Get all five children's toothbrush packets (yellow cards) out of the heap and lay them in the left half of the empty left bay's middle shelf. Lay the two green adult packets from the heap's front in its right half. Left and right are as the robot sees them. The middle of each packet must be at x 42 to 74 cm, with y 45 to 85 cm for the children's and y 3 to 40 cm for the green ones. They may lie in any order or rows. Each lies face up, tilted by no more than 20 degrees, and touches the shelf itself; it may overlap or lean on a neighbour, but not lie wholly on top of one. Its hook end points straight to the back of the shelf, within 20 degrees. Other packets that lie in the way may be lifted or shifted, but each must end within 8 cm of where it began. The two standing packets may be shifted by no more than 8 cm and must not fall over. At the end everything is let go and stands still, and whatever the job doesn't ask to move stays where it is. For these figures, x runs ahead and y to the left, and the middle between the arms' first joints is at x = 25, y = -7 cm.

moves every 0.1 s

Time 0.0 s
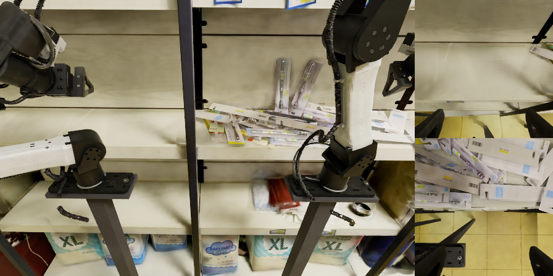C533 R624553381502587549600498500094 L415552383504554584600496497094

R495505509501494499460
R490510519501487497460
R479517532503477496460
R472520540504471493477
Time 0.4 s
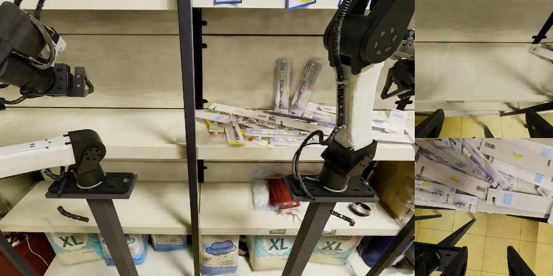C533 R619558387494587548599499515039 L415552383504554584600496497094

R466520541507468491487
R463518541509468490500
R460518538511468491500
R457517537512467492500
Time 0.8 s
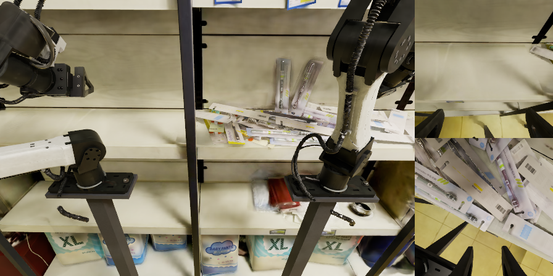C533 R606567398482587546587492549032 L415552383504554584600496497094

R452517533513466493500
R449517530514466494500
R445516524515466496500
R444516520515467497500
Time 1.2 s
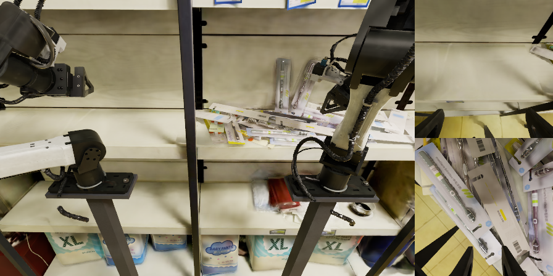C533 R590575404470585542566487574032 L415552383504554584600496497094

R442515513516466499500
R441515509516466500500
R451518506510470502500
R460521507504473504500
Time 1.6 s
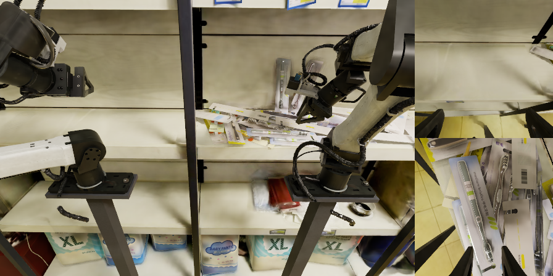C533 R571585404456583534533480592032 L415552383504554584600496497094

R476521509498480505500
R484521509494484505500
R490511506497489504500
R492499507502493503500
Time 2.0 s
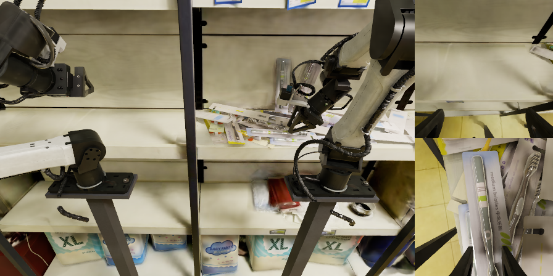C533 R568594405450584519520490597032 L415552383504554584600496497094

R494491508506495503500
R494490508506496503500
R494490507505497503500
R494490506504497503500
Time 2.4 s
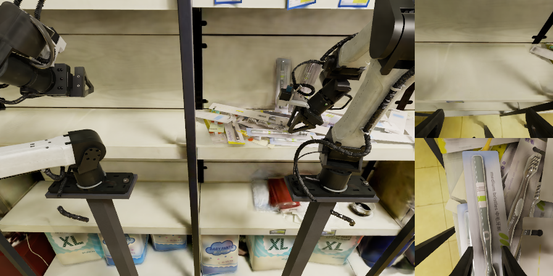C533 R568594405450584519518489598032 L415552383504554584600496497094

R494490506504497503500
R494490506504498503500
R494490506504498503500
R494490506504498503500
R494490506504498503500
R494490506504498503500
R494490506504498504500
R495490506504498503500
R496492505503498502500
R497493504503498502500
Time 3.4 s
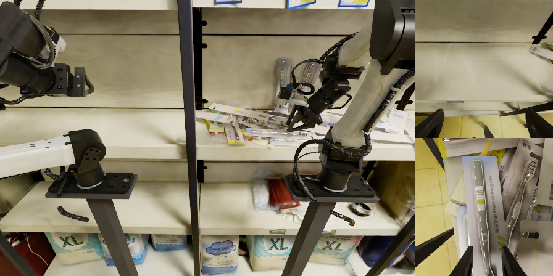C533 R567593406448583520518488598032 L415552383504554584600496497094

R497493504503499502500
R497494504502499502500
R498494503
R498494503
R498494503
R498494503
R498494503
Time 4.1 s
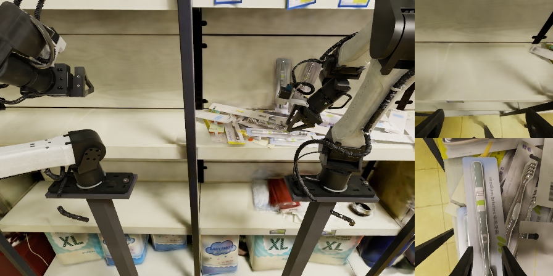C533 R567592406448583520517487598032 L415552383504554584600496497094

R498494503
R498495502
R499497500
R499499499
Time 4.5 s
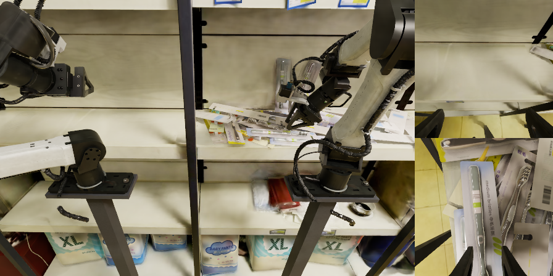C533 R566591407447582521517486597032 L415552383504554584600496497094

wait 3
R498507499496498500500
R496513499492496501500
R496519499489494502500
R498523498489493502500
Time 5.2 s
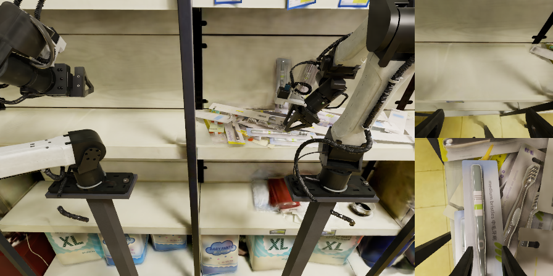C533 R565595408445582514513492599032 L415552383504554584600496497094

R499521497490494502500
R499519496492494501500
R499512497495496501500
R499507497497497500500
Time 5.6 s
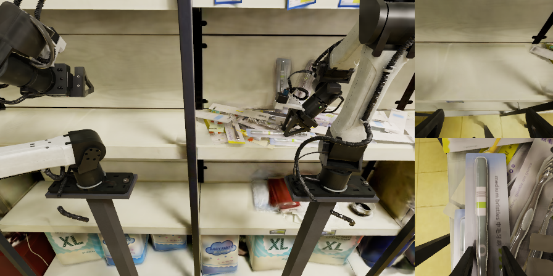C533 R565599408443582506509499600032 L415552383504554584600496497094

R500505497498498500500
R500506496497499500500
R500506496497499500494
R500506496497499500494
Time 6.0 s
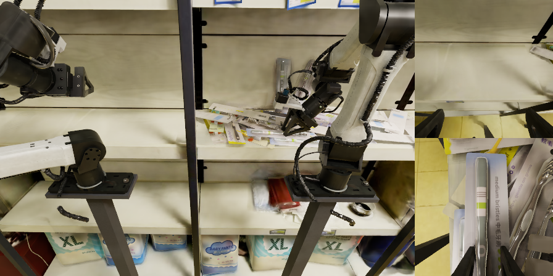C533 R565599408443582506508498600028 L415552383504554584600496497094

R500506496497499500489
R501506496496500499489
R501506496496500499489
R501506496496500499490
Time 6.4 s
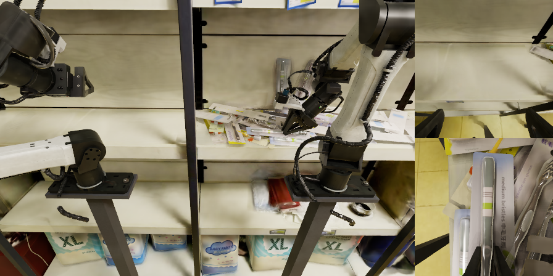C533 R565599408443582506507498600013 L415552383504554584600496497094

R501506496496500499492
R501506496496500499493
R501506496497500499495
R501506496497500499495
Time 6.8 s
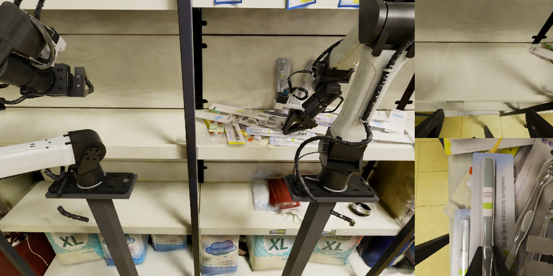C533 R565599408443582506507498600011 L415552383504554584600496497094

R501505496497500499504
R501505495497500499500
R501497497500502499500
R501488499504505498500
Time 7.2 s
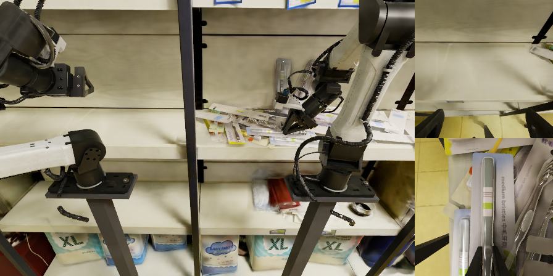C533 R565599408443582506507498600011 L415552383504554584600496497094

R498477502507504498500
R496470503508503498500
R493471501504501499500
R492473502502499500500
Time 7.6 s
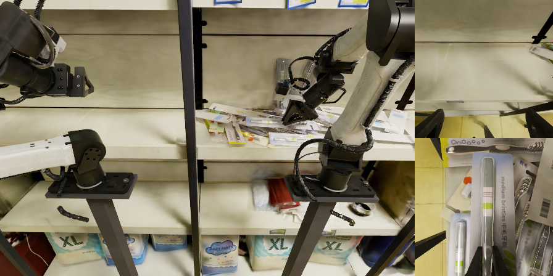C533 R564590411444582515507486599012 L415552383504554584600496497094

R495482500
R497491496
R499497494497502501500
R499498494497502501500
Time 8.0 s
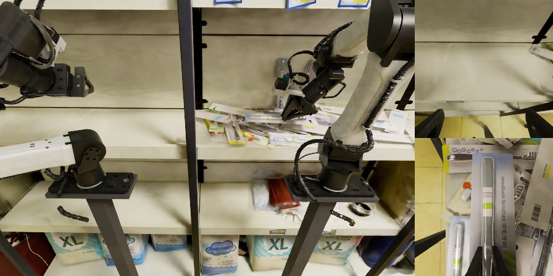C533 R563587411444582515505485599012 L415552383504554584600496497094

R499497496
R499497496
R499497497
R499497497
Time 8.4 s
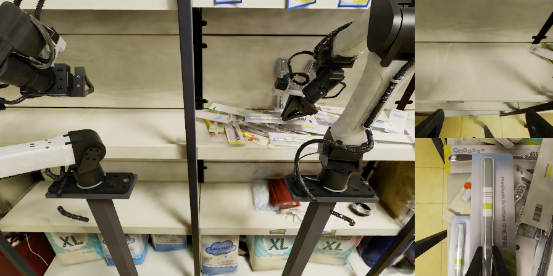C533 R563587411444582514505486599012 L415552383504554584600496497094

R499497497
R499497498
R499497498
R499497498
R499497498
R499497498
R499497498
R500498498
R500498499
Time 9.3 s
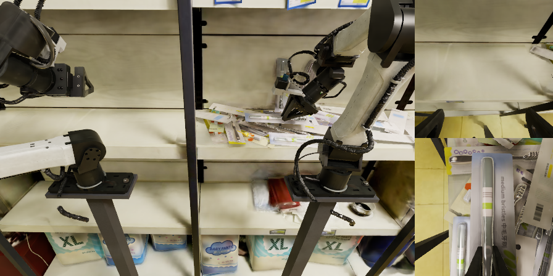C533 R563586410444582514507487599012 L415552383504554584600496497094

hold
hold
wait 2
R490495502503500500500 L511503503500504499460
R481492503505500500500 L523506505500508498460
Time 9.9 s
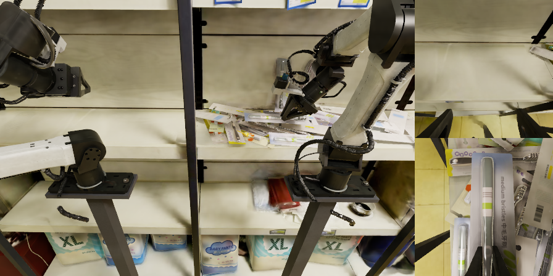C533 R562586410444582514507488599012 L415552383505554584600496497074

R463487507510500499500 L547512511500518497463
R453485513513501499500 L567515515502526497481
R446490517513502498500 L577513517504533498491
R448497522513505497500 L582506518507537499500
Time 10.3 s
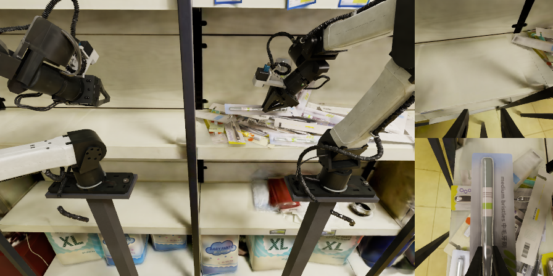C533 R542578409441579518497476597012 L432560387521557579597497476037

R449504530513507497500 L579500519510541502500
R448506536514508497500 L575499520512541505500
R448509542514508498500 L566499523513542508500
R446508546516508498500 L565498521515547510500
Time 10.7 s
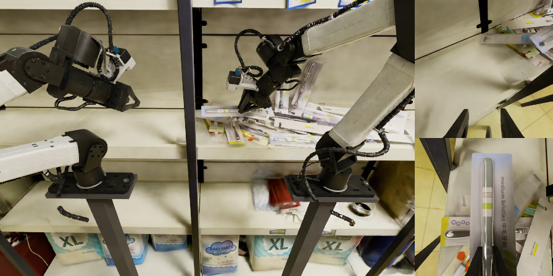C533 R524581411443579520493471595012 L450565394541557571585505447037

R444500551519507500500 L552498525517546510500
R440493553521506502500 L543499528518546510500
R451491548520506503500 L528500535520546507500
R463492542518506503500 L518501540522548504500
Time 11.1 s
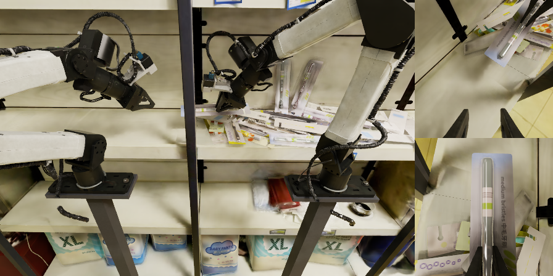C533 R507582419443577527492462592012 L456570405555561557561517423037

R480493533514506502500 L518497539528546499500
R489493528512506502500 L526490534534545494500
R494494524510506501500 L545480526539541490500
R495495522509505501500 L556479520540537488500
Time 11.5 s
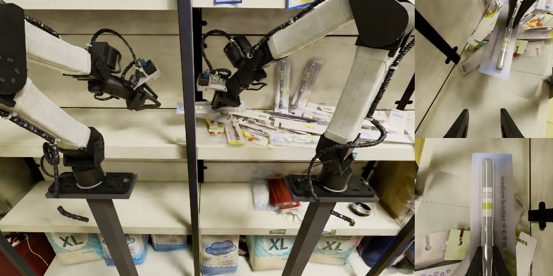C533 R504581421443576531493458591012 L462574417574550545532532411037

R495496520509505501500 L557486515531531490500
R495496520508504501500 L554490513523527492500
R495497519508504501500 L543492512516521494500
R495497519508504501500 L536492511511517496500
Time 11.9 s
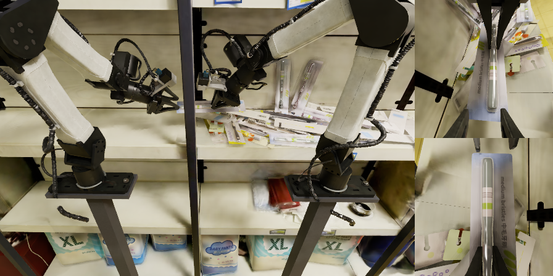C533 R504581422443576531493458590012 L477578421586541532512544411037

R495498519508504501500 L524486509509512496500
R495498519508504501500 L514485505508508496500
R495498517507504501500 L508485502507506496500
R495499516507503501500 L507486501506505497500
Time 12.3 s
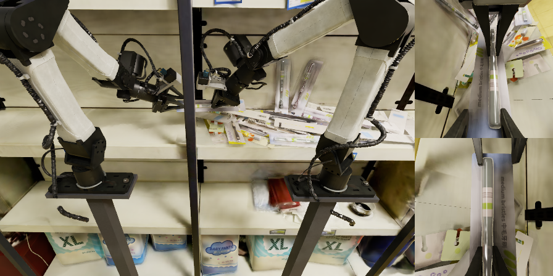C533 R504581422443575533495457590012 L480577422587539529509546412037

R495499516507503501500 L507487501505505497500
R495499516507503501500 L506487501505505497500
R495499516507503501500 L506488501505505497500
R495499516507503501500 L506488500505505497500
R496499516507503501500 L506488500504505497500
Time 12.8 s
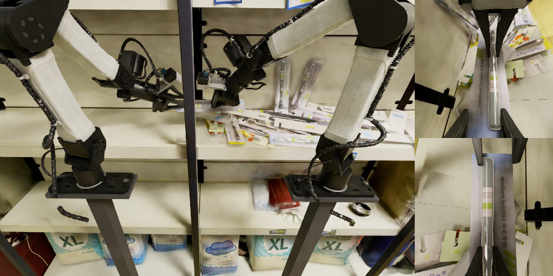C533 R504581423443575533495457590012 L480577423587539529508547412037

R496499515507503501500 L506488500504505497500
R496498514507503501500 L506489500504505497500
R497498514506503500500 L506490499503505497500
R497498513506502500500 L506491498503505497500
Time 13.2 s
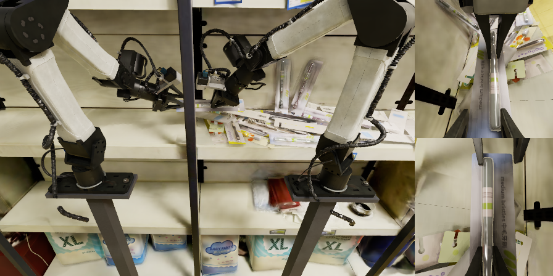C533 R504581423443575533495456590012 L480576423587539530508548413037

R497498513506502500500 L506491498503505497500
R497498513506502501500 L506491498503505497500
R497498513506502501500 L506491498503505497500
R497498513506502501500 L506491498503505497500
R497498513506502501500 L505492499502504498500
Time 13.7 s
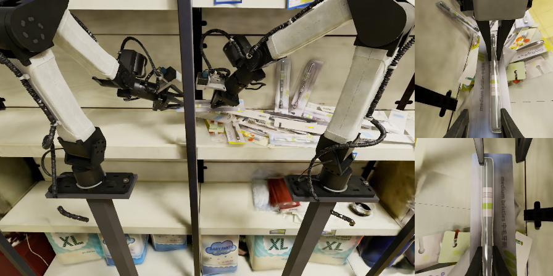C533 R504581423443575534495456590012 L480576423588537529508548413037

R497498513506502501500 L505494499502504498500
R497498512506502500500 L504494499502503498500
R498498509505502500500 L504495498501503498500
R499497506503501500500 L504496498501503498500
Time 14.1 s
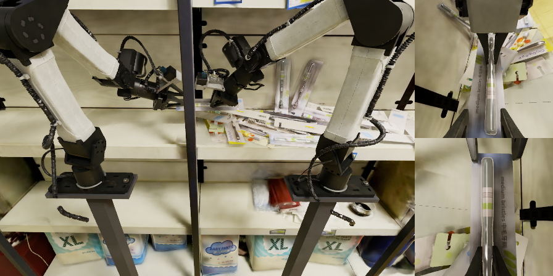C533 R503581425443574537497453588012 L481575423588537529508549413037

R499497504 L504496498501503499500
R499498503 L504496498501503499500
R499498503 L504497498501503499500
R499498503 L503497498501503499500
R499498503 L503497498501503499500
R499498503 L503497498501503499500
R499498503 L503497498500503499500
R499498502 L503497498500503498500
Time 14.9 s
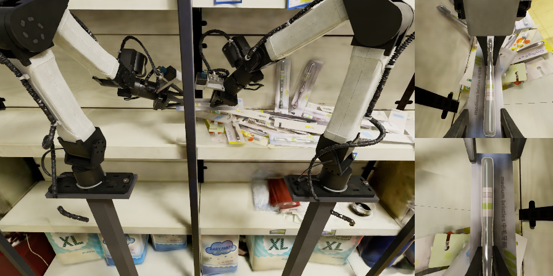C533 R503581426443573537497453588012 L481575423589537529507550414037

R499497502 L503497498
R499498501 L502498499
R499498501 L502498499
L502498499
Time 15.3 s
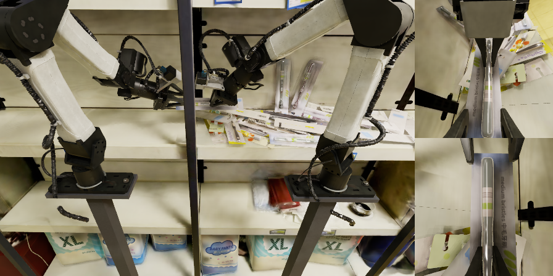C533 R503581426443573538497452588012 L481575423589536528507550413037

L502498499
L500503501500501500500
L499508502499501501500
L499513505499501502500
L499514507499502502500
L500512508500502502500
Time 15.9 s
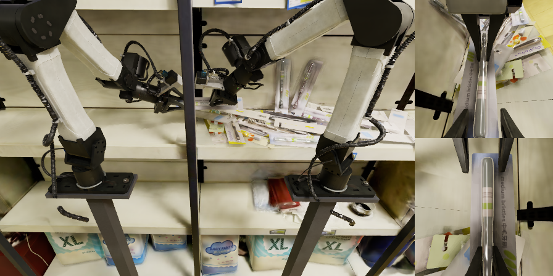C533 R503580426443573538497452588012 L481579423589539525505547412037

L500510509501502502500
L499505506
L499503504
R499499499 L498501503501500501493
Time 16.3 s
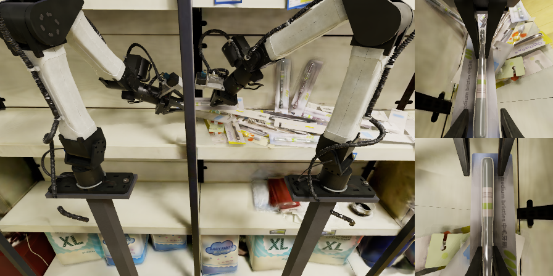C533 R503581427444573539497452588011 L482581425589540524502548412035

R499499499 L498501503500500500493
R499499498 L498501503500500500486
R499499498 L498501503500499500486
R499500497 L497501503500499501486
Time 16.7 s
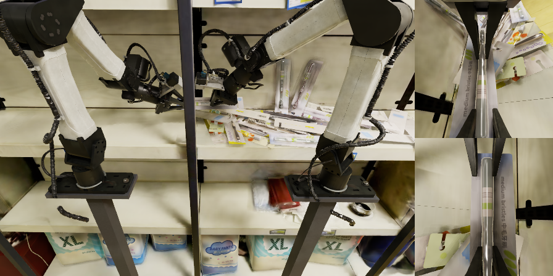C533 R503581427444573539497451587011 L482580425589539524502549413019

R499500497 L497503502499499501489
R499499498 L498503500499499501491
R499499498 L498504500498499501492
R499499498 L498504500498499501495
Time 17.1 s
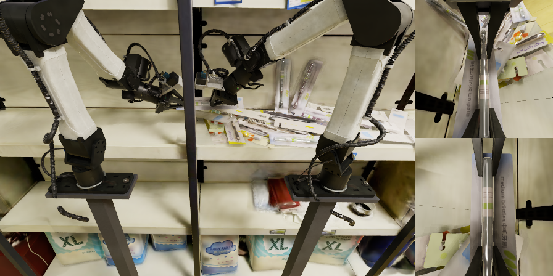C533 R503581427444573539497451587011 L482580425589539525502549413011

R499499498 L498504500498499501495
R499499498 L498504500
R499499498 L498504500
R499499498 L498504500
R499499498 L498504500
R499500498 L498504500
R499499498 L498504500
R499500498 L498504499
R499499498 L498504499
R499499498 L498503499
R499499498 L498503499
R499499498 L498503499
R499499498 L498503499
L498503499
L498503499
L498503500
L498503500
L499502500
L499502501
L499502501
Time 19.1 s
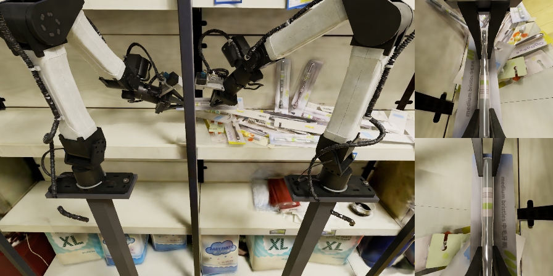C533 R503581426444573538497452588011 L482580425589539524502549413011

L499502501
L499502501
L499502501
L499502501
L499502501
L499502501
L499502501
hold
R500499500501499500523
R500499500501499501523
R501499502501501500514
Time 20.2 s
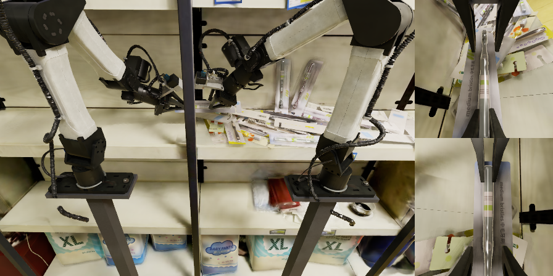C533 R502581425442573536496453588033 L481583426587542525503546411011

R504500504502502498500 L503493498503502498490
R506501505503503498500 L504492498503503497490
R506501506503503497500 L504492498503503497490
R506502506503504497500 L503492498503503497490
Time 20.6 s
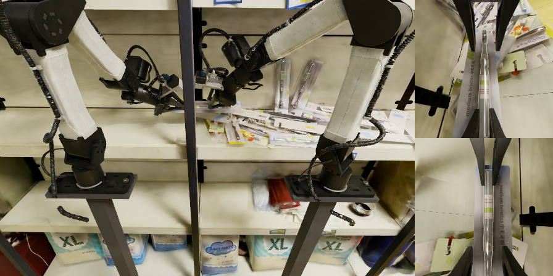C533 R501580425440572535496454589033 L480583426587543525504546411011

R507502506503504497500 L504492498503503497490
R517496502503504497500 L493489497501500497490
R528491498502504497500 L482487495498497497490
R550492491497506496500 L459483491494490496490
R571503483491508494500 L445478486491486495490
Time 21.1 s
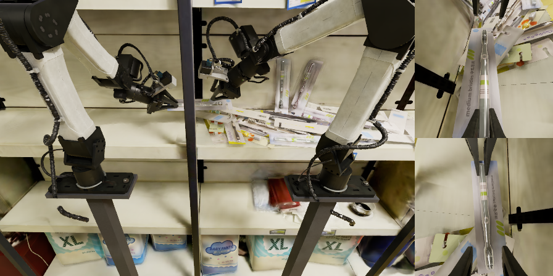C533 R506571425437567539500450587033 L470581428583544534514542411011

R585521475483509491500 L437483480488482494490
R587533468478508490500 L438491476486481493490
R584538463477507490500 L441499472486480491490
R582540458478507490500 L444502472487480490490
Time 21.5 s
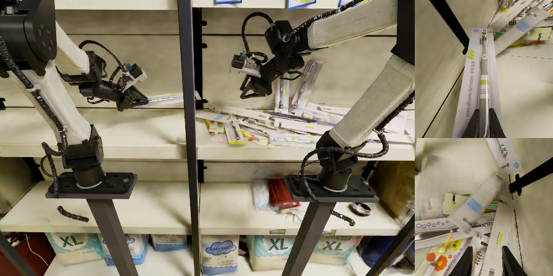C533 R528570423441571538508458590033 L448578426573546551539534414011

R579542454481508488500 L447501474489479489490
R577542453485509487500 L449499477491479488490
R575544452487509486500 L452498479493479488490
R574545452488510485500 L455496483496479487490
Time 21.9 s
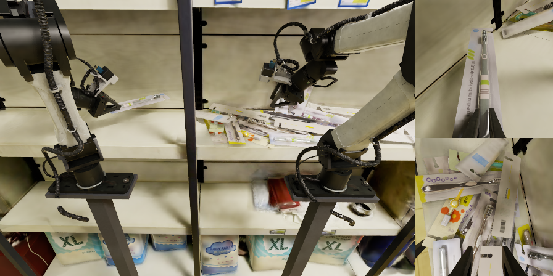C533 R556575415452577542519463591033 L422581420554549568570519431011

R572545451488510485500 L459495487499479487490
R570544451488509485500 L462495492502478488490
R558546454485504489500 L467496495504478488490
R545549457481499493500 L472499497506477488490
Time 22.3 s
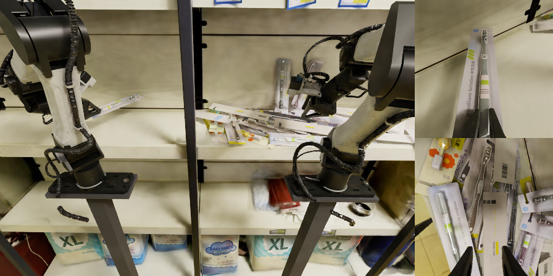C533 R580582408469582548529460587033 L407583416537549579588509454011

R524550463477492498500 L475498500509475490490
R511549468475489503500 L475495503511474494490
R500537471479491503500 L473492506513473497490
R497523474485494502500 L470492507513472499490
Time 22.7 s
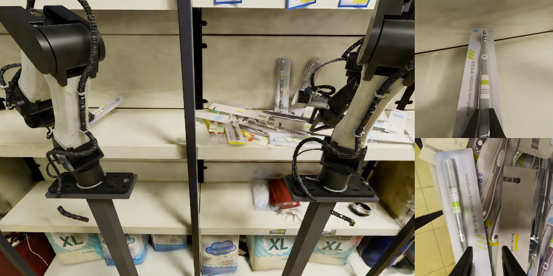C533 R585592406466587535522472593033 L401588414518544588598501480011

R497513477489497500500 L468495507512472500490
R497512477489499501500 L467496507512471502490
R497512477488500501500 L472499507508480503490
R497512477488501502500 L478503507504488504490
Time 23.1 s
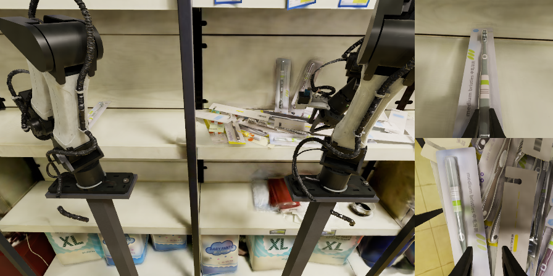C533 R585592406466587535519471594033 L394594414496543590600497506011

R497512477488501502500 L485494509505495506490
R497512477488501502500 L491489508506498507490
R496512477488501502500 L496485507507500507490
R496512477488501502500 L499486506506501505490
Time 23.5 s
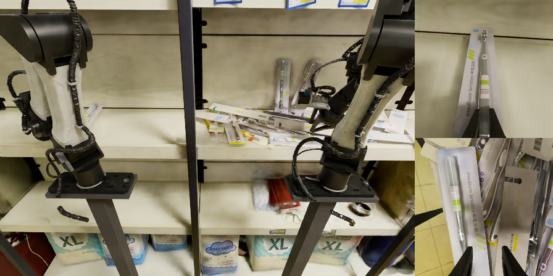C533 R585592406466587535519470594033 L391595414491542590599499510011

R496512477488501502500 L501489505505501504490
R496512477488501502500 L501489505505501504490
R496512477488501502500 L501489505505501504490
R496512477488501502500 L502489505505502504490
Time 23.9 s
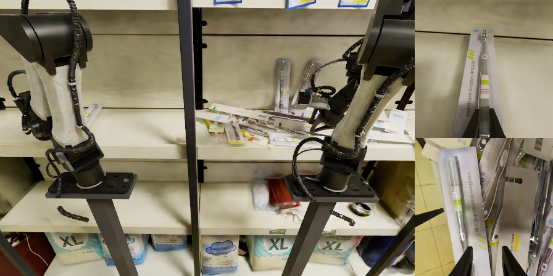C533 R585592405466588534520471594033 L391595414491543590599499511011

R496512478488501502500 L502489505505502504490
R497511481489501501500 L502489505505502504490
R498510484491500500500 L502489505505502504490
R499509487492500500500 L502489505505502504490
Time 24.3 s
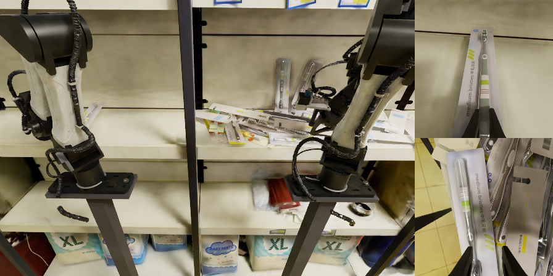C533 R585593403464588531520475595033 L391595414491542590599499511011

R499509488493500500500 L502489505505502504490
R499509489493500500500 L501490504505502504490
R500508489494500499500 L501491503504501503490
R500508489494501499500 L501493503503501502490
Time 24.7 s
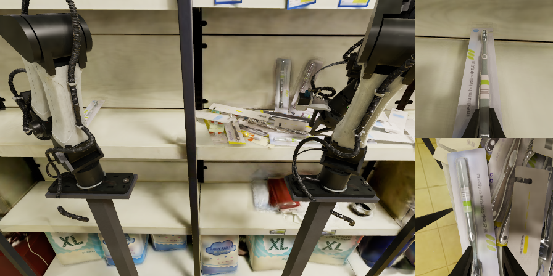C533 R585593403464588530520476595033 L391594415491540591600501510011

R500508489494501499500 L501494502503501501490
R499508489494501499500 L501496501
R499508489494501499500 L501496501
R499508489494500499500 L501497501
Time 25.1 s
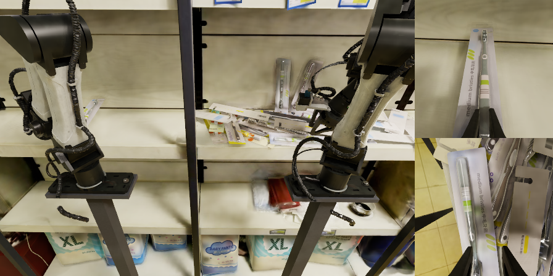C533 R585593403464588530520476595033 L391593415490539591599501510011

R499508489494500499500 L501497501
R499508489494500500500 L501497501
R499508489494501500500 L501498501
R499508489494501500500 L501498501
R499508489494501500500 L502498501
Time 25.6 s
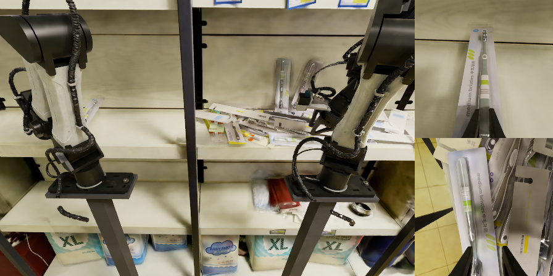C533 R585593403464589530520476595033 L391593416490539592599502510011

R499508489494501500500 L502498500
R499508489494501500500 L502499500
R499507490494500500500 L502499500
R499506492496500500500 L502499500
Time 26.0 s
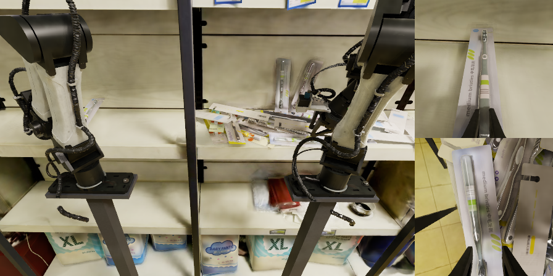C533 R585594401465589527520479596033 L391593416490539592599502510011

R500504495 L502498500
R500503497 L502498500
R500502498 L502498501
R499501498 L502498501
R499501498 L502498500
R498507499495498502494 L502506500498502499504
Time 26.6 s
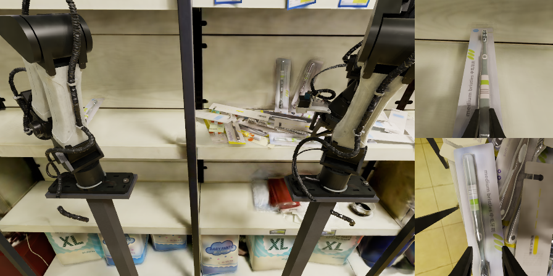C533 R585595400465590527521480596033 L391593416490539592599502510011

R497513499491495504494 L502515500495504499500
R497518500488493506500 L502523500493505498500
R500516503490492505500 L501525501492506499500
R502510507494492503500 L498517503494506502500
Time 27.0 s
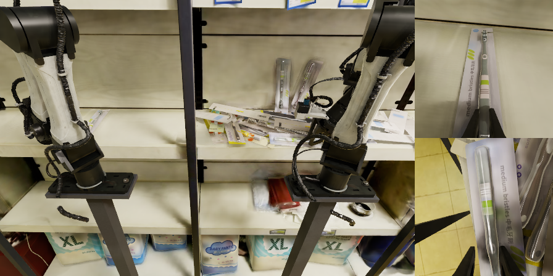C533 R583602398456589511518497598028 L393601414495547588600495508011

R502508508496492503500 L495509505497506504500
R502505508499494501500 L496505504498505503500
R502505507501495500500 L499504502498504502500
R502506507502496498500 L500504501498503501500
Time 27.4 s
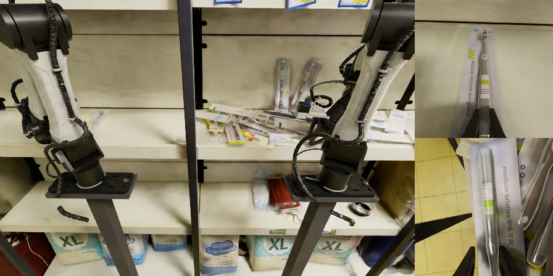C533 R584602398453588506515502599028 L391602415496548588600499505012

R502506507502497498500 L501504500
R502506507502497498494 L501504500498502499525
R502506507502497498494 L501504500498502499525
R502505506502497498489 L501504500498502499516
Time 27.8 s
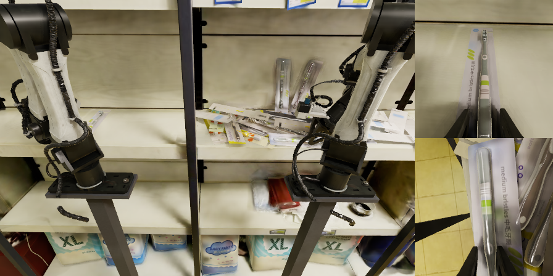C533 R584602399453588507515500599020 L391602415496548588600499505035

R501505505501497498489 L501504500
R501505504500497498490 L501504500
R501505502499497498492 L501504500
R501505502499497498493 L501503501
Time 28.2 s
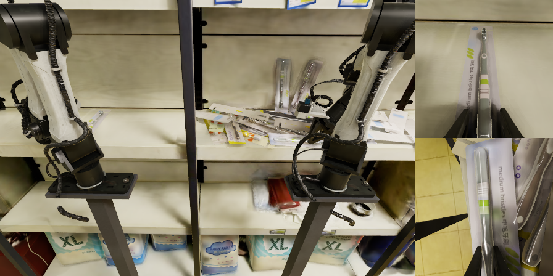C533 R584602399453588508515499599013 L391603415497549587600499504036

R501505502499497498495
R501505502499497498504 L502501500
R501505502 L502501500
R501505502 L502501500
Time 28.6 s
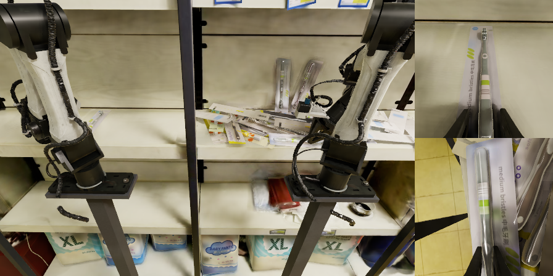C533 R584602399453588508514499599013 L391603416497549587600500503036

R501497504503500496500 L502489499504498500500
R501489506506502494500 L501476498508496502500
R499478508509501494500 L502466497511494503500
R497469510510501495500 L503465496512493501500
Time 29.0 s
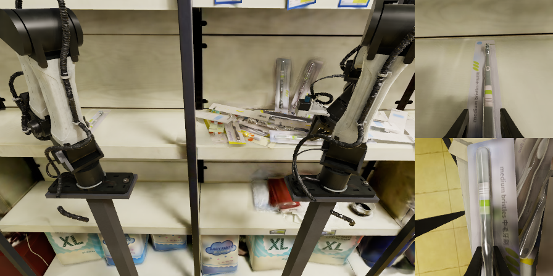C533 R584600400456589512515494599013 L390596416493543590600506505036

R492468509507498499500 L505481496508495497500
R489467509504496503500 L505495496503496494500
R491473510503496504500 L505503496501498493500
R492481507503498504500 L505503497501498495500
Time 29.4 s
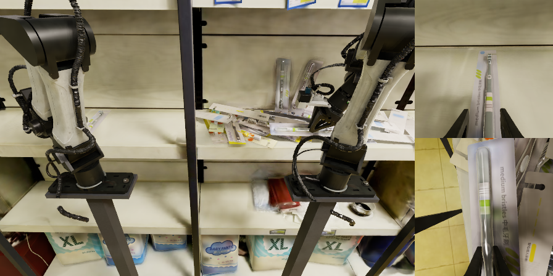C533 R584593402458590515513489599013 L390591416490537592599506509036

R492487504503498504500 L505503497501499496500
R492489505503498503500 L504502497501499496500
R493489506504498503500 L503501497501499497500
R493489507504498503500 L503501498501499497500
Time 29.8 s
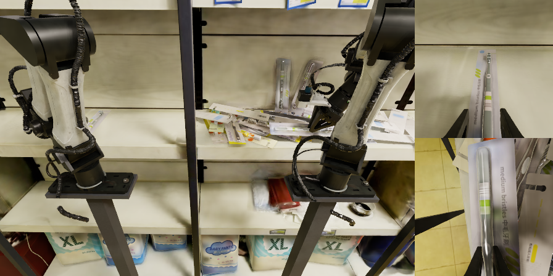C533 R583592402457589514513490599013 L391591416490537592599505509036

R493489507504498503500 L503501498501499497500
R493489507504498503500 L503501498501499497500
R493489507504498503500 L503501498501499497500
R494489507504498502500 L503501498
R495490507504499502500 L503501498
R497493506503499501500 L502499499
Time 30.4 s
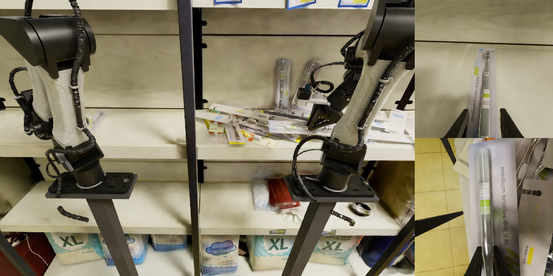C533 R582591402456588515512489599013 L392592415490538592599502510036

R498494504 L501497500
R498494504 L499496500
R499495504 L499496500
R499495504 L500497500
R499495504 L499497500
R499495504 L499497500
R499495504 L499497500
R499495504 L499497500
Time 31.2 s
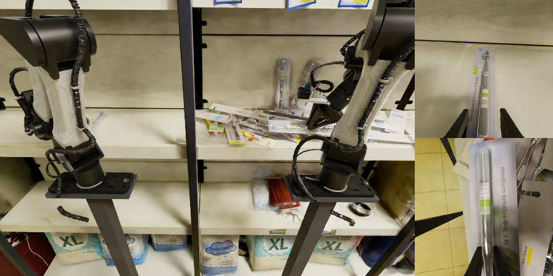C533 R582591402455588515511489599013 L392592415490538592599501510036

R499496503 L499497500
R499497502 L499497500
R499498501 L499497500
L499497500
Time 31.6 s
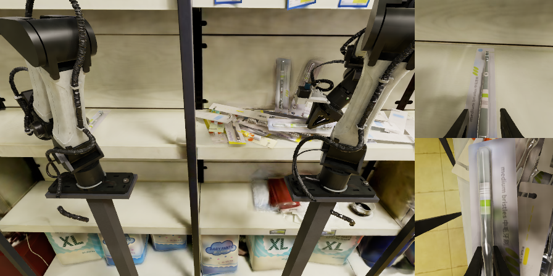C533 R582590403455588516511488599013 L392592415490537592599501510036

L499498500
hold
hold
hold
hold
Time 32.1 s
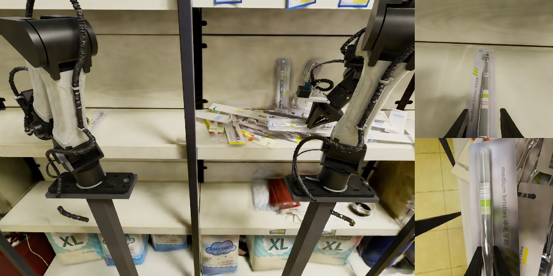C533 R582590403455588516511488599013 L392592415490537592599501510036

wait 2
R489496502502500500500 L508496501500506503500
R477492505504499500500 L517493502500512504500
R458485509507499500500 L533490503499522506500
R446483512508501500500 L545489505498530507500
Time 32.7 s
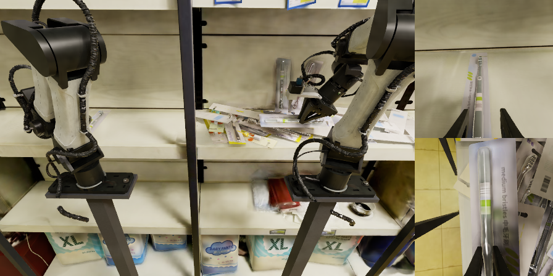C533 R572584405455587519503481598013 L396588415498535594600507499036

R438485516509503501500 L553486506498535508500
R438489519508506501500 L558486505498538508500
R441495525507509500500 L560488502498539508500
R444499532509511498500 L560488500498539508500
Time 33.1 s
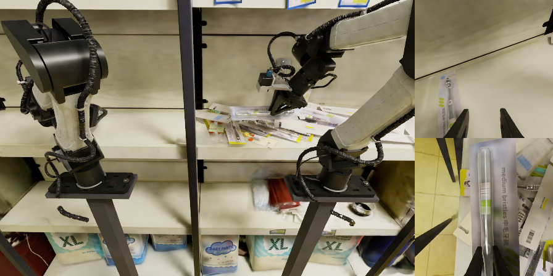C533 R547578404451585519493474596012 L412583418528535589591519464036

R445501541511512498500 L560487499500539508500
R443503549513512499500 L559486498501538507500
R440500556516511500500 L558487497501538506500
R436495560520510501500 L557487496502537506500
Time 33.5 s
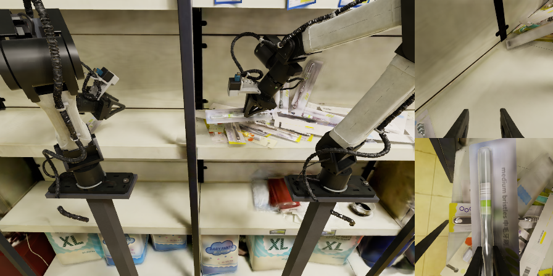C533 R528582409454586521491472595012 L429578420557537574568529433036

R433491560521509503500 L558485496504537505500
R433491559521509504500 L559484496505537505500
R445491553519509504500 L565484496508535503500
R456491547517508504500 L569484497510533502500
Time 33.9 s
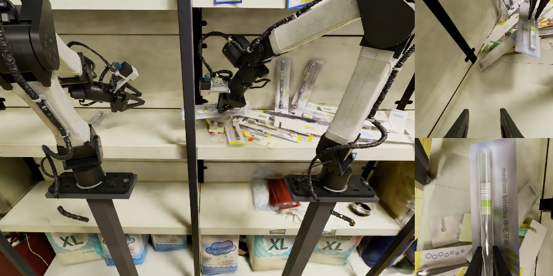C533 R510583417454584528489463592012 L446573421576537553539538416036

R475491538514508504500 L573488498513526500500
R486491531512508504500 L573488504516519498500
R493493526510508503500 L562495510511512498500
R494494524510507503500 L549503515505507499500
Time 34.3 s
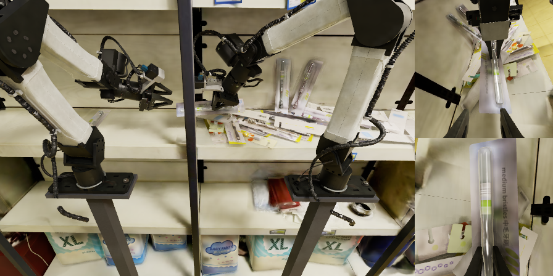C533 R505582421453582532491459591012 L471571417591530530511550414036

R494494523509507503500 L535507520501504500500
R493494522509506503500 L529507521500504502500
R494495522509506503500 L519500518501502501500
R494495522509506503500 L511495515
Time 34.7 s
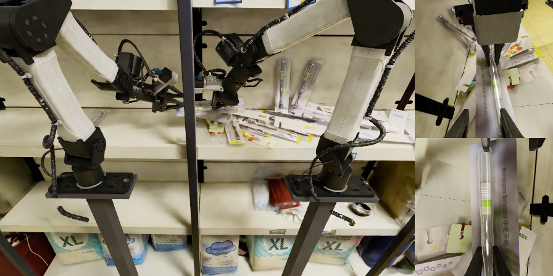C533 R505582421453582533491458590012 L481575420592531523505549413036

R494495522508506503500 L505496510
R494495521508506503500 L504498508
R494495521508506503500 L504499508
R494495521508506503500 L504499507
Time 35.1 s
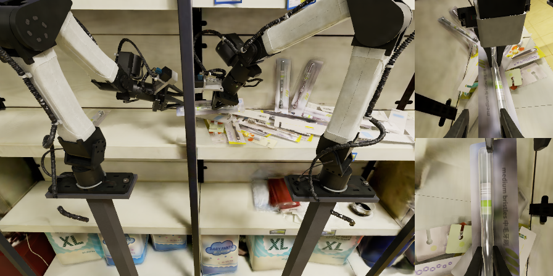C533 R505582421453582533491458590012 L481574421592530524506550414036

R494495521508506503500 L503499507
R494495521508506503500 L503500507
R494495519508505503500 L504500507
R495494516507504503500 L504500507
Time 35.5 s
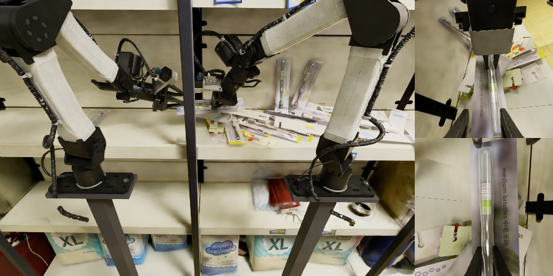C533 R504582424455581538494455589012 L481574421592530524506550414036

R495494512505502503500 L503500507
R495495509504501503500 L503500507
R496495507503501502500 L503500507
R496495507503501502500 L503500507
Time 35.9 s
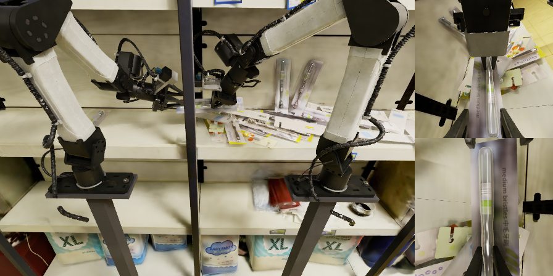C533 R504582425455580539495454589012 L481574421592530524506550414036

R496495507503501502500 L504500507
R496495507503501502500 L503500505
R496496506503501502500 L502501503
R496496506503501502500 L501502502
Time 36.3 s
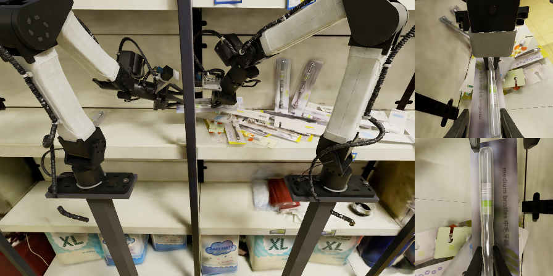C533 R504582425455580539496454589012 L481574422592530524506551414036

R496496506503500502500 L501501502
R496496506503500502500 L501501502
R496496506503500502500 L501501502
R496496506503500502500 L501501502
R496496506503500502500 L501501502
R496496506503500502500 L501502501
R496496505503500502500 L501502499
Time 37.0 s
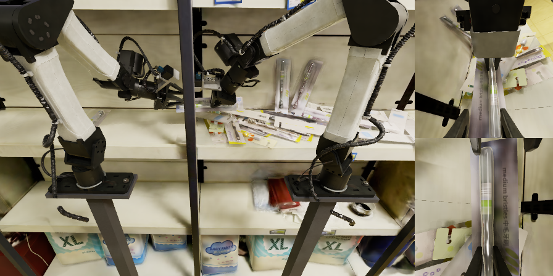C533 R504581425454579540496453588012 L482573423592530525506551414036

R497497504 L501502499
R499498503 L500502499
R500499502 L500502499
L500502499
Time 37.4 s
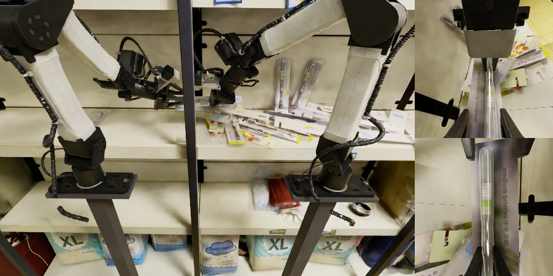C533 R503581426453578541497452588012 L482574423592531525506551414036

hold
L500502499
L500502499
hold
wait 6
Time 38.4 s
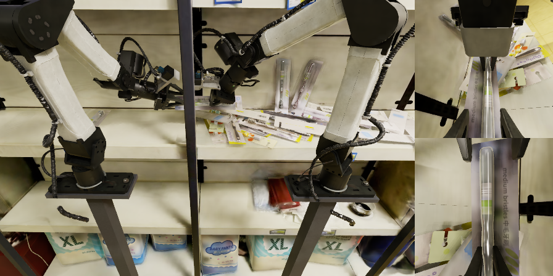C533 R503580426453578542497452587012 L482574423592531524506550413036

hold
L498504501500500501500
L495509502500500502500
L495513505500500503500
L496514507501501503500
L497513508503501503500
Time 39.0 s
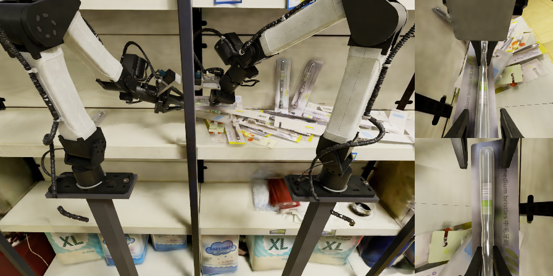C533 R503580426453578542497451587012 L482578423591534523505546411036

L496512509503501503500
L496507507504501502500
L496504505504500501500
R499501498 L495502503503499501493
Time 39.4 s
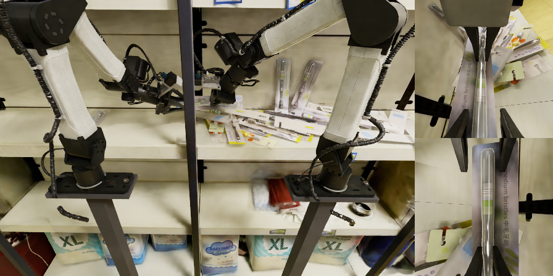C533 R504580427454578543497451587012 L482580424591535521503547412035

R498501497 L495502503503499501493
R498501498 L495502503503499501486
R499501498 L495502502502499501486
R499501498 L495502502503500501486
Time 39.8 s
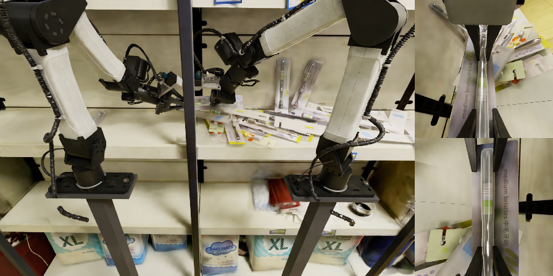C533 R504580427454578543497450587012 L482580425591536522503547412018

R499501498 L495502502502500501489
R499501498 L495503500502500501491
R499501498 L496503500502500501492
L496503500502500501495
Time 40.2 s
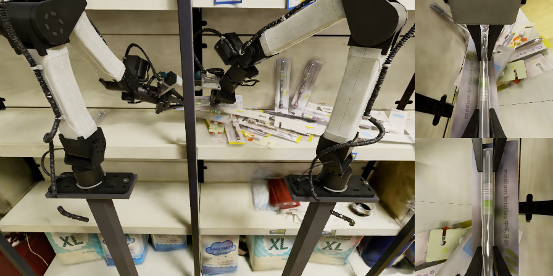C533 R503580427454578543496450587012 L482580425591535522503548412012

L495503500502500501495
L495503500
L496503500
L496503500
L495503500
L495503500
L496503500
L496503500
L496503500
L495503500
L495503500
L496503500
L496503500
L496503500
L496503500
L496503500
L496503500
L496503500
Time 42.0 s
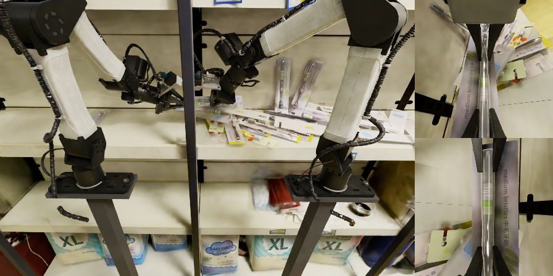C533 R503581427454578542497451587012 L482580425591535522503548412012

L496503500
L497503500
L498503499
L498504499
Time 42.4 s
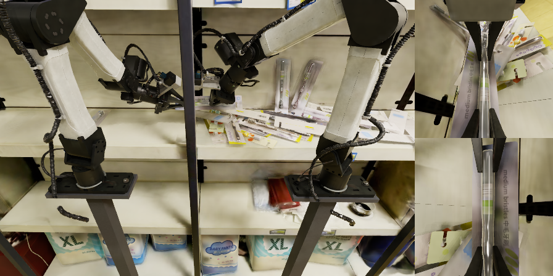C533 R503580427453577542497451587012 L481580425591535522502549413012

L498504499
L498504499
L498503499
L498504499
L498503499
L498504499
R501501500500500499522 L498504499
R502501500500500499522 L498504499
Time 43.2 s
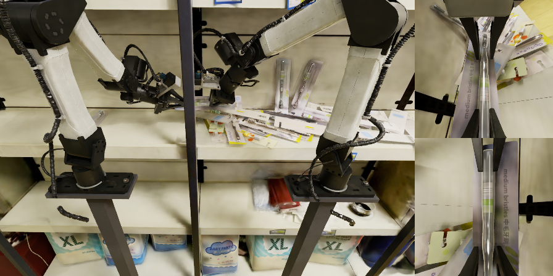C533 R503580427453577542497451587026 L481580426591536523502551414012

R502501500500500499513 L499503499
L502501497
L503500497
L503500497
L503500497
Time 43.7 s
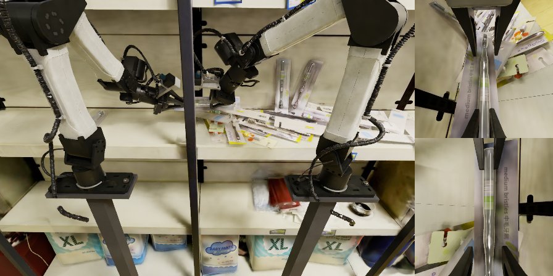C533 R503581426453578542497451587033 L480581426590536524503551414012

L503500497
R511494497499501500500 L493498495495496498490
R522488494 L483495493492491498490
R534485491493507504507 L469490492488483497490
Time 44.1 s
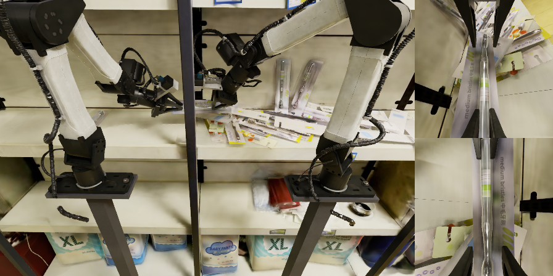C533 R506580425454579541498453588034 L477582424589538527507547412012

R542483493488514508507 L461481493487478496490
R538488495484519513500 L463483492486475495490
R531496494481521515500 L468490490485475495490
R514503495481523517537 L476498489484474495490
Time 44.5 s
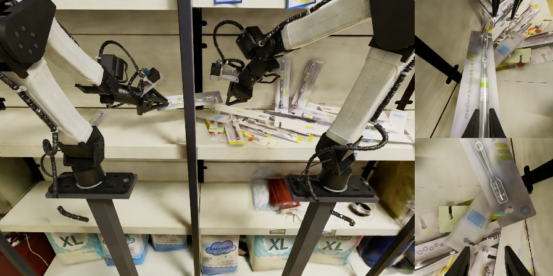C533 R518577425454580539519466592048 L465578422581538544530538413012

R500503499483524519537 L479500491485473494490
R485502504486526521518 L483501494486472494490
R476499511490527523500 L485501496488471493490
R471503517492528522500 L487501497489471493490
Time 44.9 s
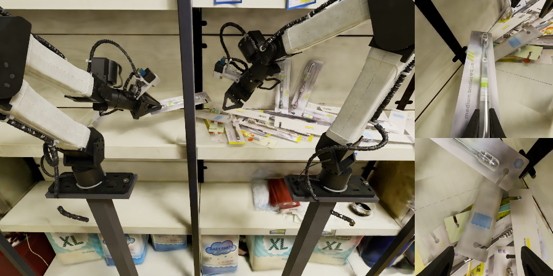C533 R517579425450578538546486588075 L460579418569541559552528419012

R468510519493527520500 L488501497490470492490
R475518520494521513500 L486500498491469492490
R482520521496515507500 L484500499491468491490
R489511518500510504500 L482501500492467491490
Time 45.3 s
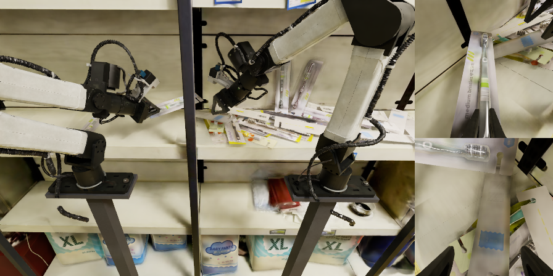C533 R510587427449577538560501580075 L459581415556544571571518432012

R492501515503507503500 L482502500493466490490
R493492513505505503500 L483503500495465489490
R494491512506503502500 L483502502498464487490
R495492511505503501500 L484501505502462486490
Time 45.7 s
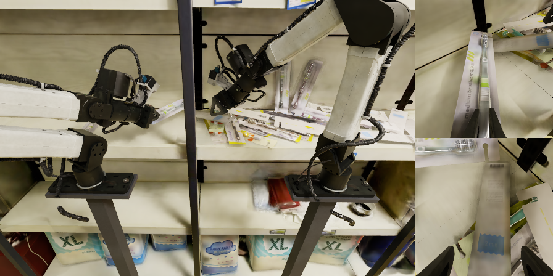C533 R510588428449577538562503578075 L458586412540547579586510450012

R495492511505503501500 L485498508507461484490
R495492511505503501500 L488496511511460483490
R494492511505503501500 L491493515515459481490
R494492510505502501500 L492491517514464481490
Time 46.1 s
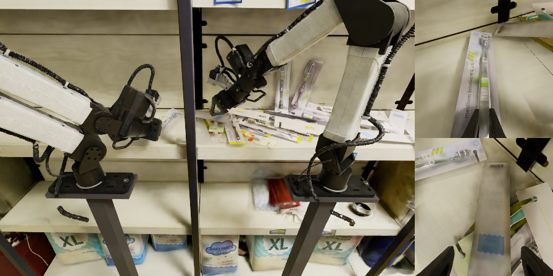C533 R510588428449577538563503578075 L457595410520550584595511471012

R494492510505502501500 L493488517513469481490
R494492510505502501500 L495479515512478480490
R495492510505502501500 L498476513511485483490
R494492511505502501500 L503474511510490485490
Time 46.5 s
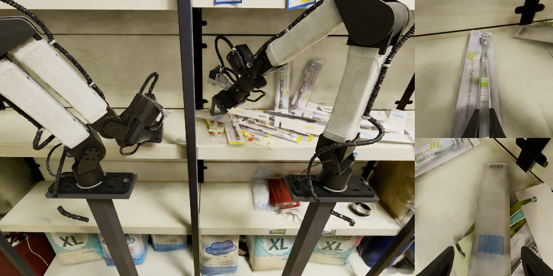C533 R510588428449577539563502578075 L455598412504546589599506492012

R495492510505502501500 L504477509509493488490
R495492510505502501500 L505478508508494489490
R495493510505502501500 L505479508508495490490
R495493509505502502500 L505479508508495491490
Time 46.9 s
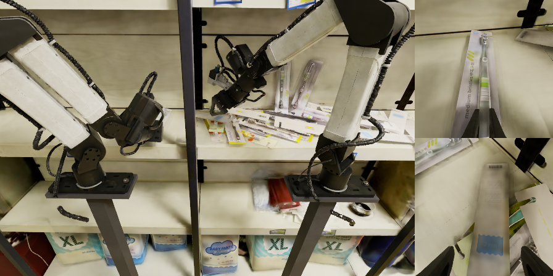C533 R510588429450577540563501578075 L454597412504545589600504494012

R495493509504502502500 L505479508508495491490
R495494508504502501500 L505480508508495491490
R496494508503502501500 L506480508507495491490
R496494508504502501500 L506481507507496491490
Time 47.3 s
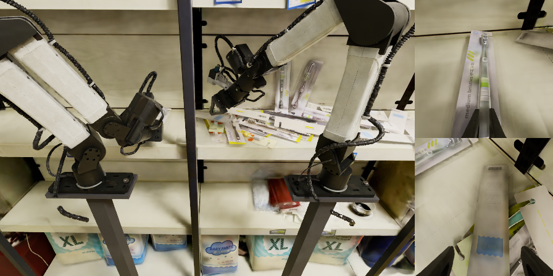C533 R509588429449576540563501577075 L454597412503544590600504495012

R496494508504502501500 L505481507507496492490
R496494508503502501500 L505481507507496492490
R496494508503501501500 L506481507507496492490
R496494507503501501500 L506481507507496492490
R496495507503501501500 L505481507507496492490
R496494508503501501500 L505481507507496492490
R496495507503501501500 L505481507507496492490
R496494507503501501500 L506481507507496492490
R496494507503501501500 L506481507507496492490
R496494507503501501500 L506482507506497492490
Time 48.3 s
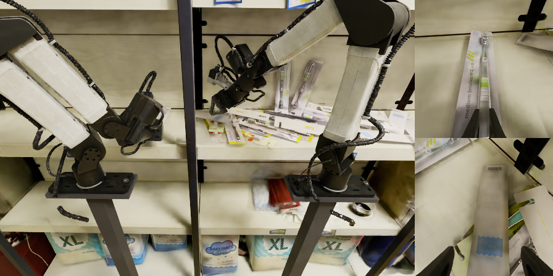C533 R509588429449576540563501577075 L454597412503543590600503496011

R496495507503501501500 L506483506506497493490
R496494507503501501500 L506484506506497493490
R496494507503501501500 L506484506506497493490
R496494507503501501500 L506484506505497493490
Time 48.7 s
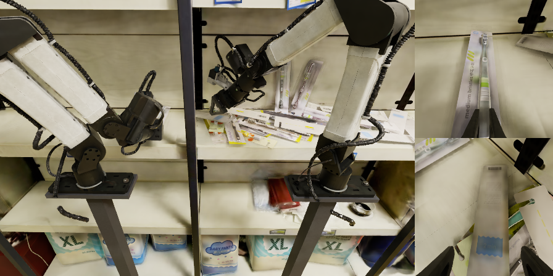C533 R509588429449576540563501577075 L454596413503542591600502496011

R496494507503501501500 L505485506505497493490
R496494507503501501500 L505486505505498494490
R496494507503501501500 L505486505505498494490
R497495506503501501500 L505486505505498494490
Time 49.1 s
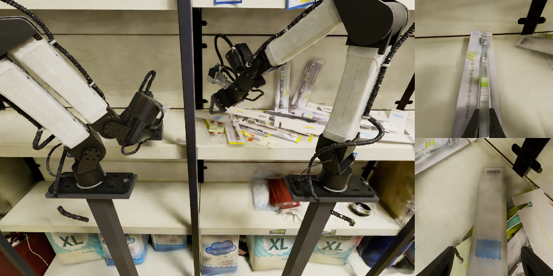C533 R509587430449575542564500577075 L454596413503542591600501496011

R498497504 L505486505505498494490
R499499502 L505486505504498494490
L505486505504498494490
L505487505504498495490
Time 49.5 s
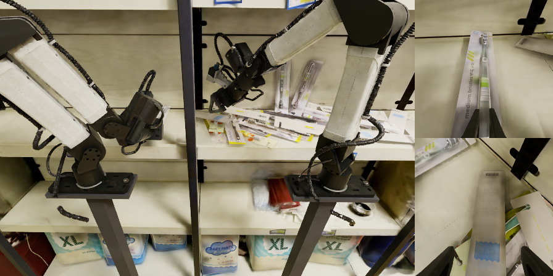C533 R508587431449575543564499577075 L454596413503542591600501496011

L505487505504498495490
R498507504497504500500 L505495505502496495507
R497514508494507500500 L504503505499495496500
R497522508493507498500 L505510505497493497500
R498524506494504497500 L505511505496492496500
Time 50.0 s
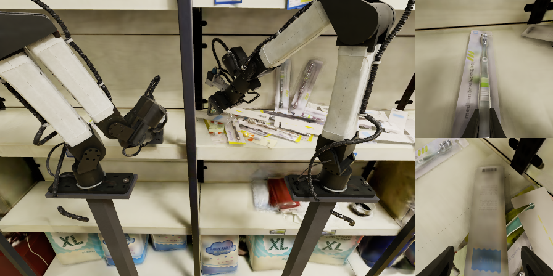C533 R508592432453578541568503574075 L454601413499547588600504499012

R500522503495502496500 L506507506498492494500
R500519502496501497500 L504509504498493495500
R500510501 L502506502499495497500
R500504501 L501505500498497498500
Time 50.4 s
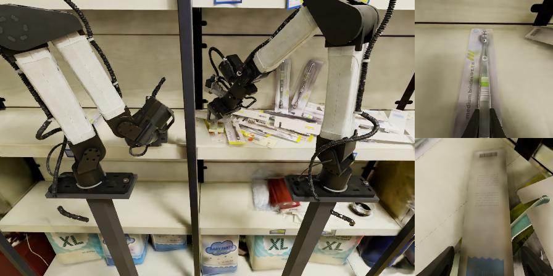C533 R508598433456581538568503573075 L455602414495548588600500505012

L500504498
L500504498
R500500500500500500495 L500504498498500501525
R501500500500500499495 L500504498498500501525
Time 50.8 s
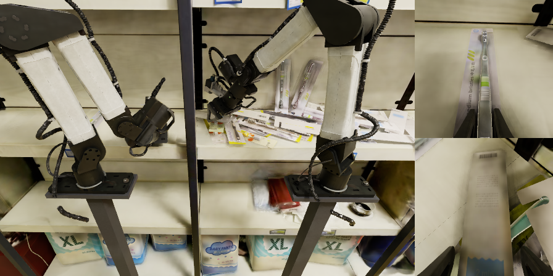C533 R507598433455581538569503573073 L455602414495548588600500506029

R501500500500500499494 L500503498498500501514
R501500500500500500494 L500502498
R501500499500500500494 L501502499
R501501499500500500494 L501501499
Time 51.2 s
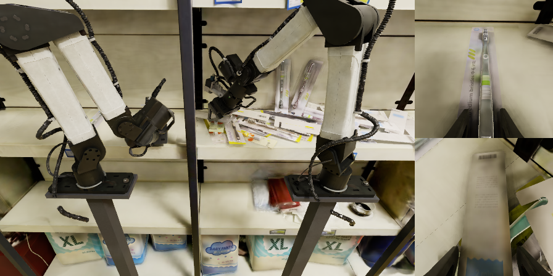C533 R507597433455581539569503573064 L455603414495548587600501506036

R501501499499500499494 L501501499
R501501499499500499494 L501501499
R501501499499500499494 L501501499
R501502498499500499494 L501501499
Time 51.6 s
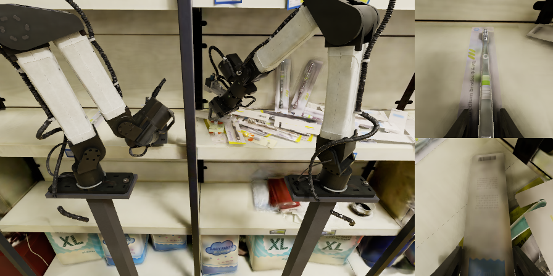C533 R507597434455580539569503573057 L455603414495548587600501506036

R502503498499500499494 L501501499
R502503497499500499494 L501501499
R502503498499500499495
R502503498499500499495
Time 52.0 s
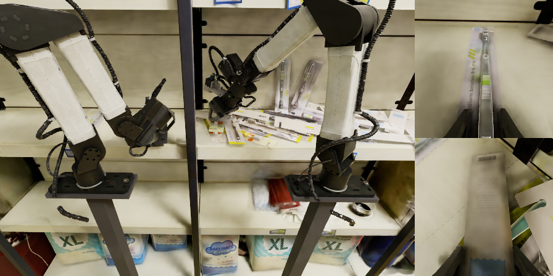C533 R507597434455580539569503573054 L455603414494549587600500506036

R502503497499500499507
R502503497
R505492495501501500500 L502488499504504498500
R507481493502501500500 L502475498508507497500
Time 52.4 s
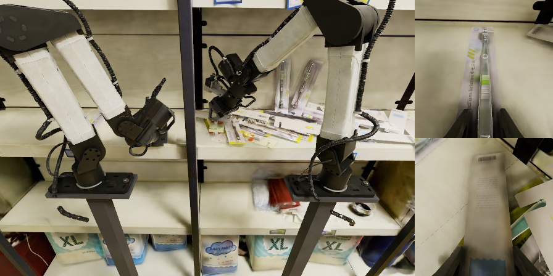C533 R507597434455580539569503573054 L456601414496548588600498505036

R509472490503502501500 L501466498512508496500
R512465488505502502500 L498466498513508499500
R511473489503501501500 L497480498508506503500
R511489489 L496492499505503505500
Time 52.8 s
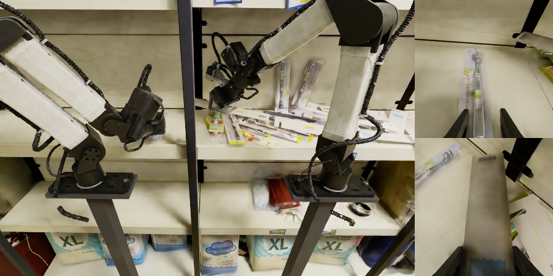C533 R507586434452575545570501572054 L457591414505538593600491498036

R512504488497501497500 L496500499502502505500
R511507488496501496500 L496503499501501505500
R510506489497500497500 L496502499501501504500
R510505489497500497500 L496501499501500503500
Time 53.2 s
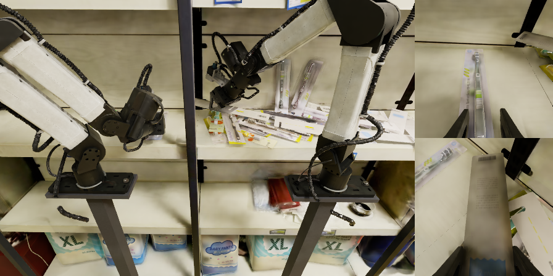C533 R508587433453576545570501571054 L457591413506538592600493497036

R509505490498500498500 L496501500501500503500
R509505490498500498500 L497500500
R509505490498500498500 L497499500
R509505490498500498500 L497499500
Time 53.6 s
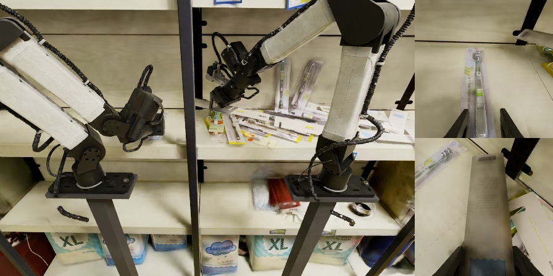C533 R508587433453576545570501571054 L456592413505539592600494497036

R509505490498500498500 L498499501
R507502492 L498498501
R504498495 L498498501
R502497498 L498498501
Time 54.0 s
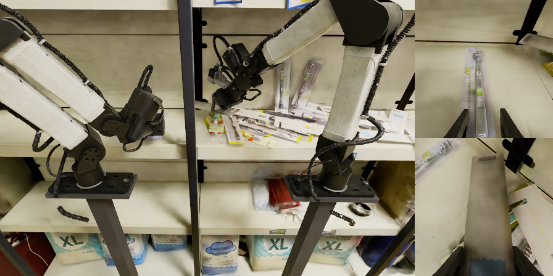C533 R509588431454577544570501571054 L456592413505539592600495497036

R502499498 L498498501
R502500498 L498498501
R502500498 L498498501
R502500498 L498498501
R502500498 L498498501
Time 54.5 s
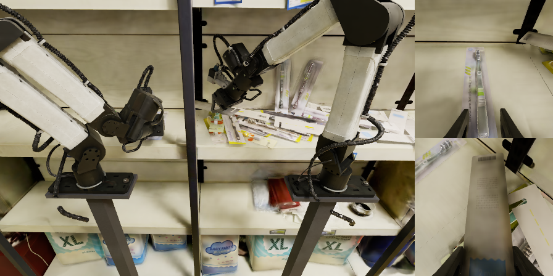C533 R509588431454578544570501571054 L456592413505539592600496496036

R502500498 L499497501
R501500499 L499497501
R501500499 L499497502
L499497502
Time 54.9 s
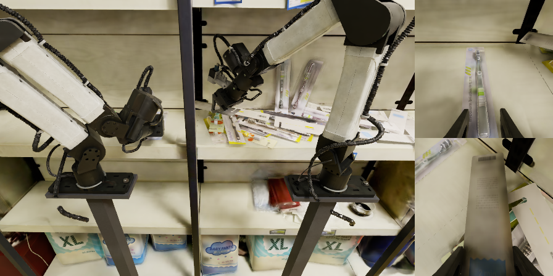C533 R510588431455578544570501571054 L456592413505538592600497496036

L499497502
L500497501
L500498501
L499498501
L499498501
L499498501
L499498501
R491500498498505501500 L499498501
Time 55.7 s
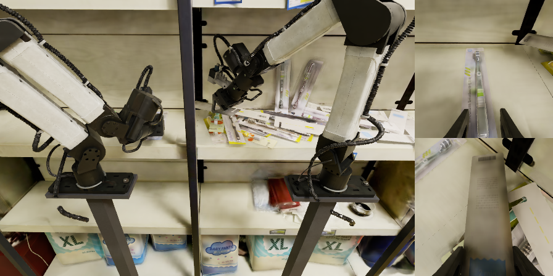C533 R510588431455578544570501571054 L456592413506538592600496496036

R482501495497509502500 L498498501
R473502495496515505500 L498499501
R468503499496521507500 L499499501
R470506507497525508500
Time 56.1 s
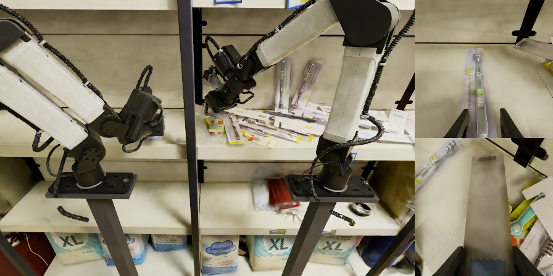C533 R503589425458579545577505563054 L456592413506538592600496496036

R472509512498528509500 L499499501
R475509516501529509500 L498499501
R475507519503529511500 L498499501
R476507519504527510500 L498499501
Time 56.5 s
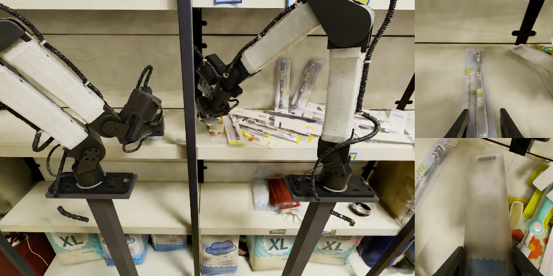C533 R498593425465579551588509546054 L456592413506538592600496496036

R478508519504526510500
R482512518503520507500
R486517516501515504500
R489519514500510502500
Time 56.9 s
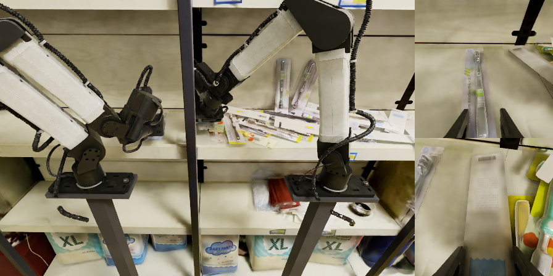C533 R494598427473577557595513528054 L456592413506538593600496496036

R489519512500507501500
R491515509500505500500
R493513507500503499500
R495512505499502499514
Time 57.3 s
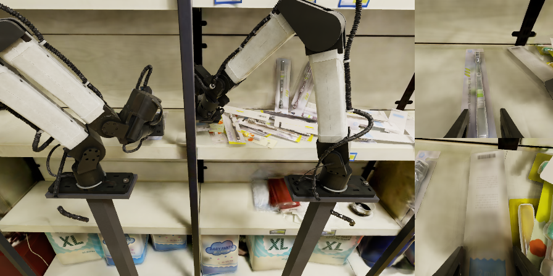C533 R492600428474577559596514525057 L456591413506537593600495496036

R495511505499502499514
R495511505499502499508
R495510505
R495510505
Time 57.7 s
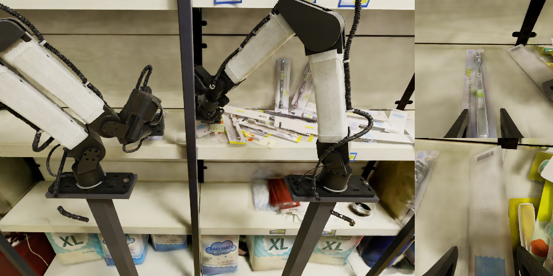C533 R492600428474577559596514524067 L456591413505537593600496496036

R495510505
R495510505
R497509504
R500496501501500500500
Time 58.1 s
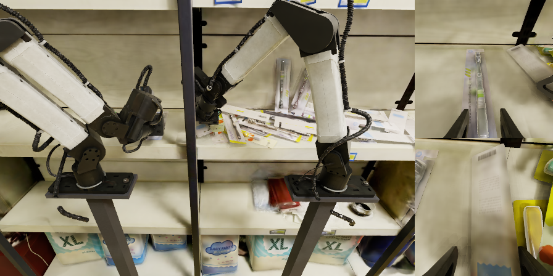C533 R491602429475577559596514524067 L456591413505537593600496496036

R502484500503499502500
R506470498505500503495
R509457497506501504495
R524455494504508501494
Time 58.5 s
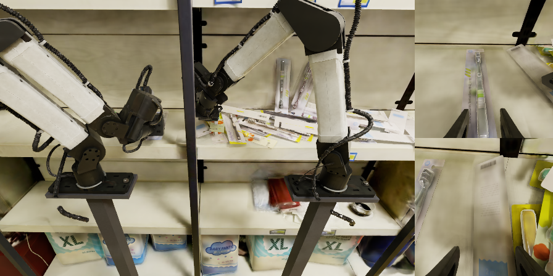C533 R491595430473574561596516523062 L456591413505537593600496496036

R537463491500516496494
R547483490495521491494
R549494490493522489494
R540501493494518490494
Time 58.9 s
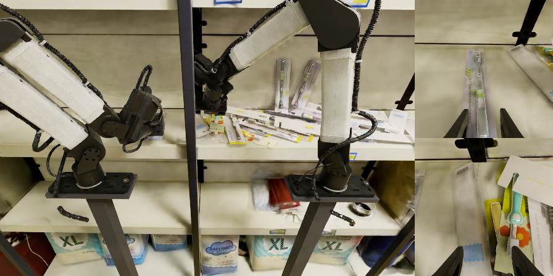C533 R501591427489578561599510506054 L456591413505537593600496496036

R532505496495513492494
R522502498498508495494
R514500500499505497494
R511499501500503497494
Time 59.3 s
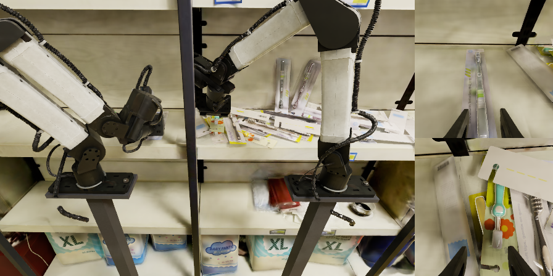C533 R505592426495580560600506499045 L456591413505537593600496496036

R510498501500503497494
R509498502500502498494
R508498502500502498494
R508498502500502498494
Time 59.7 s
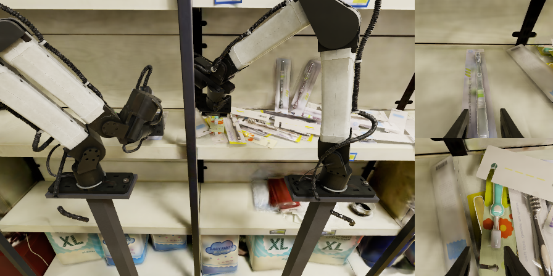C533 R506593426496580559600506498036 L456591413505537593600496496036

R508498502500502498494
R508498502500502498494
R508498502500502498495
R508498502
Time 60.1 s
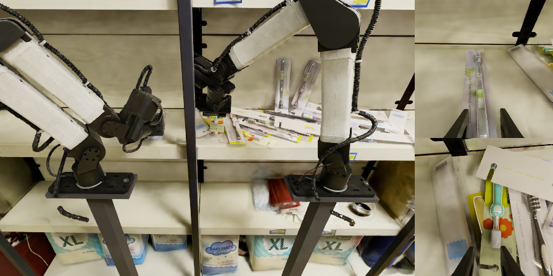C533 R506593426496580559600506498029 L456591413505537593600496496036

R508498502
R508498502
R507497502
R506497502
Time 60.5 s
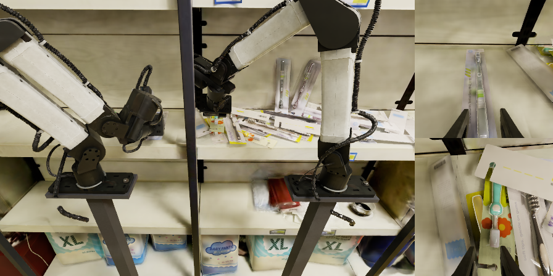C533 R506593425497581559600506498029 L456591413505537593600496496036

R506497503
R506497503
R505497503
R505497503
R506497503
R505497503
R505497503
R505497503
R506497503
R506497503
R505497503
R504497503
R504497502
R504497502
R506506505499503498500
R509516508498505496500
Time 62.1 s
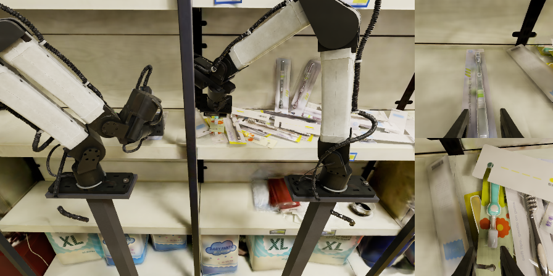C533 R507593426498581559600505497029 L456591413505537593600496496036

R509524507496505495500
R508529504496505494500
R505519502497504496500
R503508502499502498500
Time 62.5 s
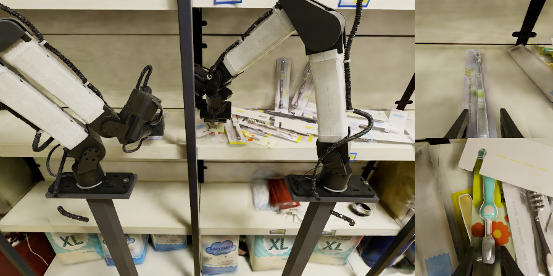C533 R508600427504582557600500492029 L456591413505537593600496496036

R503505501
R504505500
R504505500499501499494
R505505500499501499494
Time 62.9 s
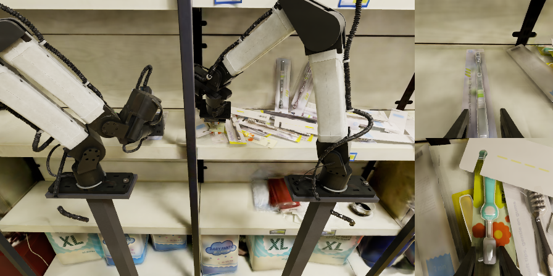C533 R508600427504582557600501492026 L456591413505537593600496496036

R505505500499501498489
R505505500499501498489
R505505500499501498490
R505505500499501498492
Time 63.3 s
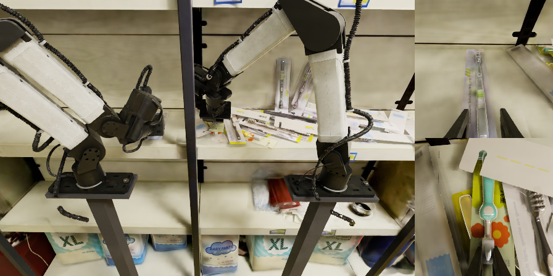C533 R508600427504582557600501492011 L456591413505537593600496496036

R504505500499501498494
R504505500499500498495
R504505500499500498495
R504505500499500498495
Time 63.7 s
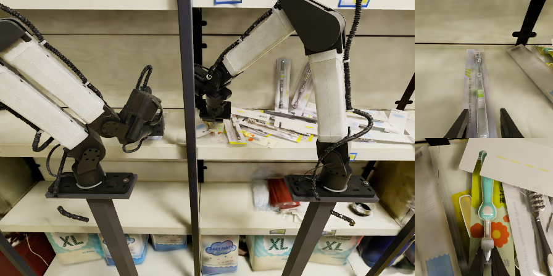C533 R508600427504582557600501492009 L456591413505537593600496496036

R504505500499500498504
R504505500
R500502494499498498500
R496500489499495498500
R496491485500493498500
R498483483500492498500
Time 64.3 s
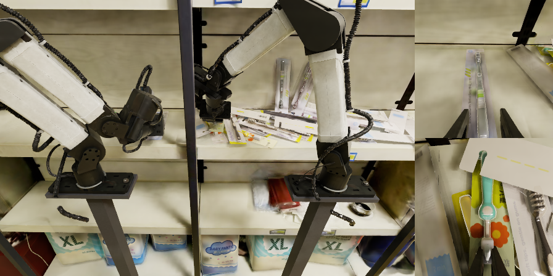C533 R508600427504582557600500492009 L456591413505537593600496496036

R501478479501487499500
R505473476501483499500
R510473474501479501500
R509477474500476502500
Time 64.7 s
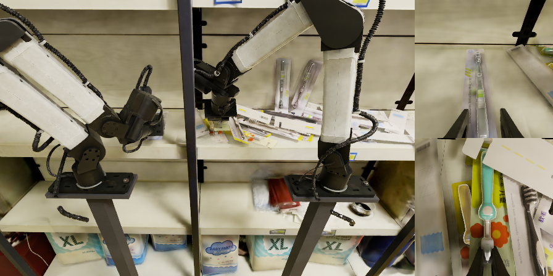C533 R512595421501582557600496504009 L456591413505537593600496496036

R508483474499473502500
R505485476499472504500
R503486479499474505500
R501486482500476506500
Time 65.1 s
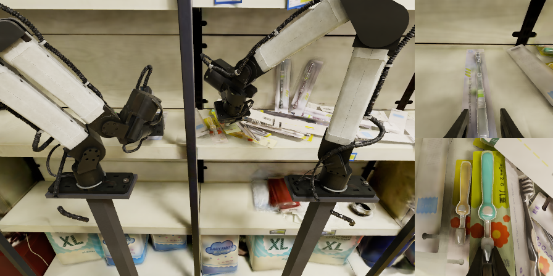C533 R518593414490584553596495526010 L456591413505537593600496496036

R496488489500482506500
R492490493501487506500
R490491496501491506500
R491492496501493506500
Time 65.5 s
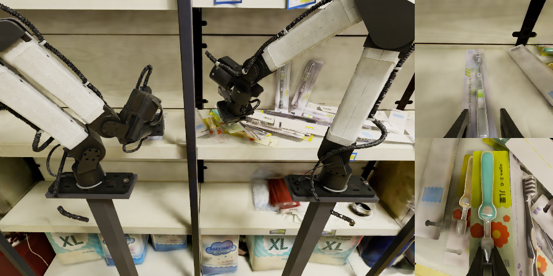C533 R518593413486584552594495535010 L456591413505537593600496496036

R492491496501495506500
R493492496501496506500
R493492497501496506500
R493492497501496506500
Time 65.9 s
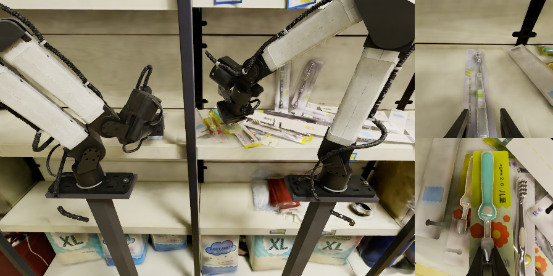C533 R518593413485584552593495535010 L456591413505537593600496496036

R493492496501496506500
R492491497501496506500
R493492497501496506500
R493492497501496506500
R493491497501496506500
R493491497501496506500
R493492497501496506500
R493492497501496506500
R493491497501496506500
R493492496501496506500
R493492497501496506500
R493492497501496506500
R493491497501496506500
R493491497501496506500
R492492497501496506500
R492491497501496506500
R493491497501496506500
R493491496501490506500 L499496501500506502500
R493491495501484505500 L498493502499512504500
R493490494502476504500 L496488504498523509500
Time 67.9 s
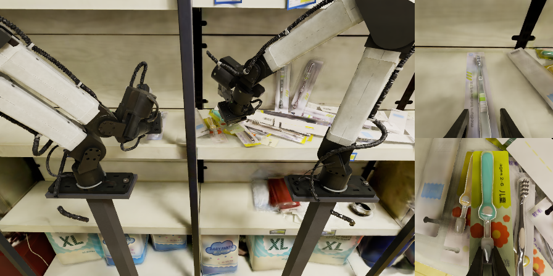C533 R519593413484585550591494541010 L454588415508535593600494493036

R491488493503470504500 L498488503497533514500
R488483496504466503500 L502493500496541520500
R486480498505464502500 L510500495494548524500
R484475503507462501500 L517498492494552524500
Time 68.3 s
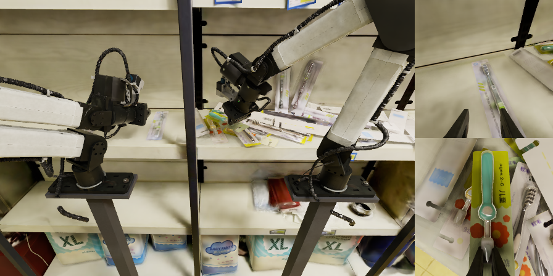C533 R520592413476586545578490562010 L446584419522540589596508473036

R482470506508461501500 L523485492499555520500
R479465510511460502500 L525476493503557516500
R476460512513460502500 L524475492506557514500
R474464510514460501500 L522472492510556512500
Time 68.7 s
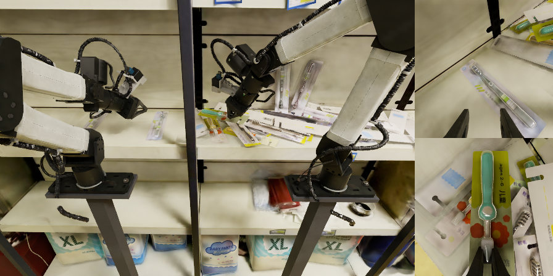C533 R519587418467585542555481582010 L445581421547550572574522436036

R473468508515460500500 L521470491513555510500
R471475508516461500500 L529469490517551508500
R469481509517462500500 L536470489520548505500
R465484511518464502500 L556475487523540501500
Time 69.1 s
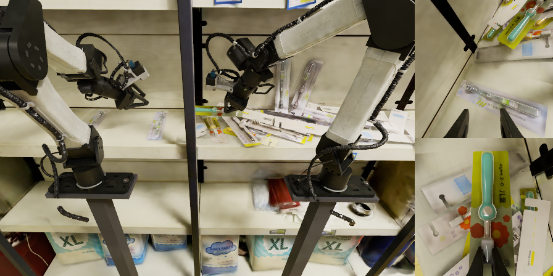C533 R515585421460583539525469592010 L450575423568550553538538416036

R459481515519466505500 L573480489524533497500
R458478516519470507500 L573486494519526495500
R458476516519473509500 L560492503513518495500
R466475511515480510500 L542496512505512496500
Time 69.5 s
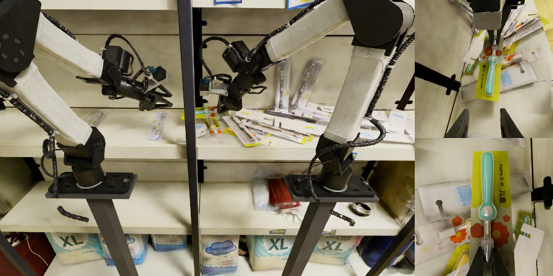C533 R509587425454580538503459591010 L472575419582544536511550414036

R472475507511485510500 L533499514501509498500
R477475504508489510500 L522491512502506498500
R479476503506491510500 L513484511504504497500
R480478502505493510500 L507483507504502496500
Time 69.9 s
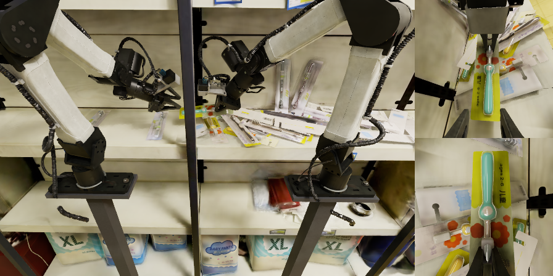C533 R507586426452579538498455589010 L477577421584545532506549413036

R481478502505493510500 L505486504503502496500
R481478502505493510500 L505488504502502497500
R481479501504493510500 L505488503502502497500
R482479501504493509500 L505488503501502497500
R482479501504493509500 L505488503501502497500
R482479501504493509500 L505488503501502497500
R482480501504494509500 L505489503501502497500
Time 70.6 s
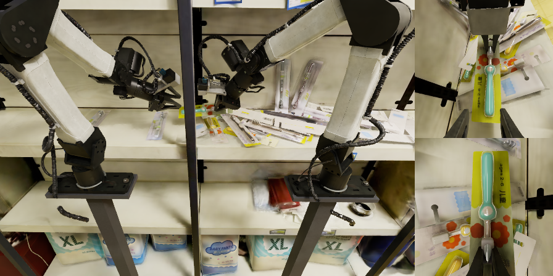C533 R507585426451578539498454589010 L477577422584544532507550414036

R482480500504494509500 L505489502501502497500
R484482500504494509500 L504491501501502497500
R485484500503494508500 L504492500500502497500
R486484499503495507500 L504492500500502497500
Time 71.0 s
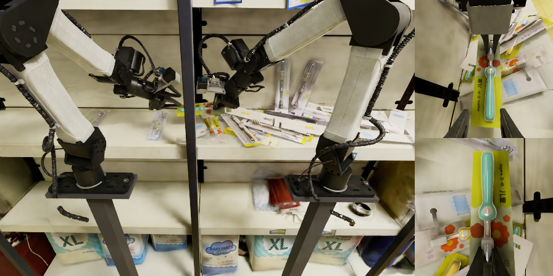C533 R506584426449577539498454589010 L477576423584544532507551414036

R487485499503495507500 L504492500500502497500
R488485499503495507500 L504492500501502497500
R488485499502495507500 L504492500501502497500
R488485499502495507500 L504493500501502497500
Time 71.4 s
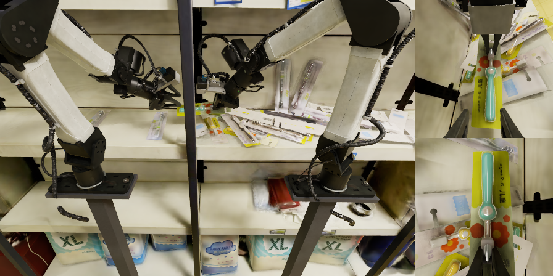C533 R506584426449577539498454589010 L477576423584544533507551414036

R488485499503495507500 L504493500501502497500
R488485500503496506500 L504493499501502498500
R488485500503496506500 L504494499500502498500
R488485500503496506500 L504494499500502498500
R488485500503496506500 L504494499500502498500
R488486500503496506500 L503494499500502498500
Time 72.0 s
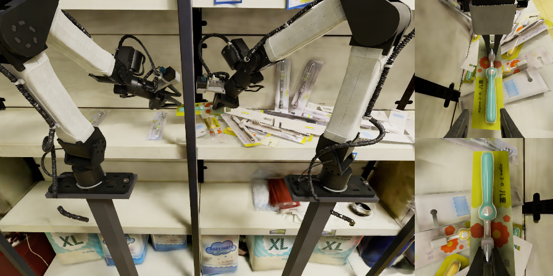C533 R505584426448576539498453588010 L477576423584543533507551414036

R490487500502496506500 L503494499500502498500
R492489499502497505500 L503495498500502498500
R494491499501497504500 L503497497500502498500
R494491499502497504500 L503497498500502498500
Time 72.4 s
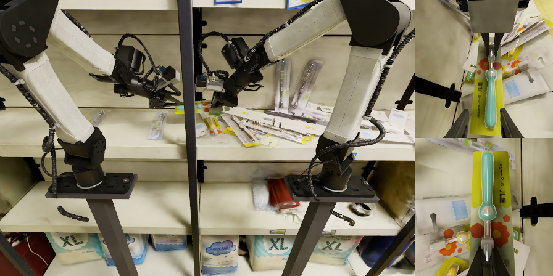C533 R504583426446575538497453588010 L477575423584543533508551414036

R495491499502498503500 L503497497500502498500
R495492499502498503500 L503497497500502498500
R495492499501498503500 L503497497500503498500
R496492499501498503500 L503497497500503498500
R496492499501498503500 L503497497500502498500
R495492499501498503500 L503497498
R495493499501498503500 L503497498
R495493499501498503500 L503497498
R496493498501498503500 L503497498
R496493499501498503500 L502497498
R496493498501498503500 L502497498
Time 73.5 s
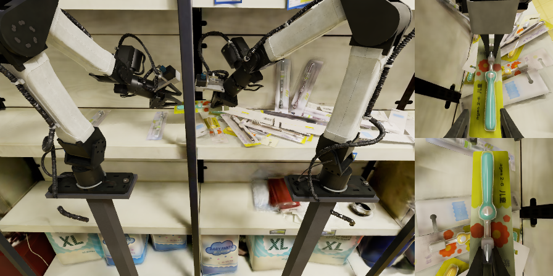C533 R504582426445575538497453588010 L478575423584543533508551414036

R496493499501498503500 L502498498
R496493499501498503500 L501498498
R496493499501498503500 L501498499
R496493499501498503500 L501507501499502501500
R496493499502498502500 L501516503497503502500
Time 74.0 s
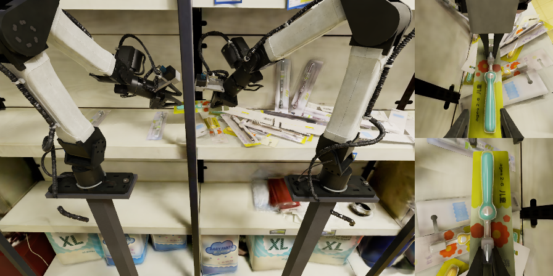C533 R503582426445574538497453588010 L478576423585543531507549413036

R497493499502499502500 L501521506497503504500
R497494499 L500520508499504504500
R498494500 L500515510501504504500
R499494500 L499514510502504503500
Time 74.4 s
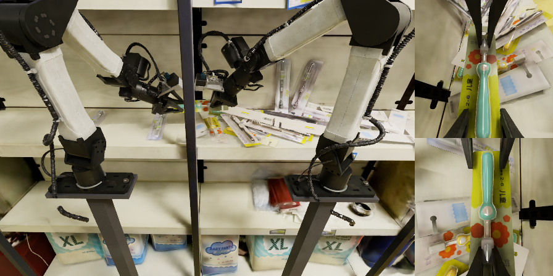C533 R503582426445574538497452588010 L479583425584548527503545411036

R499495500 L500509506502503502500
R498494499 L499506502502502502500
R497494498 L497505501501501502493
R497494498 L497505500501501502493
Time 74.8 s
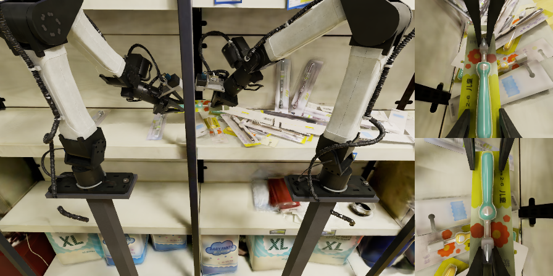C533 R504582427445574539497452588010 L479583426584547526501546411032

R497494498 L497506500501501502486
R497494498 L497506499500500502486
R497494498 L497506499500500502486
R497494498 L496506499500500502489
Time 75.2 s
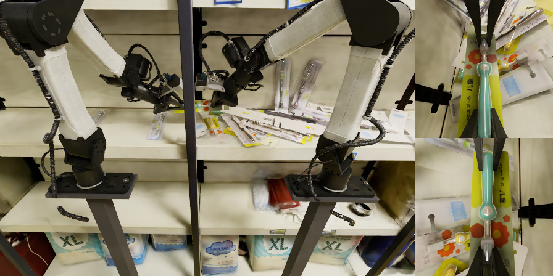C533 R504582427445574539497452588010 L480583427584547526501547412014

R497494498 L496506499500500502491
R497495497 L496506499500500502493
R497495498 L496506499500500502495
R497495498 L496506499500500502495
R497495498 L496506499
R497495498 L497506499
R497495498 L497506499
R497495498 L497506499
R497495498 L497506499
R497495498 L497506499
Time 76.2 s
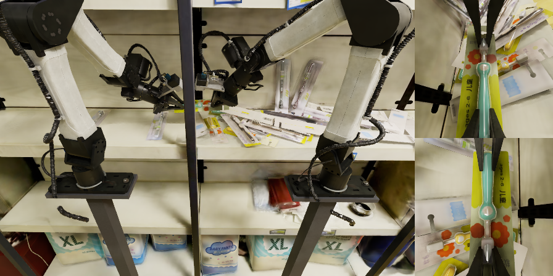C533 R504582427445574539497452588010 L480583427584547526501547412011

R498496498 L497506499
R498496498 L497506499
R498496498 L497506499
R498496499 L498506499
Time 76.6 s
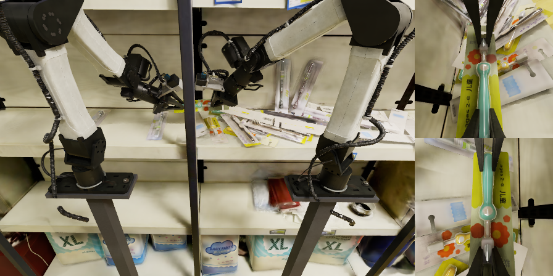C533 R504582427445574539498452588009 L479583427585546526501547412011

R498496499 L498506499
R499496499 L498506499
R499497499 L498506499
R499496499 L498506499
R498496499 L498506499
R499496499 L498505499
R499496499500499501525 L498505498
R498497499500499501525 L498505498
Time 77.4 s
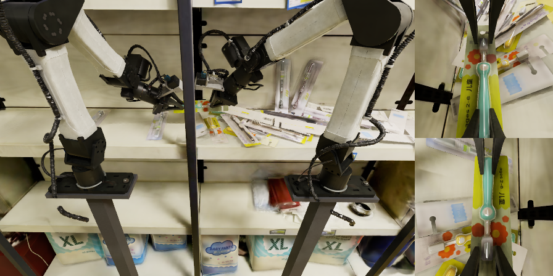C533 R503581426444573538497452588018 L479584427584547526500548413011

R500498500500499501515 L499503497
R504507502 L501497497
R506511503498502496500 L502494498498500497490
R507512503498503495500 L502494497497500497490
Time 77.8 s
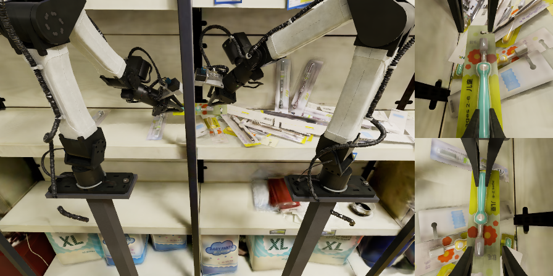C533 R501578426439570538497450587033 L478586427582550527499548412011

R508512503498503495500 L502494497498500497490
R508512504498503495500 L502494498498500497490
R517507500498503495500 L490490497496496497490
R526501497498504495500 L477488495493493496490
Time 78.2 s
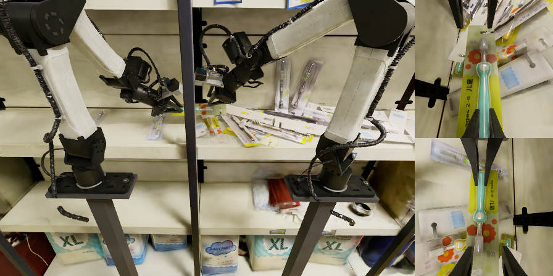C533 R501577426439570538497450587033 L477587427582551527500547412011

R531501494493512495494 L453483492490485495490
R534511490486520494494 L438476487488480493490
R534527491479528493492 L430476482487476490490
R532536493476533492495 L432481478486475488490
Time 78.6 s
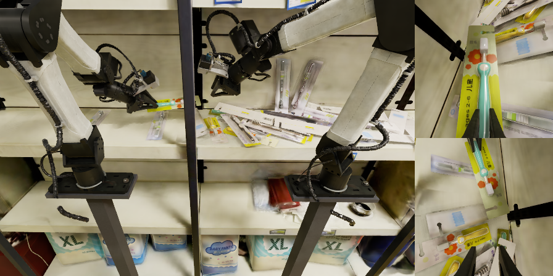C533 R505569423439568542509454588025 L451583428571553546528539412011

R530536494476536493500 L435489474485475486490
R528531494477537494500 L437491474487475485490
R528527496478538496500 L438490476489476484490
R527524498480538498500 L439487479492476484490
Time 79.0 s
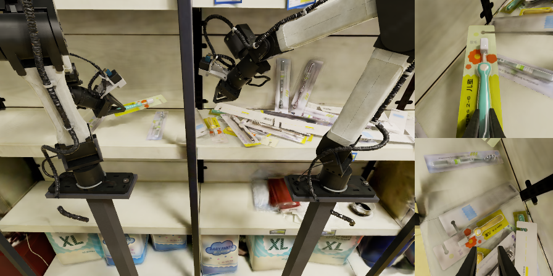C533 R507574419449575542534473590024 L424584422556555562561524424011

R524522499482539500500 L435484485495476485490
R522522499483539501500 L431483490497476485490
R519524499485539503500 L428484493500478486490
R518526499486539504500 L426485495502480488490
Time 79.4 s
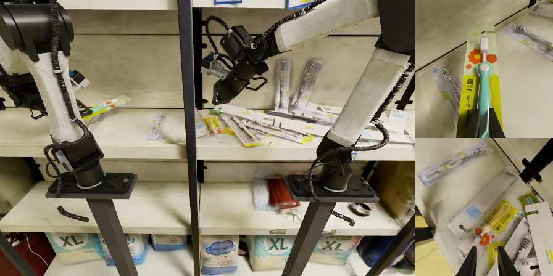C533 R507575417453577544560491580024 L396584417539556573583512446011

R517530498488539505500 L425486498503482490490
R517534498489539505500 L423487501504483492490
R517536499491539505500 L422488503505484493490
R517534502493540506500 L420489503505484493490
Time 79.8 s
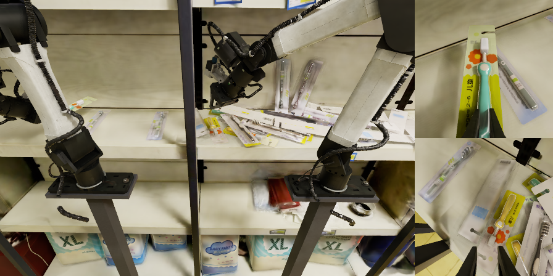C533 R505578414456576547579508560024 L368586415526556579593509463011

R516539504494539504500 L419490504505484493490
R516546505494537501500 L417490504505483493490
R518553507494530495500 L416490505506482492490
R521556508494524489500 L414490505506481493490
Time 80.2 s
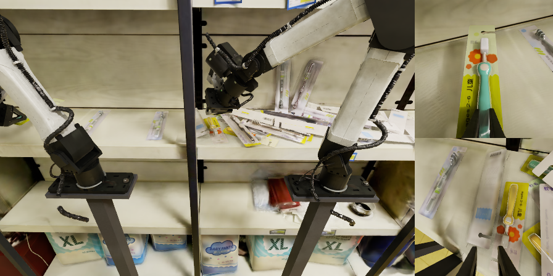C533 R502584413461576552590520539024 L340588415513556582598508479011

R524546509496518488500 L411491505506481493490
R524536508498514488500 L410491505506481494490
R523526507500511489500 L417494505505482494490
R523525507501509489500 L425497504504483494490
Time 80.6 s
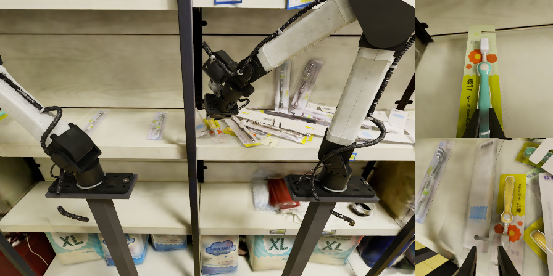C533 R503588413465578552592521532024 L312590414499554584600506497011

R523525506500508488500 L450505504503488493490
R523526506500508488500 L470512504503493494490
R524526505500508487500 L488507504503496494490
R524526505500508487500 L493499504503498496490
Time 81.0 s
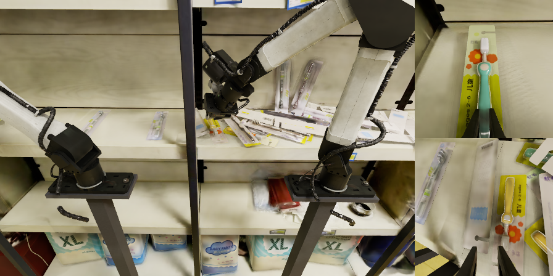C533 R503588413464578552592521532024 L303597414497555583600501503011

R524526505500508487500 L493489504504498498490
R524526505500508487500 L493485505504498499490
R524526505500508487500 L495487505504498499490
R522524504500507488500 L495488504504498498490
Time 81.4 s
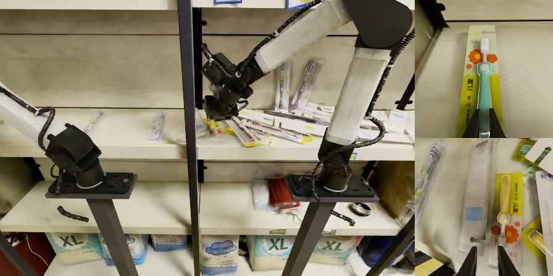C533 R503590414467578553594519530024 L303597414496555583600502503011

R520517503500505490500 L496488504504498498490
R516511502500504493500 L496488504504498498490
R513507501500503494500 L496488504504498498490
R513507501500503495500 L496488504504498498490
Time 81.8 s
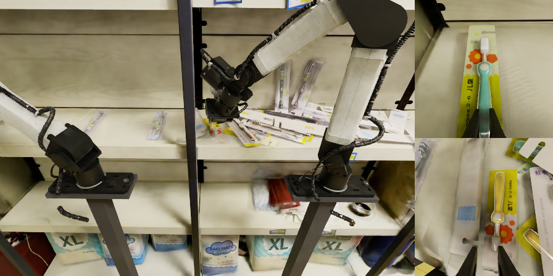C533 R505592414472580554595515528024 L303597414496555583600501504011

R513507501500503495500 L496488504504498498490
R512507501500502495500 L496488504504499499490
R512507501500502495500 L496488504504499500490
R512507501500502495500 L497490504504500501490
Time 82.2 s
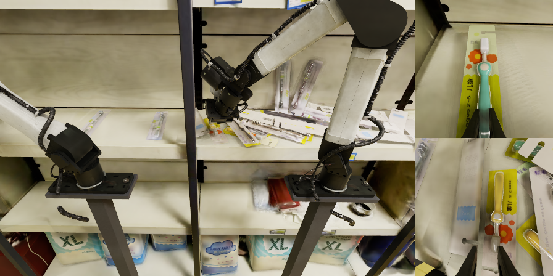C533 R505592414472580554595515527024 L302596414495555583600499506011

R512507501500502495500 L499493504503501500490
R512507501500502495500 L500493503503501501490
R511506501500502495500 L500493503503501501490
R508504501500501496500 L501494503503501500490
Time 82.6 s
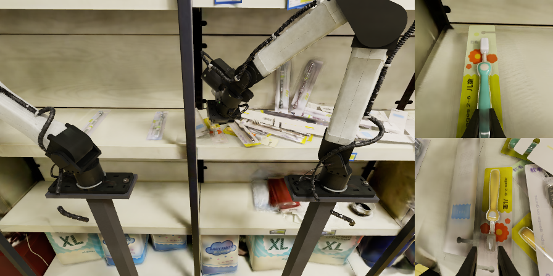C533 R507593414474580554596513527024 L301595415495555584600500506011

R505503500 L501495503503501500490
R503503500 L501494503503501500490
R503502500 L501494503503501500490
R503502500 L501495503503501500490
R503502500 L501494503503501500490
R502502500 L501494503503501500490
R502502500 L501495503503501500490
R501509501498502498500 L501502503503502500504
R500516502497504497500 L501510503502503500500
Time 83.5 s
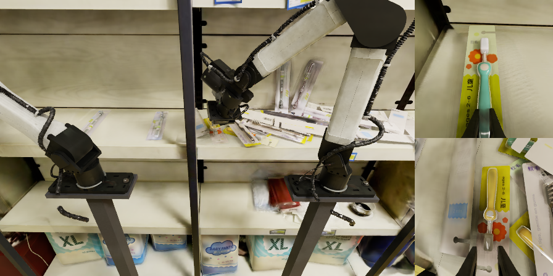C533 R508595414477581554596510526024 L301595415495555584600499506011

R500522502496504496500 L501518503502503499500
R498521503496504497500 L501525503502504499500
R496515504497504498500 L502523503502504500500
R494511505498503499500 L501517503502504501500
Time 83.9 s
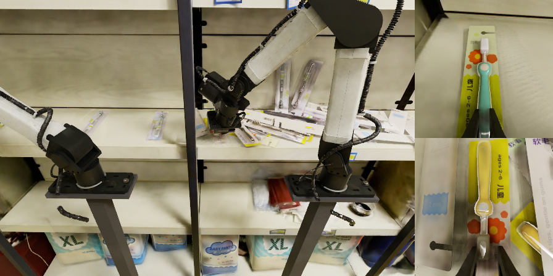C533 R509603414484585550597505523024 L301602415498555584600496505011

R493504505 L500509503502503502500
R494504503 L501509502501503502500
R495504501 L502509502501503501500
R495504501 L502509502
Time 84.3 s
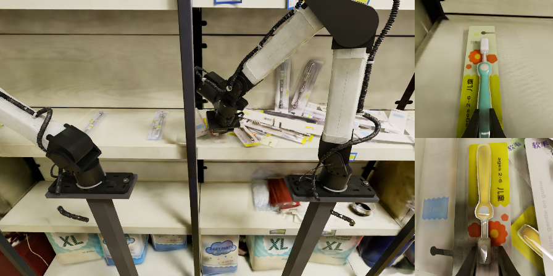C533 R509603414485585551598505522024 L301602415498554584600498504011

R495504501498501501494 L502509502501502500525
R495504501498501501494 L503508502500502500525
R494504500498501502489 L504508501500502500515
R494504500497500502490 L503506501
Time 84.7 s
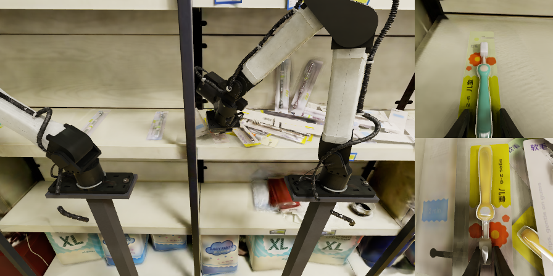C533 R509603415485584552598505521015 L301603415498554584600497504035

R495504499497500501492 L503506501
R495504499497500501494 L503506501
R495504499497500501495 L503506501
R495504499497500501495 L503506501
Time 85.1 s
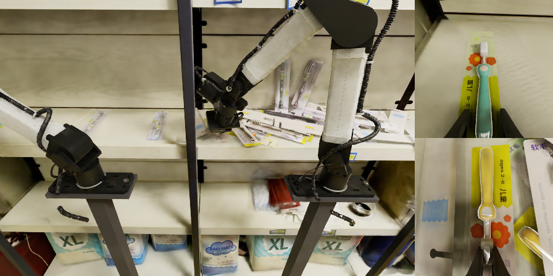C533 R509603415485584552598505521010 L301603415498554584600498504035

R495504499497500501504 L503506501
R495504499497500501500 L503506501
R499501493497499501500 L503493500501500500500
R501498487498497500500 L502481499501498500500
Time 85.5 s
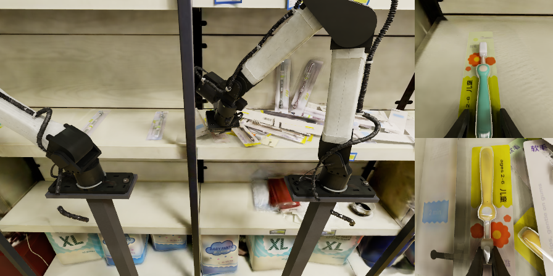C533 R509603415485584552598505521010 L301603415498554584600499503035

R504493483498496500500 L502471499501497500500
R508489480499494499500 L503461498502496501500
R508478481499491500500 L502461498502497501500
R506468485500489500500 L500463499502497502500
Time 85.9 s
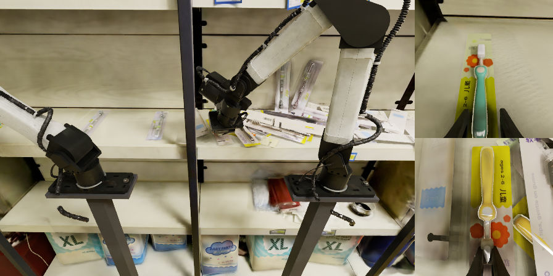C533 R511602412485585551597503523010 L302601415498553584600498504035

R501463491501489502500 L498467499501498503500
R500464493501489502500 L498470499501498502500
R499475494500491502500 L498471499501498502500
R496481496500493502500 L498470499501498503500
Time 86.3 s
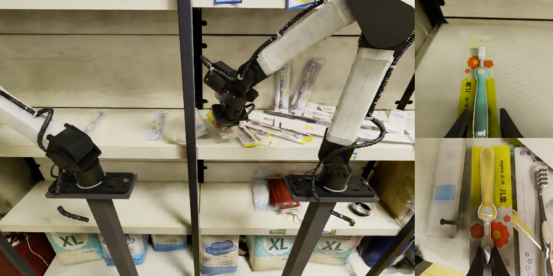C533 R513595409482585550595502530009 L302600415498553585600498504035

R493484498500494503500 L498470499501498503500
R493485499501495504500 L498471499501498503500
R492484500501496505500 L498471499501498503500
R492484500501496505500 L498471499501498503500
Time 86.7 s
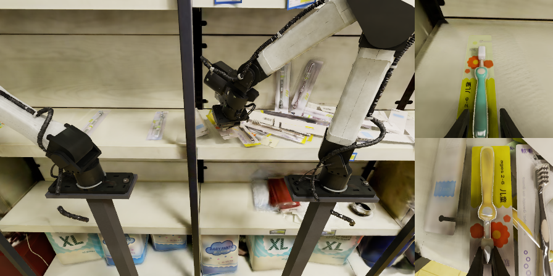C533 R514595409483585549595501532009 L302600415498553585600498504035

R491483501501497505500 L498471499501498503500
R492483501501497505500 L498471499501498503500
R492483501502497505500 L498473499501498503500
R491483501502497505500 L499481499
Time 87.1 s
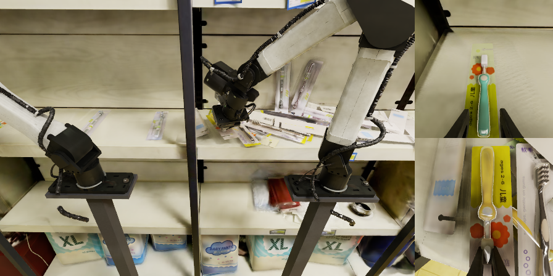C533 R514595409483585549595501532009 L301594415495552585600502505035

R491483501502497505500 L500492499
R491483502502497505500 L502502498
R492483502502497505500 L502504498
R491483502502497505500 L502504499
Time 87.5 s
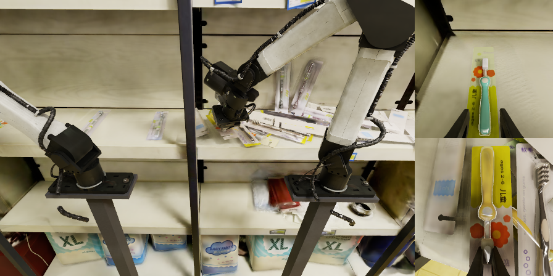C533 R514595409483585549595501532009 L301592415495552585600502505035

R491483501502497505500 L502503499
R491483501502497505500 L502503499
R491483502502497505500 L502503499
R492483502502497505500 L502503499
R492483502502497505500 L502503499
R491483502502497505500 L502503499
R491483502502497505500 L501502499
R491483502502497505500
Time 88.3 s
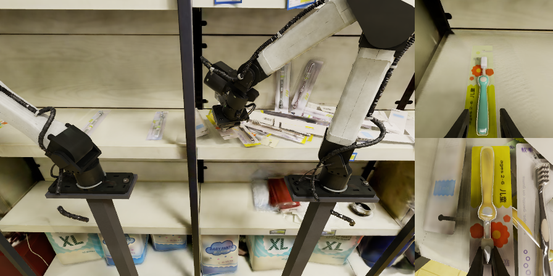C533 R514595409483585549595501532009 L301593415495552585600500506035

R491483502502497505500
R491483502502497505500
R491484501502497505500
R492486501501498505500
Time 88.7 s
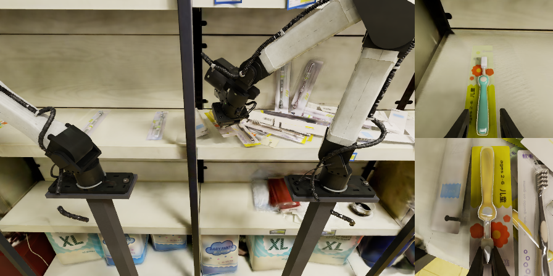C533 R513592409480584550594503533009 L301593415495552585600500506035

R495492501500499503500
R497496501
R497497500
R497497501
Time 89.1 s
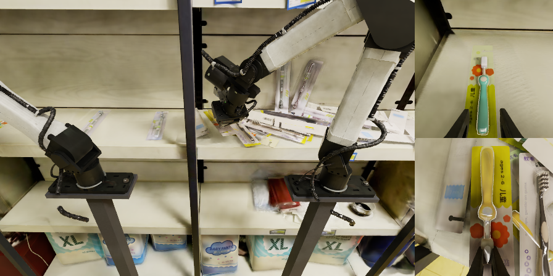C533 R512592409479584549594504534009 L301593415495552585600500506035

R497497501
R498494504501493499500 L512497500500502500500
R500491506502487497500 L525495500500505501500
R502486510503479495500 L549487501501510503500
R502482512504474494500 L565478503503514506500
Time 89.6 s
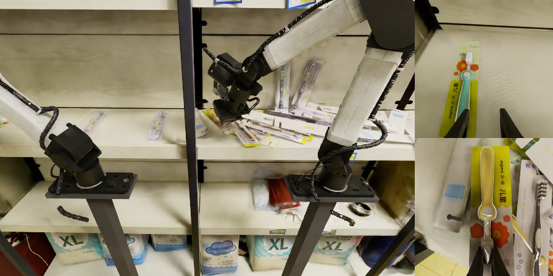C533 R514590411476585548589500545009 L312593413499554584600496503035

R501480512505469493500 L579473506504518508500
R500481511505466492500 L584471508505520509500
R498483509506465492500 L589474511506522508500
R496484509507464492500 L593477511506523506500
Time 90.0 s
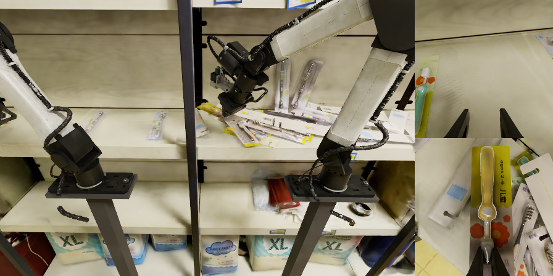C533 R515585415470585544573490568010 L338585413509553584599504487035

R493486508509464492500 L593479509506524505500
R491486509510464493500 L594480507506524505500
R488487509512465494500 L596482507507527505500
R485488510513465495500 L598485507507529505500
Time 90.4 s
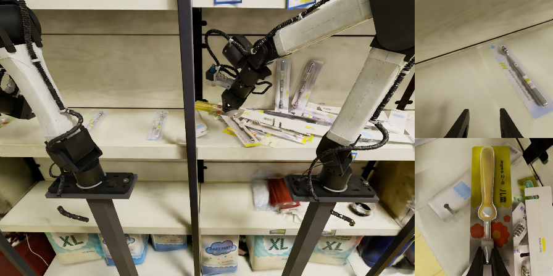C533 R515582418464584541546478586010 L366579415525552582593512464035

R482490512514466496500 L598487507508531505500
R478491515516466497500 L598489506508532505500
R472494518517468499500 L598489505509533504500
R469498520517470500500 L597488504509533504500
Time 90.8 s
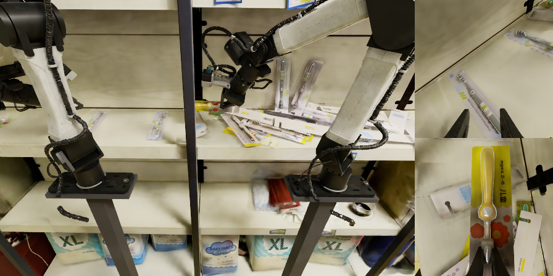C533 R511581421457581539516464592010 L397576417547551572574523437035

R468499519516475501500 L596488503509533503500
R469498520515478503500 L594489503509532502500
R475495516511485504500 L592489503510531501500
R480494512508490505500 L589490506510529500500
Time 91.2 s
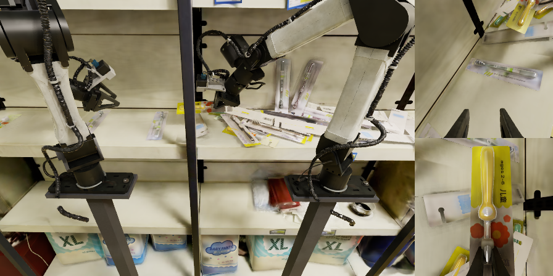C533 R506582424451578539498454589010 L429574417568549554543533416035

R486495509505495505500 L585489508512525499500
R488496508503497505500 L582489511514521497500
R489498507502498505500 L578489513516515495500
R490498506501498505500 L575489517519511495500
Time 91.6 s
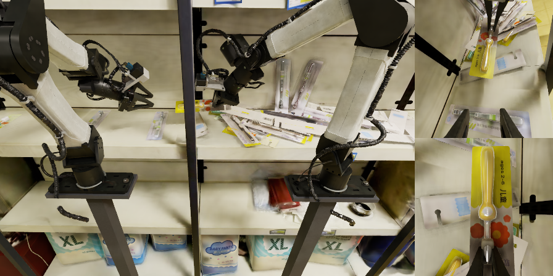C533 R505581425449576540496452588010 L459573415583543536517543411035

R490499506501498504500 L562491522516507496500
R491499505500498504500 L551492528512505496500
R491499505500499504500 L538496530507504498500
R491500506500499504500 L531502528503505500500
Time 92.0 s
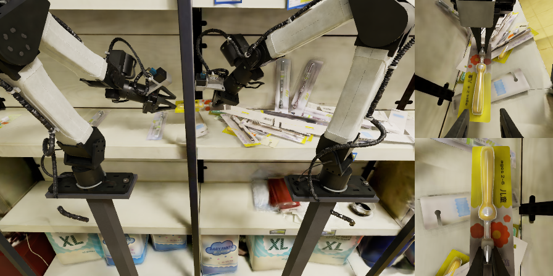C533 R505581425449576540496452588010 L474575417587539530509547412035

R491500506500499504500 L521495523505503500500
R491499506500499504500 L513489520507501500500
R491499506500499504500 L507490514506500499500
R491500506500499504500 L506491513505500499500
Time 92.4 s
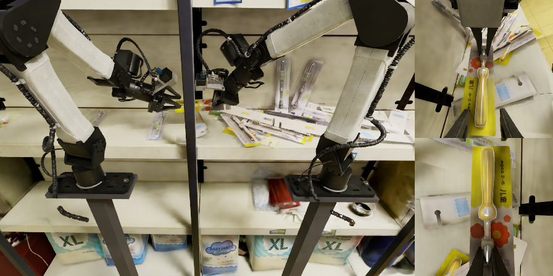C533 R505581425449576540496452587010 L478576419588540527506547412035

R491500505500499504500 L506491512505500499500
R491500505500499504500 L506492512505500499500
R491500505500499504500 L506492511505500500500
R491500506500499504500 L506493511505501500500
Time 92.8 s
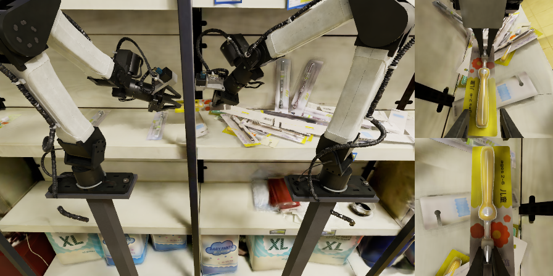C533 R505581425449576540496452587010 L478576420588539528507547412035

R491500505500499504500 L506493511504501500500
R493499505500499504500 L506493511504501500500
R493498505501499503500 L506493510504501500500
R494498505501499503500 L506495510504501500500
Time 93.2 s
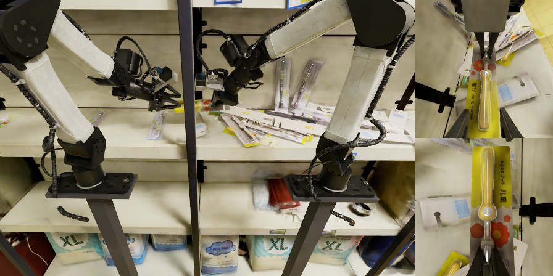C533 R504581425448576539496452588010 L478575420588539528507548412035

R494498505501499503500 L506495509504501500500
R494499505501499503500 L506495509504501500500
R494499505500499503500 L506495509504501500500
R494499505500499503500 L506495509504501500500
R494499504 L506495509504501500500
R494499504 L504495509504500500500
R494500504 L502496507503500500500
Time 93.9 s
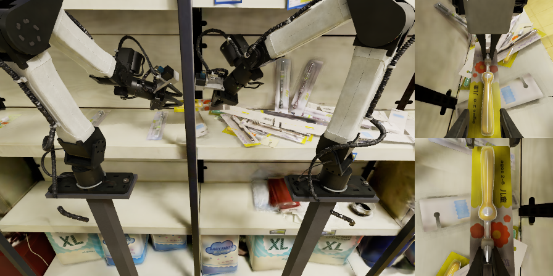C533 R504581425448576539496452588010 L479575422588538528506549413035

R494500504 L501497504
R494500504 L501499503
R494500504 L501499503
R494500504 L501499502
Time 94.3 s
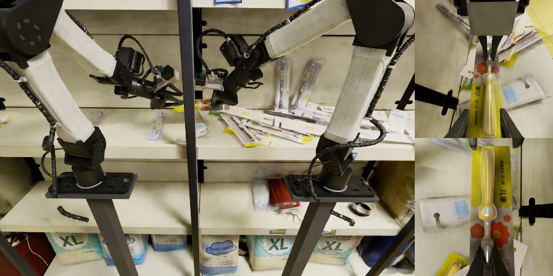C533 R504581425447576539496452588010 L479574422588538528506549413035

R495499504 L501499502
R497498503 L501499502
R498498502 L501499502
R499498501 L501499502
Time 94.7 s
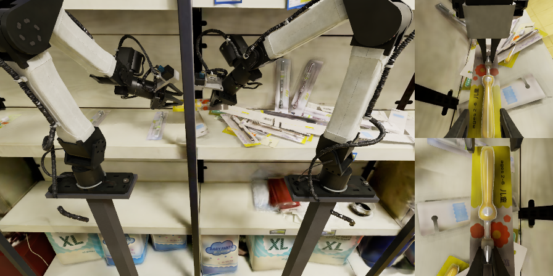C533 R503581426446575539496452588010 L479574422588538528506549413035

L501499502
hold
hold
hold
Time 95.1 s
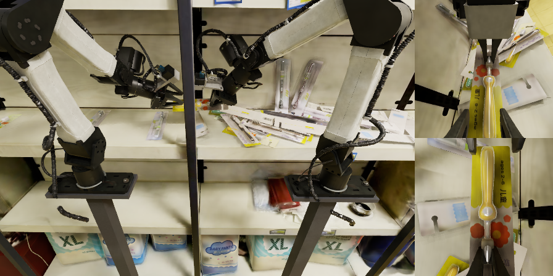C533 R503581426446575539496452588010 L479574422588538528506550414035

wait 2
L497506501
L494512501499499502500
L494517503499500503500
L495519504499501503500
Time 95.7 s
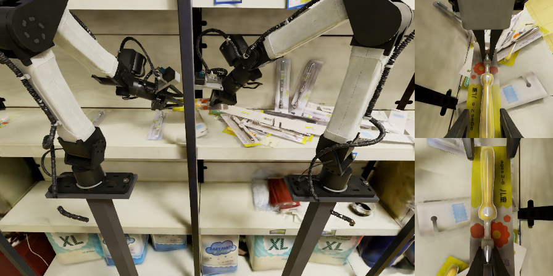C533 R503581426446575539496452588010 L479576423588539528505549413035

L495519506498501504500
L495516508499500503500
L496508507
L496505503
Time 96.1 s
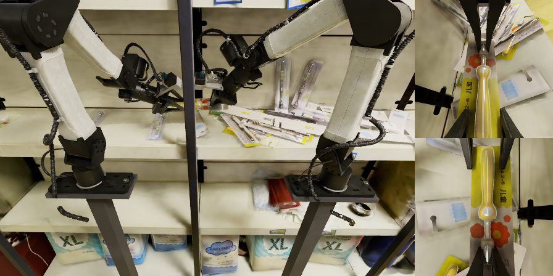C533 R503581426446575539497452588010 L479581425587542526503548412035

L495504501500499501493
L495504501500499501493
L495504501500499501486
L495504501499499501486
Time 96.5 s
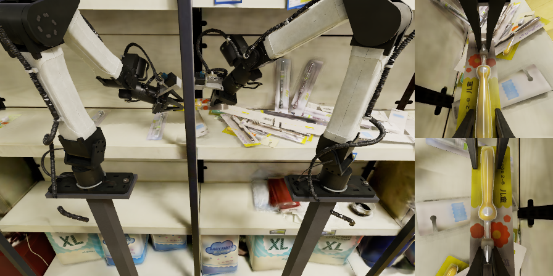C533 R503581426446575539497452588010 L479581425587542526503549413021

L495504501499499501486
L495504500499499501489
L495504500499499501492
L495504500499499501493
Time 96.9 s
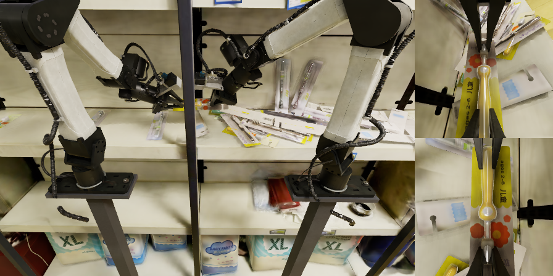C533 R503581426446575539497452588010 L479581425587542526502549413011

L495504500499499501495
L495505500499499501495
L495504500
L495504500
L495504500
L495505499
L495505499
L496505499
L496505499
L496505499
L495505499
L496505499
L496505499
L496505499
L496505499
L496505499
L496505499
L496505499
L496505499
L497505499
R501501499500501500525 L497505499
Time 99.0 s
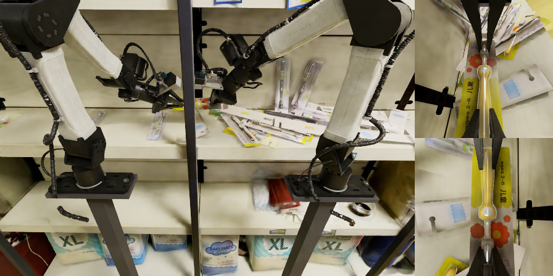C533 R503580426445574539497451587014 L479581426587542527503550413011

R501501499500501499525 L497505499
R501501500500501499515 L498505497
L502503495
L502503494497501500490
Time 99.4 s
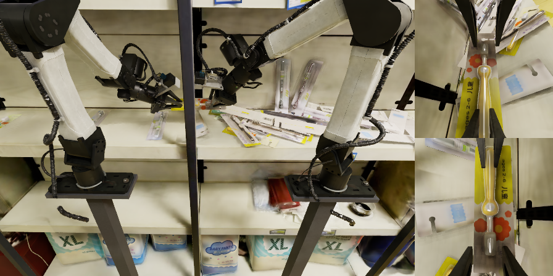C533 R503580426445574539497451587033 L477581427586542528503551414011

R501502500 L502503494496501500490
R502502500 L502503494496501499490
R502502500 L503502494497501499490
R511496496 L490499493494498499490
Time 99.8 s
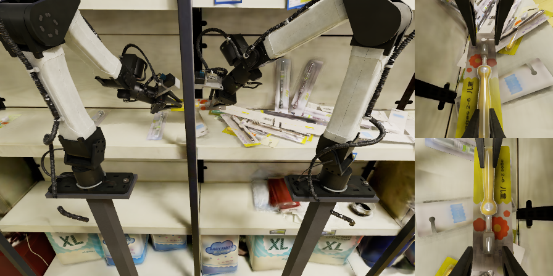C533 R503580426445574539497451587033 L477582427586543528503550414011

R521491493499502499500 L478495491491495499490
R528490490494510500500 L454491487487488497490
R533493489489518501500 L439483482485483495490
R532506488483525501500 L432486477483479492490
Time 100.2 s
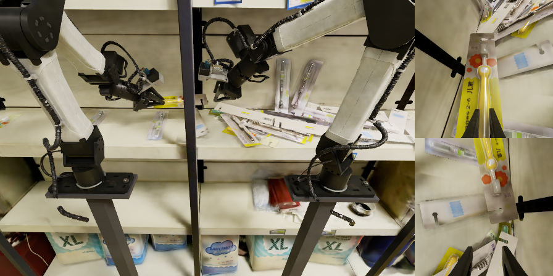C533 R507573425445573541505453588033 L458579429578546543522544413011

R531515489480529501500 L434494471481478490490
R531518491480533502500 L438501469482478487490
R531515493481534503500 L441502470484477486490
R531514493483535505500 L442500473487477485490
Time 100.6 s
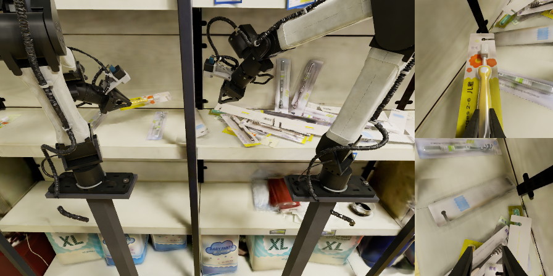C533 R512575423452577541529470591033 L429580424562549561554530421011

R532515494483536506500 L443497476489477484490
R533518494485536507500 L439495481492477484490
R534521495486537508500 L436494486494477483490
R534523496489537509500 L434495489497478484490
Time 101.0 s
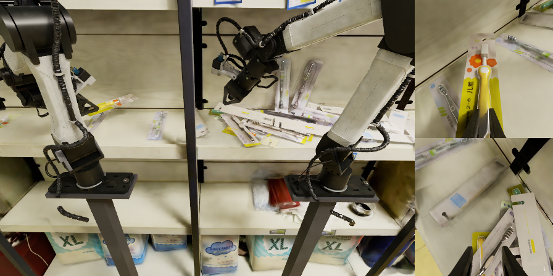C533 R518577421457579543557486581033 L402582419544551574579517442011

R533521499492537510500 L433495492499479486490
R531518502496538511500 L431495495501481488490
R529514505499538512500 L429496498502482489490
R527516507501538511500 L428497500503482490490
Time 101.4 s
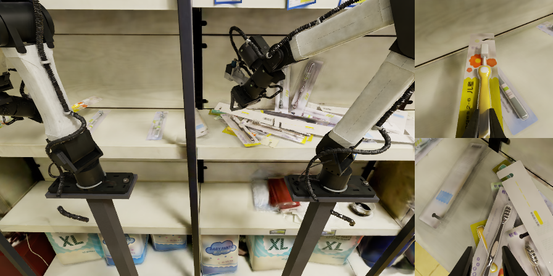C533 R525582420464579550580499560033 L374584416527551582592511463011

R524520507501536510500 L427497502504482490490
R518525506499529505500 L423497504504481491490
R512529504497521501500 L418497505505481492490
R508524503498514499500 L416498505505480493490
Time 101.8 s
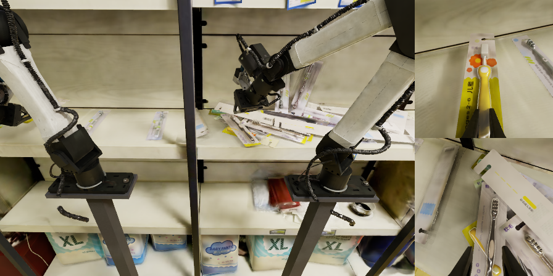C533 R528587422471578555592506539033 L346586415511550586598509483011

R509521501498510497500 L416499505504480493490
R509513500500507497500 L423502505504481492490
R509512499501505497500 L429505506503482493490
R509512499501505496500 L454513506502488493490
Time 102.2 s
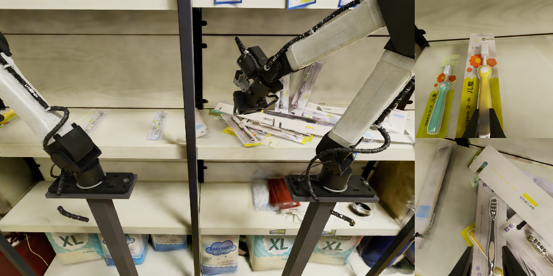C533 R528588422472579555593507536033 L323588414497548588600506500011

R509512499501505496500 L474519506501494493490
R509513498500504496500 L491514506501497494490
R510513498500504496500 L497506506502499495490
R510513498500504496500 L499498506502499497490
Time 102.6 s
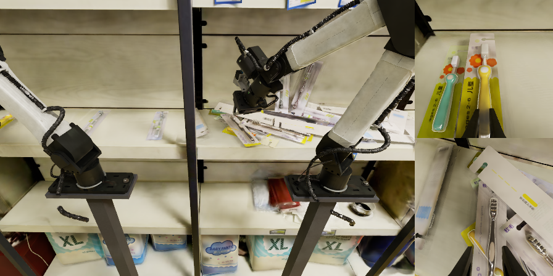C533 R528588422473578556593507536033 L317594414494549587600502505011

R509513498500504496500 L500496506502500497490
R509513498500504496500 L500496506502500497490
R510513498500504496500 L500496506503500497490
R510513498500504496500 L501498506502500497490
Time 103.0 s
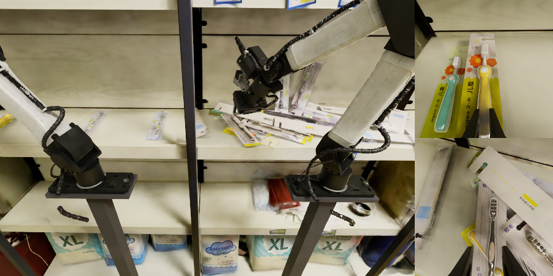C533 R528588422473578556593507536033 L317594414494549587600503505011

R510513498500504496500 L501498505502500496490
R509513498500504496500 L501498505502500496490
R510513498500504496500 L502498506502500496490
R508512498500504496500 L502499505502500496490
R507511499500503496500 L503499505502500496490
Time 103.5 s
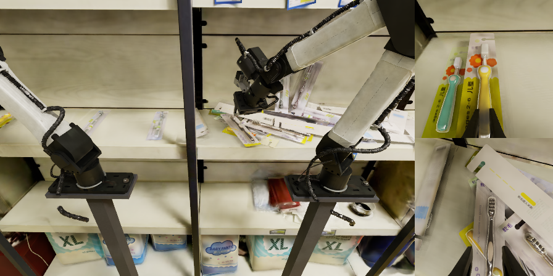C533 R528588422474578556593506535033 L316594414494549587600504505011

R507511498500503497500 L503499506502500496490
R507511498500503497500 L503499505502500496490
R507510498500503497500 L503500505502500496490
R507510498500503497500 L503499506502500496490
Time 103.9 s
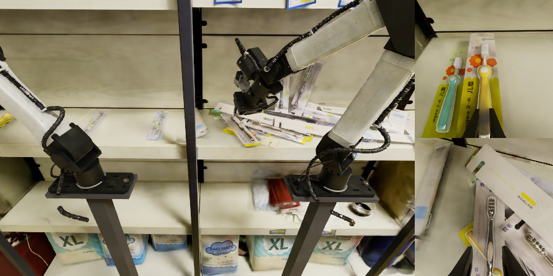C533 R528588422474578556594506535033 L316594414494549587600504505011

R507510498500503497500 L503499505502500496490
R507510498500502497500 L503499505502500496490
R507510498500502497500 L503500506502500496490
R507510498500502497500 L503499506502500496490
R507510498500502497500 L503500505502500496490
R507510498500502497500 L503499505502500496490
R507510498499502496500 L503499505502500496490
R507510498499502496500 L503499506502500496490
R506508498500502497500 L503499505502500496490
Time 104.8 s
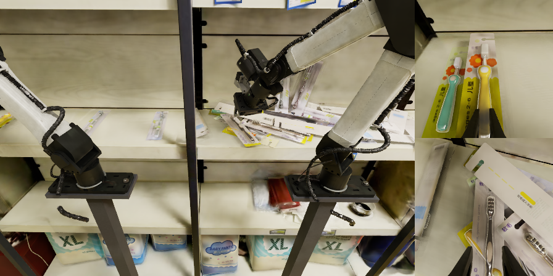C533 R528589422474578556594506534033 L316594414494549587600504505011

R506508498500502497500 L503499505502500496490
R505508498500502497500 L503499506502500496490
R505506499500502497500 L503499505502500496490
R504506499 L503499505502500496490
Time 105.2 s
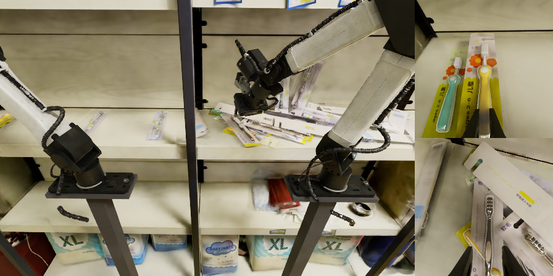C533 R529589422475579557594505534033 L316594414494549587600504505011

R504506499 L503499505502500496490
R504514498497502497500 L503507505502501495504
R504521497495502495500 L503515505501501495500
R504528496493503494500 L503523505501502495500
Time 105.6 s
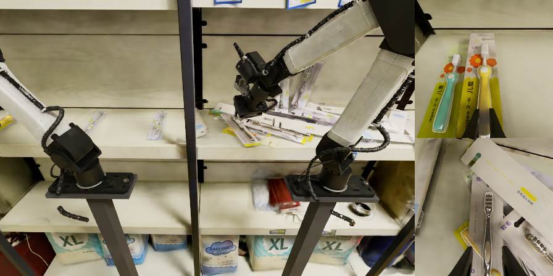C533 R529593422477581554594504534033 L316597414495550587600501505011

R504530496492503494500 L503525505501503496500
R503526497493503494500 L502520506501503498500
R502522499495503495500 L501513506501503500500
R500512500497503497500 L500506506501503501500
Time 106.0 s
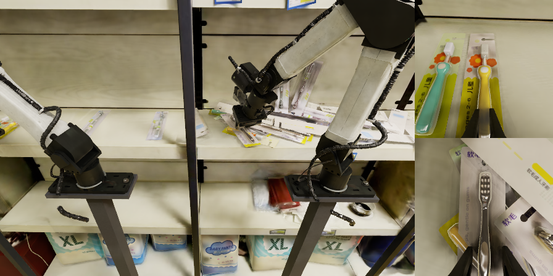C533 R530601421483586549595501532033 L317602414497550586600498504011

R499504502 L501505505
R500504500 L503505505
R501505500 L505505505
R501505499499501498494 L505505505501502498525
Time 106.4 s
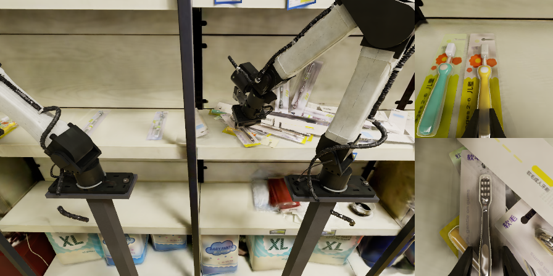C533 R530600421483585549595501531033 L316603414497550587600500504016

R501505499499501498494 L505505505501502498525
R501505499499501498489 L505505505501502498515
R501505499498501498489 L504504504
R501505498498501498489 L504504504
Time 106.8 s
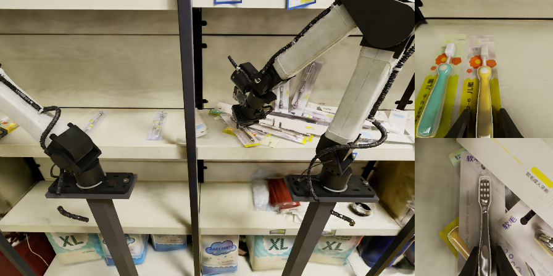C533 R530600421483585549595501531018 L316603415497550587600500503035

R501505498498501498490 L505504504
R501505498498501498491 L505504504
R502505498498501498493 L505504504
R502505498498501498494 L505504504
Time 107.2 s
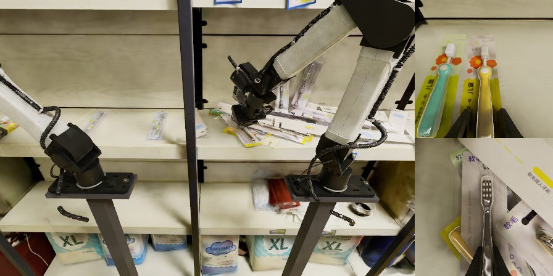C533 R530600421483585550595501531011 L316603415497550587600500503035

R502505498498501498495 L505504504
R502505498498501498495 L505504504
R502505498498501498504 L505504503
R502505498 L504504502
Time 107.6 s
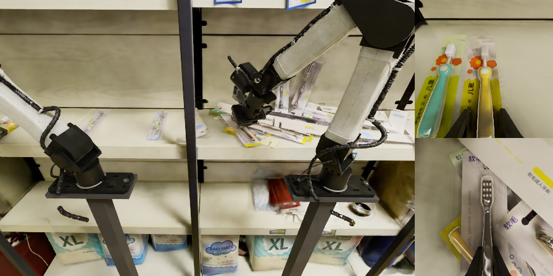C533 R530600421483585550595501531011 L316603415498549587600500503035

R497502493 L503491500501499499500
R493499487 L503479499501497500500
R487494483499502500500 L503469498502496500500
R483489482499503501500 L504459498502496501500
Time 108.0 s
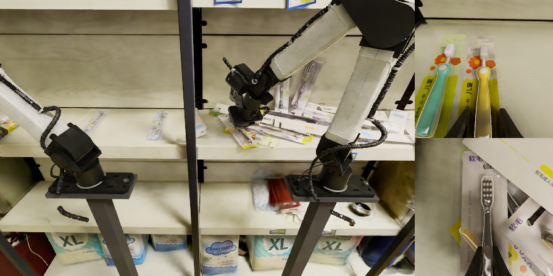C533 R527600419483585549595501531011 L316603415498549587600499503035

R484486486500505502500 L502460499502497502500
R484482491501507503500 L501465501502498502500
R491484498502507502500 L502475501
R497487502502506501500 L503480501
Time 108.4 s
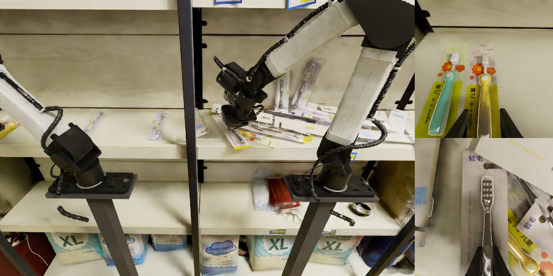C533 R521598414482586548596504529011 L316598415496548587600500505035

R503492504502505500500 L503480501
R504494503502503499500 L503480500
R503494504502502499500 L503480500
R503494504 L503480501
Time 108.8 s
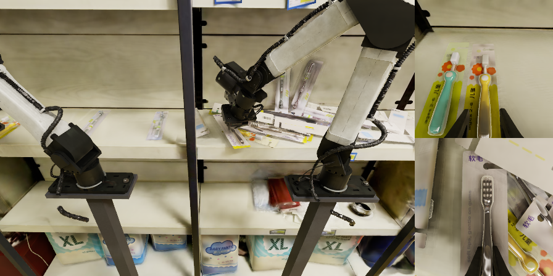C533 R521598414483586549596504526011 L316598415496548587600500505035

R503494504 L503480501
R503494504 L503480501
R503493504 L503480500
R502493504 L503480500
R501494503 L503482500
R500494503 L503484501
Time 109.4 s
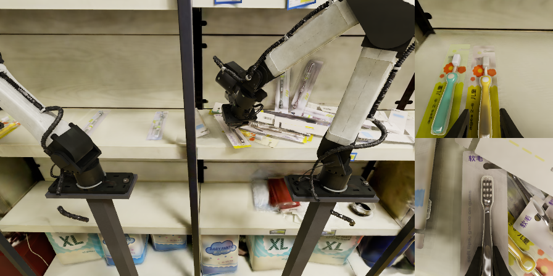C533 R521597414484586549597503526011 L316596415495548588600500505035

R500494503 L504485500
R500495503 L503485500
R500494503 L503485500
R500494503 L504485501
R500494503 L504485500
R500494503 L504485500
R500495503 L503485500
R500495503 L504485501
R500495502 L503485500
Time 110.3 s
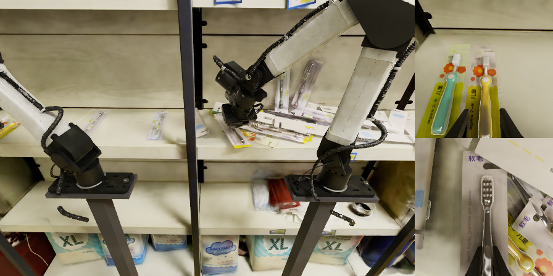C533 R521597414485586549597502526011 L316596415495548588600500505035

R499496502 L503485500
R499496502 L503485500
R500496502 L504485501
R499496501 L504485501
R499496501 L503487500
R500496501 L503491500
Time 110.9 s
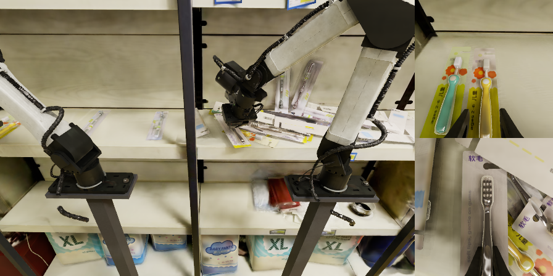C533 R522597414485586550597502526011 L316594415495548588600501506035

R500496501 L503493500
R500496501 L503493500
R497502498497504500500 L503493500
R494507495493507499500 L504493500
R487511496492508499500 L503492500
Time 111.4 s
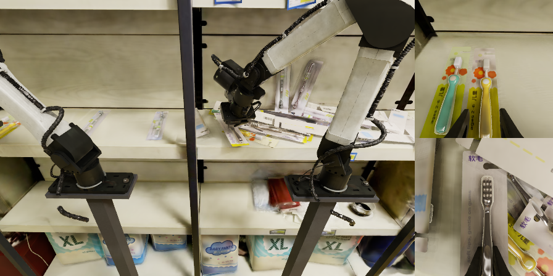C533 R520597415486587548598504522012 L316594415495548588600501506035

R482517494492508499500 L503493500
R480517496495507500500 L503493500
R478515500498506501500 L503493500
R485514502503505501500 L503492500
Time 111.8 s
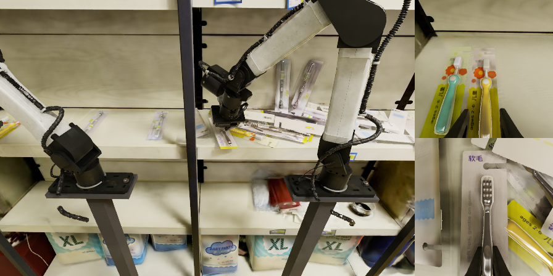C533 R514600415489589545599504516012 L316594415495548588600501506035

R491515504507504501500 L503492500
R496513502506502501500 L503493500
R500513500503501500500 L503494500
R504513498501501499519 L503494500
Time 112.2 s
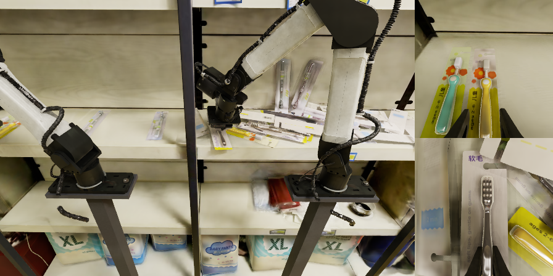C533 R510601416488585550599506513012 L316594415494548588600501506035

R504513497500500498519 L503494500
R505514495499500498512 L504494500
R506515494 L504494500
R506515494 L503494500
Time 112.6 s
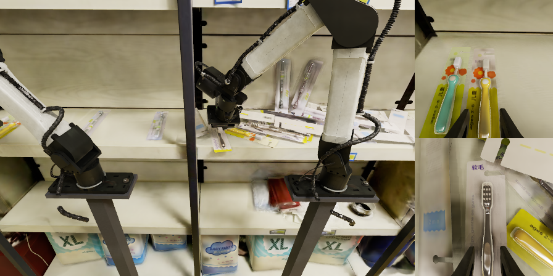C533 R510600417488585552599507513029 L316594415495548588600501506035

R506515494 L502493500
R506515494499500497500 L502493500
R506515494499500497500 L502493501
R505502494501498500500 L502493501
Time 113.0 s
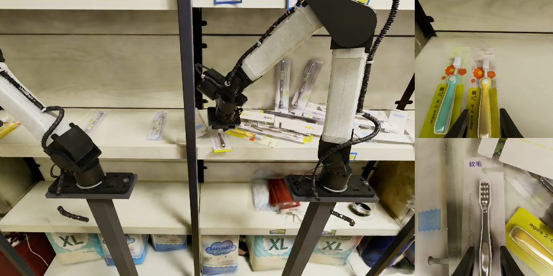C533 R511602417489585551599506513029 L316594415495548588600501506035

R504487495503497503500 L502493501
R507472494507493505500 L502493500
R507456495510490508500 L502493500
R516461493511482505500 L502494500
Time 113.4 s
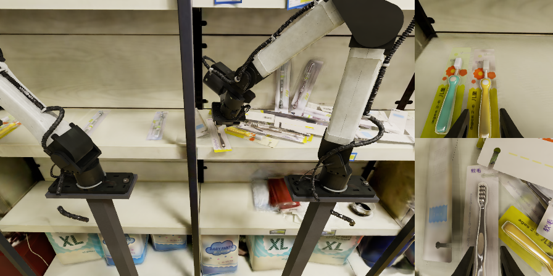C533 R513594415482581556598510517029 L316593415494548588600501506035

R524473492511475501500 L502496500
R532490489510470496500 L502497500
R532496488509467495500 L502497500
R526495487510464496500 L502497500
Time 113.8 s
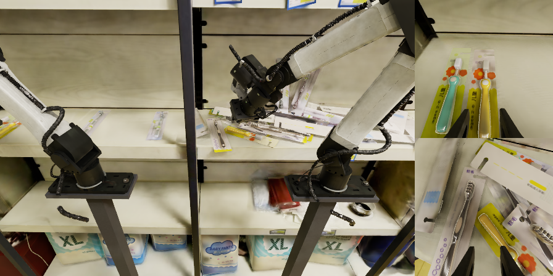C533 R527590413473577558592504538029 L316593415494548588600501506035

R522493487511462498500 L502497500
R520493486512461499500 L502498500
R519494484512459499500 L502498500
R517502481510461499500 L501498500
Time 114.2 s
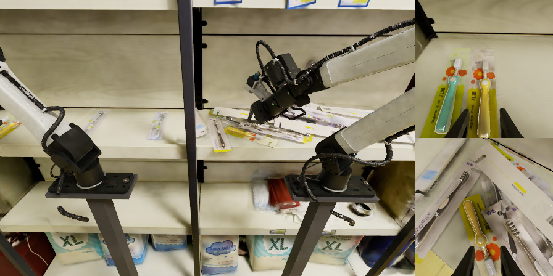C533 R539588412460571557580496560029 L316593415494548588600501506035

R516510478507462498500 L501498500
R510520474502469496500 L501498500
R504524474499476496500 L501498501
R495516478499481499500 L501498501
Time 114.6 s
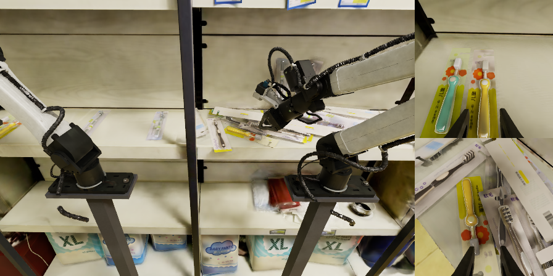C533 R546593408454573550566490575029 L316593415494548588600501506035

R493508484500486502500 L501498500
R493502489500490503500 L501498500
R493502490500492503500 L501498500
R493502490499493504500 L501498500
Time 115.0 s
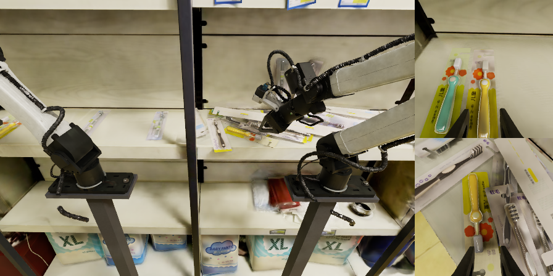C533 R546594407452573548562489578029 L316593415494548588600501506035

R493502491499493504500 L501498500
R493502491499494504500
R494502491499494503500 L501498501
R494502491499494503500 L501498500
R494502491499494503500
R494502491499494504500
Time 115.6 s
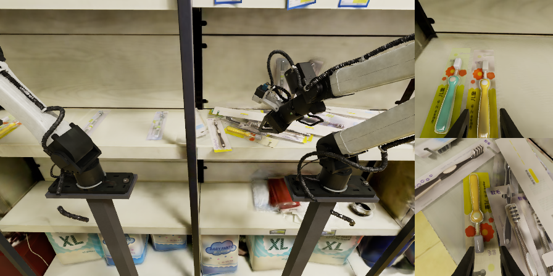C533 R545594407452573548561490578029 L316593415494548588600501506035

R494502491499494504500 L501498501
R495502492499495503500 L501498501
R495501493500496503500
R496501494500496503500
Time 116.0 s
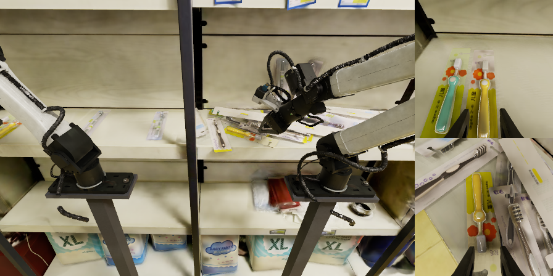C533 R545594406451573547561490579029 L316593415494548588600501506035

R496501494500496503500
R495500494500496503500
R495500494500496503500
R495500495500496503500
R496501494499496503500
R496501494499496503500
R495501494499496503500
R496501495499496503500
R496501495499496503500
R496501495499496503500
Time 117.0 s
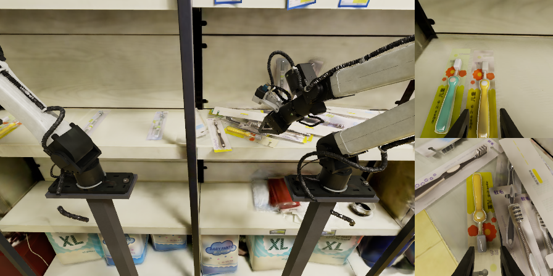C533 R545594406450573547560490579029 L316593415494547588600501506035

R496501494499496503500
R495501494499497502500
R496501495499497502500
R497501495499497502500
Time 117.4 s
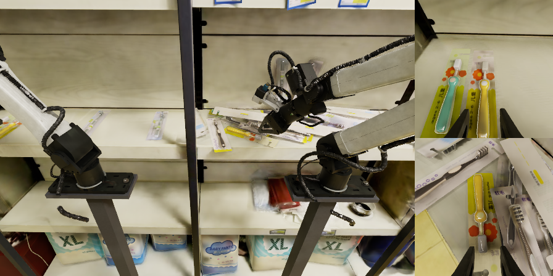C533 R545594406449573546560491580029 L316593415494547588600501506035

R497501496
R497501495499498502500
R497502495
R497502495
R497501495
R497501496
R497501496
R497508499496497499500
R498514502492496496500
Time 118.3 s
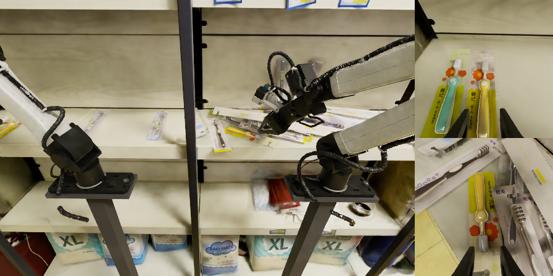C533 R545596405450574544559492580029 L316593415494547588600501506035

R497519503489495495500
R496514506491495496500
R495506509495495497500
R495504509497495498500
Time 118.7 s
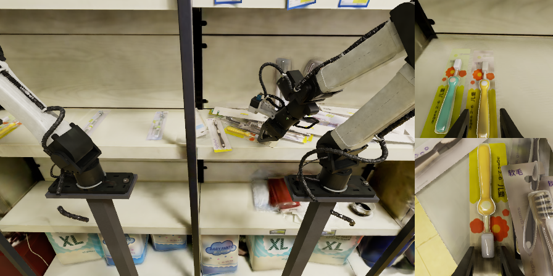C533 R545603405454583532556499583029 L316593415494547588600501506035

R496503506498496499500
R497502502499497500500
R499502500
R499502500
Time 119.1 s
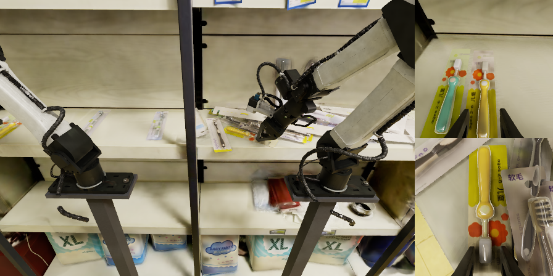C533 R544603406454583531554499584029 L316593415494547588600501506035

R499502500499499500494
R499502500498499500494
R499502499498499500489
R499502499498499500489
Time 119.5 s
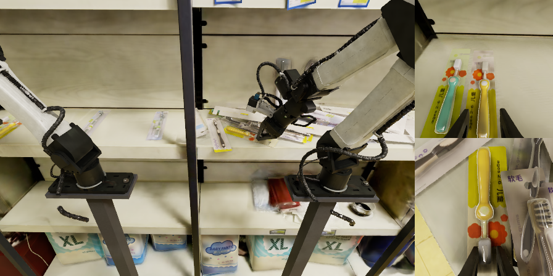C533 R544603407454583531554499584018 L316593415494547588600501506035

R500502499498499500489
R500503498498499500491
R501503499498499499493
R501502499498500499495
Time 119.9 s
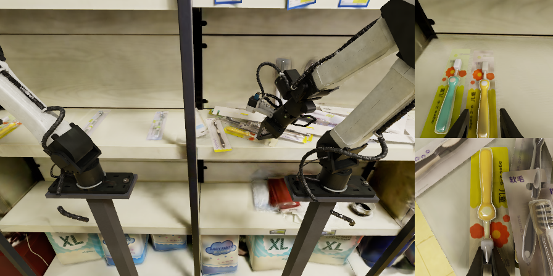C533 R544603407453583530554499584009 L316593415494547588600501506035

R501502499498500499495
R501503499498500499495
R501502499498500499504
R501502499
R506501493
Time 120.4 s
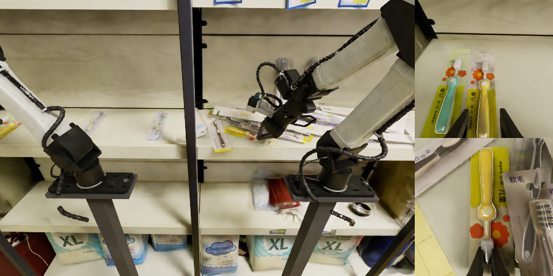C533 R544603407453583530553499584009 L316593415494547588600501506035

R511499487497499499500
R514494482497499498500
R514490478497498499500
R508480481499495500500
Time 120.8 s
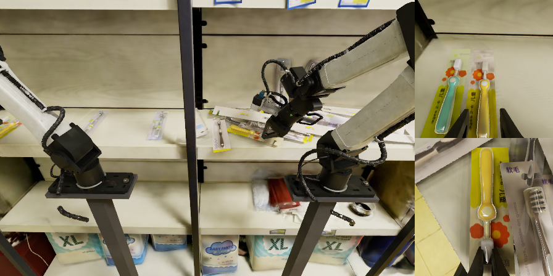C533 R547601405455584531555498584009 L316593415494547588600501506035

R504472486500494502500
R498467490501493503500
R495463496503493504500
R494473497502494504500
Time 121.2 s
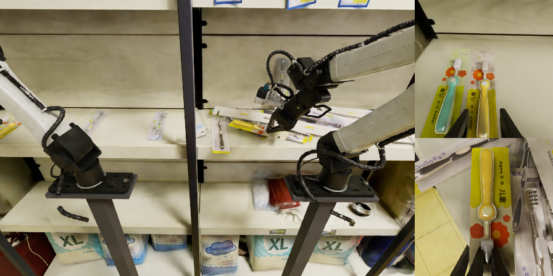C533 R549593402454583531551496586009 L316593415494547588600501506035

R496484496500495503500
R496491496499496503500
R495490498500497503500
R495489501501497504500
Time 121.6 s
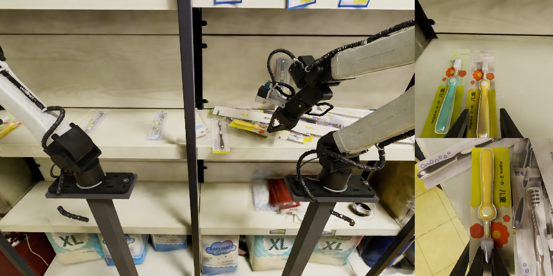C533 R550592401454584529550497587009 L316593415494547588600501506035

R495489502501498504500
R495489502502498504500
R494489502502498503500
R494489502502498503500
R494489502502498503500
R495489502502498503500
R495489503502498503500
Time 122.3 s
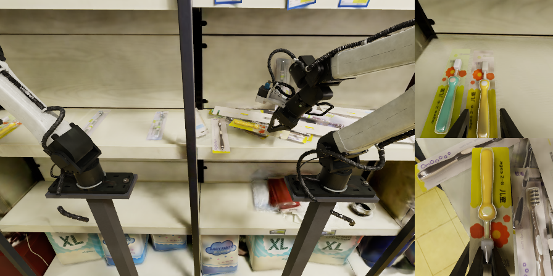C533 R550592401453584529550497587009 L316593415494547588600501506035

R495490502501498503500
R495491501501498503500
R495491501501498503500
R495492501501498503500
R495492501501498503500
R495492501501498503500
R495492501501498503500
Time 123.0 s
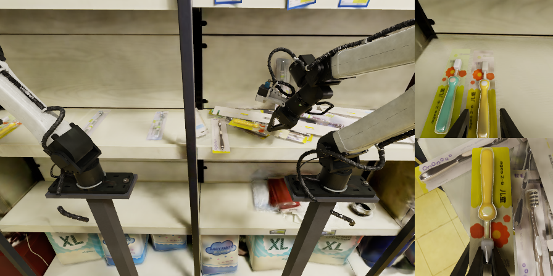C533 R549591401453583529550498587010 L316593415494547588600501506035

R496492501501498503500
R496493501
R498496500
R499498500
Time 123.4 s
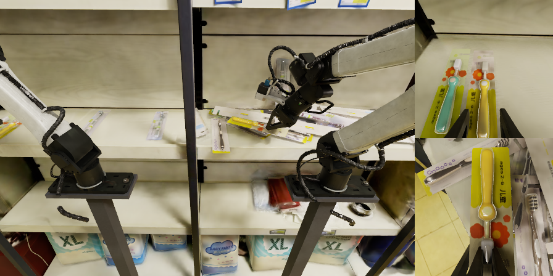C533 R549590401451582529549498587010 L316593415494547588600501506035

R499498500
R500498501
R491492506503495499500 L512497500500503501500
R482486511506490497500 L524493500499506501500
R468479521511483494500 L549486500498512503500
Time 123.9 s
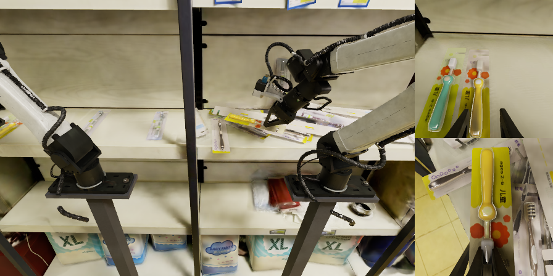C533 R545587402449581528543496590010 L321592414496548588600500504035

R460477527514479492500 L567479501498517505500
R455480534518479492500 L583476503498522506500
R453482539521481492500 L590477504498524506500
R448488542523483494500 L593481502498526506500
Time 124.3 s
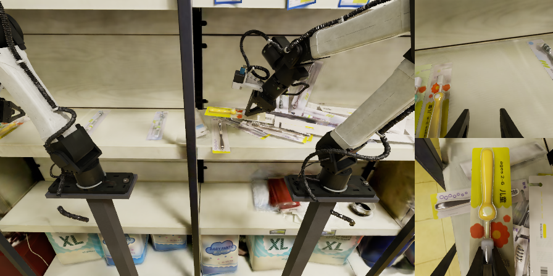C533 R529581409447581524518483597010 L345583415510550586599506485035

R444492544525485495500 L594484500498526506500
R442496546526487497500 L595488500499528506500
R440497546526489498500 L595490500500529507500
R449495542524492500500 L595494501501531507500
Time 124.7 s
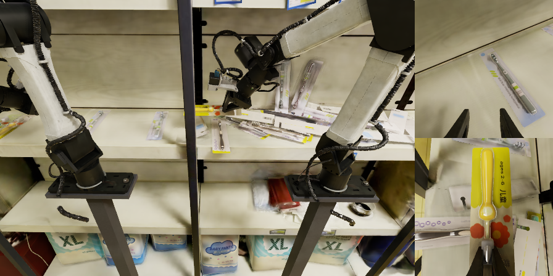C533 R511582418445579528500466594010 L374576417529552580589515458035

R458492537521494501500 L595496500503532507500
R475491527516498501500 L594497500504533507500
R486492520512500501500 L593497499505533506500
R493494514509501501500 L592496500506532506500
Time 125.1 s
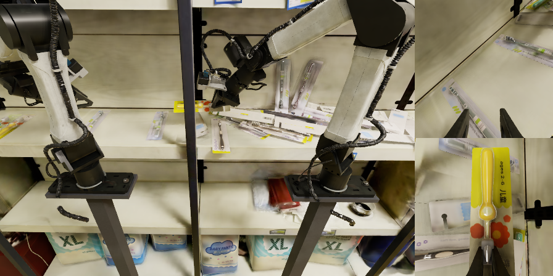C533 R504581423443575533496457590010 L401574418549552570570525433035

R495497512507502500500 L590495500506531505500
R495498510506502500500 L587495501508529504500
R496499510505502500500 L582494505509527503500
R496499509505502500500 L579495508511523501500
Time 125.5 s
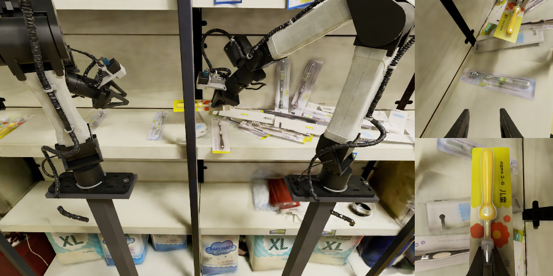C533 R504581424442574534496456590010 L438572417572550549534536413035

R496499509505502500500 L577494512513519500500
R496499509505502500500 L573494514516513498500
R496499509505502500500 L569492519519508497500
R496499509505502500500 L556494526516504497500
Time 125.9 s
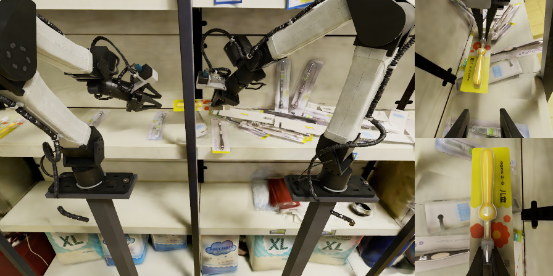C533 R504580425442574536497454589010 L465573413584543533511546412035

R496500508504502500500 L546495532512502498500
R497500505503501499500 L533499535507501500500
R499500503 L527504533503501502500
R499499502 L517497529505500502500
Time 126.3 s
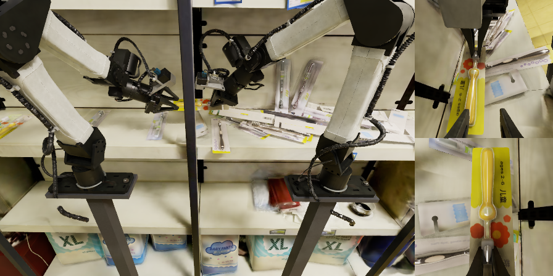C533 R503581426443573538497452588010 L477576417586543526505545411035

R499499502 L509492525507498501500
R499499502 L503492520507496501500
R499499501 L502494518506496501500
R499499501 L502495517505497501500
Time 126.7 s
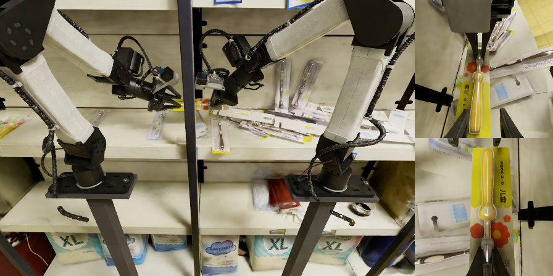C533 R503581426443573538497452588010 L478575418586542527505547412035

R499499501 L501495517505497501500
R499499501 L501495516505497501500
R499499501 L501495516505497501500
R498499501 L501495516505497501500
L501495516505497501500
L501495516505497501500
L501495515504497500500
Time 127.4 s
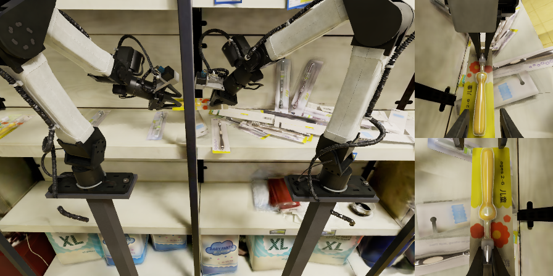C533 R503581426443573538497452587010 L478575421586542529505549413035

L501497510503498500500
L501498505
L501499503
L501499503
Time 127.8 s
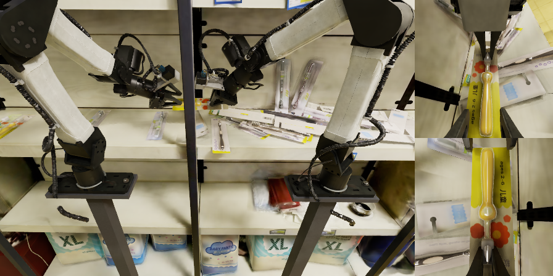C533 R503581426443573538497452587010 L478574422586542531506551414035

L501500502
L501500502
hold
hold
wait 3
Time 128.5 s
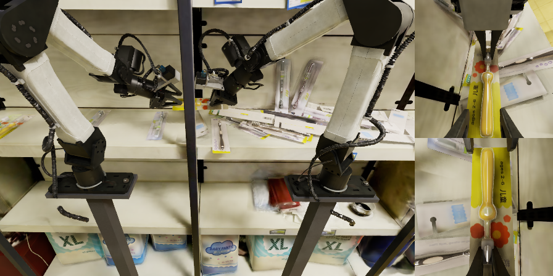C533 R503581426443573538497452587010 L478574422585542531507551414035

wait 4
L498505501499500501500
L496510503499500502500
L496515505499500503500
L496516507500501504500
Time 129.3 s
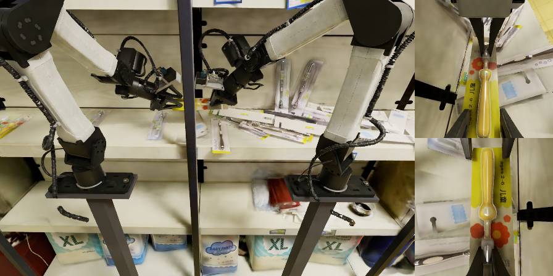C533 R503581426443573538497452587010 L478578423585544530506548412035

L497514508501502504500
L497512509502502504500
L496508506502502503500
L495505503502501502500
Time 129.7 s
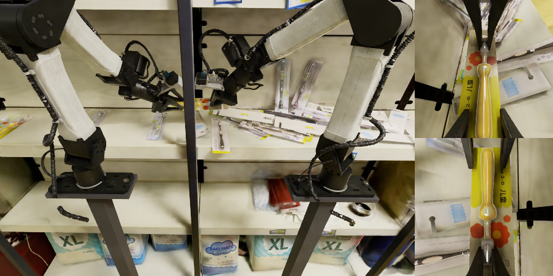C533 R503581427444573539497451587010 L479581425584546528503547412035

L495504501502500501493
L495503500501500501493
L495503500501500501486
L495504500501500501486
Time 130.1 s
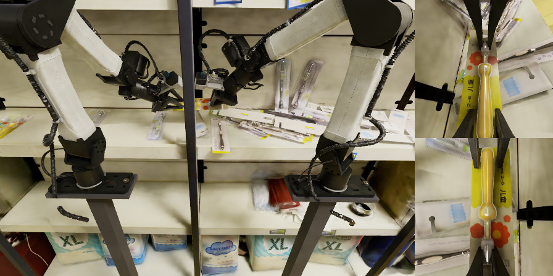C533 R503581427444573539497451587010 L479581425584546528503548412021

L495504500501500501486
L495504500501500501489
L495504500501500501492
L495504500501500501493
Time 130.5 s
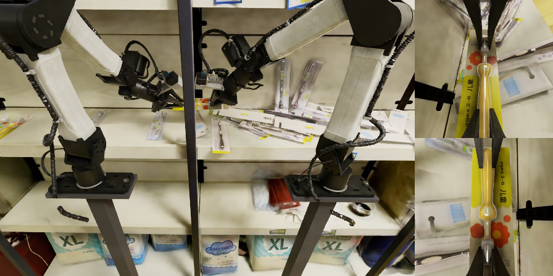C533 R503581427444573539497451587010 L479581426584546528503548412011

L496504499501500501495
L496504499500500501495
L496504499
L497504499
L497504499
L497504499
R501500498 L497504499
L497504499
L497504499
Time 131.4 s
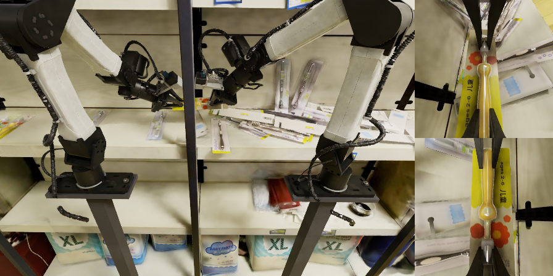C533 R503580427444573539497451587010 L478580426585545528503549413011

R501501498 L497504499
R501501498 L497504499
R502501498 L498504499
R502501498 L498504499
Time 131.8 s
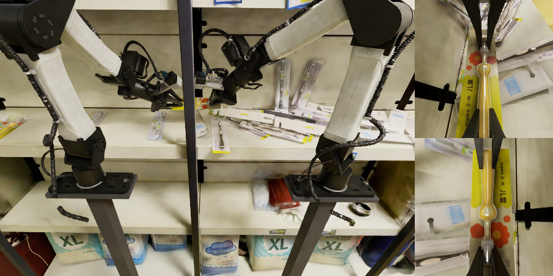C533 R503580427443572539497450587009 L478580426585545528502550413011

R502502498 L498505499
R502501498 L498505499
R502501498 L498505499
R502502498499500500525 L498504499
R502502498499500500525 L498505499
R503501499499500500515 L500503497
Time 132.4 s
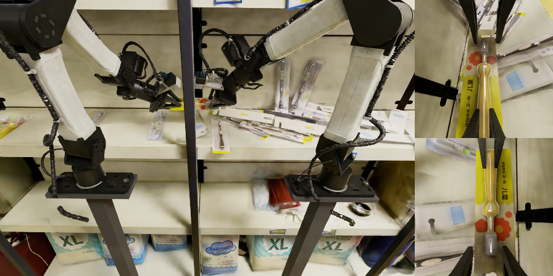C533 R502580427443572539497451587033 L476581427583546530503551414011

R503502499 L504501494
R503502500 L505500493497501499490
R504502500 L505500493497502499490
R504502500 L505500493497502499490
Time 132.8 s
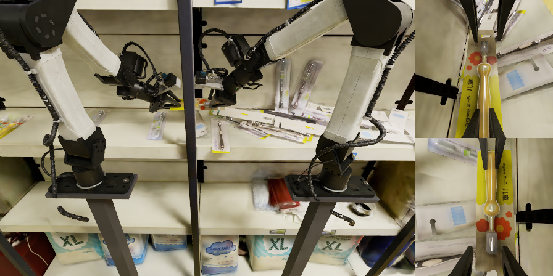C533 R502580426442572538497451587033 L476582427583547531503551414011

R504502500 L506500493497502499490
R514496497 L493497491494498498490
R524491493499502499500 L481494490491495498490
R544488483493507499507 L457489487486487496490
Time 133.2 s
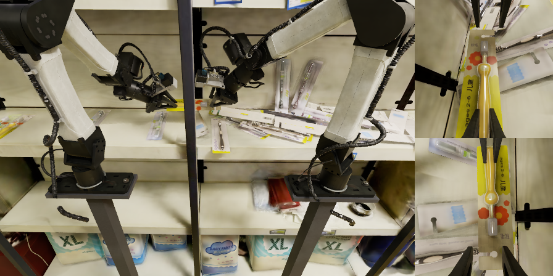C533 R504577426442571539498451587035 L470582428580549534508548412011

R563491476488512499507 L441483481484483494490
R575502467481516499500 L434485476483479492490
R578513462475519499500 L435492471482478490490
R576518458473521500500 L441498469482478487490
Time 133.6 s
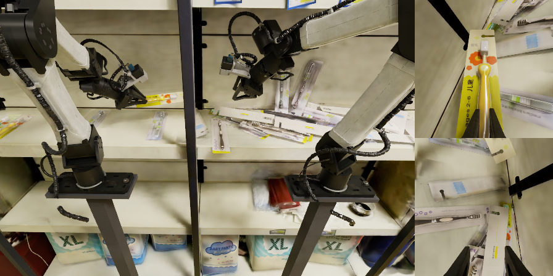C533 R525570422446573542513458590039 L442579427567552553538538415011

R575519456472522501500 L443500470484478485490
R573517454474523503500 L445499473487477484490
R572514453475524504500 L446496477490477483490
R569513451477524505500 L443494483493477483490
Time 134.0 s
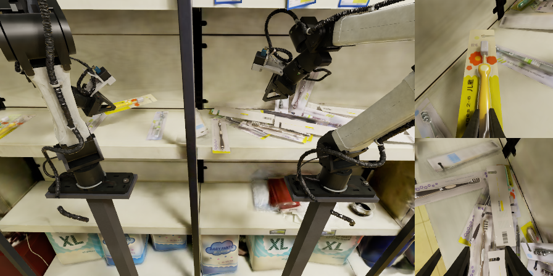C533 R550568415454577544540474588039 L416582421550555567568522430011

R566512450479524505500 L438493488495476483490
R562512449480522506500 L434492492498477485490
R558511449481520508500 L432492495500477486490
R554507451483518509500 L430493498502478488490
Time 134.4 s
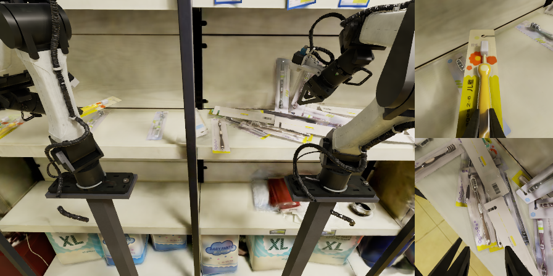C533 R576569405466581547569487571039 L389584416532555577588512454011

R549499454487516510500 L428494501504478490490
R533495463491510510500 L424495504505477492490
R518497470493505510500 L420494507506477493490
R498500478495498509500 L415494509506476494490
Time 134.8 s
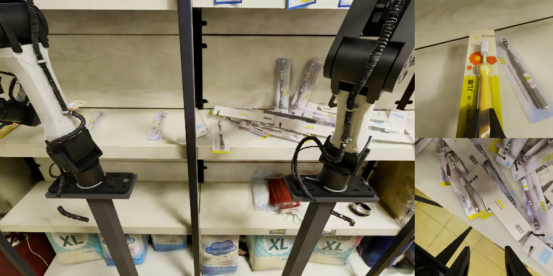C533 R593567397472583548582494557039 L363587414514554583597507479011

R489500485497496508500 L412494509506475495490
R485499489497496507500 L419497509506477495490
R486500491497498507500 L425500509505479495490
R488500492497499507500 L449507509503486495490
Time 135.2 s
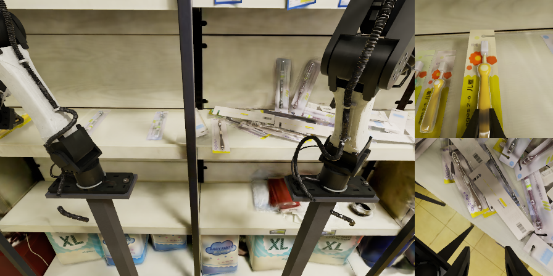C533 R593567396471583548580495559039 L340590413498552585600505500011

R489501492497500507500 L469512510502493496490
R489501492497500507500 L487506509502497496490
R489501492497500507500 L494499510503499498490
R489501492496500507500 L496491509503499499490
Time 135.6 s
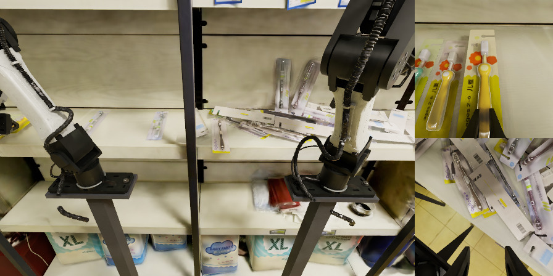C533 R593567396470583548580494560039 L333596413494554584600502506011

R489501492496500507500 L496490510503500499490
R489501493496500507500 L498490509503500498490
R489501493496500507500 L498490509503500498490
R490501493496500507500 L499491509503500498490
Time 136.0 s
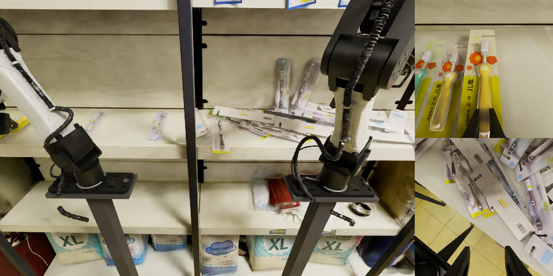C533 R593567396470583548580495560039 L333595414494553584600503506011

R490501492496501506500 L499492509503500498490
R490501492496501506500 L499492509503500498490
R489501492496500506500 L499492509503500498490
R489501492496501506500 L499491509503500498490
R490501492496501506500 L499491509503500498490
R490501492496501506500 L500492509503500498490
R490501492497501506500 L501493508503500498490
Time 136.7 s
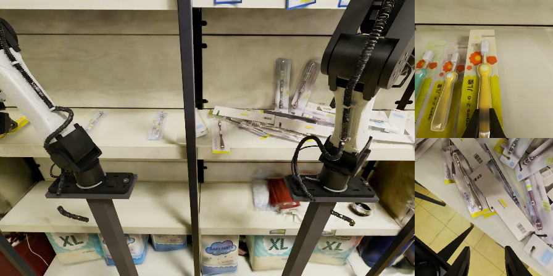C533 R593567396470583548580495560039 L332595414493553584600502507011

R490501492497501506500 L501493508503501499490
R489501492496501506500 L501493508503501499490
R489501492496500506500 L501493508503501499490
R489501492496500506500 L501493508503501499490
R490501492496501506500 L501493508503501499490
R490501492496501506500 L501493508503501499490
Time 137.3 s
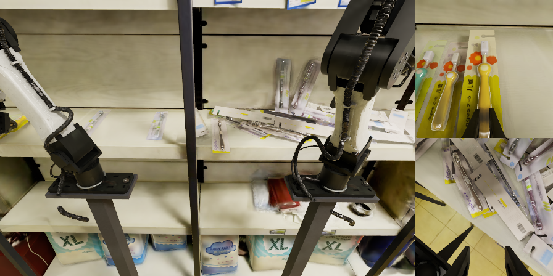C533 R593567396470583548580495560039 L332595414493553584600501507011

R490501492496501506500 L501493508
R490501492497501506500 L500494506
R490501492496501506500 L501495505
R489501492496501506500 L502496505
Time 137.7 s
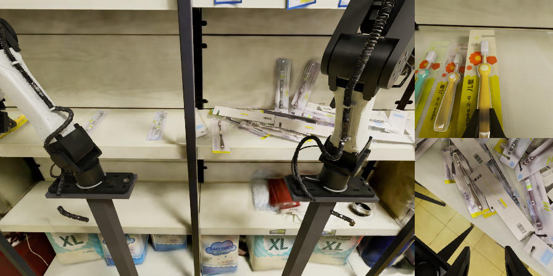C533 R593567396470583548580495560039 L331594414492553585600501508011

R489501492496500506500 L502496504
R490501492497501506500 L502496504
R490501492496501506500 L503504504501503499490
R489501492496501506500 L503512504500503499490
R489501492496500506500 L503521504500504498490
R490501492497501506500 L505526504499505498490
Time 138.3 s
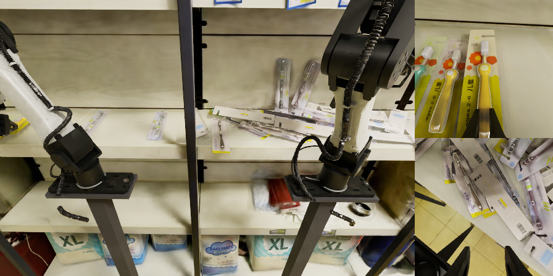C533 R593567396470583548580495560039 L331598414494554584600498508011

R490501492496501506500 L504522504500505499490
R490501492496501506500 L503516504500505501490
R489501492496500506500 L502507504501505502526
R490501492496501506500 L503506504500504502526
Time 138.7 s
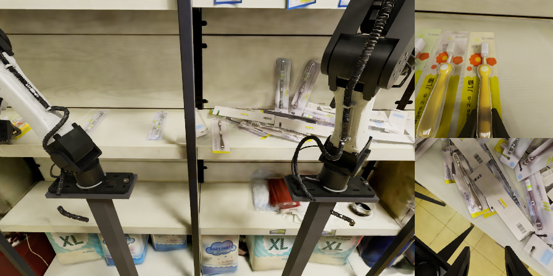C533 R593567396470583548580495560039 L331603414497554584600497506026

R490501492496501506500 L505505503500504501519
R490501492496501506500 L505504502500503501500
R490501492496501506500 L505505502
R490501492496501506500 L505504503
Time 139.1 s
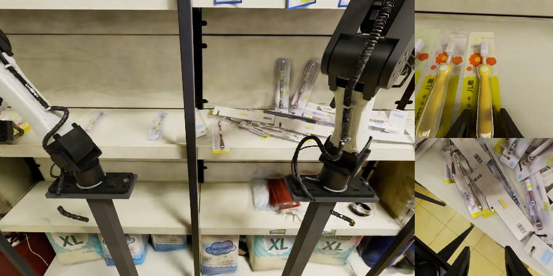C533 R593567396470583548580495560039 L331603414497553584600498505036

R490501492496501506500 L505504502
R490501492497500506500 L505505502
R490501493497500506500 L505492502501501501500
R492501495498500505500 L505480501501500502500
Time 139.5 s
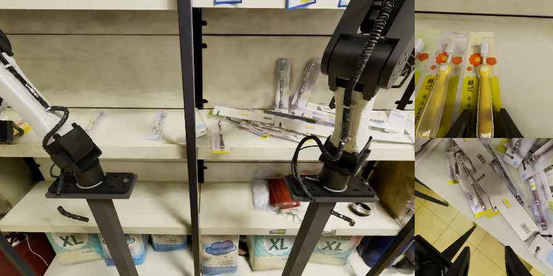C533 R591567395468583546580498560039 L331603414497553584600498505036

R494501496498500504500 L505470500502498503500
R495501497499500503500 L505460500503497504500
R495501497499500503500 L519464500503501503494
R495501497499500503500 L531474501503505502494
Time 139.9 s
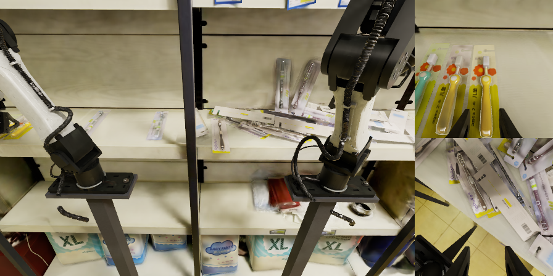C533 R591567395468583546580498560039 L331594414493551586600502507032

R495501497499500503500 L557482503503512499500
R495501497499500503500 L579484506503518498500
R495501497499500503500 L595479508504523499500
R496501497499500503500 L602476507505526500500
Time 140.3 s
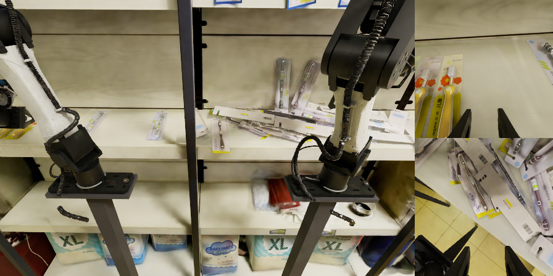C533 R591567394467583546580499560039 L347590416503550587600503495031

R497501497 L604477505505526499500
R498501498 L605479504505526498500
R498501499 L606482503505526497500
L606483503506526496500
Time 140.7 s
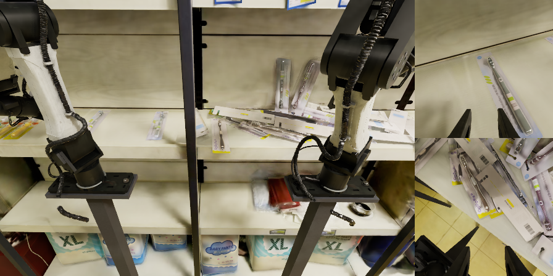C533 R590567394466582546580500560039 L380582420527546585594507467031

L603487503507525494500
L599490503507524493500
L593493504508522492500
L586494507510520492500
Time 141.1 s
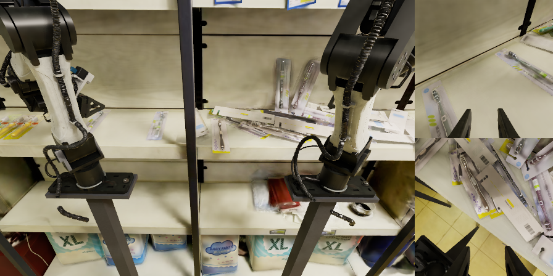C533 R590567394466582546580500560039 L408580422549540578583506445031

L581494510512518491500
L577492514513517491500
L575489518513517490500
L572485522515516491500
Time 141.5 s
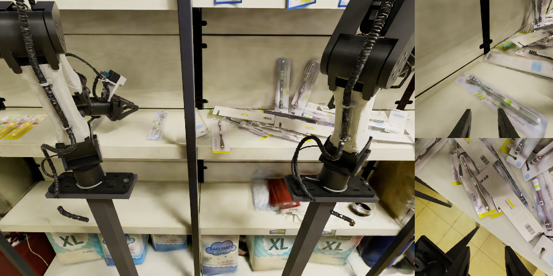C533 R590567394466582546580500560039 L441582425573527563564503423031

L566487527514513491500
L561487530514511492500
L557484535516508493500
L554480540517507494500
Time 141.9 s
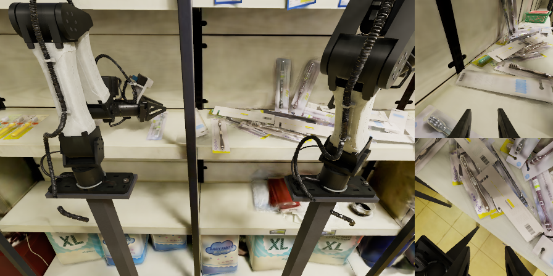C533 R590567394466582546580500560039 L461585430586519548549500413031

L553477544517507494500
L553481542515507494500
L554488535510506495500
L555493529506506497500
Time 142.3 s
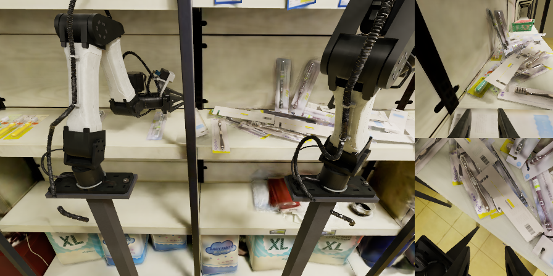C533 R590567394466582546580500560039 L483582443594508535534510406031

L557496523502504500500
L558499521499503503500
L556508517494500508493
L553518515491497513493
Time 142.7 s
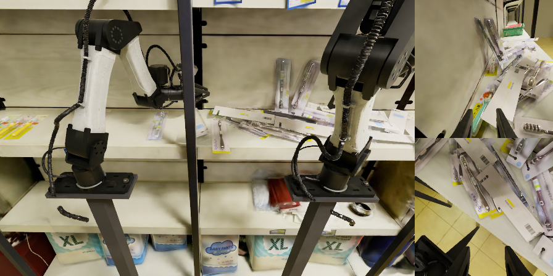C533 R590567394466582545580500560039 L503577448597506525524513404026

L549527514490494519486
L548533514490492524486
L540538514490491527489
L531542514489491528495
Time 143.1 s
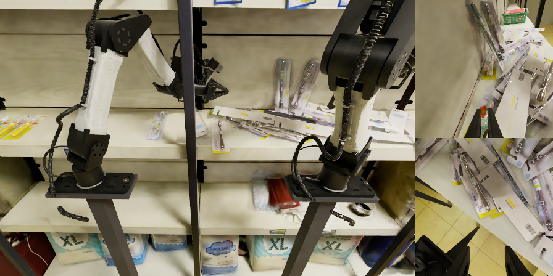C533 R590567394466582545580501560039 L522579452594523525523511403006

L522546515489491530500
L517548516488492531500
L513545512489494530500
L509542508490496528500
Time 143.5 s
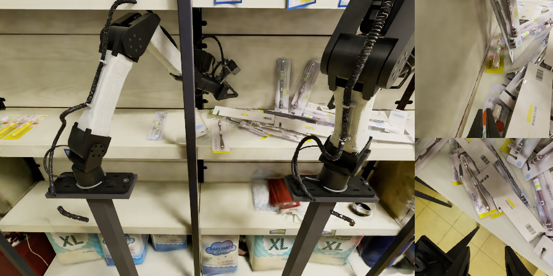C533 R590567394465582545580501560039 L531585458585545527526508404004

L500537501493497522500
L494531497495498516500
L491524495497498511500
L494517498499499508500
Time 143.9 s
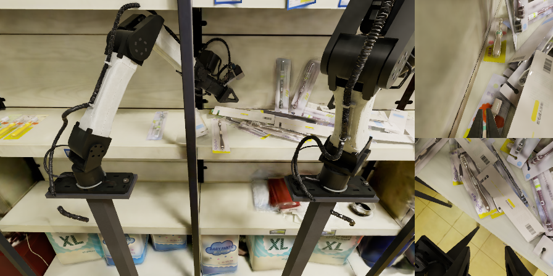C533 R590567394465582545580501560039 L531591458579556525527505404004

L496512499501499506500
L497510500501499505500
L498509500502499505500
L498509500502500504500
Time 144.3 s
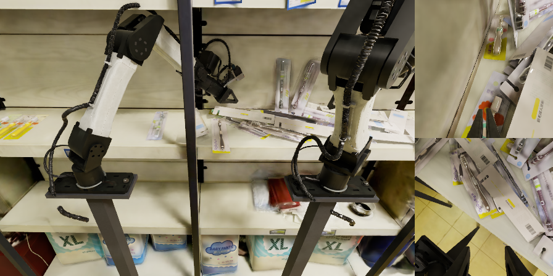C533 R590567394465582545580501560039 L530592458578557525527505404004

L498509500502500504500
L499509500502500504500
L499509500502500504500
L499509500502500504500
L499508500502500504500
L499508500502500504500
L499507499501500504500
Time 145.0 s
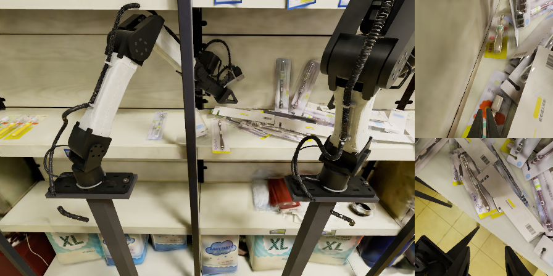C533 R590567394465582545580501560039 L530592458578558525527505404004

L499506499501500503500
L500506499501500503500
L500505500
L500505500
L500505500
L500505500
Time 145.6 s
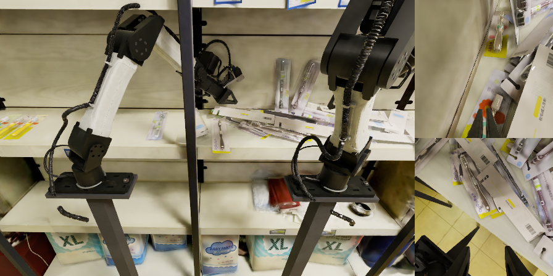C533 R590567394465582545580501560039 L530593458577558525527505404004

L500504500
L501504499
L501503499
L501502499
L500502500
L500502500
L501510498499502504500
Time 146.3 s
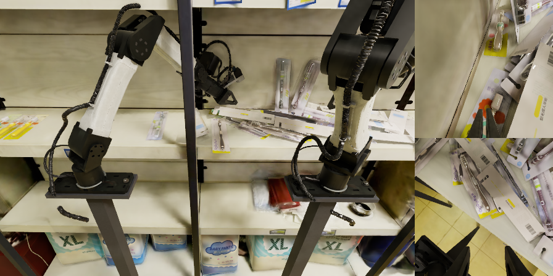C533 R590567394465582545580501560039 L530593458577559525527506404004

L501518496498503507500
L501524493496506509500
L500529487495508510500
L499522480495512508500
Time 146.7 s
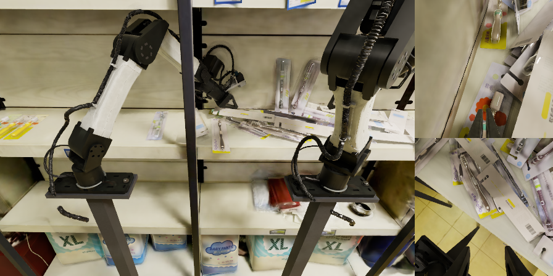C533 R590567394465582545580501560039 L531599457573565520522505403004

L499514473495515506500
L499508468495518504500
L500505465495520502500
L500504463495520501500
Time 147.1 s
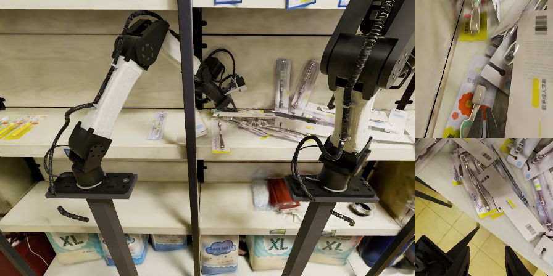C533 R590567394465582545580501560039 L530601451573568508508503400004

L501503462495521501500
L501501464496520501500
L501500467496519501500
L500501474496513500500
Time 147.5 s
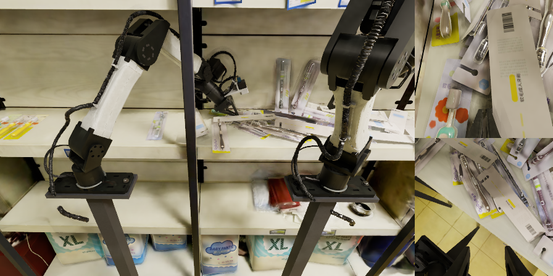C533 R590567394465582545580501560039 L530601444572569496492502400004

L499503480495509500500
L499500492497504499528
L499495501499500498528
L500491511501497497514
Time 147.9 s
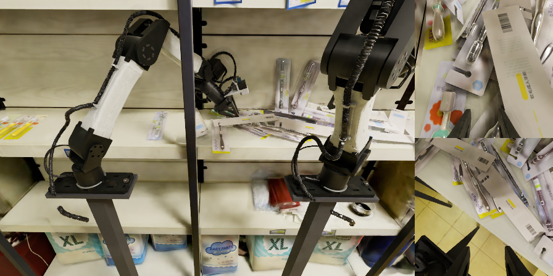C533 R590567394465582545580501560039 L530601443572569494489502401031

L501487518503495496500
L502486524506492494500
L501487530508489493500
L498490530508488493500
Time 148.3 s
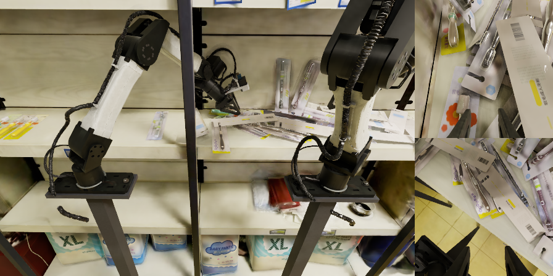C533 R590567394465582545580501560039 L532598448575566501494508401031

L496494527508488494500
L495495518505491496500
L497493513504493497500
L497492509503495497500
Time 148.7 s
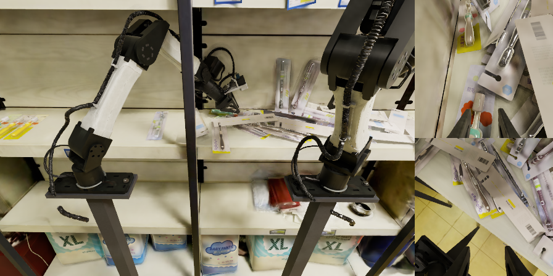C533 R590567394465582545580501560040 L532599452577564508500512401031

L496493506501496498500
L496494504501497499500
L495494504500497499500
L495494504501497499500
L496494504500497499500
L495494504500497499500
L496494504500497499500
L496494504501497499500
L496494504501497498500
L496494504500497498500
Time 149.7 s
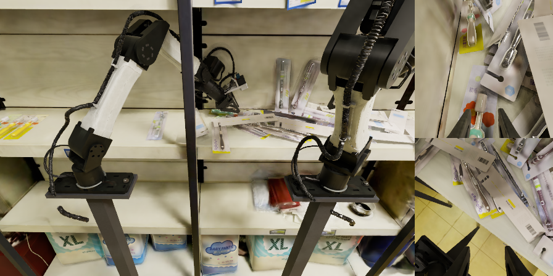C533 R590567394465582545580501560040 L532598453577563509501513401031

L496494503500497498500
L495494503
L495494503
L495494503
L495494503
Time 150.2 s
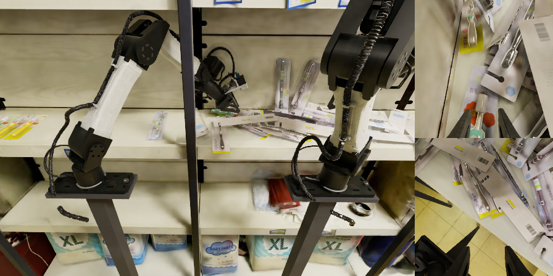C533 R590567394465582545580501560040 L532598453577563510502513401031

L495494503
L496493503
L498491503
L501489502
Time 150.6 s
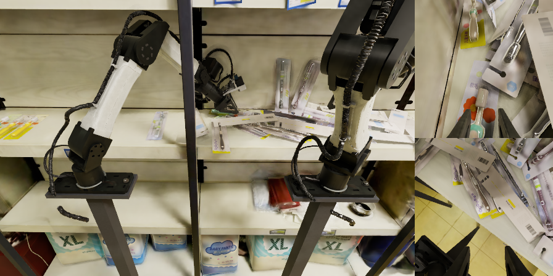C533 R590567394465582545580501560040 L531600453577563510504512401031

L501489501
L501491500
L501493500
L501495500
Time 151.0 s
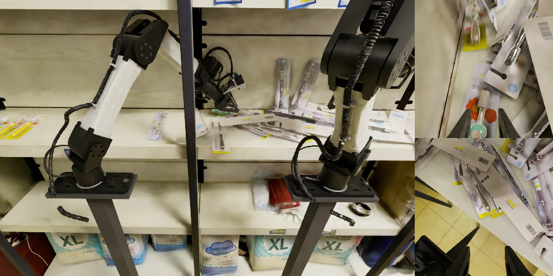C533 R590567394465582545580501560040 L531598453577562511504512401031

L501495500
L502500503502500501500
L503505507502499502500
L503512507502499503500
L504518507501500503500
L504523505500501503500
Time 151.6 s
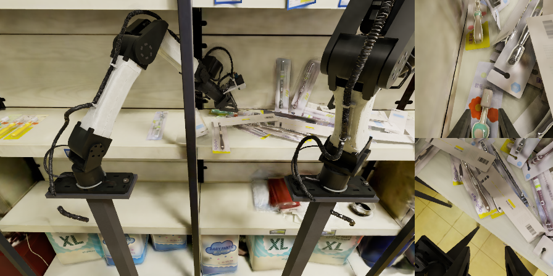C533 R590567394465582545580501560040 L531598454576563513505514401031

L504528504499502504500
L503528502499502504500
L503524501499502504500
L502518501500502503500
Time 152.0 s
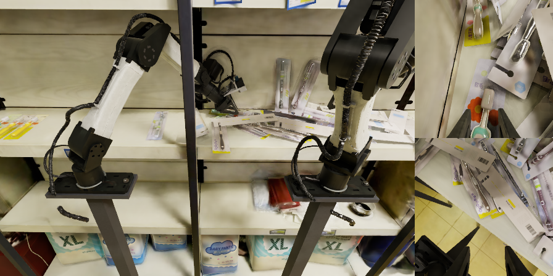C533 R590567394465582545580501560040 L531601455576564512505513401031

L503516501500502503500
L502516500500502503500
L502517500500502503500
L502517500500502503492
L502517500500502503492
L502517500500502503484
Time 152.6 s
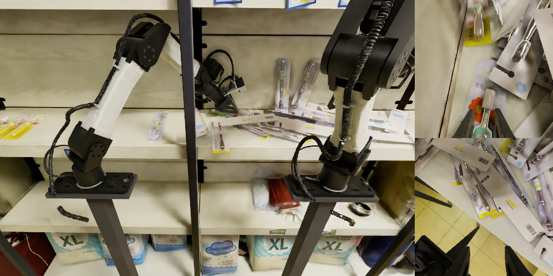C533 R590567394465582545580501560040 L531601455576564513506513401021

L502517500500502503485
L502515499500502502488
L501513498499501502491
L499514496498501503494
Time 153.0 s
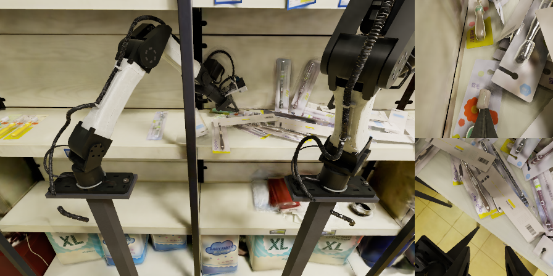C533 R590567394465582545580501560040 L532602457576563513504515401000

L498514496498500503500
L498514496498500503500
L497514496497500503500
L497514496497500503500
L497514496497500503500
L499507497497499503500
L500500498497497503500
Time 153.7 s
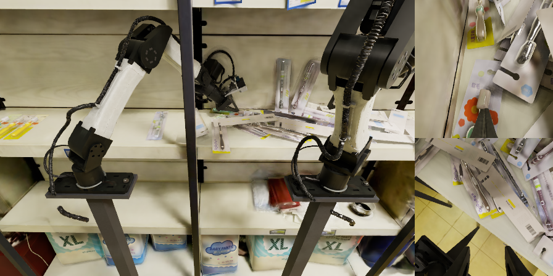C533 R590567394465582545580501560040 L532602457576563513504515401000

L503499499497492503500
L505499500497488502500
L509499500497484501500
L510499501497482500500
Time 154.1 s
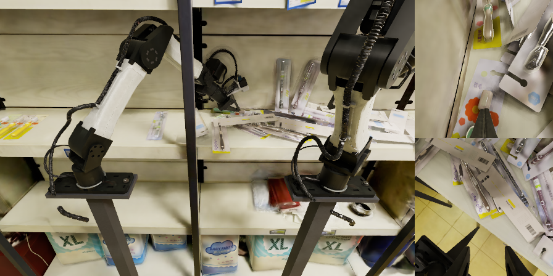C533 R590567394465582545580501560040 L534602458574564520513515402000

L508503500497484500500
L506505500497486499500
L502505499497490499500
L500505498497493499500
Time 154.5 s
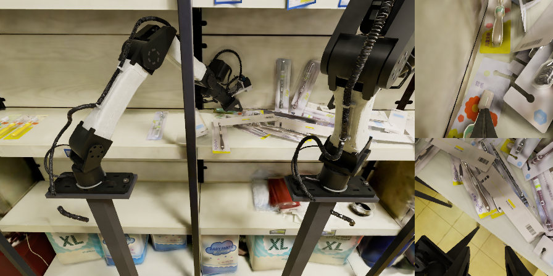C533 R590567394465582545580501560040 L536602459572564527523515404000

L499505497497495500532
L499505496498497500532
L499504495498497500520
L500504494
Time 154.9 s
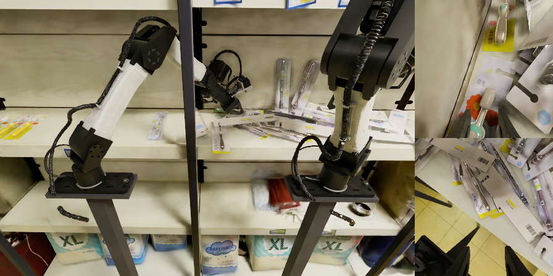C533 R590567394465582545580501560040 L536603459571565528525514404031

L500503495
L501501495
L501501495
L502501495
L499493494
L496484493
L487481490498500497500
L477478488498500495500
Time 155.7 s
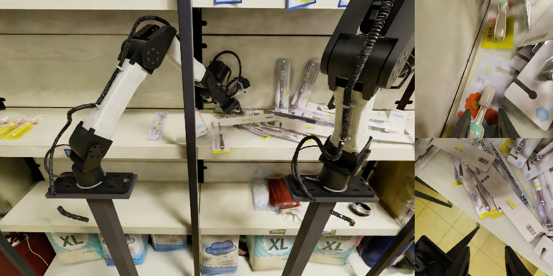C533 R590567394465582545580501560040 L534603458570565528526514404031

L470477484498502493500
L467477486499502491500
L469478489500503491500
L473478490501503491500
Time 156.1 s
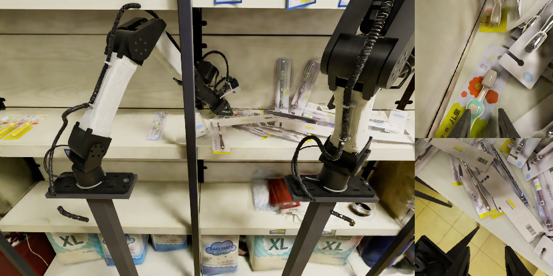C533 R590567394465582545580501560040 L524602454573563526527509404032

L485478492502503492500
L494478493503503493500
L500478495503503495500
L501478495503503495500
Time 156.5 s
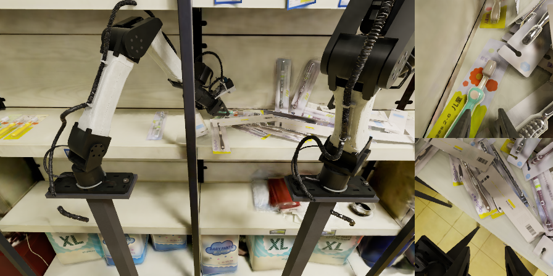C533 R590567394465582545580501560040 L521602454574562526526509404032

L501478495502503496500
L501478495502503496500
L501478496502503496500
L501478496502502496500
L501478496502502496500
L500478496502502496500
L500478496502502496500
L501478496502502496500
L500478496502502496500
L500478496502502496500
L500478496502502496500
L500478496502502496500
L501478496502502496500
L501480497502502496500
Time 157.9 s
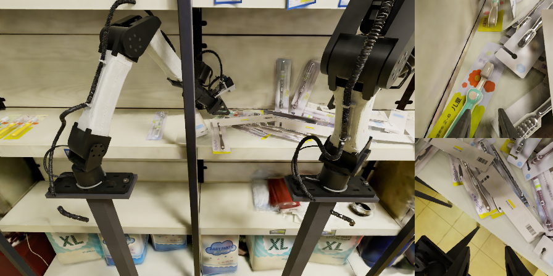C533 R590567394465582545580501560040 L521600453576560525525509404032

L500485498502501497500
L500491498
L499493499
L500491500
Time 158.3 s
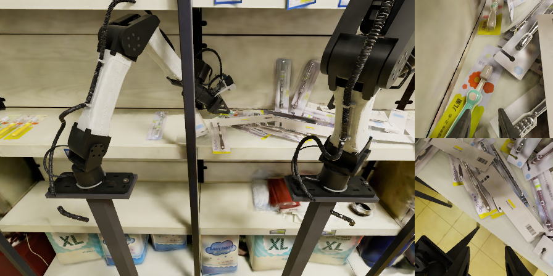C533 R590567394465582545580501560040 L521599453576560525525509404032

L500491500
L500491500
L500491500
L500492500
L500493501
L500496501
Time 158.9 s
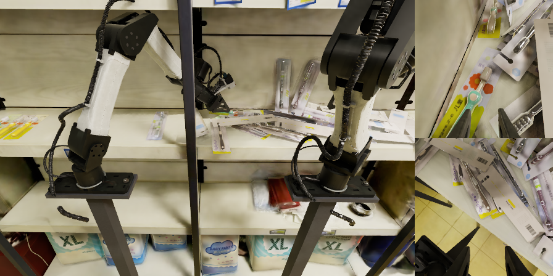C533 R590567394465582545580501560040 L521597452577559525525509404032

hold
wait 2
L502498507502497501492
L503498514503494503492
L504498521505490506484
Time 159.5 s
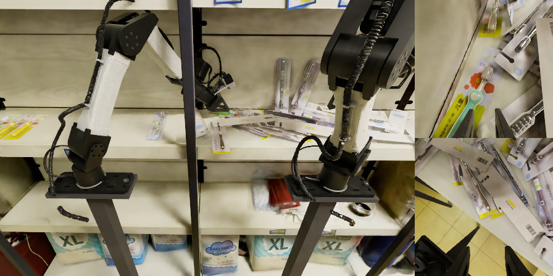C533 R590567394465582545580501560040 L521597453576559527526511404021

L506498527506487508485
L505504529504486511488
L503516525499485514500
L501530517495487514500
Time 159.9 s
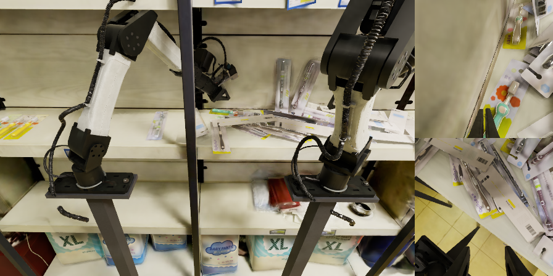C533 R590567394465582545580501560040 L523590463570559541535522409003

L497544510492488514500
L495548504492491512500
L496547501493493509500
L498538500494495507500
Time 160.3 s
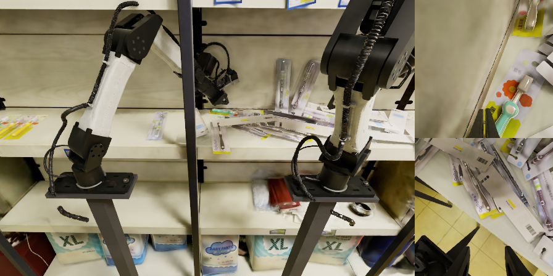C533 R590567394465582545580501560040 L521597465563565543539522410003

L500530499495496505500
L501525499496497504500
L501525499496497504500
L502525494496499503500
L502525490495502501500
L502525485495504499500
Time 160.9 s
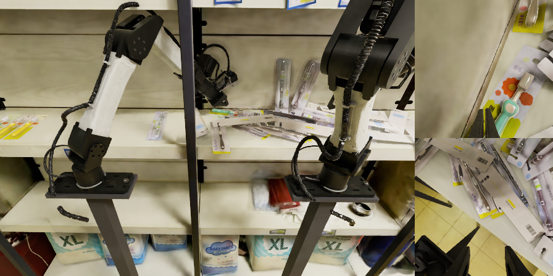C533 R590567394465582545580501560040 L521599464563566542538520410003

L502523481495507497500
L504518481496508496500
L506510482497509494500
L506507482497510495500
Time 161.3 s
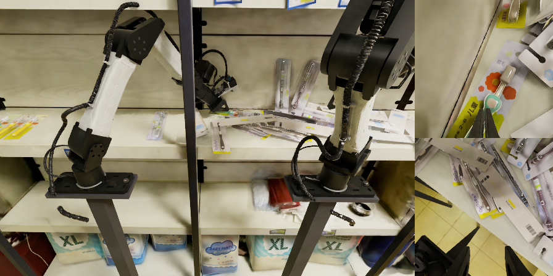C533 R590567394465582545580501560040 L522602459569564535532516407003

L503507481497510496500
L502507486497507498500
L501507490498504499500
L501496495499503496500
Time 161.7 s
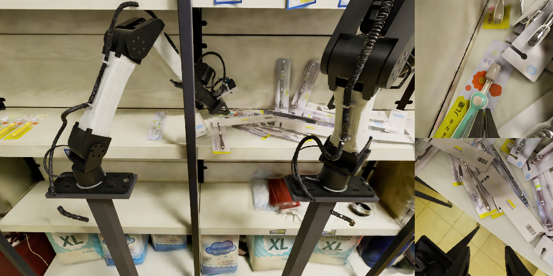C533 R590567394465582545580501560040 L522603455573562529527512405003

L500485498500504493500
L494480497500504491530
L489477496500503490530
L486483492500502491515
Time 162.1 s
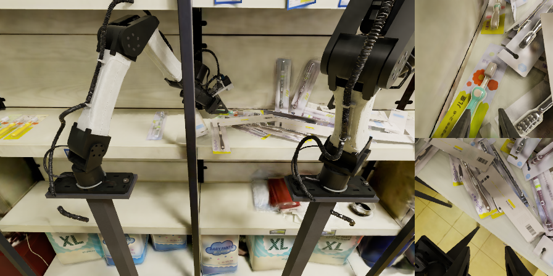C533 R590567394465582545580501560040 L520599454577558526525510404032

L486491489499502492500
L493496492499502494500
L499497496500501496500
L503496500
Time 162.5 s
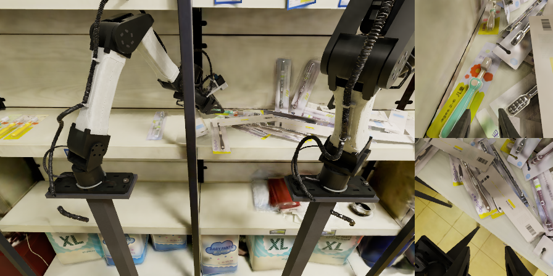C533 R590567394465582545580501560040 L515598451581554525524508403032

L503497500
L502498500
L502498500
L502498500
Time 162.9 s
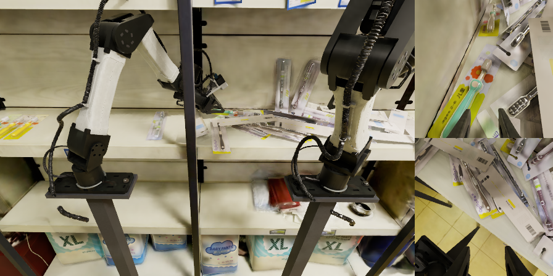C533 R590567394465582545580501560040 L516597451581553525524509403032

L502499500
hold
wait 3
L505499506501497502492
L509499512502494505492
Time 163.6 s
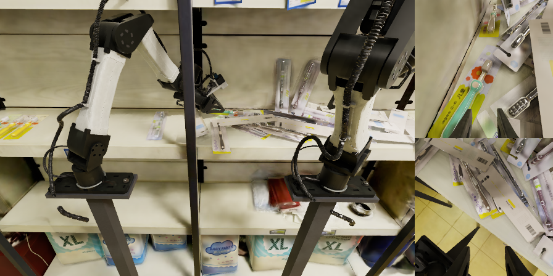C533 R590567394465582545580501560040 L516597452581553526525509404027

L513499521504490509484
L516499527505487511485
L513507526503486514488
L507520524499485516495
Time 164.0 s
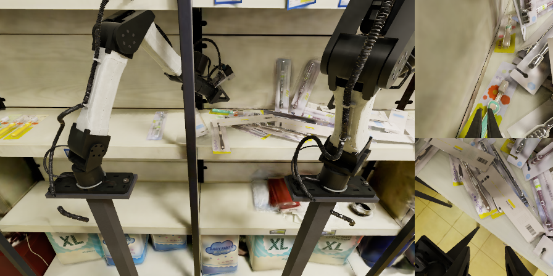C533 R590567394465582545580501560040 L522589458577552537532519407005

L500532521496485517500
L500500500500500500500
L500500500500500500500
L498506490498503499500
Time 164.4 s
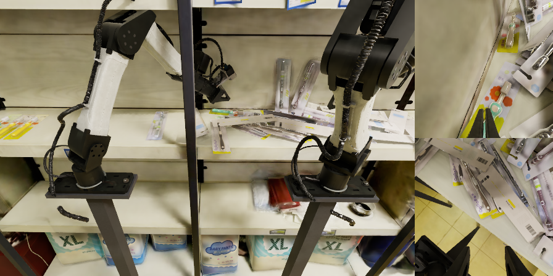C533 R590567394465582545580501560040 L522590459576553538533518408003

L502502496
L502499499
hold
hold
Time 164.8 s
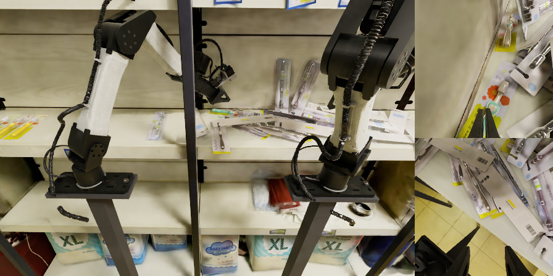C533 R590567394465582545580501560040 L522590458576553537533518407003

hold
L501504500
L500508501500500502500
L499512501499499502500
L498516501498499503500
L497520501497499504500
L497524501497499504500
L497524501497499504500
L498526503496497506500
L499528506496496508500
L499529509496494509500
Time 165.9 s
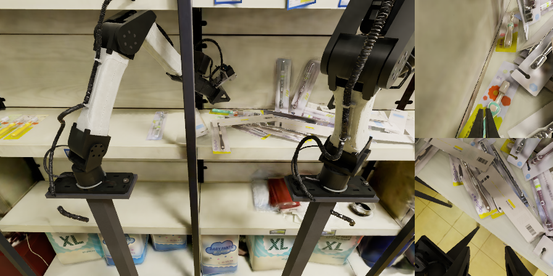C533 R590567394465582545580501560040 L522590459576554538533518408003

L498529512496493511500
L497528509496493510500
L498528508496493511500
L499530507495493511500
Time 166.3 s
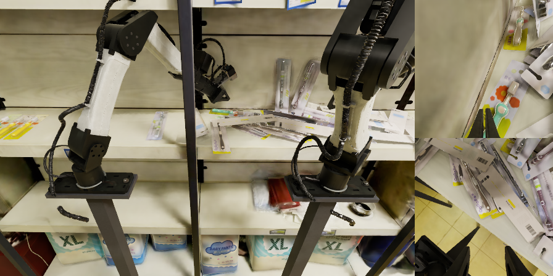C533 R590567394465582545580501560040 L522591462571556542537521409003

L500530509495493512500
L498530509495492512500
L496530505495494511500
L495530502495495509500
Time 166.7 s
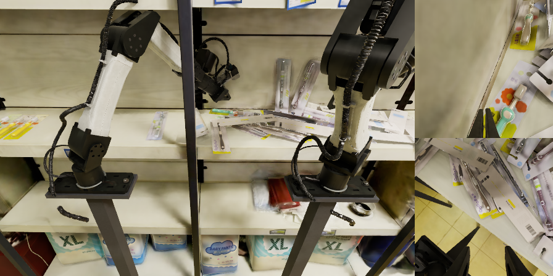C533 R590567394465582545580501560040 L523591464567559544539522411003

L496529501495496508500
L497528501495497507500
L497527501495497507500
L498527501496498506500
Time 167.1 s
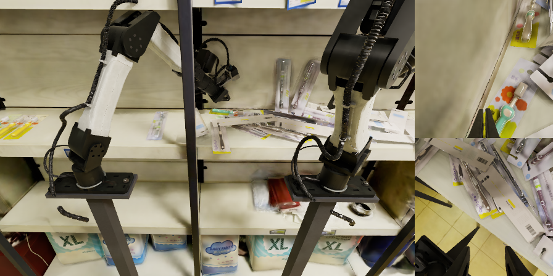C533 R590567394465582545580501560040 L523592464566560544540522411003

L498526501496498506500
L498526501496498506500
L498525501496498506500
L498526501496497506500
L498526501496497506500
L498525501496498506500
L498525501496498506500
L499526501496498506500
L498525501496498506500
L498525501496498506500
L498525501496498506500
L498525501496498506500
L498525501496498506500
L498523500496498506500
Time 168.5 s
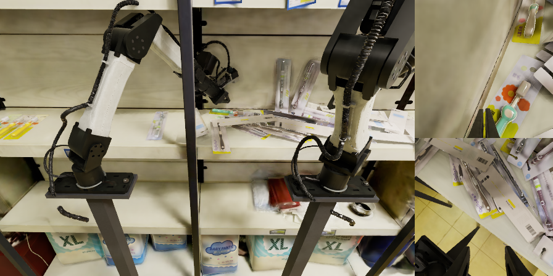C533 R590567394465582545580501560040 L523596464564563544540521411003

L498515498498499504500
L499505499
L500500501
hold
L500502501500500501500
L501505501
L501506501
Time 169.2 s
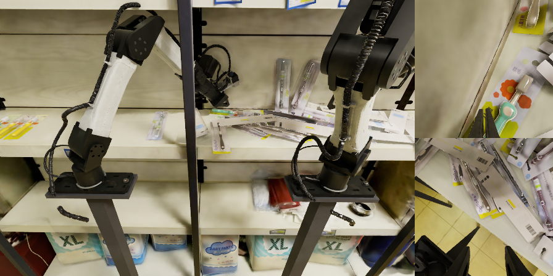C533 R590567394465582545580501560040 L522599464562566543540520411003

L501509501
L501509501499500501500
L501507501
L501507502
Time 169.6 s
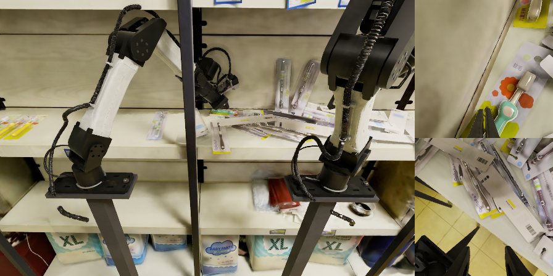C533 R590567394465582545580501560040 L522601464561567542540520411003

L501507502500500501500
L501507502
L501508502
L501508502500501501500
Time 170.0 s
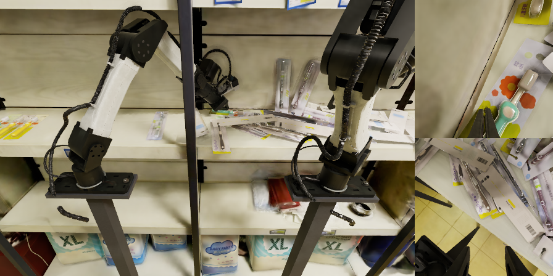C533 R590567394465582545580501560040 L522603464561568542540519410003

L501508502
L501508501
L499507500
L499507500
L499507500
L499507500
L499507500
L499507500
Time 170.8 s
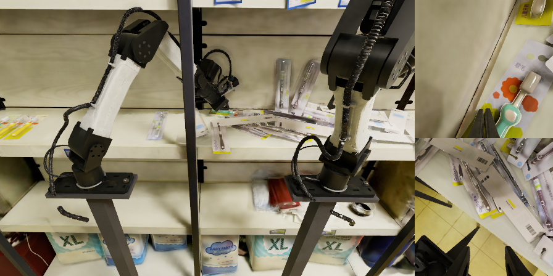C533 R590567394465582545580501560040 L522603465561567542540519411003

L499507499
L499507499
L498506499
L498506498
L498506498
L498506498
L498506498
L498506498
L498506498
L498506498
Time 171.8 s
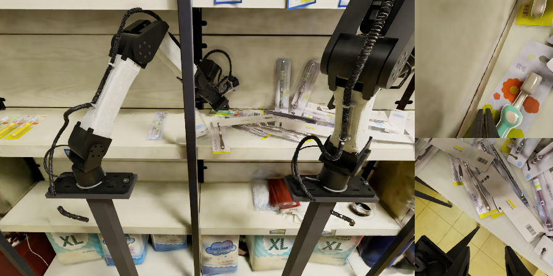C533 R590567394465582545580501560040 L523603465561567542540520411003

L498506498
L498506498
L498506498
L498505498
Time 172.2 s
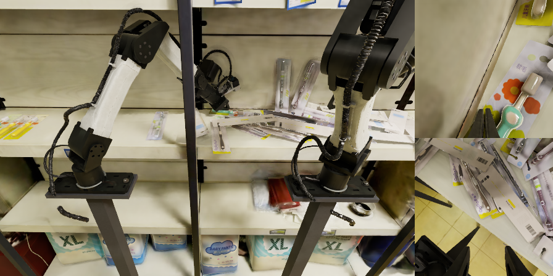C533 R590567394465582545580501560040 L523603465561567542540520411003

L498505497
L498505497
L497505497
L498505497
L497505494498501500500
L496505491498503499500
L495505487498504498500
L495505484497506496500
L494505479496508496500
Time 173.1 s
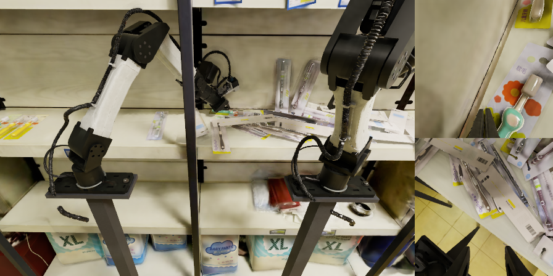C533 R590567394465582545580501560040 L523603465565562544539523411003

L494503476495508496500
L493504473493509497500
L493504471492509497500
L492504470492510497500
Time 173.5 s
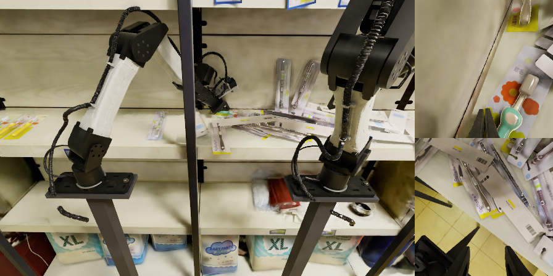C533 R590567394465582545580501560040 L523603463570558541535522409003

L492504469491510497500
L492504469491510497500
L492504470491509498500
L493505473491507499500
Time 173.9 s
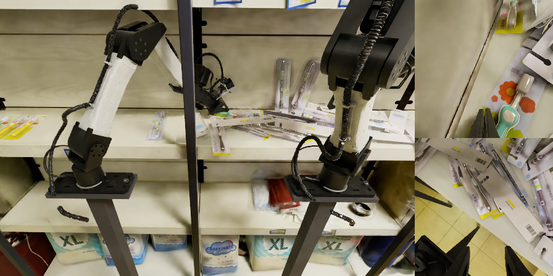C533 R590567394465582545580501560040 L522602460575555537531520407003

L494505477492506500500
L494505479492505501500
L494505480492504502500
L494500481492503501500
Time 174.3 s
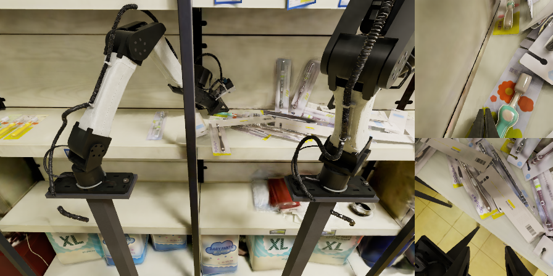C533 R590567394465582545580501560040 L522602459576554536530520407003

L493495482493503500500
L492490483493502500500
L492486483494502499500
L491485482494503499530
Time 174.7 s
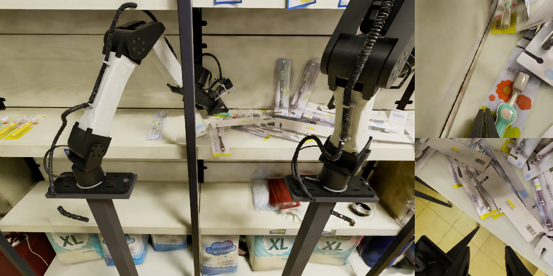C533 R590567394465582545580501560040 L521602458576554535529519406010

L490485482494503498530
L490487482493503498515
L490490481493504498500
L489490482493503498500
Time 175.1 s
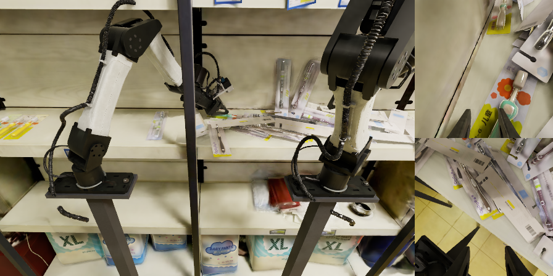C533 R590567394465582545580501560040 L520601455577555532528517405032

L488489483493503499500
L490489487494502499500
L492489489495502499500
L493489490496501499500
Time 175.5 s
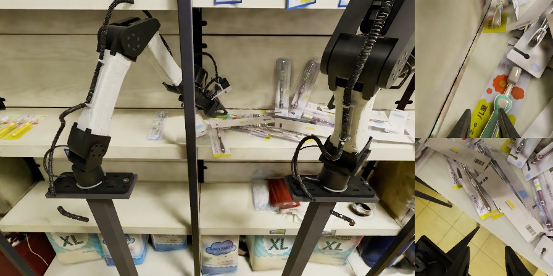C533 R590567394465582545580501560040 L519601454578555530527515405032

L493489490496501499500
L493489491496501499500
L493489491496501499500
L493489492496501499500
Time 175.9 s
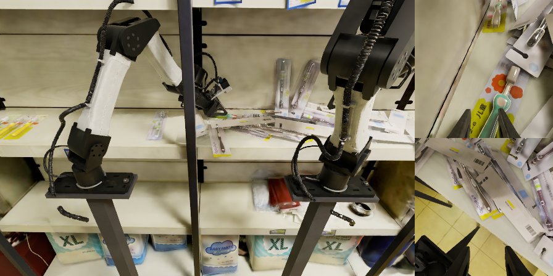C533 R590567394465582545580501560040 L519601454578555530527514405032

L494489492497501500500
L494488492497501500500
L494489492497501500500
L494488492497501500500
L494488493497501500500
L494489492497501500500
L494488493497501500500
L494488493497501500500
L494488493497501500500
L494488493497501500500
L494488493497501499500
L495488494
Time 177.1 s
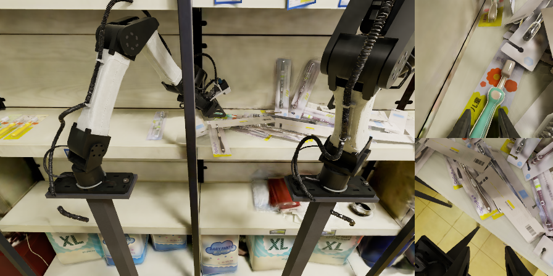C533 R590567394465582545580501560040 L517603451577558527526510404032

L499484499501500497500
L502481502503500496500
L502481503503500496500
L502481503503500496500
L502481503503500496500
L502481503503500496500
L502481503503500496500
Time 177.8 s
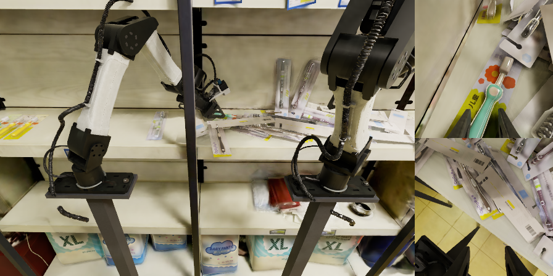C533 R590567394465582545580501560040 L516603451577559526526509404032

L502481503503500496500
L503482504503500496500
L503486504503500497500
L503493503
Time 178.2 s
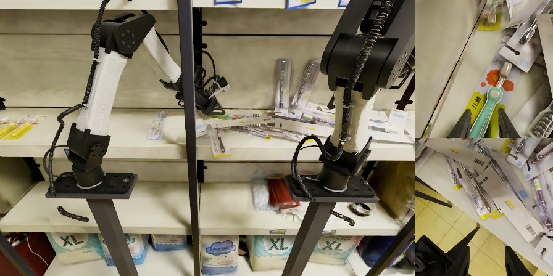C533 R590567394465582545580501560040 L516599451577557527526511404032

L502496502
L502496502
L506495501502503496500
L510494500502505494500
L510494501502505494500
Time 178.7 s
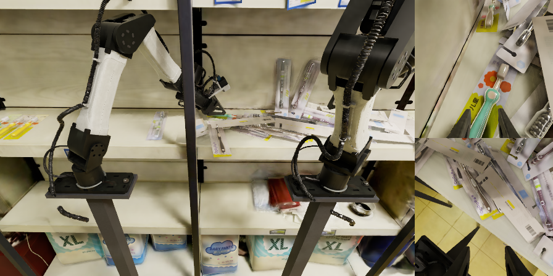C533 R590567394465582545580501560040 L517599450579556525524509403032

L513495502503505495500
L515496504504505496500
L517496505504505497500
L520497505504506498500
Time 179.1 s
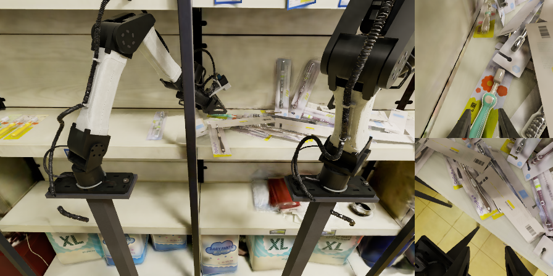C533 R590567394465582545580501560040 L518597450581554523522509403032

L521500504503506500500
L520508501502506503500
L517514497500506504500
L516518495499506505500
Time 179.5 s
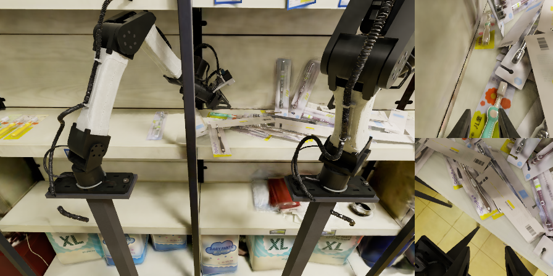C533 R590567394465582545580501560040 L522593451582553522518513402032

L516519496499506505500
L518517497499506506500
L519517495500508507500
L518517494500509508500
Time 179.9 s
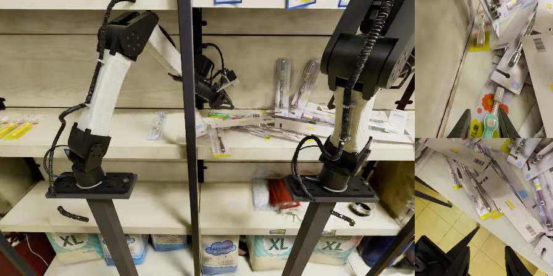C533 R590567394465582545580501560040 L526593451581556518512513402032

L514518495499508508500
L512520494499508509500
L511522493498509510500
L512522492499510510500
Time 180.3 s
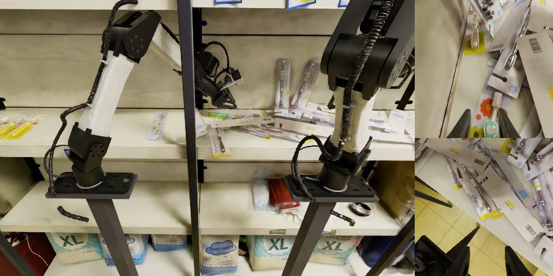C533 R590567394465582545580501560040 L529592450579560513505515401032

L512522492499511510500
L508523492498508508500
L506522493498506507500
L504523494498504505500
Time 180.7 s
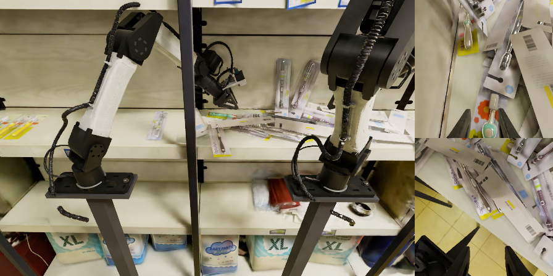C533 R590567394465582545580501560040 L529593449576564508498515401032

L505520496498503504500
L507519497499503503500
L507518498499503502500
L508518499499502502500
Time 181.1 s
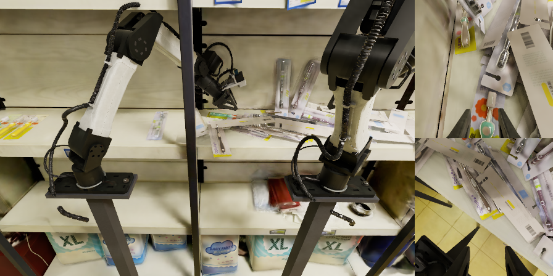C533 R590567394465582545580501560040 L529594449575565507497514401032

L508517499
L508517499
L508517499
L508517499
L508517499
L506515498
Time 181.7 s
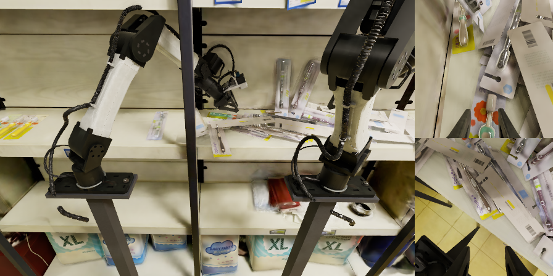C533 R590567394465582545580501560040 L530597448575566506496513401032

L503509499
L501502501
L501499502
L501499502
L501499502
L501499502
L501500502
hold
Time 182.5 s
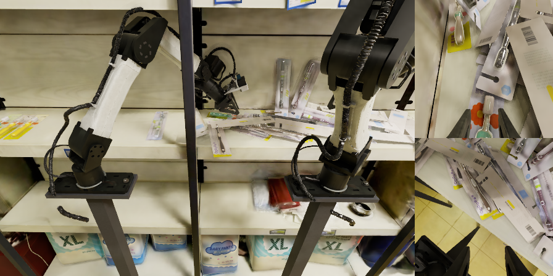C533 R590567394465582545580501560040 L531598448574567505496512401032

hold
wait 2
L498506501501501501500
L496511500500501502500
L495510500
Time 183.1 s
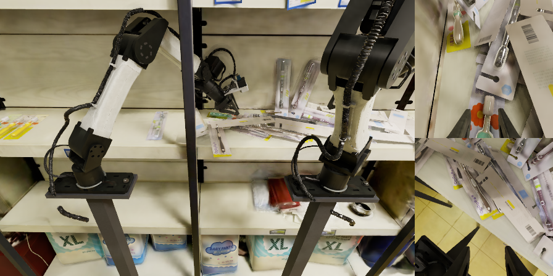C533 R590567394465582545580501560040 L531599448574567505495513401032

L496511500
L496511501
L496513501499500502500
L496511501
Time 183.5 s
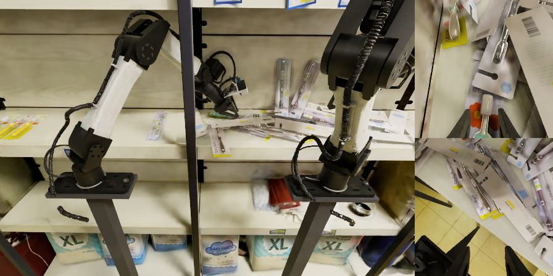C533 R590567394465582545580501560040 L531602448573568504494512401032

L497510501
L497508502
L497509502500500501500
L497508502
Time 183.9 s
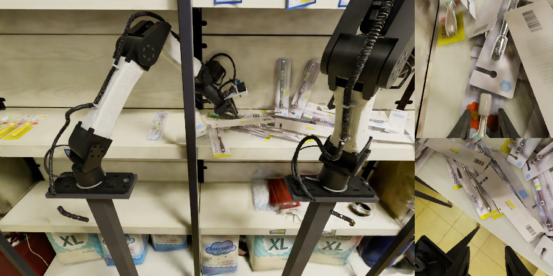C533 R590567394465582545580501560040 L531603447573568503493512401032

L498508502
L497508502
L497508502
L496508501
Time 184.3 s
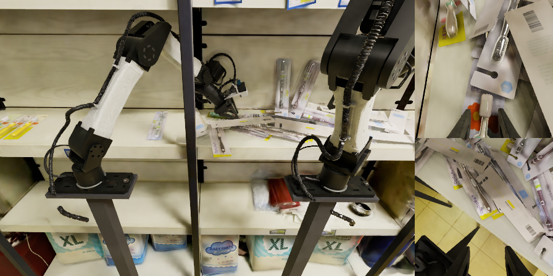C533 R590567394465582545580501560040 L531603448573568503493512401032

L497508501
L497508501
L496508501
L496508501499499501492
L496508501499499501492
L496508501499499501484
L496508501499499501485
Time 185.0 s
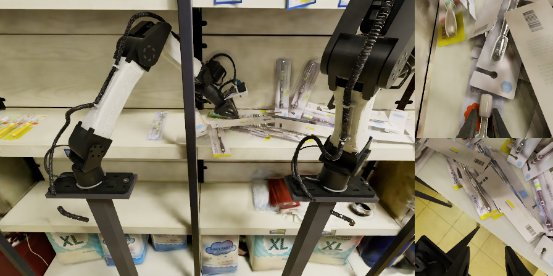C533 R590567394465582545580501560040 L531603448573568503493512401019

L496507501499499501488
L497507500499499501490
L497507500499499501494
L497507500499499501495
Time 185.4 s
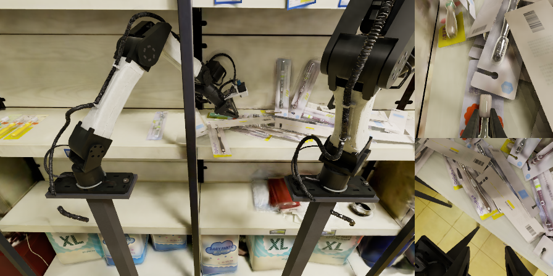C533 R590567394465582545580501560040 L531603448573568503492513401013

L497507500498499502495
L497507500
L497508499
L496508499
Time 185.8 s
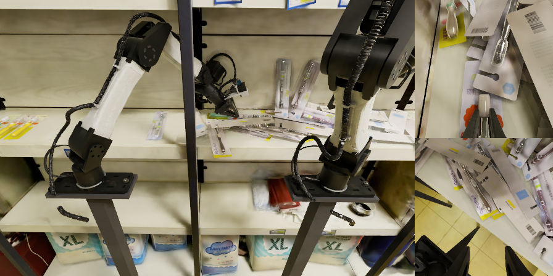C533 R590567394465582545580501560040 L531603448573568503492513401012

L496508499
L495508499
L495508499
L496508499
L496508498
L496508498
L495508499
L495508499
L496508499
L496508498
L496508498
L495508499
L495508499
L495508499
L496508498
L496508498
L496508498
L496508498
L496508498
L496508498
L496508498
L497508498
L497508497
L497508497
L496507498
L497503500499497501490
L498498502499496500490
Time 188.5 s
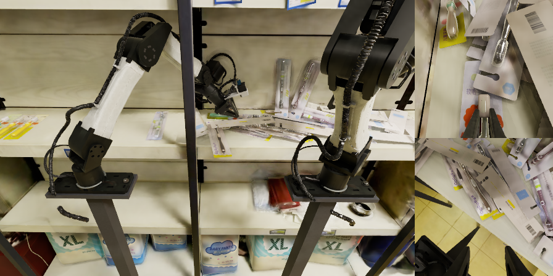C533 R590567394465582545580501560040 L531603448573568503492513401011

L499498506499493499490
L499497510500490498490
L501496512500487498490
L502496514500486497490
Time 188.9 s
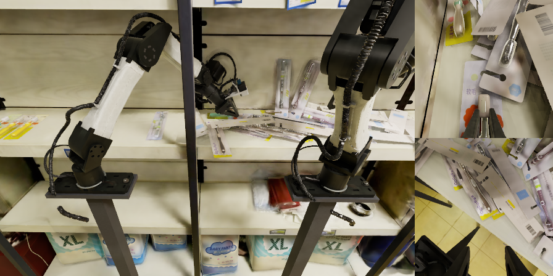C533 R590567394465582545580501560040 L531603450573568507499512401011

L505496514500485497490
L507496514500485496490
L511496513500485496490
L516496512500486496490
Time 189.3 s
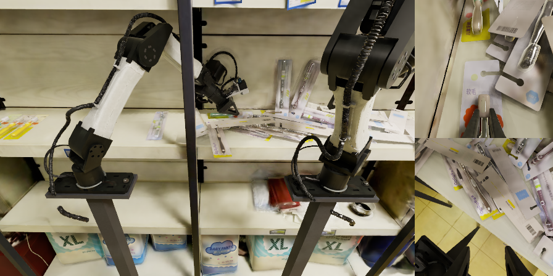C533 R590567394465582545580501560040 L532603454572568516511511401011

L516498509501488496490
L516500508501489495490
L514500506501492495490
L511500504501495496490
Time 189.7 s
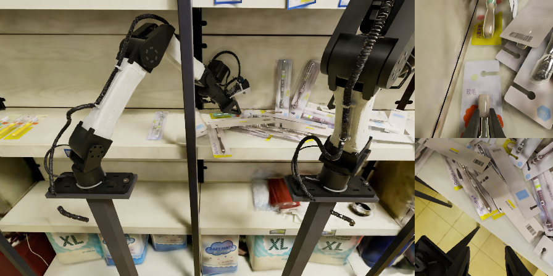C533 R590567394465582545580501560040 L534603456571567523520512403011

L509500502500497496490
L509500501500498497490
L509500500500498497522
L508500500501498497522
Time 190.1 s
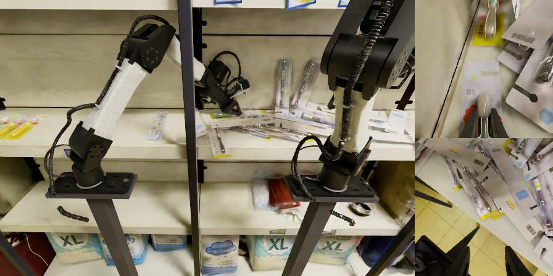C533 R590567394465582545580501560040 L535604456571566523521511403024

L508499500501498497516
L506500498
L505500499
L504500499
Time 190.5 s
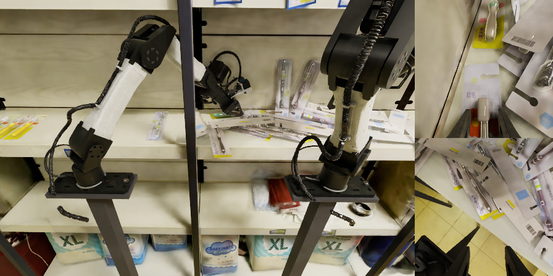C533 R590567394465582545580501560040 L535603456571566524522511403032

L504500500
L504500499
L504493499501498497500
L503486499502498497500
L503480499502498496500
L502474498503498495500
L502475498503498495500
L502475498503498495500
L503475499502498496500
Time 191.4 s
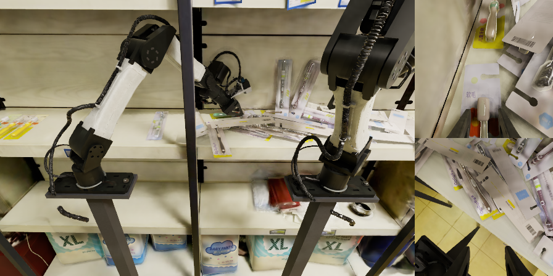C533 R590567394465582545580501560040 L535603456572565524522511403032

L502475499502498496500
L496476497503499495500
L490476496503499494500
L484477495503499493500
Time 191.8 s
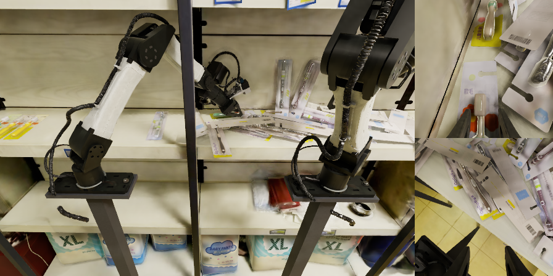C533 R590567394465582545580501560040 L534604454572565524522511403032

L482478496503500492500
L481477498503500491500
L479478499503500491500
L479478499503500491500
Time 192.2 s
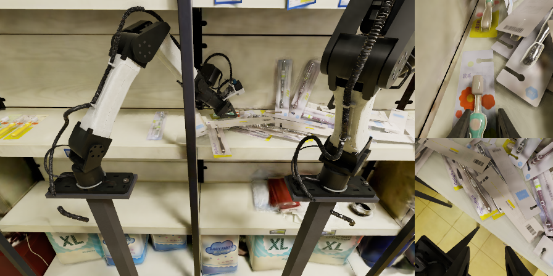C533 R590567394465582545580501560040 L528604452575562523523509403032

L480479499504500492500
L486478500504501493500
L488479499504501494500
L488479499504501495500
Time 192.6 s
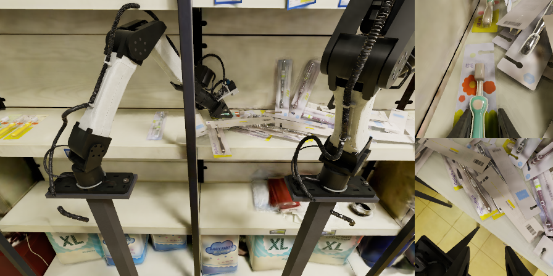C533 R590567394465582545580501560040 L524604452577559523523508403032

L487479499504500495500
L489479500504500496500
L490480500504500496500
L490480499505500496500
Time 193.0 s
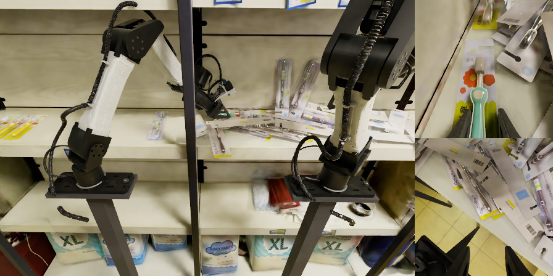C533 R590567394465582545580501560040 L522604451578559523523507403032

L488480499505500495500
L488480499504500495500
L491480500504500496500
L494480501504500497500
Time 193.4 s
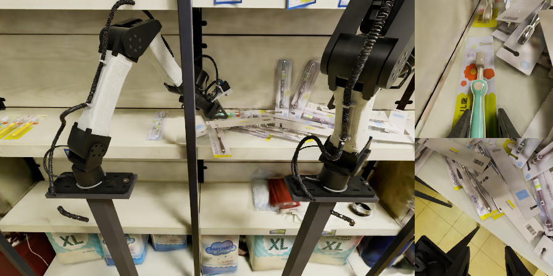C533 R590567394465582545580501560040 L519604451579557523523507403032

L496480501504500497500
L496480501504500497500
L496480501504500497500
L496480501504500497500
L496480501504500497500
L498480502505500497500
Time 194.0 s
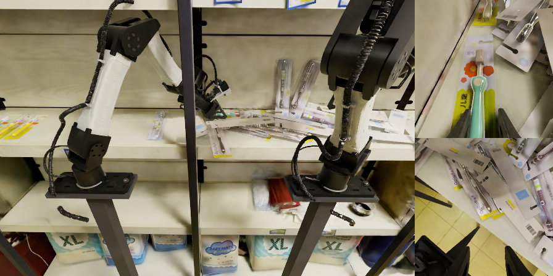C533 R590567394465582545580501560040 L518603450578557524524507403032

L501481503505501497500
L503486503504501497500
L502492502502501498500
L502493502502501498500
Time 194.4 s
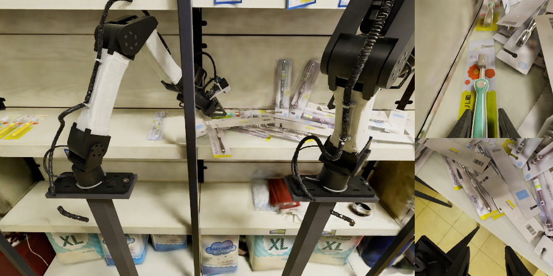C533 R590567394465582545580501560040 L518601451579556525524509403032

L502493502502501498500
L503493501
L503493501
L503493501
L503493501
L503493501
L503493501
L503493502
L502493502
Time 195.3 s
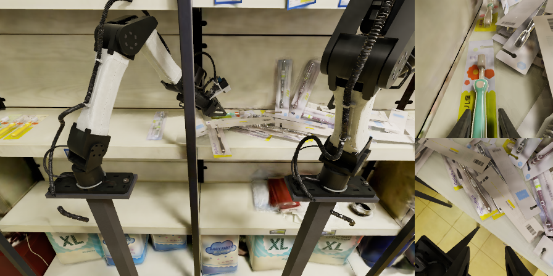C533 R590567394465582545580501560040 L518601450579556524523509403032

L502494502
L502494502
L502494502
L502495502
L498499504
L494504506502499500500
L494509506501499501500
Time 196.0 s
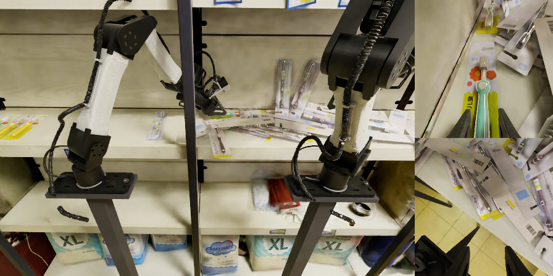C533 R590567394465582545580501560040 L518600451580555525523510403032

L495515504500499502500
L497519501499500503500
L499523500498501503500
L498523500497500503500
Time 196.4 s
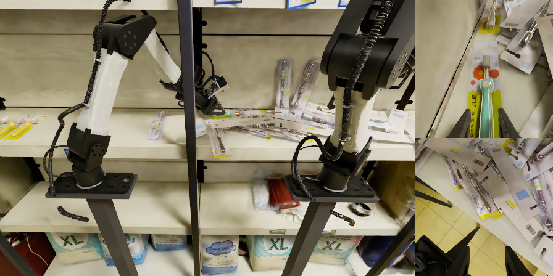C533 R590567394465582545580501560040 L517599452580555526523512403032

L498523500497500503500
L499523500497500503500
L498523500497500503500
L498523500496500503500
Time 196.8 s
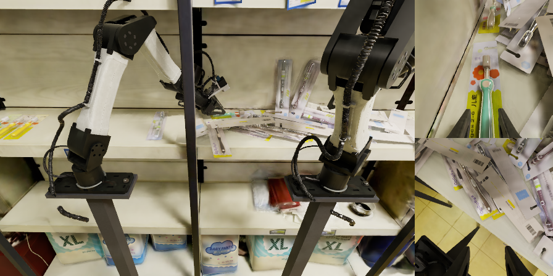C533 R590567394465582545580501560040 L517599452580555526523512403032

L498523500496499503500
L498523500496499503500
L499523500496499503500
L498523500496499503492
L498523500496499503492
L498523500496499503484
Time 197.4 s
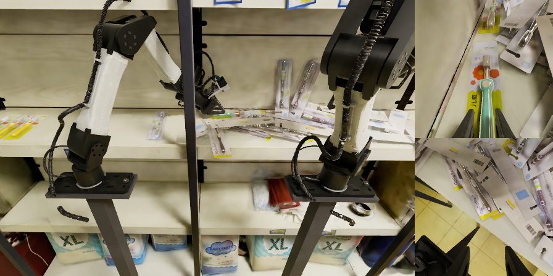C533 R590567394465582545580501560040 L517599452580555526523513403025

L498523500496499503485
L498523500496499503488
L499519500497499502492
L499514501498499502494
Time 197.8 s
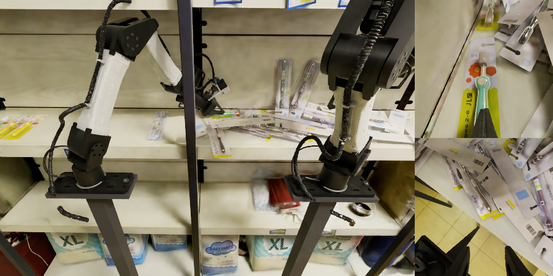C533 R590567394465582545580501560040 L517602452580554524522512403000

L497513500497498503500
L497513500497498503500
L496513499497498503500
L496513499497498503500
L496513499497498503500
L496513499497498503500
L496513499497498503500
L497506498497499501500
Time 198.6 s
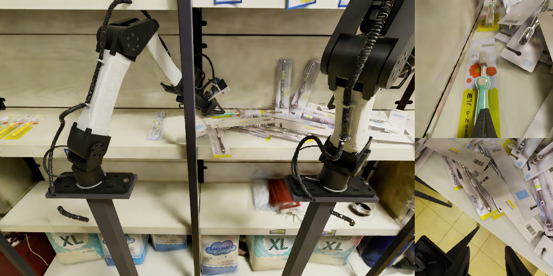C533 R590567394465582545580501560040 L517602452581554525522512403000

L497499498497500498500
L497492497498500494500
L498485496499501491500
L502479495501501486500
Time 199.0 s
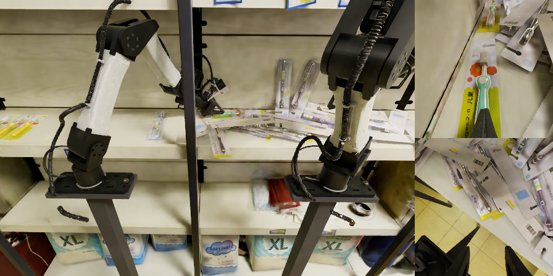C533 R590567394465582545580501560040 L516602452582552525523511403000

L506472495504501482500
L509462496506502479500
L511453498507503476500
L511449499508504476500
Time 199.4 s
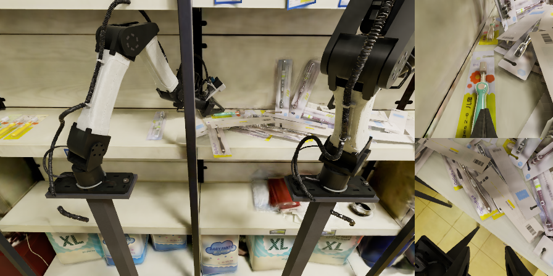C533 R590567394465582545580501560040 L517599451587541526525509404000

L509450498508504478500
L506461497506504484500
L505471496504503489500
L503478496503503492500
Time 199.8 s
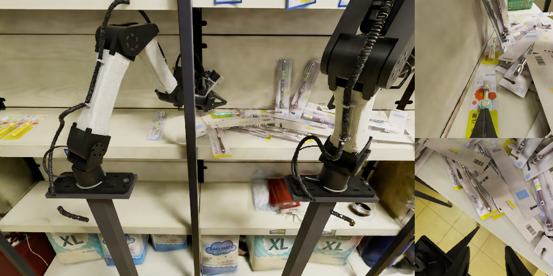C533 R590567394465582545580501560040 L519590452592527527525511404000

L502483496502503494500
L501485495502503495500
L501487495502502496500
L501487496501502496500
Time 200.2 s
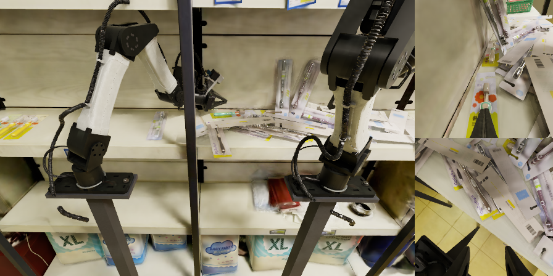C533 R590567394465582545580501560040 L519589452593525527525511404000

L501488496501502496500
L501487496501502496500
L501487496502502496500
L501487496502502496500
L501488496502502496500
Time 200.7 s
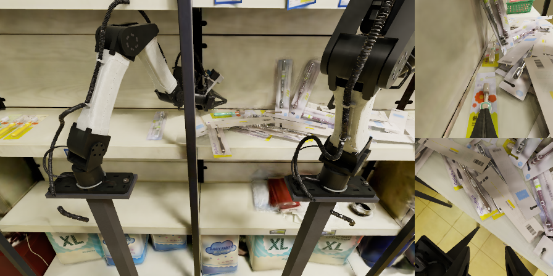C533 R590567394465582545580501560040 L519589452593525527525510404000

L501488496502502496500
L501488495502502496500
L501488495501502497500
L500489495501502497500
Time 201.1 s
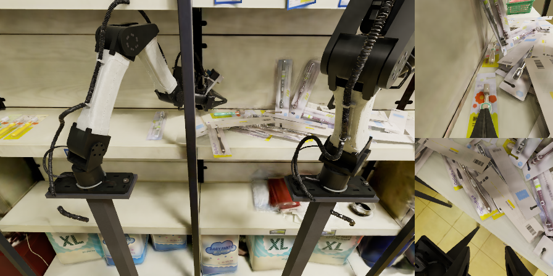C533 R590567394465582545580501560040 L519589452593524527525511404000

L501489496501502497500
L501489496501502497500
L501489495501502497500
L501489495501502497500
L501489496501502497500
L501489495501502497500
L501489495501502497500
L501489495501502497500
L501489496501502497500
L500496496500502501530
L500502498499501506530
L499510499498500511519
L499512501498500514500
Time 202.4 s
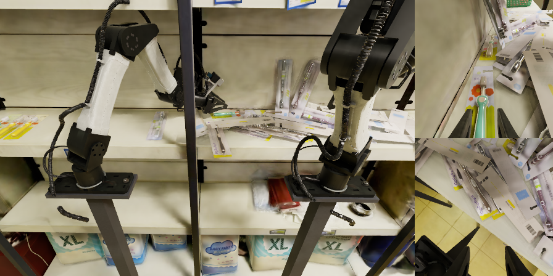C533 R590567394465582545580501560040 L518593451591531525524508403029

L501505503500499512500
L501501504501499512500
L500501503501499511500
L501496503502500509500
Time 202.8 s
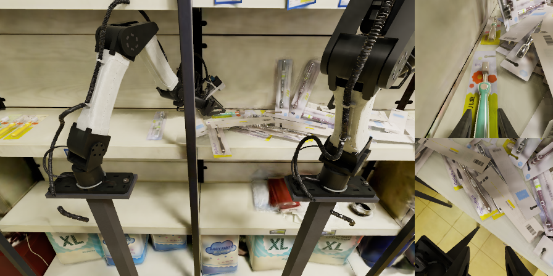C533 R590567394465582545580501560040 L517599453586543526525507404029

L502494503502500509500
L503493502502501509500
L503491502502501508500
L503492501501501508500
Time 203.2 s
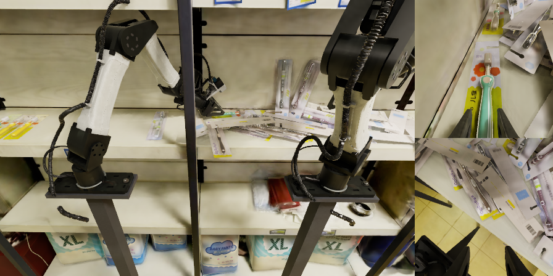C533 R590567394465582545580501560040 L516601453582551526526507404030

L503494500501501509500
L504491500502501507500
L505489499502502504500
L505488499503502502500
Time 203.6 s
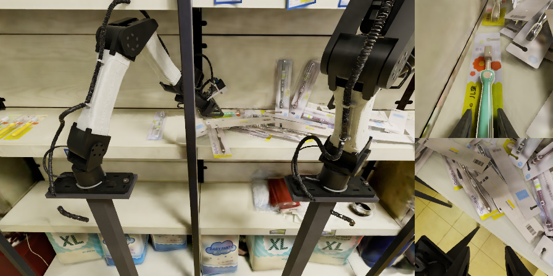C533 R590567394465582545580501560040 L515603453579556525526507404030

L506486500503502501500
L506484501504502500500
L507483501504502500500
L507483501504502500500
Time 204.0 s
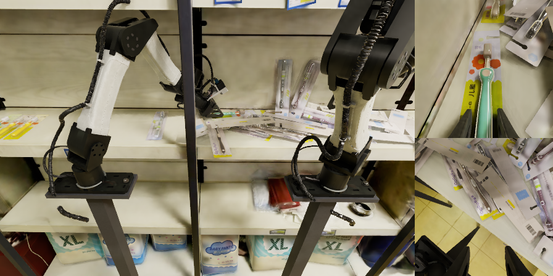C533 R590567394465582545580501560040 L515603453578557525526506404030

L507483501504502499500
L507483501504502499500
L507483501504502499500
L507483501504502499500
L507483501505502499500
L507483501504502499500
L506484501504502499500
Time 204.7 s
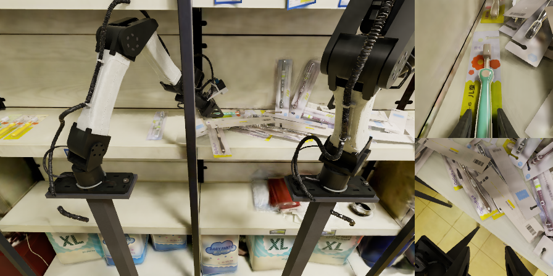C533 R590567394465582545580501560040 L515603453578558524525507403030

L506484501504501499500
L506484501504501499500
L505484501504501499500
L505484501504501499500
L505484501504501499500
L505484501504501499500
L505484501504501499500
L505484501504502499500
L505484501503502499500
L504485502503501499500
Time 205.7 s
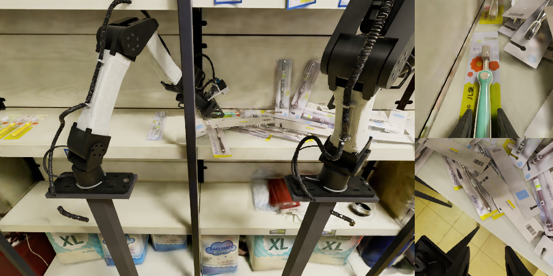C533 R590567394465582545580501560040 L516603453578558524524508403030

L503486502503501498500
L502487501
L502487501
L502492501502501499500
L502496501
L503499501501501500500
L503500501
L503503501
L502506501500501501500
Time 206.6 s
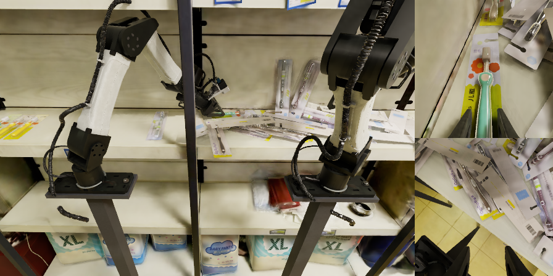C533 R590567394465582545580501560040 L516603453578558525524509403030

L502509501
L502512501500502502500
L501514500
L501515499
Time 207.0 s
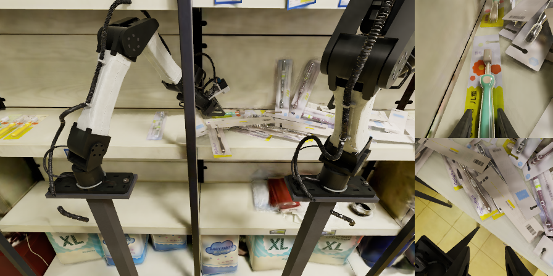C533 R590567394465582545580501560040 L517602454578557525523511403030

L500514498
L500512498
L500512498
L500512498
L500512498
L500512498
L500512498
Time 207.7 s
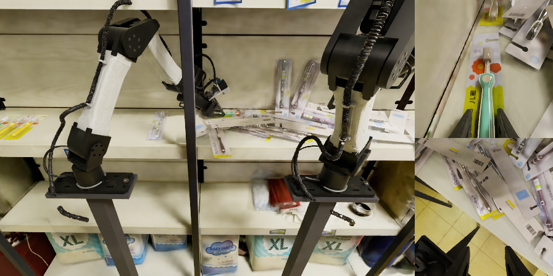C533 R590567394465582545580501560040 L517603454578558525523511403030

L500510498
L500509497
L499509496
L499509496
L499509496
L499509496
L499509496
L499509496
L499509497
L499508497
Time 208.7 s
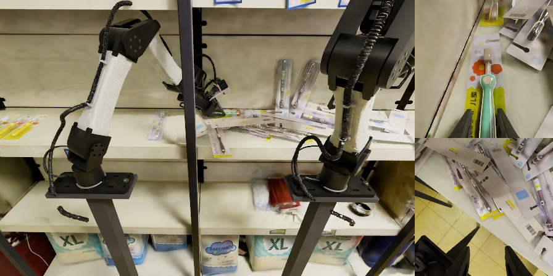C533 R590567394465582545580501560040 L517603455578557524522511403030

L498508496498500501492
L498508496498500501492
L497508497498499502484
L496508498498499502486
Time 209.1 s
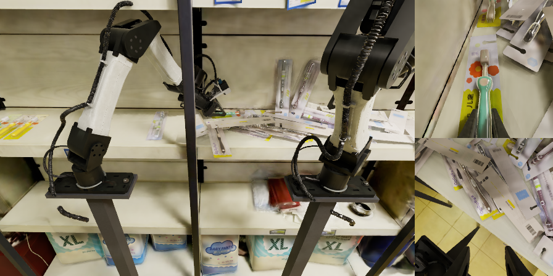C533 R590567394465582545580501560040 L518603454579557523521510403014

L495508499498498502489
L495508500498498502491
L495507500498498502495
L495508500498498502495
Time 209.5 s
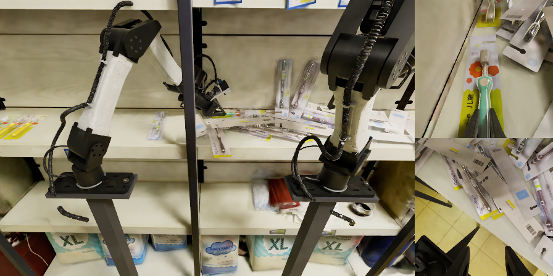C533 R590567394465582545580501560040 L518604454579557523521510403012

L495508500498498502495
L495507500498498502490
L495508500498498502490
L495507500498498502490
L495507500498498502490
L495507500498498502490
L495507500498498502490
L495508500498498502490
L495507500498498502490
L495507499498498502490
L496500499499499500490
L496492498500499498490
L497485498501499495490
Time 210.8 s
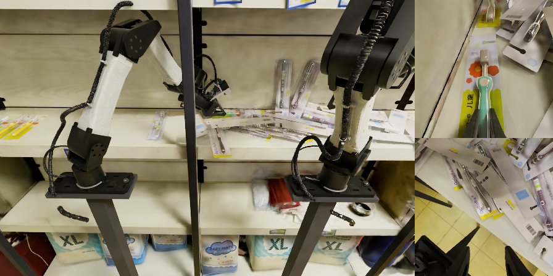C533 R590567394465582545580501560040 L518603454579557523521510403012

L497478497502499492490
L498471496503499486490
L499466495504500482490
L501458494504501478490
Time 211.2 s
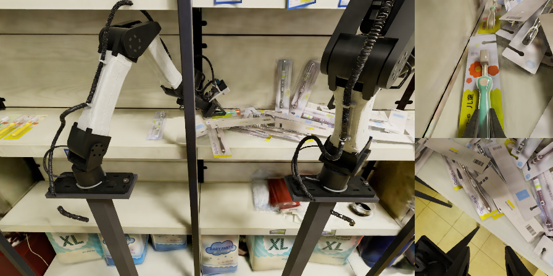C533 R590567394465582545580501560040 L518602453583550526523512403012

L503450494505502475490
L504444495505503475490
L505437497506504474490
L506439501508504478490
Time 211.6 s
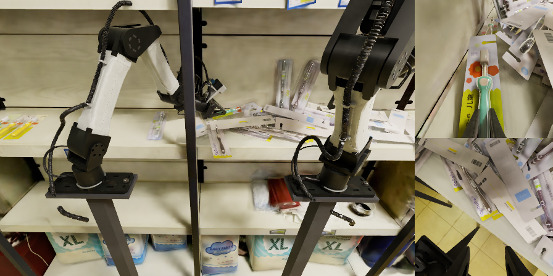C533 R590567394465582545580501560040 L518599450589538525525507403012

L505444503509503482490
L502452504508502487490
L500457503507502489490
L499461503507502491490
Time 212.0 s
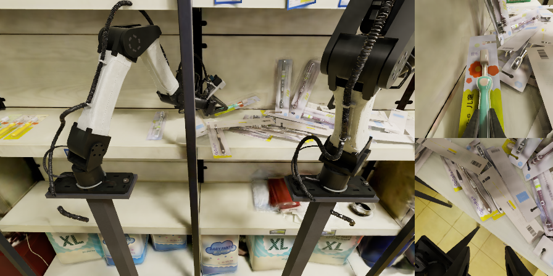C533 R590567394465582545580501560040 L520595450591532525524507403012

L498462503507501491490
L498463503507501491490
L498463504507501492490
L498464503506501492490
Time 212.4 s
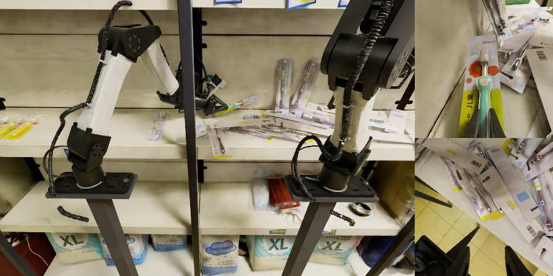C533 R590567394465582545580501560040 L520595450592531524523507403012

L497465503506501492490
L497465503506501492490
L497465503506501492490
L497465504506500492490
L497465504506500492490
L498467504506500493490
L499467503506501494490
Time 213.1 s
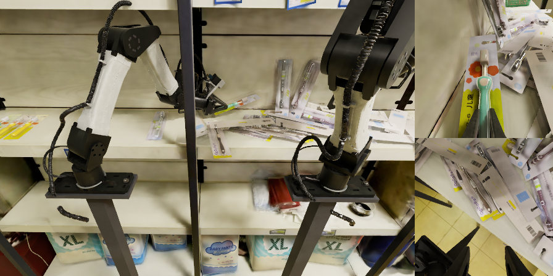C533 R590567394465582545580501560040 L520594451592530524523507403012

L499468503506501494490
L499468503506500494490
L499468503506500494490
L499468503506500494490
L499468503506500494490
L499468503506500494490
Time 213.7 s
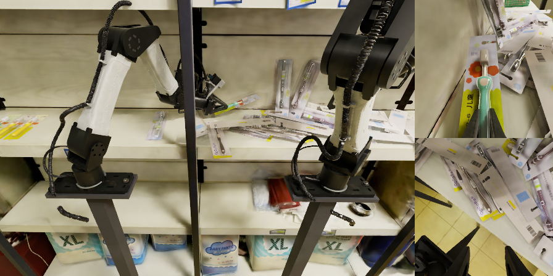C533 R590567394465582545580501560040 L520594450592529524523507403012

L499468503506500494490
L499471503506500495490
L499480503504500496490
L499493501
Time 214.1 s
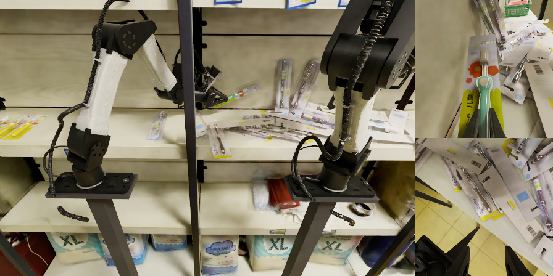C533 R590567394465582545580501560040 L520585451594523526524511404012

hold
L500503499
L500503499
L487500498500500498490
L475497497501499495490
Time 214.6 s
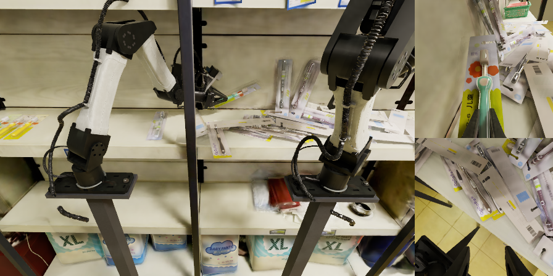C533 R590567394465582545580501560040 L519585451594523526524511403012

L458493495502499491490
L450485495504498488490
L445481492507497488490
L443479488508496489490
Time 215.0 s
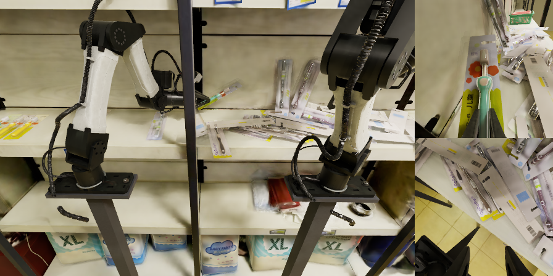C533 R590567394465582545580501560040 L499586449594515532531508405012

L442480483508495492490
L441483480507493494490
L441485475505491497490
L440488471503489500490
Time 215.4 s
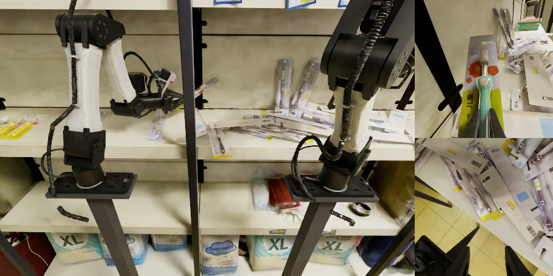C533 R590567394465582545580501560040 L478582442590509542542509410012

L440490469500488503490
L439493469498487505490
L436500472495486508490
L433511472489485509490
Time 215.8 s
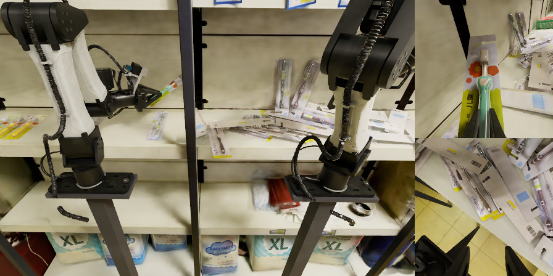C533 R590567394465582545580501560040 L455573434580509560558516420012

L427520476484484511490
L425528476478484511490
L423532476474484509490
L417528477474483509490
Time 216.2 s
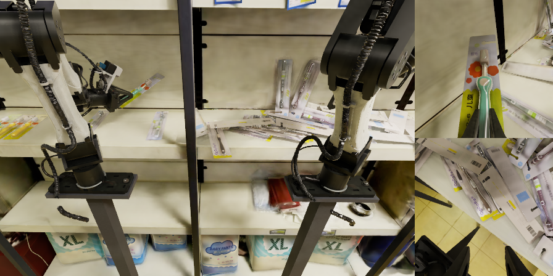C533 R590567394465582545580501560040 L429574431562523575573518434012

L409523475476480508490
L406521472478478506490
L409524473479477502490
L420529476480477498490
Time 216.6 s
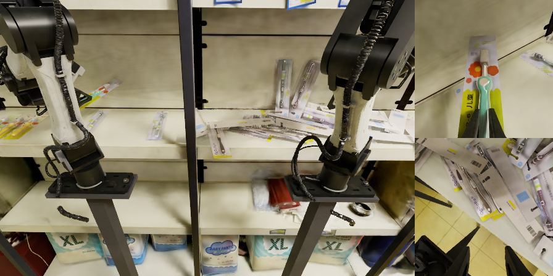C533 R590567394465582545580501560040 L394576427533538586588520458012

L431529483484478496490
L429525489488476496490
L423523493491473496490
L417520497494470497490
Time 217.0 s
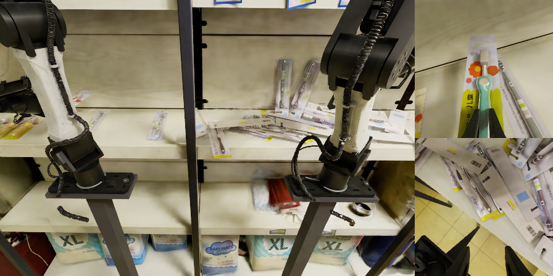C533 R590567394465582545580501560040 L374582423514546588596515477011

L418520500495471498490
L421519501496473498490
L442524502495481498490
L462529501494489497490
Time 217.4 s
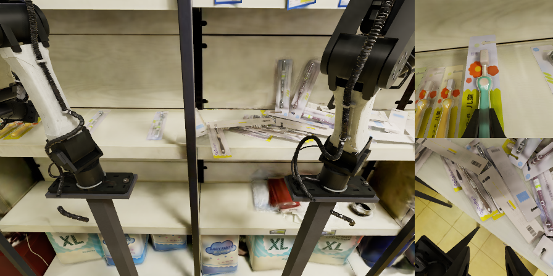C533 R590567394465582545580501560040 L351588422490549586599514503011

L481525501495495497490
L489518500496497497490
L493511500497498498490
L494509500498498498490
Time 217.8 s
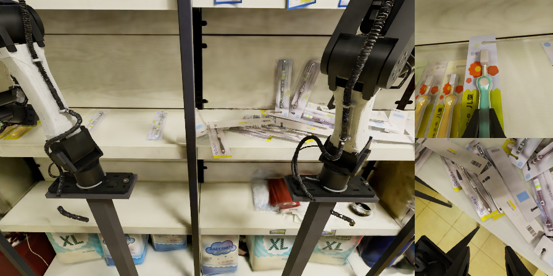C533 R590567394465582545580501560040 L349591423488551585599514505011

L494510500498498497490
L495510500497499497490
L496511499497499497490
L496511499497499497490
L496511499497499497490
L496511499497499497490
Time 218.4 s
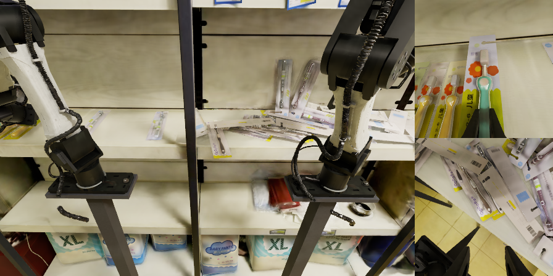C533 R590567394465582545580501560040 L348590423488550586599515506011

L496511499497499497490
L497510499497499497490
L499508499498499497490
L501505499498500497490
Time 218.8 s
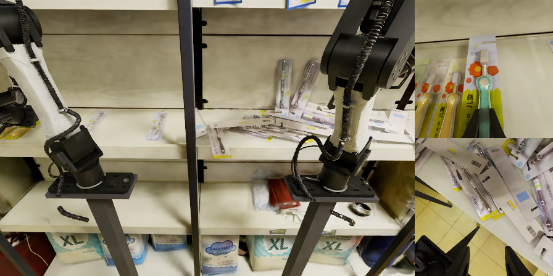C533 R590567394465582545580501560040 L347592423487552585599514507011

L502504499
L502504499
L503506499499500497490
L504506499498500497490
L504506499498500497490
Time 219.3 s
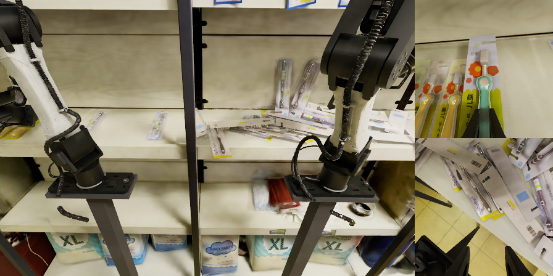C533 R590567394465582545580501560040 L347592423487552585599514507011

L504506499499500497490
L504505499499500497490
L504506499499500497490
L504506499499500497490
L504505499499500497490
L504505499499500497490
L505513499498501496490
L505521499497502496490
L504529499496503495490
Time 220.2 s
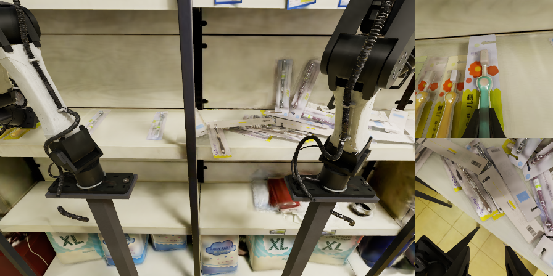C533 R590567394465582545580501560040 L347595423488553584599511507011

L504530499495504496490
L502524500496504498490
L502518500497504499490
L503512500498504500526
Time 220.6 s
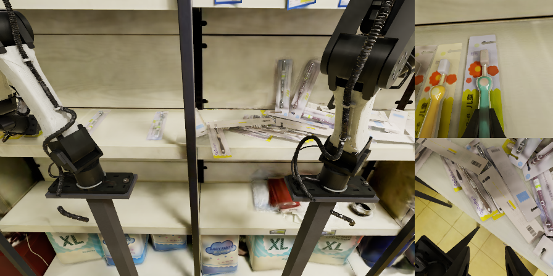C533 R590567394465582545580501560040 L347602423492556582600509504014

L504508500498503500526
L504505499499503500519
L504505499
L505505499
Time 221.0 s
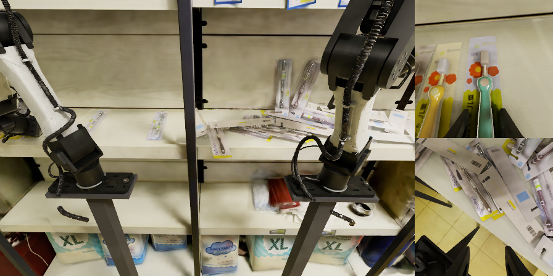C533 R590567394465582545580501560040 L347602423492556582599510503036

L505505499
L505505499
L505505499
L505492499500500500500
L505480498502498501500
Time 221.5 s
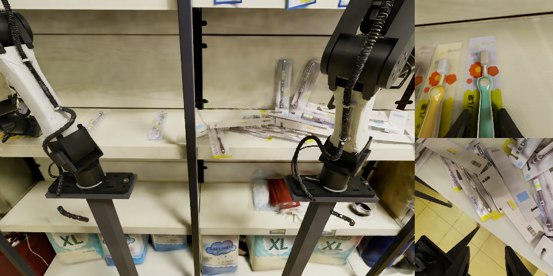C533 R590567394465582545580501560040 L347602423492556582599510503036

L504470497504497501500
L505461496505496502500
L518468496504500500494
L533479496503505496494
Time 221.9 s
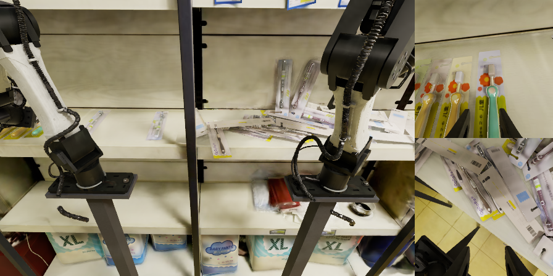C533 R590567394465582545580501560040 L346592422487552584598517505032

L559485496503514492500
L580483496504522491500
L596478496506529492500
L604475498507533492500
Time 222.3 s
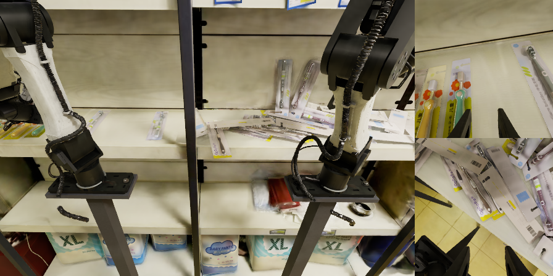C533 R590567394465582545580501560040 L364587421504550587599513489031

L609478499507534490500
L612481497506534489500
L610485497507532488500
L606487497508529488500
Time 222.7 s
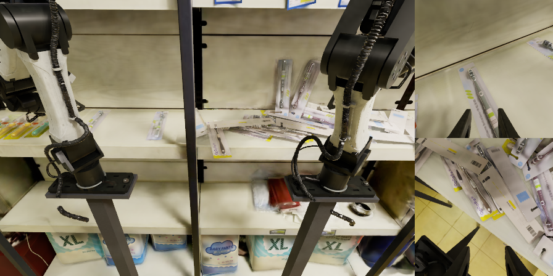C533 R590567394465582545580501560040 L393581423534544583590511457031

L600491500509526488500
L595492503510524488500
L587491508511522489500
L581489512513520489500
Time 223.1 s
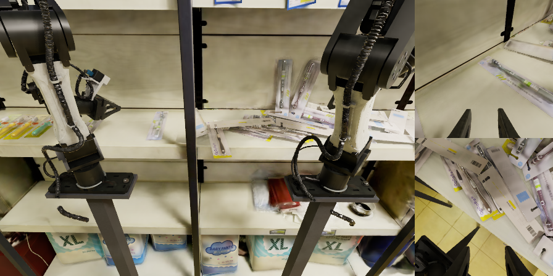C533 R590567394465582545580501560040 L421582424558536573577506436031

L577487516514518489500
L575484519515517489500
L569483524514515490500
L565483528514513491500
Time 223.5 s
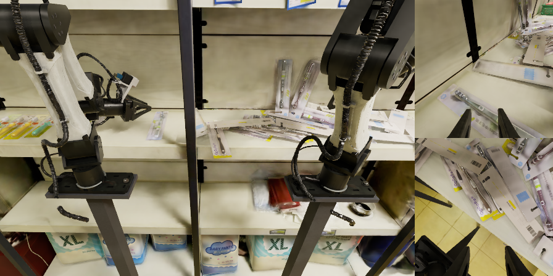C533 R590567394465582545580501560040 L451584428580523555556503417031

L561482531515511491500
L557479536516509492500
L555475541517508492500
L556476539515509492500
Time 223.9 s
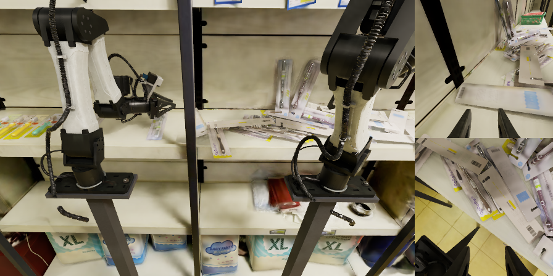C533 R590567394465582545580501560040 L469585436588515544544506410031

L556482533510508493500
L557488527506508495500
L559491521502507498500
L560495518499506500500
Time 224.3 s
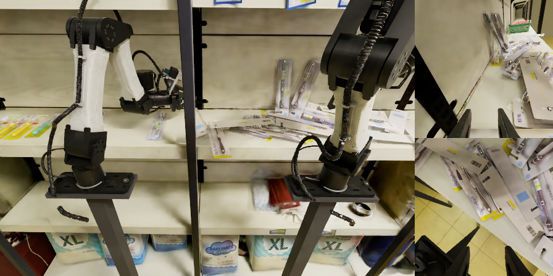C533 R590567394465582545580501560040 L488581446594506532531514406031

L558503515495503504500
L556513514492501507500
L553521513491498510500
L551525513492496512500
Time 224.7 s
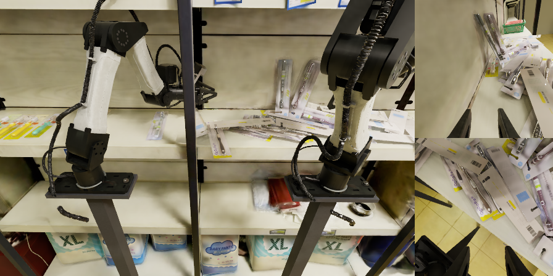C533 R590567394465582545580501560040 L510579451596510525524514404031

L548527512492495513500
L547527512493495514500
L544527512493495514500
L542527512493496515500
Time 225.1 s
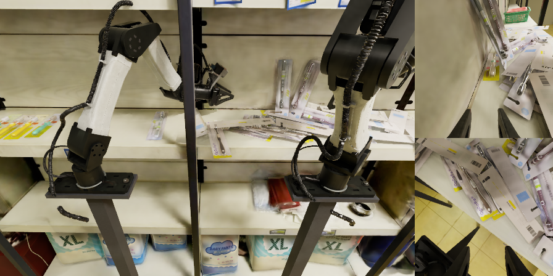C533 R590567394465582545580501560040 L525583454595519525523512403031

L541527510493497515500
L541527509494498516500
L536527506494499515500
L532527503495499513500
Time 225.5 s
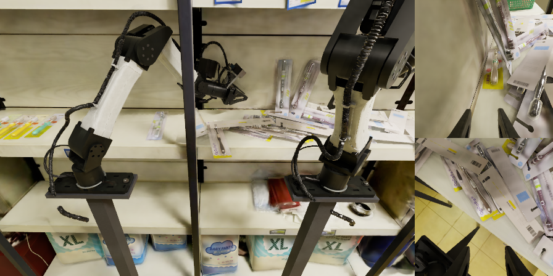C533 R590567394465582545580501560040 L540587459592531524521511403031

L528526501495499512500
L526525501496500511500
L527521500497500509500
L527519499498501509500
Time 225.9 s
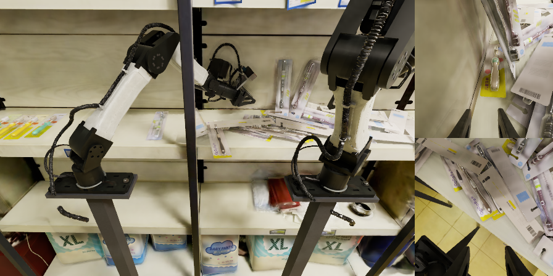C533 R590567394465582545580501560040 L549591461589539522520510402031

L528518498498501508500
L529518498499501508500
L527519498499501508500
L525519497498501508500
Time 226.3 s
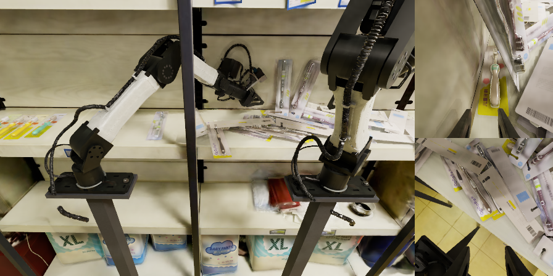C533 R590567394465582545580501560040 L558593462588543520517510402031

L515517496498500507500
L507514495498499505500
L502512495499499504500
L503509496500499503500
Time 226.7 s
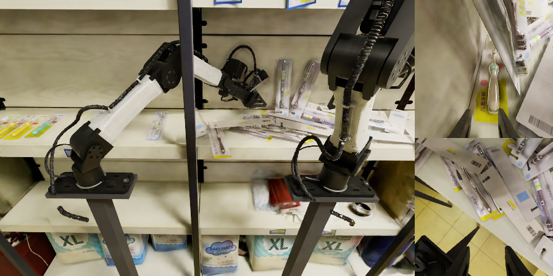C533 R590567394465582545580501560040 L560596462587546519517509402031

L503508496
L504507496
L504507496
L504506496
L504506496
L504506496
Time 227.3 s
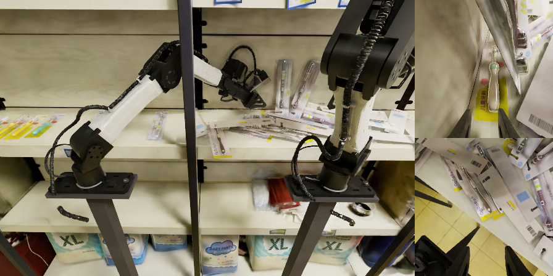C533 R590567394465582545580501560040 L560596462586547519517509402031

L504506496
L504506496
L503505497
L502504499
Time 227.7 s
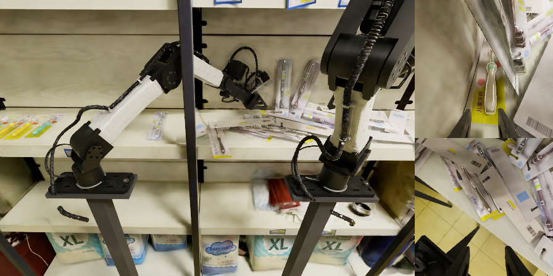C533 R590567394465582545580501560040 L561597461586548519517509402031

L500502501
hold
hold
hold
L507503501501501499500
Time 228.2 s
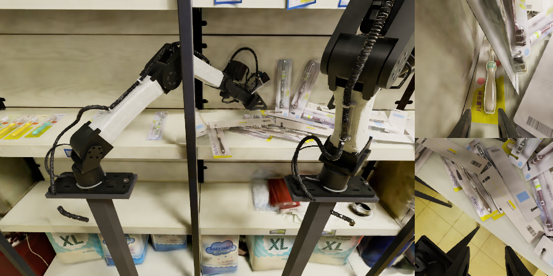C533 R590567394465582545580501560040 L561598461585548520517510402031

L513507501
L512507499
L511511496500501499500
L509510496
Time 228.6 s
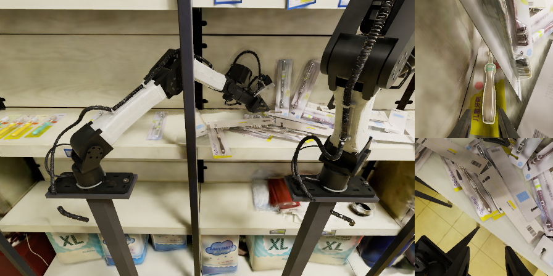C533 R590567394465582545580501560040 L564601461586548519516510402031

L508505500
L505504501500500499500
L504502502
L503503501
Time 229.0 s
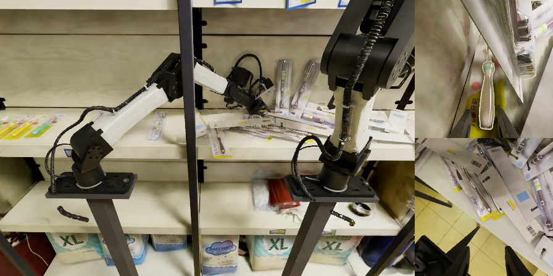C533 R590567394465582545580501560040 L566603461586548518515510402031

L502505501
L501508500499500500500
L501510500
L501510500
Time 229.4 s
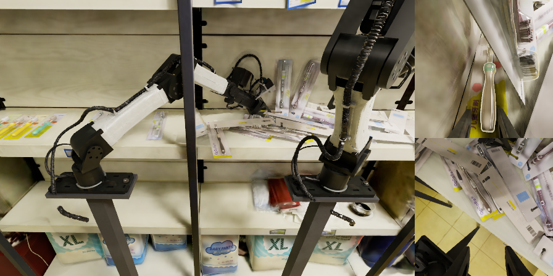C533 R590567394465582545580501560040 L566603461586547519515511402031

L500510499
L500510498
L499510498
L499510498
L499510498
L499510498
L499510498
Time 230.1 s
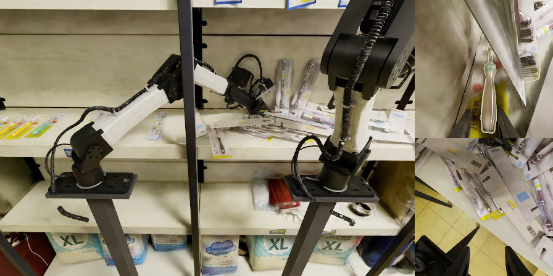C533 R590567394465582545580501560040 L566603462586547519515511402031

L499510498
L499509498
L499509498
L498509497
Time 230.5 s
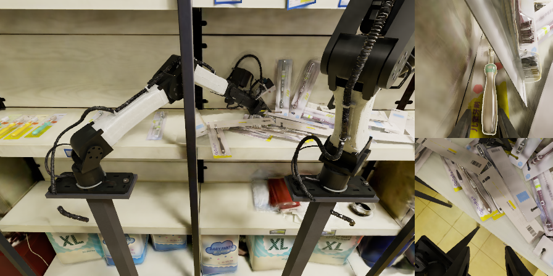C533 R590567394465582545580501560040 L566603462587546519516511402031

L498509497
L498509497
L498509497
L498509497
L498509497
L498509497
L498509497
L498509497
L498509497
L498509497
L498509497
L498509497
L498508497
L498508497
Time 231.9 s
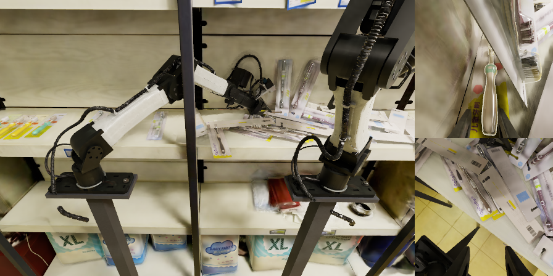C533 R590567394465582545580501560040 L567603462587546519516512402031

L498508498498500502500
L498508497498500502500
L498508497498500502500
L498508497498500502492
L498508497498500502492
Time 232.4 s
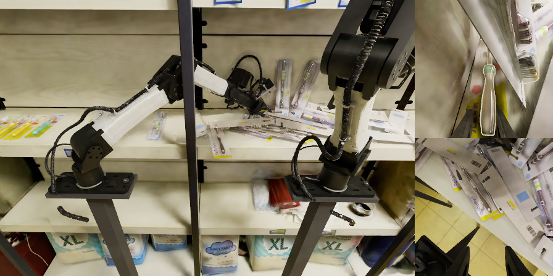C533 R590567394465582545580501560040 L567604461587545518515511402025

L497508499498500503484
L497507500498499503486
L496507501498499503489
L496507502499499503491
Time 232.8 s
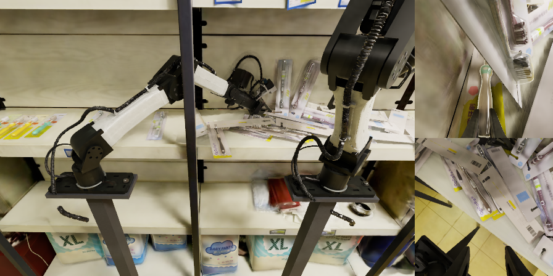C533 R590567394465582545580501560040 L567604460588545517513511402012

L496507502499499503495
L496507502499498503495
L496507503498498503495
L496507503498498503490
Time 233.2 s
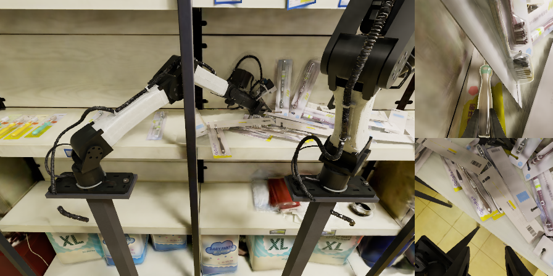C533 R590567394465582545580501560040 L567604460588545517513511402012

L496507502499498503490
L496507502499499503490
L496507502499498503490
L496507502499499503490
L496507502498498503490
L496507502499498503490
L496507502499499503490
L496507502499499503490
L492501501499500502490
L488496499500500501490
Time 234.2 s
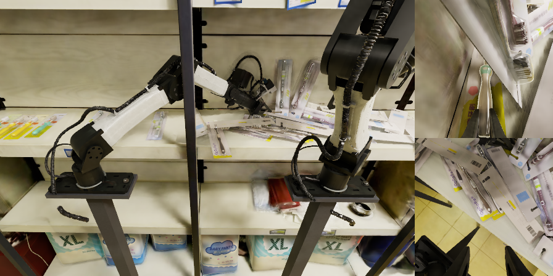C533 R590567394465582545580501560040 L567604460588544517513511402012

L478495499
L470494498
L466492498499501503490
L463491502
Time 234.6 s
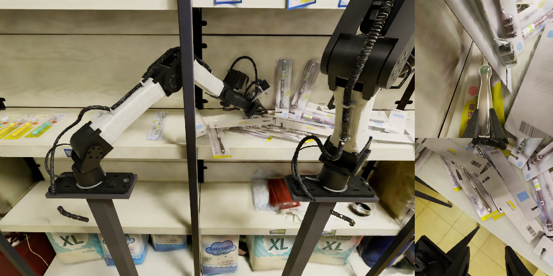C533 R590567394465582545580501560040 L562603457589544516513511401012

L471491504
L473488505
L474486506
L473484505501499502490
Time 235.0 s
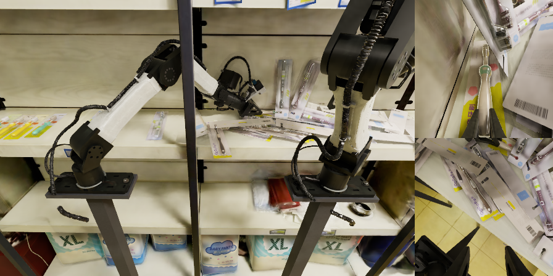C533 R590567394465582545580501560040 L556603457588544515512511401012

L477483506
L476479507501498500490
L474474507
L477475507
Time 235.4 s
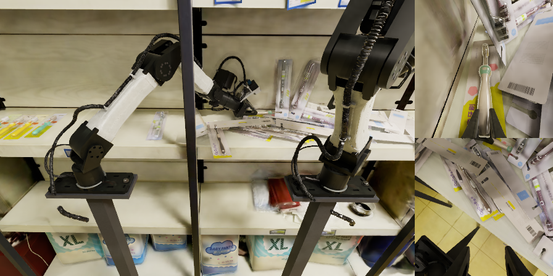C533 R590567394465582545580501560040 L551603456588545515512510401012

L484475508
L490475508503499499490
L492475508503498499490
L491476508
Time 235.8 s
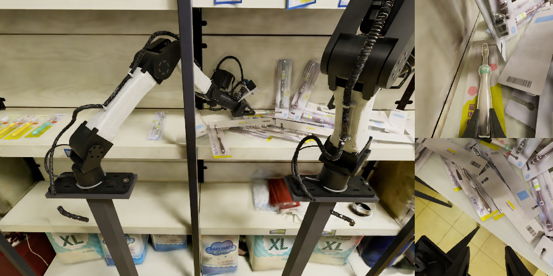C533 R590567394465582545580501560040 L549603456588545515512509401012

L492476508
L492476508
L492476508
L492476508
L492476508
L492476508
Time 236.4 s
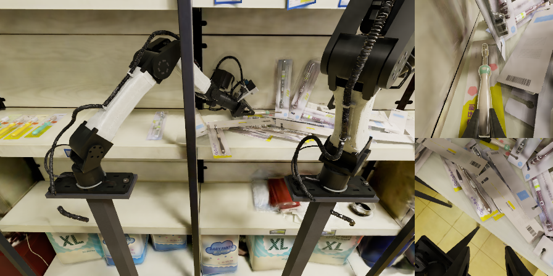C533 R590567394465582545580501560040 L548603456588545515512509401012

L494476508
L497477508503499499490
L500479507503500498490
L504481505504500497490
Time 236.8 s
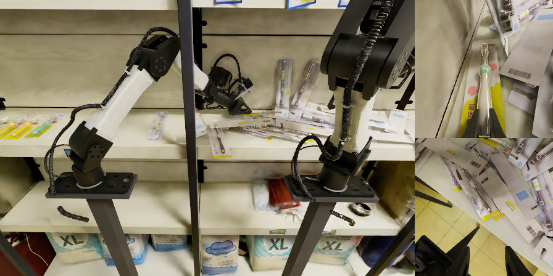C533 R590567394465582545580501560040 L545602457586548516514507401012

L506482504505501497490
L506482504505501497490
L506482504505501497490
L506481504504501496490
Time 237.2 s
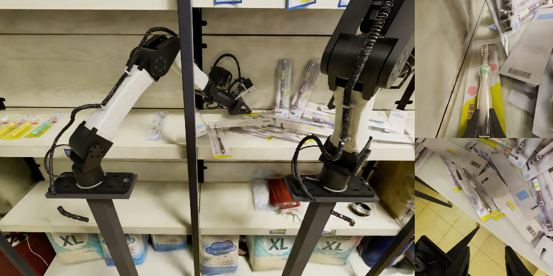C533 R590567394465582545580501560040 L545602457586548516514508401011

L507481504504500496490
L507481504504500496490
L507481504504500496490
L507481504504500496490
L507481504504500496490
L506482504504500496490
L496478502505500495490
L487475499505500493490
L476471497506499490490
L471467499508499487490
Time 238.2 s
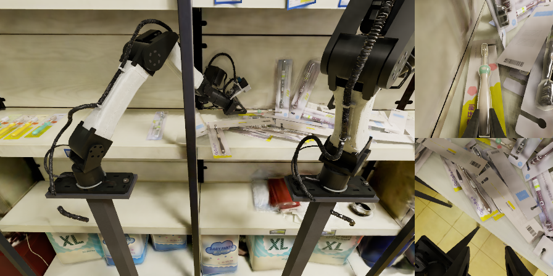C533 R590567394465582545580501560040 L538601455586549518516507402011

L470463498509500484490
L471459497509501481490
L470456495509501479490
L469454493509501478490
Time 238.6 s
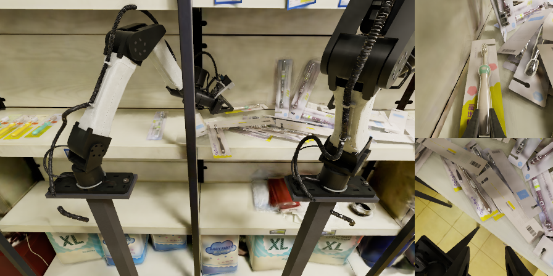C533 R590567394465582545580501560040 L524597453589540523522507403011

L466454492510501477490
L465454492511501477490
L461456492512501478490
L457457491512501479490
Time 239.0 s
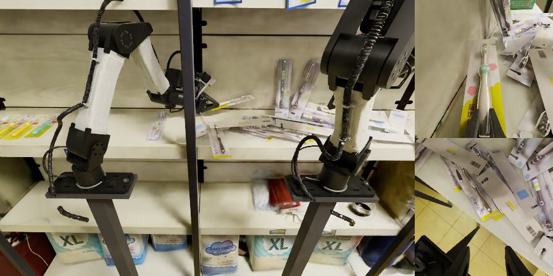C533 R590567394465582545580501560040 L509591451592526529529505404011

L452461489513500481490
L448464486513499483490
L446467481513498487490
L446469478513497490490
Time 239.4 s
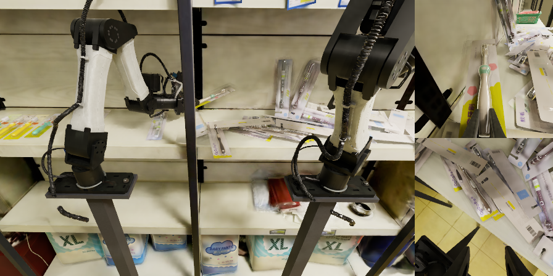C533 R590567394465582545580501560040 L491588448592516536536504407011

L445470473512495494490
L444473470510493496490
R489503502496500499494 L443477466507491499490
R478507504493501499494 L443481465505491502490
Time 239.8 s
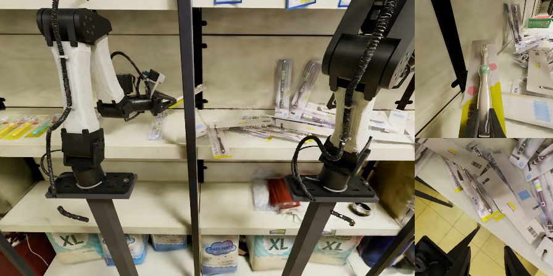C533 R588567394464583544579502562036 L467582439585512551551506414011

R460514512489505496490 L442486466502490505490
R452521519486512494493 L440494467498490507490
R451522530490521494500 L434504469492489509490
R458520543495531495500 L431513468487489509490
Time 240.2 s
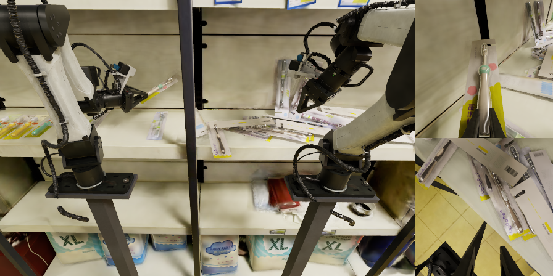C533 R566573396465589528573508568029 L442575432570517570568515428011

R459516551502537497500 L430519468482489508490
R454512554508537500500 L431518469481490506490
R448511550511536503500 L430515470482488503490
R443508546514534506500 L429513469484486501490
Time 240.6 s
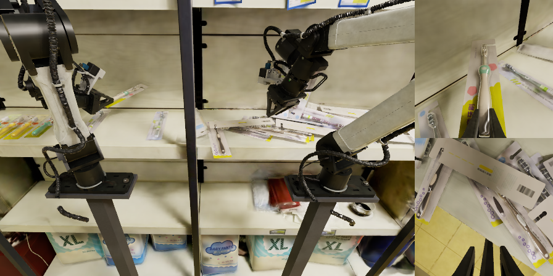C533 R548580403474592530585507553029 L412577426548535580582514445011

R438505539517531509500 L435515472487484497490
R435506533518529512500 L441515478490482496490
R433507523518527514500 L443515486494479495490
R433507516518526516500 L440512494497477495490
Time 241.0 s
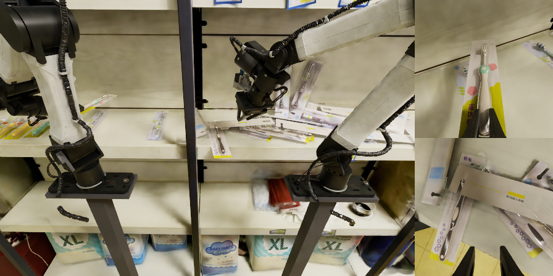C533 R526586406475588541592507539029 L391582418528544585594507466011

R444509515516524514500 L438511500501475495490
R455511516513522512500 L434509504503472496490
R471511521510519508500 L435512505504472497490
R478510522507515505500 L438516504504473496490
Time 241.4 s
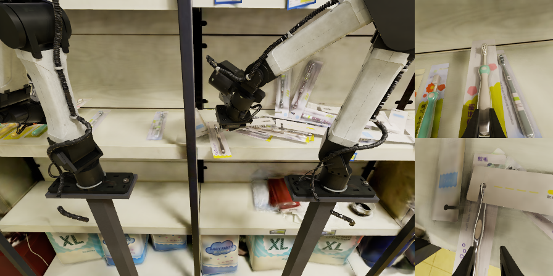C533 R515595405479586547596509527029 L373586417504544589600503493011

R483499521508511505500 L453521504502481497490
R484489519509508506500 L468523505501489498490
R487484517510506506500 L483516505501495500490
R488484516509505505500 L491509504
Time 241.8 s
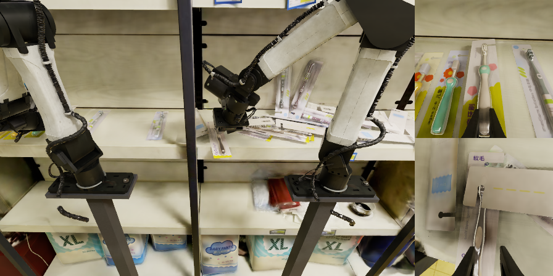C533 R513597406481586548597509522029 L364592417494546589600500507011

R489485515509504504500 L495503504
R489486514509504504500 L497503503
R490487514509504504500 L499504503
R490487514508504504500 L500504503
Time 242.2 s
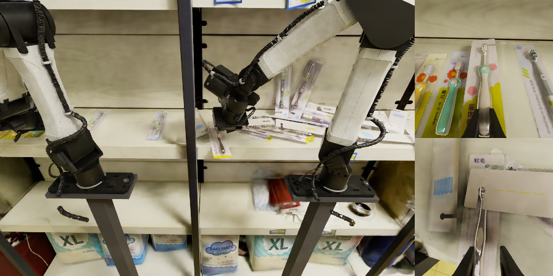C533 R513597406481585548597510522029 L363592418493546589600502507011

R490487514508504504500 L500504503
R490487513508504504500 L500504503
R490487513508503504500 L500504503
R490487514508503504500 L500504503
R490487513508503503500 L501504503
R490487513508503503500 L501503502
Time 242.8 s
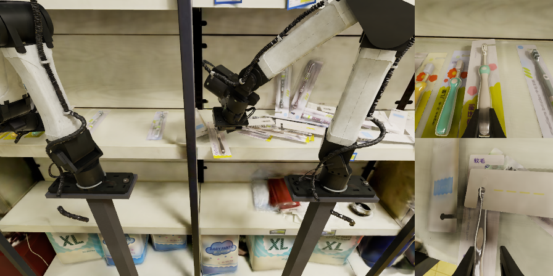C533 R513597406481585548597510521029 L362593418492545589600502508011

R490487513508503503500 L502500502
R491488513508503503500 L502499502
R491488513508503503500 L502500502
R492490512507503503500 L502500502
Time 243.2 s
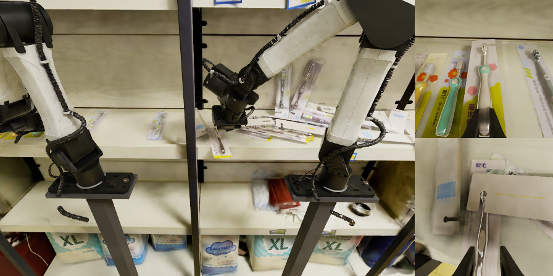C533 R512596407480584550597510521028 L362593418492545589600502508011

R493491510507503503500 L503500502
R493492510506503503500 L503500502
R493492509506503502500 L503500501
R494492509506503502500 L503500501
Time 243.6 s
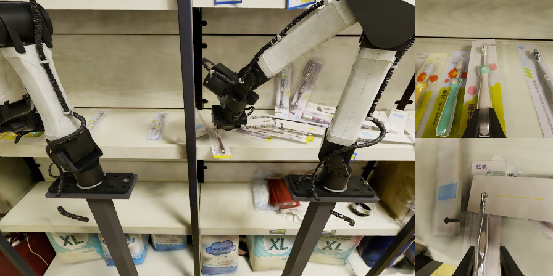C533 R512596407480584550597510521028 L362593418492545589600502508011

R494492509506503502500 L503500502
R494492509506503502500 L503500502
R494492509505502502500 L503500501
R494493509505502502500 L503500502
R494493509505502502500 L503500502
R494493509505502502500 L503500501
R494493509505502502500 L503500501
R494493509505502502500 L503500502
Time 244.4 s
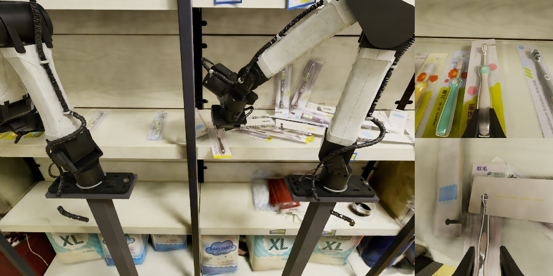C533 R512595408480583551597510521028 L362593418492545589600502508011

R495493508505502502500 L503500502
R497495506504502502500 L503500501
R498497503 L503500501
R499498501 L503500502
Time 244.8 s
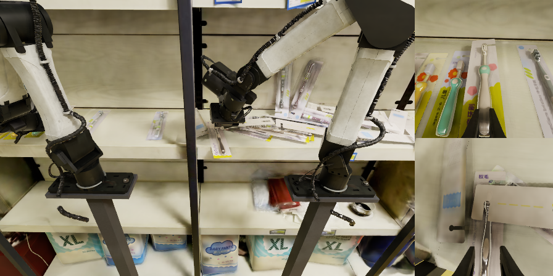C533 R511594410480581554597511520028 L362593418492545589600502508011

L503500502
L503500501
R498507505499499498500 L503508502500503498504
R497514510498498497500 L503516502499504498500
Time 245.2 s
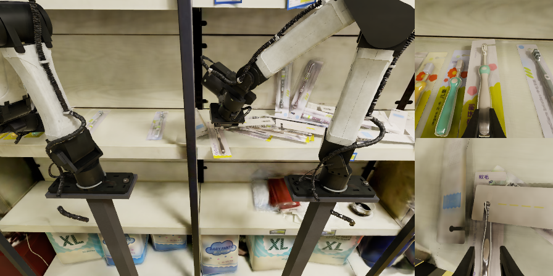C533 R510595410480582554597511520028 L362594418493546589600500508011

R497520511497499495500 L503523502498505498500
R498522510496499495500 L502522502498506500500
R499520507496500495500 L499516503499506502500
R499519504496500496500 L497510504500506503500
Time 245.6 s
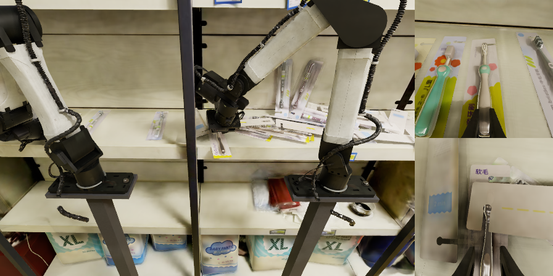C533 R509602412486584552598505519028 L363602418497548588600497505012

R500513502497500498500 L498508503500505502500
R501507502 L500506501499503501500
R501505500 L500506500
R501505500 L501505500
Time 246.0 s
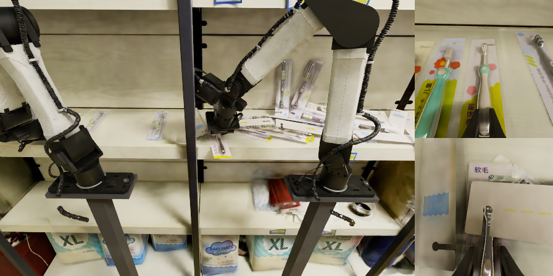C533 R509603413486585552598505518028 L363602418498547588600499503011

R501505500 L501505500
R502505500 L501505500
R502505500498499499494 L501506500498502499525
R502505500498499499494 L501505500498502499525
R502505499497499499489 L500504500499501500515
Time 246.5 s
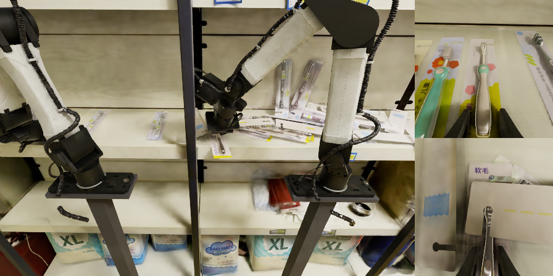C533 R509603413486584552598505518021 L363603418499547588600498502035

R502505499497499499489 L499503500
R502505499497499499490 L499503500
R502505499497499499492 L499503500
R502505499497499499493 L499503500
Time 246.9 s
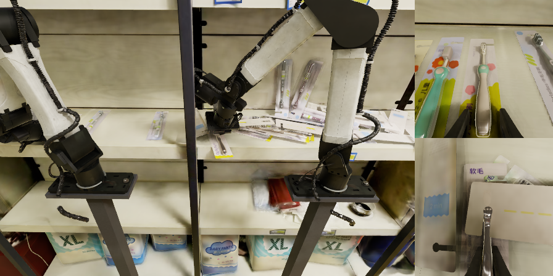C533 R509603413486584552598505518011 L363603418499547588600498502035

R502505499497499499494 L499503500
R502505499497499499495 L499503500
R503505498498499499504 L500502499
R503505497 L500502499
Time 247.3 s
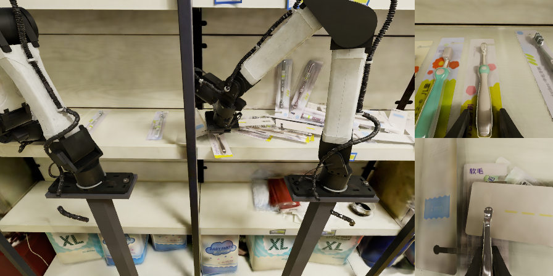C533 R508603413486584552598505518011 L363603418499547588600499502035

R503505497 L501502499
R505502502 L500490498500498500500
R507499508 L500477498502496501500
R509499513498500499500 L500467497503495501500
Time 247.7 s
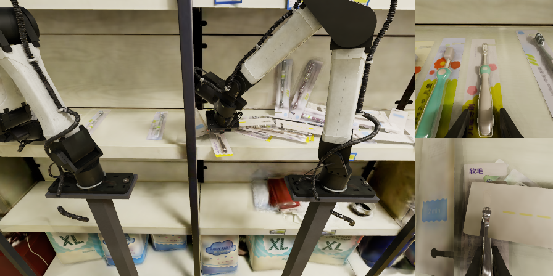C533 R509603415487585551598505518011 L362601418497547588600501503035

R511499515499502500500 L501459496505494502500
R510500515 L507462492502497500500
R510500516500502501500 L513470487497500496500
R509499517 L518471481491504494500
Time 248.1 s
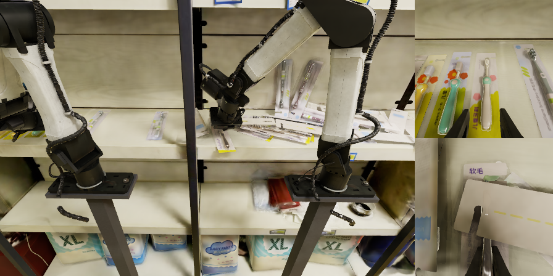C533 R512603420487585551599506515011 L363592417494545589600503505035

R509499516501502501500 L519469480489506495500
R506500511 L517473483491506497500
R502499506 L522479483491507497500
R500499503 L523484484491506496500
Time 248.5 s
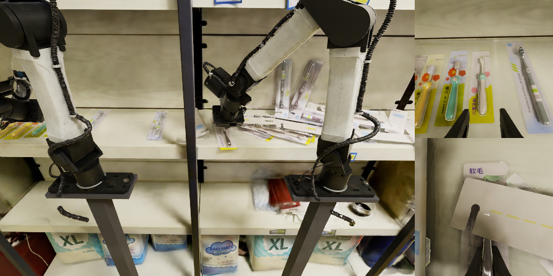C533 R514603423488585552599506513011 L365584413500555584600501500035

R500499502 L519481485492506497500
L516478487494505499500
R500499502 L514481489496504500500
L514483490497503500500
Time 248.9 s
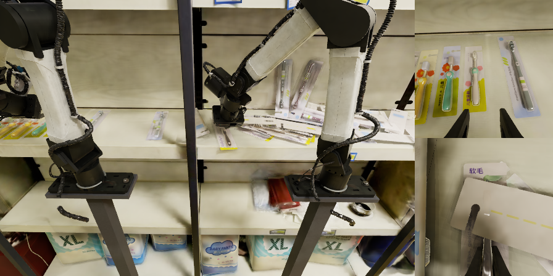C533 R515603424488585552599506514011 L368581409504561579600499495035

L512483492497503500500
L509481493498503501500
L508480493498503501500
L509481492498503501500
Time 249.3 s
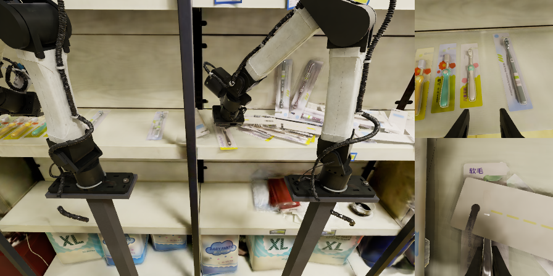C533 R515603424488585552599506514011 L369579408507564577600498492035

L509483494
L508485495
L507486497
L505486498
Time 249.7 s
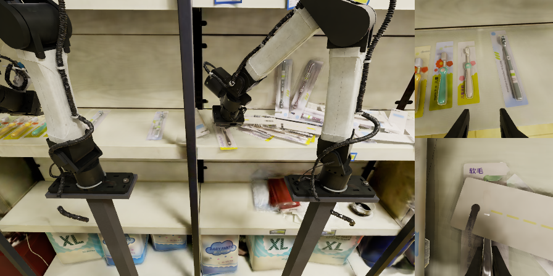C533 R515603424488585552599506514011 L371578407509565575600497491035

L504485498
L503485499502500502500
L503486499502500502500
L503485499502500502500
L503486499502500502500
L503486499503500502500
L503486499503500502500
L503486499503500502500
L504486499503500502500
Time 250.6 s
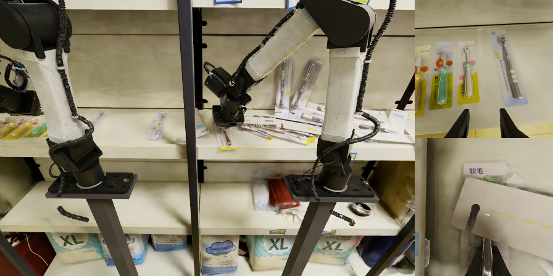C533 R515603424488585552599506514011 L370578407509566575600497491035

L504486499503500502500
L504487500
L504490500
L504491500
L503491500
L503491500
L503491500
L504491501
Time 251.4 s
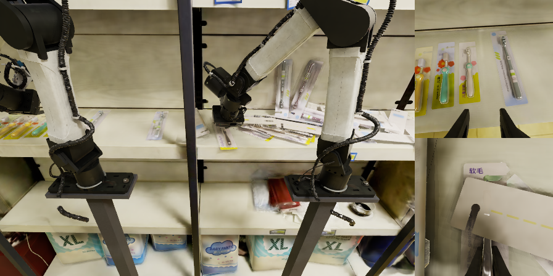C533 R515603424488585552599506514011 L371577406508565575600499491035

L504491501
L503491501
L503492501
L503492501
L502492501
R500501500 L502492501
R500503500 L502492501
R500503500 L502492501
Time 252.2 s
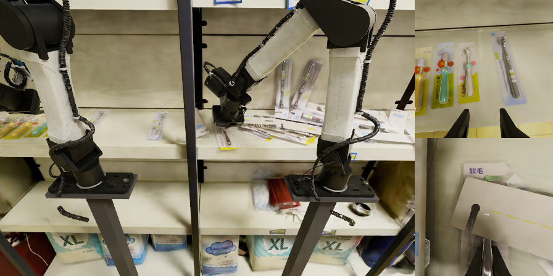C533 R515603424488585552599506514011 L371577406508566575600498491035

R500503500 L502492501
R500503500500500500517 L502493501
R501503499499500500517 L502494502
R502504498499500499511 L501497501
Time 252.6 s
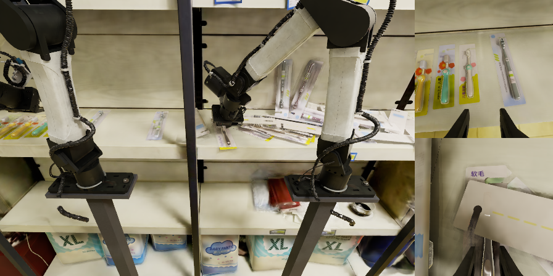C533 R514603425486584553599507514027 L371575406507565576600499491035

R502505498 L501498501
R503505498
R503505497
R503505497
R503505497
R503493496501499501500
R504482494503498503500
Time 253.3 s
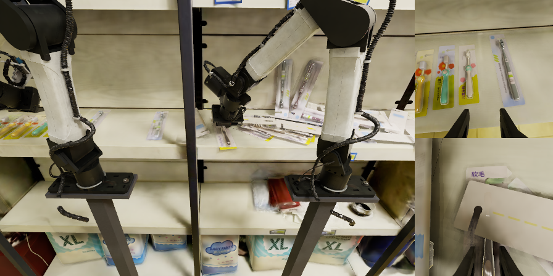C533 R514603425486584553599508514027 L371575406508564576600499491035

R506468492506497505500
R508456489508495506500
R521452483506494503500
R536457477502493498500
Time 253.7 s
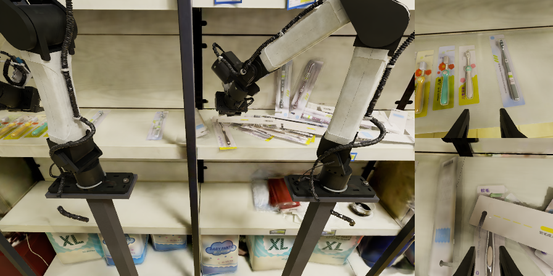C533 R515588424477577560597515518027 L371575406508564577600499491035

R553467468497492491500
R563475463493491487500
R568484458491490485500
R569490455490489485500
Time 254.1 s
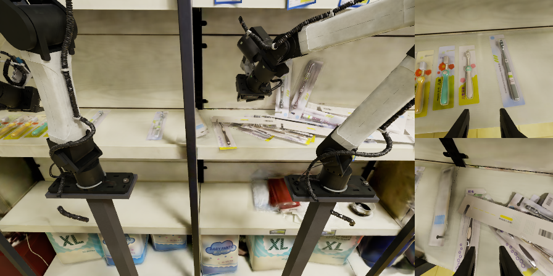C533 R532573418478576561597511522027 L371575406508564577600499491035

R568497452490489486500
R566500451491488488500
R564504450491488489500
R561505451492487491500
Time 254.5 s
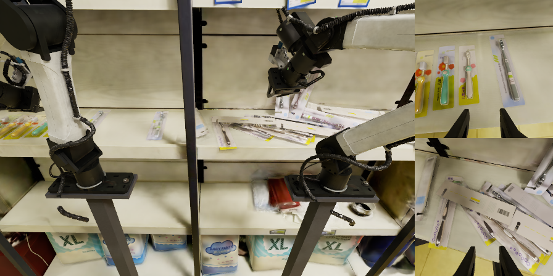C533 R554566409481577561597504525027 L371575406508564577600499491035

R548508455491487492500
R534510459491486494500
R513514468491485496500
R500512477492487498500
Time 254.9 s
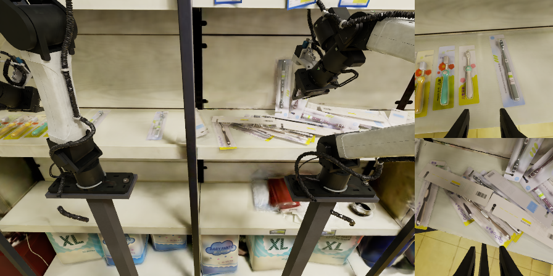C533 R567565402484580558596499529027 L371575406508564577600499491035

R493509483494489500500
R493507487496492501500
R494506489496495501500
R495505490497496501500
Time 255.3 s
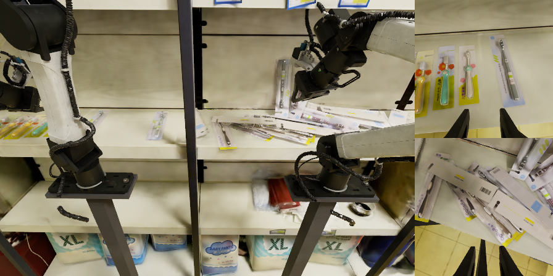C533 R567566401482581555594498534027 L371575406508564577600499491035

R496505490497496501500
R496505490497497501500
R496505490497497501500
R496505491497497502500
R496505491497497502500
R496505491497497502500
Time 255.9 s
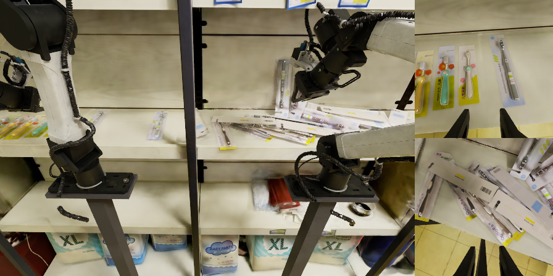C533 R566566400481581555594498534027 L371575406508564577600499491035

R495505491497497501500
R495505491497497501500
R497504492498498501500
R497504492498498501500
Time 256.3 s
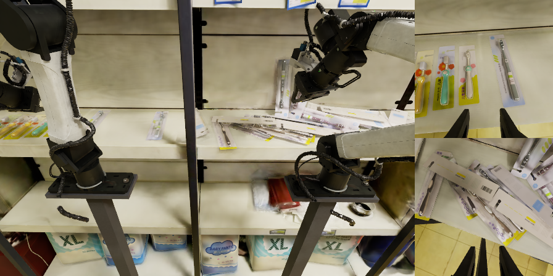C533 R566566400481582554594499534027 L371575406508564577600499491035

R497504493498498501500
R497504493498498501500
R497504493498498501500
R497504493498498501500
R497504493498498501500
R497504493498498501500
R497504494498498501500
R497504495498498501500
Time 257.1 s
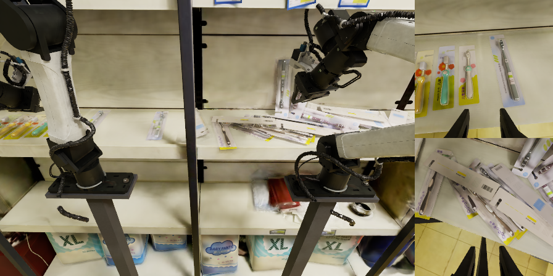C533 R566567399481582554594499535027 L371575406508564577600499491035

R497504495
R497504495
R498504495
R498504495
R498504495
R498504495
R498504495
R498504496
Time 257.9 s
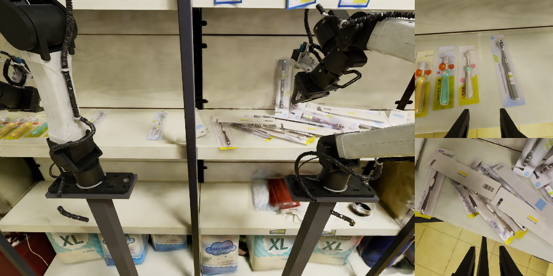C533 R566567399480582553594500535027 L371575406508564577600499491035

R498503496
R498503496
R498503496
R498503497
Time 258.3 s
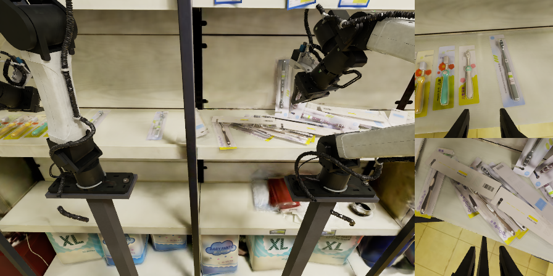C533 R566567399480582553594500535027 L371575406508564577600499491035

R498503497
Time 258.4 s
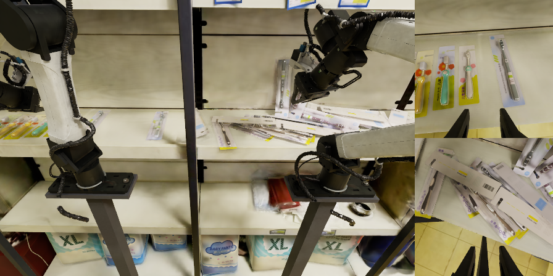C533 R566567399480582553594500535027 L371575406508564577600499491035

done
